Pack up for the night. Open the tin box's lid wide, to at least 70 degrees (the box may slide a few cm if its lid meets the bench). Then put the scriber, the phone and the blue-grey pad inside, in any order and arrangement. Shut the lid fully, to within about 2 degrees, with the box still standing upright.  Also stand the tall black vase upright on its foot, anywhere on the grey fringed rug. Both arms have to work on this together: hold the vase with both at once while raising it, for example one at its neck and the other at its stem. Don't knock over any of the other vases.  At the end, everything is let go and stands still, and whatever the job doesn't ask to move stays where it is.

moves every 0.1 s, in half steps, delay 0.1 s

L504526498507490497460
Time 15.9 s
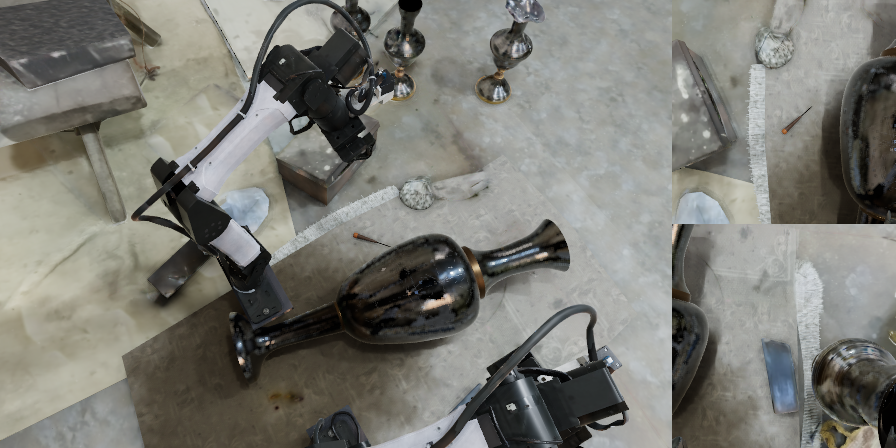C564 R575701279541588525551501414092 L510705394539590519549498413092

L508554496512482496460
L504568491516474494460
L496564492519468494460
L493560495520464492460
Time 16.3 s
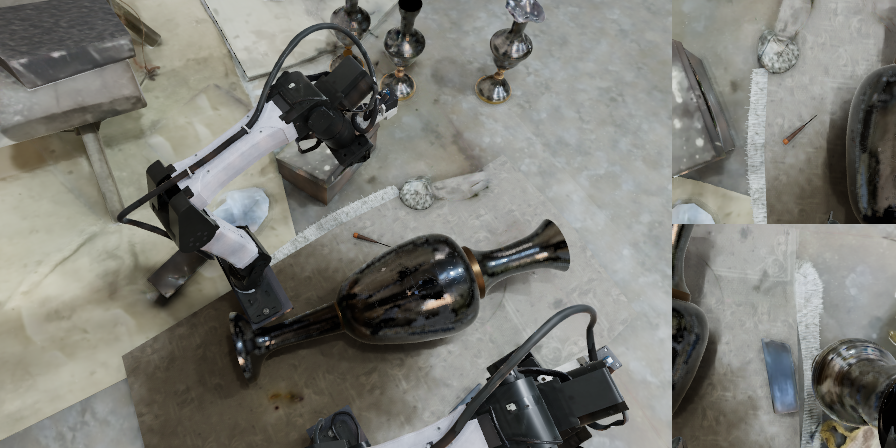C564 R575701279541588525551501414092 L513716392539588526553501415031

L491562499520464492479
L490564500521462490500
L489564502521462490500
L488562504522462489500
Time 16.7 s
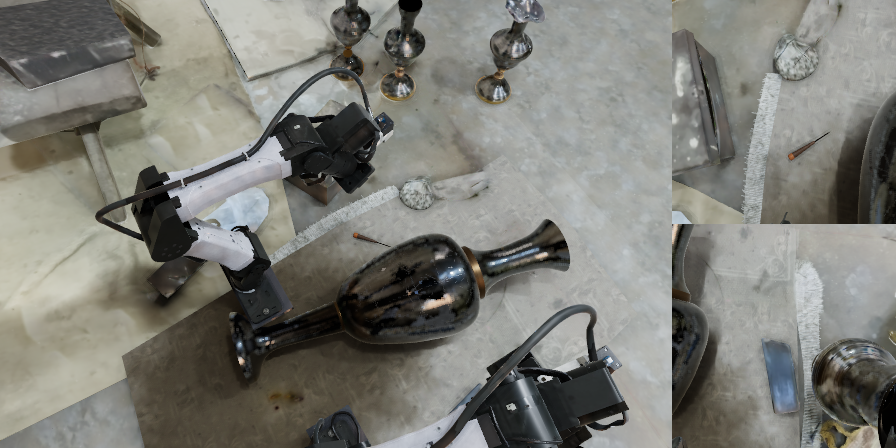C564 R575701279541588525551501414092 L514729390538584540564507424000

L488562506524464487500
L485560507524464487500
L484560506524464487500
L482558505523464484500
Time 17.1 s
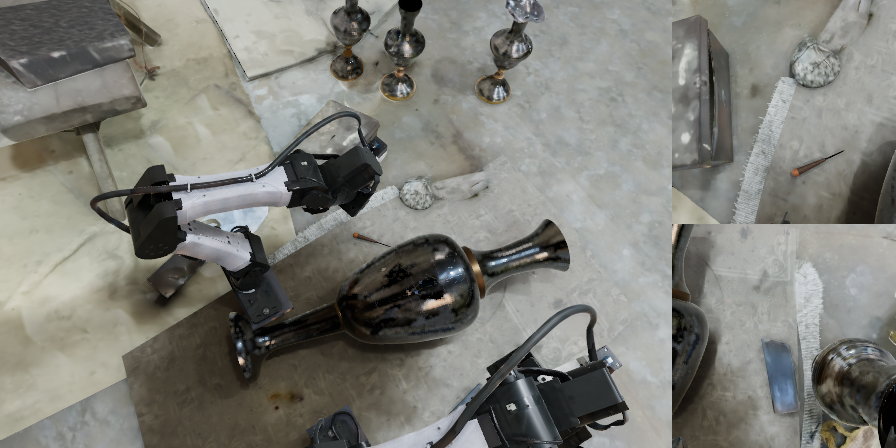C564 R575701279541588525551501414092 L513745389535577554576511436000

L481558506524464483500
L478558507526464484500
L475560507525464486500
L470564508525466486500
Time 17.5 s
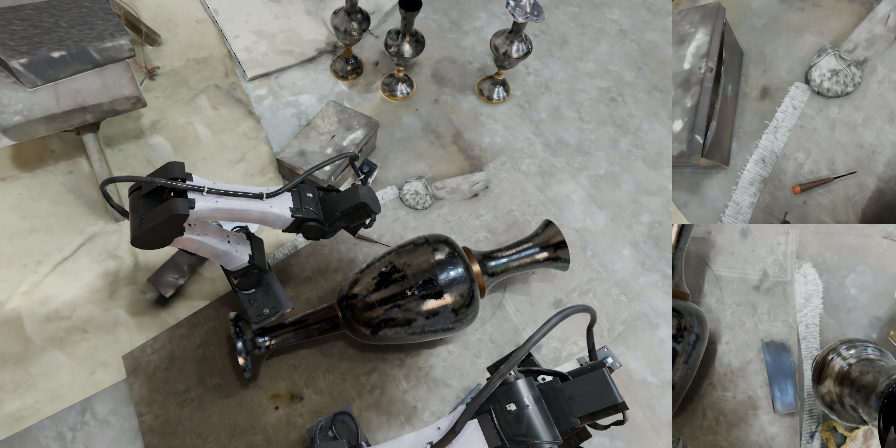C564 R575701279541588525551501414092 L512755388533569565583511446000

L469562510526466484500
L463560511526466484500
L459558513527466485500
L456554521529464483500
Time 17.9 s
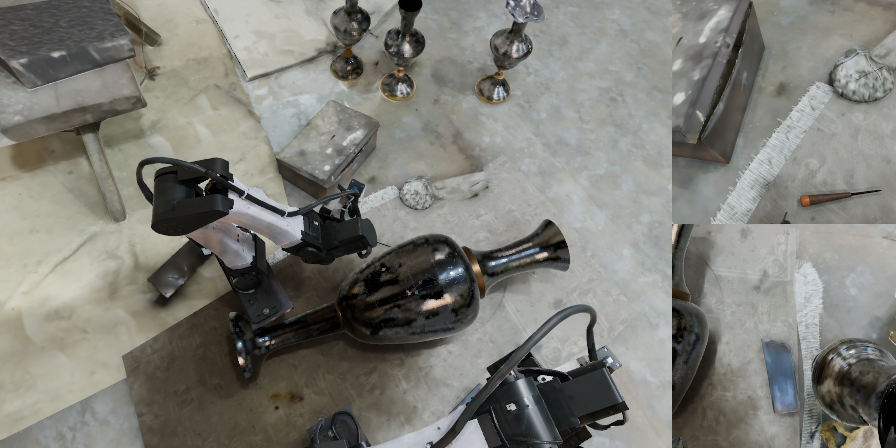C564 R575701279541588525551501414092 L508770388527558577591510461000

L455550527529462483500
L462526523521472488500
L469516530521472488500
L482512536520474485500
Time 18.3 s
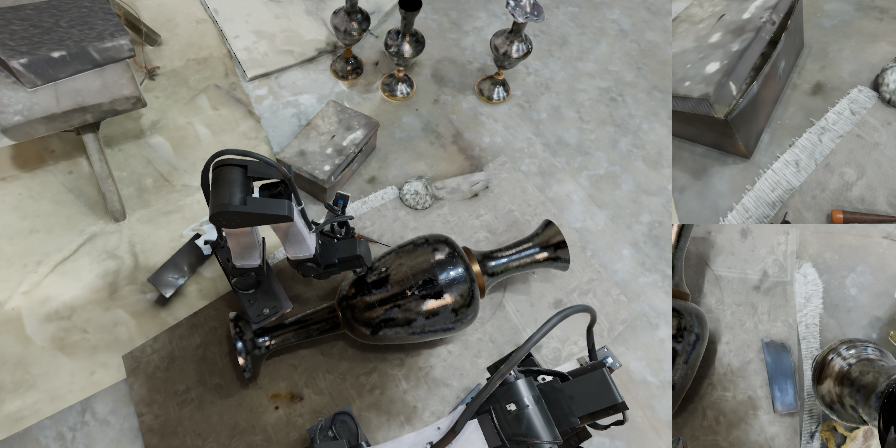C564 R575701279541588525551501414092 L503778390519550584596508474000

L476520537518474491500
L475510529514480498500
L482502529513482499500
L491498530512484496500
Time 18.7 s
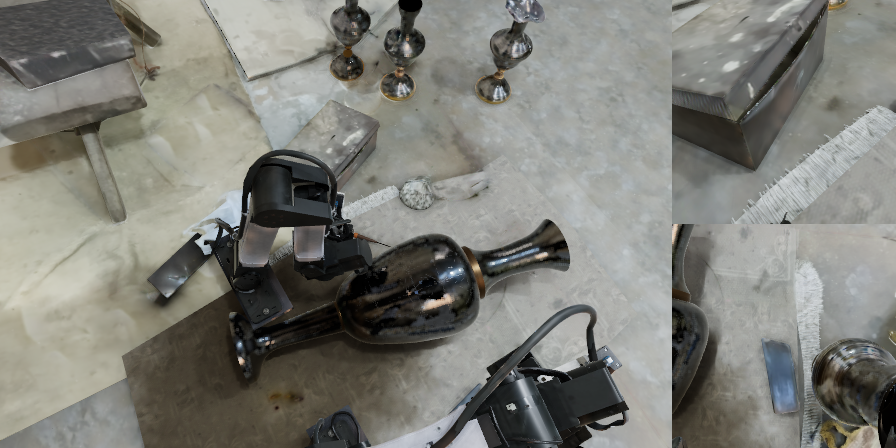C564 R575701279541588525551501414092 L501782394513544589599504483000

L494498530511484498500
L499496526510488500500
L506494526509488497500
L509494526509490497500
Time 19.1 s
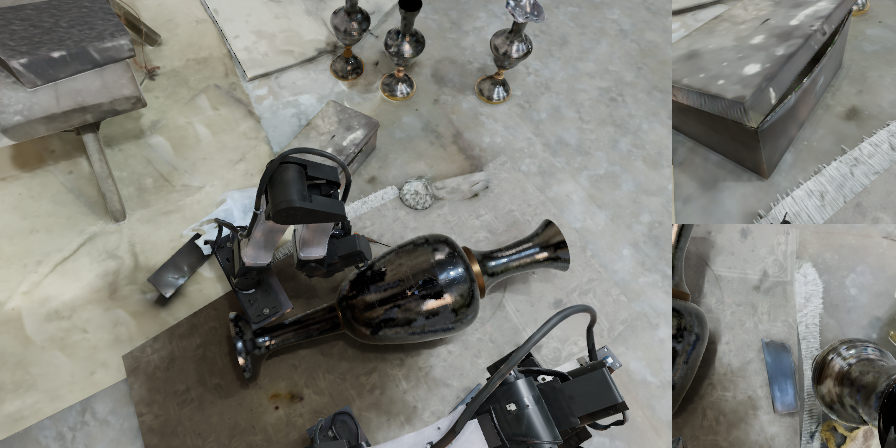C564 R575701279541588525551501414092 L499784397508542590599503490000

L509494526509490497500
L507494525510492500500
L508492520509494501500
L507492515508496503500
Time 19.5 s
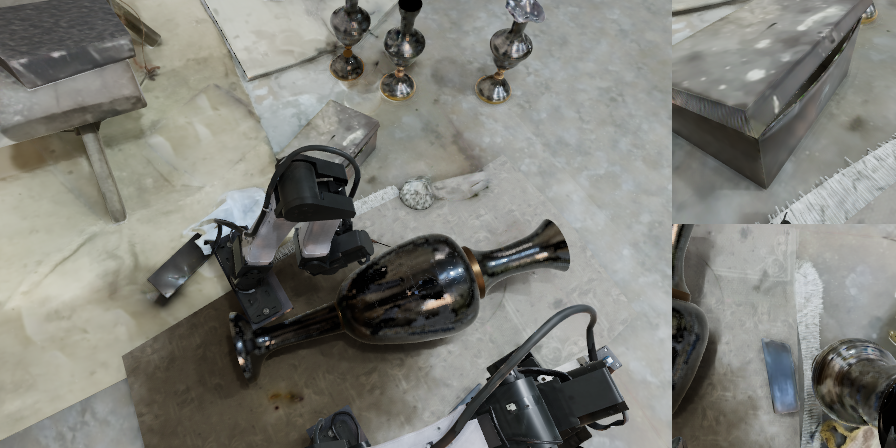C564 R575701279541588525551501414092 L499785400505541591600502494000

L508490510507496500500
L508490510507496500500
L508488510507496500500
L508488510506496499500
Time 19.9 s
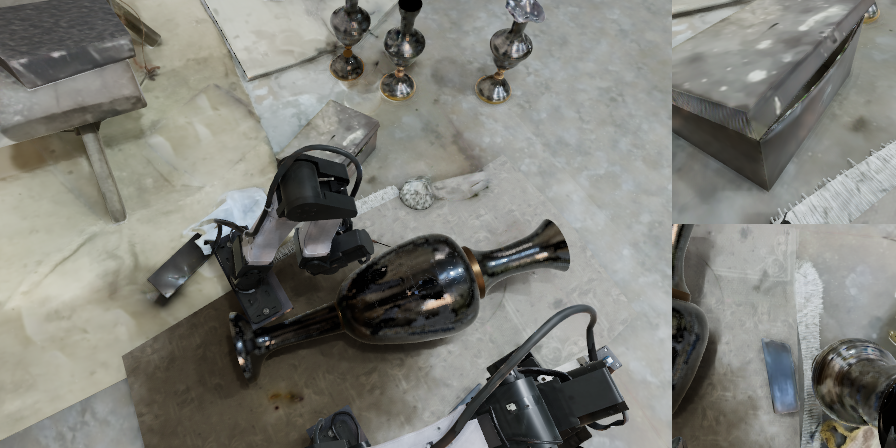C564 R575701279541588525551501414092 L499785400505540591600502494000

L506492509506496499500
L502494504
hold
hold
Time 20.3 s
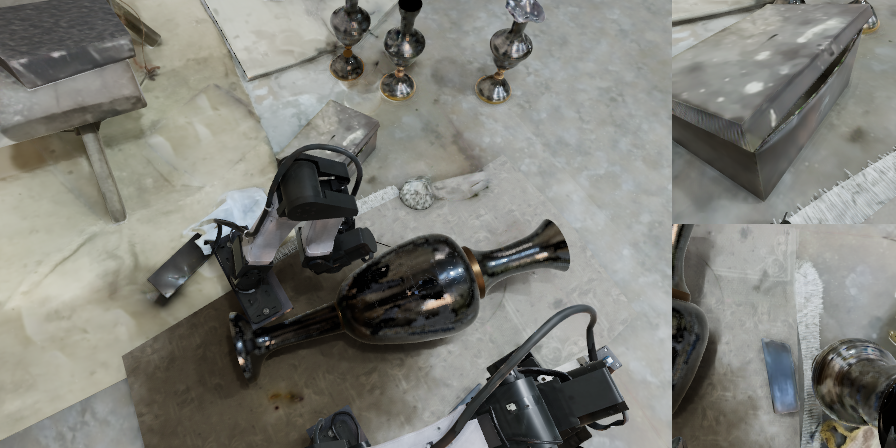C564 R575701279541588525551501414092 L500783401503538592600502496000

hold
hold
hold
R503526509497498505488 L510512524
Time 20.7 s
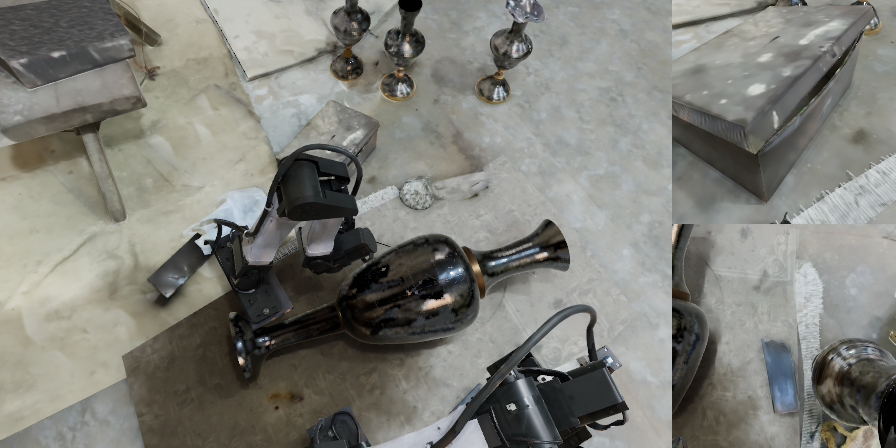C564 R575701279541588525551501414092 L500783402503538593600502496000

R506554516491496509488 L517522549
R510574521488496511495 L515536566494502508500
R511578522486498512500 L515544566491508516500
R512578521486500512500 L519538557491512516500
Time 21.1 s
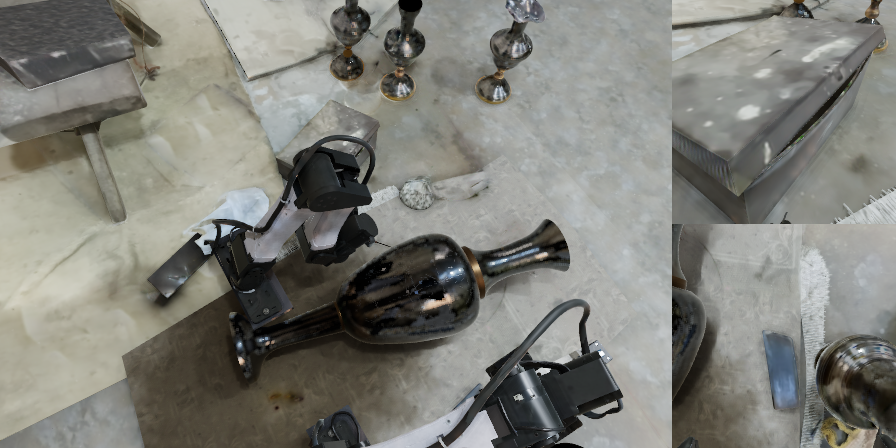C564 R576710282536591523554500416081 L502785411500535594600496502000

R512578521486500512500 L518534547491514513500
R511578520485500511500 L514524539492514511500
R509578518485500511500 L513518538493512507500
R509578516486500510500 L510514531494512505500
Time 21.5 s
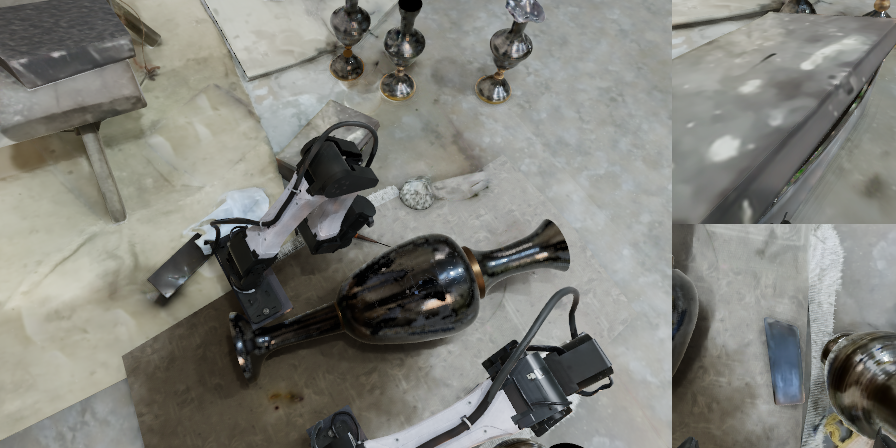C564 R577724286527595517557498418081 L503789420499536593600500501000

R510578514486500510500 L511510530495512504500
R509580511486498510500 L506510526495510504500
R509582511486498510500 L502508528496506502500
R508582510486498510500 L498504520
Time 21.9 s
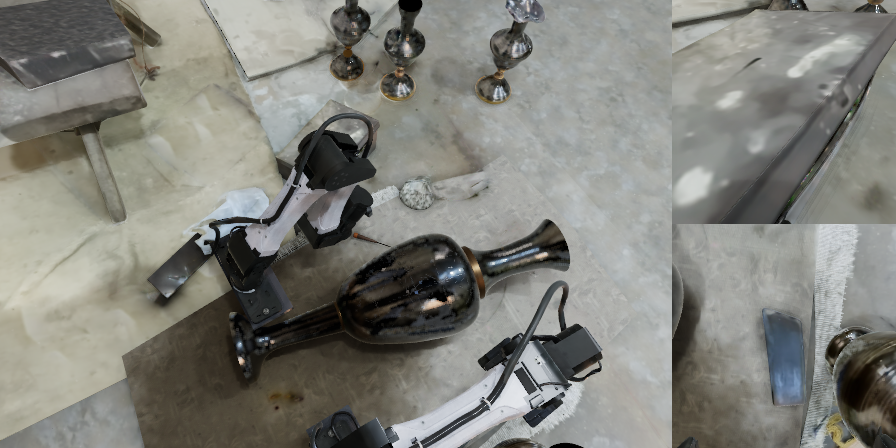C564 R578737289521597511559496419081 L504790424503539592600501497000

R506582512486498510500 L495502514
R505582511487498508500 L488490506
R504582508489500509500 L481480503500498503500
R503582507488500511500 L481464506
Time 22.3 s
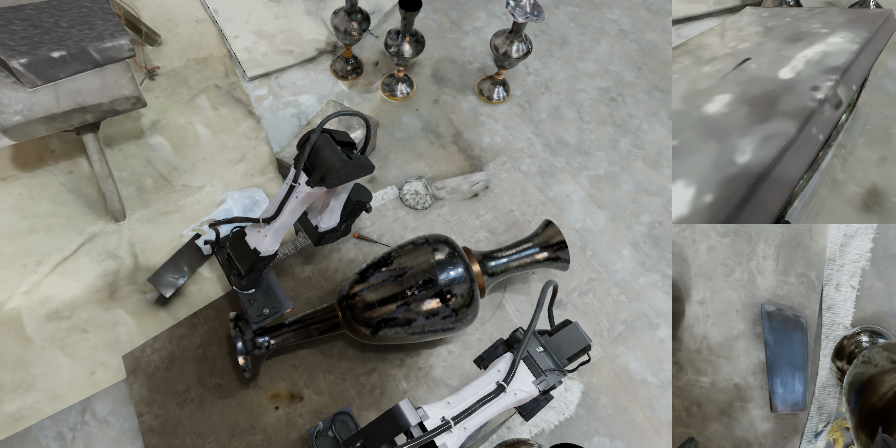C564 R579751291515599505561495421081 L505791425504540592600502495000

R503582507486498510500 L479446510
R503584507487498508500 L474426516
R501584506487498508500 L471416521504494498500
R500584503487498508500 L464412526504494498500
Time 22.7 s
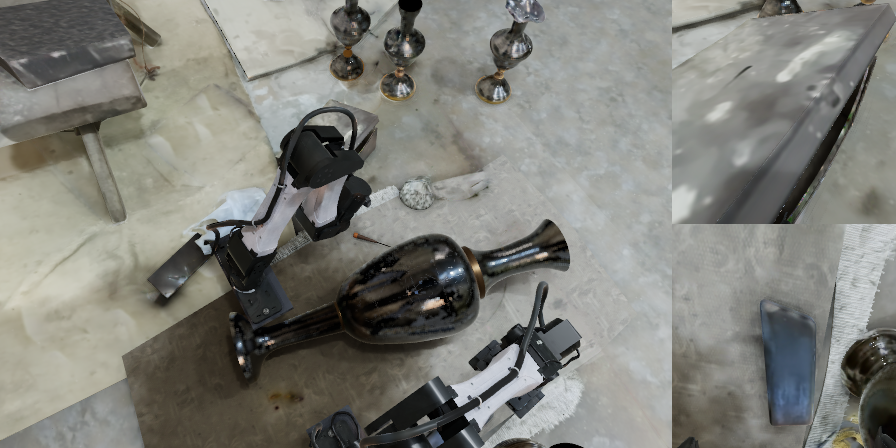C564 R579767293508600498563493422081 L504783426504542591600504494000

R499584502486498510500 L462412530505494496500
R498584499486496510500 L456420528504496498500
R500584497487496508500 L453430526
R498556496489498505500 L451434529503502500500
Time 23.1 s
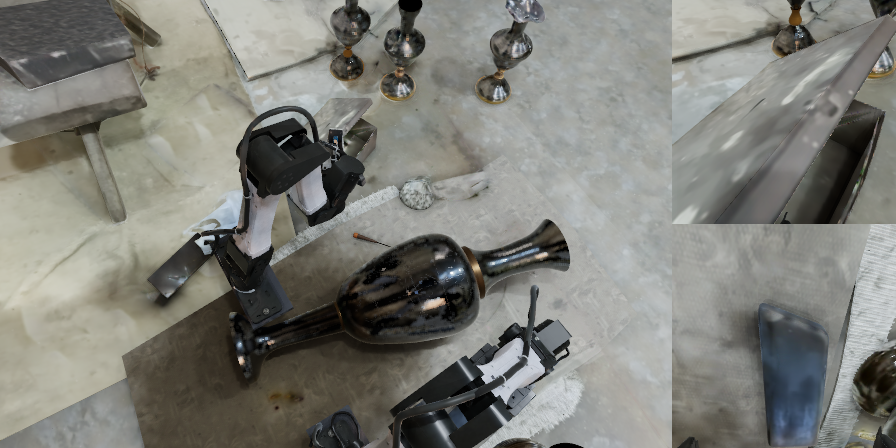C564 R579781294503600492565492424081 L499770431502540591600502497000

R498528496493498503500 L451438532
R503506500 L452442535503504500500
R506504499 L456444538504506498500
R504504501 L455448540504508498500
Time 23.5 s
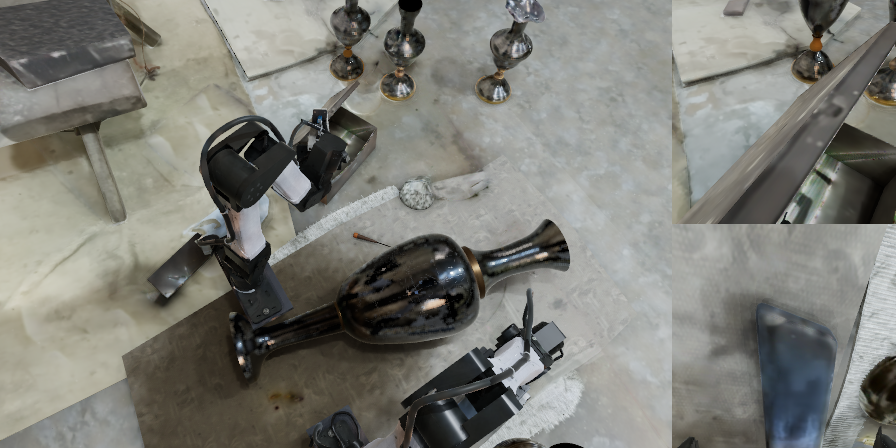C564 R578784293501600490565492424081 L489761438499540592600502500000

R504502501 L456452542504508498500
L458460546504510498500
L460468550502512497500
L459478552502512497500
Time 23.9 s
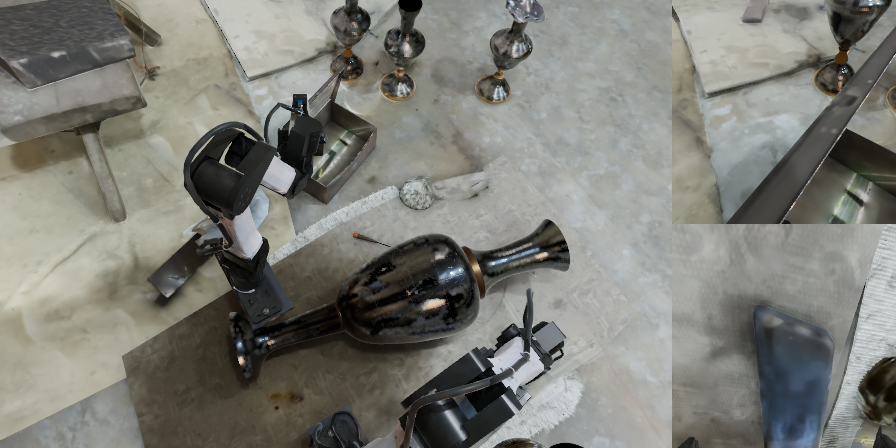C564 R579784293502599490565491425081 L478758444497541591600502502000

L461482553505514496500
L465490551504514498500
L468498549504514498500
L477500543504516498500
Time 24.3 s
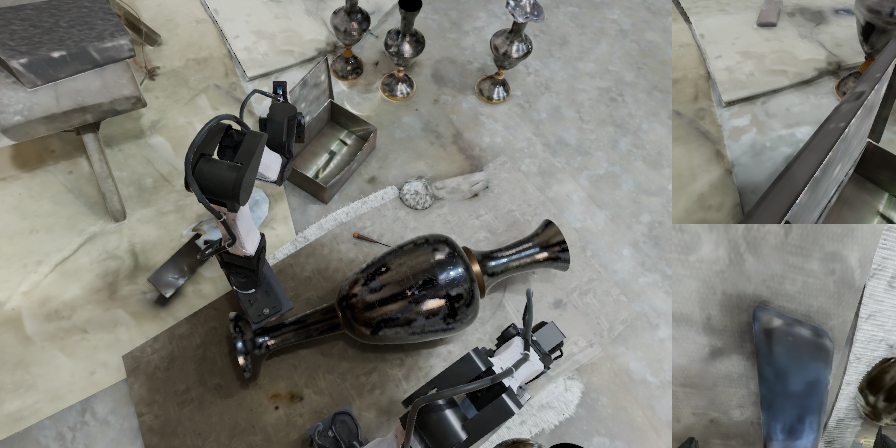C564 R579784293502599489565491425081 L468758452497541591600501502000

L481502538504514498500
L497498525503514500500
L509494516503512500500
L537490489504512498500
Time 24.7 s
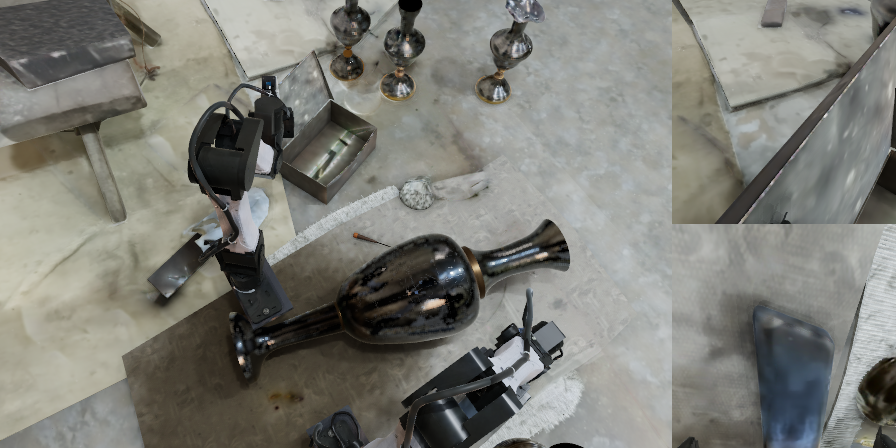C564 R579784293502599489565491425081 L464759455498541591600501501000

L556490468502512497500
L555490463503510495500
L551492458501506496500
L545494460495502497500
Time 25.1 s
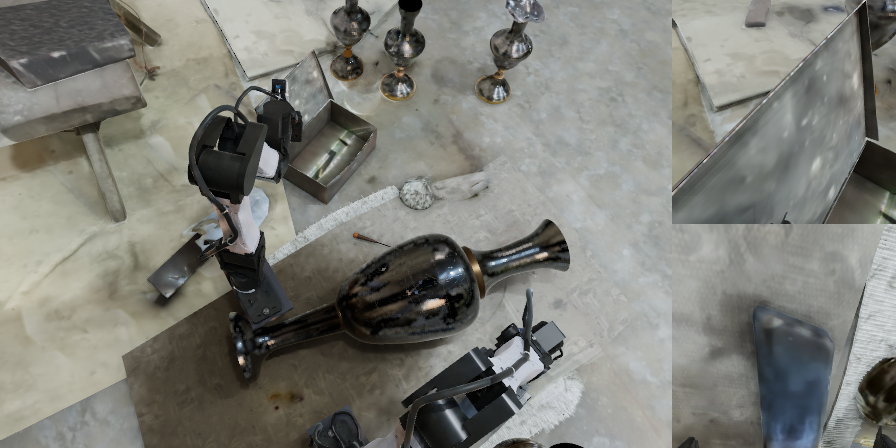C564 R579784293502599489565491425081 L471759452502541591600502497000

L550496464484506499540
L548492473476508500540
L554476486475512497540
L564458499480514493540
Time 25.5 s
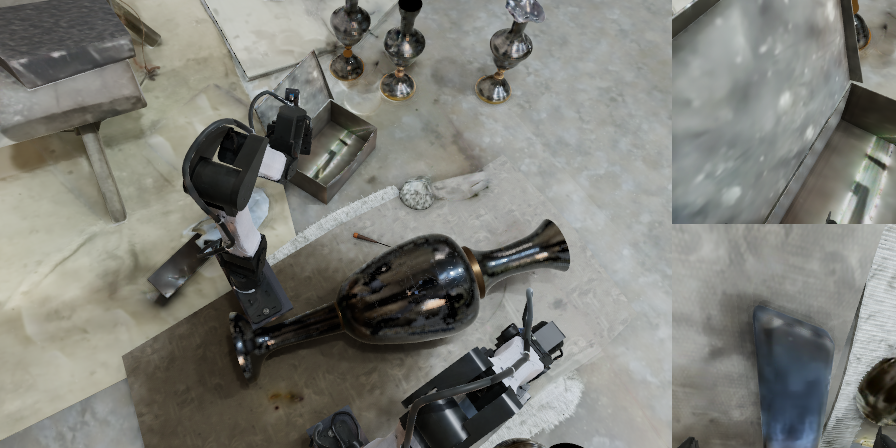C564 R579784293502599489565491425081 L476765444501558581599507493044

L573456497480514491540
L576466492476516488523
L576468492478516487508
L571472496480516486500
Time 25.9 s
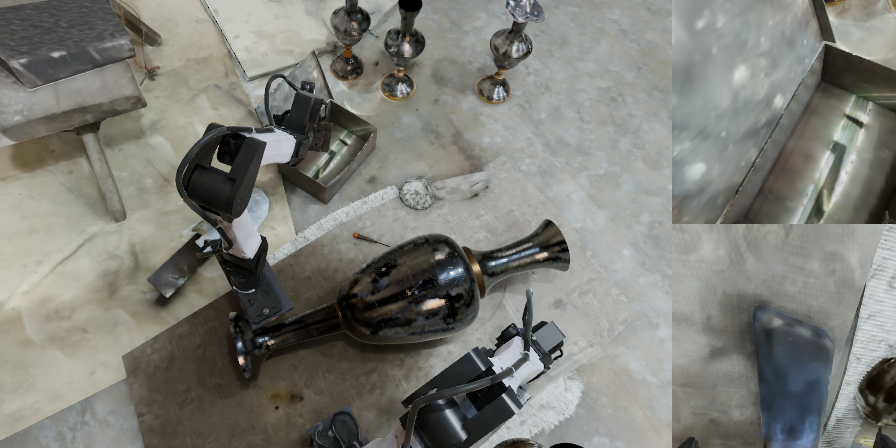C564 R579784293502599489565491425081 L484763441503574567599509486091

L567480495482514487500
L551490497486512488500
L547496496489510488500
L543496494488510489500
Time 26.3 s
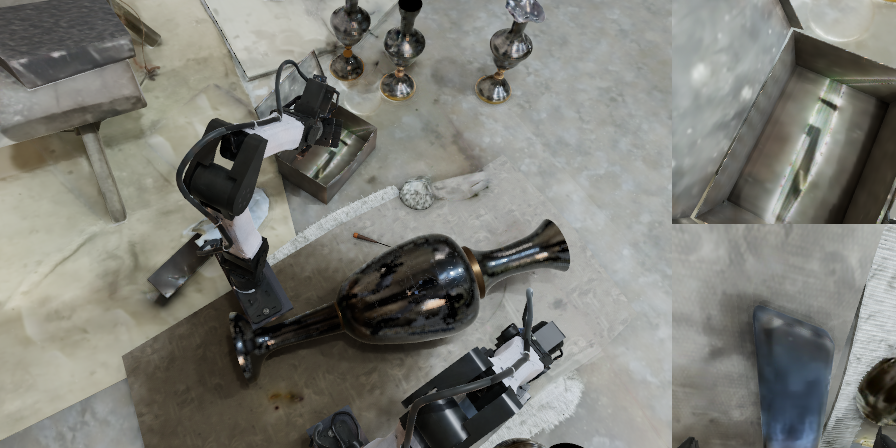C564 R579784293502599489565491425081 L488761440506579560598507481091

L546496493487510491500
L545494495488510489500
L547494496488508489500
L546496493488508489500
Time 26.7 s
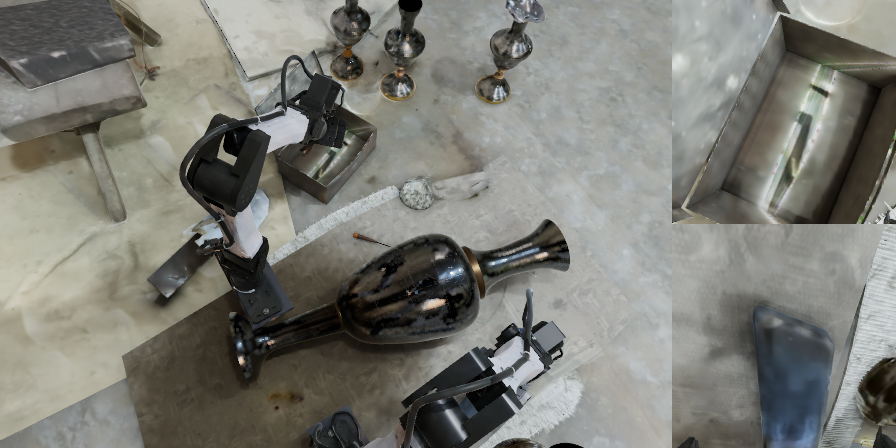C564 R579784293502599489565491425081 L491762439506584554597507479091

L542496495491508489500
L534494497495506489500
L530494499498506489500
L527494499498504489500
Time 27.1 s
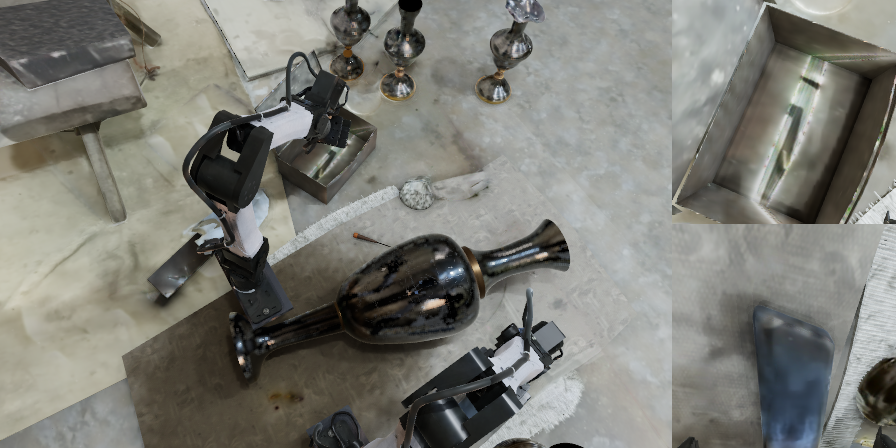C564 R579784293502599489565491425081 L493762438507586551597506477091

L527494499498504489500
L527494499498504489500
L523496499499504492500
L514498498499504494500
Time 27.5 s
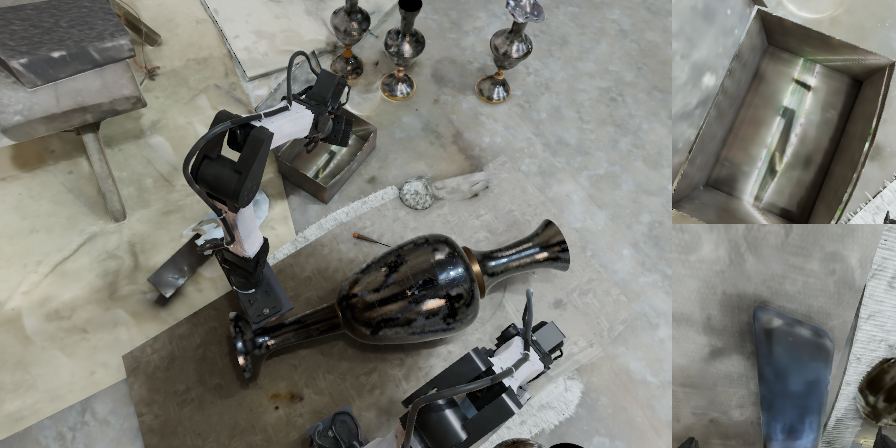C564 R579784293502599489565491425081 L495761438510586550597502476091

L507500500
hold
hold
hold
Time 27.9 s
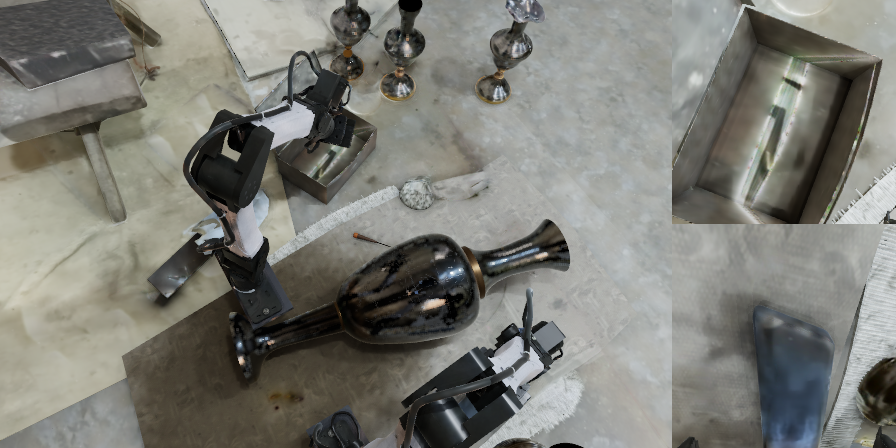C564 R579784293502599489565491425081 L496761438512586549597501475091

hold
hold
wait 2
R502526487500502500500 L471500489497486498500
R506550475500504500500 L443500477493472495500
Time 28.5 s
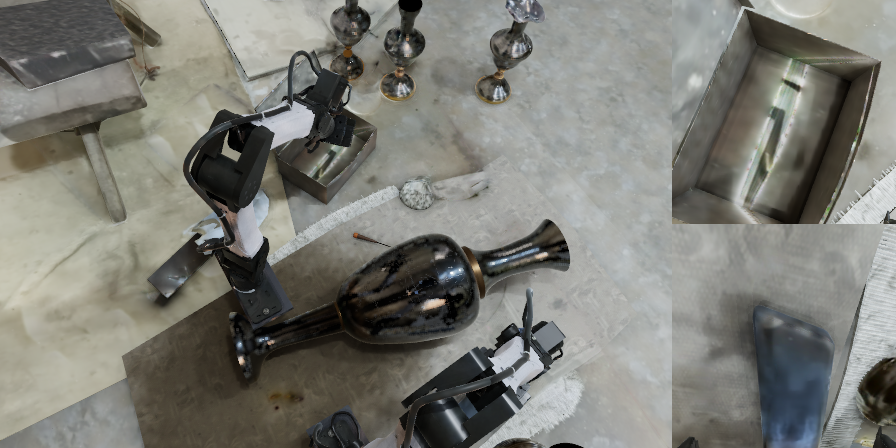C564 R580785294504599491565491425081 L496761438512586550597500475091

R492572463 L423502463492460494500
R479580449494502508500 L406502454491454491500
R478576455494502508500 L401504450491452491500
R480568462495500507500 L399508449490450493500
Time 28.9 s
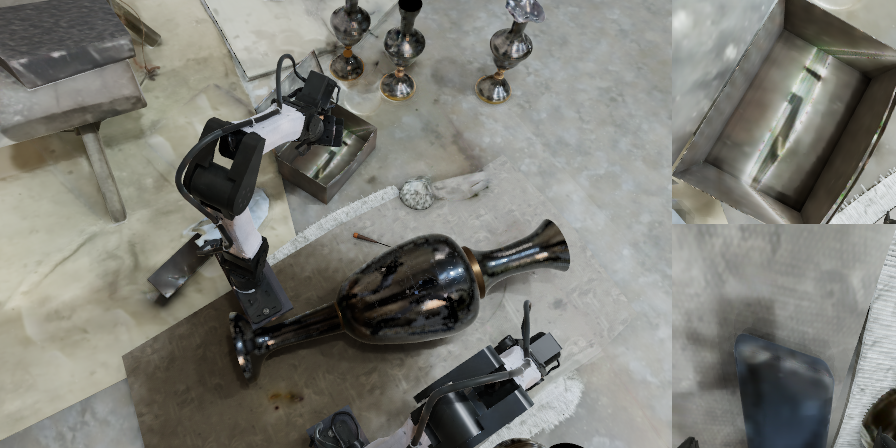C564 R581795291505600491565490424081 L488761435508587548599496491091

R481562467495500507500 L401512446492450494500
R483558469495502507500 L402514444492450494500
R485548473495502507500 L401516443491450496500
R484538474495502507500 L401516443491448496500
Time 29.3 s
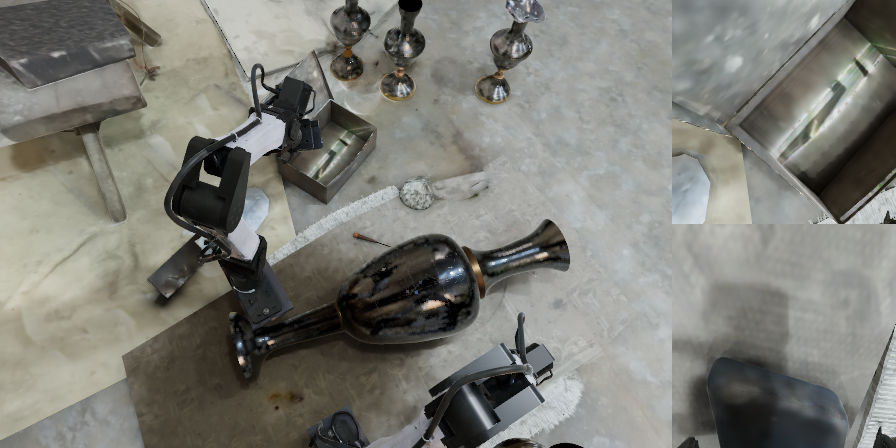C564 R581806289504600491565490425081 L473761428500589545598490518091

R484530477497502505500 L406518439491450496500
R486528478497502505500 L407520438491450496500
R484520477497502505500 L408522436491448496500
R484514477497504505500 L412524434489448495500
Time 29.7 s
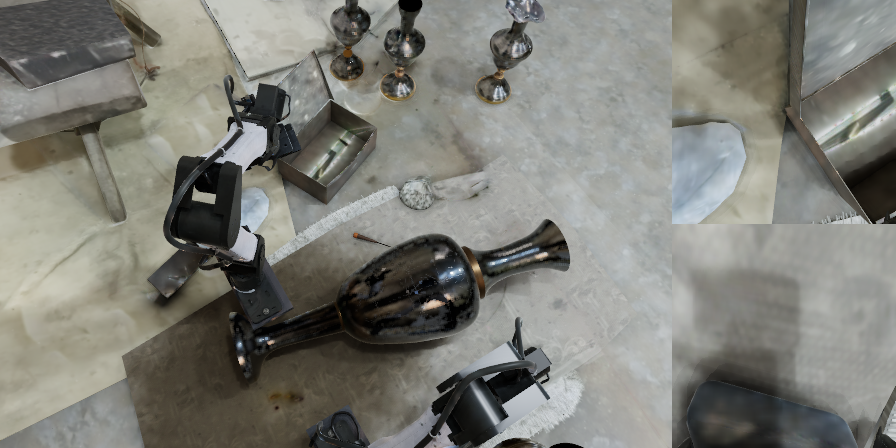C564 R581810288504600491566491425081 L459762422493591541590488543091

R487506481497504505460 L414526431489448495500
R487506481497504505460 L417526430489450495500
R487506481497504505460 L422528426489450495500
R487506481497504505460 L426530424487450494500
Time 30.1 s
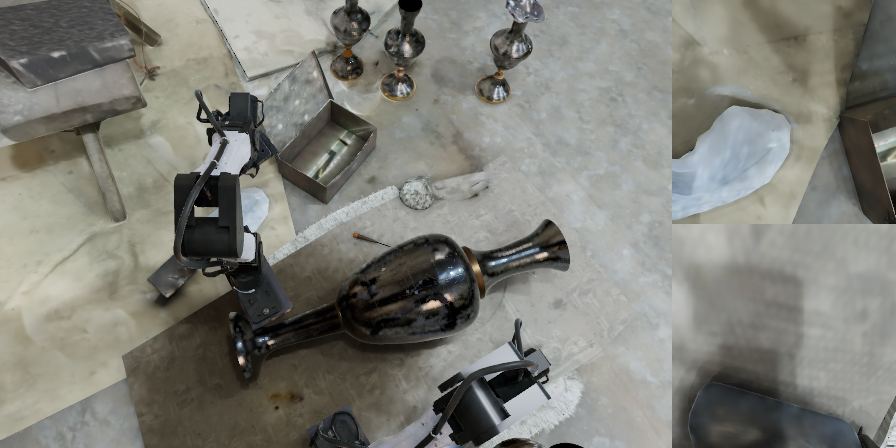C564 R581810288504600491566491425063 L446764414485593534574488566091

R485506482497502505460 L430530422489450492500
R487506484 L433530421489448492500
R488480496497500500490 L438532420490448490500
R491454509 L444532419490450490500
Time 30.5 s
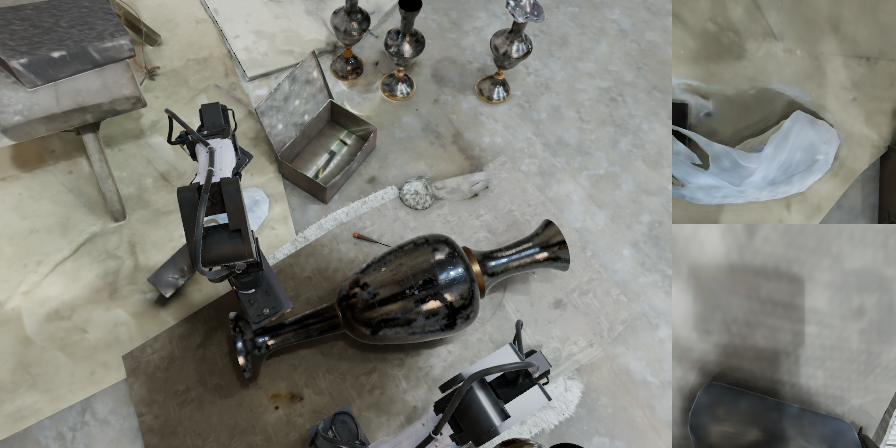C564 R581810288504600491565491425063 L433767405480595526553488584091

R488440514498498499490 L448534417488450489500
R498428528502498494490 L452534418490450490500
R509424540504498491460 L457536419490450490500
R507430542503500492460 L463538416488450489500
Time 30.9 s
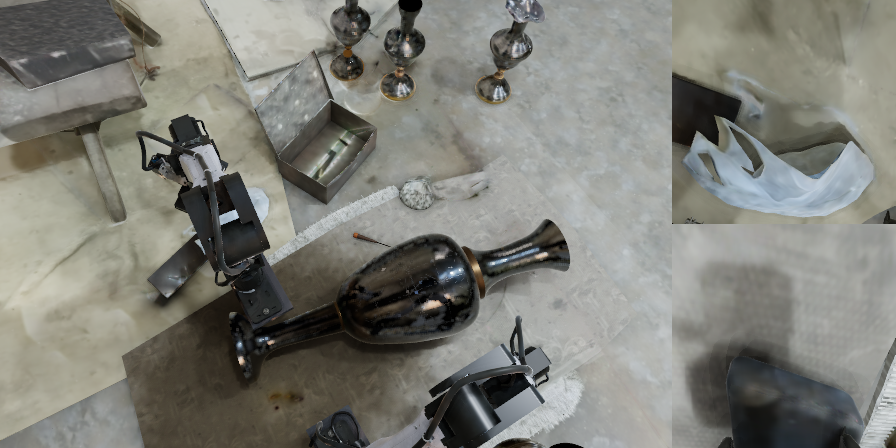C564 R576804287499599488566492425036 L424769397477596518530489595091

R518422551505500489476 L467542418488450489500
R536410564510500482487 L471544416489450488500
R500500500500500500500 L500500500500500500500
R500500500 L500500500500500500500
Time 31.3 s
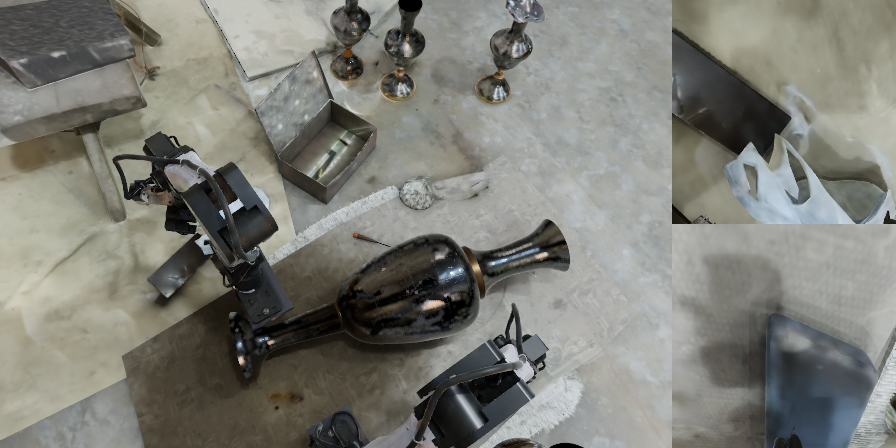C564 R573797290496599486567492426000 L416773388477597509504492600091

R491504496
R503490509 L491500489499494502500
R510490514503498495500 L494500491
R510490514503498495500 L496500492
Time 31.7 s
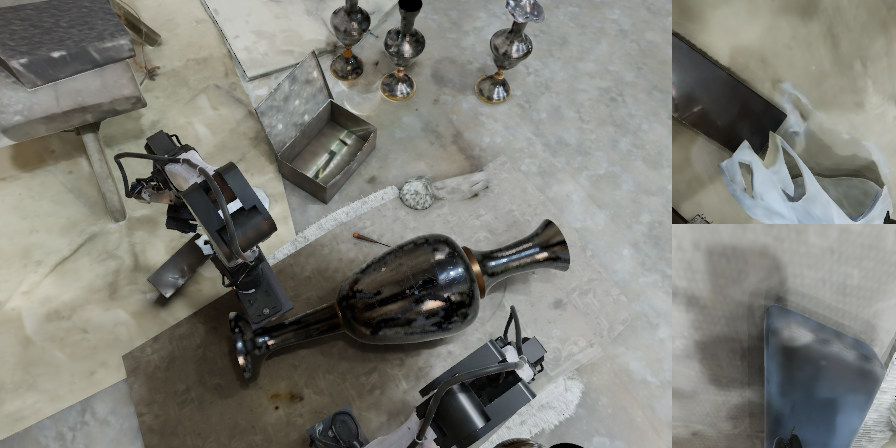C564 R572799288493598484567492426000 L417773389478597511507491599091

R508490513 L496500492
R486492495507500493540 L482508477498484499500
R464492475511502491540 L469516464497470498500
R456490469510502492540 L475518466495472497500
R455486471514502490539 L474522460495468494500
R455486471519502487528 L469524454495462494500
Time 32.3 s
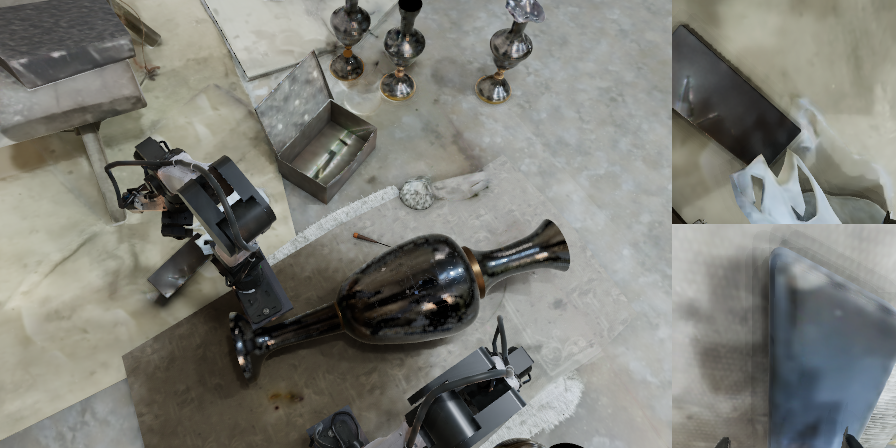C564 R565799283496599486566492425059 L413774385478597507494492599091

R443486463520502485509 L465530446495454494500
R444488461520502485500 L463530448495452494500
R455494456521502488500 L466532447495452494500
R464500450520500489500 L465532449495452494500
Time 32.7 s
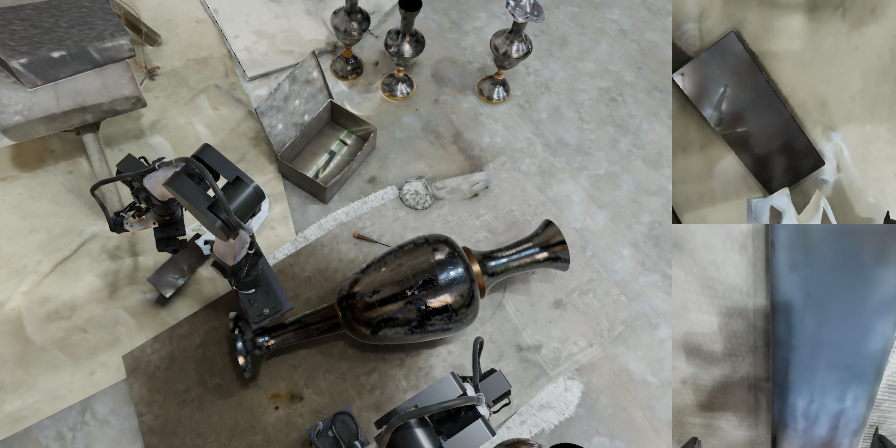C564 R555798275505600496563493423078 L406780376482598499467495594091

R473506452520498489500 L465534452495452497500
R476510454519494487500 L469540454495452497500
R478522468515492493500 L475550458495450494500
R479532481509490501500 L480558462493450493500
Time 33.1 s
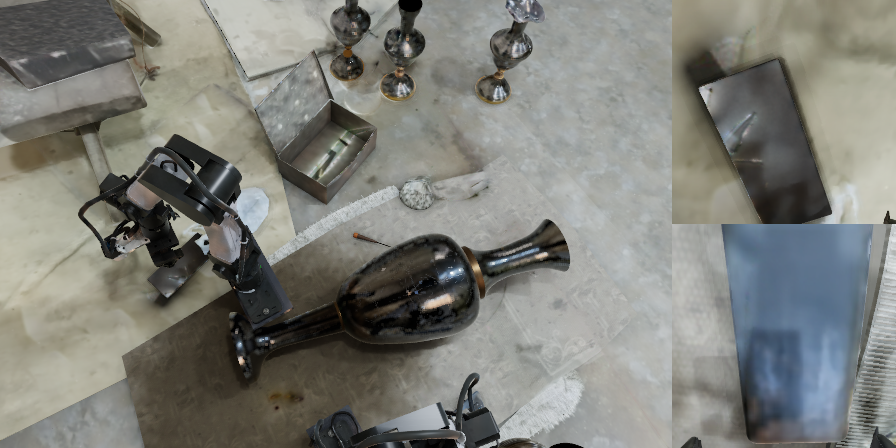C564 R552800265513599503560495420078 L400787370486599494445497583091

R485540494507490505500 L491566472494450491500
R483544496504492505500 L500572478494452491500
R484536499504494505500 L506548485495466494500
R484528499504496505500 L506522487495478497500
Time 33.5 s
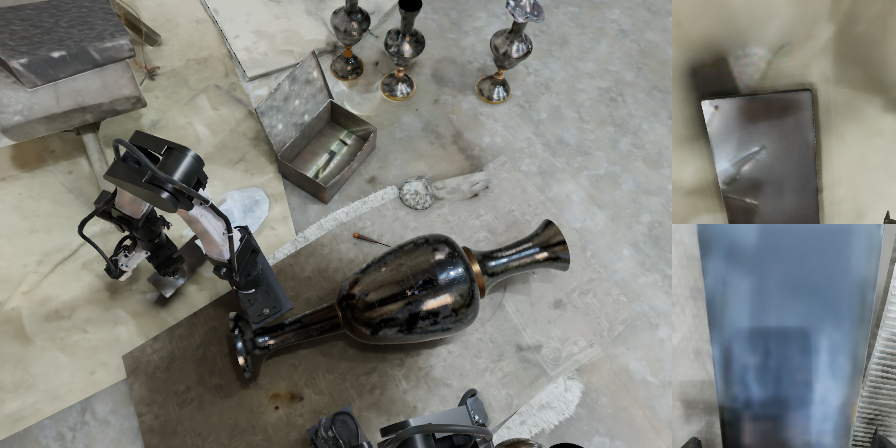C564 R551806264512599505562496422078 L399799368493599490428502569091

R487524501 L500502490496488502500
R489522502 L500502490496492502500
R487516501 L502502490497496500500
R487508501 L504502488
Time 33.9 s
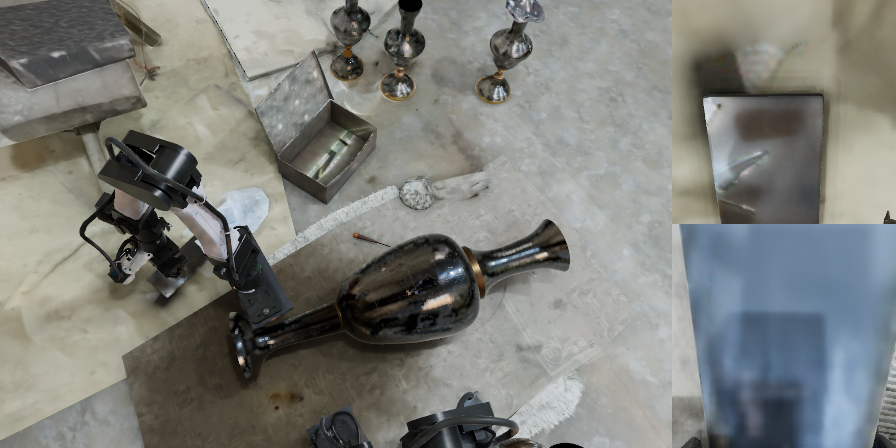C564 R551810264512599505563497422078 L399799368493599490425501566091

R491502503 L505502489
R492502504 L506502492
R493502503503500502475 L506502495
R493502503503500502475 L508502496
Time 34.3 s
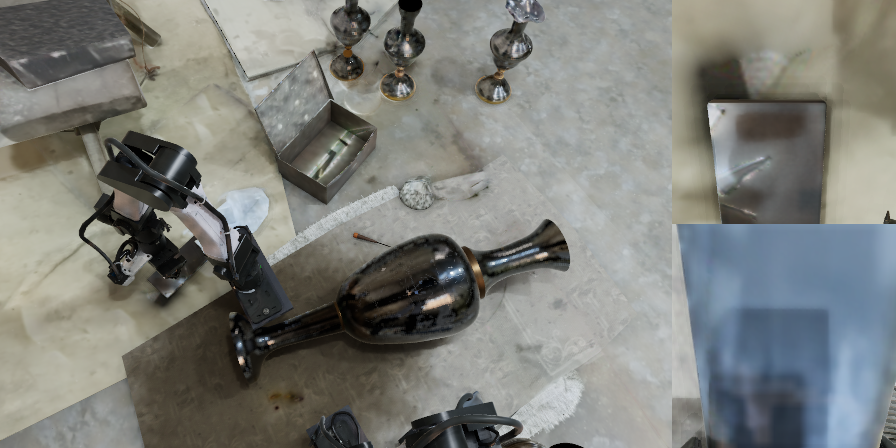C564 R551810264511599505563497422071 L398799367493599489424502565091

R493502503503500502488 L507502497
R493500503502500501493 L507502497
R494500501502500501493 L507502497
R496500502502500501493 L507502497
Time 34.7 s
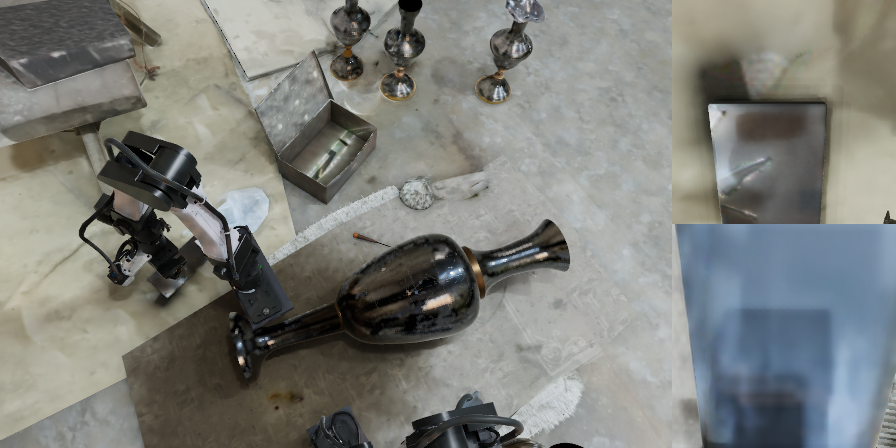C564 R550810264511599506563498422060 L398799367493599489424502565091

R496500502 L506502499
L503502500
R507500517500498500490 L503500500
R519498535500498497490
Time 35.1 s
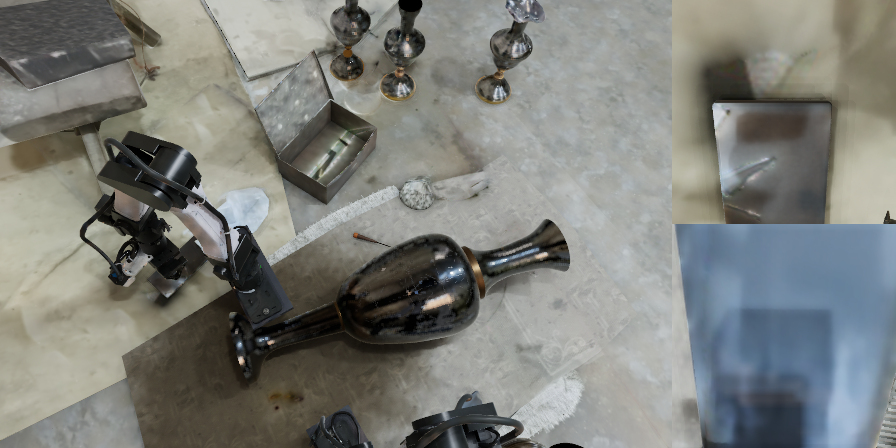C564 R550810264511599506563498422060 L399799367493599488424502565091

R522498545500498497504
R527498555
R525498562507500497490
R527498565508502499490
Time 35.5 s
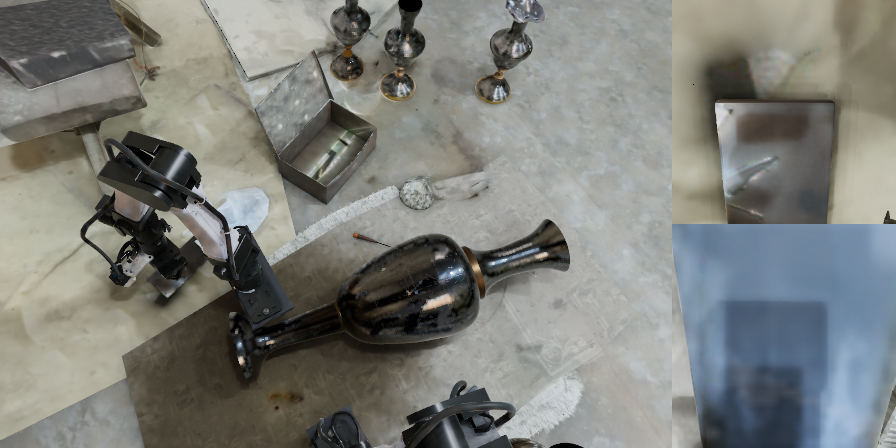C564 R550810267511599501564494423060 L399799366493599488424503565091

R528498571511502498504
R529498574512502496500
R531496578514502498500
R532496583516502499490
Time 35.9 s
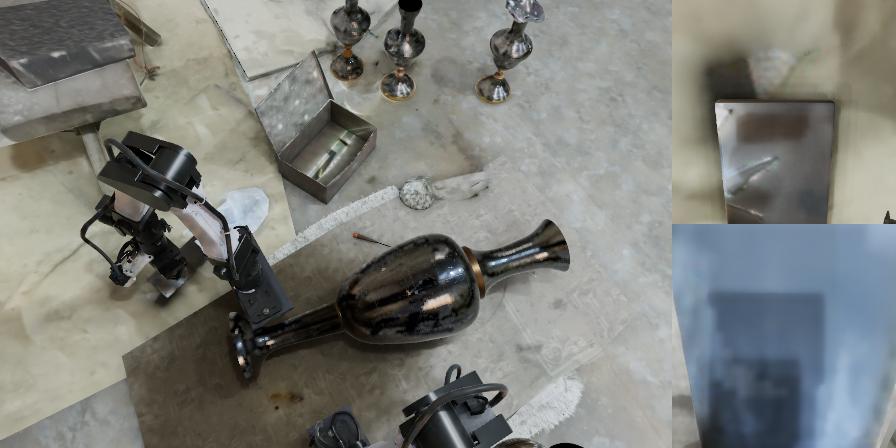C564 R551810271511599498564491424060 L399799366493599488424503565091

R533496589517500497490
R534496594519500497504
R533496586522500496500
R531496575522500496500
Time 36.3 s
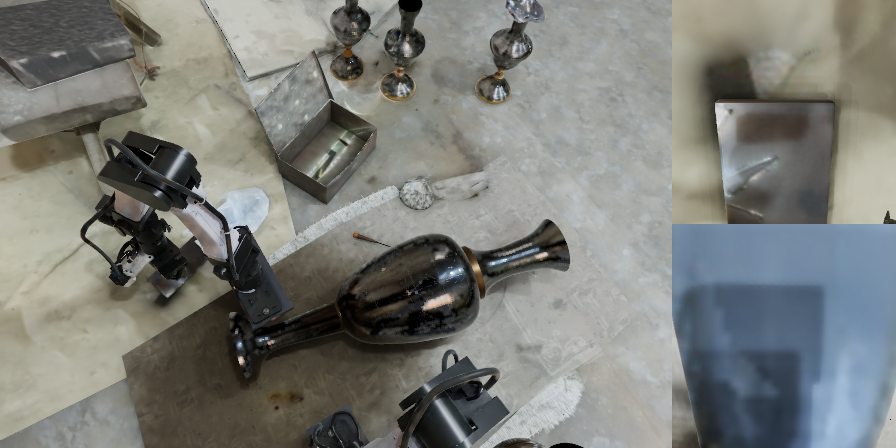C564 R552810275511599495564489424060 L399799366493599488424503565091

R529496567521500498532
R530496565521500498532
R526494550517500497517
R519496528508502496500
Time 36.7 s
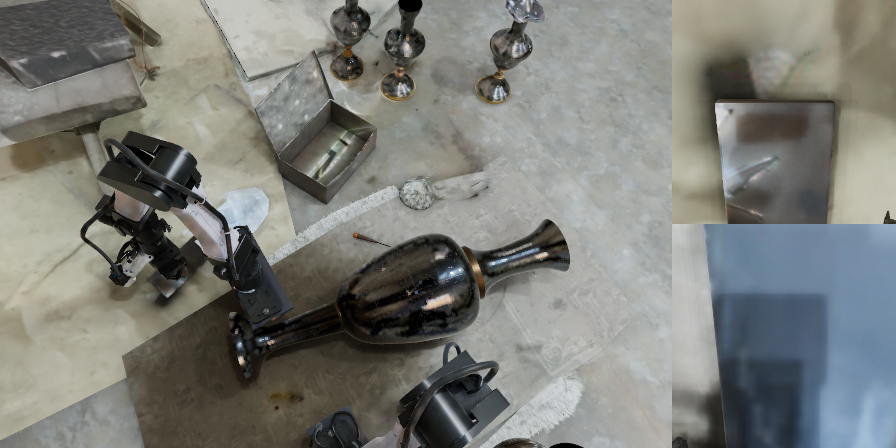C564 R553810282510599503564495423091 L399799366493599488424503565091

R516496516503502495500
R513496509
R509498504
R506498502
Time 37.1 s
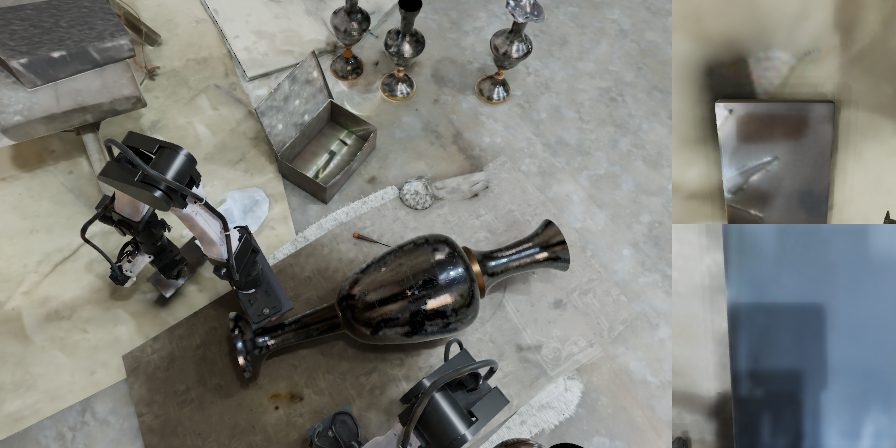C564 R555810284511599505563497423091 L399799366493599488424503565091

R512494504507500490500
R520488507515500481500
R513492502518500481500
R497500493515500486500
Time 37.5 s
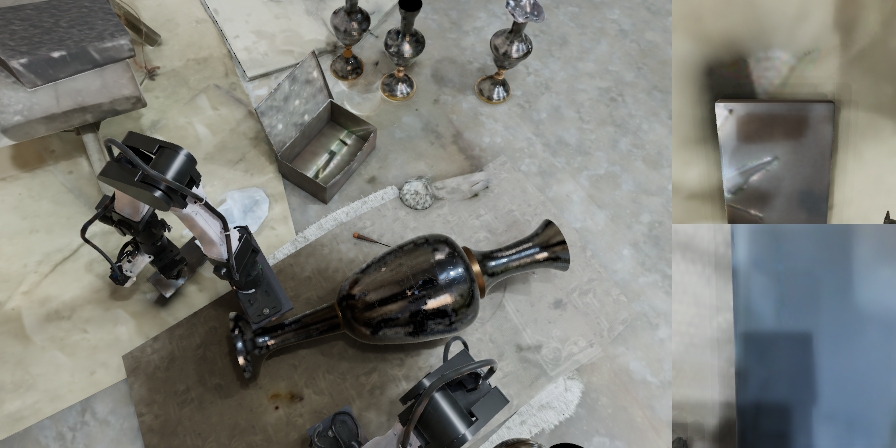C564 R560809288522597514563497422091 L399799366493599488424503565091

R504504498518500485500
R502512497515498486500
R486518485505498496500
R483516486502498501500
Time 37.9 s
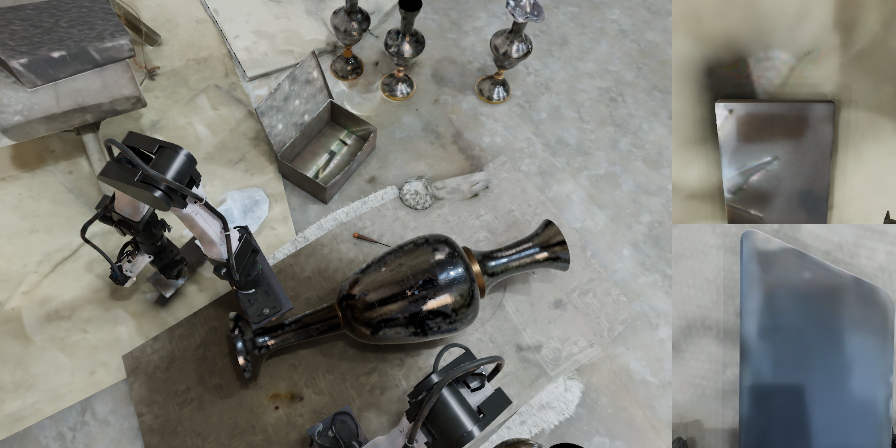C564 R565808292534591525562499422091 L399799366493599488424503565091

R490510490501498498500
R495508494502498497500
R491508491501498498500
R490508490500498500500
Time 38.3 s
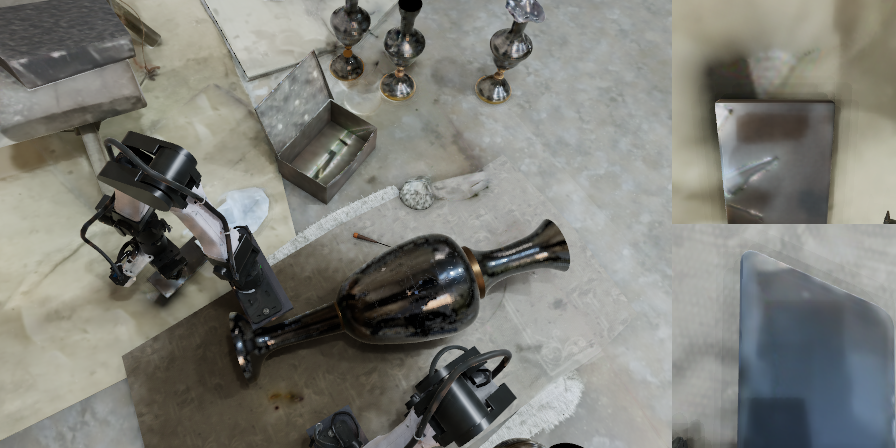C564 R567808294538588530562499422091 L399799366493599488424503565091

R490508493501498498500
R492508494501498498500
R485510490
R483510486
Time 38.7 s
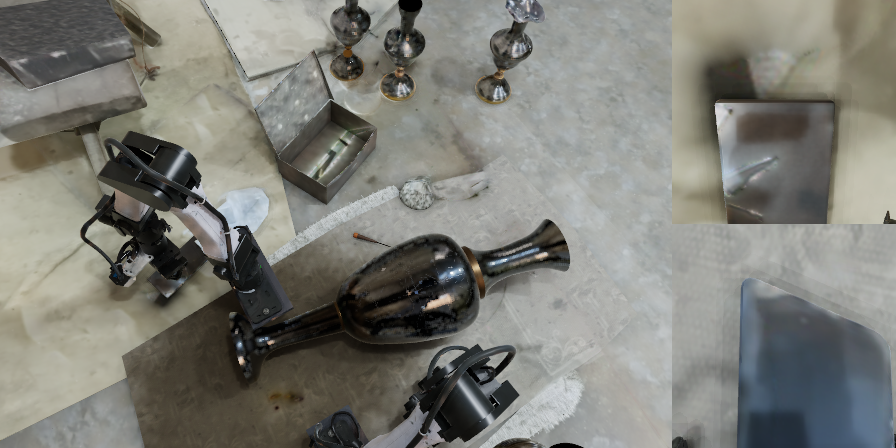C564 R568808295541585532563499422091 L399799366493599488424503565091

R483508486
R483506486
R483506486
R483506486
R484506489
R490504490
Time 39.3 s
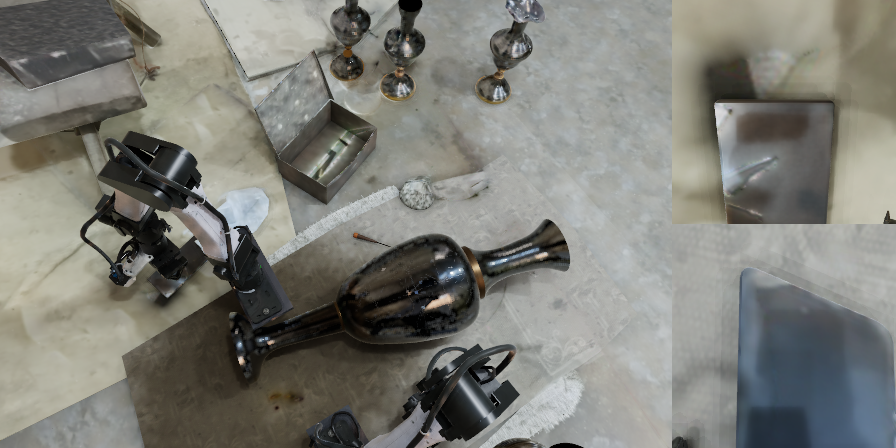C564 R567809294540586531563499422091 L399799366493599488424502565091

R495502494
R498502496
hold
hold
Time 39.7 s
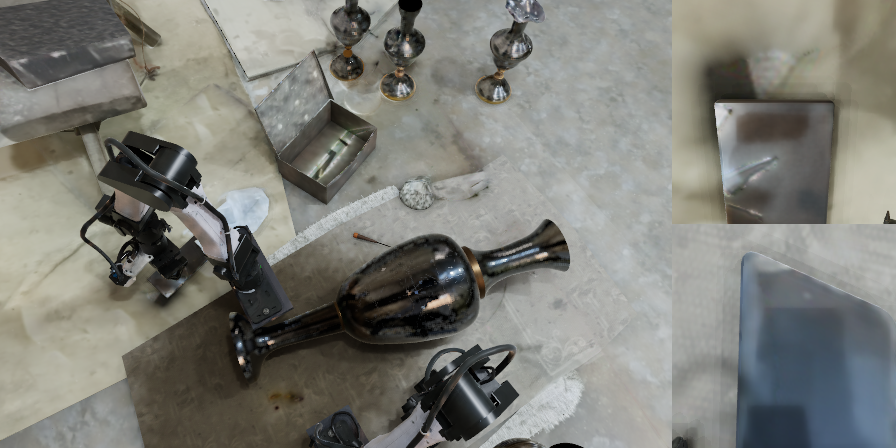C564 R566809294540586531563499423091 L399799366493599488424502565091

hold
L506504502
L510506502498500499500
L514508505498502499500
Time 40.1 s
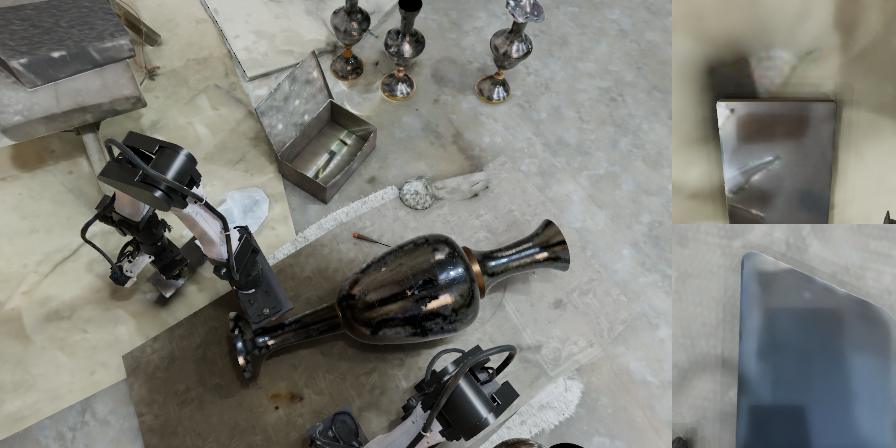C564 R566809294539586531563499423091 L400799366494599488424503565091

L511510505
L514512508498504499500
L514510508
L514514508
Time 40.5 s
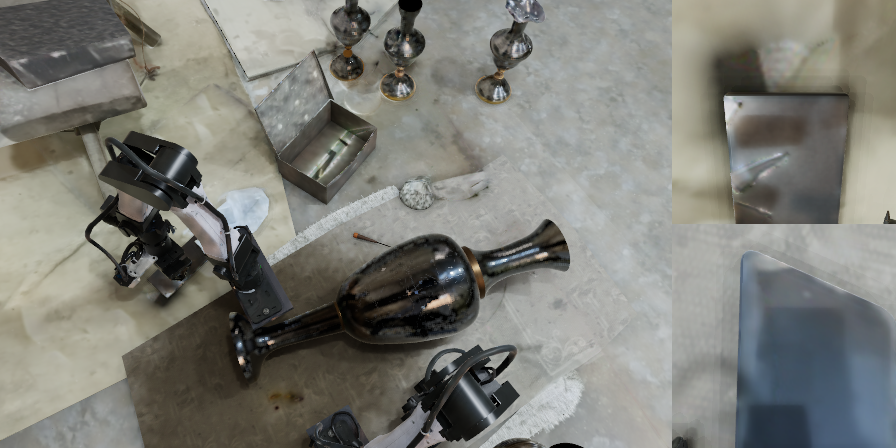C564 R566809294539586531563499423091 L402800366494599488425503565091

L513516509
L511516508
L515520506
L518524505496502495500
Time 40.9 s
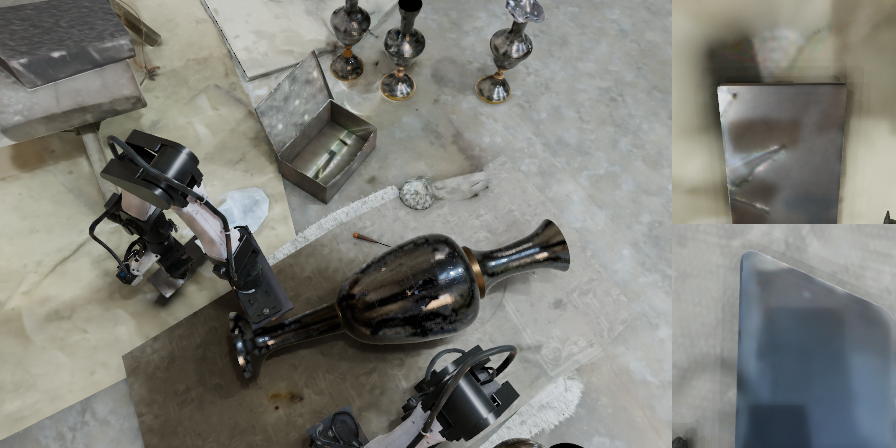C564 R566809294539586531563499423091 L402801368492599489425501566091

L522524503495502494500
L519524504496502495500
L518526503
L519524501496500495500
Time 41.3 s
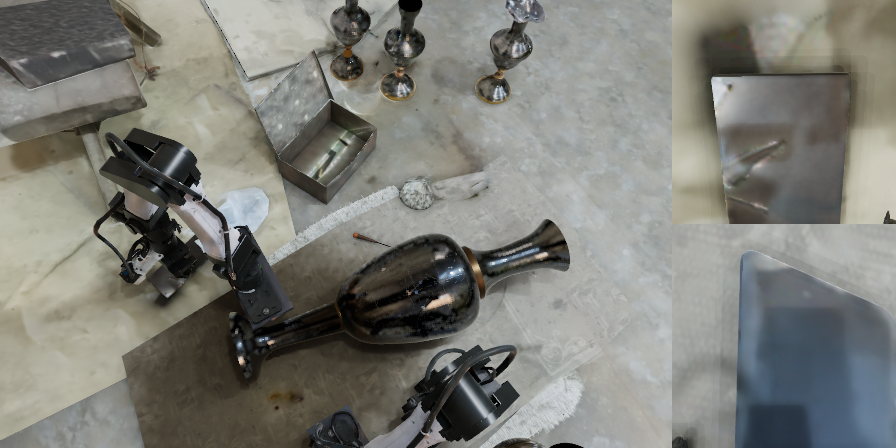C564 R566809294539586531563499423091 L403802369492599489425501566091

L517526500495502494500
L514528500496502495500
L513526499496502495500
L514526498496502495500
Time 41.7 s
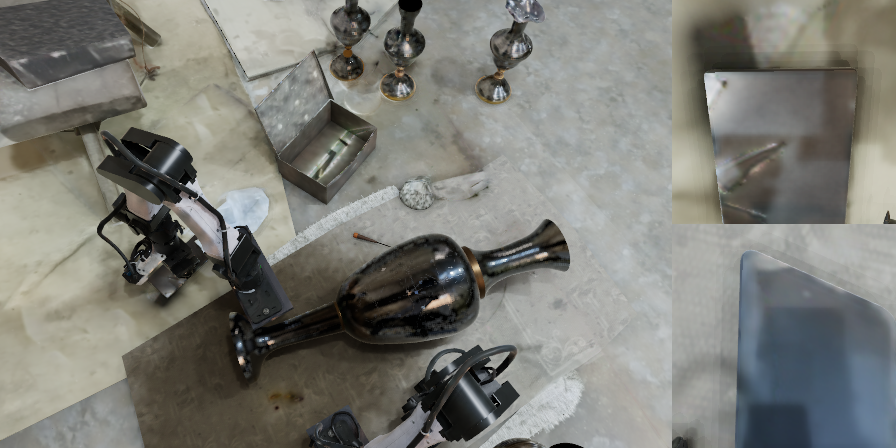C564 R566809294539587531563499423091 L404805369492599489425501566091

L514528498496502495500
L514528498495502494500
L517528497495502494500
L513528499496502495500
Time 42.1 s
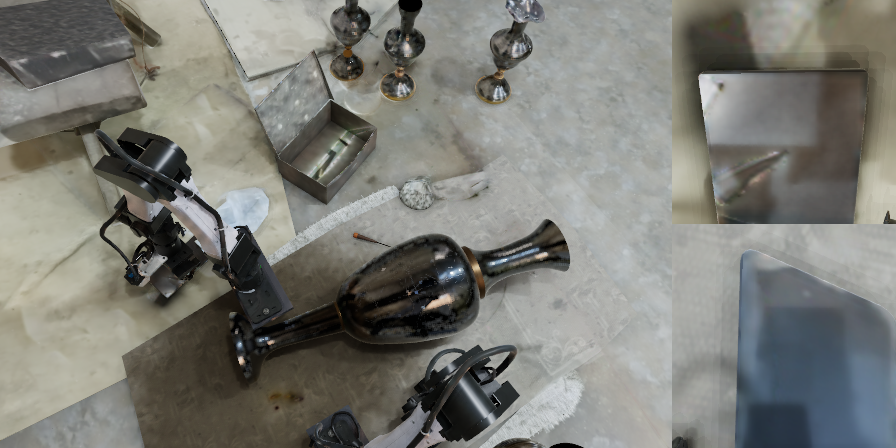C564 R566809294539587531563499423091 L404808369493599489425502566091

L511522498
L515522496496502495500
L512522496496502495500
L512524496496502495500
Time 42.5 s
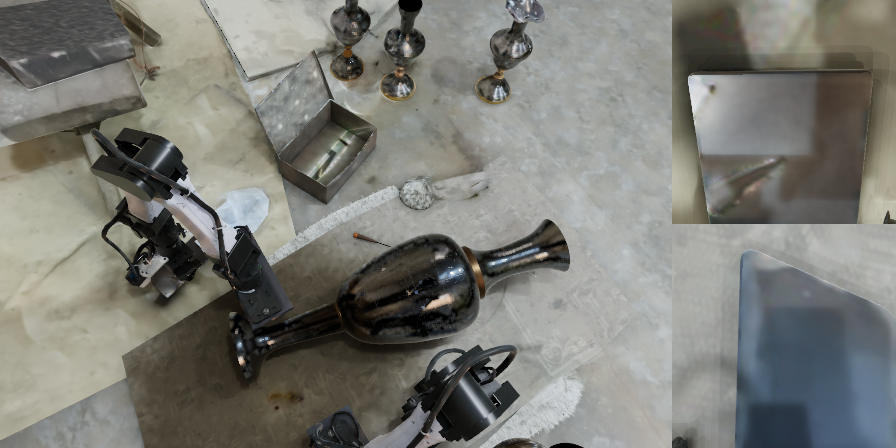C564 R566809294539587531563499423091 L404809370492599489425501566091

L512524496496502495500
L508522499
L511524498496502495500
L507524500
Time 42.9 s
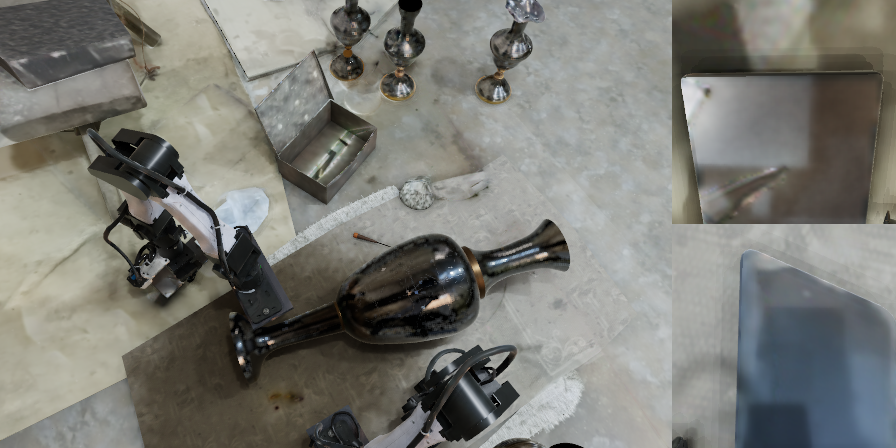C564 R566809294539587531563499423091 L404811369492599489425502566091

L504522501
L500522503
L495522507498502499500
L500500500500500500500
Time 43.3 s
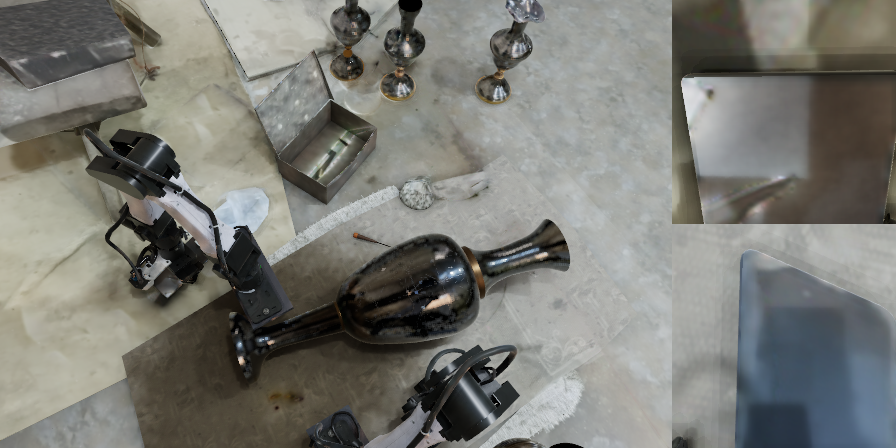C564 R566809294539587531563499423091 L405812369493599488425502566091

L500500500
hold
hold
L499496502
L499492502
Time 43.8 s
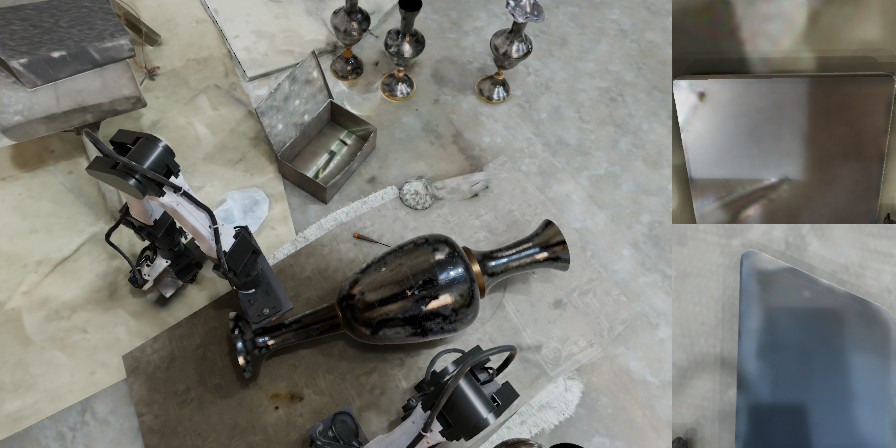C564 R566809294539587531563499423091 L405812369493599489425502566091

L498492503502500501460
L495496504500500503460
L498498503502500501460
L498500503500500500460
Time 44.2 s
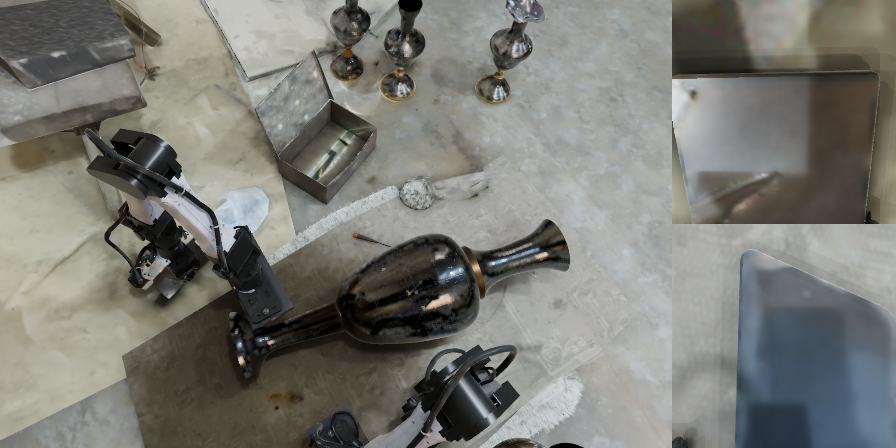C564 R566809294539587531563499423091 L405812369493599489425502566074

L498500503500502500460
L493490500
L488480496
L470478491
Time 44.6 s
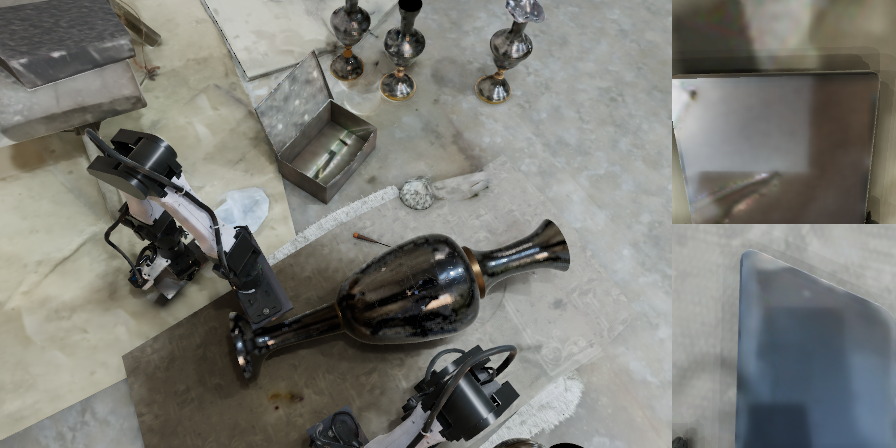C564 R566809294539587531563499423091 L406811369494599488425504566074

L451482486
L439488482502502504490
L435490484503506507490
L452458491502508504490
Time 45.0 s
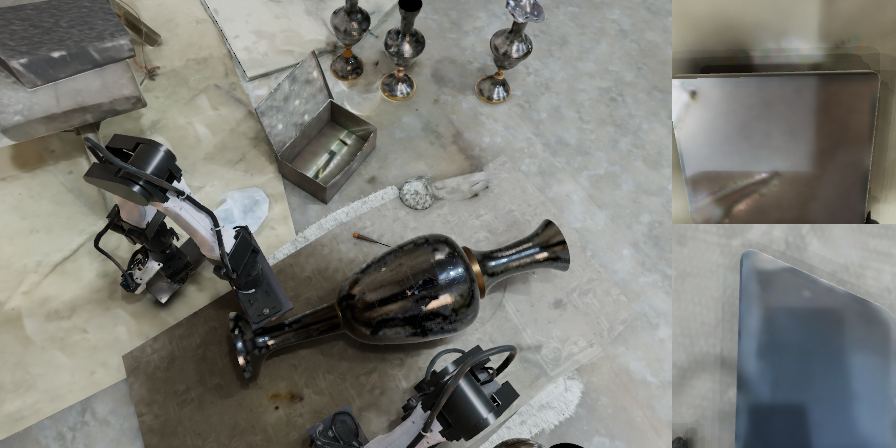C564 R566809294539587531563499423091 L399809365493599488423502564074

L472428498502508501490
L474394506503506507490
L459380513505504513490
L459416510505504513490
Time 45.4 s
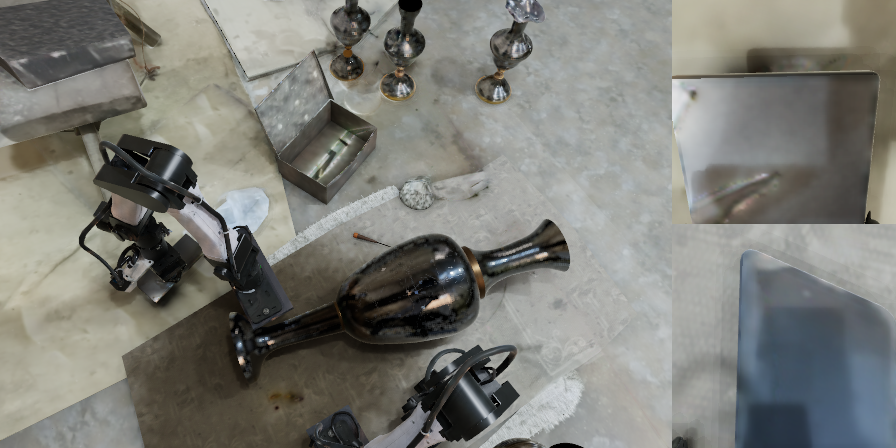C564 R566809294539587531563499423091 L400795364497599487424506565074

L464458509505504511490
L477488506
L483494503
L482494505
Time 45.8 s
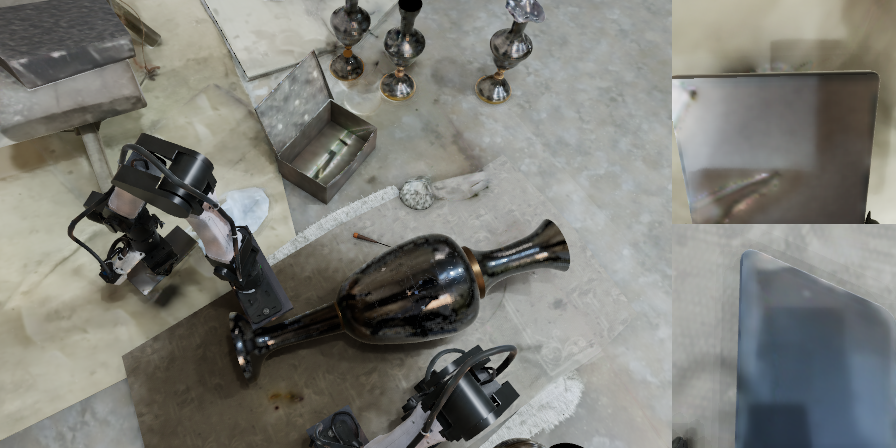C564 R566809294539587531563499423091 L398790365493599489425502566074

L482494505
L485494504
L492498501
hold
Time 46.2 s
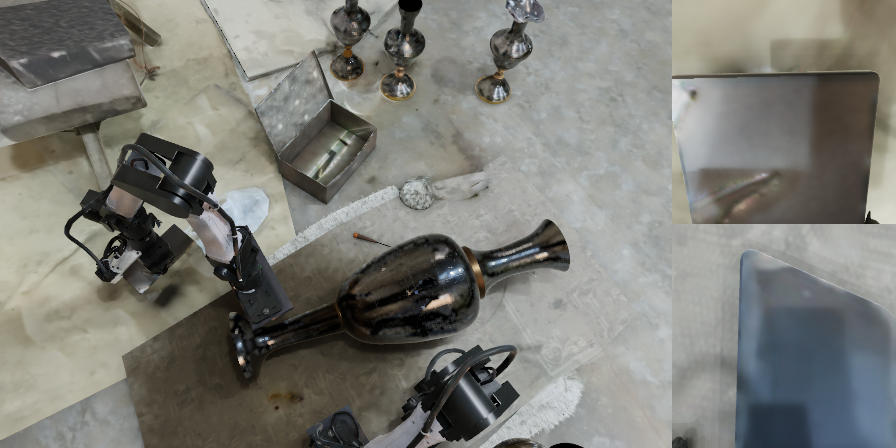C564 R566809294539587531563499423091 L396789365492599490425501566074

hold
hold
R499502487 L500476503498516499490
R497504473500502500500 L501452506496532499490
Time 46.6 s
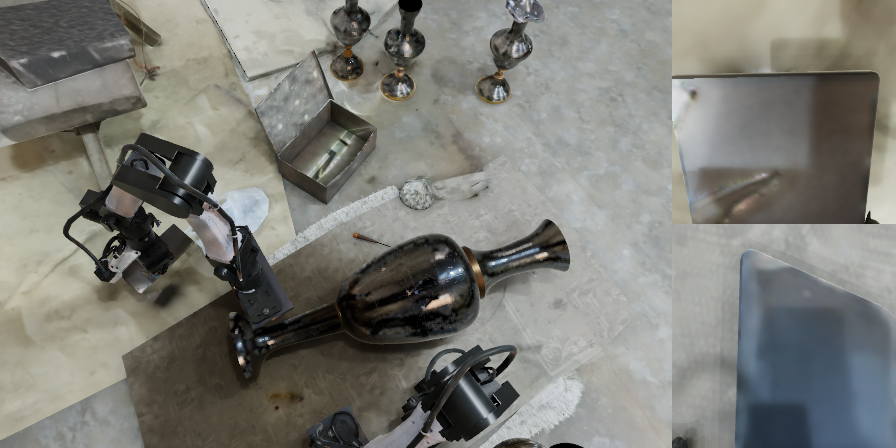C564 R566809293539587531563499422091 L396789365492599489426502567074

R490504469 L500434522498546503490
R477506470499498504500 L490424539502552511490
R472508473500494507500 L497430557502556511490
R474506474501494506500 L509438565503556507490
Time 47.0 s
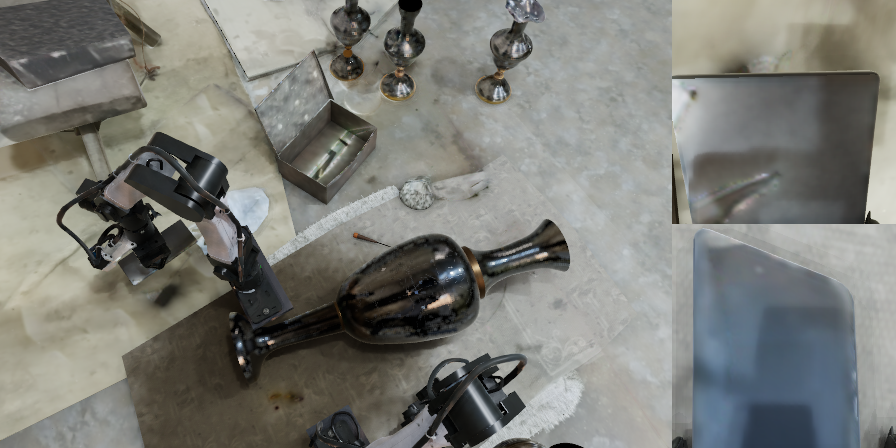C564 R566810288540587529560499420091 L398779368492599490444504583074

R479504485502494504500 L521446571501554506490
R481502496500492503500 L526448572503554507490
R483502500500494503460 L536452571505552506490
R484502501500494503460 L541454567505550506490
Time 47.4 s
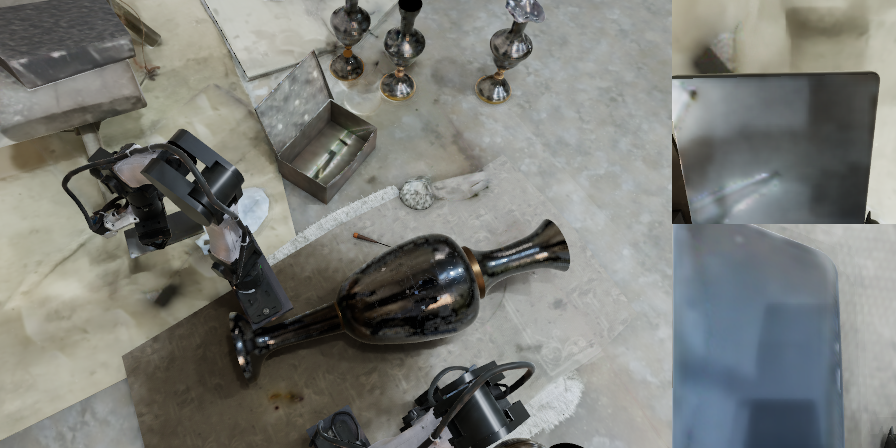C564 R566811286539587530560500420070 L403772379491599492470505595074

R484502499499496502460 L549458566505550503490
R486500500499494502460 L553462564505550503490
R487500498499496502460 L558464560507548505490
R490500500500496503460 L562466558507548505490
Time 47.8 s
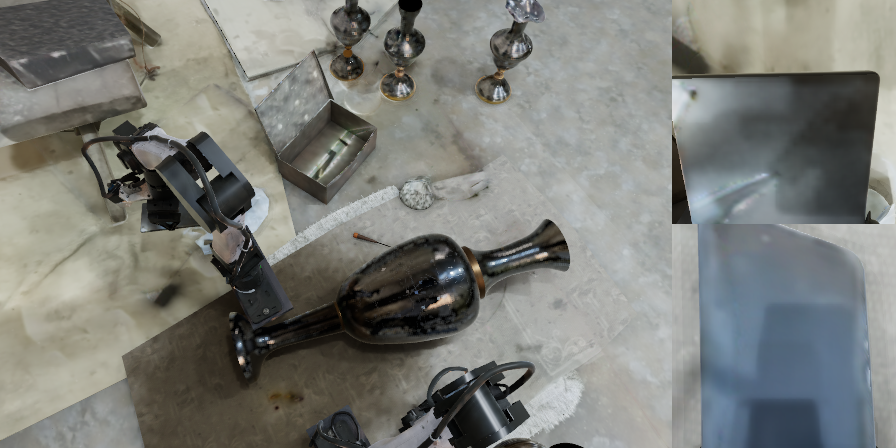C564 R565811286539587530561500421061 L413767388490599494498505600074

R488480506502496501490 L564468555508548503490
R490458515 L565470553508548503490
R497438518502496497490 L569472551508548503490
R511430522505498493490 L572474550506546502490
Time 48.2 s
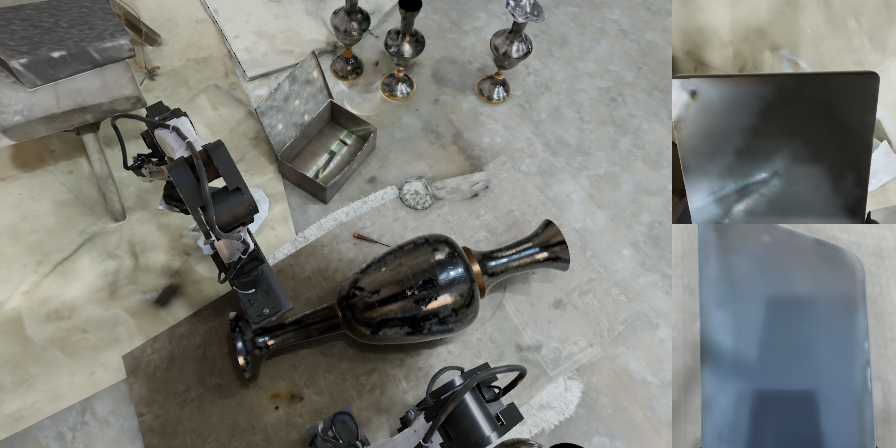C564 R561809285534590528563501422061 L423764395489599498521505598074

R524420524513504492490 L574474547507546500490
R523418523519506494490 L574476544507546500490
R536410540531510497490 L575476543509546501490
R545406551541512504490 L578476542509546501490
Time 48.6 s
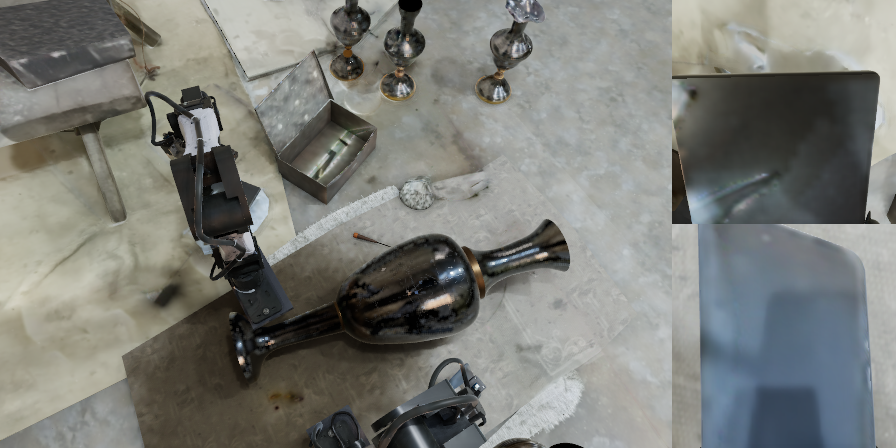C564 R558798287531590532564505423061 L436762402490599501549504587074

R565408565543512505490 L579478540508546499490
R580404578544510504490 L580480539508546499490
R580410580541508504490 L581484537506546499490
R579414579538510505490 L582488536503546500490
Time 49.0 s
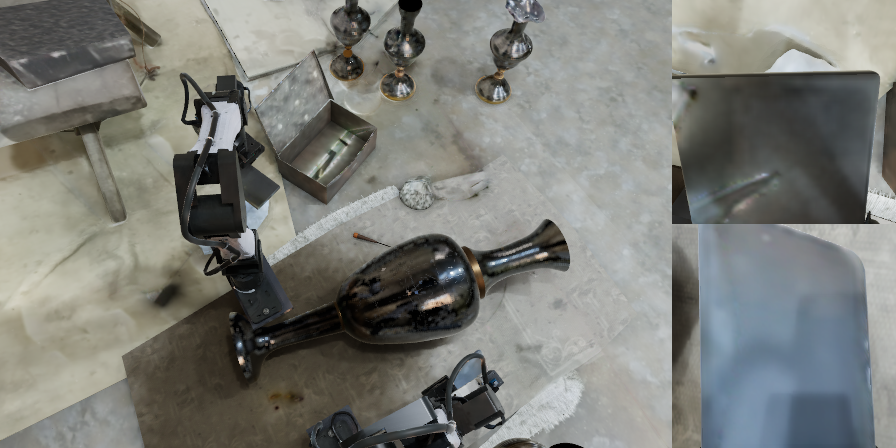C564 R563790293526587542560520423061 L448759408491599507568501574074

R577418578537510506490 L584492534503546500490
R576424577533508508490 L584492534503546500490
R569430575532508510490 L584494534503548500490
R569430575532506510490 L582496536503548500490
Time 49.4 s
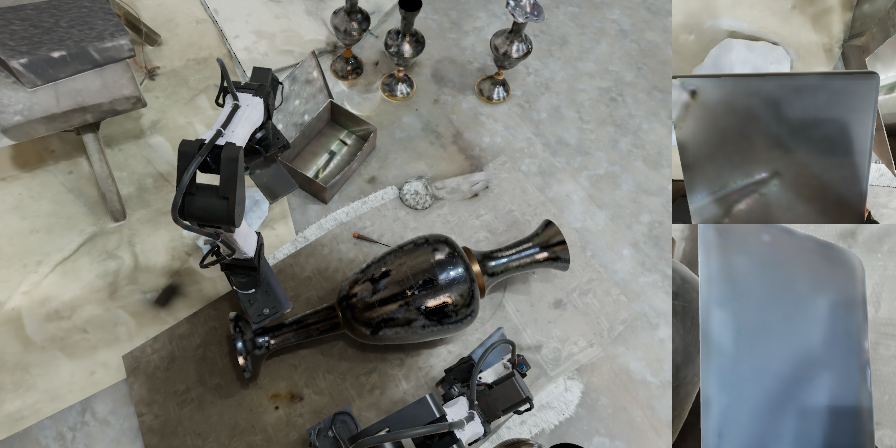C564 R574780305523581555556535425061 L462757414493599509586501551074

R568430577531506512490 L584498537503550500490
R566430580531504512490 L583500541506550499490
R563428581531504512490 L582502550507552500490
R559428583531504512490 L579504550507552500490
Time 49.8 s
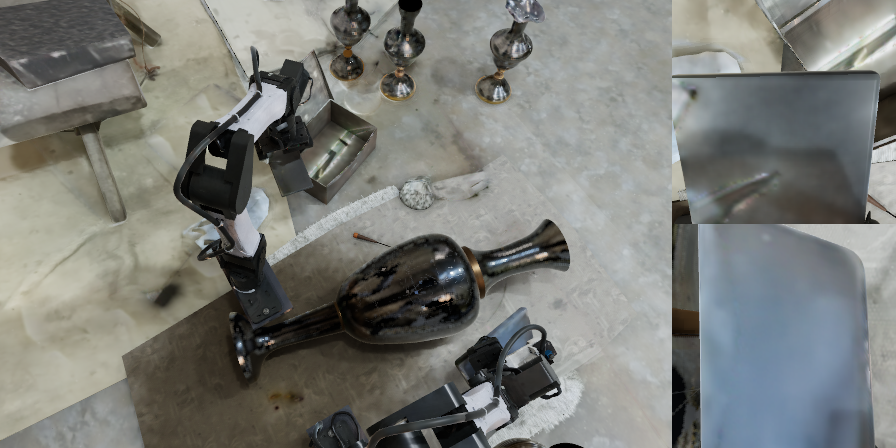C564 R582774313520576562552546428061 L473758419495599511595501531074

R554428587530502513490 L574512554506556502490
R550430589530502513490 L574518554504558501490
R548430589531502515490 L570526556504558501490
R544430591531500515490 L569530555504560501490
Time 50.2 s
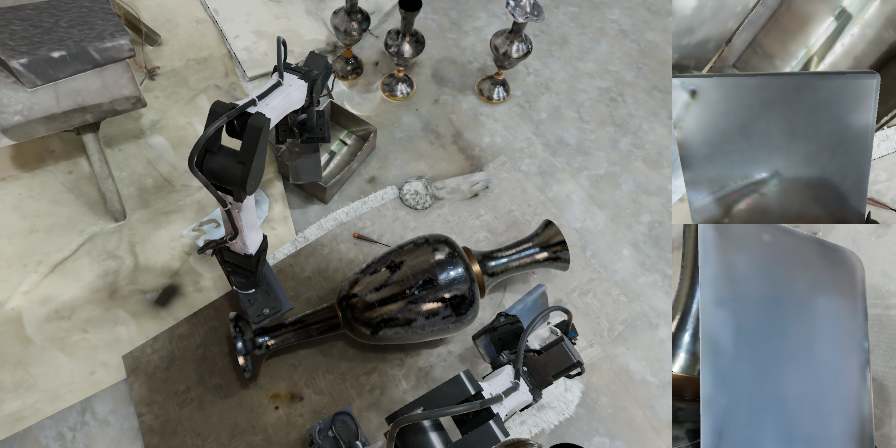C564 R590768324515569570548557433061 L484760428498599513600502504074

R537432594530500516490 L562532555504560501490
R532432598530498516490 L559532556506562502490
R523432599532498517490 L554536552506562502490
R521432600532498517490 L551538550506562502490
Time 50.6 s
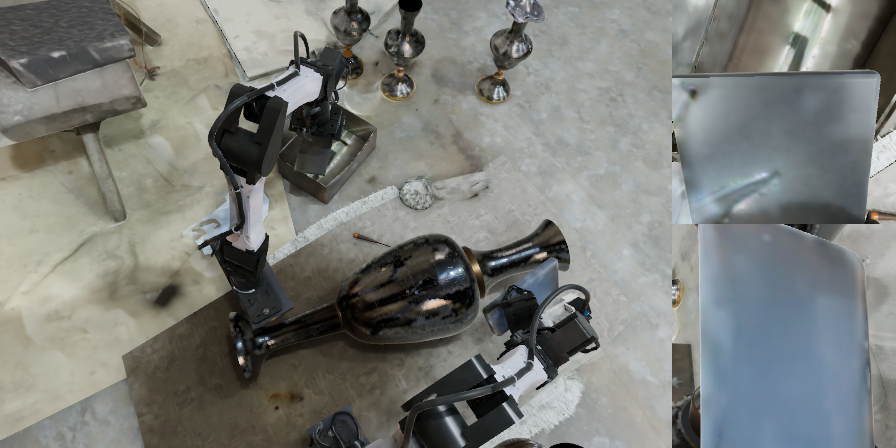C564 R595762339509561579543569442061 L492767438501599515596503473074

R513430600531496519490 L546544542503560502490
R508430601531494519490 L543548537503560502490
R499428599531492522490 L528560522502548501490
R490428598531492522490 L516570511499538502490
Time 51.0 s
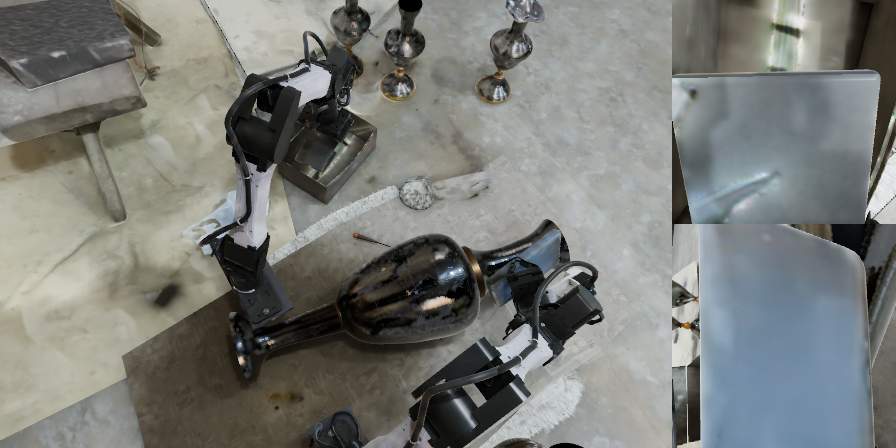C564 R595757353501551586537579452061 L497776445504599515586505448074

R487430596530490523490 L507578500496528502490
R481430594529488525490 L500584493494518501490
R476430590528486527490 L493590485494510501490
R473430588528486527490 L488590479492504501490
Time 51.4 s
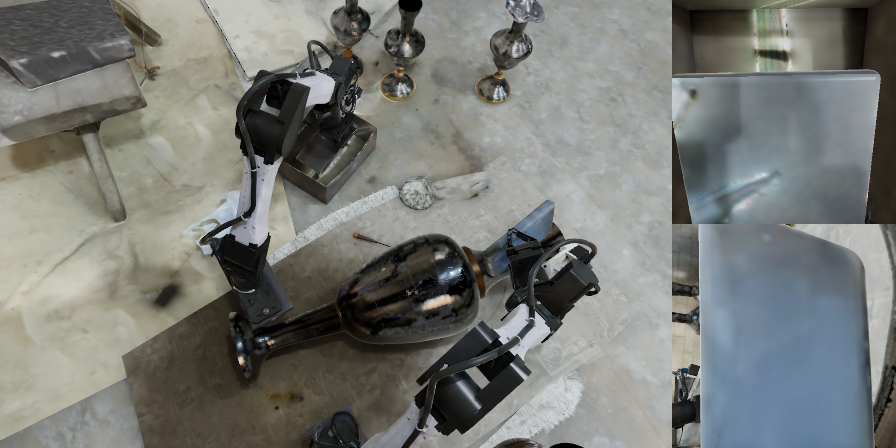C564 R592752367492540591530588464061 L499786448506598517579506439074

R468428588528484527490 L483590479492502501490
R463430584527484528490 L485588480492502501490
R460432582524482529490 L488584479492502501490
R458434581521482529490 L488584475492502501490
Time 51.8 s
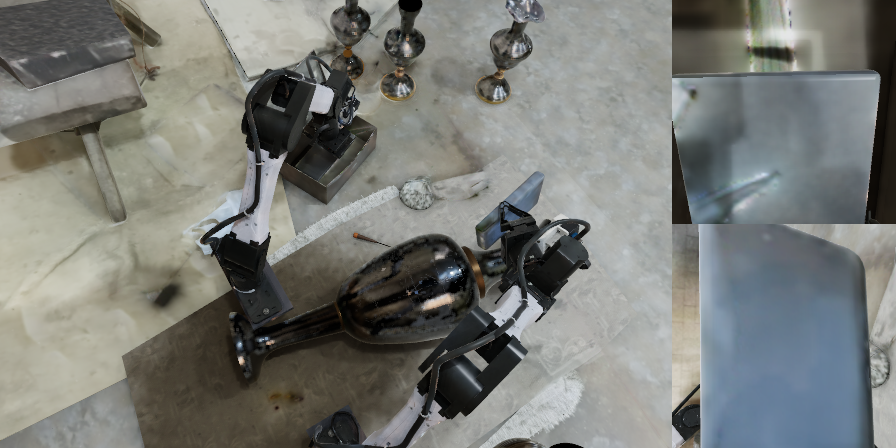C564 R587747378482528594523594477061 L497797449506598516579506439074

R458434581520480531490 L492572480496500499490
R458432578518480530490 L494562484
R456432577518480530490 L498548489497500498490
R456432574518480530490 L500538493500500497490
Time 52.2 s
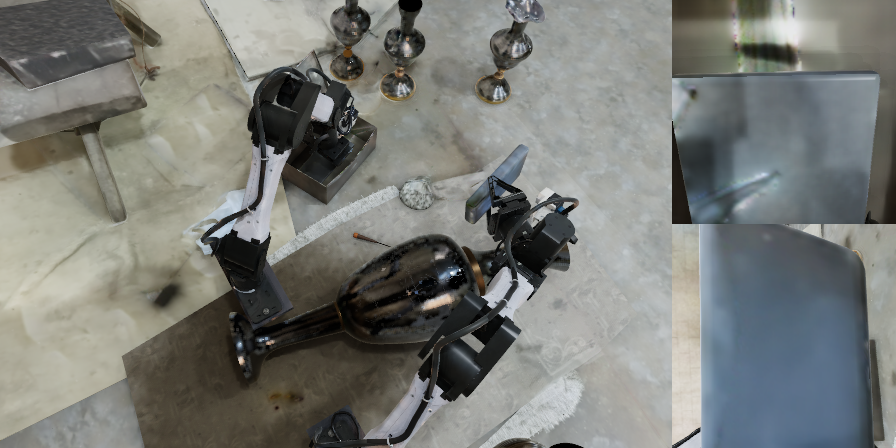C564 R579740392469514594511599489061 L497807449506598516579506439074

R469446552511486522490 L500526493
R472450544508486523490 L498518489
R475448543511486520490 L499516484
R476444544512488518490 L499516484
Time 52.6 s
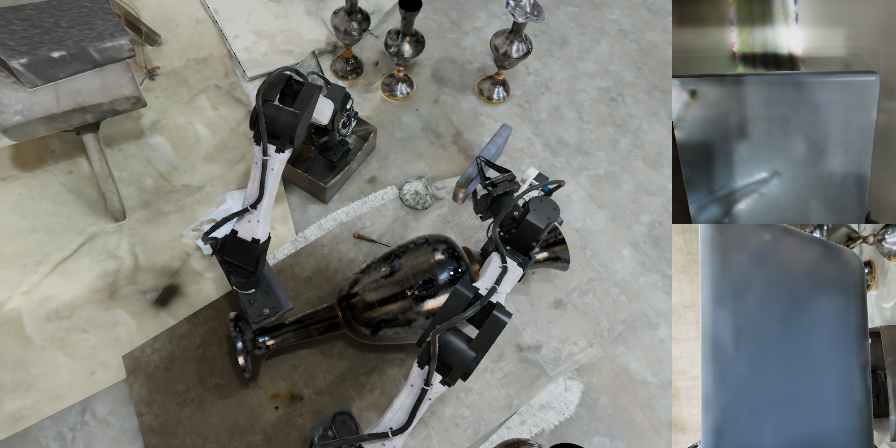C564 R573736400460505592501600495061 L497808450507598518579506439074

R483454532508492513490 L497516483
R481456528506492512490 L496514485
R483454527509492509490 L497508491
R489454526510494507490 L499504494
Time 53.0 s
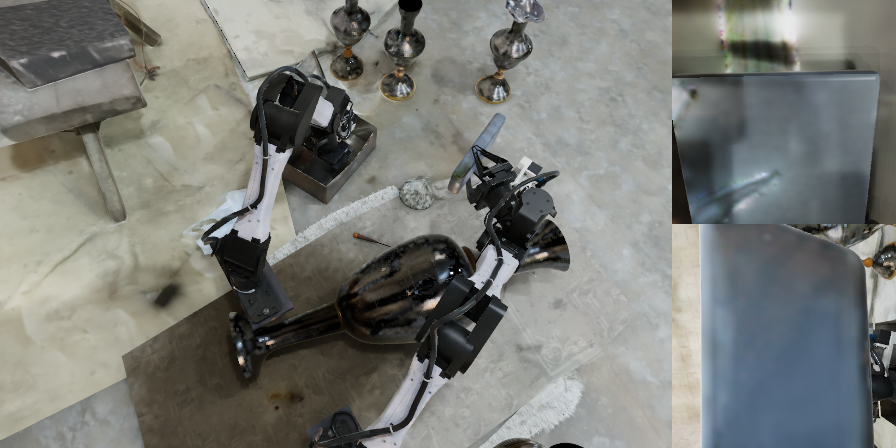C564 R570734405456500590494600497061 L497810449507598517579505439074

R488458524510494507490 L499504494
R490460522508496506490 L499504494
R490460522508496506490 L499502494
R491458520509496504490 L499502494
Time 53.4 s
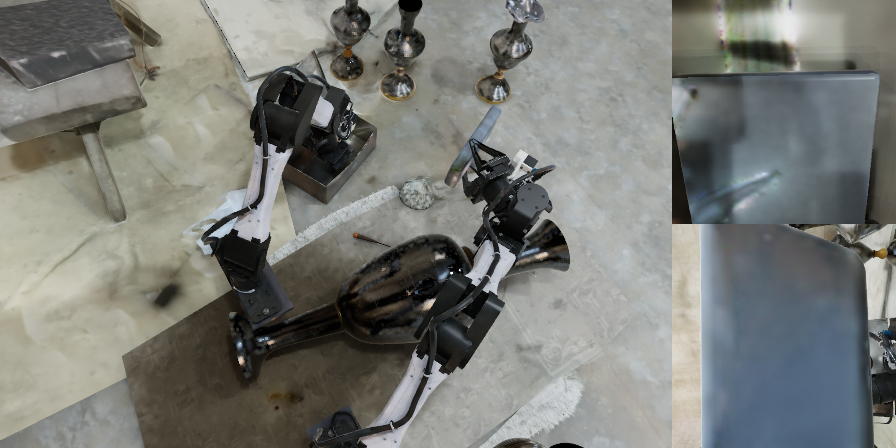C564 R568733407454497589491600498061 L497810449507598517579505439074

R489458519509496504490 L499502494
R491462516508498503490 L499502494
R496464512508498503490 L499502494
R500464510507500500490
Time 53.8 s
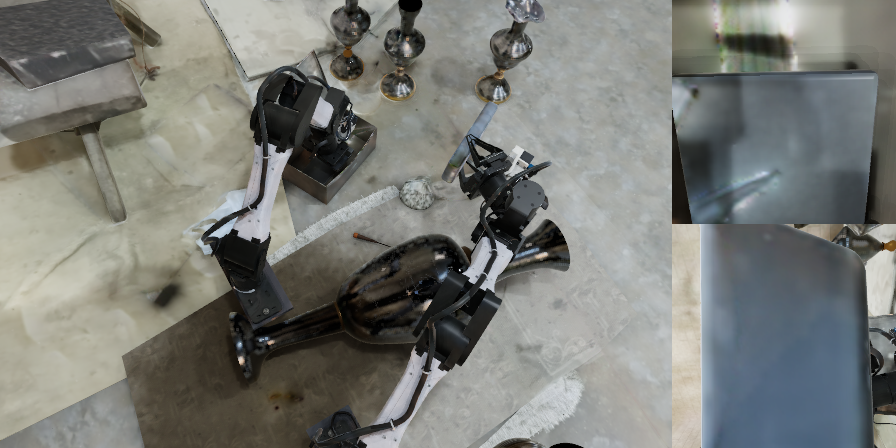C564 R566732409452495588488599499061 L496811448507598516579504439074

R501466508508500499490 L501496506
R503466507508500499490 L501496506
R503466507508500499490 L501496506
R501470506507500497490 L501496506
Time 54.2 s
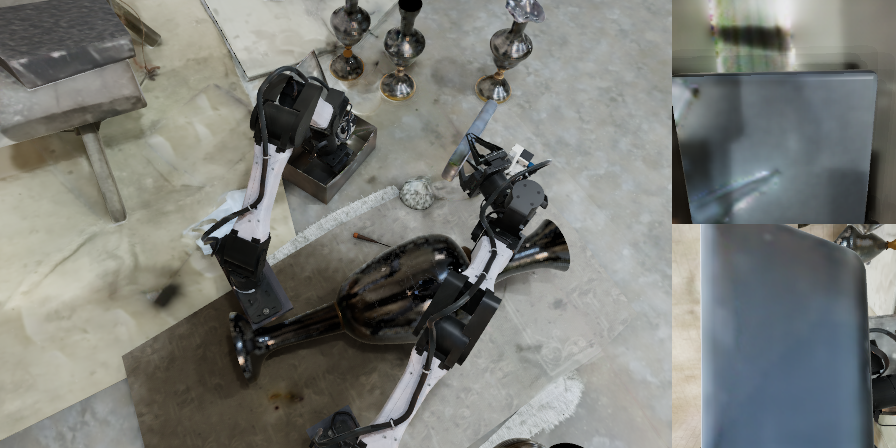C564 R567730409452494588488599501061 L496811448507598516579504439074

R499482504 L503496507
R499492502 L503496507
L503496507
L503496507
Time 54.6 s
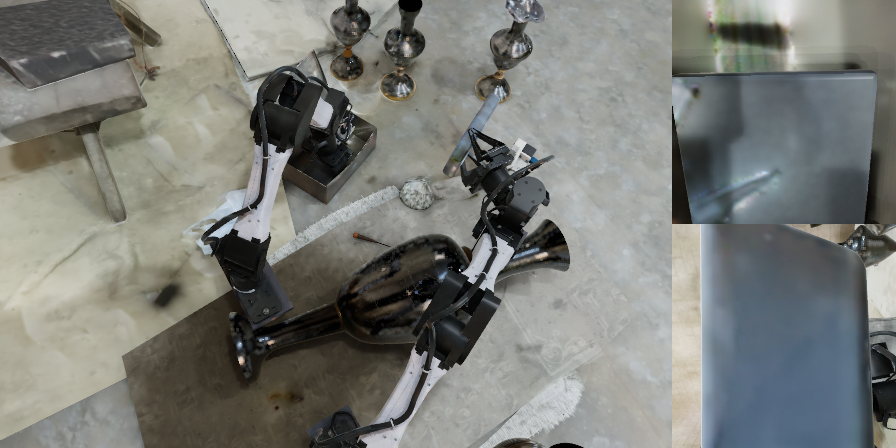C564 R567728410452493587489599502061 L496811447507599516579504439074

L503496507
L503496507
L503496507
L503496507
L503496507
L503496507
L501498506
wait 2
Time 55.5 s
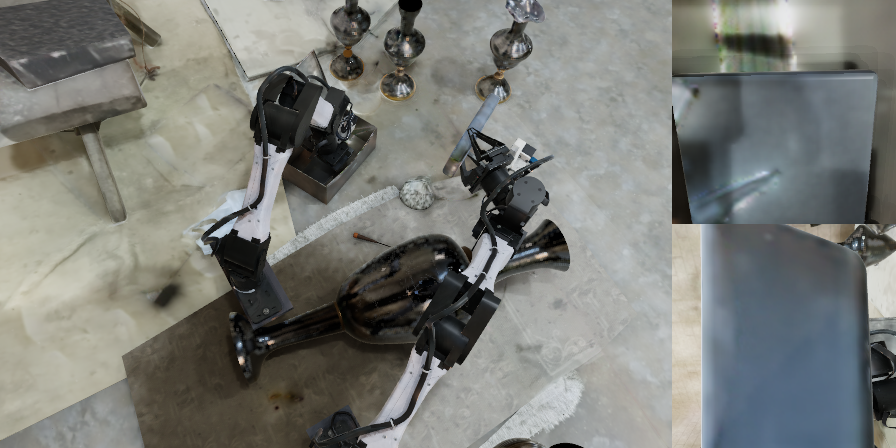C564 R567728410452493587489599502061 L497810448507598516579504439074

hold
hold
L500500500499500502514
L500500500499500502512
L500500500500500500511
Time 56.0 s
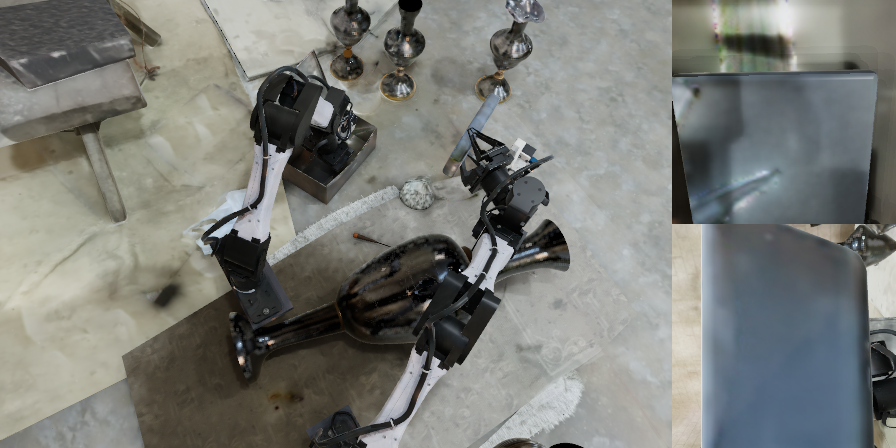C564 R567728410452493587489599502061 L497810449507598516579504439080

L499504494
L497504493
L497504493
L497490493
L497476493
L499448492
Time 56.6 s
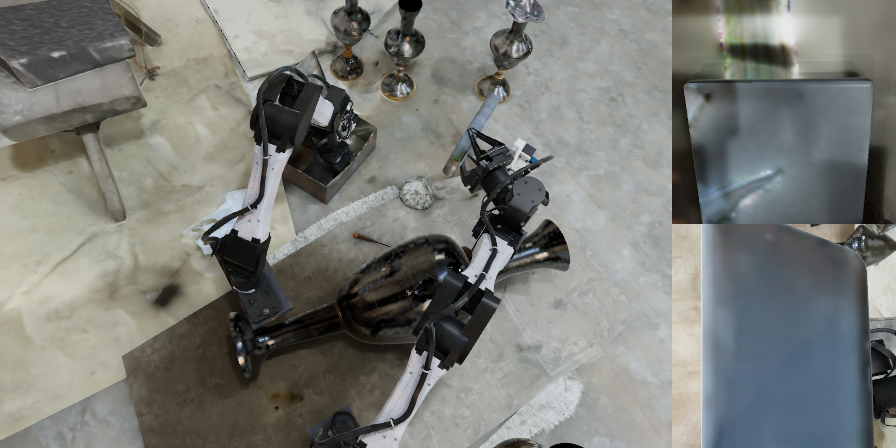C564 R567728410452493587489599502061 L497810448507599515579504439086

L503418500
L510380507507500497500
L517354517512500494500
L522342520515500493500
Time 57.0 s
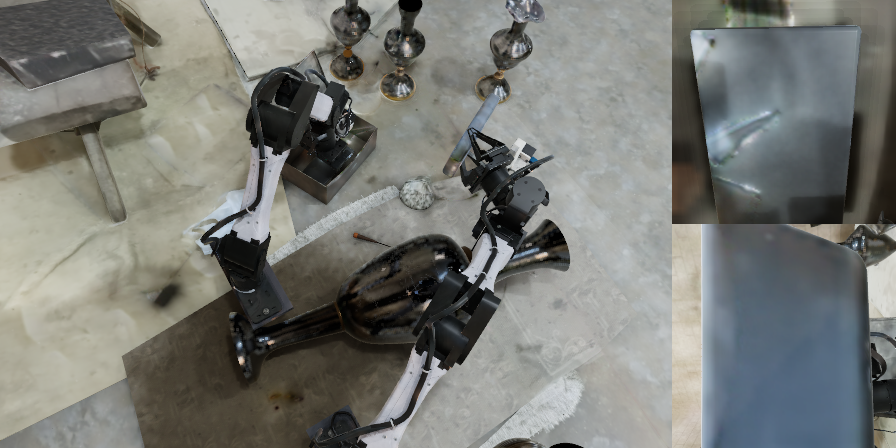C564 R567728410452493587489599502061 L494802444503599510579503439086

L526338518516500491500
L529342515513498482506
L528346512509494472506
L536362508504490459500
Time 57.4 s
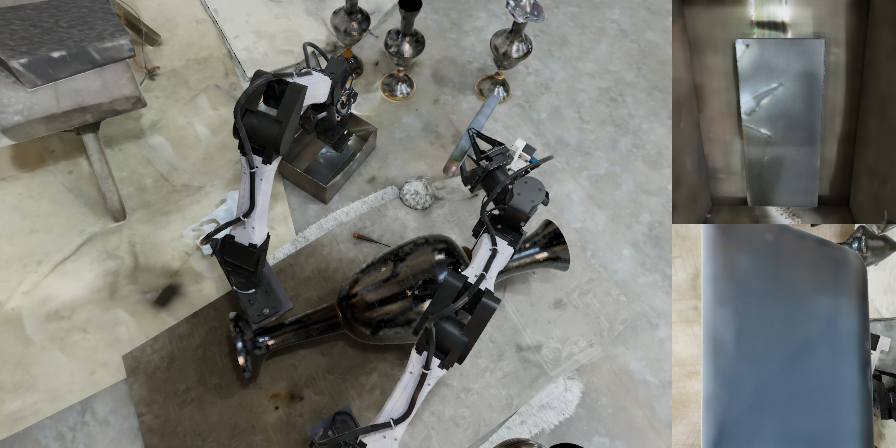C564 R567728410452493587489599502061 L496779445507599511580502440091

L544374504501488450500
L550388498497486444500
L560394491495486441500
L572398484492486438500
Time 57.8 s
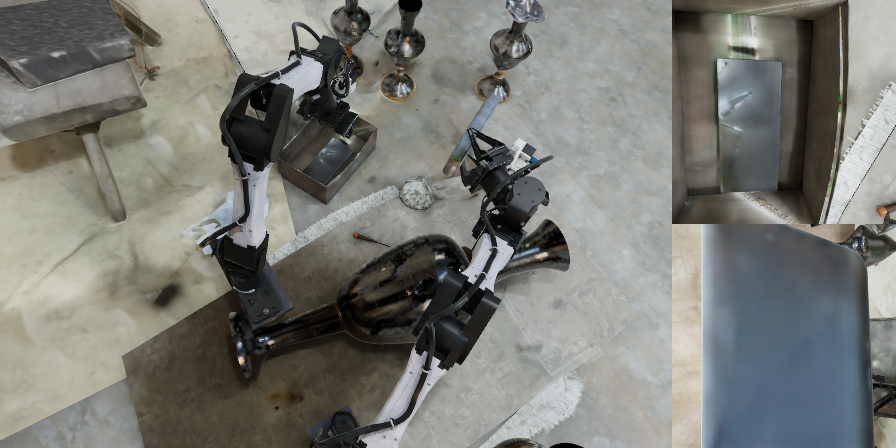C564 R567728410452493587489599502061 L502766444527596509582482446091

L579398482489486439500
L583400480487486438500
L585398479487488438500
L589398477486490436500
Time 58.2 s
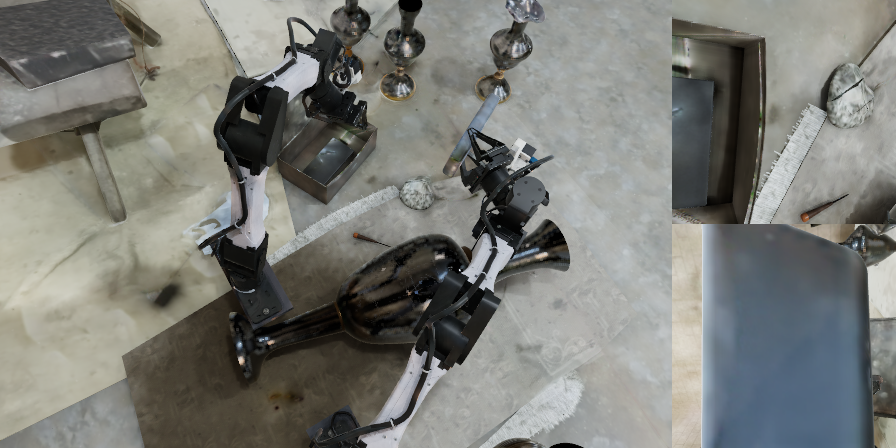C564 R567728410452493587489599502061 L512757442550586505579457455091

L588400469483492437500
L590404462479494439500
L590410451475496441500
L587414446470498442500
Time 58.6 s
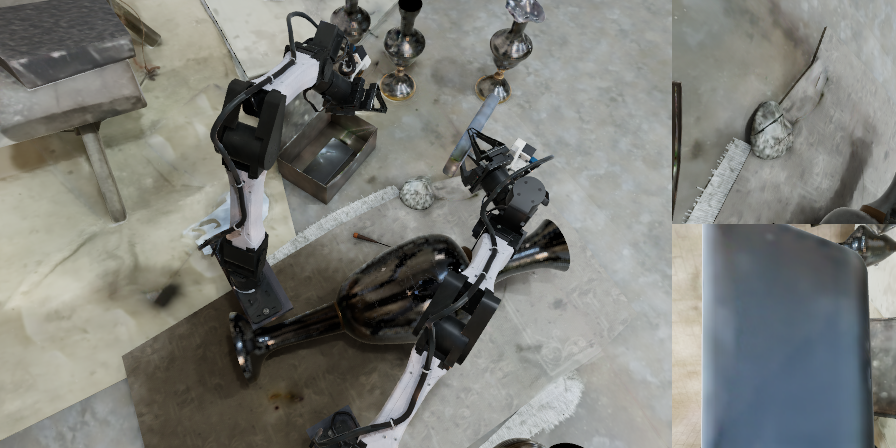C564 R567728410452493587489599502061 L525747442572569506566435463091

L582416442466500444500
L577416442465504446500
L576414441463506448500
L573418437461510451500
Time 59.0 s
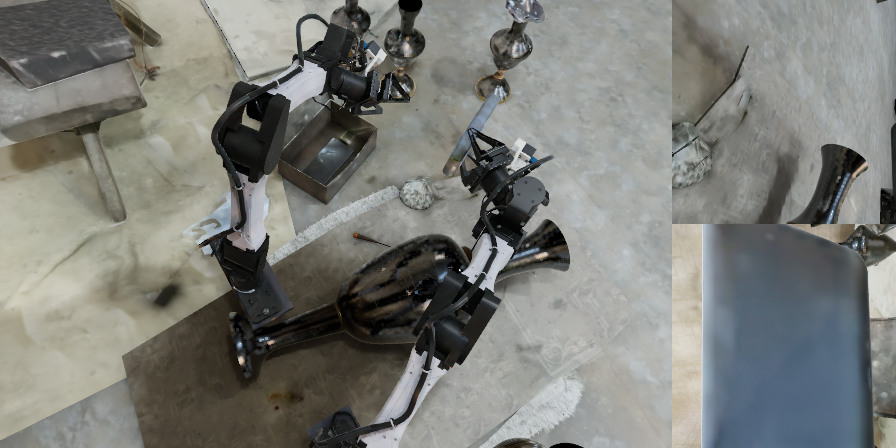C564 R567728410452493587489599502061 L536739440586551502549418470091

L571422433456512455500
L545442439463512469500
L539458437463512476500
L537468443469512478500
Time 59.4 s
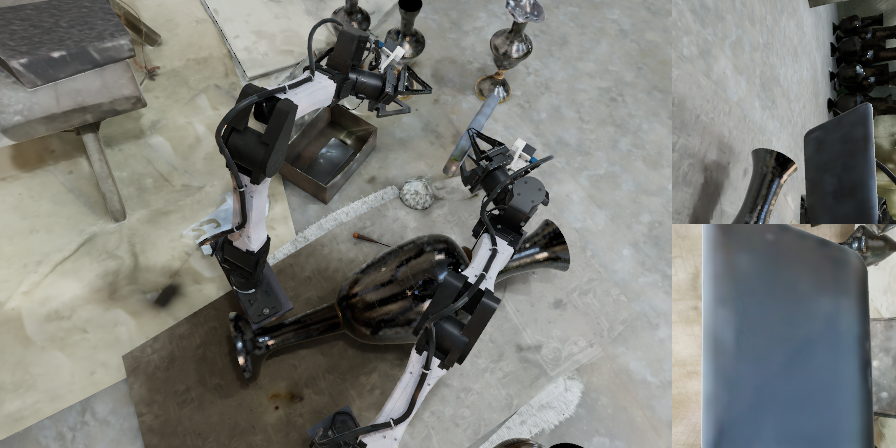C564 R567728410452493587489599502061 L547730435595530494529406480091

L542470444470514479500
L527484451474512489500
L521500456475510494500
L519510462479510495500
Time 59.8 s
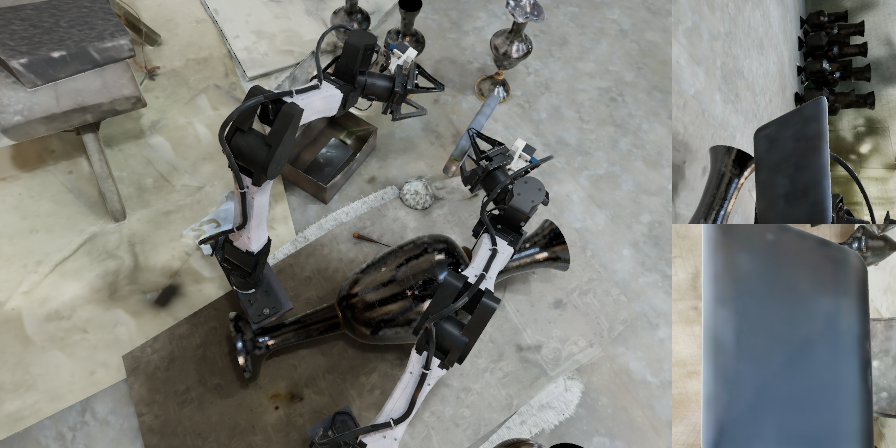C564 R567728410452493587489599502061 L553725431598519489518402487091

L521512463481510496500
L518518464482510497500
L516520467484510499500
L515518469486510500500
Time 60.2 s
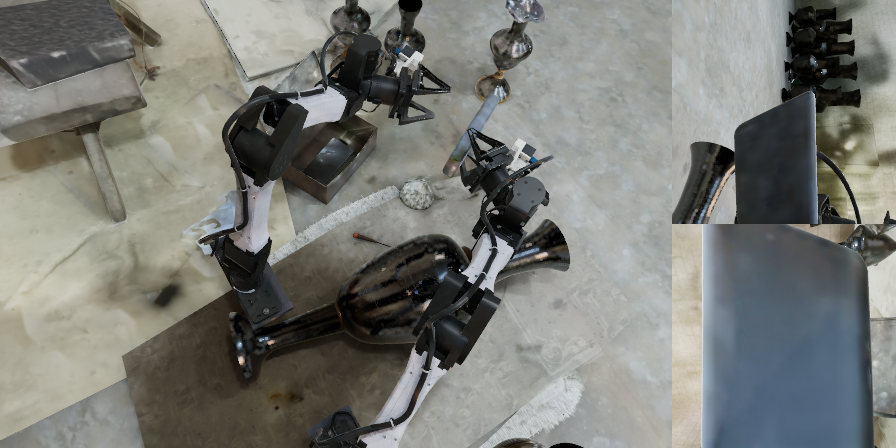C564 R567728410452493587489599502061 L557724428598514487513401491091

L515518469487508501500
L515518469488508499500
L511518474491508499500
L505520479492506501500
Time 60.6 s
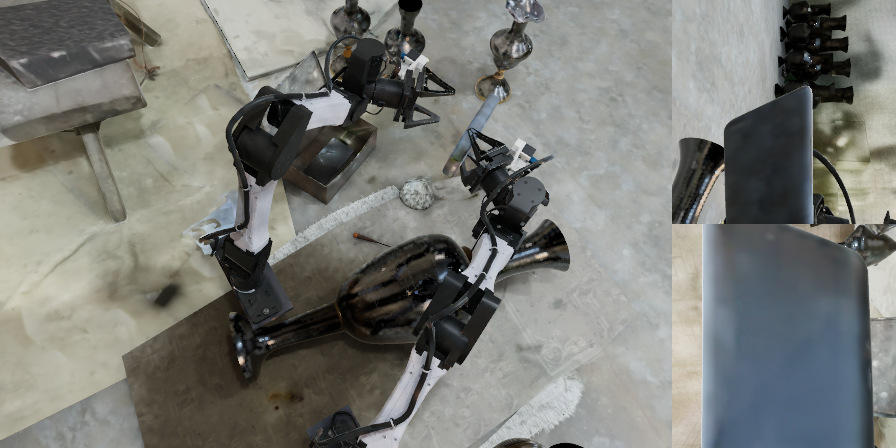C564 R567728410452493587489599502061 L559723426598512485511401494091

L501520481492506501500
L501516481493506503500
L501516481496506502500
L501516481496506502500
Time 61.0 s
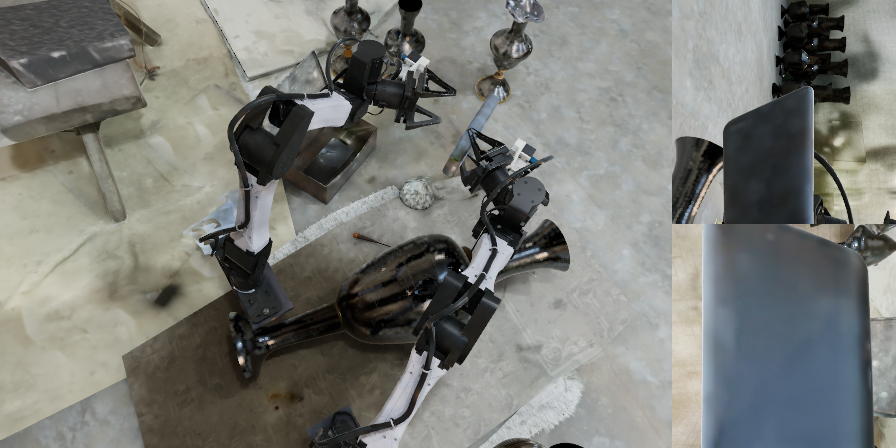C564 R567728410452493587489599502061 L559724426598512485511401495091

L500516483496506502500
L501508488
L499504494
hold
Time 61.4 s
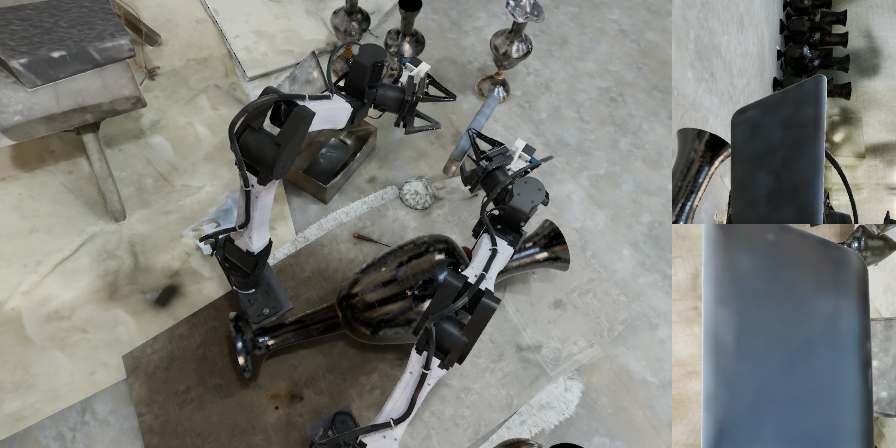C564 R567728410452493587489599502061 L559726424598512482512401497091

hold
hold
hold
L526498494504500498500
L548494487508502496500
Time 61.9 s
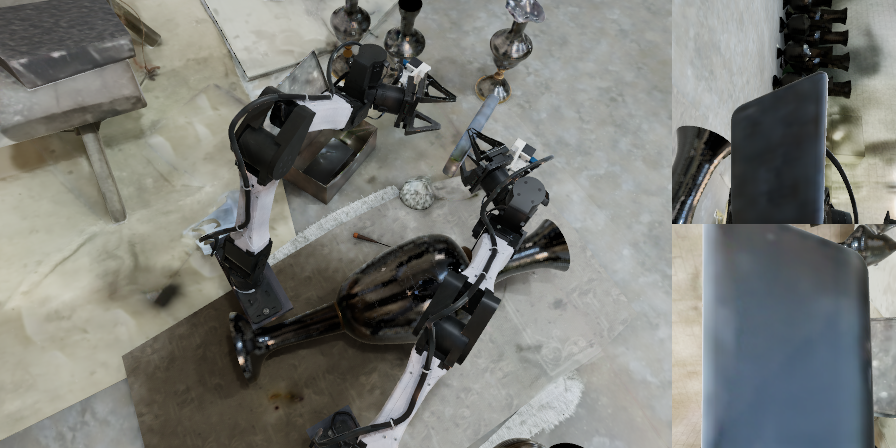C564 R567728410452493587489599502061 L560726423597512481512401497091

L547494489508500496500
L544486496508496496500
L540474506510494492500
L541472507509494491500
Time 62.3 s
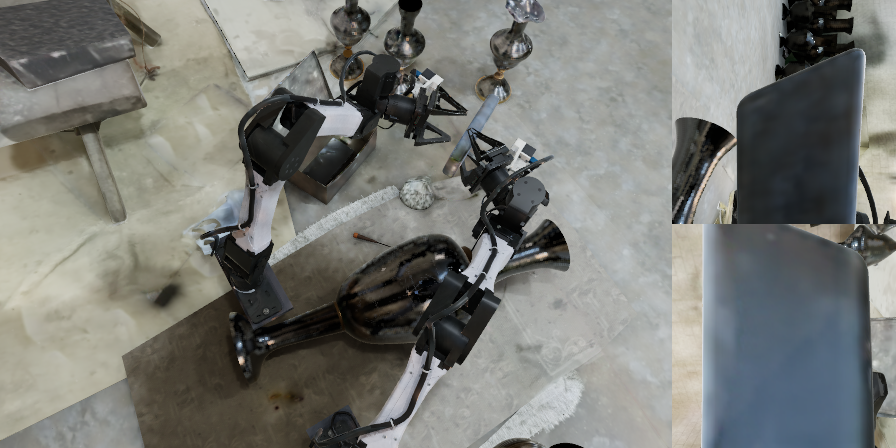C564 R567728410452493587489599502061 L566729418597513477512401496091

L532474510507492493500
L526476511503492495500
L522476513505492496500
L522478510505492496500
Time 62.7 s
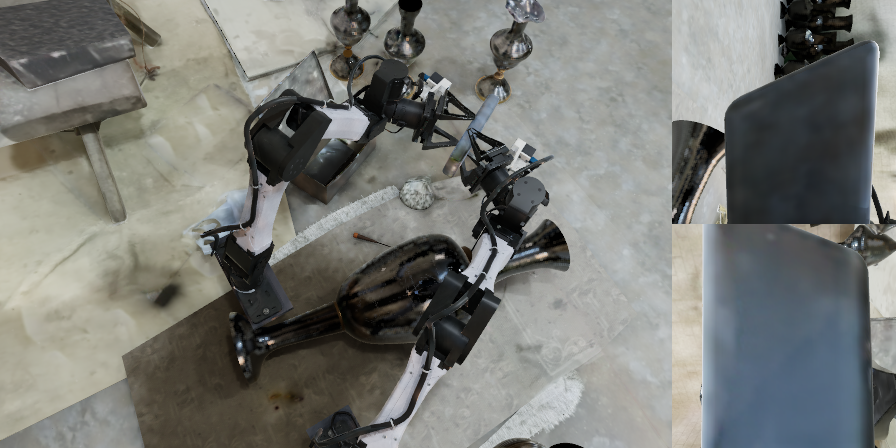C564 R567728410452493587489599502061 L570730416596512477512401496091

L523480509505492496500
L523480509503492495500
L520482509503494495500
L520484509502494497500
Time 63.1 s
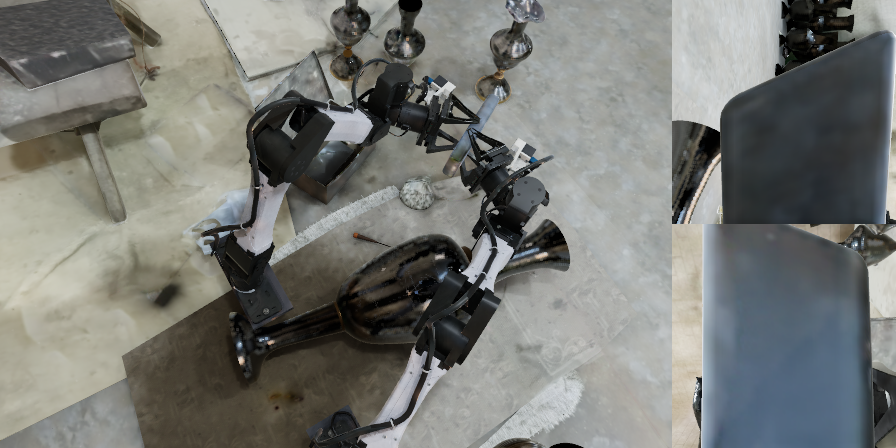C564 R567728410452493587489599502061 L571731414596513477512401496091

L515482513502492497500
L514480515505492496500
L510478517505492496500
L510478517505494496500
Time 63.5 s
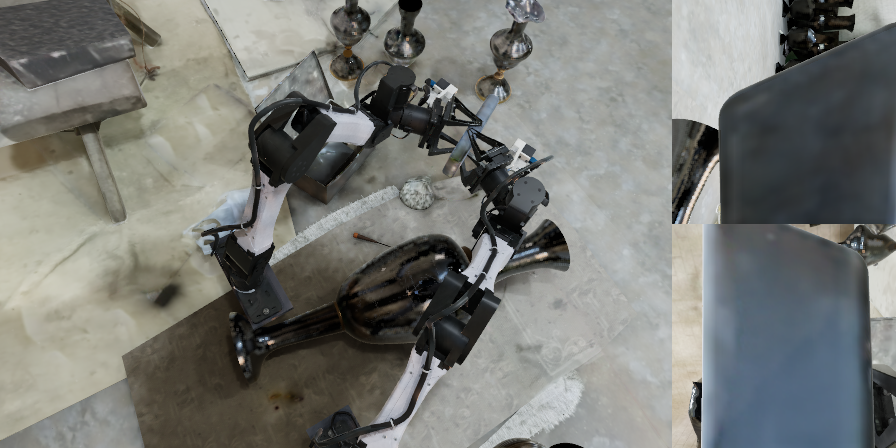C564 R567728410452493587489599502061 L572731413596513476512401496091

L509478518505494496500
L509478518505494496500
L509480516503494495500
L505486511
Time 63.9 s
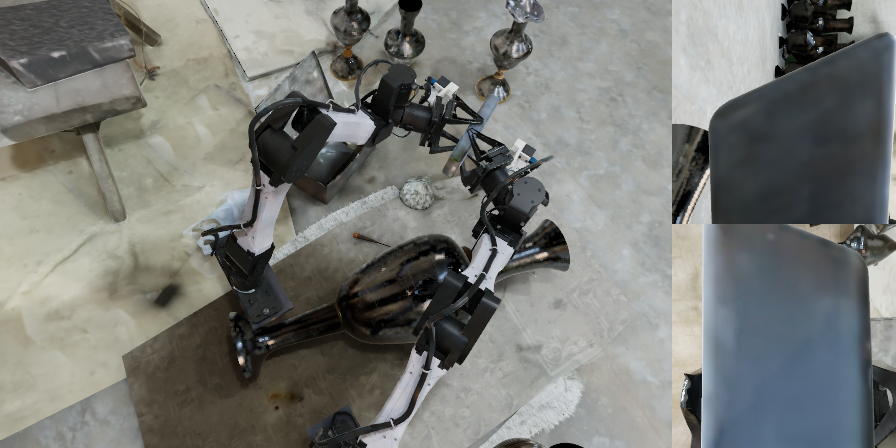C564 R567728410452493587489599502061 L573730414597512478512401495091

L503492507
L502494504
L502494501
hold
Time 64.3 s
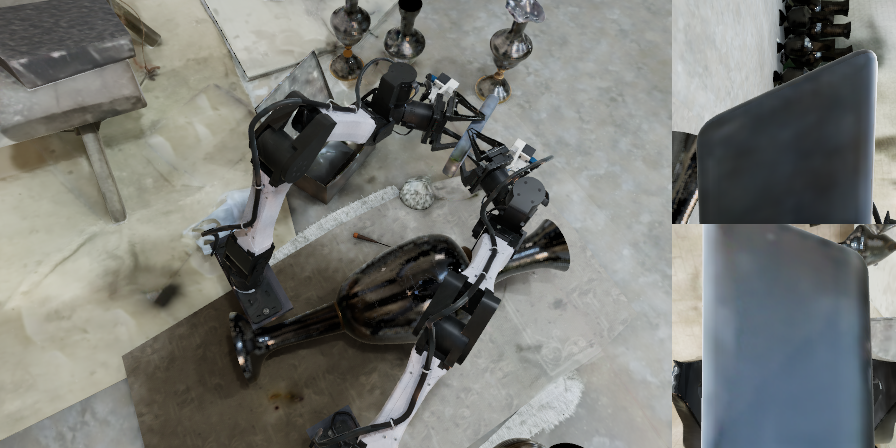C564 R566728410452493587489599502061 L574729415597512480511401495091

hold
hold
hold
L500500500502500501460
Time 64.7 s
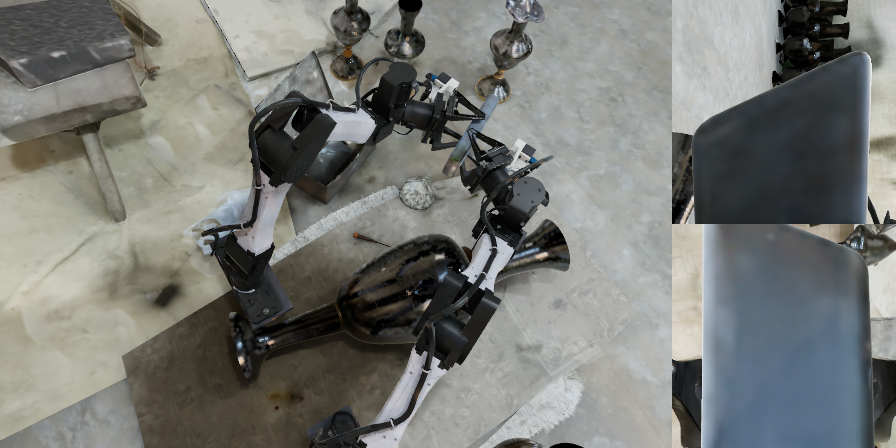C564 R566728410452493587489599502061 L574729415597511480510401495091

L500500500502500501460
L500500500502500501460
L498500499500500500460
L498500499500500500460
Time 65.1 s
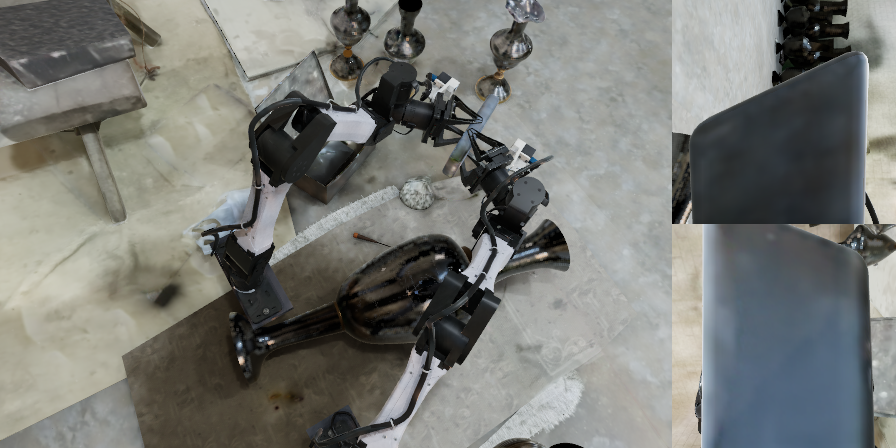C564 R567728410452493587489599502061 L574728415597511480510401495062

L498502499500500500460
R500498500500500500532
R500500500500500500532
R500500500500500500524
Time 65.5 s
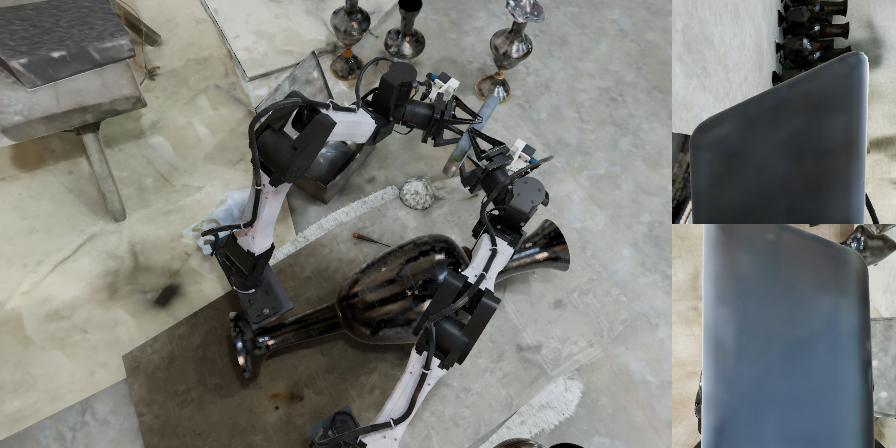C564 R567728410452493587489599502091 L574729415597511480511401495062

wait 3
R516502491 L487500505
R530502482 L476498513
R539504476 L466498518
R552508471 L455496522502502501490
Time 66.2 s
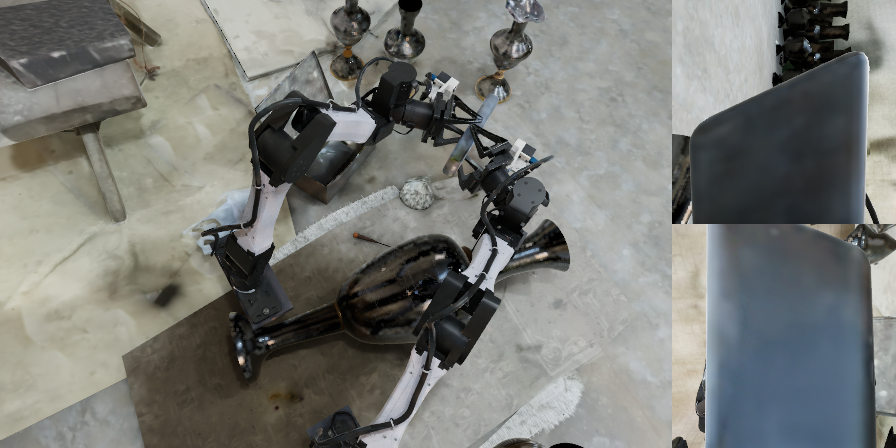C564 R567728409451492587490599503091 L573729416597511481511401495061

R561510469 L437494527507500507490
R559512468 L426490529515498513490
R554516472 L417476528528496512490
R553526473497498505500 L415460528542498510490
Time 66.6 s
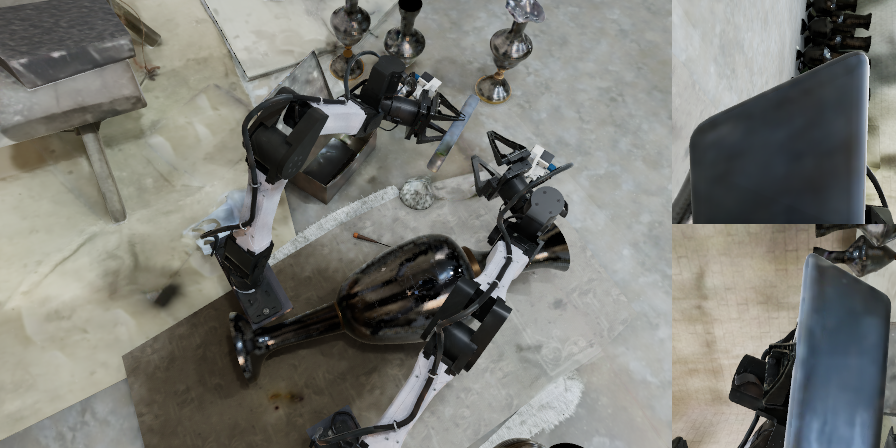C564 R576725403452492587491600505091 L563736422596524484524403500061

R539532483494498505500 L416466527547500513490
R525540493493500507500 L419478529550500515490
R513542499493500507500 L424482532553500515490
R510542502491498509500 L426480536556502517490
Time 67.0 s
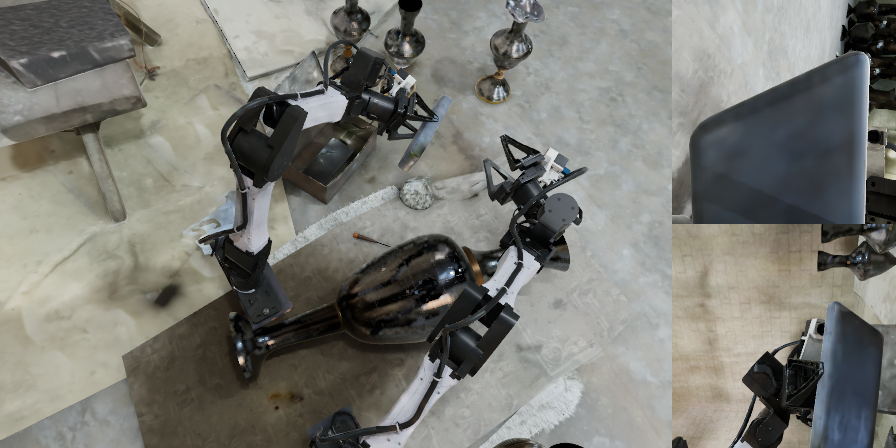C564 R580724401452491587492600506091 L550740424591539487538408492061

R510542502491498509500 L428480537554504521490
R510542502493500507500 L428484540556504522490
R510536502493500507500 L427486542554506523490
R509522501497500505500 L425490541551506525490
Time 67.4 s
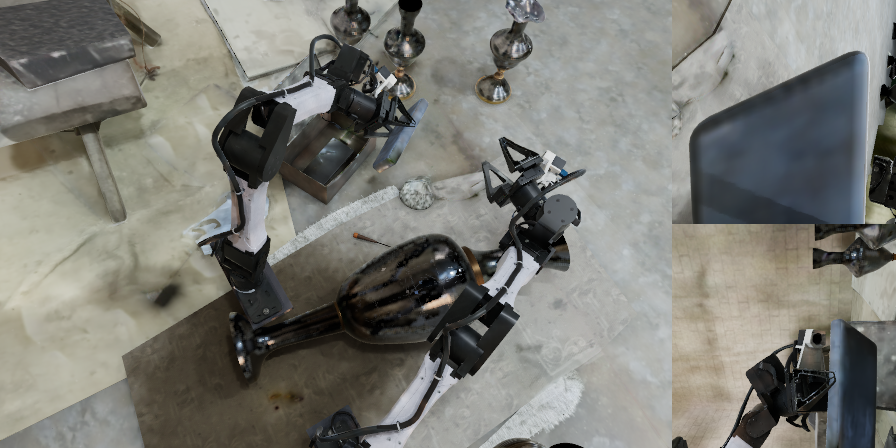C564 R580728401451492587490599504091 L538746427583555493553418478061

R507506500 L425492541548508529490
R506496499 L424492542547508530490
R504492498 L425494545546508532490
R501494498 L424494547545508534490
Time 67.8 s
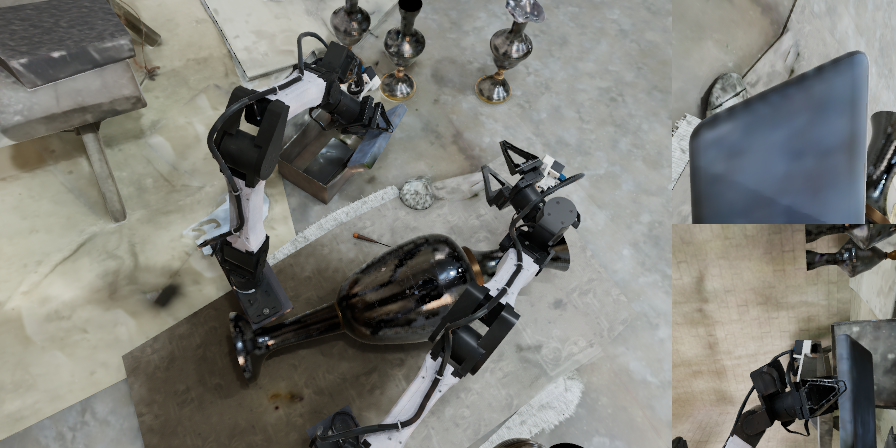C564 R581730401452492587488599502091 L524753431569573500567436463061

R498496499 L422494553544508535490
L419492556541508536490
L440482548534506524490
L441490549532506527490
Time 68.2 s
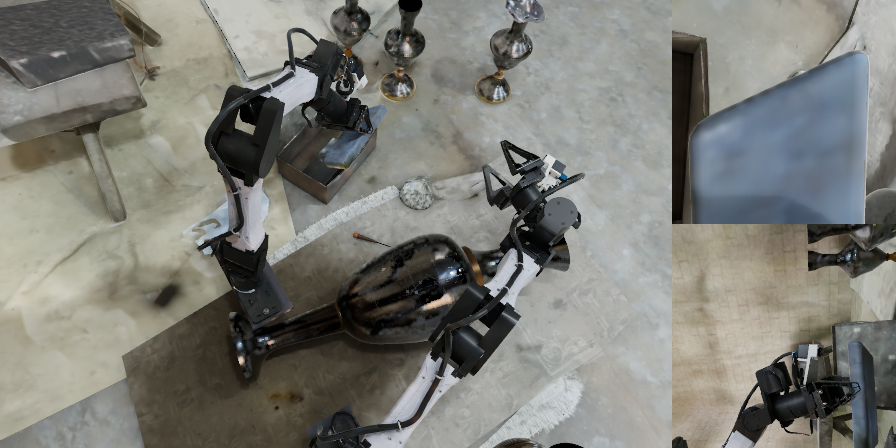C564 R581730401452492587488599503091 L513757437554584509576456452061

L437498551529506532490
L449494545523504526490
L456512550524506529490
L464534548524508536490
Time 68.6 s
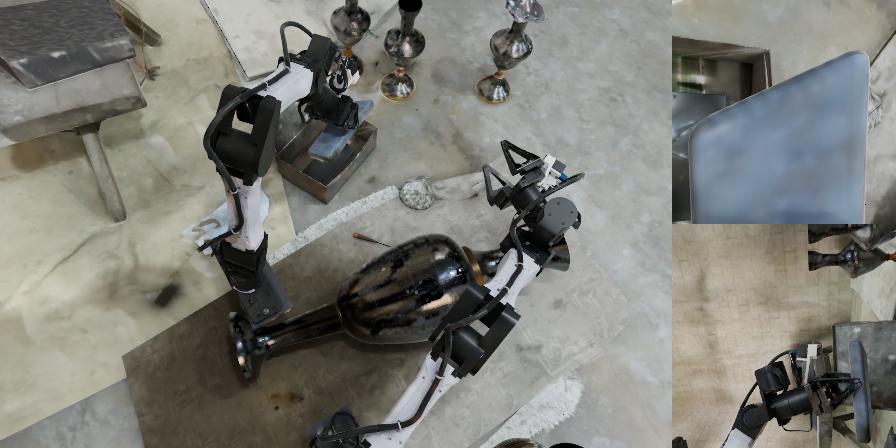C564 R581730401452492587488599503091 L506759442542589517579473445061

L471554555523510540490
L479562558522510542490
L489566544516508533490
L491568528511506527490
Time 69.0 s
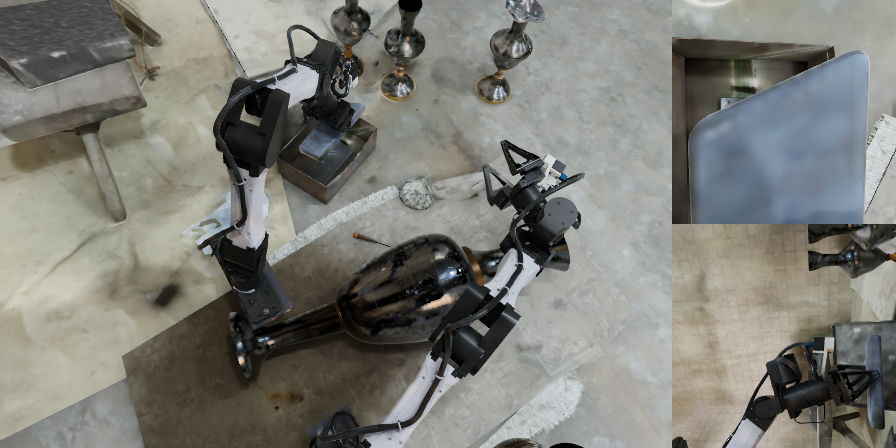C564 R581730401452492587489599503091 L502769448527593523580491441061

L487564518506502516490
L482566512503500509490
L479572502498498506490
L475578494494498505490
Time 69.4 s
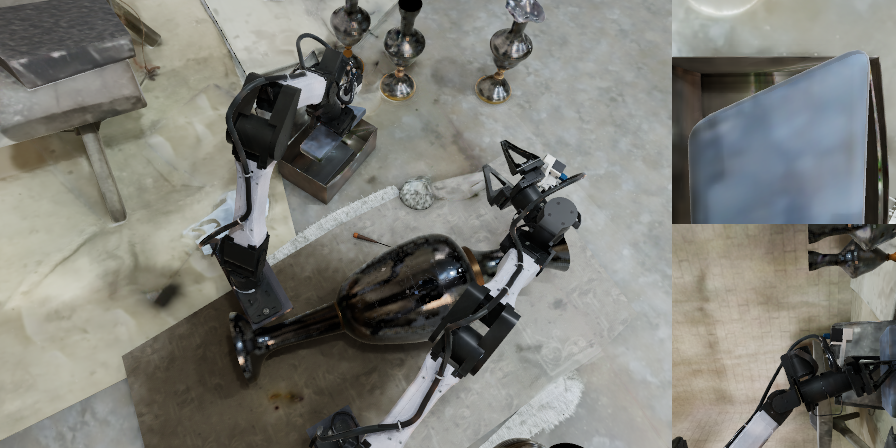C564 R581730401452492587489599503091 L503778453522593528579500439061

L477578491492498504490
L476574493493498503490
L475572494496498502490
L476572493496498502490
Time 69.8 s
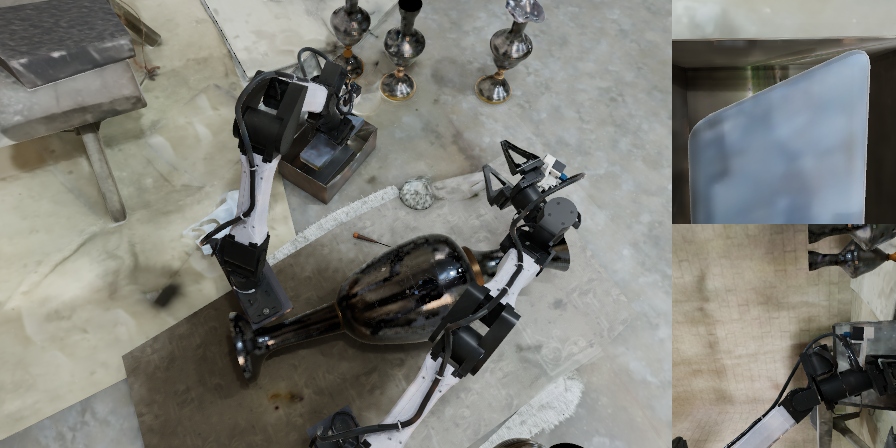C564 R581730401452492587489599503091 L502790454521594528579500438061

L476570488493498503490
L478564487493498503490
L479548488493498503490
L484542489493498503490
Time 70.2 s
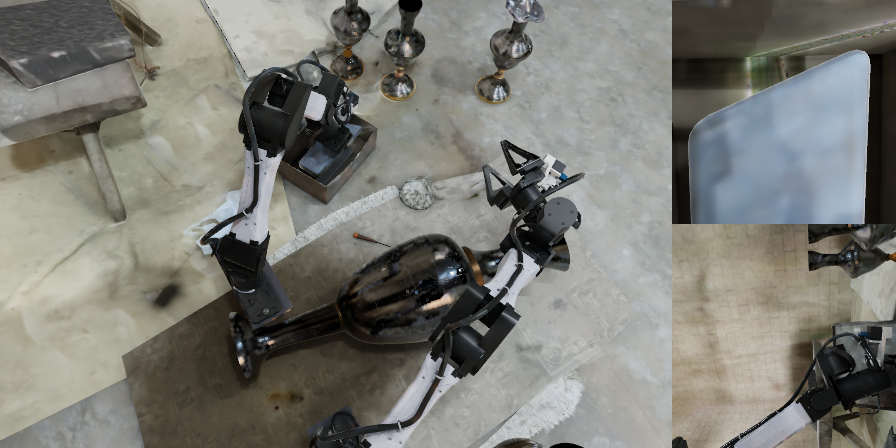C564 R581730401452492587489599503091 L501799454521594527579500438061

L488536489
L490534490
L490530490
L491528489
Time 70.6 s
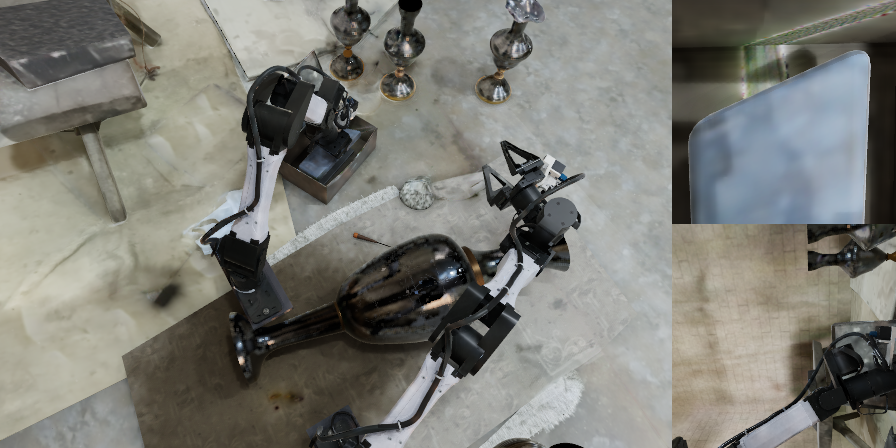C564 R581730401452492587488599503091 L501802454521594527579500438061

L492528487
L493530485
L493528485
L491524484
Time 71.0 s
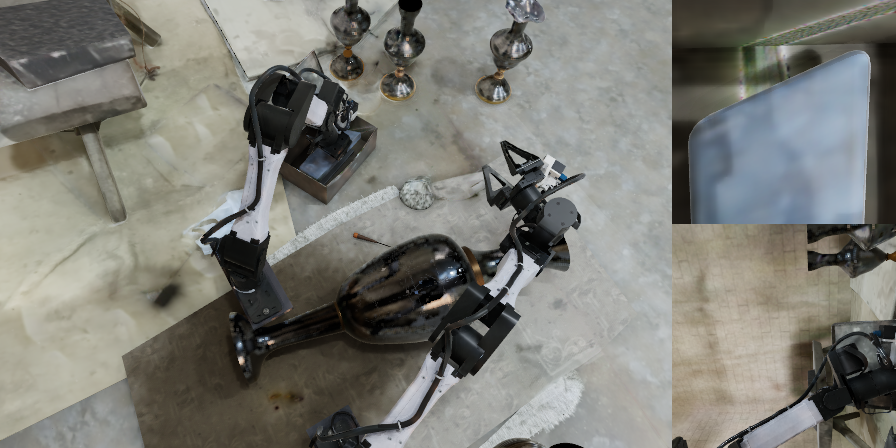C564 R581730401452492587488599503091 L501805454521594527579500438061

L490518486
L489514488
L489514488
L489514488
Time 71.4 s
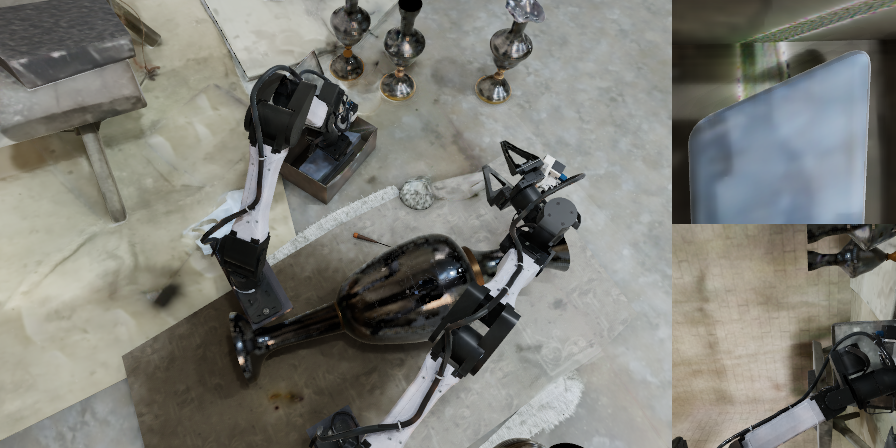C564 R581730401452492587488599503091 L500805454521594527579500438061

L494512488
L496508492
L497504498
hold
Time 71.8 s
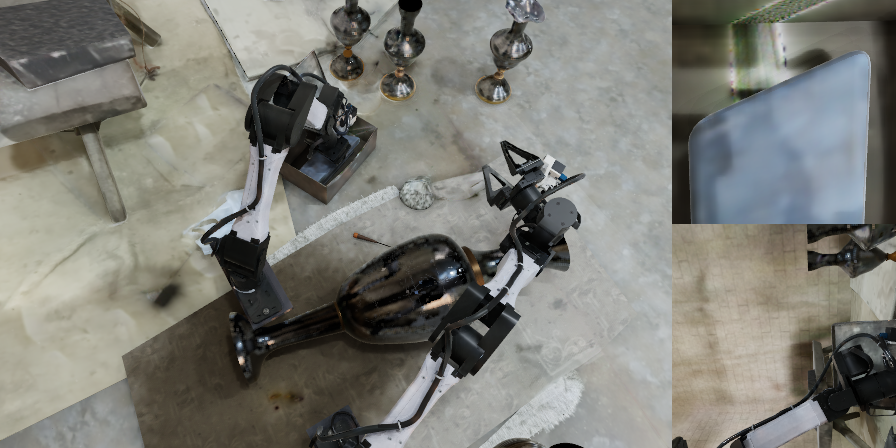C564 R581730401452492587488599503091 L500807452520595525579500438061

hold
R478504497503496485500 L501500498500500500517
R454508492509492470500 L501500498502500501517
R436504487515490457500 L498486499502500501514
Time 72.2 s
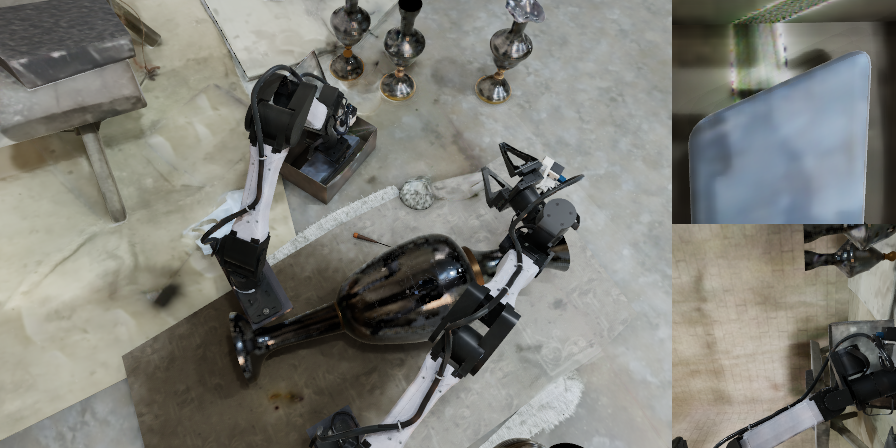C564 R580733401451494587490599501091 L500807452520595525579500439070

R423486485523486446500 L498472499
R415476485528484442500 L500444500
R415476482531484438500 L505416503
R423484481530486443500 L511384515509500497500
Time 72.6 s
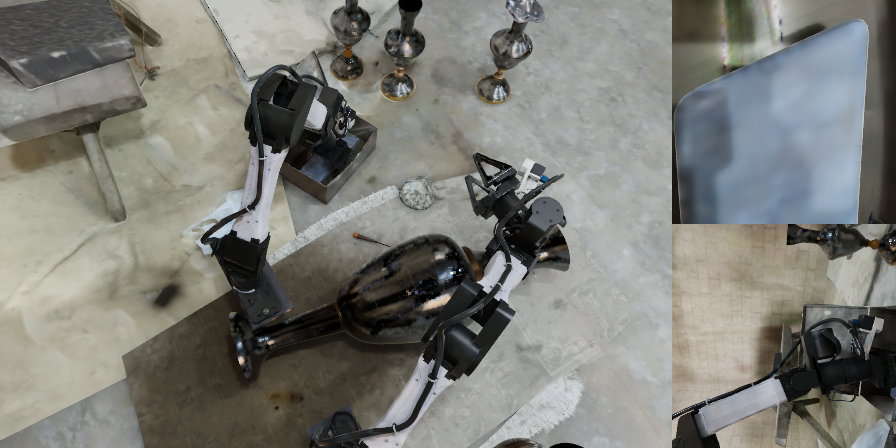C564 R569736398445500584509599506091 L498807449518596521579499439077

R432490479531486446500 L516366523513500495500
R444490483528488453500 L518378523513502495500
R447490482525488457500 L523378523513502495500
R443490480525488457500 L526372523515502493500
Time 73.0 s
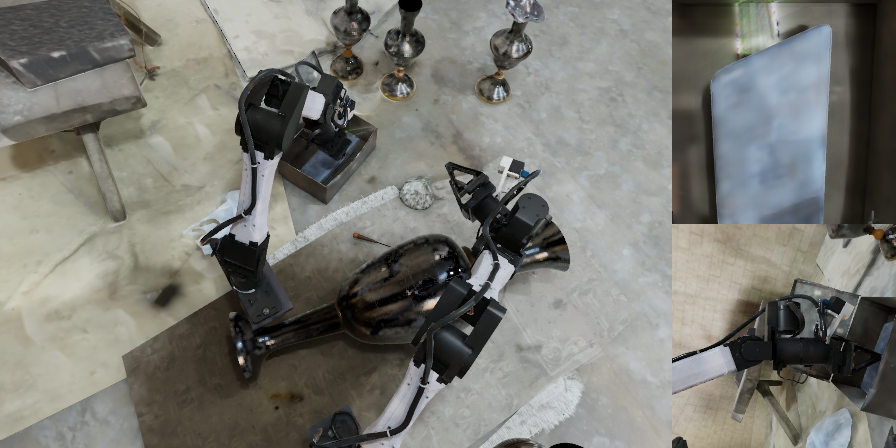C564 R558738395440506580531593517091 L498793447517597519580498440077

R445488481526488459500 L527370524517502493500
R442488479527488458500 L529362528520504492514
R438492477527486458500 L530362523519508494514
R446492479524488463500 L530376521517508493507
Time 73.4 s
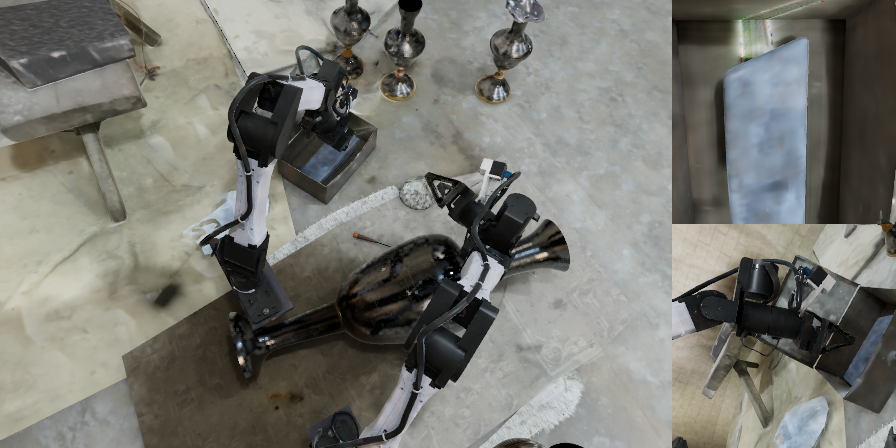C564 R550740391437509577544586526091 L499782446517597519579498439087

R443494477527488458500 L542384510518512491500
R436498473528486453500 L554392496516514491500
R431502466529484447500 L567398481515516493500
R429502465533484445500 L575402477516516491500
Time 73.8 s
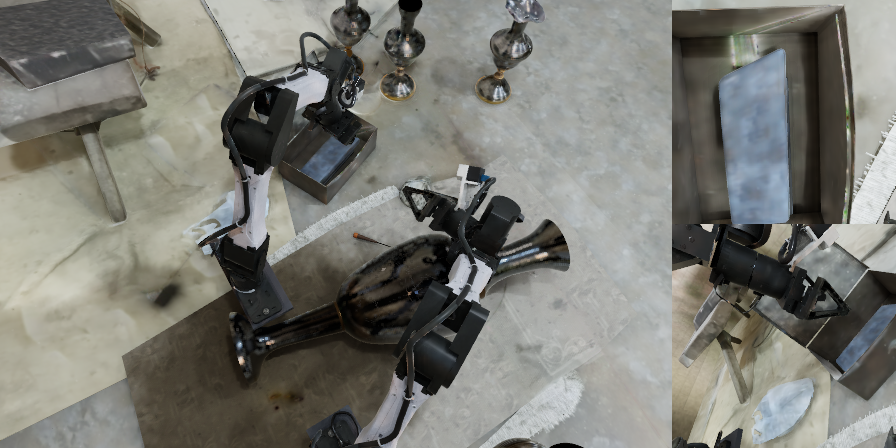C564 R540742386433515573555576535091 L503772444519596519576498436091

R433502463536482442500 L575410472514514490500
R437506461532482444500 L575416469512512489500
R443510460533482442500 L574422467511510491500
R445512457533480442500 L576424465511510491500
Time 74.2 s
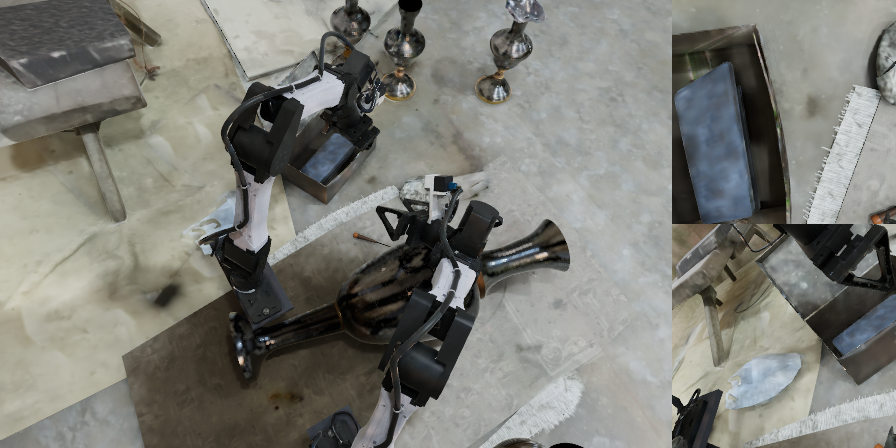C564 R527745378431525568568553550091 L515766435521596517570497428091

R450516453531478446500 L577426463512510489500
R451520451531478446500 L575428462512508489500
R455522449529476447500 L573428461511508488500
R457524446527474448500 L575430459511506488500
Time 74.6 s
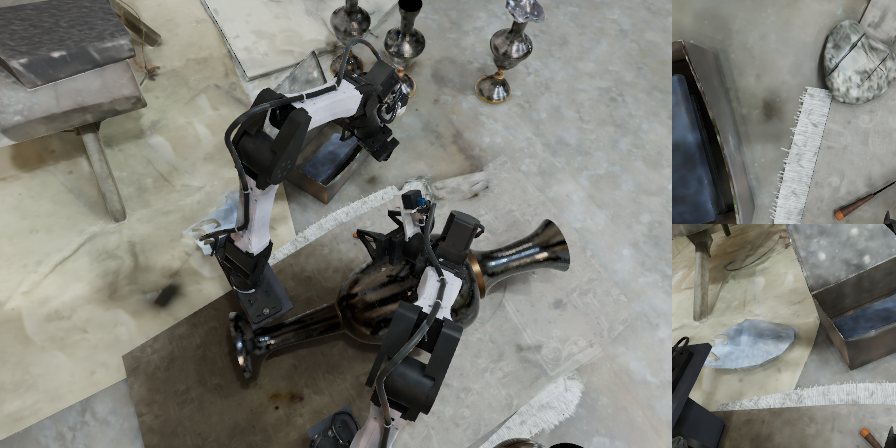C564 R518749369431535563572530563091 L526763426523596515565497424091

R464524443525472447500 L573430458511506488500
R467524443527472448500 L574432457511508488500
R471524441525470449500 L574432457511508488500
R472526439523470450500 L572434455509506487500
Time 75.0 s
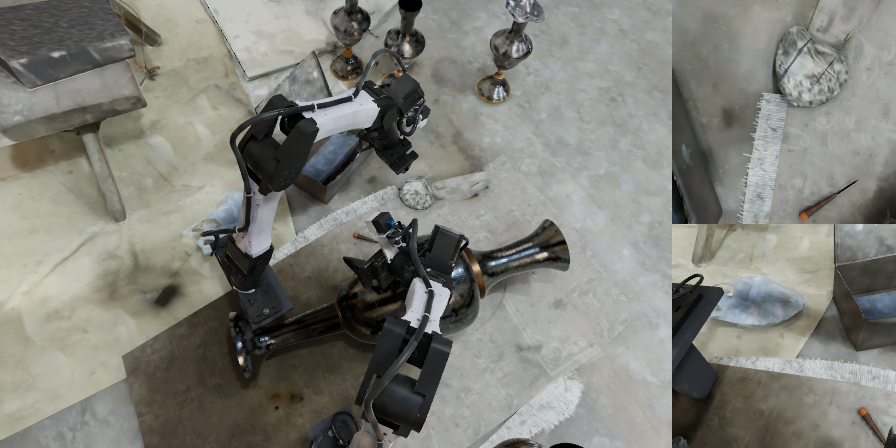C564 R513753360432545558568510573091 L535761418524596514561496421091

R475526438522468452500 L572438453509506487500
R477526438522466452500 L570444452508506489500
R480524437519466452500 L572448450508506489500
R479522436518466454500 L572452450505506489500
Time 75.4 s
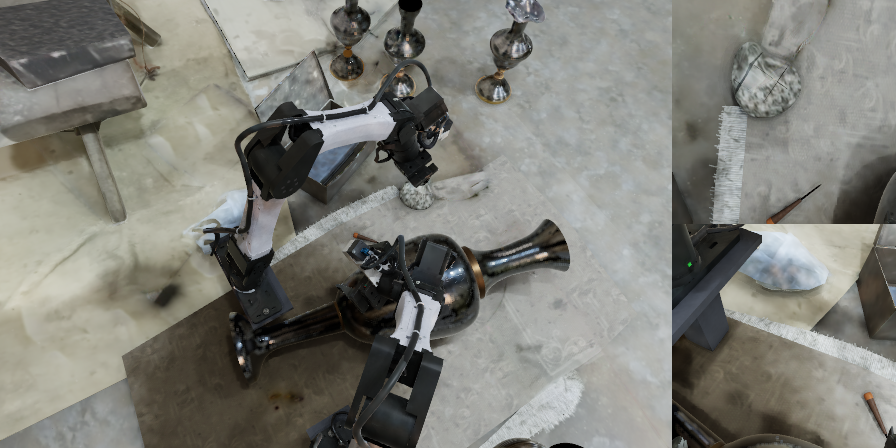C564 R508758347435557550554487583091 L547757408528595514556496417091

R480518437516464455500 L570460449504506491500
R481516436514464456500 L570468449504508491500
R485516438512464455500 L569476446503508492500
R483516440512464455500 L568478445502508494500
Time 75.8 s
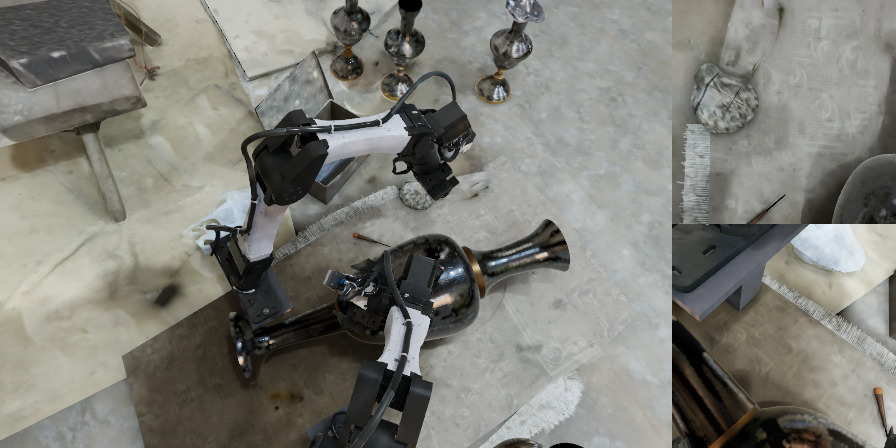C564 R504760337441568543534472590091 L557755398532594513551495414091

R486516444511464456500 L569476446503506492500
R486520446508464457500 L568478445503506492500
R489524453505464457500 L566480444503506492500
R488530458503466458500 L567480442503508492500
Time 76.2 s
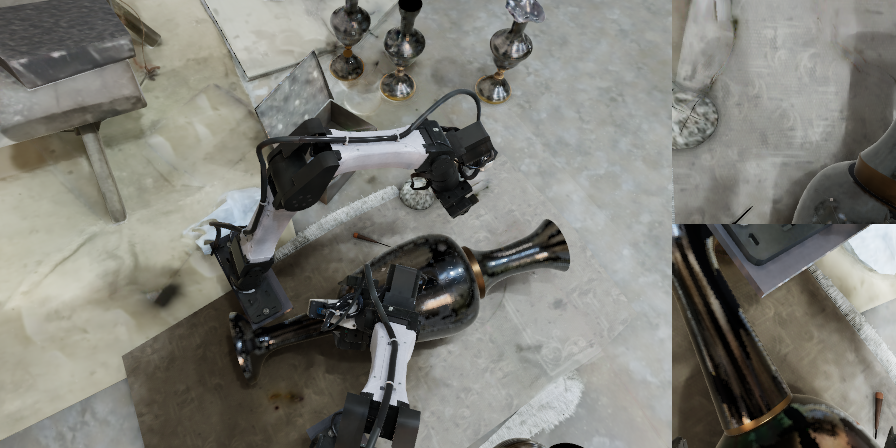C564 R502761329448576538512462592091 L565755389534593512547494412091

R490536466503466458500 L569482443503508492500
R489542473501466460500 L569484443503508492500
R489556488501466460500 L567488442503508492500
R487566501501466460500 L566490441503508492500
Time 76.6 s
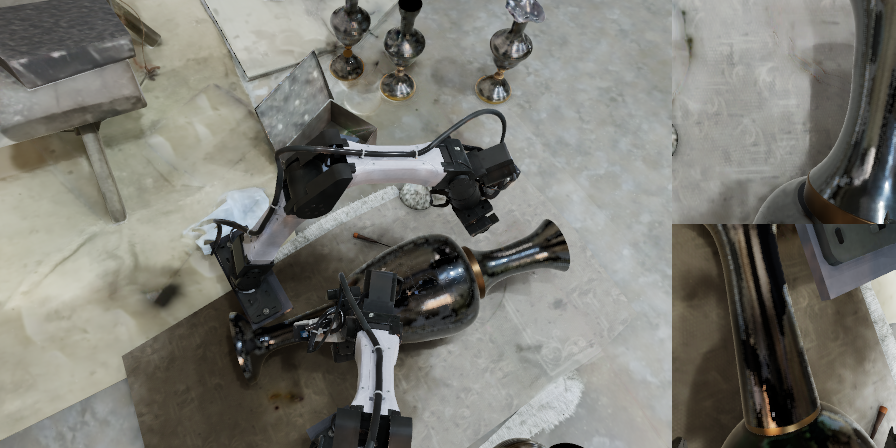C564 R498767324459586531483459590091 L576756378537592510541493409091

R496556499496478471500 L566496444503508492500
R504542491491490482500 L568498445504510491500
R507522493494496491500 L550494467503506492500
R503516495495498497500 L548498473503506492500
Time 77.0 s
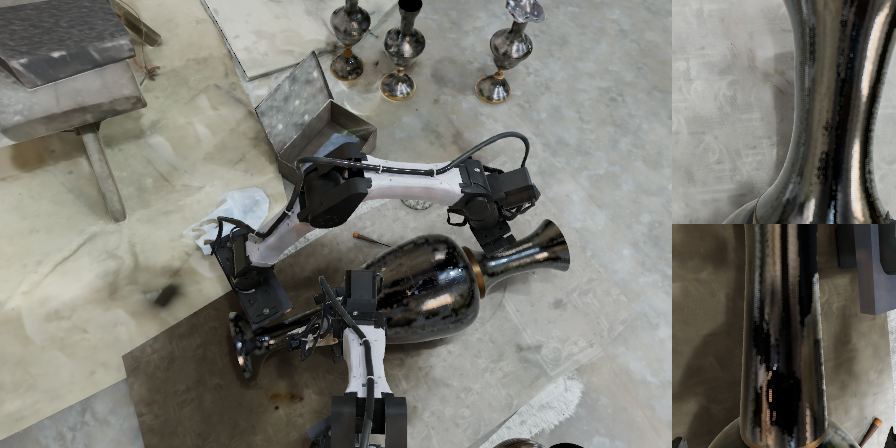C564 R497772325467590529470461587091 L585759368538592508536493407091

R500514493494498498500 L550498481504506491500
R500514493494498498500 L552502478504506491500
R499512494 L538498480505506493500
R498508496 L534496487505506493500
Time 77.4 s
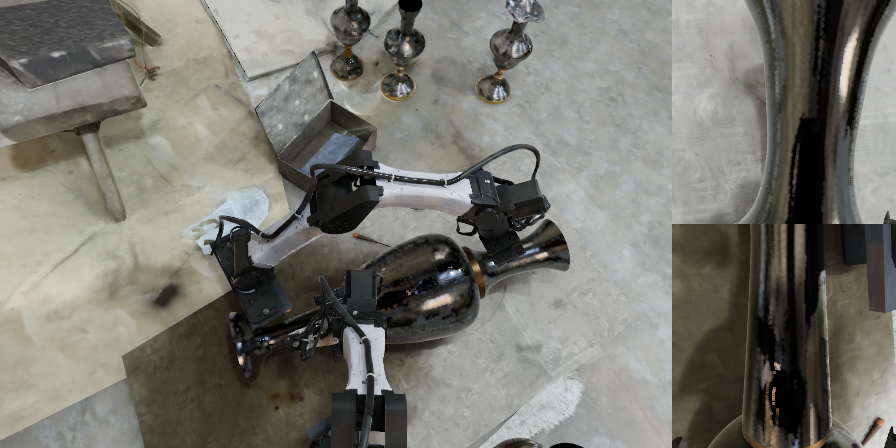C564 R497773325468590528469462587091 L589763366539592507534493406091

R498504496 L532494496503504492500
L533494498504504491500
L528498498503504492500
L527496497503506495500
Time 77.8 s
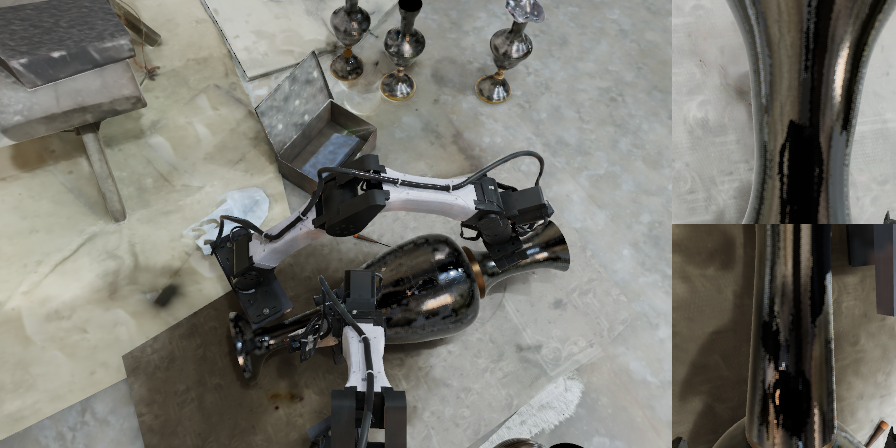C564 R497774325468591527469463587091 L592765365540591507534493406091

L524496497503506495500
L525494496503506495500
L525494496505508493500
L525488496505508493500
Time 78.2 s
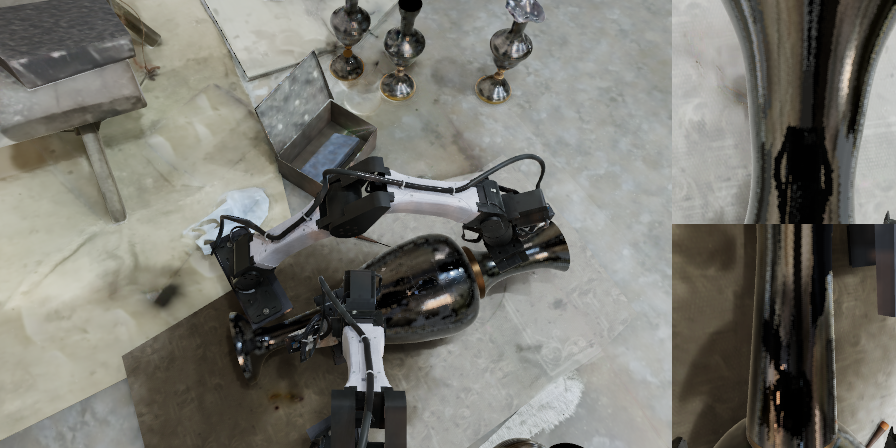C564 R497774324468591527469463587091 L593768366540592507533493406091

L521484495505508493500
L518480495505506493500
L518480495502506494500
L518480495502506494500
L518480495502506494500
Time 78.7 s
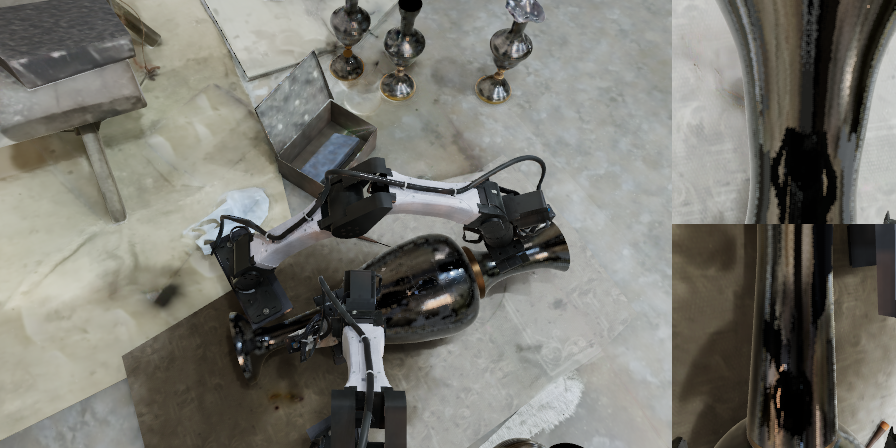C564 R497774324468591527469463588091 L594769366541591507533493406091

L513484495503506495500
L506492495
L503496495
L504496498
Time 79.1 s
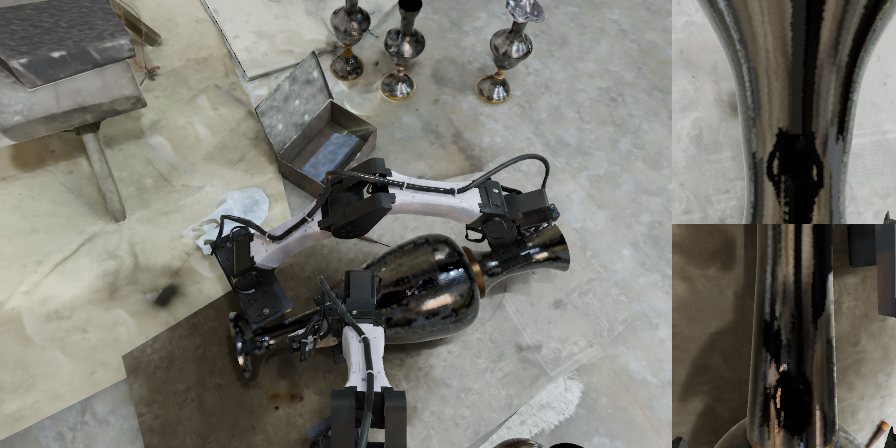C564 R497774324468591527469463588091 L595767365542590507530493405091

L502496501
hold
hold
hold
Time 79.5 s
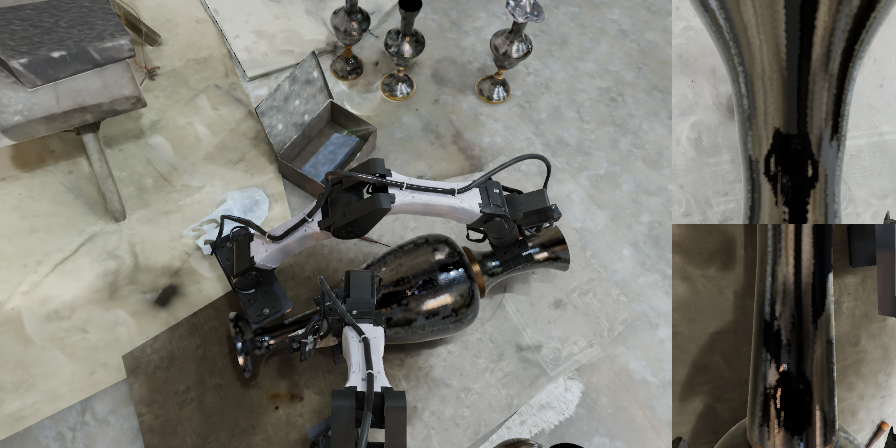C564 R497774324468591527469463588091 L596766365543590507530493405091

R492520511 L509522497
R485542521499502502500 L521542490500496500500
R481558523 L528558491
R482562519497506500500 L526562494
R483558517497506500500 L527554504
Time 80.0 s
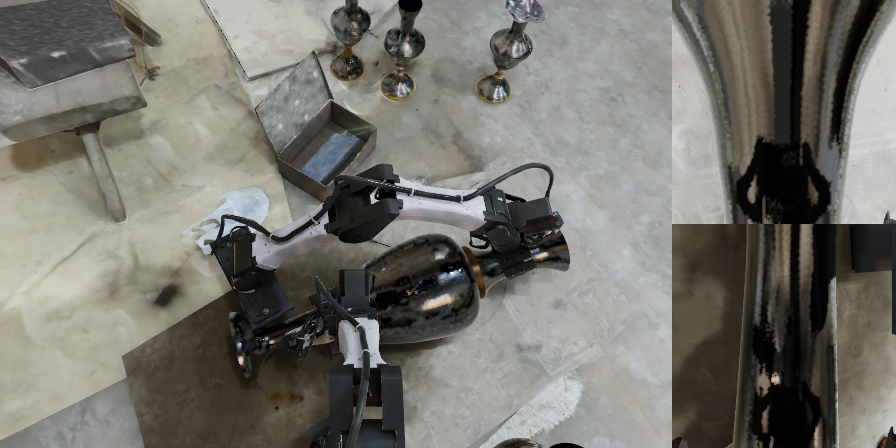C564 R495781328467590527467462587091 L599773364542590507529494404091

R484556516497506500500 L528544512498494499500
R487546515497506500500 L525534513500494497500
R490538515498506499500 L521530515500494497500
R495520514500506500500 L512516514498494499500
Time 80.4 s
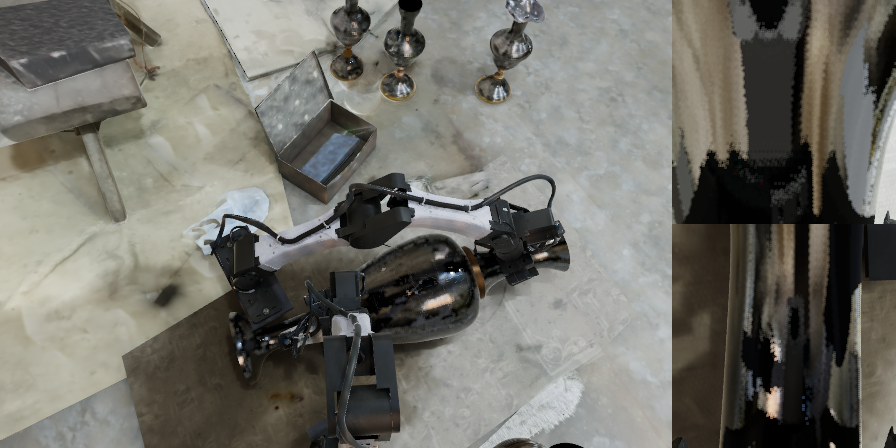C564 R491789330467591526467463587091 L603782363542590507529494404091

R499508512 L508506513498494499500
R502500511 L505498511500494497500
R502500511 L503496509498494499500
R502500511503504500460 L500498510498494499460
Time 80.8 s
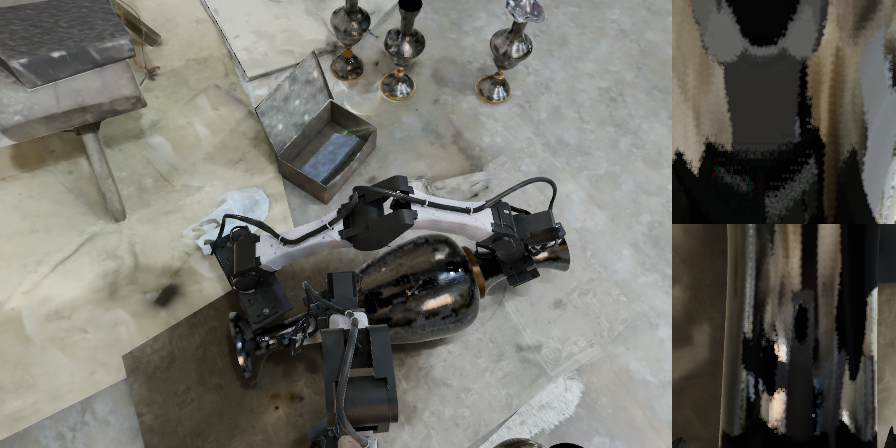C564 R491791330467591526468463587091 L604783364542590507529494404091

R503500507501504498460 L500498510498494499460
R501500506500502500460 L498500506498496499460
R501500506500502500460 L499500504497496500460
R501498506500502500460 L499500502497496500460
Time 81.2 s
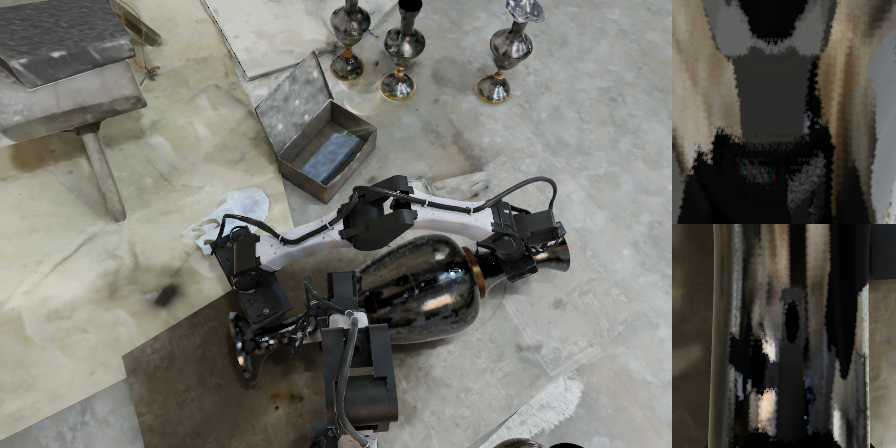C564 R491791331467591527469463588059 L604783364542590508529495404072

R502498504500502500460
R501498506
R501498506
R500492486498500496490 L496482485495496497490
R498484467496498492490 L490464469493496493490
R499478456495498489490 L489450460490496490490
R501472442492496487490 L488434458488494489490
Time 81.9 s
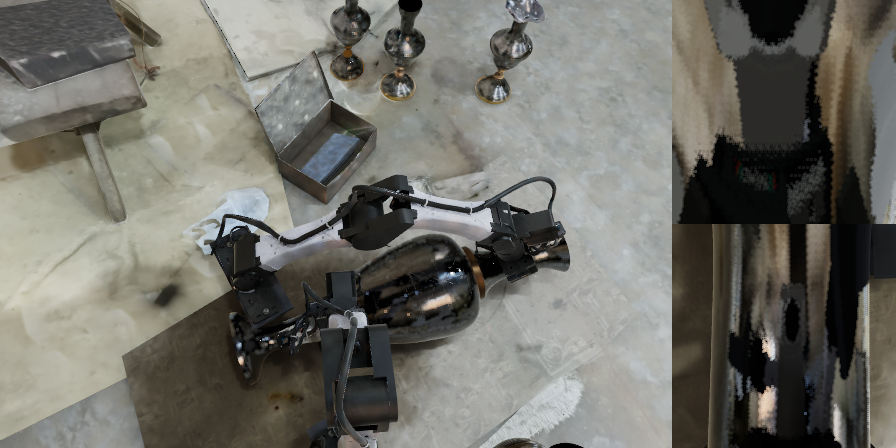C564 R491791330469591526468464588059 L604783364543590507530494405072

R503462443492496490490 L492416453488496486490
R505454455497496491490 L496398453491498484490
R509444470501498491490 L501378464497498481490
R512436486507498490490 L506356477504498476490
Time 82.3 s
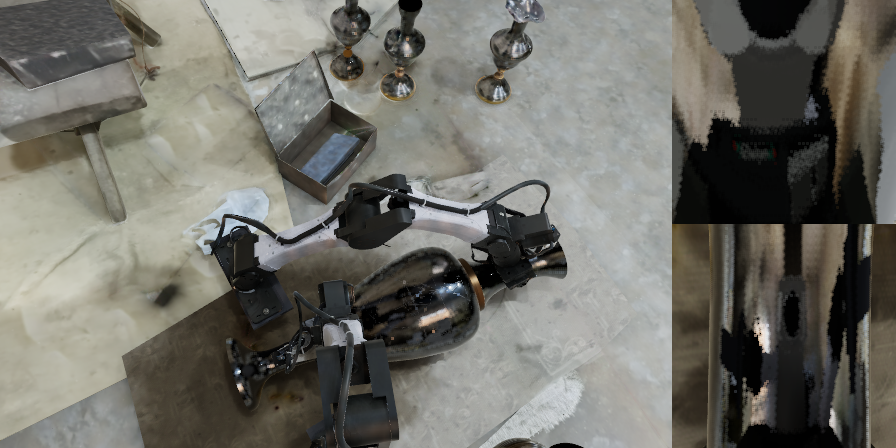C564 R491790317473595513464478590059 L601783357543590497534481408072

R513432499511498488490 L508340489509498472490
R511444512514498490490 L508356499513498475490
R510444514514498490490 L504360501512496476490
R505450521515498496490 L501384506514498480490
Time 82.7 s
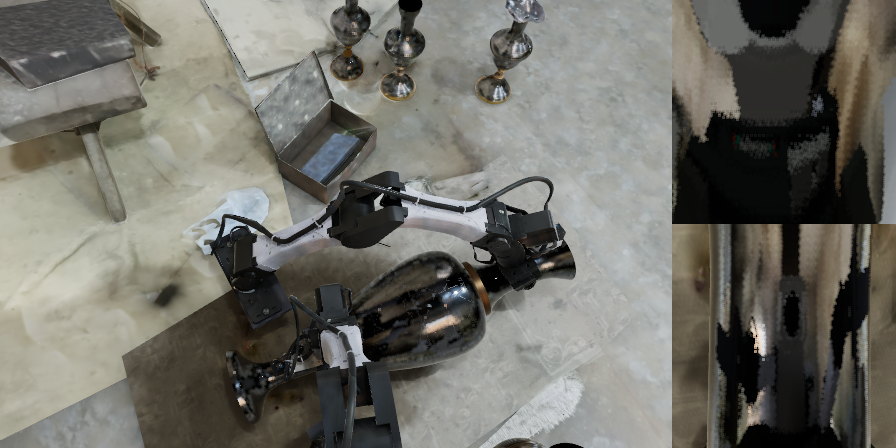C564 R493786312479598508461484591059 L602773353548587493533474409072

R502452526516500499490 L500396507514498483490
R499456533517500500490 L500404510516498484490
R498458535517500500490 L499406512516498484490
R498458535517500500490 L500406510516498484490
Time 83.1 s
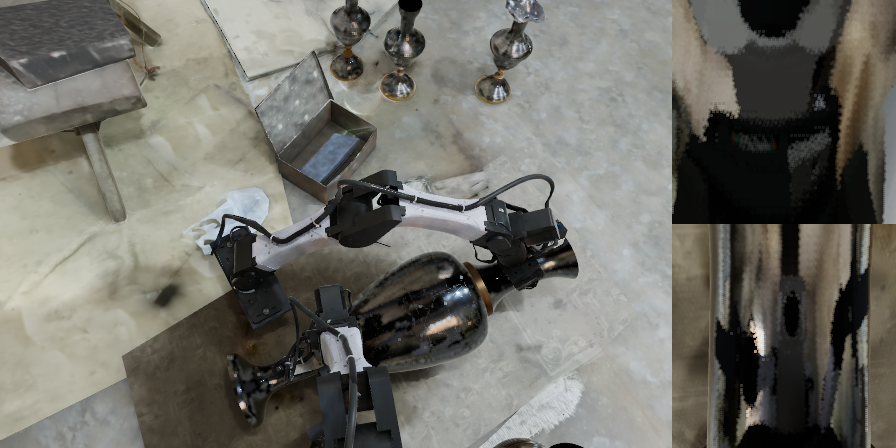C564 R493785311480598507461486591059 L602772353549587492533473410072

R498458535519500501490 L499406512516498484490
R498462535519500501490 L502410511516498484490
R499468533516500501490 L506420509515500486490
R501476527512500501490 L508438503511500488490
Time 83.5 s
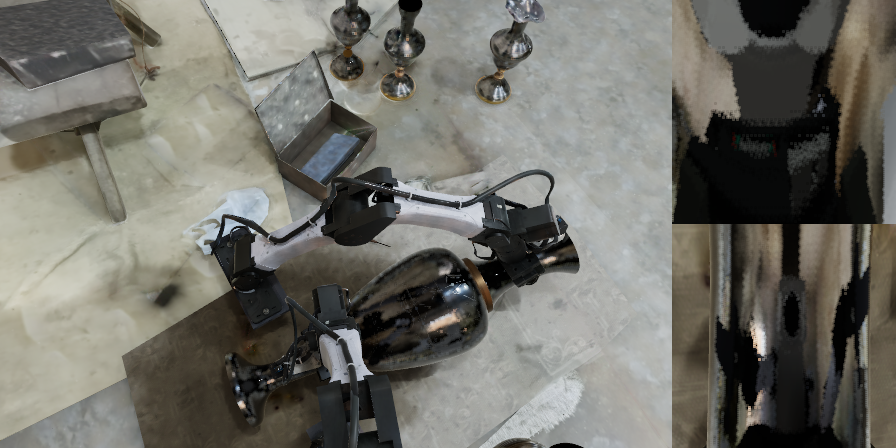C564 R493782312481598511460483590059 L602765354551586497534477409072

R498484520508500503490 L507462497506500492490
R498492510 L506480495502502494490
R497496505 L505492493
R498496503 L505496496
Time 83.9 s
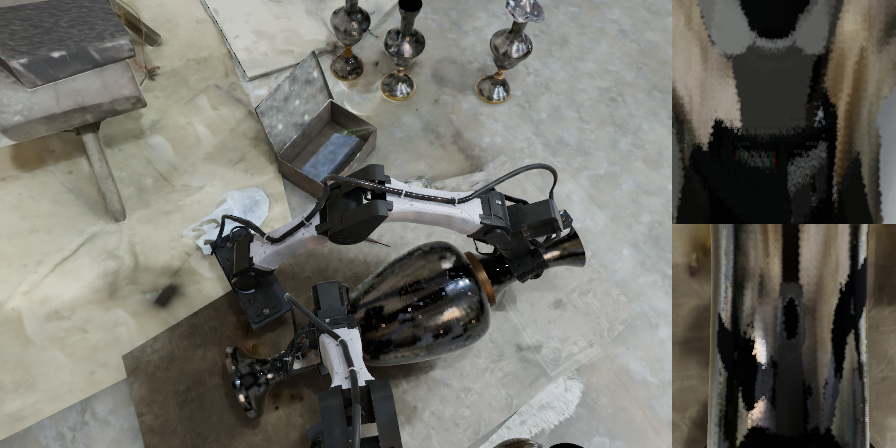C564 R493781314482597513460481590059 L602761355553585499533479408072

R498496503 L502496497
R498496503 L502498497
R496498502
R496498502
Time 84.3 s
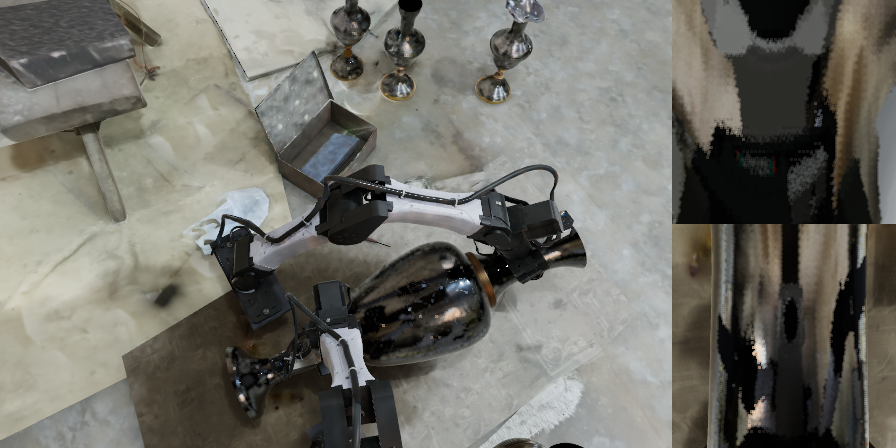C564 R493781314481597512461481590059 L602761354554584500532479408072

R496498502
R496498502
R498498503
R501486491498498496490 L500470493495500494490
R504474481494498491490 L499442487491498489490
R506466477493498485490 L494416484487500484490
R509468477494498481490 L494402481487500481490
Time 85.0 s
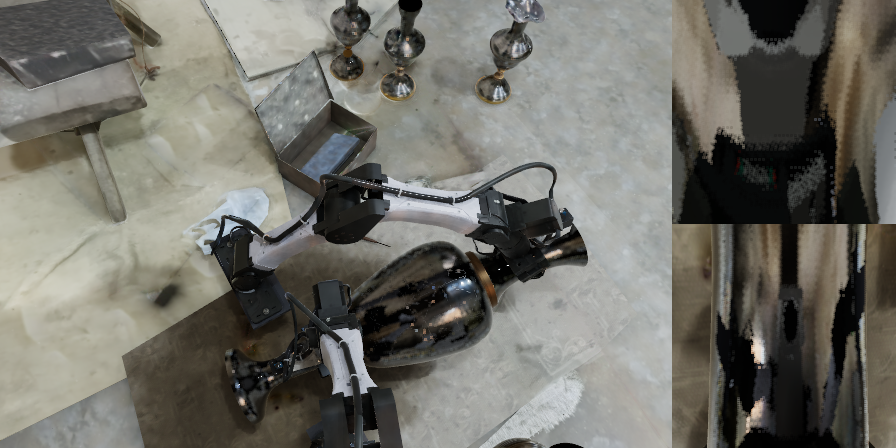C564 R494777311483598509459485590059 L602755354557582499533476409072

R509478484495500482490 L497420481487502484490
R506482485494502481490 L494426477487504484490
R504484483492504480490 L491428474487504484490
R501484484494504481490 L488434475487504484490
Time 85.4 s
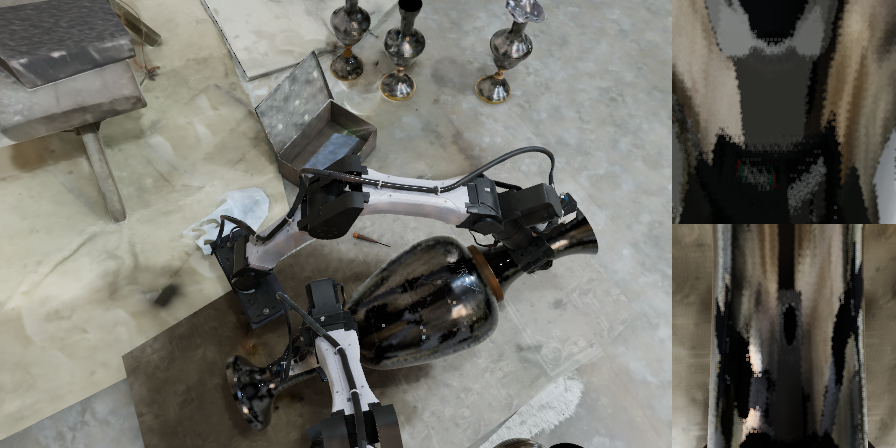C564 R495772308491599506458491590059 L600742352565576497531470410072

R506486487496504478490 L488422475488506482490
R511488488496504475490 L489416473488506479490
R511490491497504476490 L491422474488506482490
R515492493498504474490 L488418475489506480490
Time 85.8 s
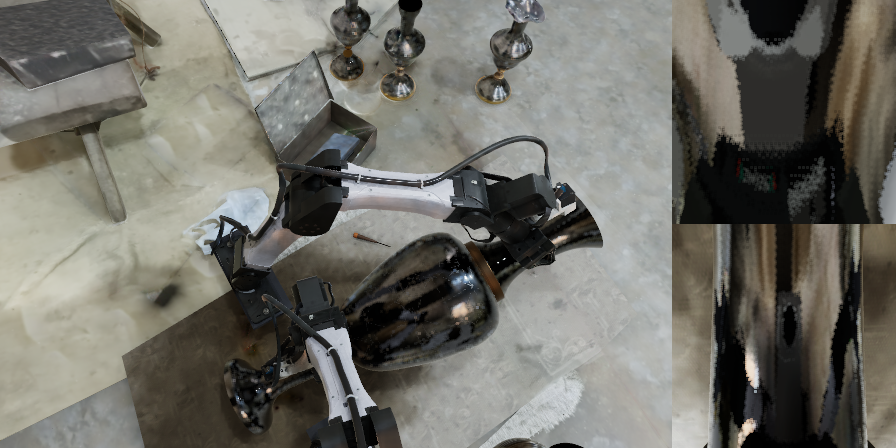C564 R495769307500600504458496591059 L598730350572570495527466410072

R516492494498504472490 L488416475489508478490
R516494494499504473490 L487422476489508480490
R520494499501506471490 L488416475490508479490
R524496500499506470490 L489412473492510477490
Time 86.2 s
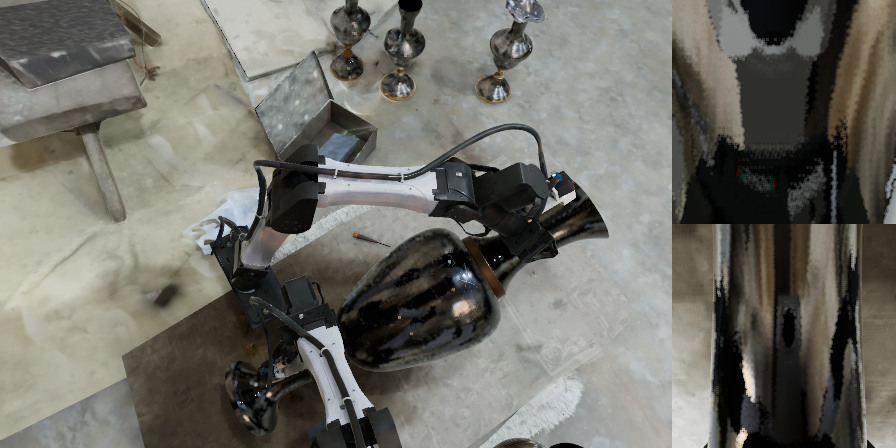C564 R496766306508600504459500591059 L595718349578563495523464410072

R525498503499506470490 L491418474490510479490
R529498508500508468490 L491412474493512475490
R535498510501508464490 L491408474493514475490
R532500510501508467490 L491416474493514478490
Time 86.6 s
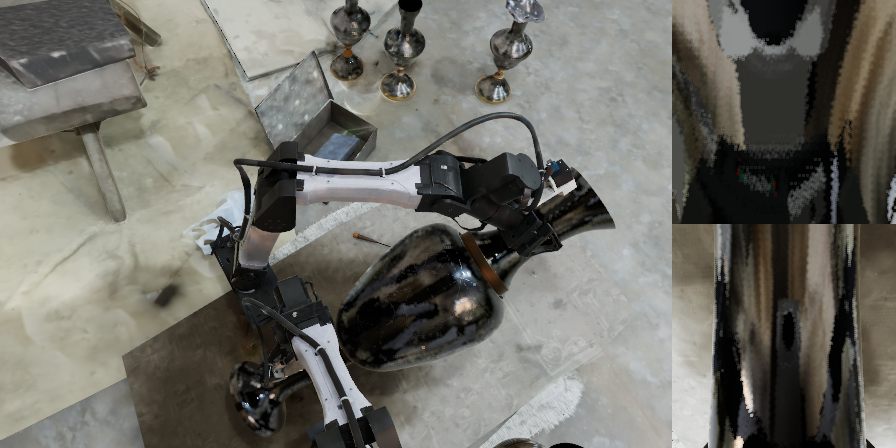C564 R497764306515599503460503592059 L592707347583556494519462409072

R537498514504508463490 L491410472494514477490
R544496514503508461490 L490400469495514472490
R547496513503508461490 L492400470495514472490
R555494516505506457490 L489394470496514471490
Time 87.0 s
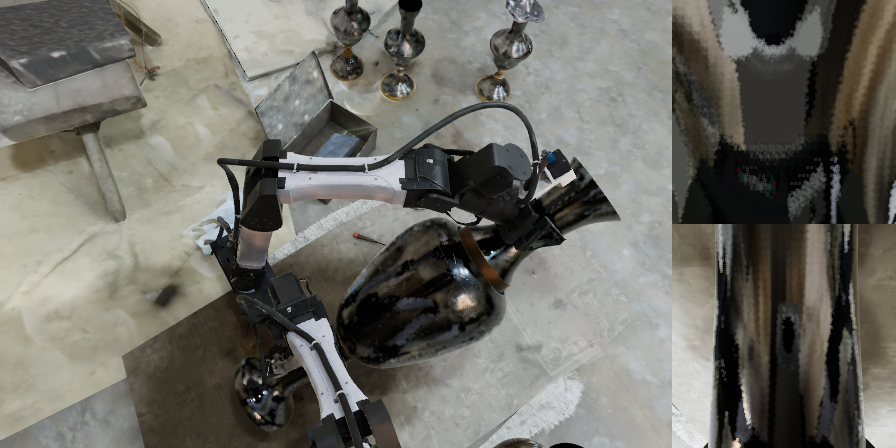C564 R499763307524597504464506593059 L589695345588546492512462408072

R558494518505506455490 L489392470496516471490
R558492518505506455490 L491398472497516473490
R568490521507506451490 L489388470499516470490
R578488520508506447490 L487378466500516466490
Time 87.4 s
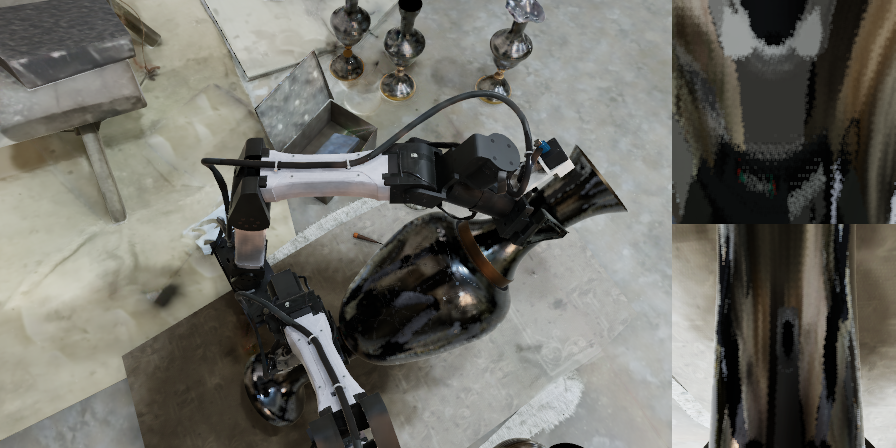C564 R502761309532595505466507594059 L587686344592539491507463407072

R580488519508506447490 L485378465500516466490
R587484522507506444490 L480372466501518464490
R592480525508506442490 L475368466500518461490
R590482524508506442490 L474376467501518464490
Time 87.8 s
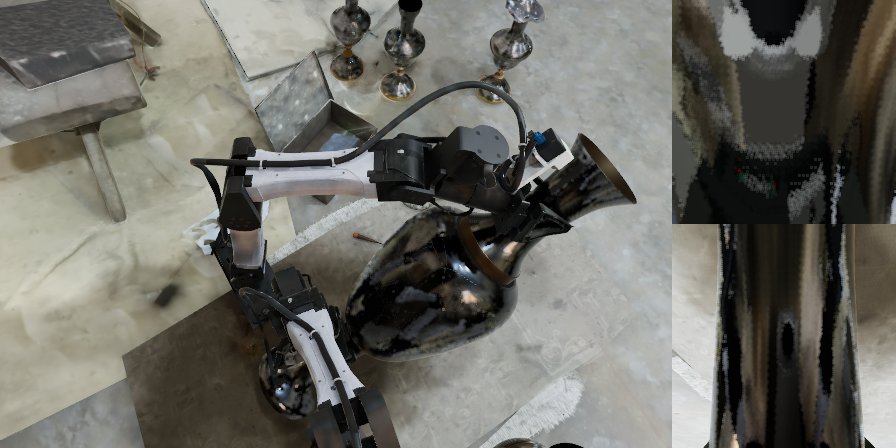C564 R509760311542590506470508595059 L584674341596527489499466406072

R597480526509506438490 L468376465502518462490
R603480528509506435490 L464376465503518461490
R593482524508504440490 L470396469502518465490
R599482523507504437490 L463400469504518463490
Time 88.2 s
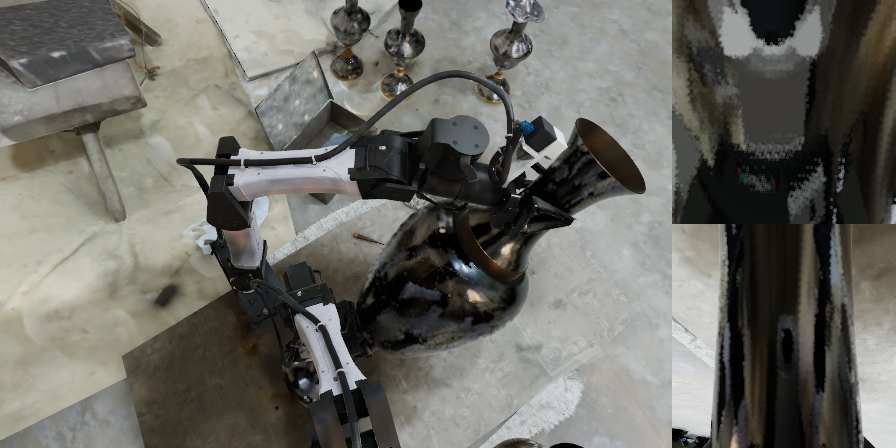C564 R517759314553584507475508597059 L580662338598514486491470405072

R602484522506506436490 L456406469504518463490
R612490522508508430490 L444414461505520457490
R617494518507508427490 L436422455506522456490
R618502509505510426490 L429442451507524459490
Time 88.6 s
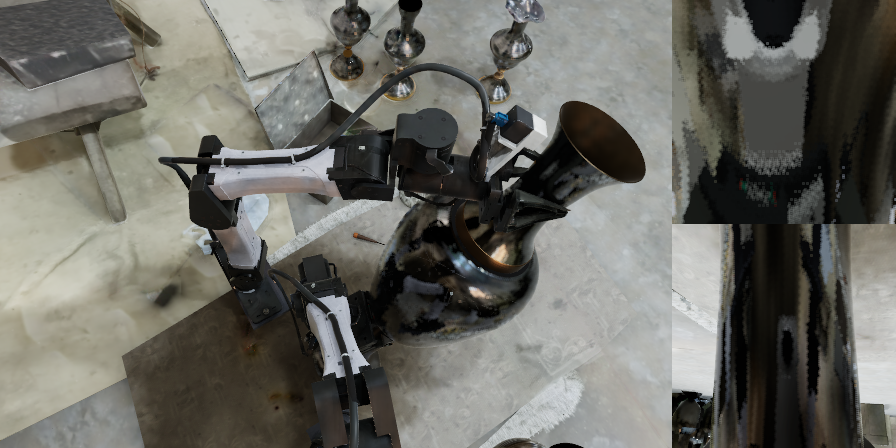C564 R528758320567573510480506598059 L573650335598495483483478404072

R616506501503512426490 L427458444507526461490
R611512492503516429490 L426478439508528464490
R599514484500516434490 L430492439507528469490
R577510473496514443490 L447498446503528478490
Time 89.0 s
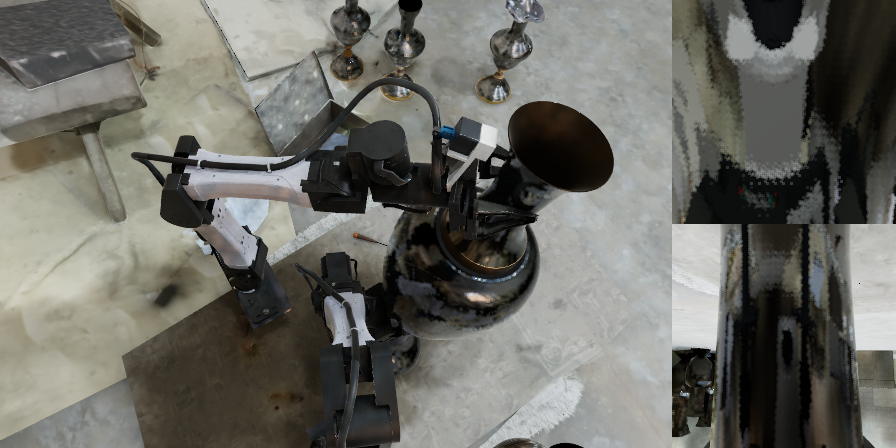C564 R544762327584553512486500599059 L560645330593473477474493404072

R562512467493514451490 L462508454500526486490
R551514465492512455490 L470514455501524488490
R545512463491512460490 L478514458500524493490
R535514456488510465490 L488514465497522498490
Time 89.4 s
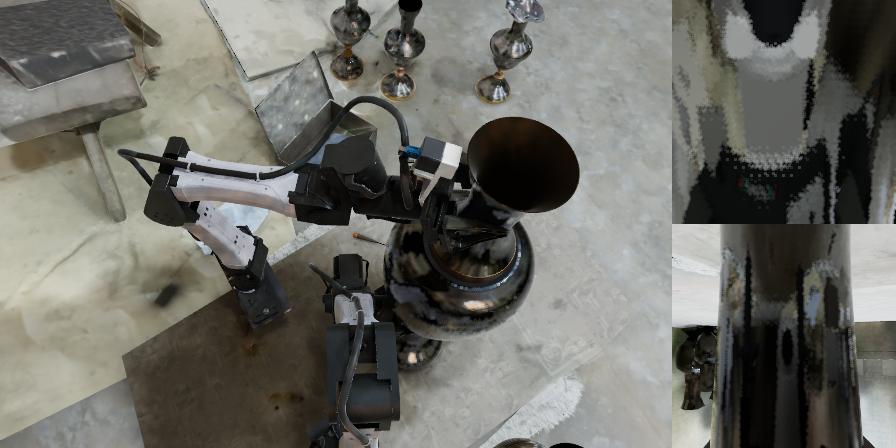C564 R549766329589544511489498599059 L555647327590466473471499404072

R529512455487508469490 L493514468496520499490
R525514454486508471490 L497516469496520499490
R523508453486508471490 L499510470494520501490
R522508454486508471490 L500510468494520501490
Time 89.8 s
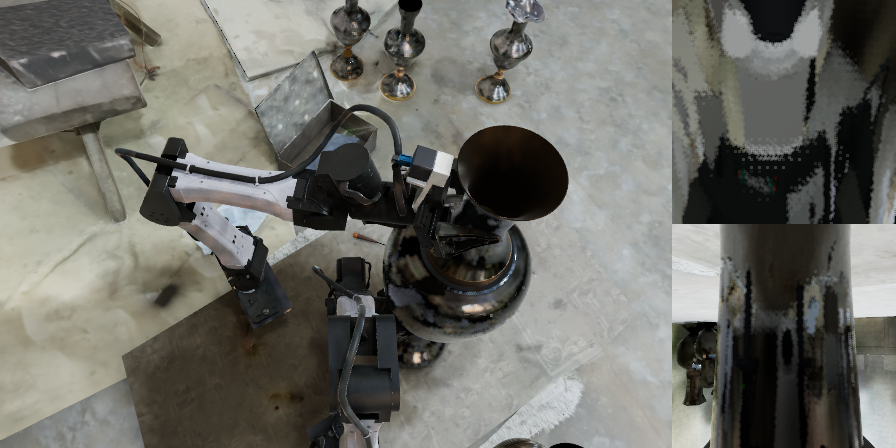C564 R550768329590543511489498599059 L554650327590466472471500404072

R520510453488508472490 L502512470494520501490
R520516453487508474490 L505518469496520502490
R520520453487508474490 L507522469495520504490
R519520452486508475490 L510522468495520504490
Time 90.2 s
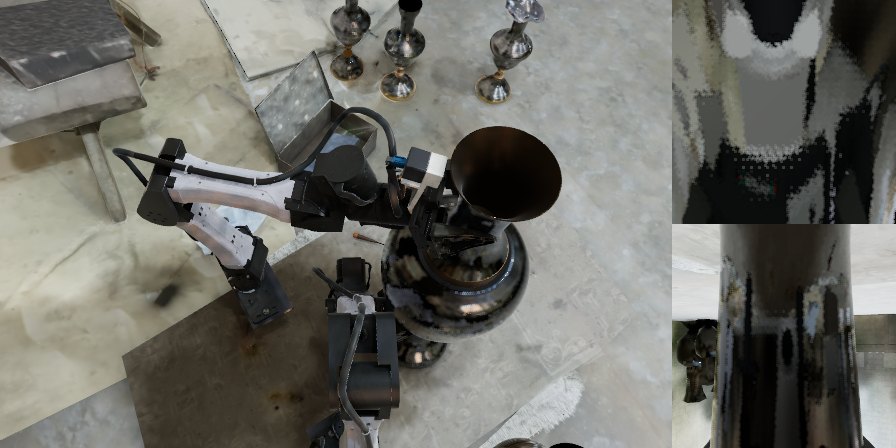C564 R550769330590541511489498599059 L552650327589463473471500404072

R518518449486508475490 L515522469495520507490
R517518451486508478490 L517520468495522507490
R517518451486508478490 L517520468496522509490
R517518451486508478490 L517520468496522509490
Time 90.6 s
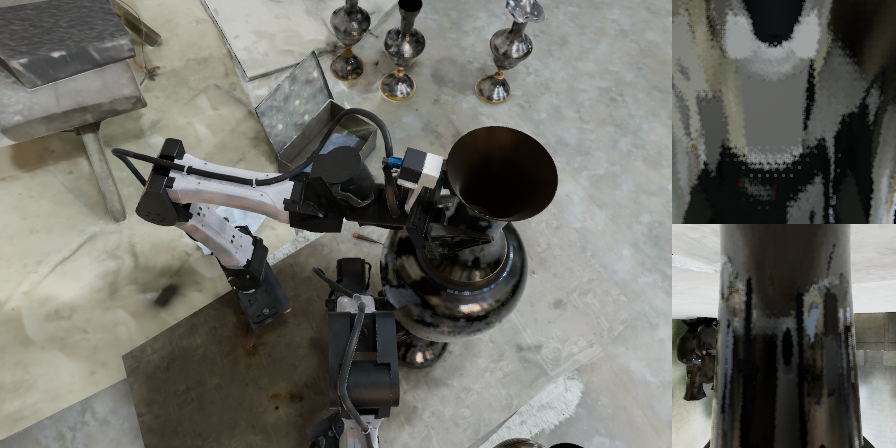C564 R550769330591541511489498599059 L552650327589463473471500404072

R517518451486508478490 L516520467495522507490
R517518451486508478490 L516520467495520507490
R517518451486508478490 L517520468496520509490
R517518451486508478490 L515520469496520509490
R517518451486508478490 L512518472496520509490
R515518450486508478490 L511518471496518509490
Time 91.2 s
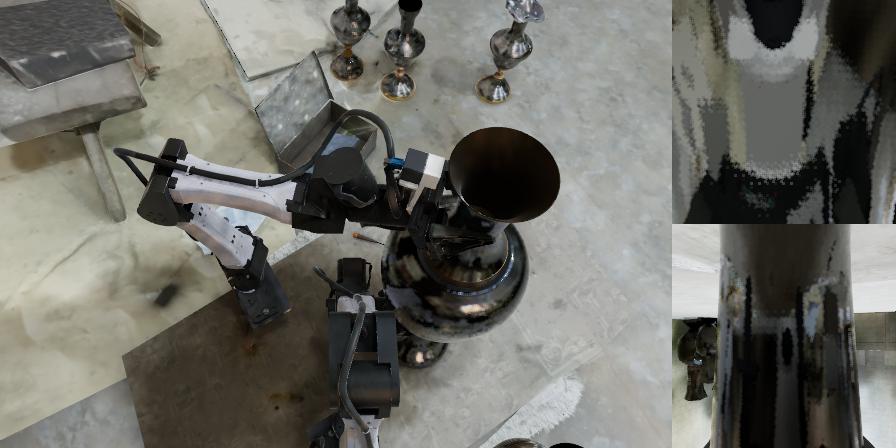C564 R551769330591541511489498599059 L552650327588462472470500405072

R514518451484508477490 L508518474496518509490
R514518451484506477490 L506518477496516509490
R513518453484506477490 L505518479496514509490
R512520452482506477490 L504518483497510508490
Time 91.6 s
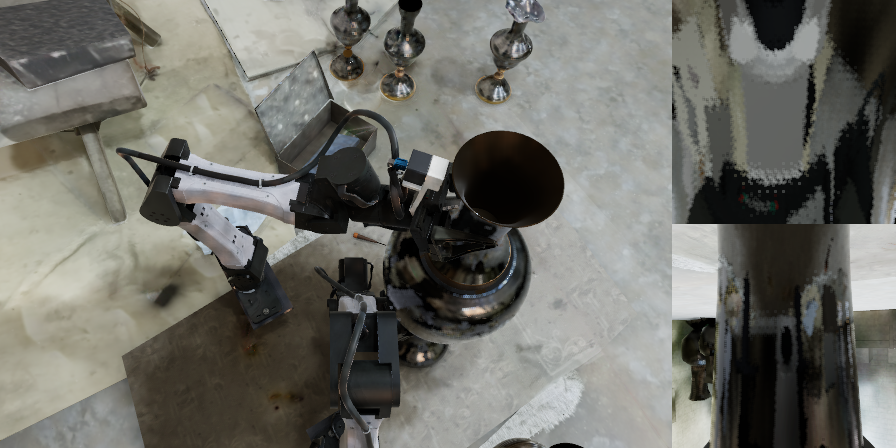C564 R551768330591541510491496599059 L553650325587462469466500406072

R510520454482506477490 L504516488497508508490
R510520454482504477490 L505516489497508508490
R509520455480504479490 L504516491497506508490
R508520454479504481490 L506516495495504507490
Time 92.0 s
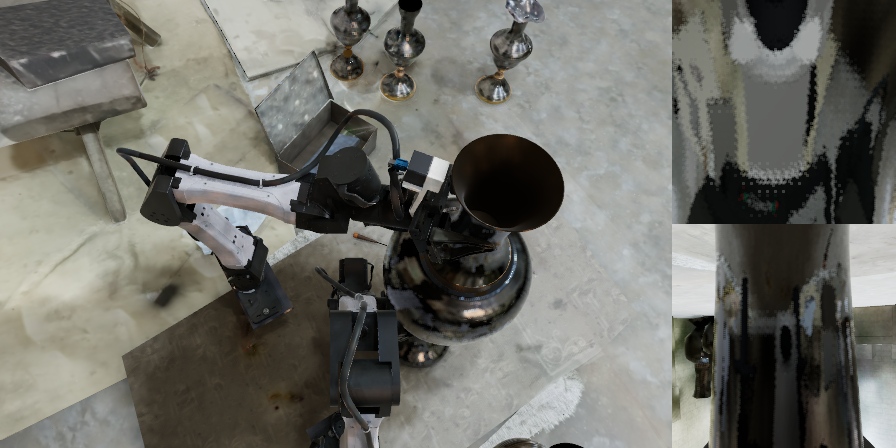C564 R552768329592539510492495600059 L553650324586462466464501407072

R506520456481502482490 L505516496494502508490
R506520456480502483490 L507518497494502508490
R505520457479502485490 L507516500494500508490
R505520457478502487490 L507516500494500508490
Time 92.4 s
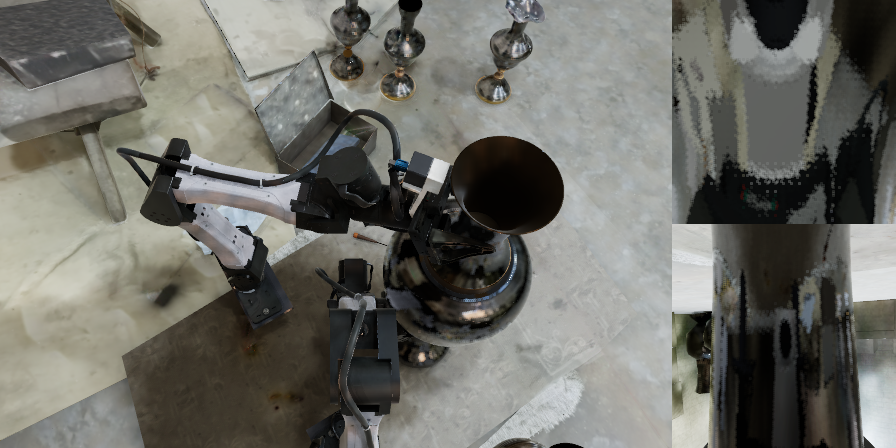C564 R552768329592537509492494600059 L553650323586462465462501407072

R505520457478502487490 L507516500494500508490
R505516472481502492490 L511514515493498507490
R505514486484500499490 L515510530491498506490
R503510502488500504490 L518508544491496506490
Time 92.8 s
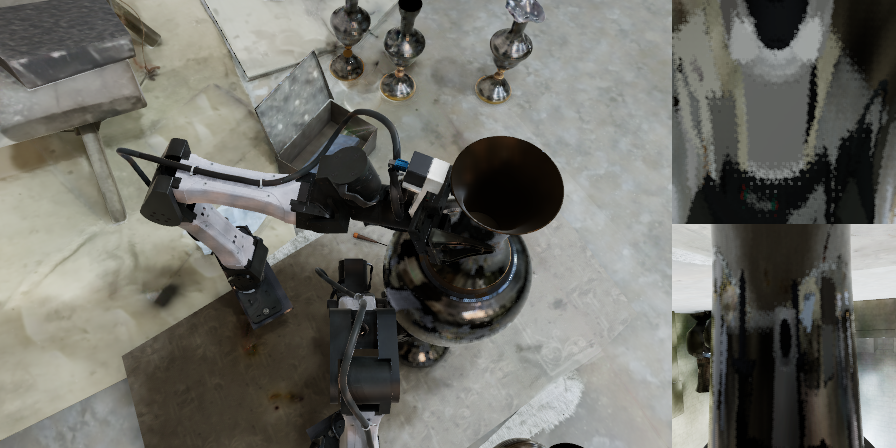C564 R552768329593537509492494600059 L553650324586462465462501407072

R504506512490500508490 L521506551491496503490
R501504508494500505490 L517504539493496503490
R501504506 L513504526494494501490
R500504503496500499534 L509500518496494502520
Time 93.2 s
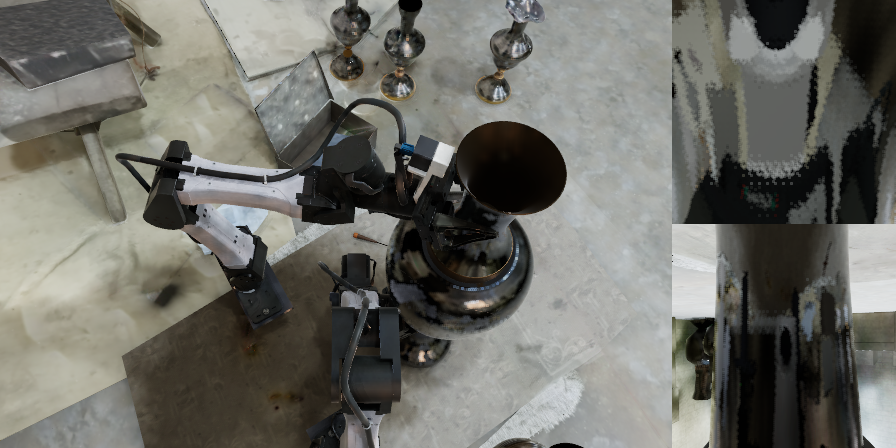C564 R552769331591541508493498600059 L554650328586463464461498408072

R500504503497500498534 L509494518496492502520
R481502499497500498527 L491488530497490500517
R465502488493500495500 L476478556511472491500
R451500486496502495500 L454474566520466485500
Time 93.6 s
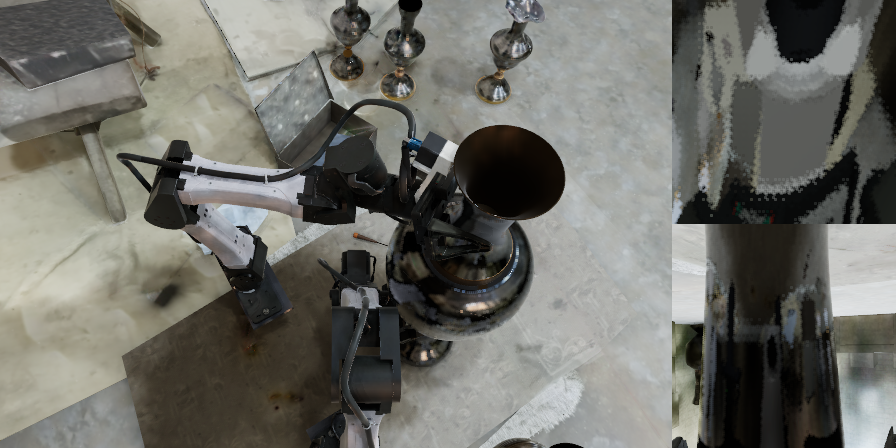C564 R551768332590543508493497600091 L554651325584465458450484415091

R442504489 L439464574522462479500
R436506487 L425464579526460477500
R433506485 L420470583526458477500
R430502485507502497500 L419478588531456483460
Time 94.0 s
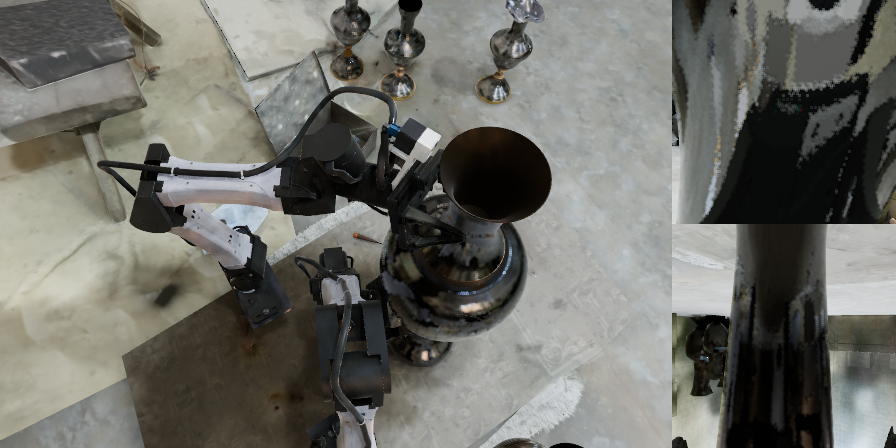C564 R541764331591541507492502600091 L542648328583466455447480418092

R427502486508504499500 L423484586535458488460
R450512487507504500500 L440498590544462499475
R475522487506506502500 L456506601551460507492
R493524483 L472510603555462504500
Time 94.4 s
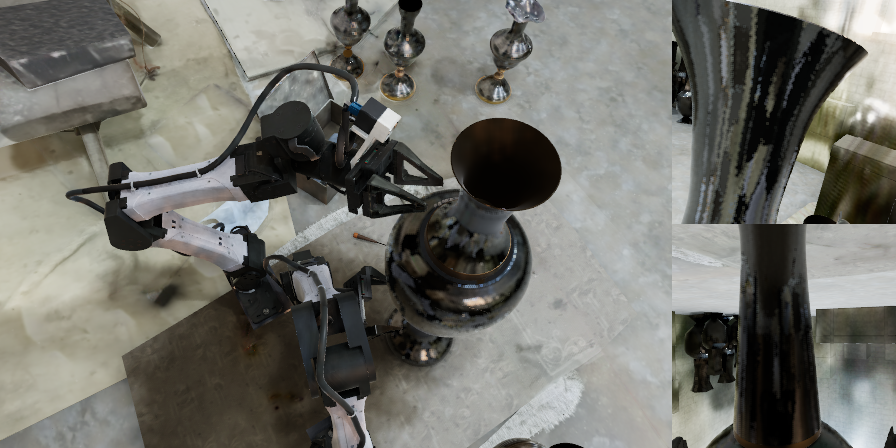C564 R532761332591540509492496600091 L532651335586479454450475417047

R497524481493502500500 L477512599561466496500
R497524481488500499500 L485526595563468493500
R497524481488500499500 L494538593563468493500
R499522480488500499500 L498540591565468491500
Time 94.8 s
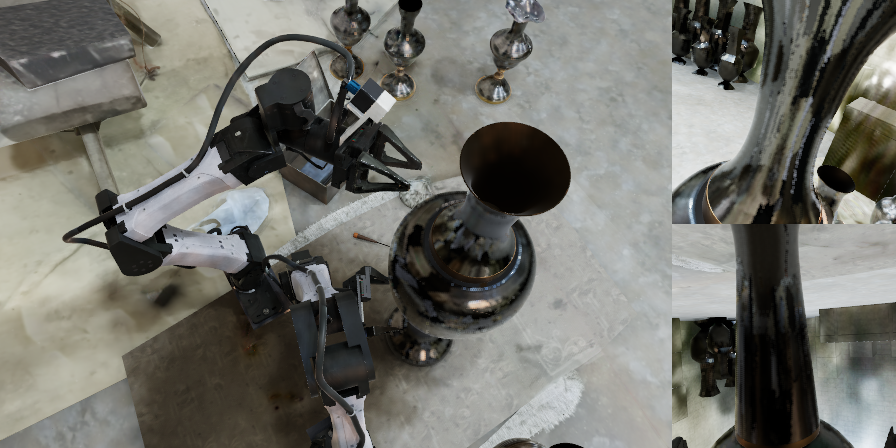C564 R532763331591541508494494600091 L527660346589499454456471415045

R501514484491500499500 L500544595566468490500
R500510486492500497500 L503550597567466488500
R501506488494500498500 L503554597567468488500
R500504493 L503568597565468494500
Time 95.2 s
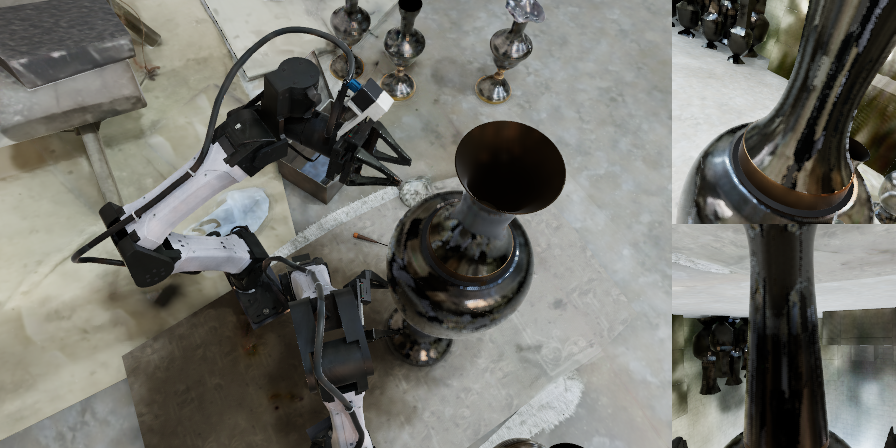C564 R532764329591540506494498600091 L526668353589508455459472413045

L506582599564468499500
L506590599564470499500
L506594599566472500500
L505600598567474502500
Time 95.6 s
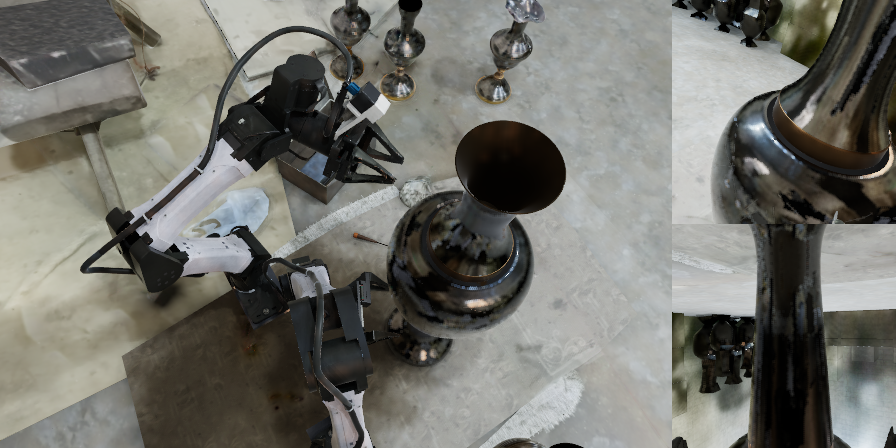C564 R532765329591540506494498600091 L525676358590515458463472411045

L504602596568476504500
L504606596569476506500
L500606590570480508500
L501612589568480511500
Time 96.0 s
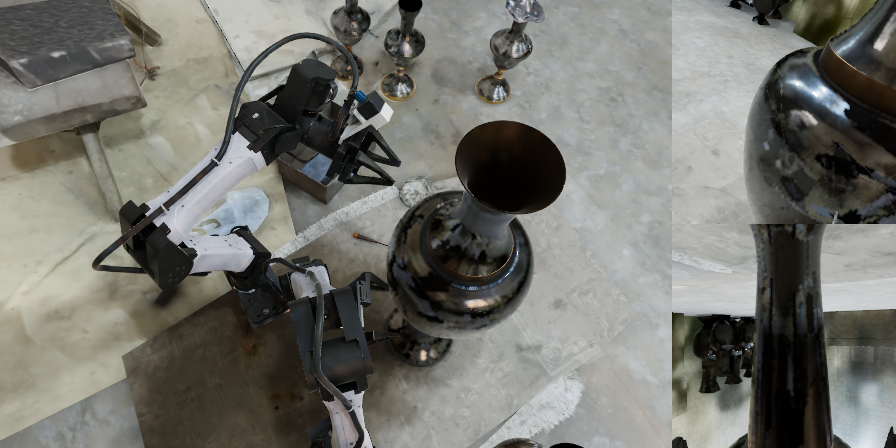C564 R532765329591540506494498600091 L526690365589523460467471410045

L501618589569482514500
L497622588569482516500
L494624589570484519500
L491626586571486520500
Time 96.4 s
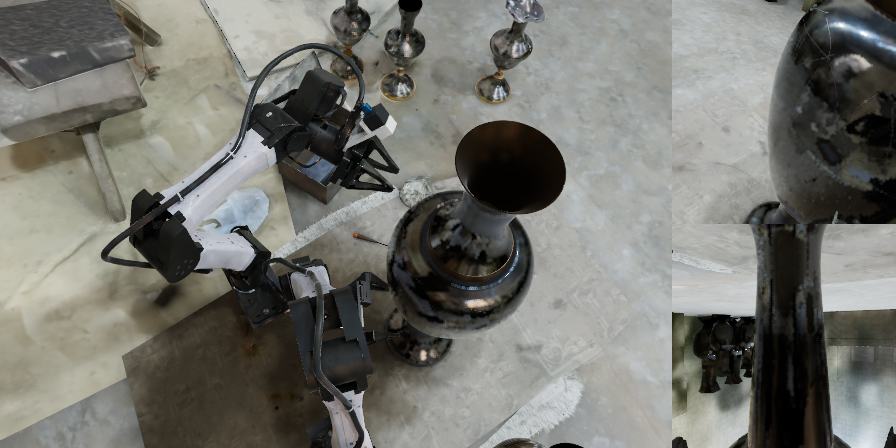C564 R532765329591540506494498600091 L527703369587532461470471409045

L489630585572488523500
L486632583571492525500
L486632583571494528500
L483632581571498528500
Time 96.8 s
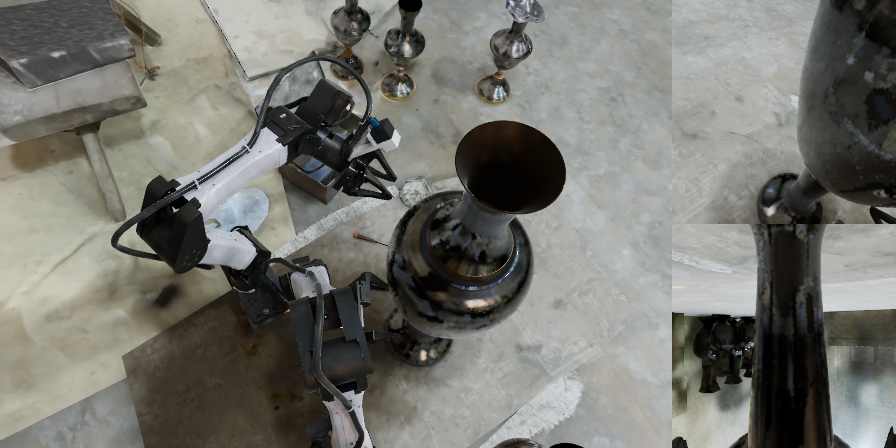C564 R532765329591540506494498600091 L528717373583542464474472408045

L480632578571500528500
L476630576571504528500
L474630572570506529500
L471630573569508531500
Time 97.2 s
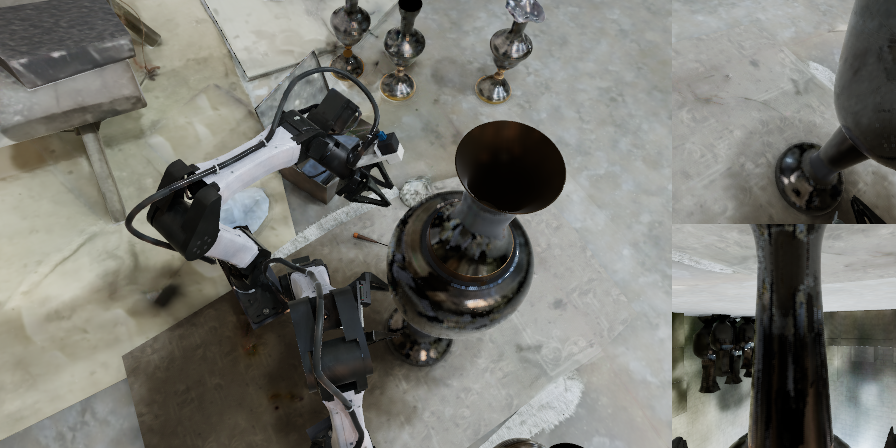C564 R532765329591540506494498600091 L528732377578553467478474406045

L469632569568510532500
L467632565565514533500
L464632562565516533500
L461630563564520535500
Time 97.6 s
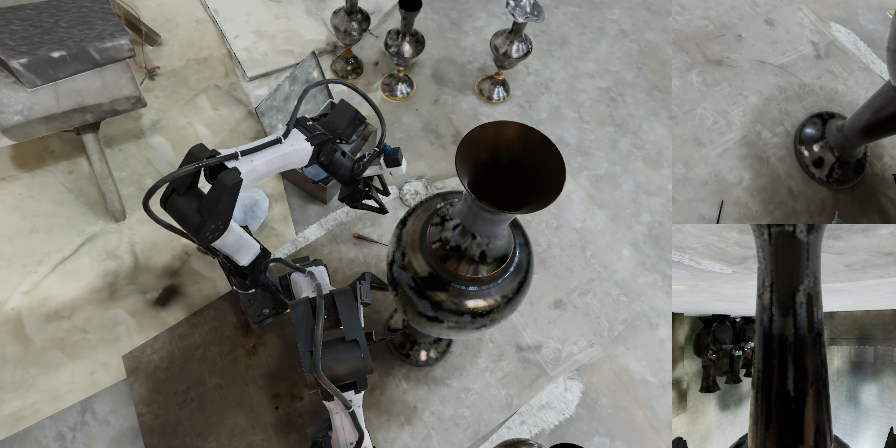C564 R532765329591540506494498600091 L528745379572562469481475405045

L458628563564522535500
L457628562562524536500
L453626560562524536500
L450626558561526538500
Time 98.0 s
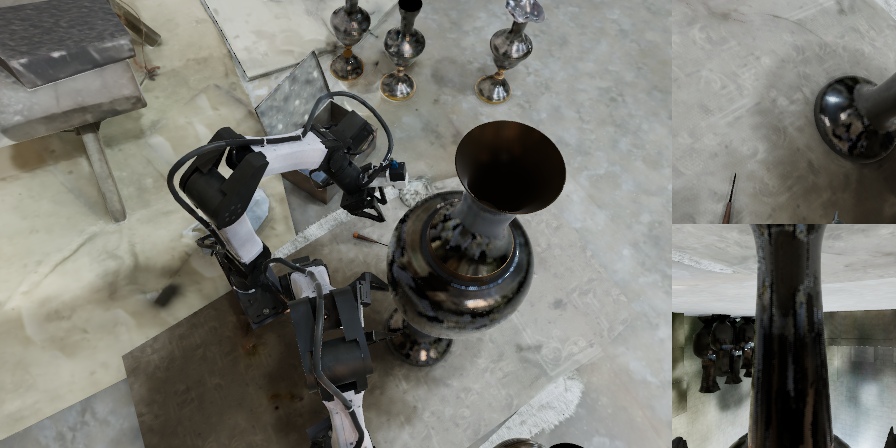C564 R532765329591540506494498600091 L527761382562573471482478404045

L447626558559528538500
L446624557557530540500
L444622556556530542500
L443614553556532539500
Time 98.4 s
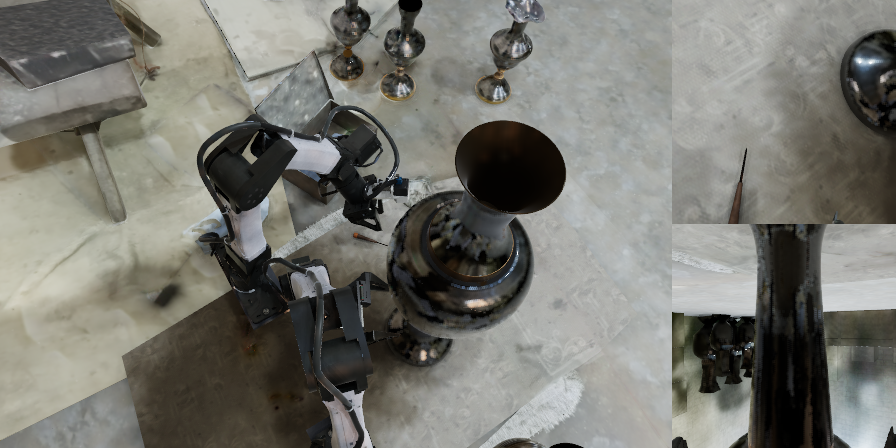C564 R532765329591540506494498600091 L527775384552581474483480404045

L443602553554534538500
L443588550552534534500
L447564551549534527500
L452554552549534524500
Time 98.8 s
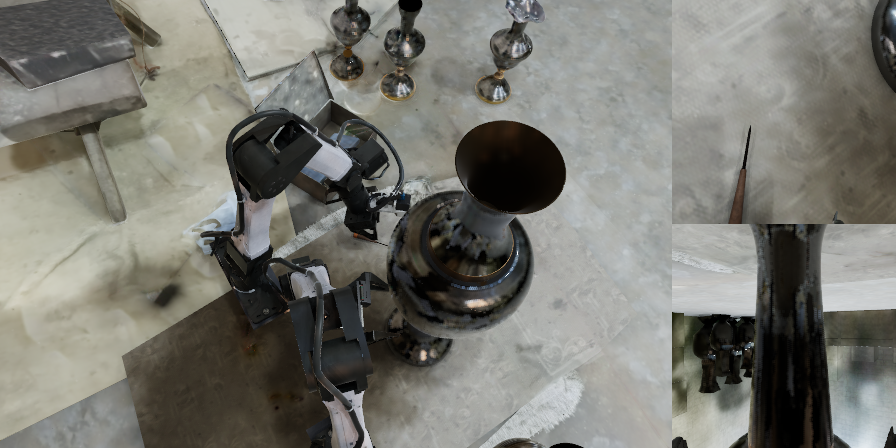C564 R532765329591540506494498600091 L525787384541588476483481403045

L453552553547534523500
L455552551546534525500
L455548551544534524500
L459540555545534519500
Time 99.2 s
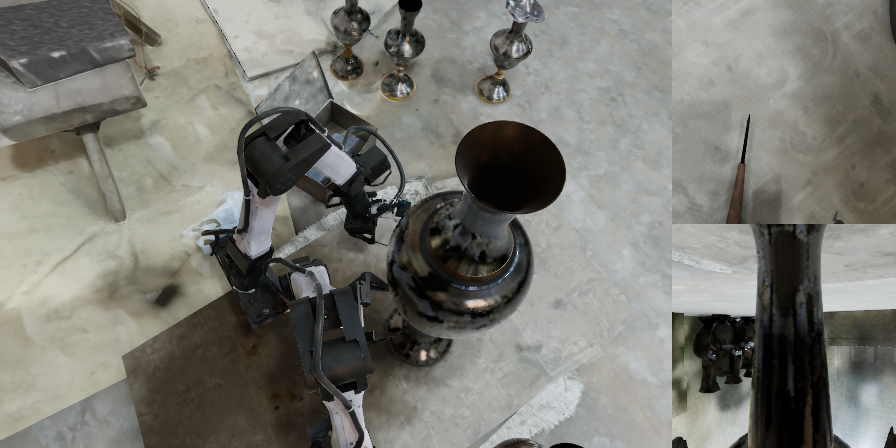C564 R532765329591540506494498600091 L524793383535591477483482403045

L463536557545534519500
L463536557545534519500
L463536557543534518500
L465528561543532515500
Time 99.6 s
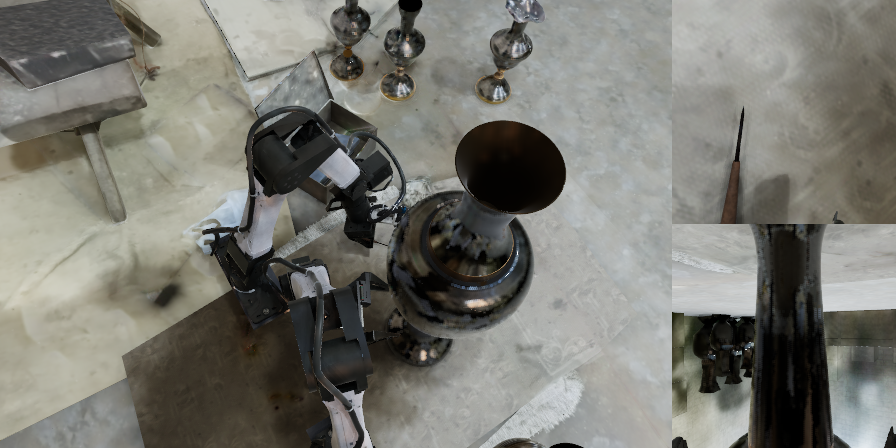C564 R532765329591540506494498600091 L523796383531593478482483403045

L467520562541532514500
L468514560542532513500
L470514560541534511500
L470514560541534511500
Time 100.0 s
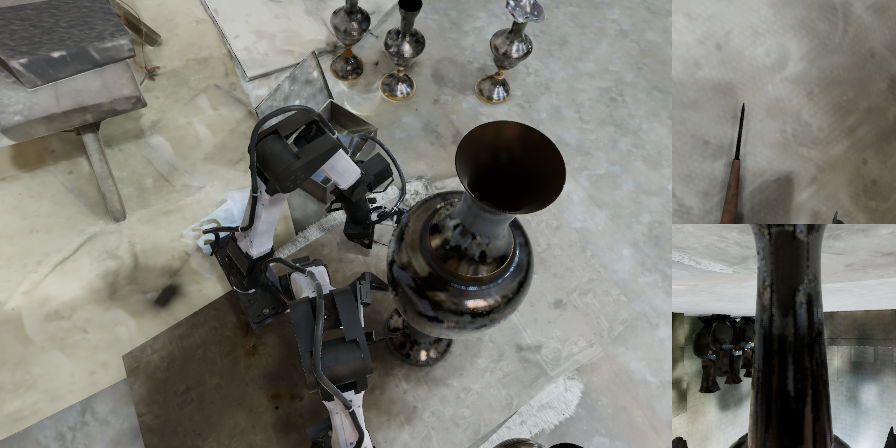C564 R532765329591540506494498600091 L522797383530593479482483403045

L470514560541534511500
L471512555539534510500
L473510549535532510500
L476510542530530509500
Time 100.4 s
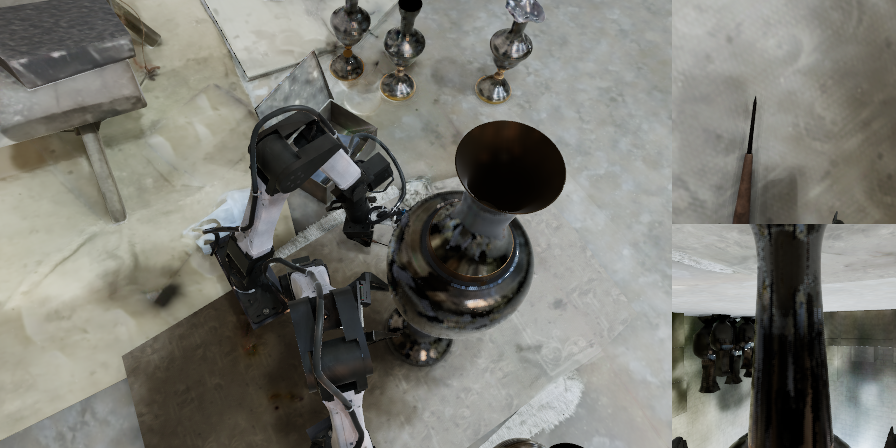C564 R532765329591540506494498600091 L521798386528595484480489403045

L480508532526530508500
L487506522523528506500
L490504515517524504500
L491502509510522502500
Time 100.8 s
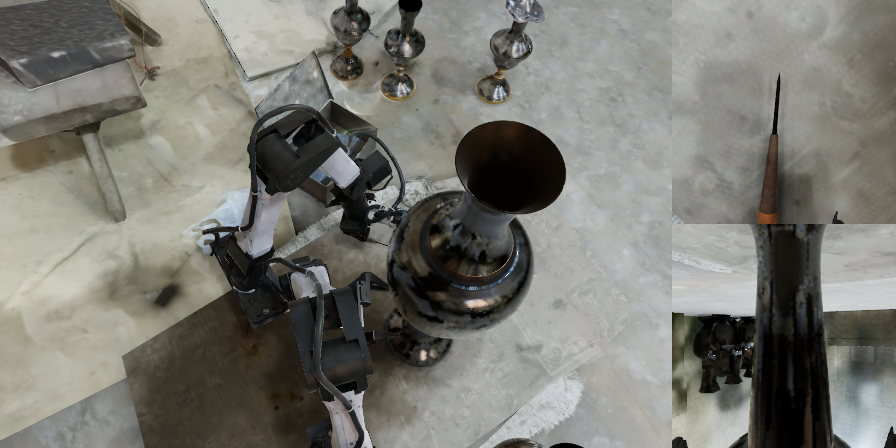C564 R532764329591540506494498600091 L520798390524597490475496403045

L495502504506518502500
L497500500503514500500
L500500497501510498500
hold
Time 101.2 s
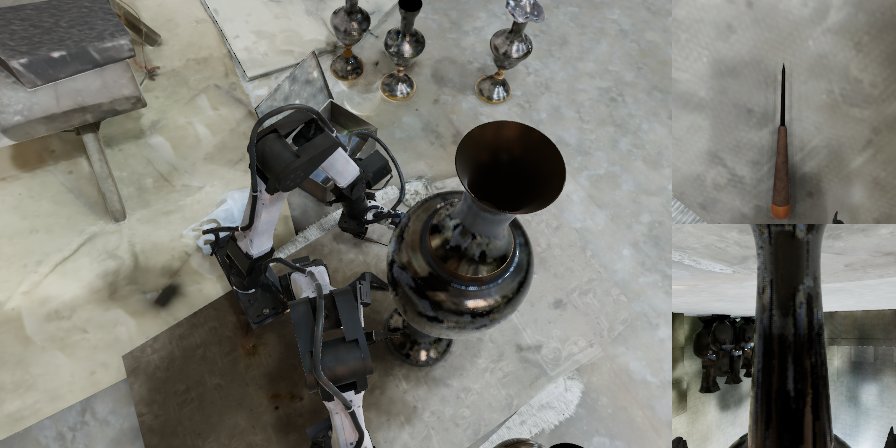C564 R532764329591540506494498600091 L519799391523597492469499405045

L501500496
L501500496
L501500496
L501500496
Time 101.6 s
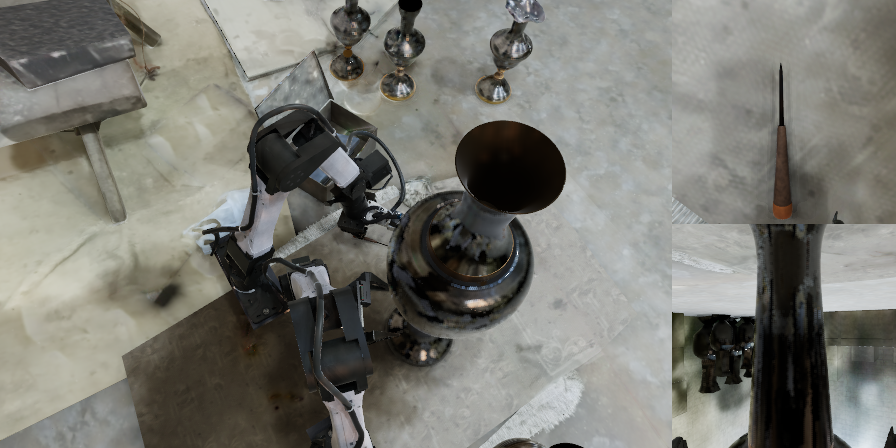C564 R532764329591540506494498600091 L519799391523597492467500406045

L501500496
L501500496
L501500496
L501500496
L499506494
L496512495499498502500
L495516494
L491522491
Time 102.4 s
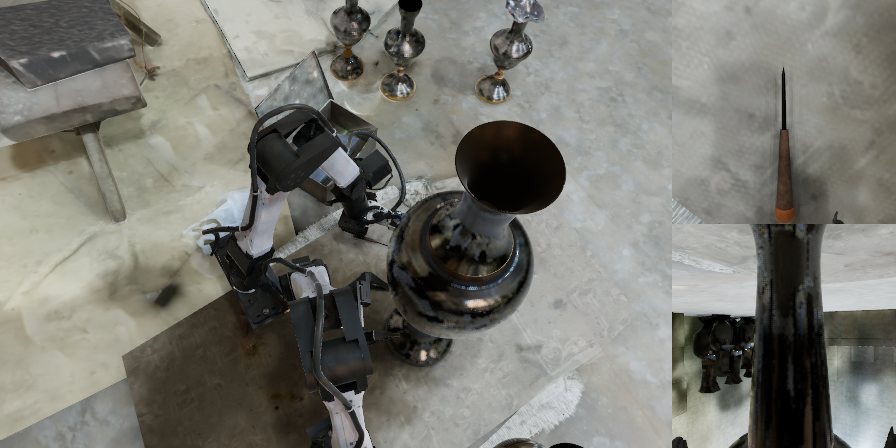C564 R532764329591540506494498600091 L520799391524597492467500406045

L490524490497500505500
L489524488497500505500
L491522489
L492522490
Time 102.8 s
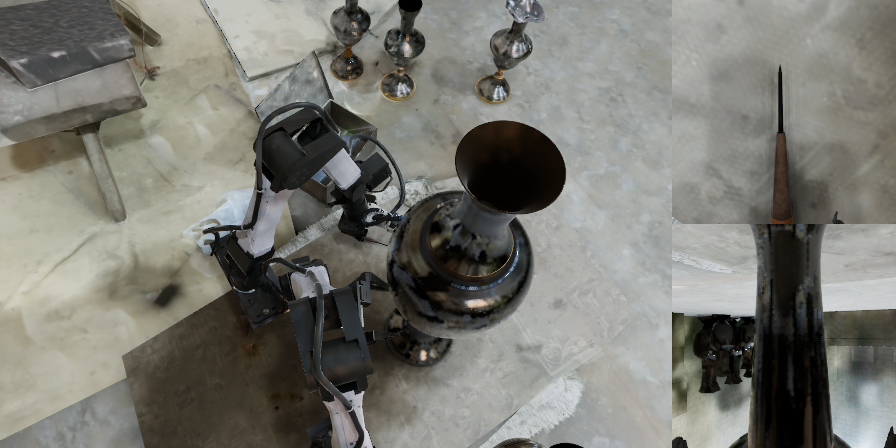C564 R532764329591540506494498600091 L519802391523597491467499406045

L489522488
L486524485497500505500
L484524484495500507500
L484524484497500505500
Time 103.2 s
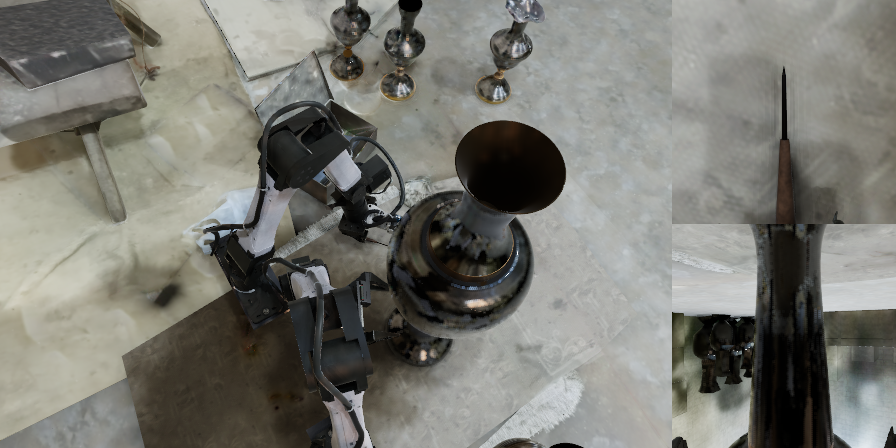C564 R532764329591540506494498600091 L519804391523597491467499406045

L486524485
L486524485
L484524484497500505500
L486522485497500505500
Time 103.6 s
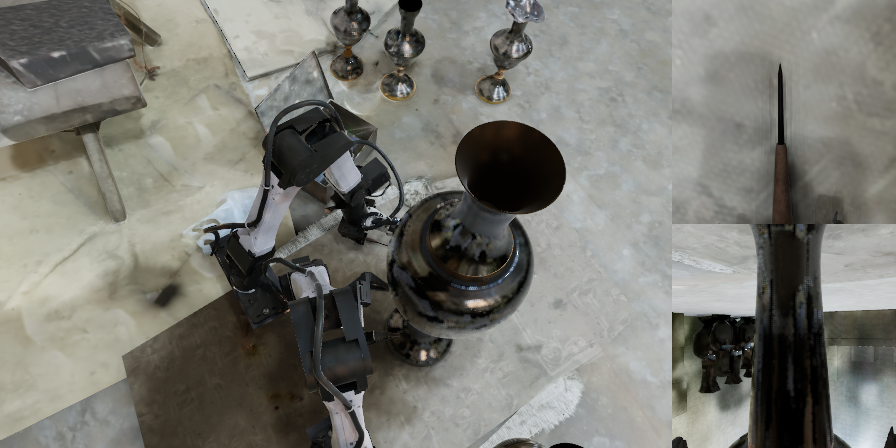C564 R532764329591540506494498600091 L519807391523597491467500406045

L488520486
L489520488
L489520488
L488520486
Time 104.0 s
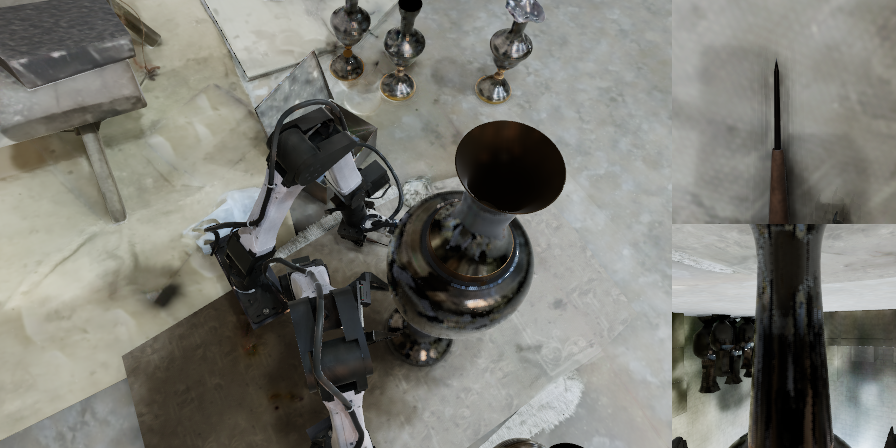C564 R532764329591540506494498600091 L519809390523597491467499406045

L489518488
L489518488
L489518488
L500500500500500500500
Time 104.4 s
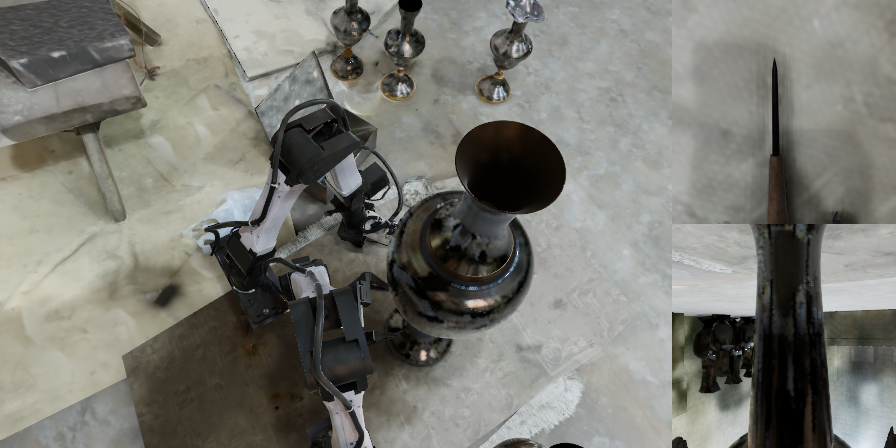C564 R532764329591540506494498600091 L519811390523597491467499406045

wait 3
L500496500
L500492500
L500492500500500500460
L502492501501500498460
L502492501501500498480
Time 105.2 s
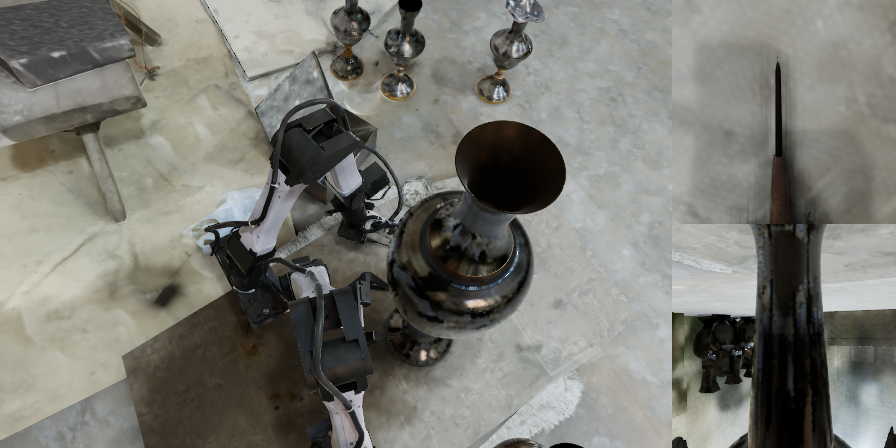C564 R532764329591540506494498600092 L519811391523597491467499405010

L500494500500500500490
L500494497500500500490
L500492500500500500490
L502484501
L503472502
L507436505
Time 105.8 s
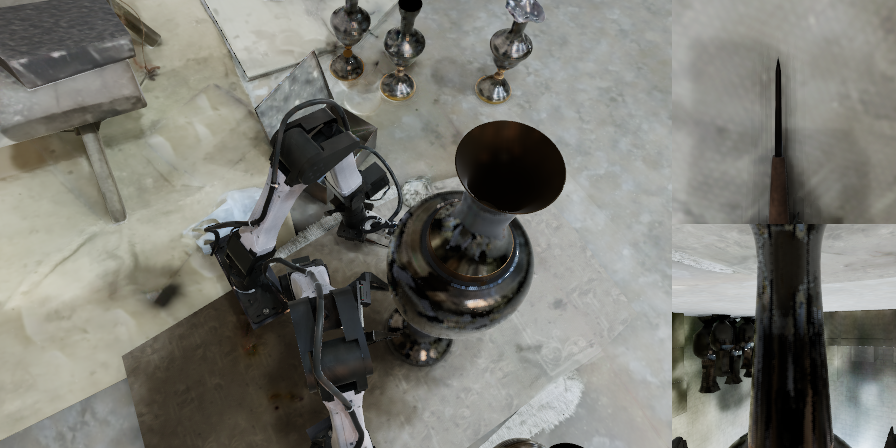C564 R532764329591540506494498600092 L518810389521597490467497406010

L511402508505500493490
L519376515509500491490
L522370518509500491490
L523410519509500491490
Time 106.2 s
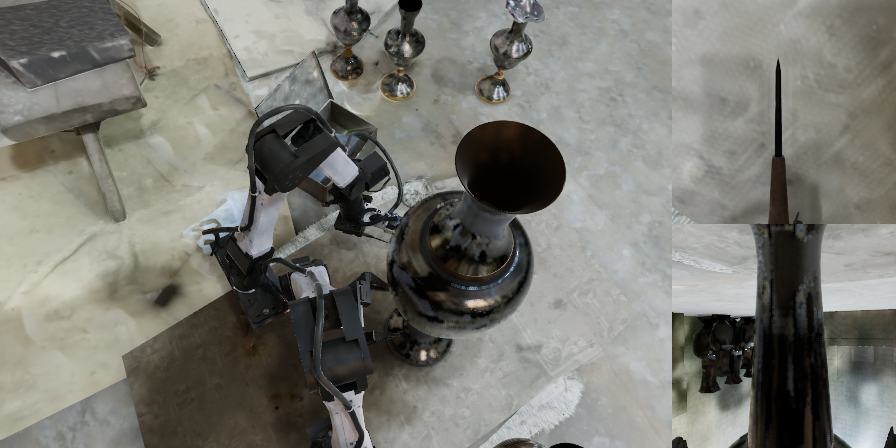C564 R532764329591540506494498600092 L516793388519597488468495406010

L527452521509500491490
L515482513503500495490
L510490507
L511490508
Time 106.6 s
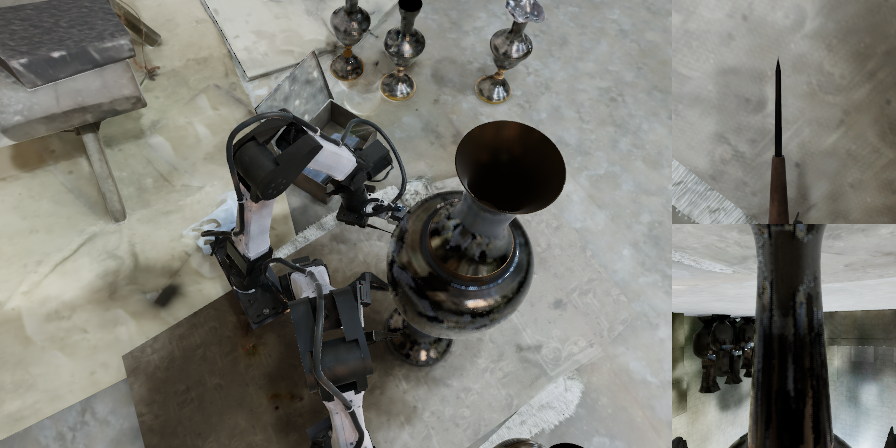C564 R532764329591540506494498600092 L518789390522597490467498405010

L512490511
L510492510
L508494506
L503498502
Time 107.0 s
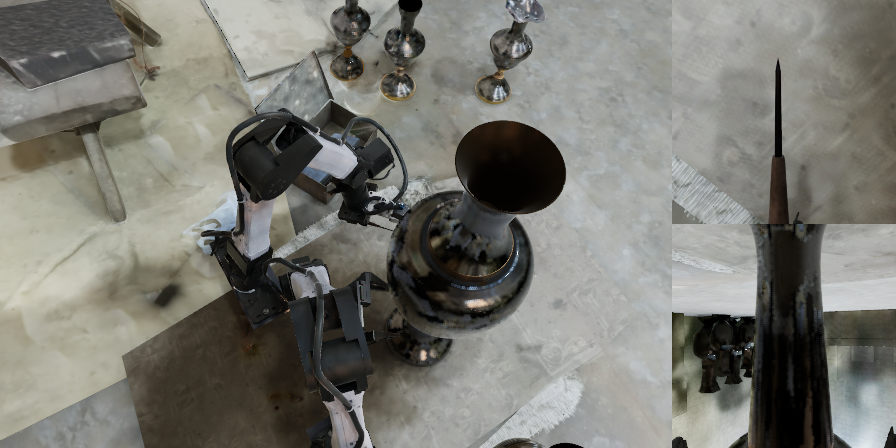C564 R532764329591540506494498600092 L519788391523597491467499405010

hold
hold
L498468506501484498490
L496438509500468500490
L490420532502454497490
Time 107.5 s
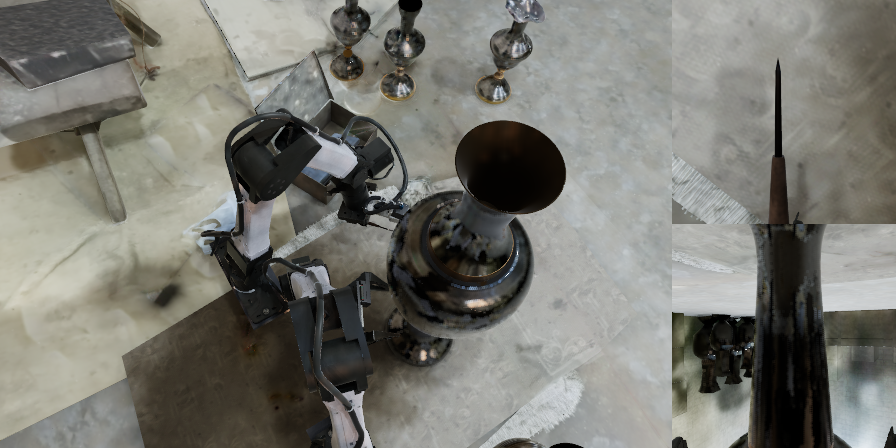C564 R532764329591540506494498600092 L518784389522597490472496404010

L487422554506446495490
L470442567506444499490
L460456567503446502490
L455466576504450505490
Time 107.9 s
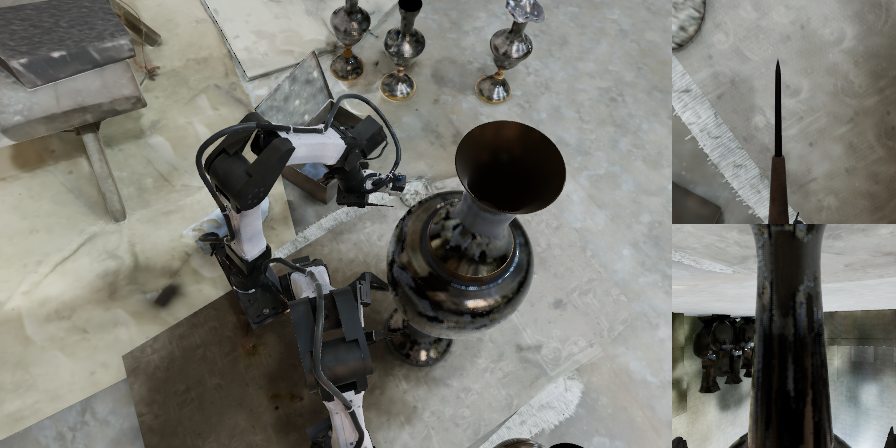C564 R532764329591540506494498600092 L515773398526596497498497400010

L452470579505452503490
L466478559506466502490
L461488556504466505490
L453492560501464506490
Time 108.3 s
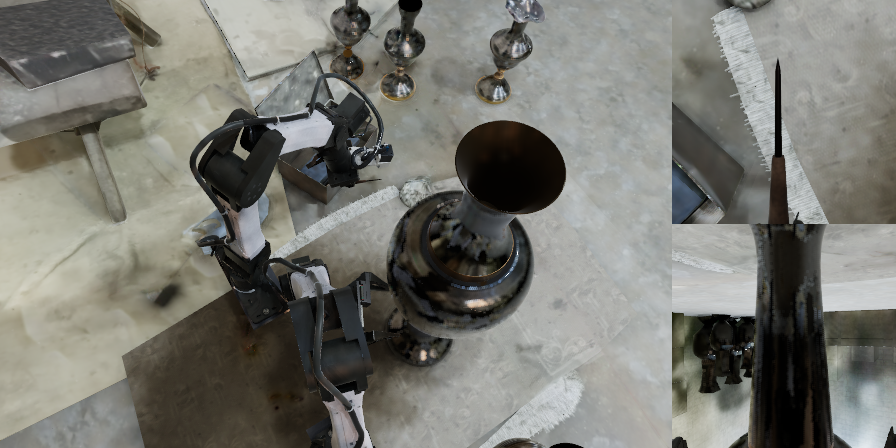C564 R532764329591540506494498600092 L510770407526596502517497401010

L461496553503470507490
L459500555501468508490
L456504557499466509490
L447506573499460509490
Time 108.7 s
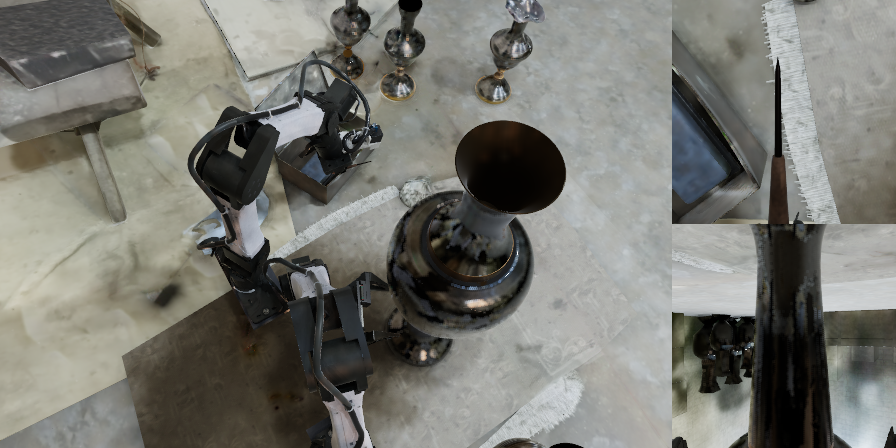C564 R532764329591540506494498600092 L503766417526596508535498406010

L443510578499456509490
L448518578499454509490
L451524578500452507490
L465524554498464506490
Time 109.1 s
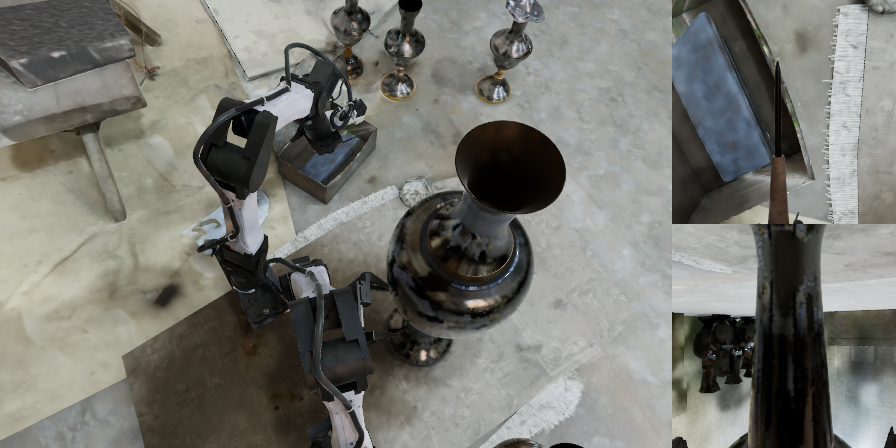C564 R532764329591540506494498600092 L496765430523596514555499416010

L472534551497462508490
L478544560497456508490
L492566558497454508490
L503582541494454508490
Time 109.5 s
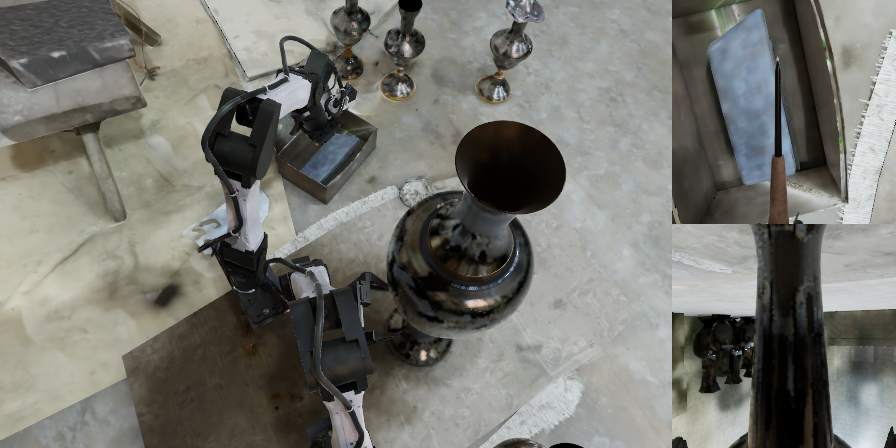C564 R532764329591540506494498600092 L495769438521596517567499426010

L496594517491466509490
L483600503491478509490
L482580490493488510490
L475586480490492510490
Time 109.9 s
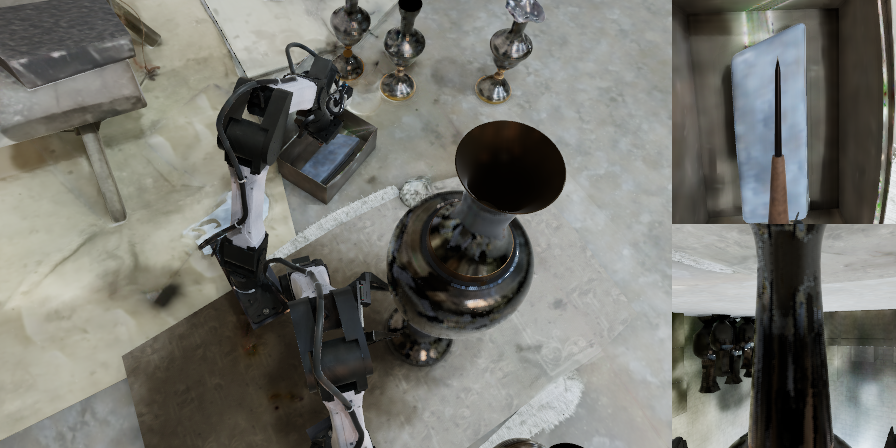C564 R532764329591540506494498600092 L495780444519596520578498437010

L470594479490494510490
L470584479490496510490
L468584473488496511490
L472576478490496510490
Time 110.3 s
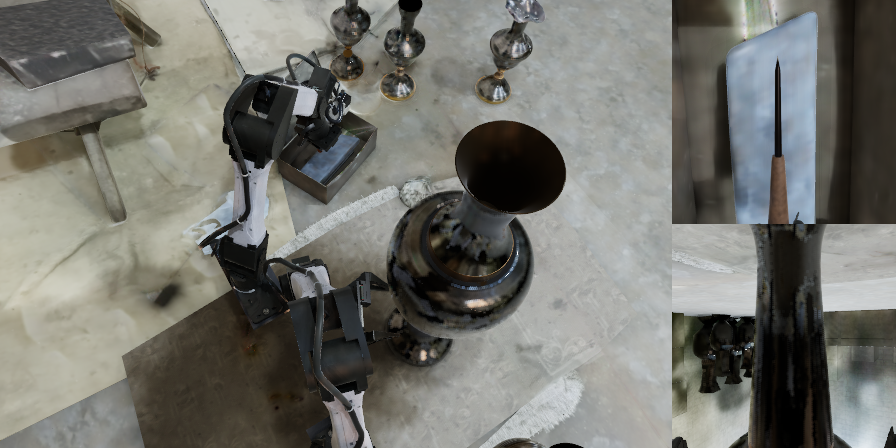C564 R532764329591540506494498600092 L494787444518596520579498438010

L474576477490498510490
L473566472489498509490
L478560475490498510490
L483556479493500510490
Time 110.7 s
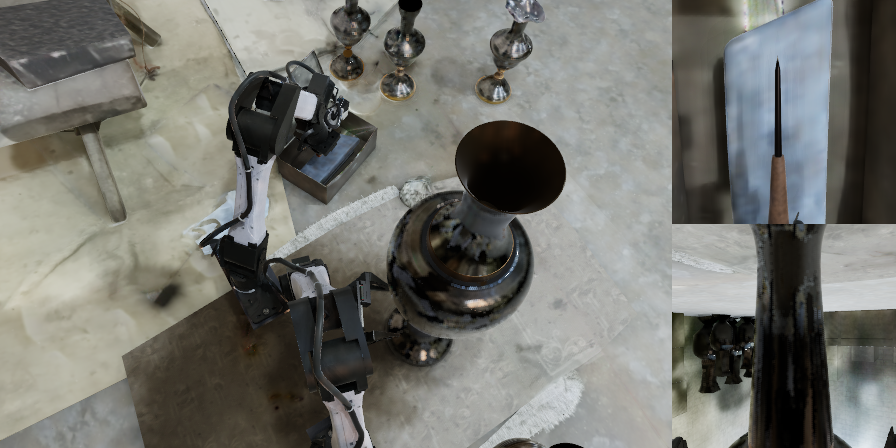C564 R532764329591540506494498600092 L494792445518596520579498439010

L485556480494500508490
L486556478494500508490
L487554476493500510490
L488554475493502510490
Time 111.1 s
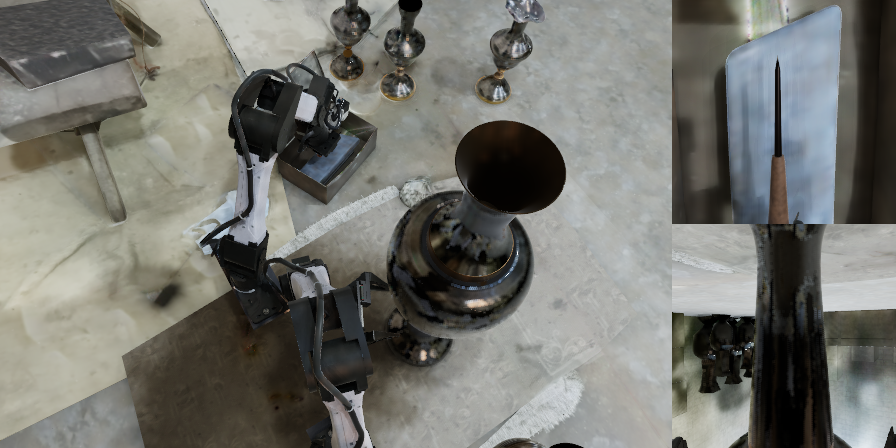C564 R532764329591540506494498600092 L494795446519596521579498439010

L490552476493502510490
L489546478495500511490
L486542475493500510490
L486538475493500510490
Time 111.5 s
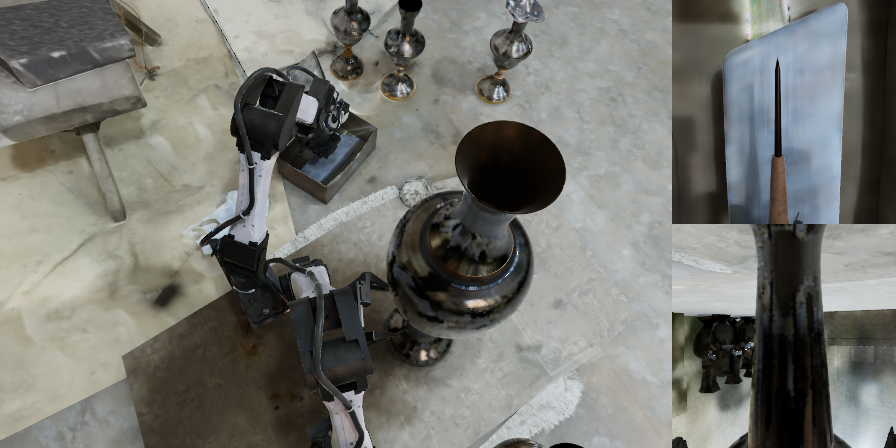C564 R532764329591540506494498600092 L494797447519596522579498439010

L487538474493500510490
L486538475493500510490
L486538475493500510490
L487534474493500510490
L493520483495500507490
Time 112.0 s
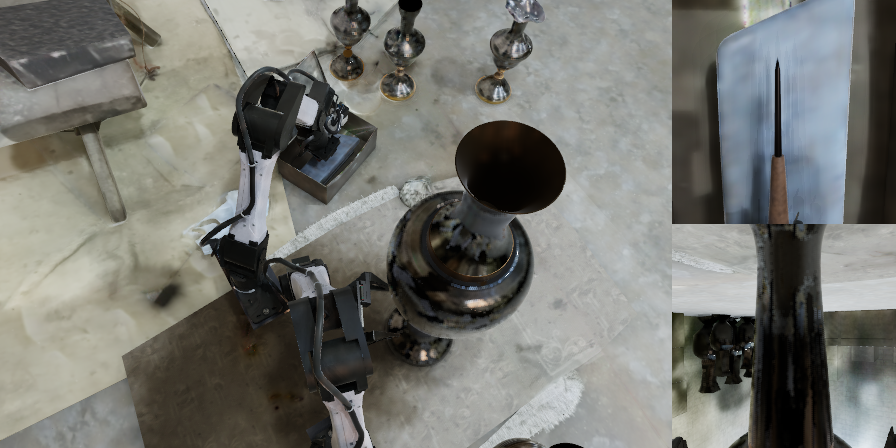C564 R532764329591540506494498600092 L493801444516597519579499439010

L497508493
L501500498
hold
hold
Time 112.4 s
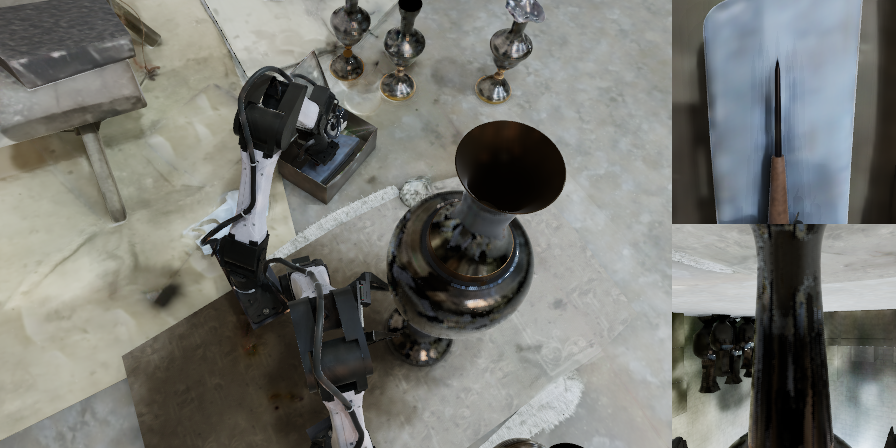C564 R532764329591540506494498600092 L493802444515597519579500439010

hold
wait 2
L500500500500500500522
L502500501500500500522
L502500501500500500516
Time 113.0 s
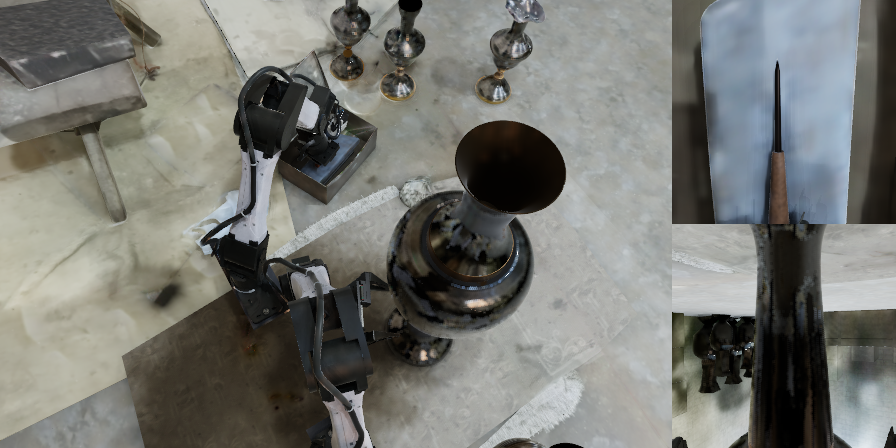C564 R532764329591540506494498600092 L493802443515597519579500439031

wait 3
L500486500
L500472500
L503444500
L508414506
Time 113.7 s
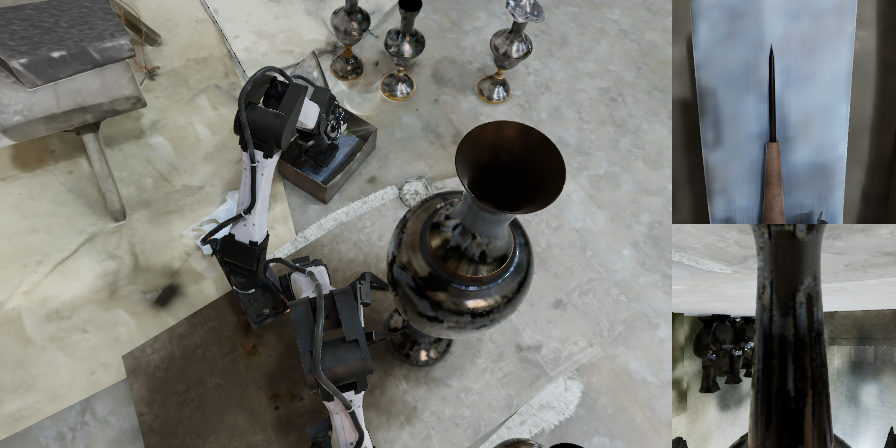C564 R532764329591540506494498600092 L492802440513598513579498439031

L516374516513500495500
L522348525517500493500
L512336535521500490468
L501338547524498487468
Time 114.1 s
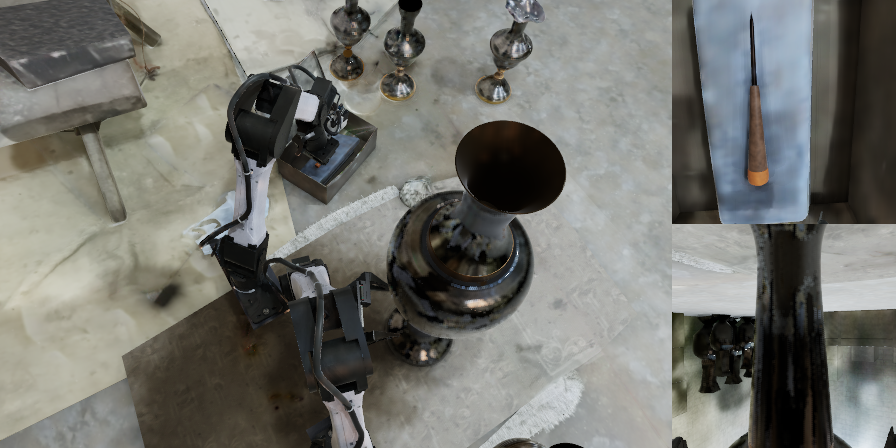C564 R532764329591540506494498600092 L492786437512598512579498438009

L490340549524498487491
L482342551522500489500
L476346549524500487500
L474348548524502487500
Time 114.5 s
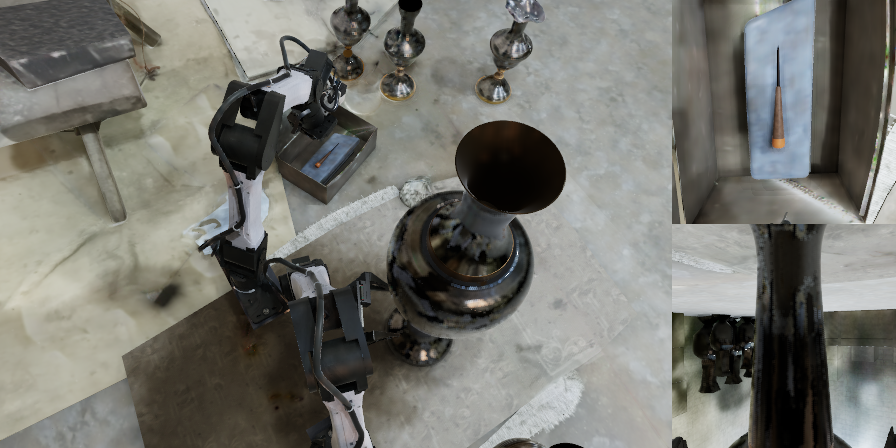C564 R532764329591540506494498600092 L490767442514597517580499440000

L464366538522504486500
L453382533522504486500
L442396528520506485500
L437402524520506485500
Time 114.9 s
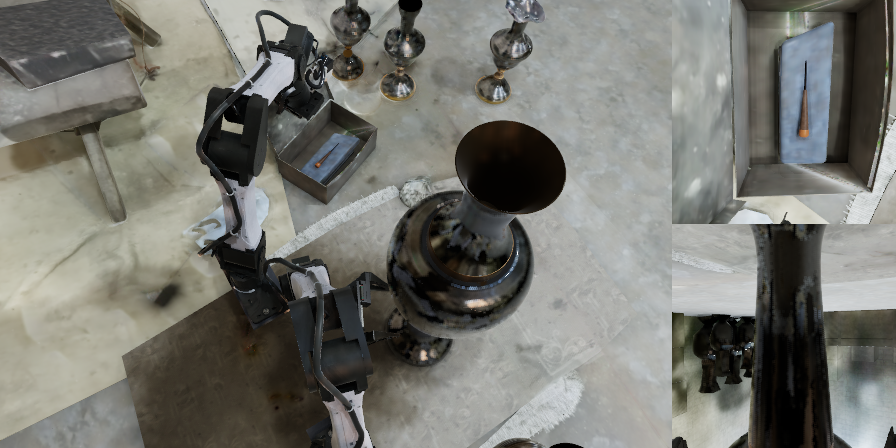C564 R532764329591540506494498600092 L481754445517596522581499441000

L436412533521508488500
L435420540521508488500
L437434551520510489500
L438448557516510491500
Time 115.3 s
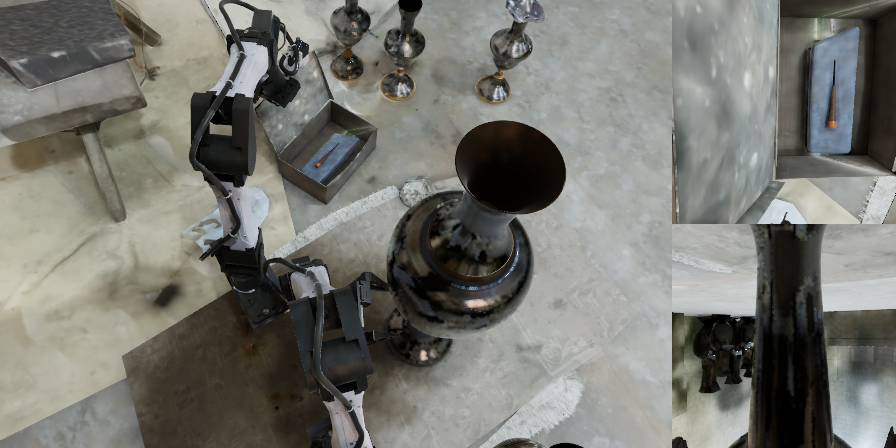C564 R532764329591540506494498600092 L469746450520594527582499442000

L439466560512510494500
L439482560509510494500
L439494555509508494500
L442502555509508494500
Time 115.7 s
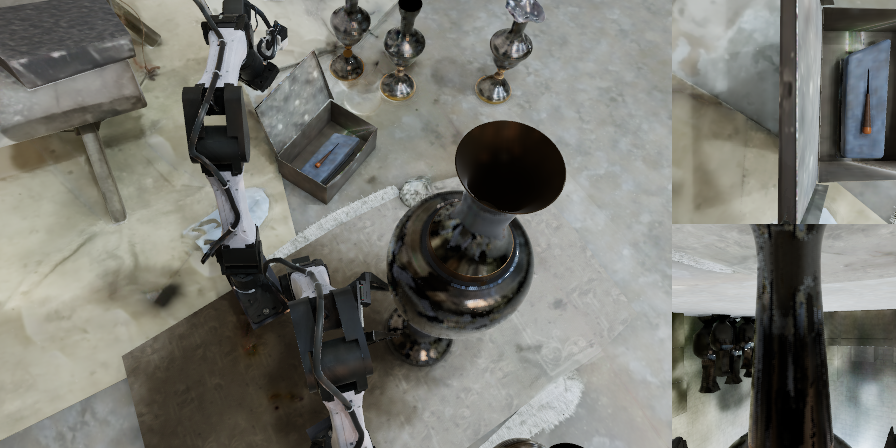C564 R532764329591540506494498600092 L459745459522593529581499441000

L460526540509508494500
L475544532509508494500
L496558512506508495500
L508574489499506494500
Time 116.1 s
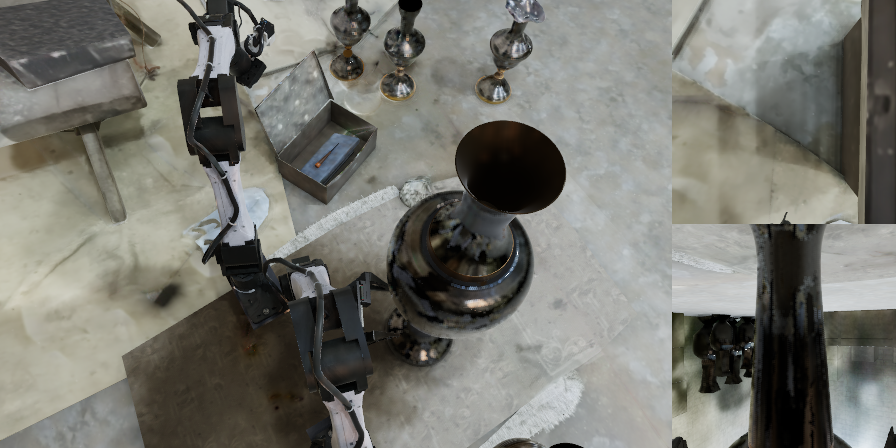C564 R532764329591540506494498600092 L454750465522592533580502440000

L531554466496504495500
L550526452496504495500
L565488448499502494500
L568450455508500496500
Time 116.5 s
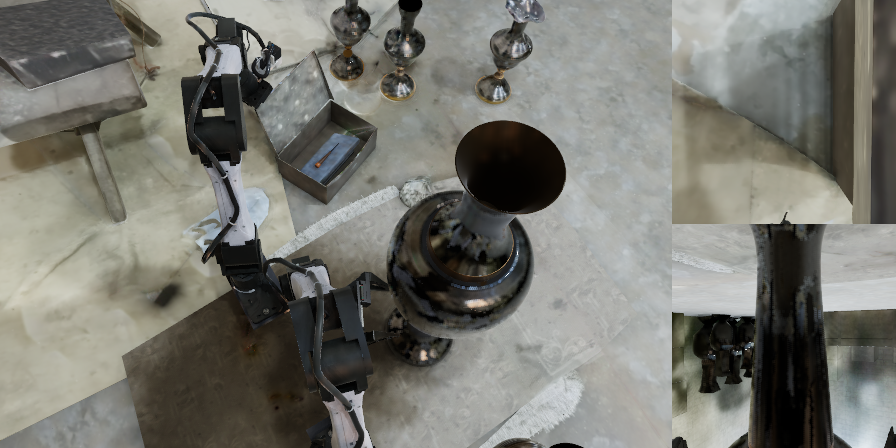C564 R532764329591540506494498600092 L459763458524593528579498438000

L562442460509498497500
L558452462508498496500
L554466462508496496500
L553472459505496496500
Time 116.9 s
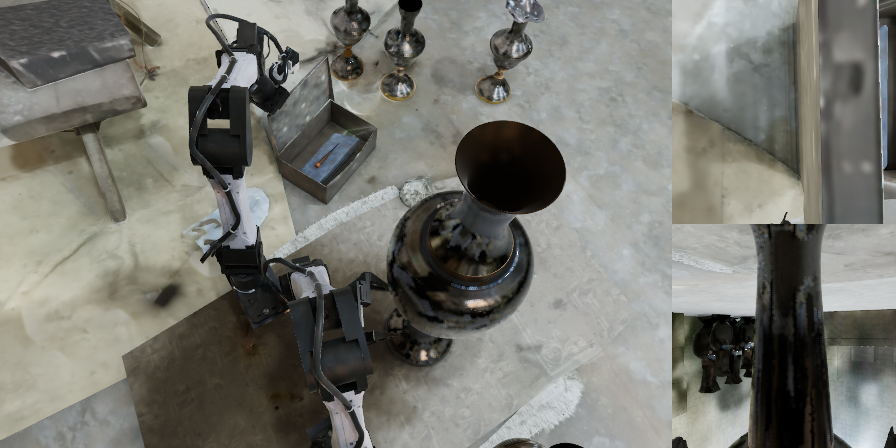C564 R532764329591540506494498600092 L468759452524593529578500438000

L554478457505496496500
L554482457505496496500
L554490457505496496500
L555494456505496496500
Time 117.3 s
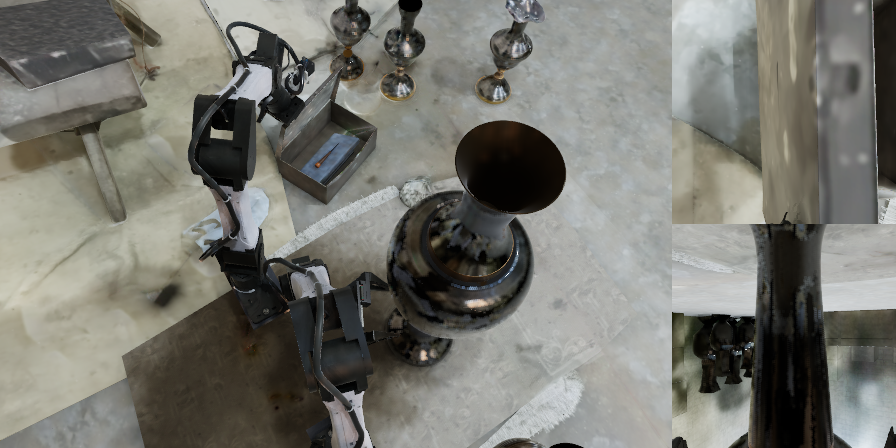C564 R532764329591540506494498600092 L477759446524593530578500437000

L555504456503496495500
L556510454503496495500
L555520456503496495500
L551528458503494495500
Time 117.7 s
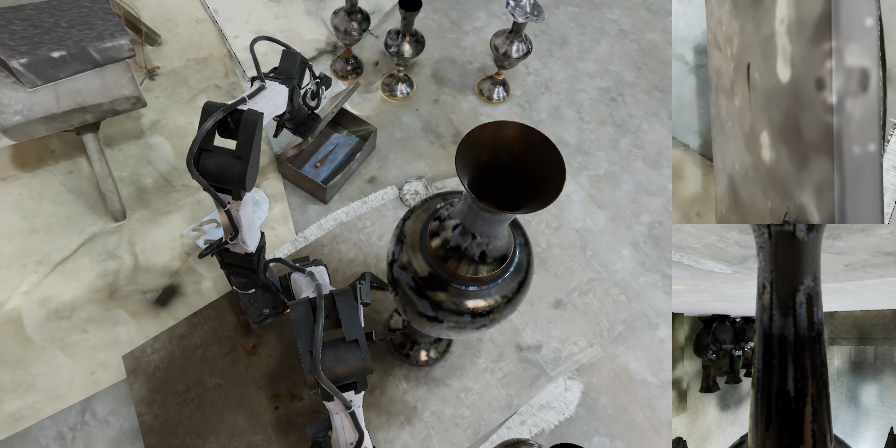C564 R532764329591540506494498600092 L487765438523592530578501437000

L545536460503494495500
L541542463501494496500
L535550468501494496500
L528558473500494497500
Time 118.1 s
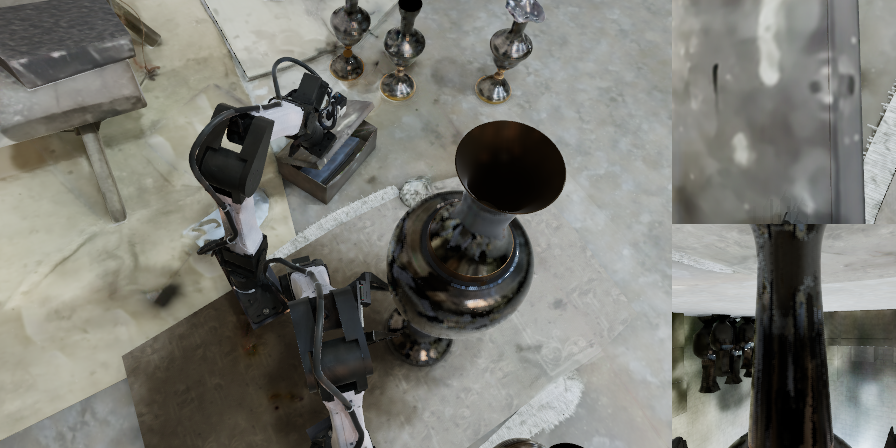C564 R532764329591540506494498600092 L494772433525591532578501437000

L513548478496494499500
L505550479493496503500
L504546488
L502540490
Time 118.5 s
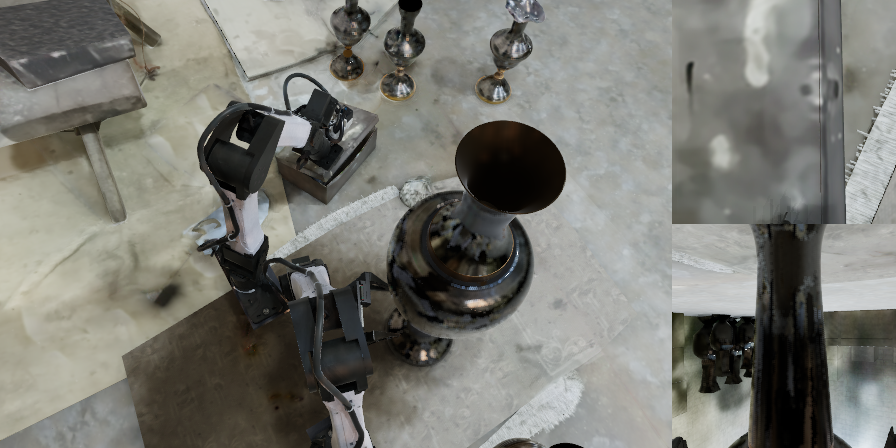C564 R532764329591540506494498600092 L498780430526591533578501438000

L499540487
L499534492
L499530494
L496528492
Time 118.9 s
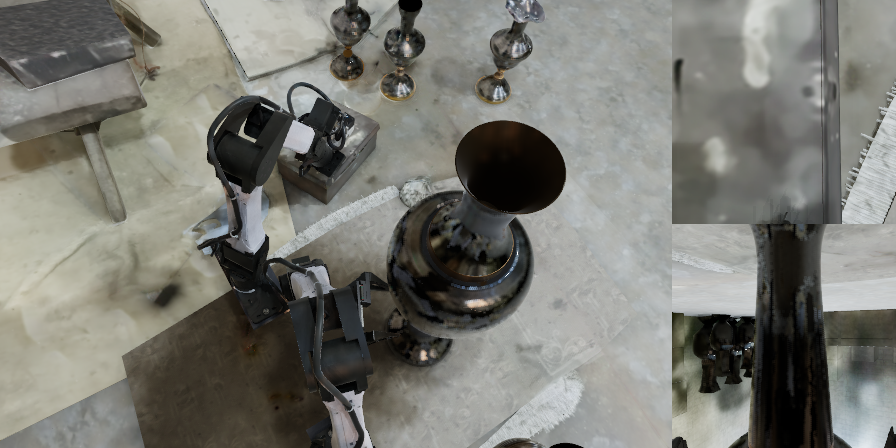C564 R532764329591540506494498600092 L499786429525591532578500438000

L497524493
L496522495
L496522495
L496522495
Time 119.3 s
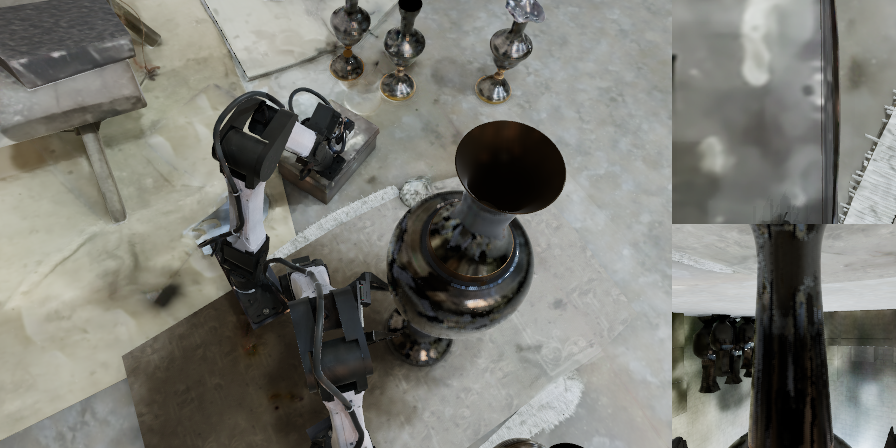C564 R532764329591540506494498600092 L499788429525591533579500438000

L494526491
L492526487
L490526483493498503500
L490526483492498504500
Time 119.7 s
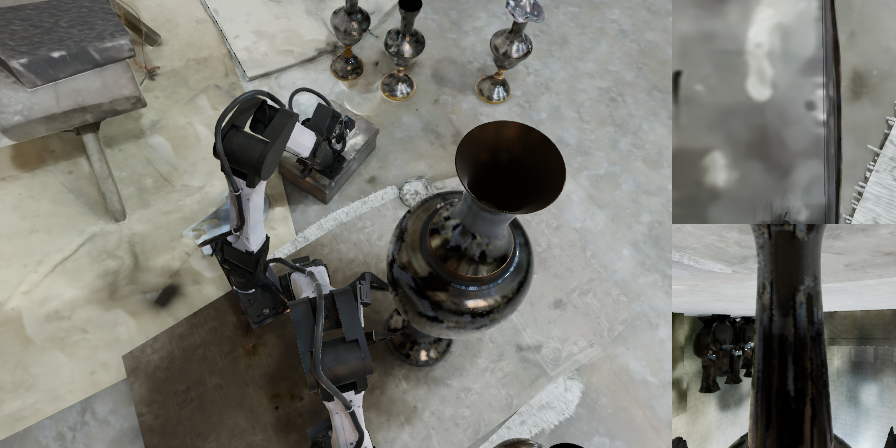C564 R532764329591540506494498600092 L500788431527590535579501438000

L488528482492498504500
L488526482492498504500
L489526480492498504500
L489528480492500504500
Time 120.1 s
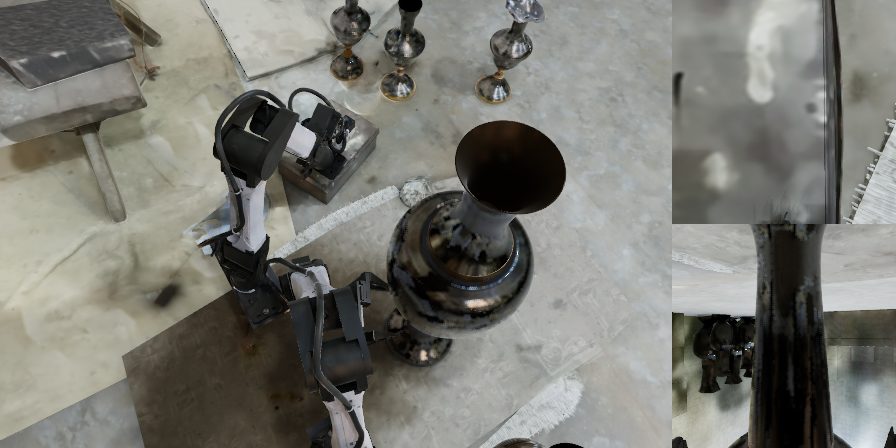C564 R532764329591540506494498600092 L500788431527590535579501438000

L489528480491500506500
L488490479491500506500
L488452479491500506500
L488426472495500504500
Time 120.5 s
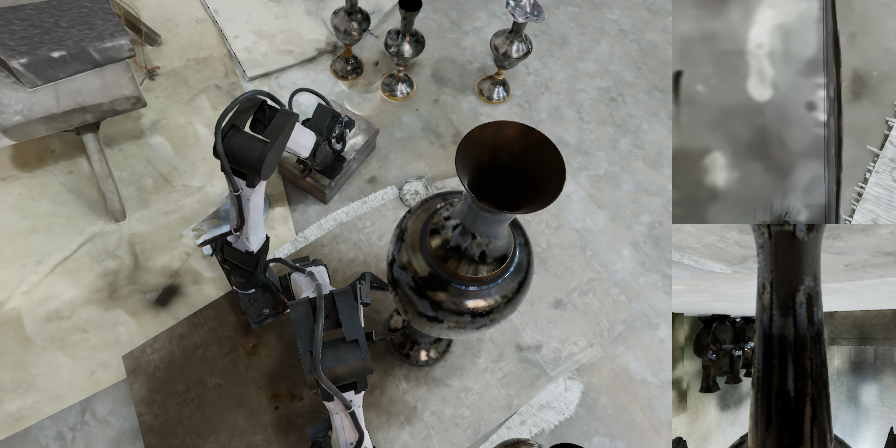C564 R532764329591540506494498600092 L498788427524592530579499439000

L499402487507500497500
L506392495515498493540
L505400486515498493540
L501406481512498494540
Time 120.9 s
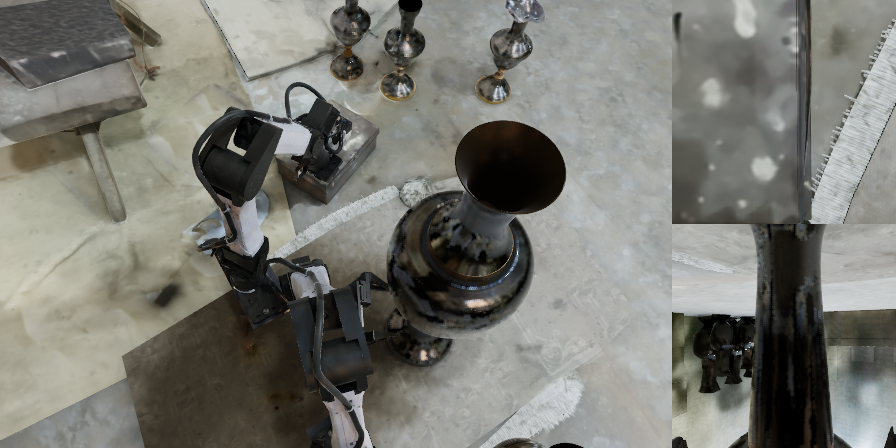C564 R532764329591540506494498600092 L496777421523593528578499438039

L496412475511498495540
L495416472508498496540
L495416472509498494523
L499436487509498494508
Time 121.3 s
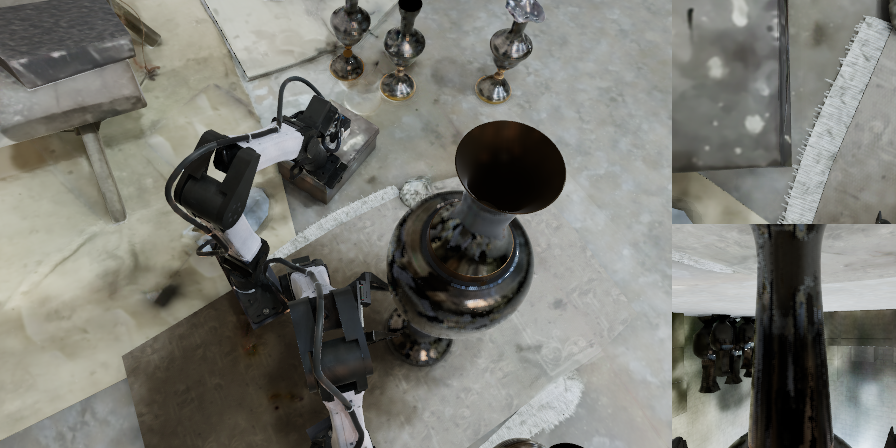C564 R532764329591540506494498600092 L495768414523593527578499438087

L505450506512498494500
L506466512509498497500
L506470512508498496500
L507470515508498496500
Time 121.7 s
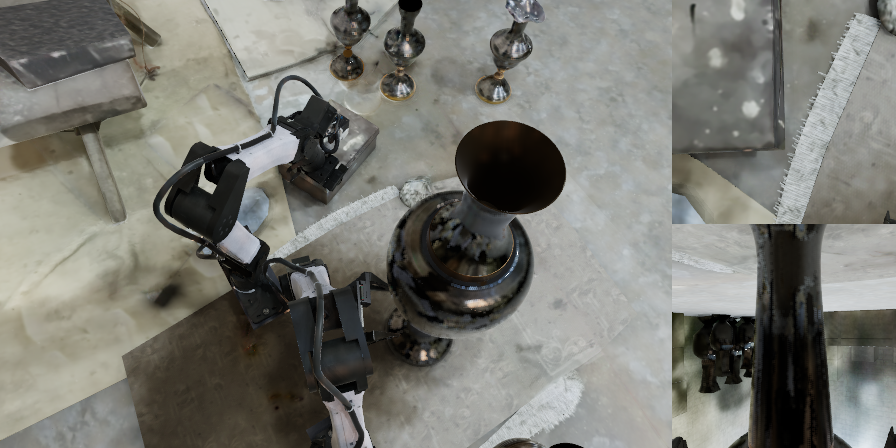C564 R532764329591540506494498600092 L494764412523593528578500438091

L507470515509498494500
L505472513508498496500
L505478511507498497500
L503488507
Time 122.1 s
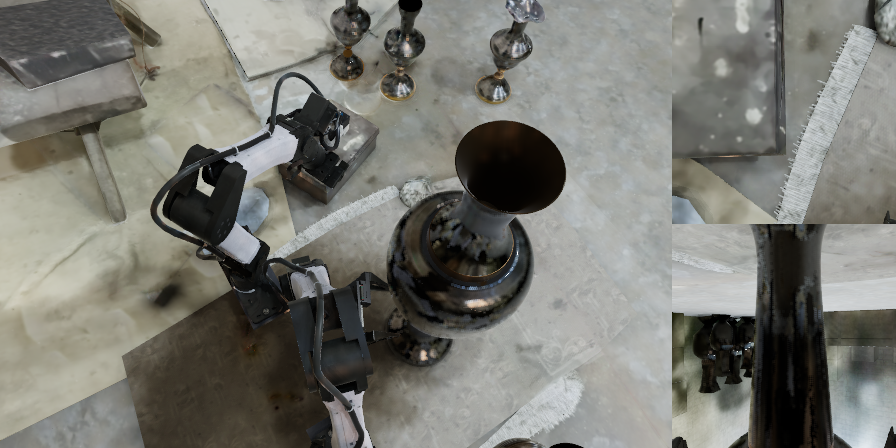C564 R532764329591540506494498600092 L495761413524592531579500439091

hold
hold
hold
hold
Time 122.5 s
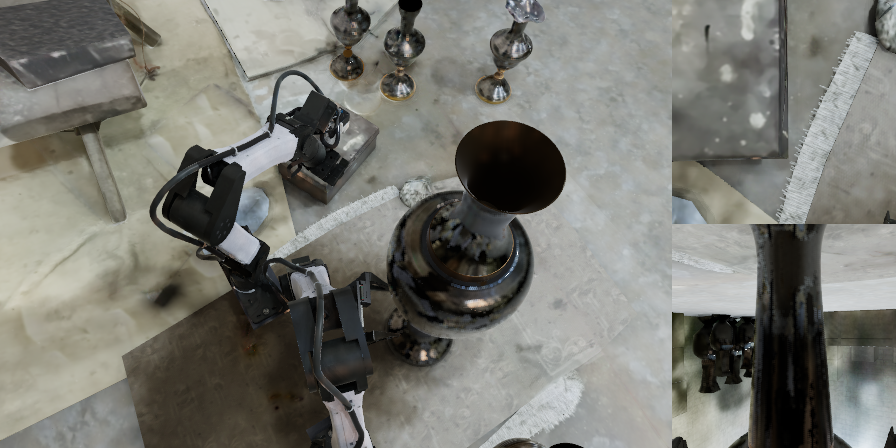C564 R532764329591540506494498600092 L495761414524592532579501439091

hold
hold
hold
hold
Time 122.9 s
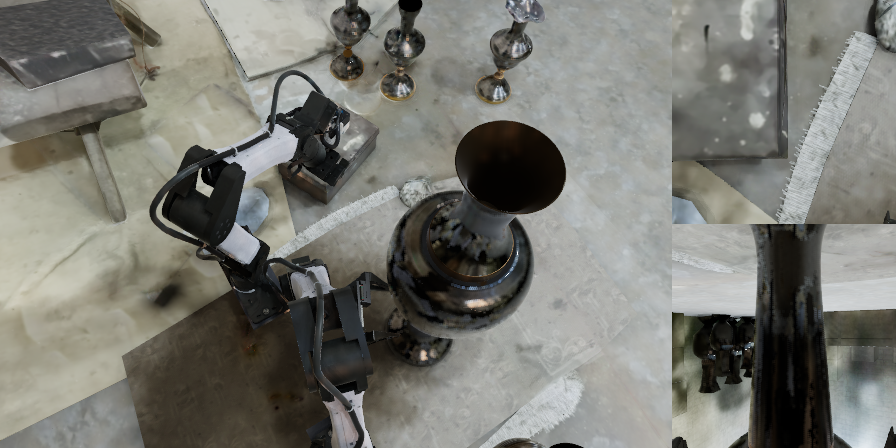C564 R532764329591540506494498600092 L495761414524592532579501439091

hold
hold
hold
hold
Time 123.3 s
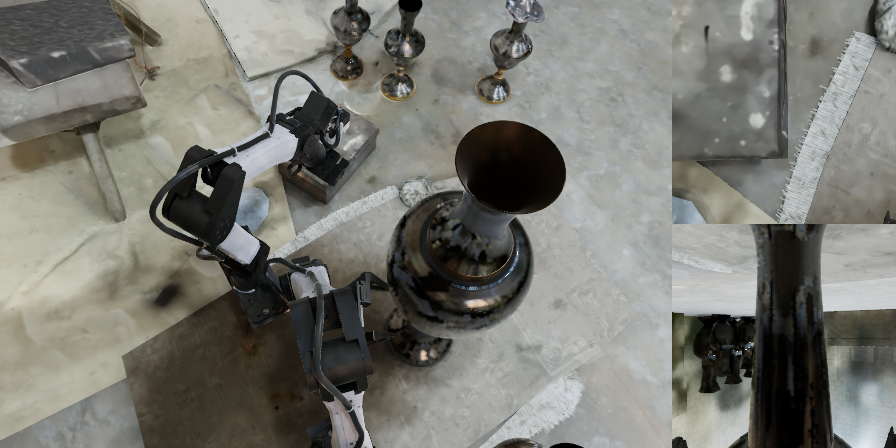C564 R532764329591540506494498600092 L495761414524592532579501439091

hold
hold
hold
hold
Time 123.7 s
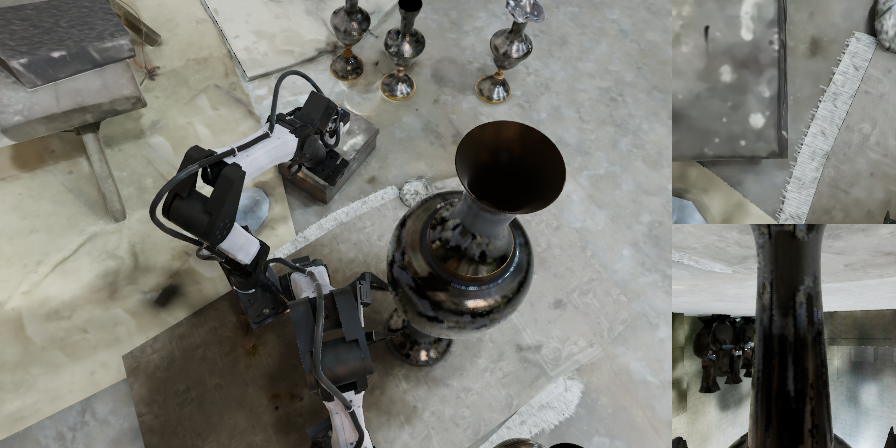C564 R532764329591540506494498600092 L495761414524592532579501439091

done
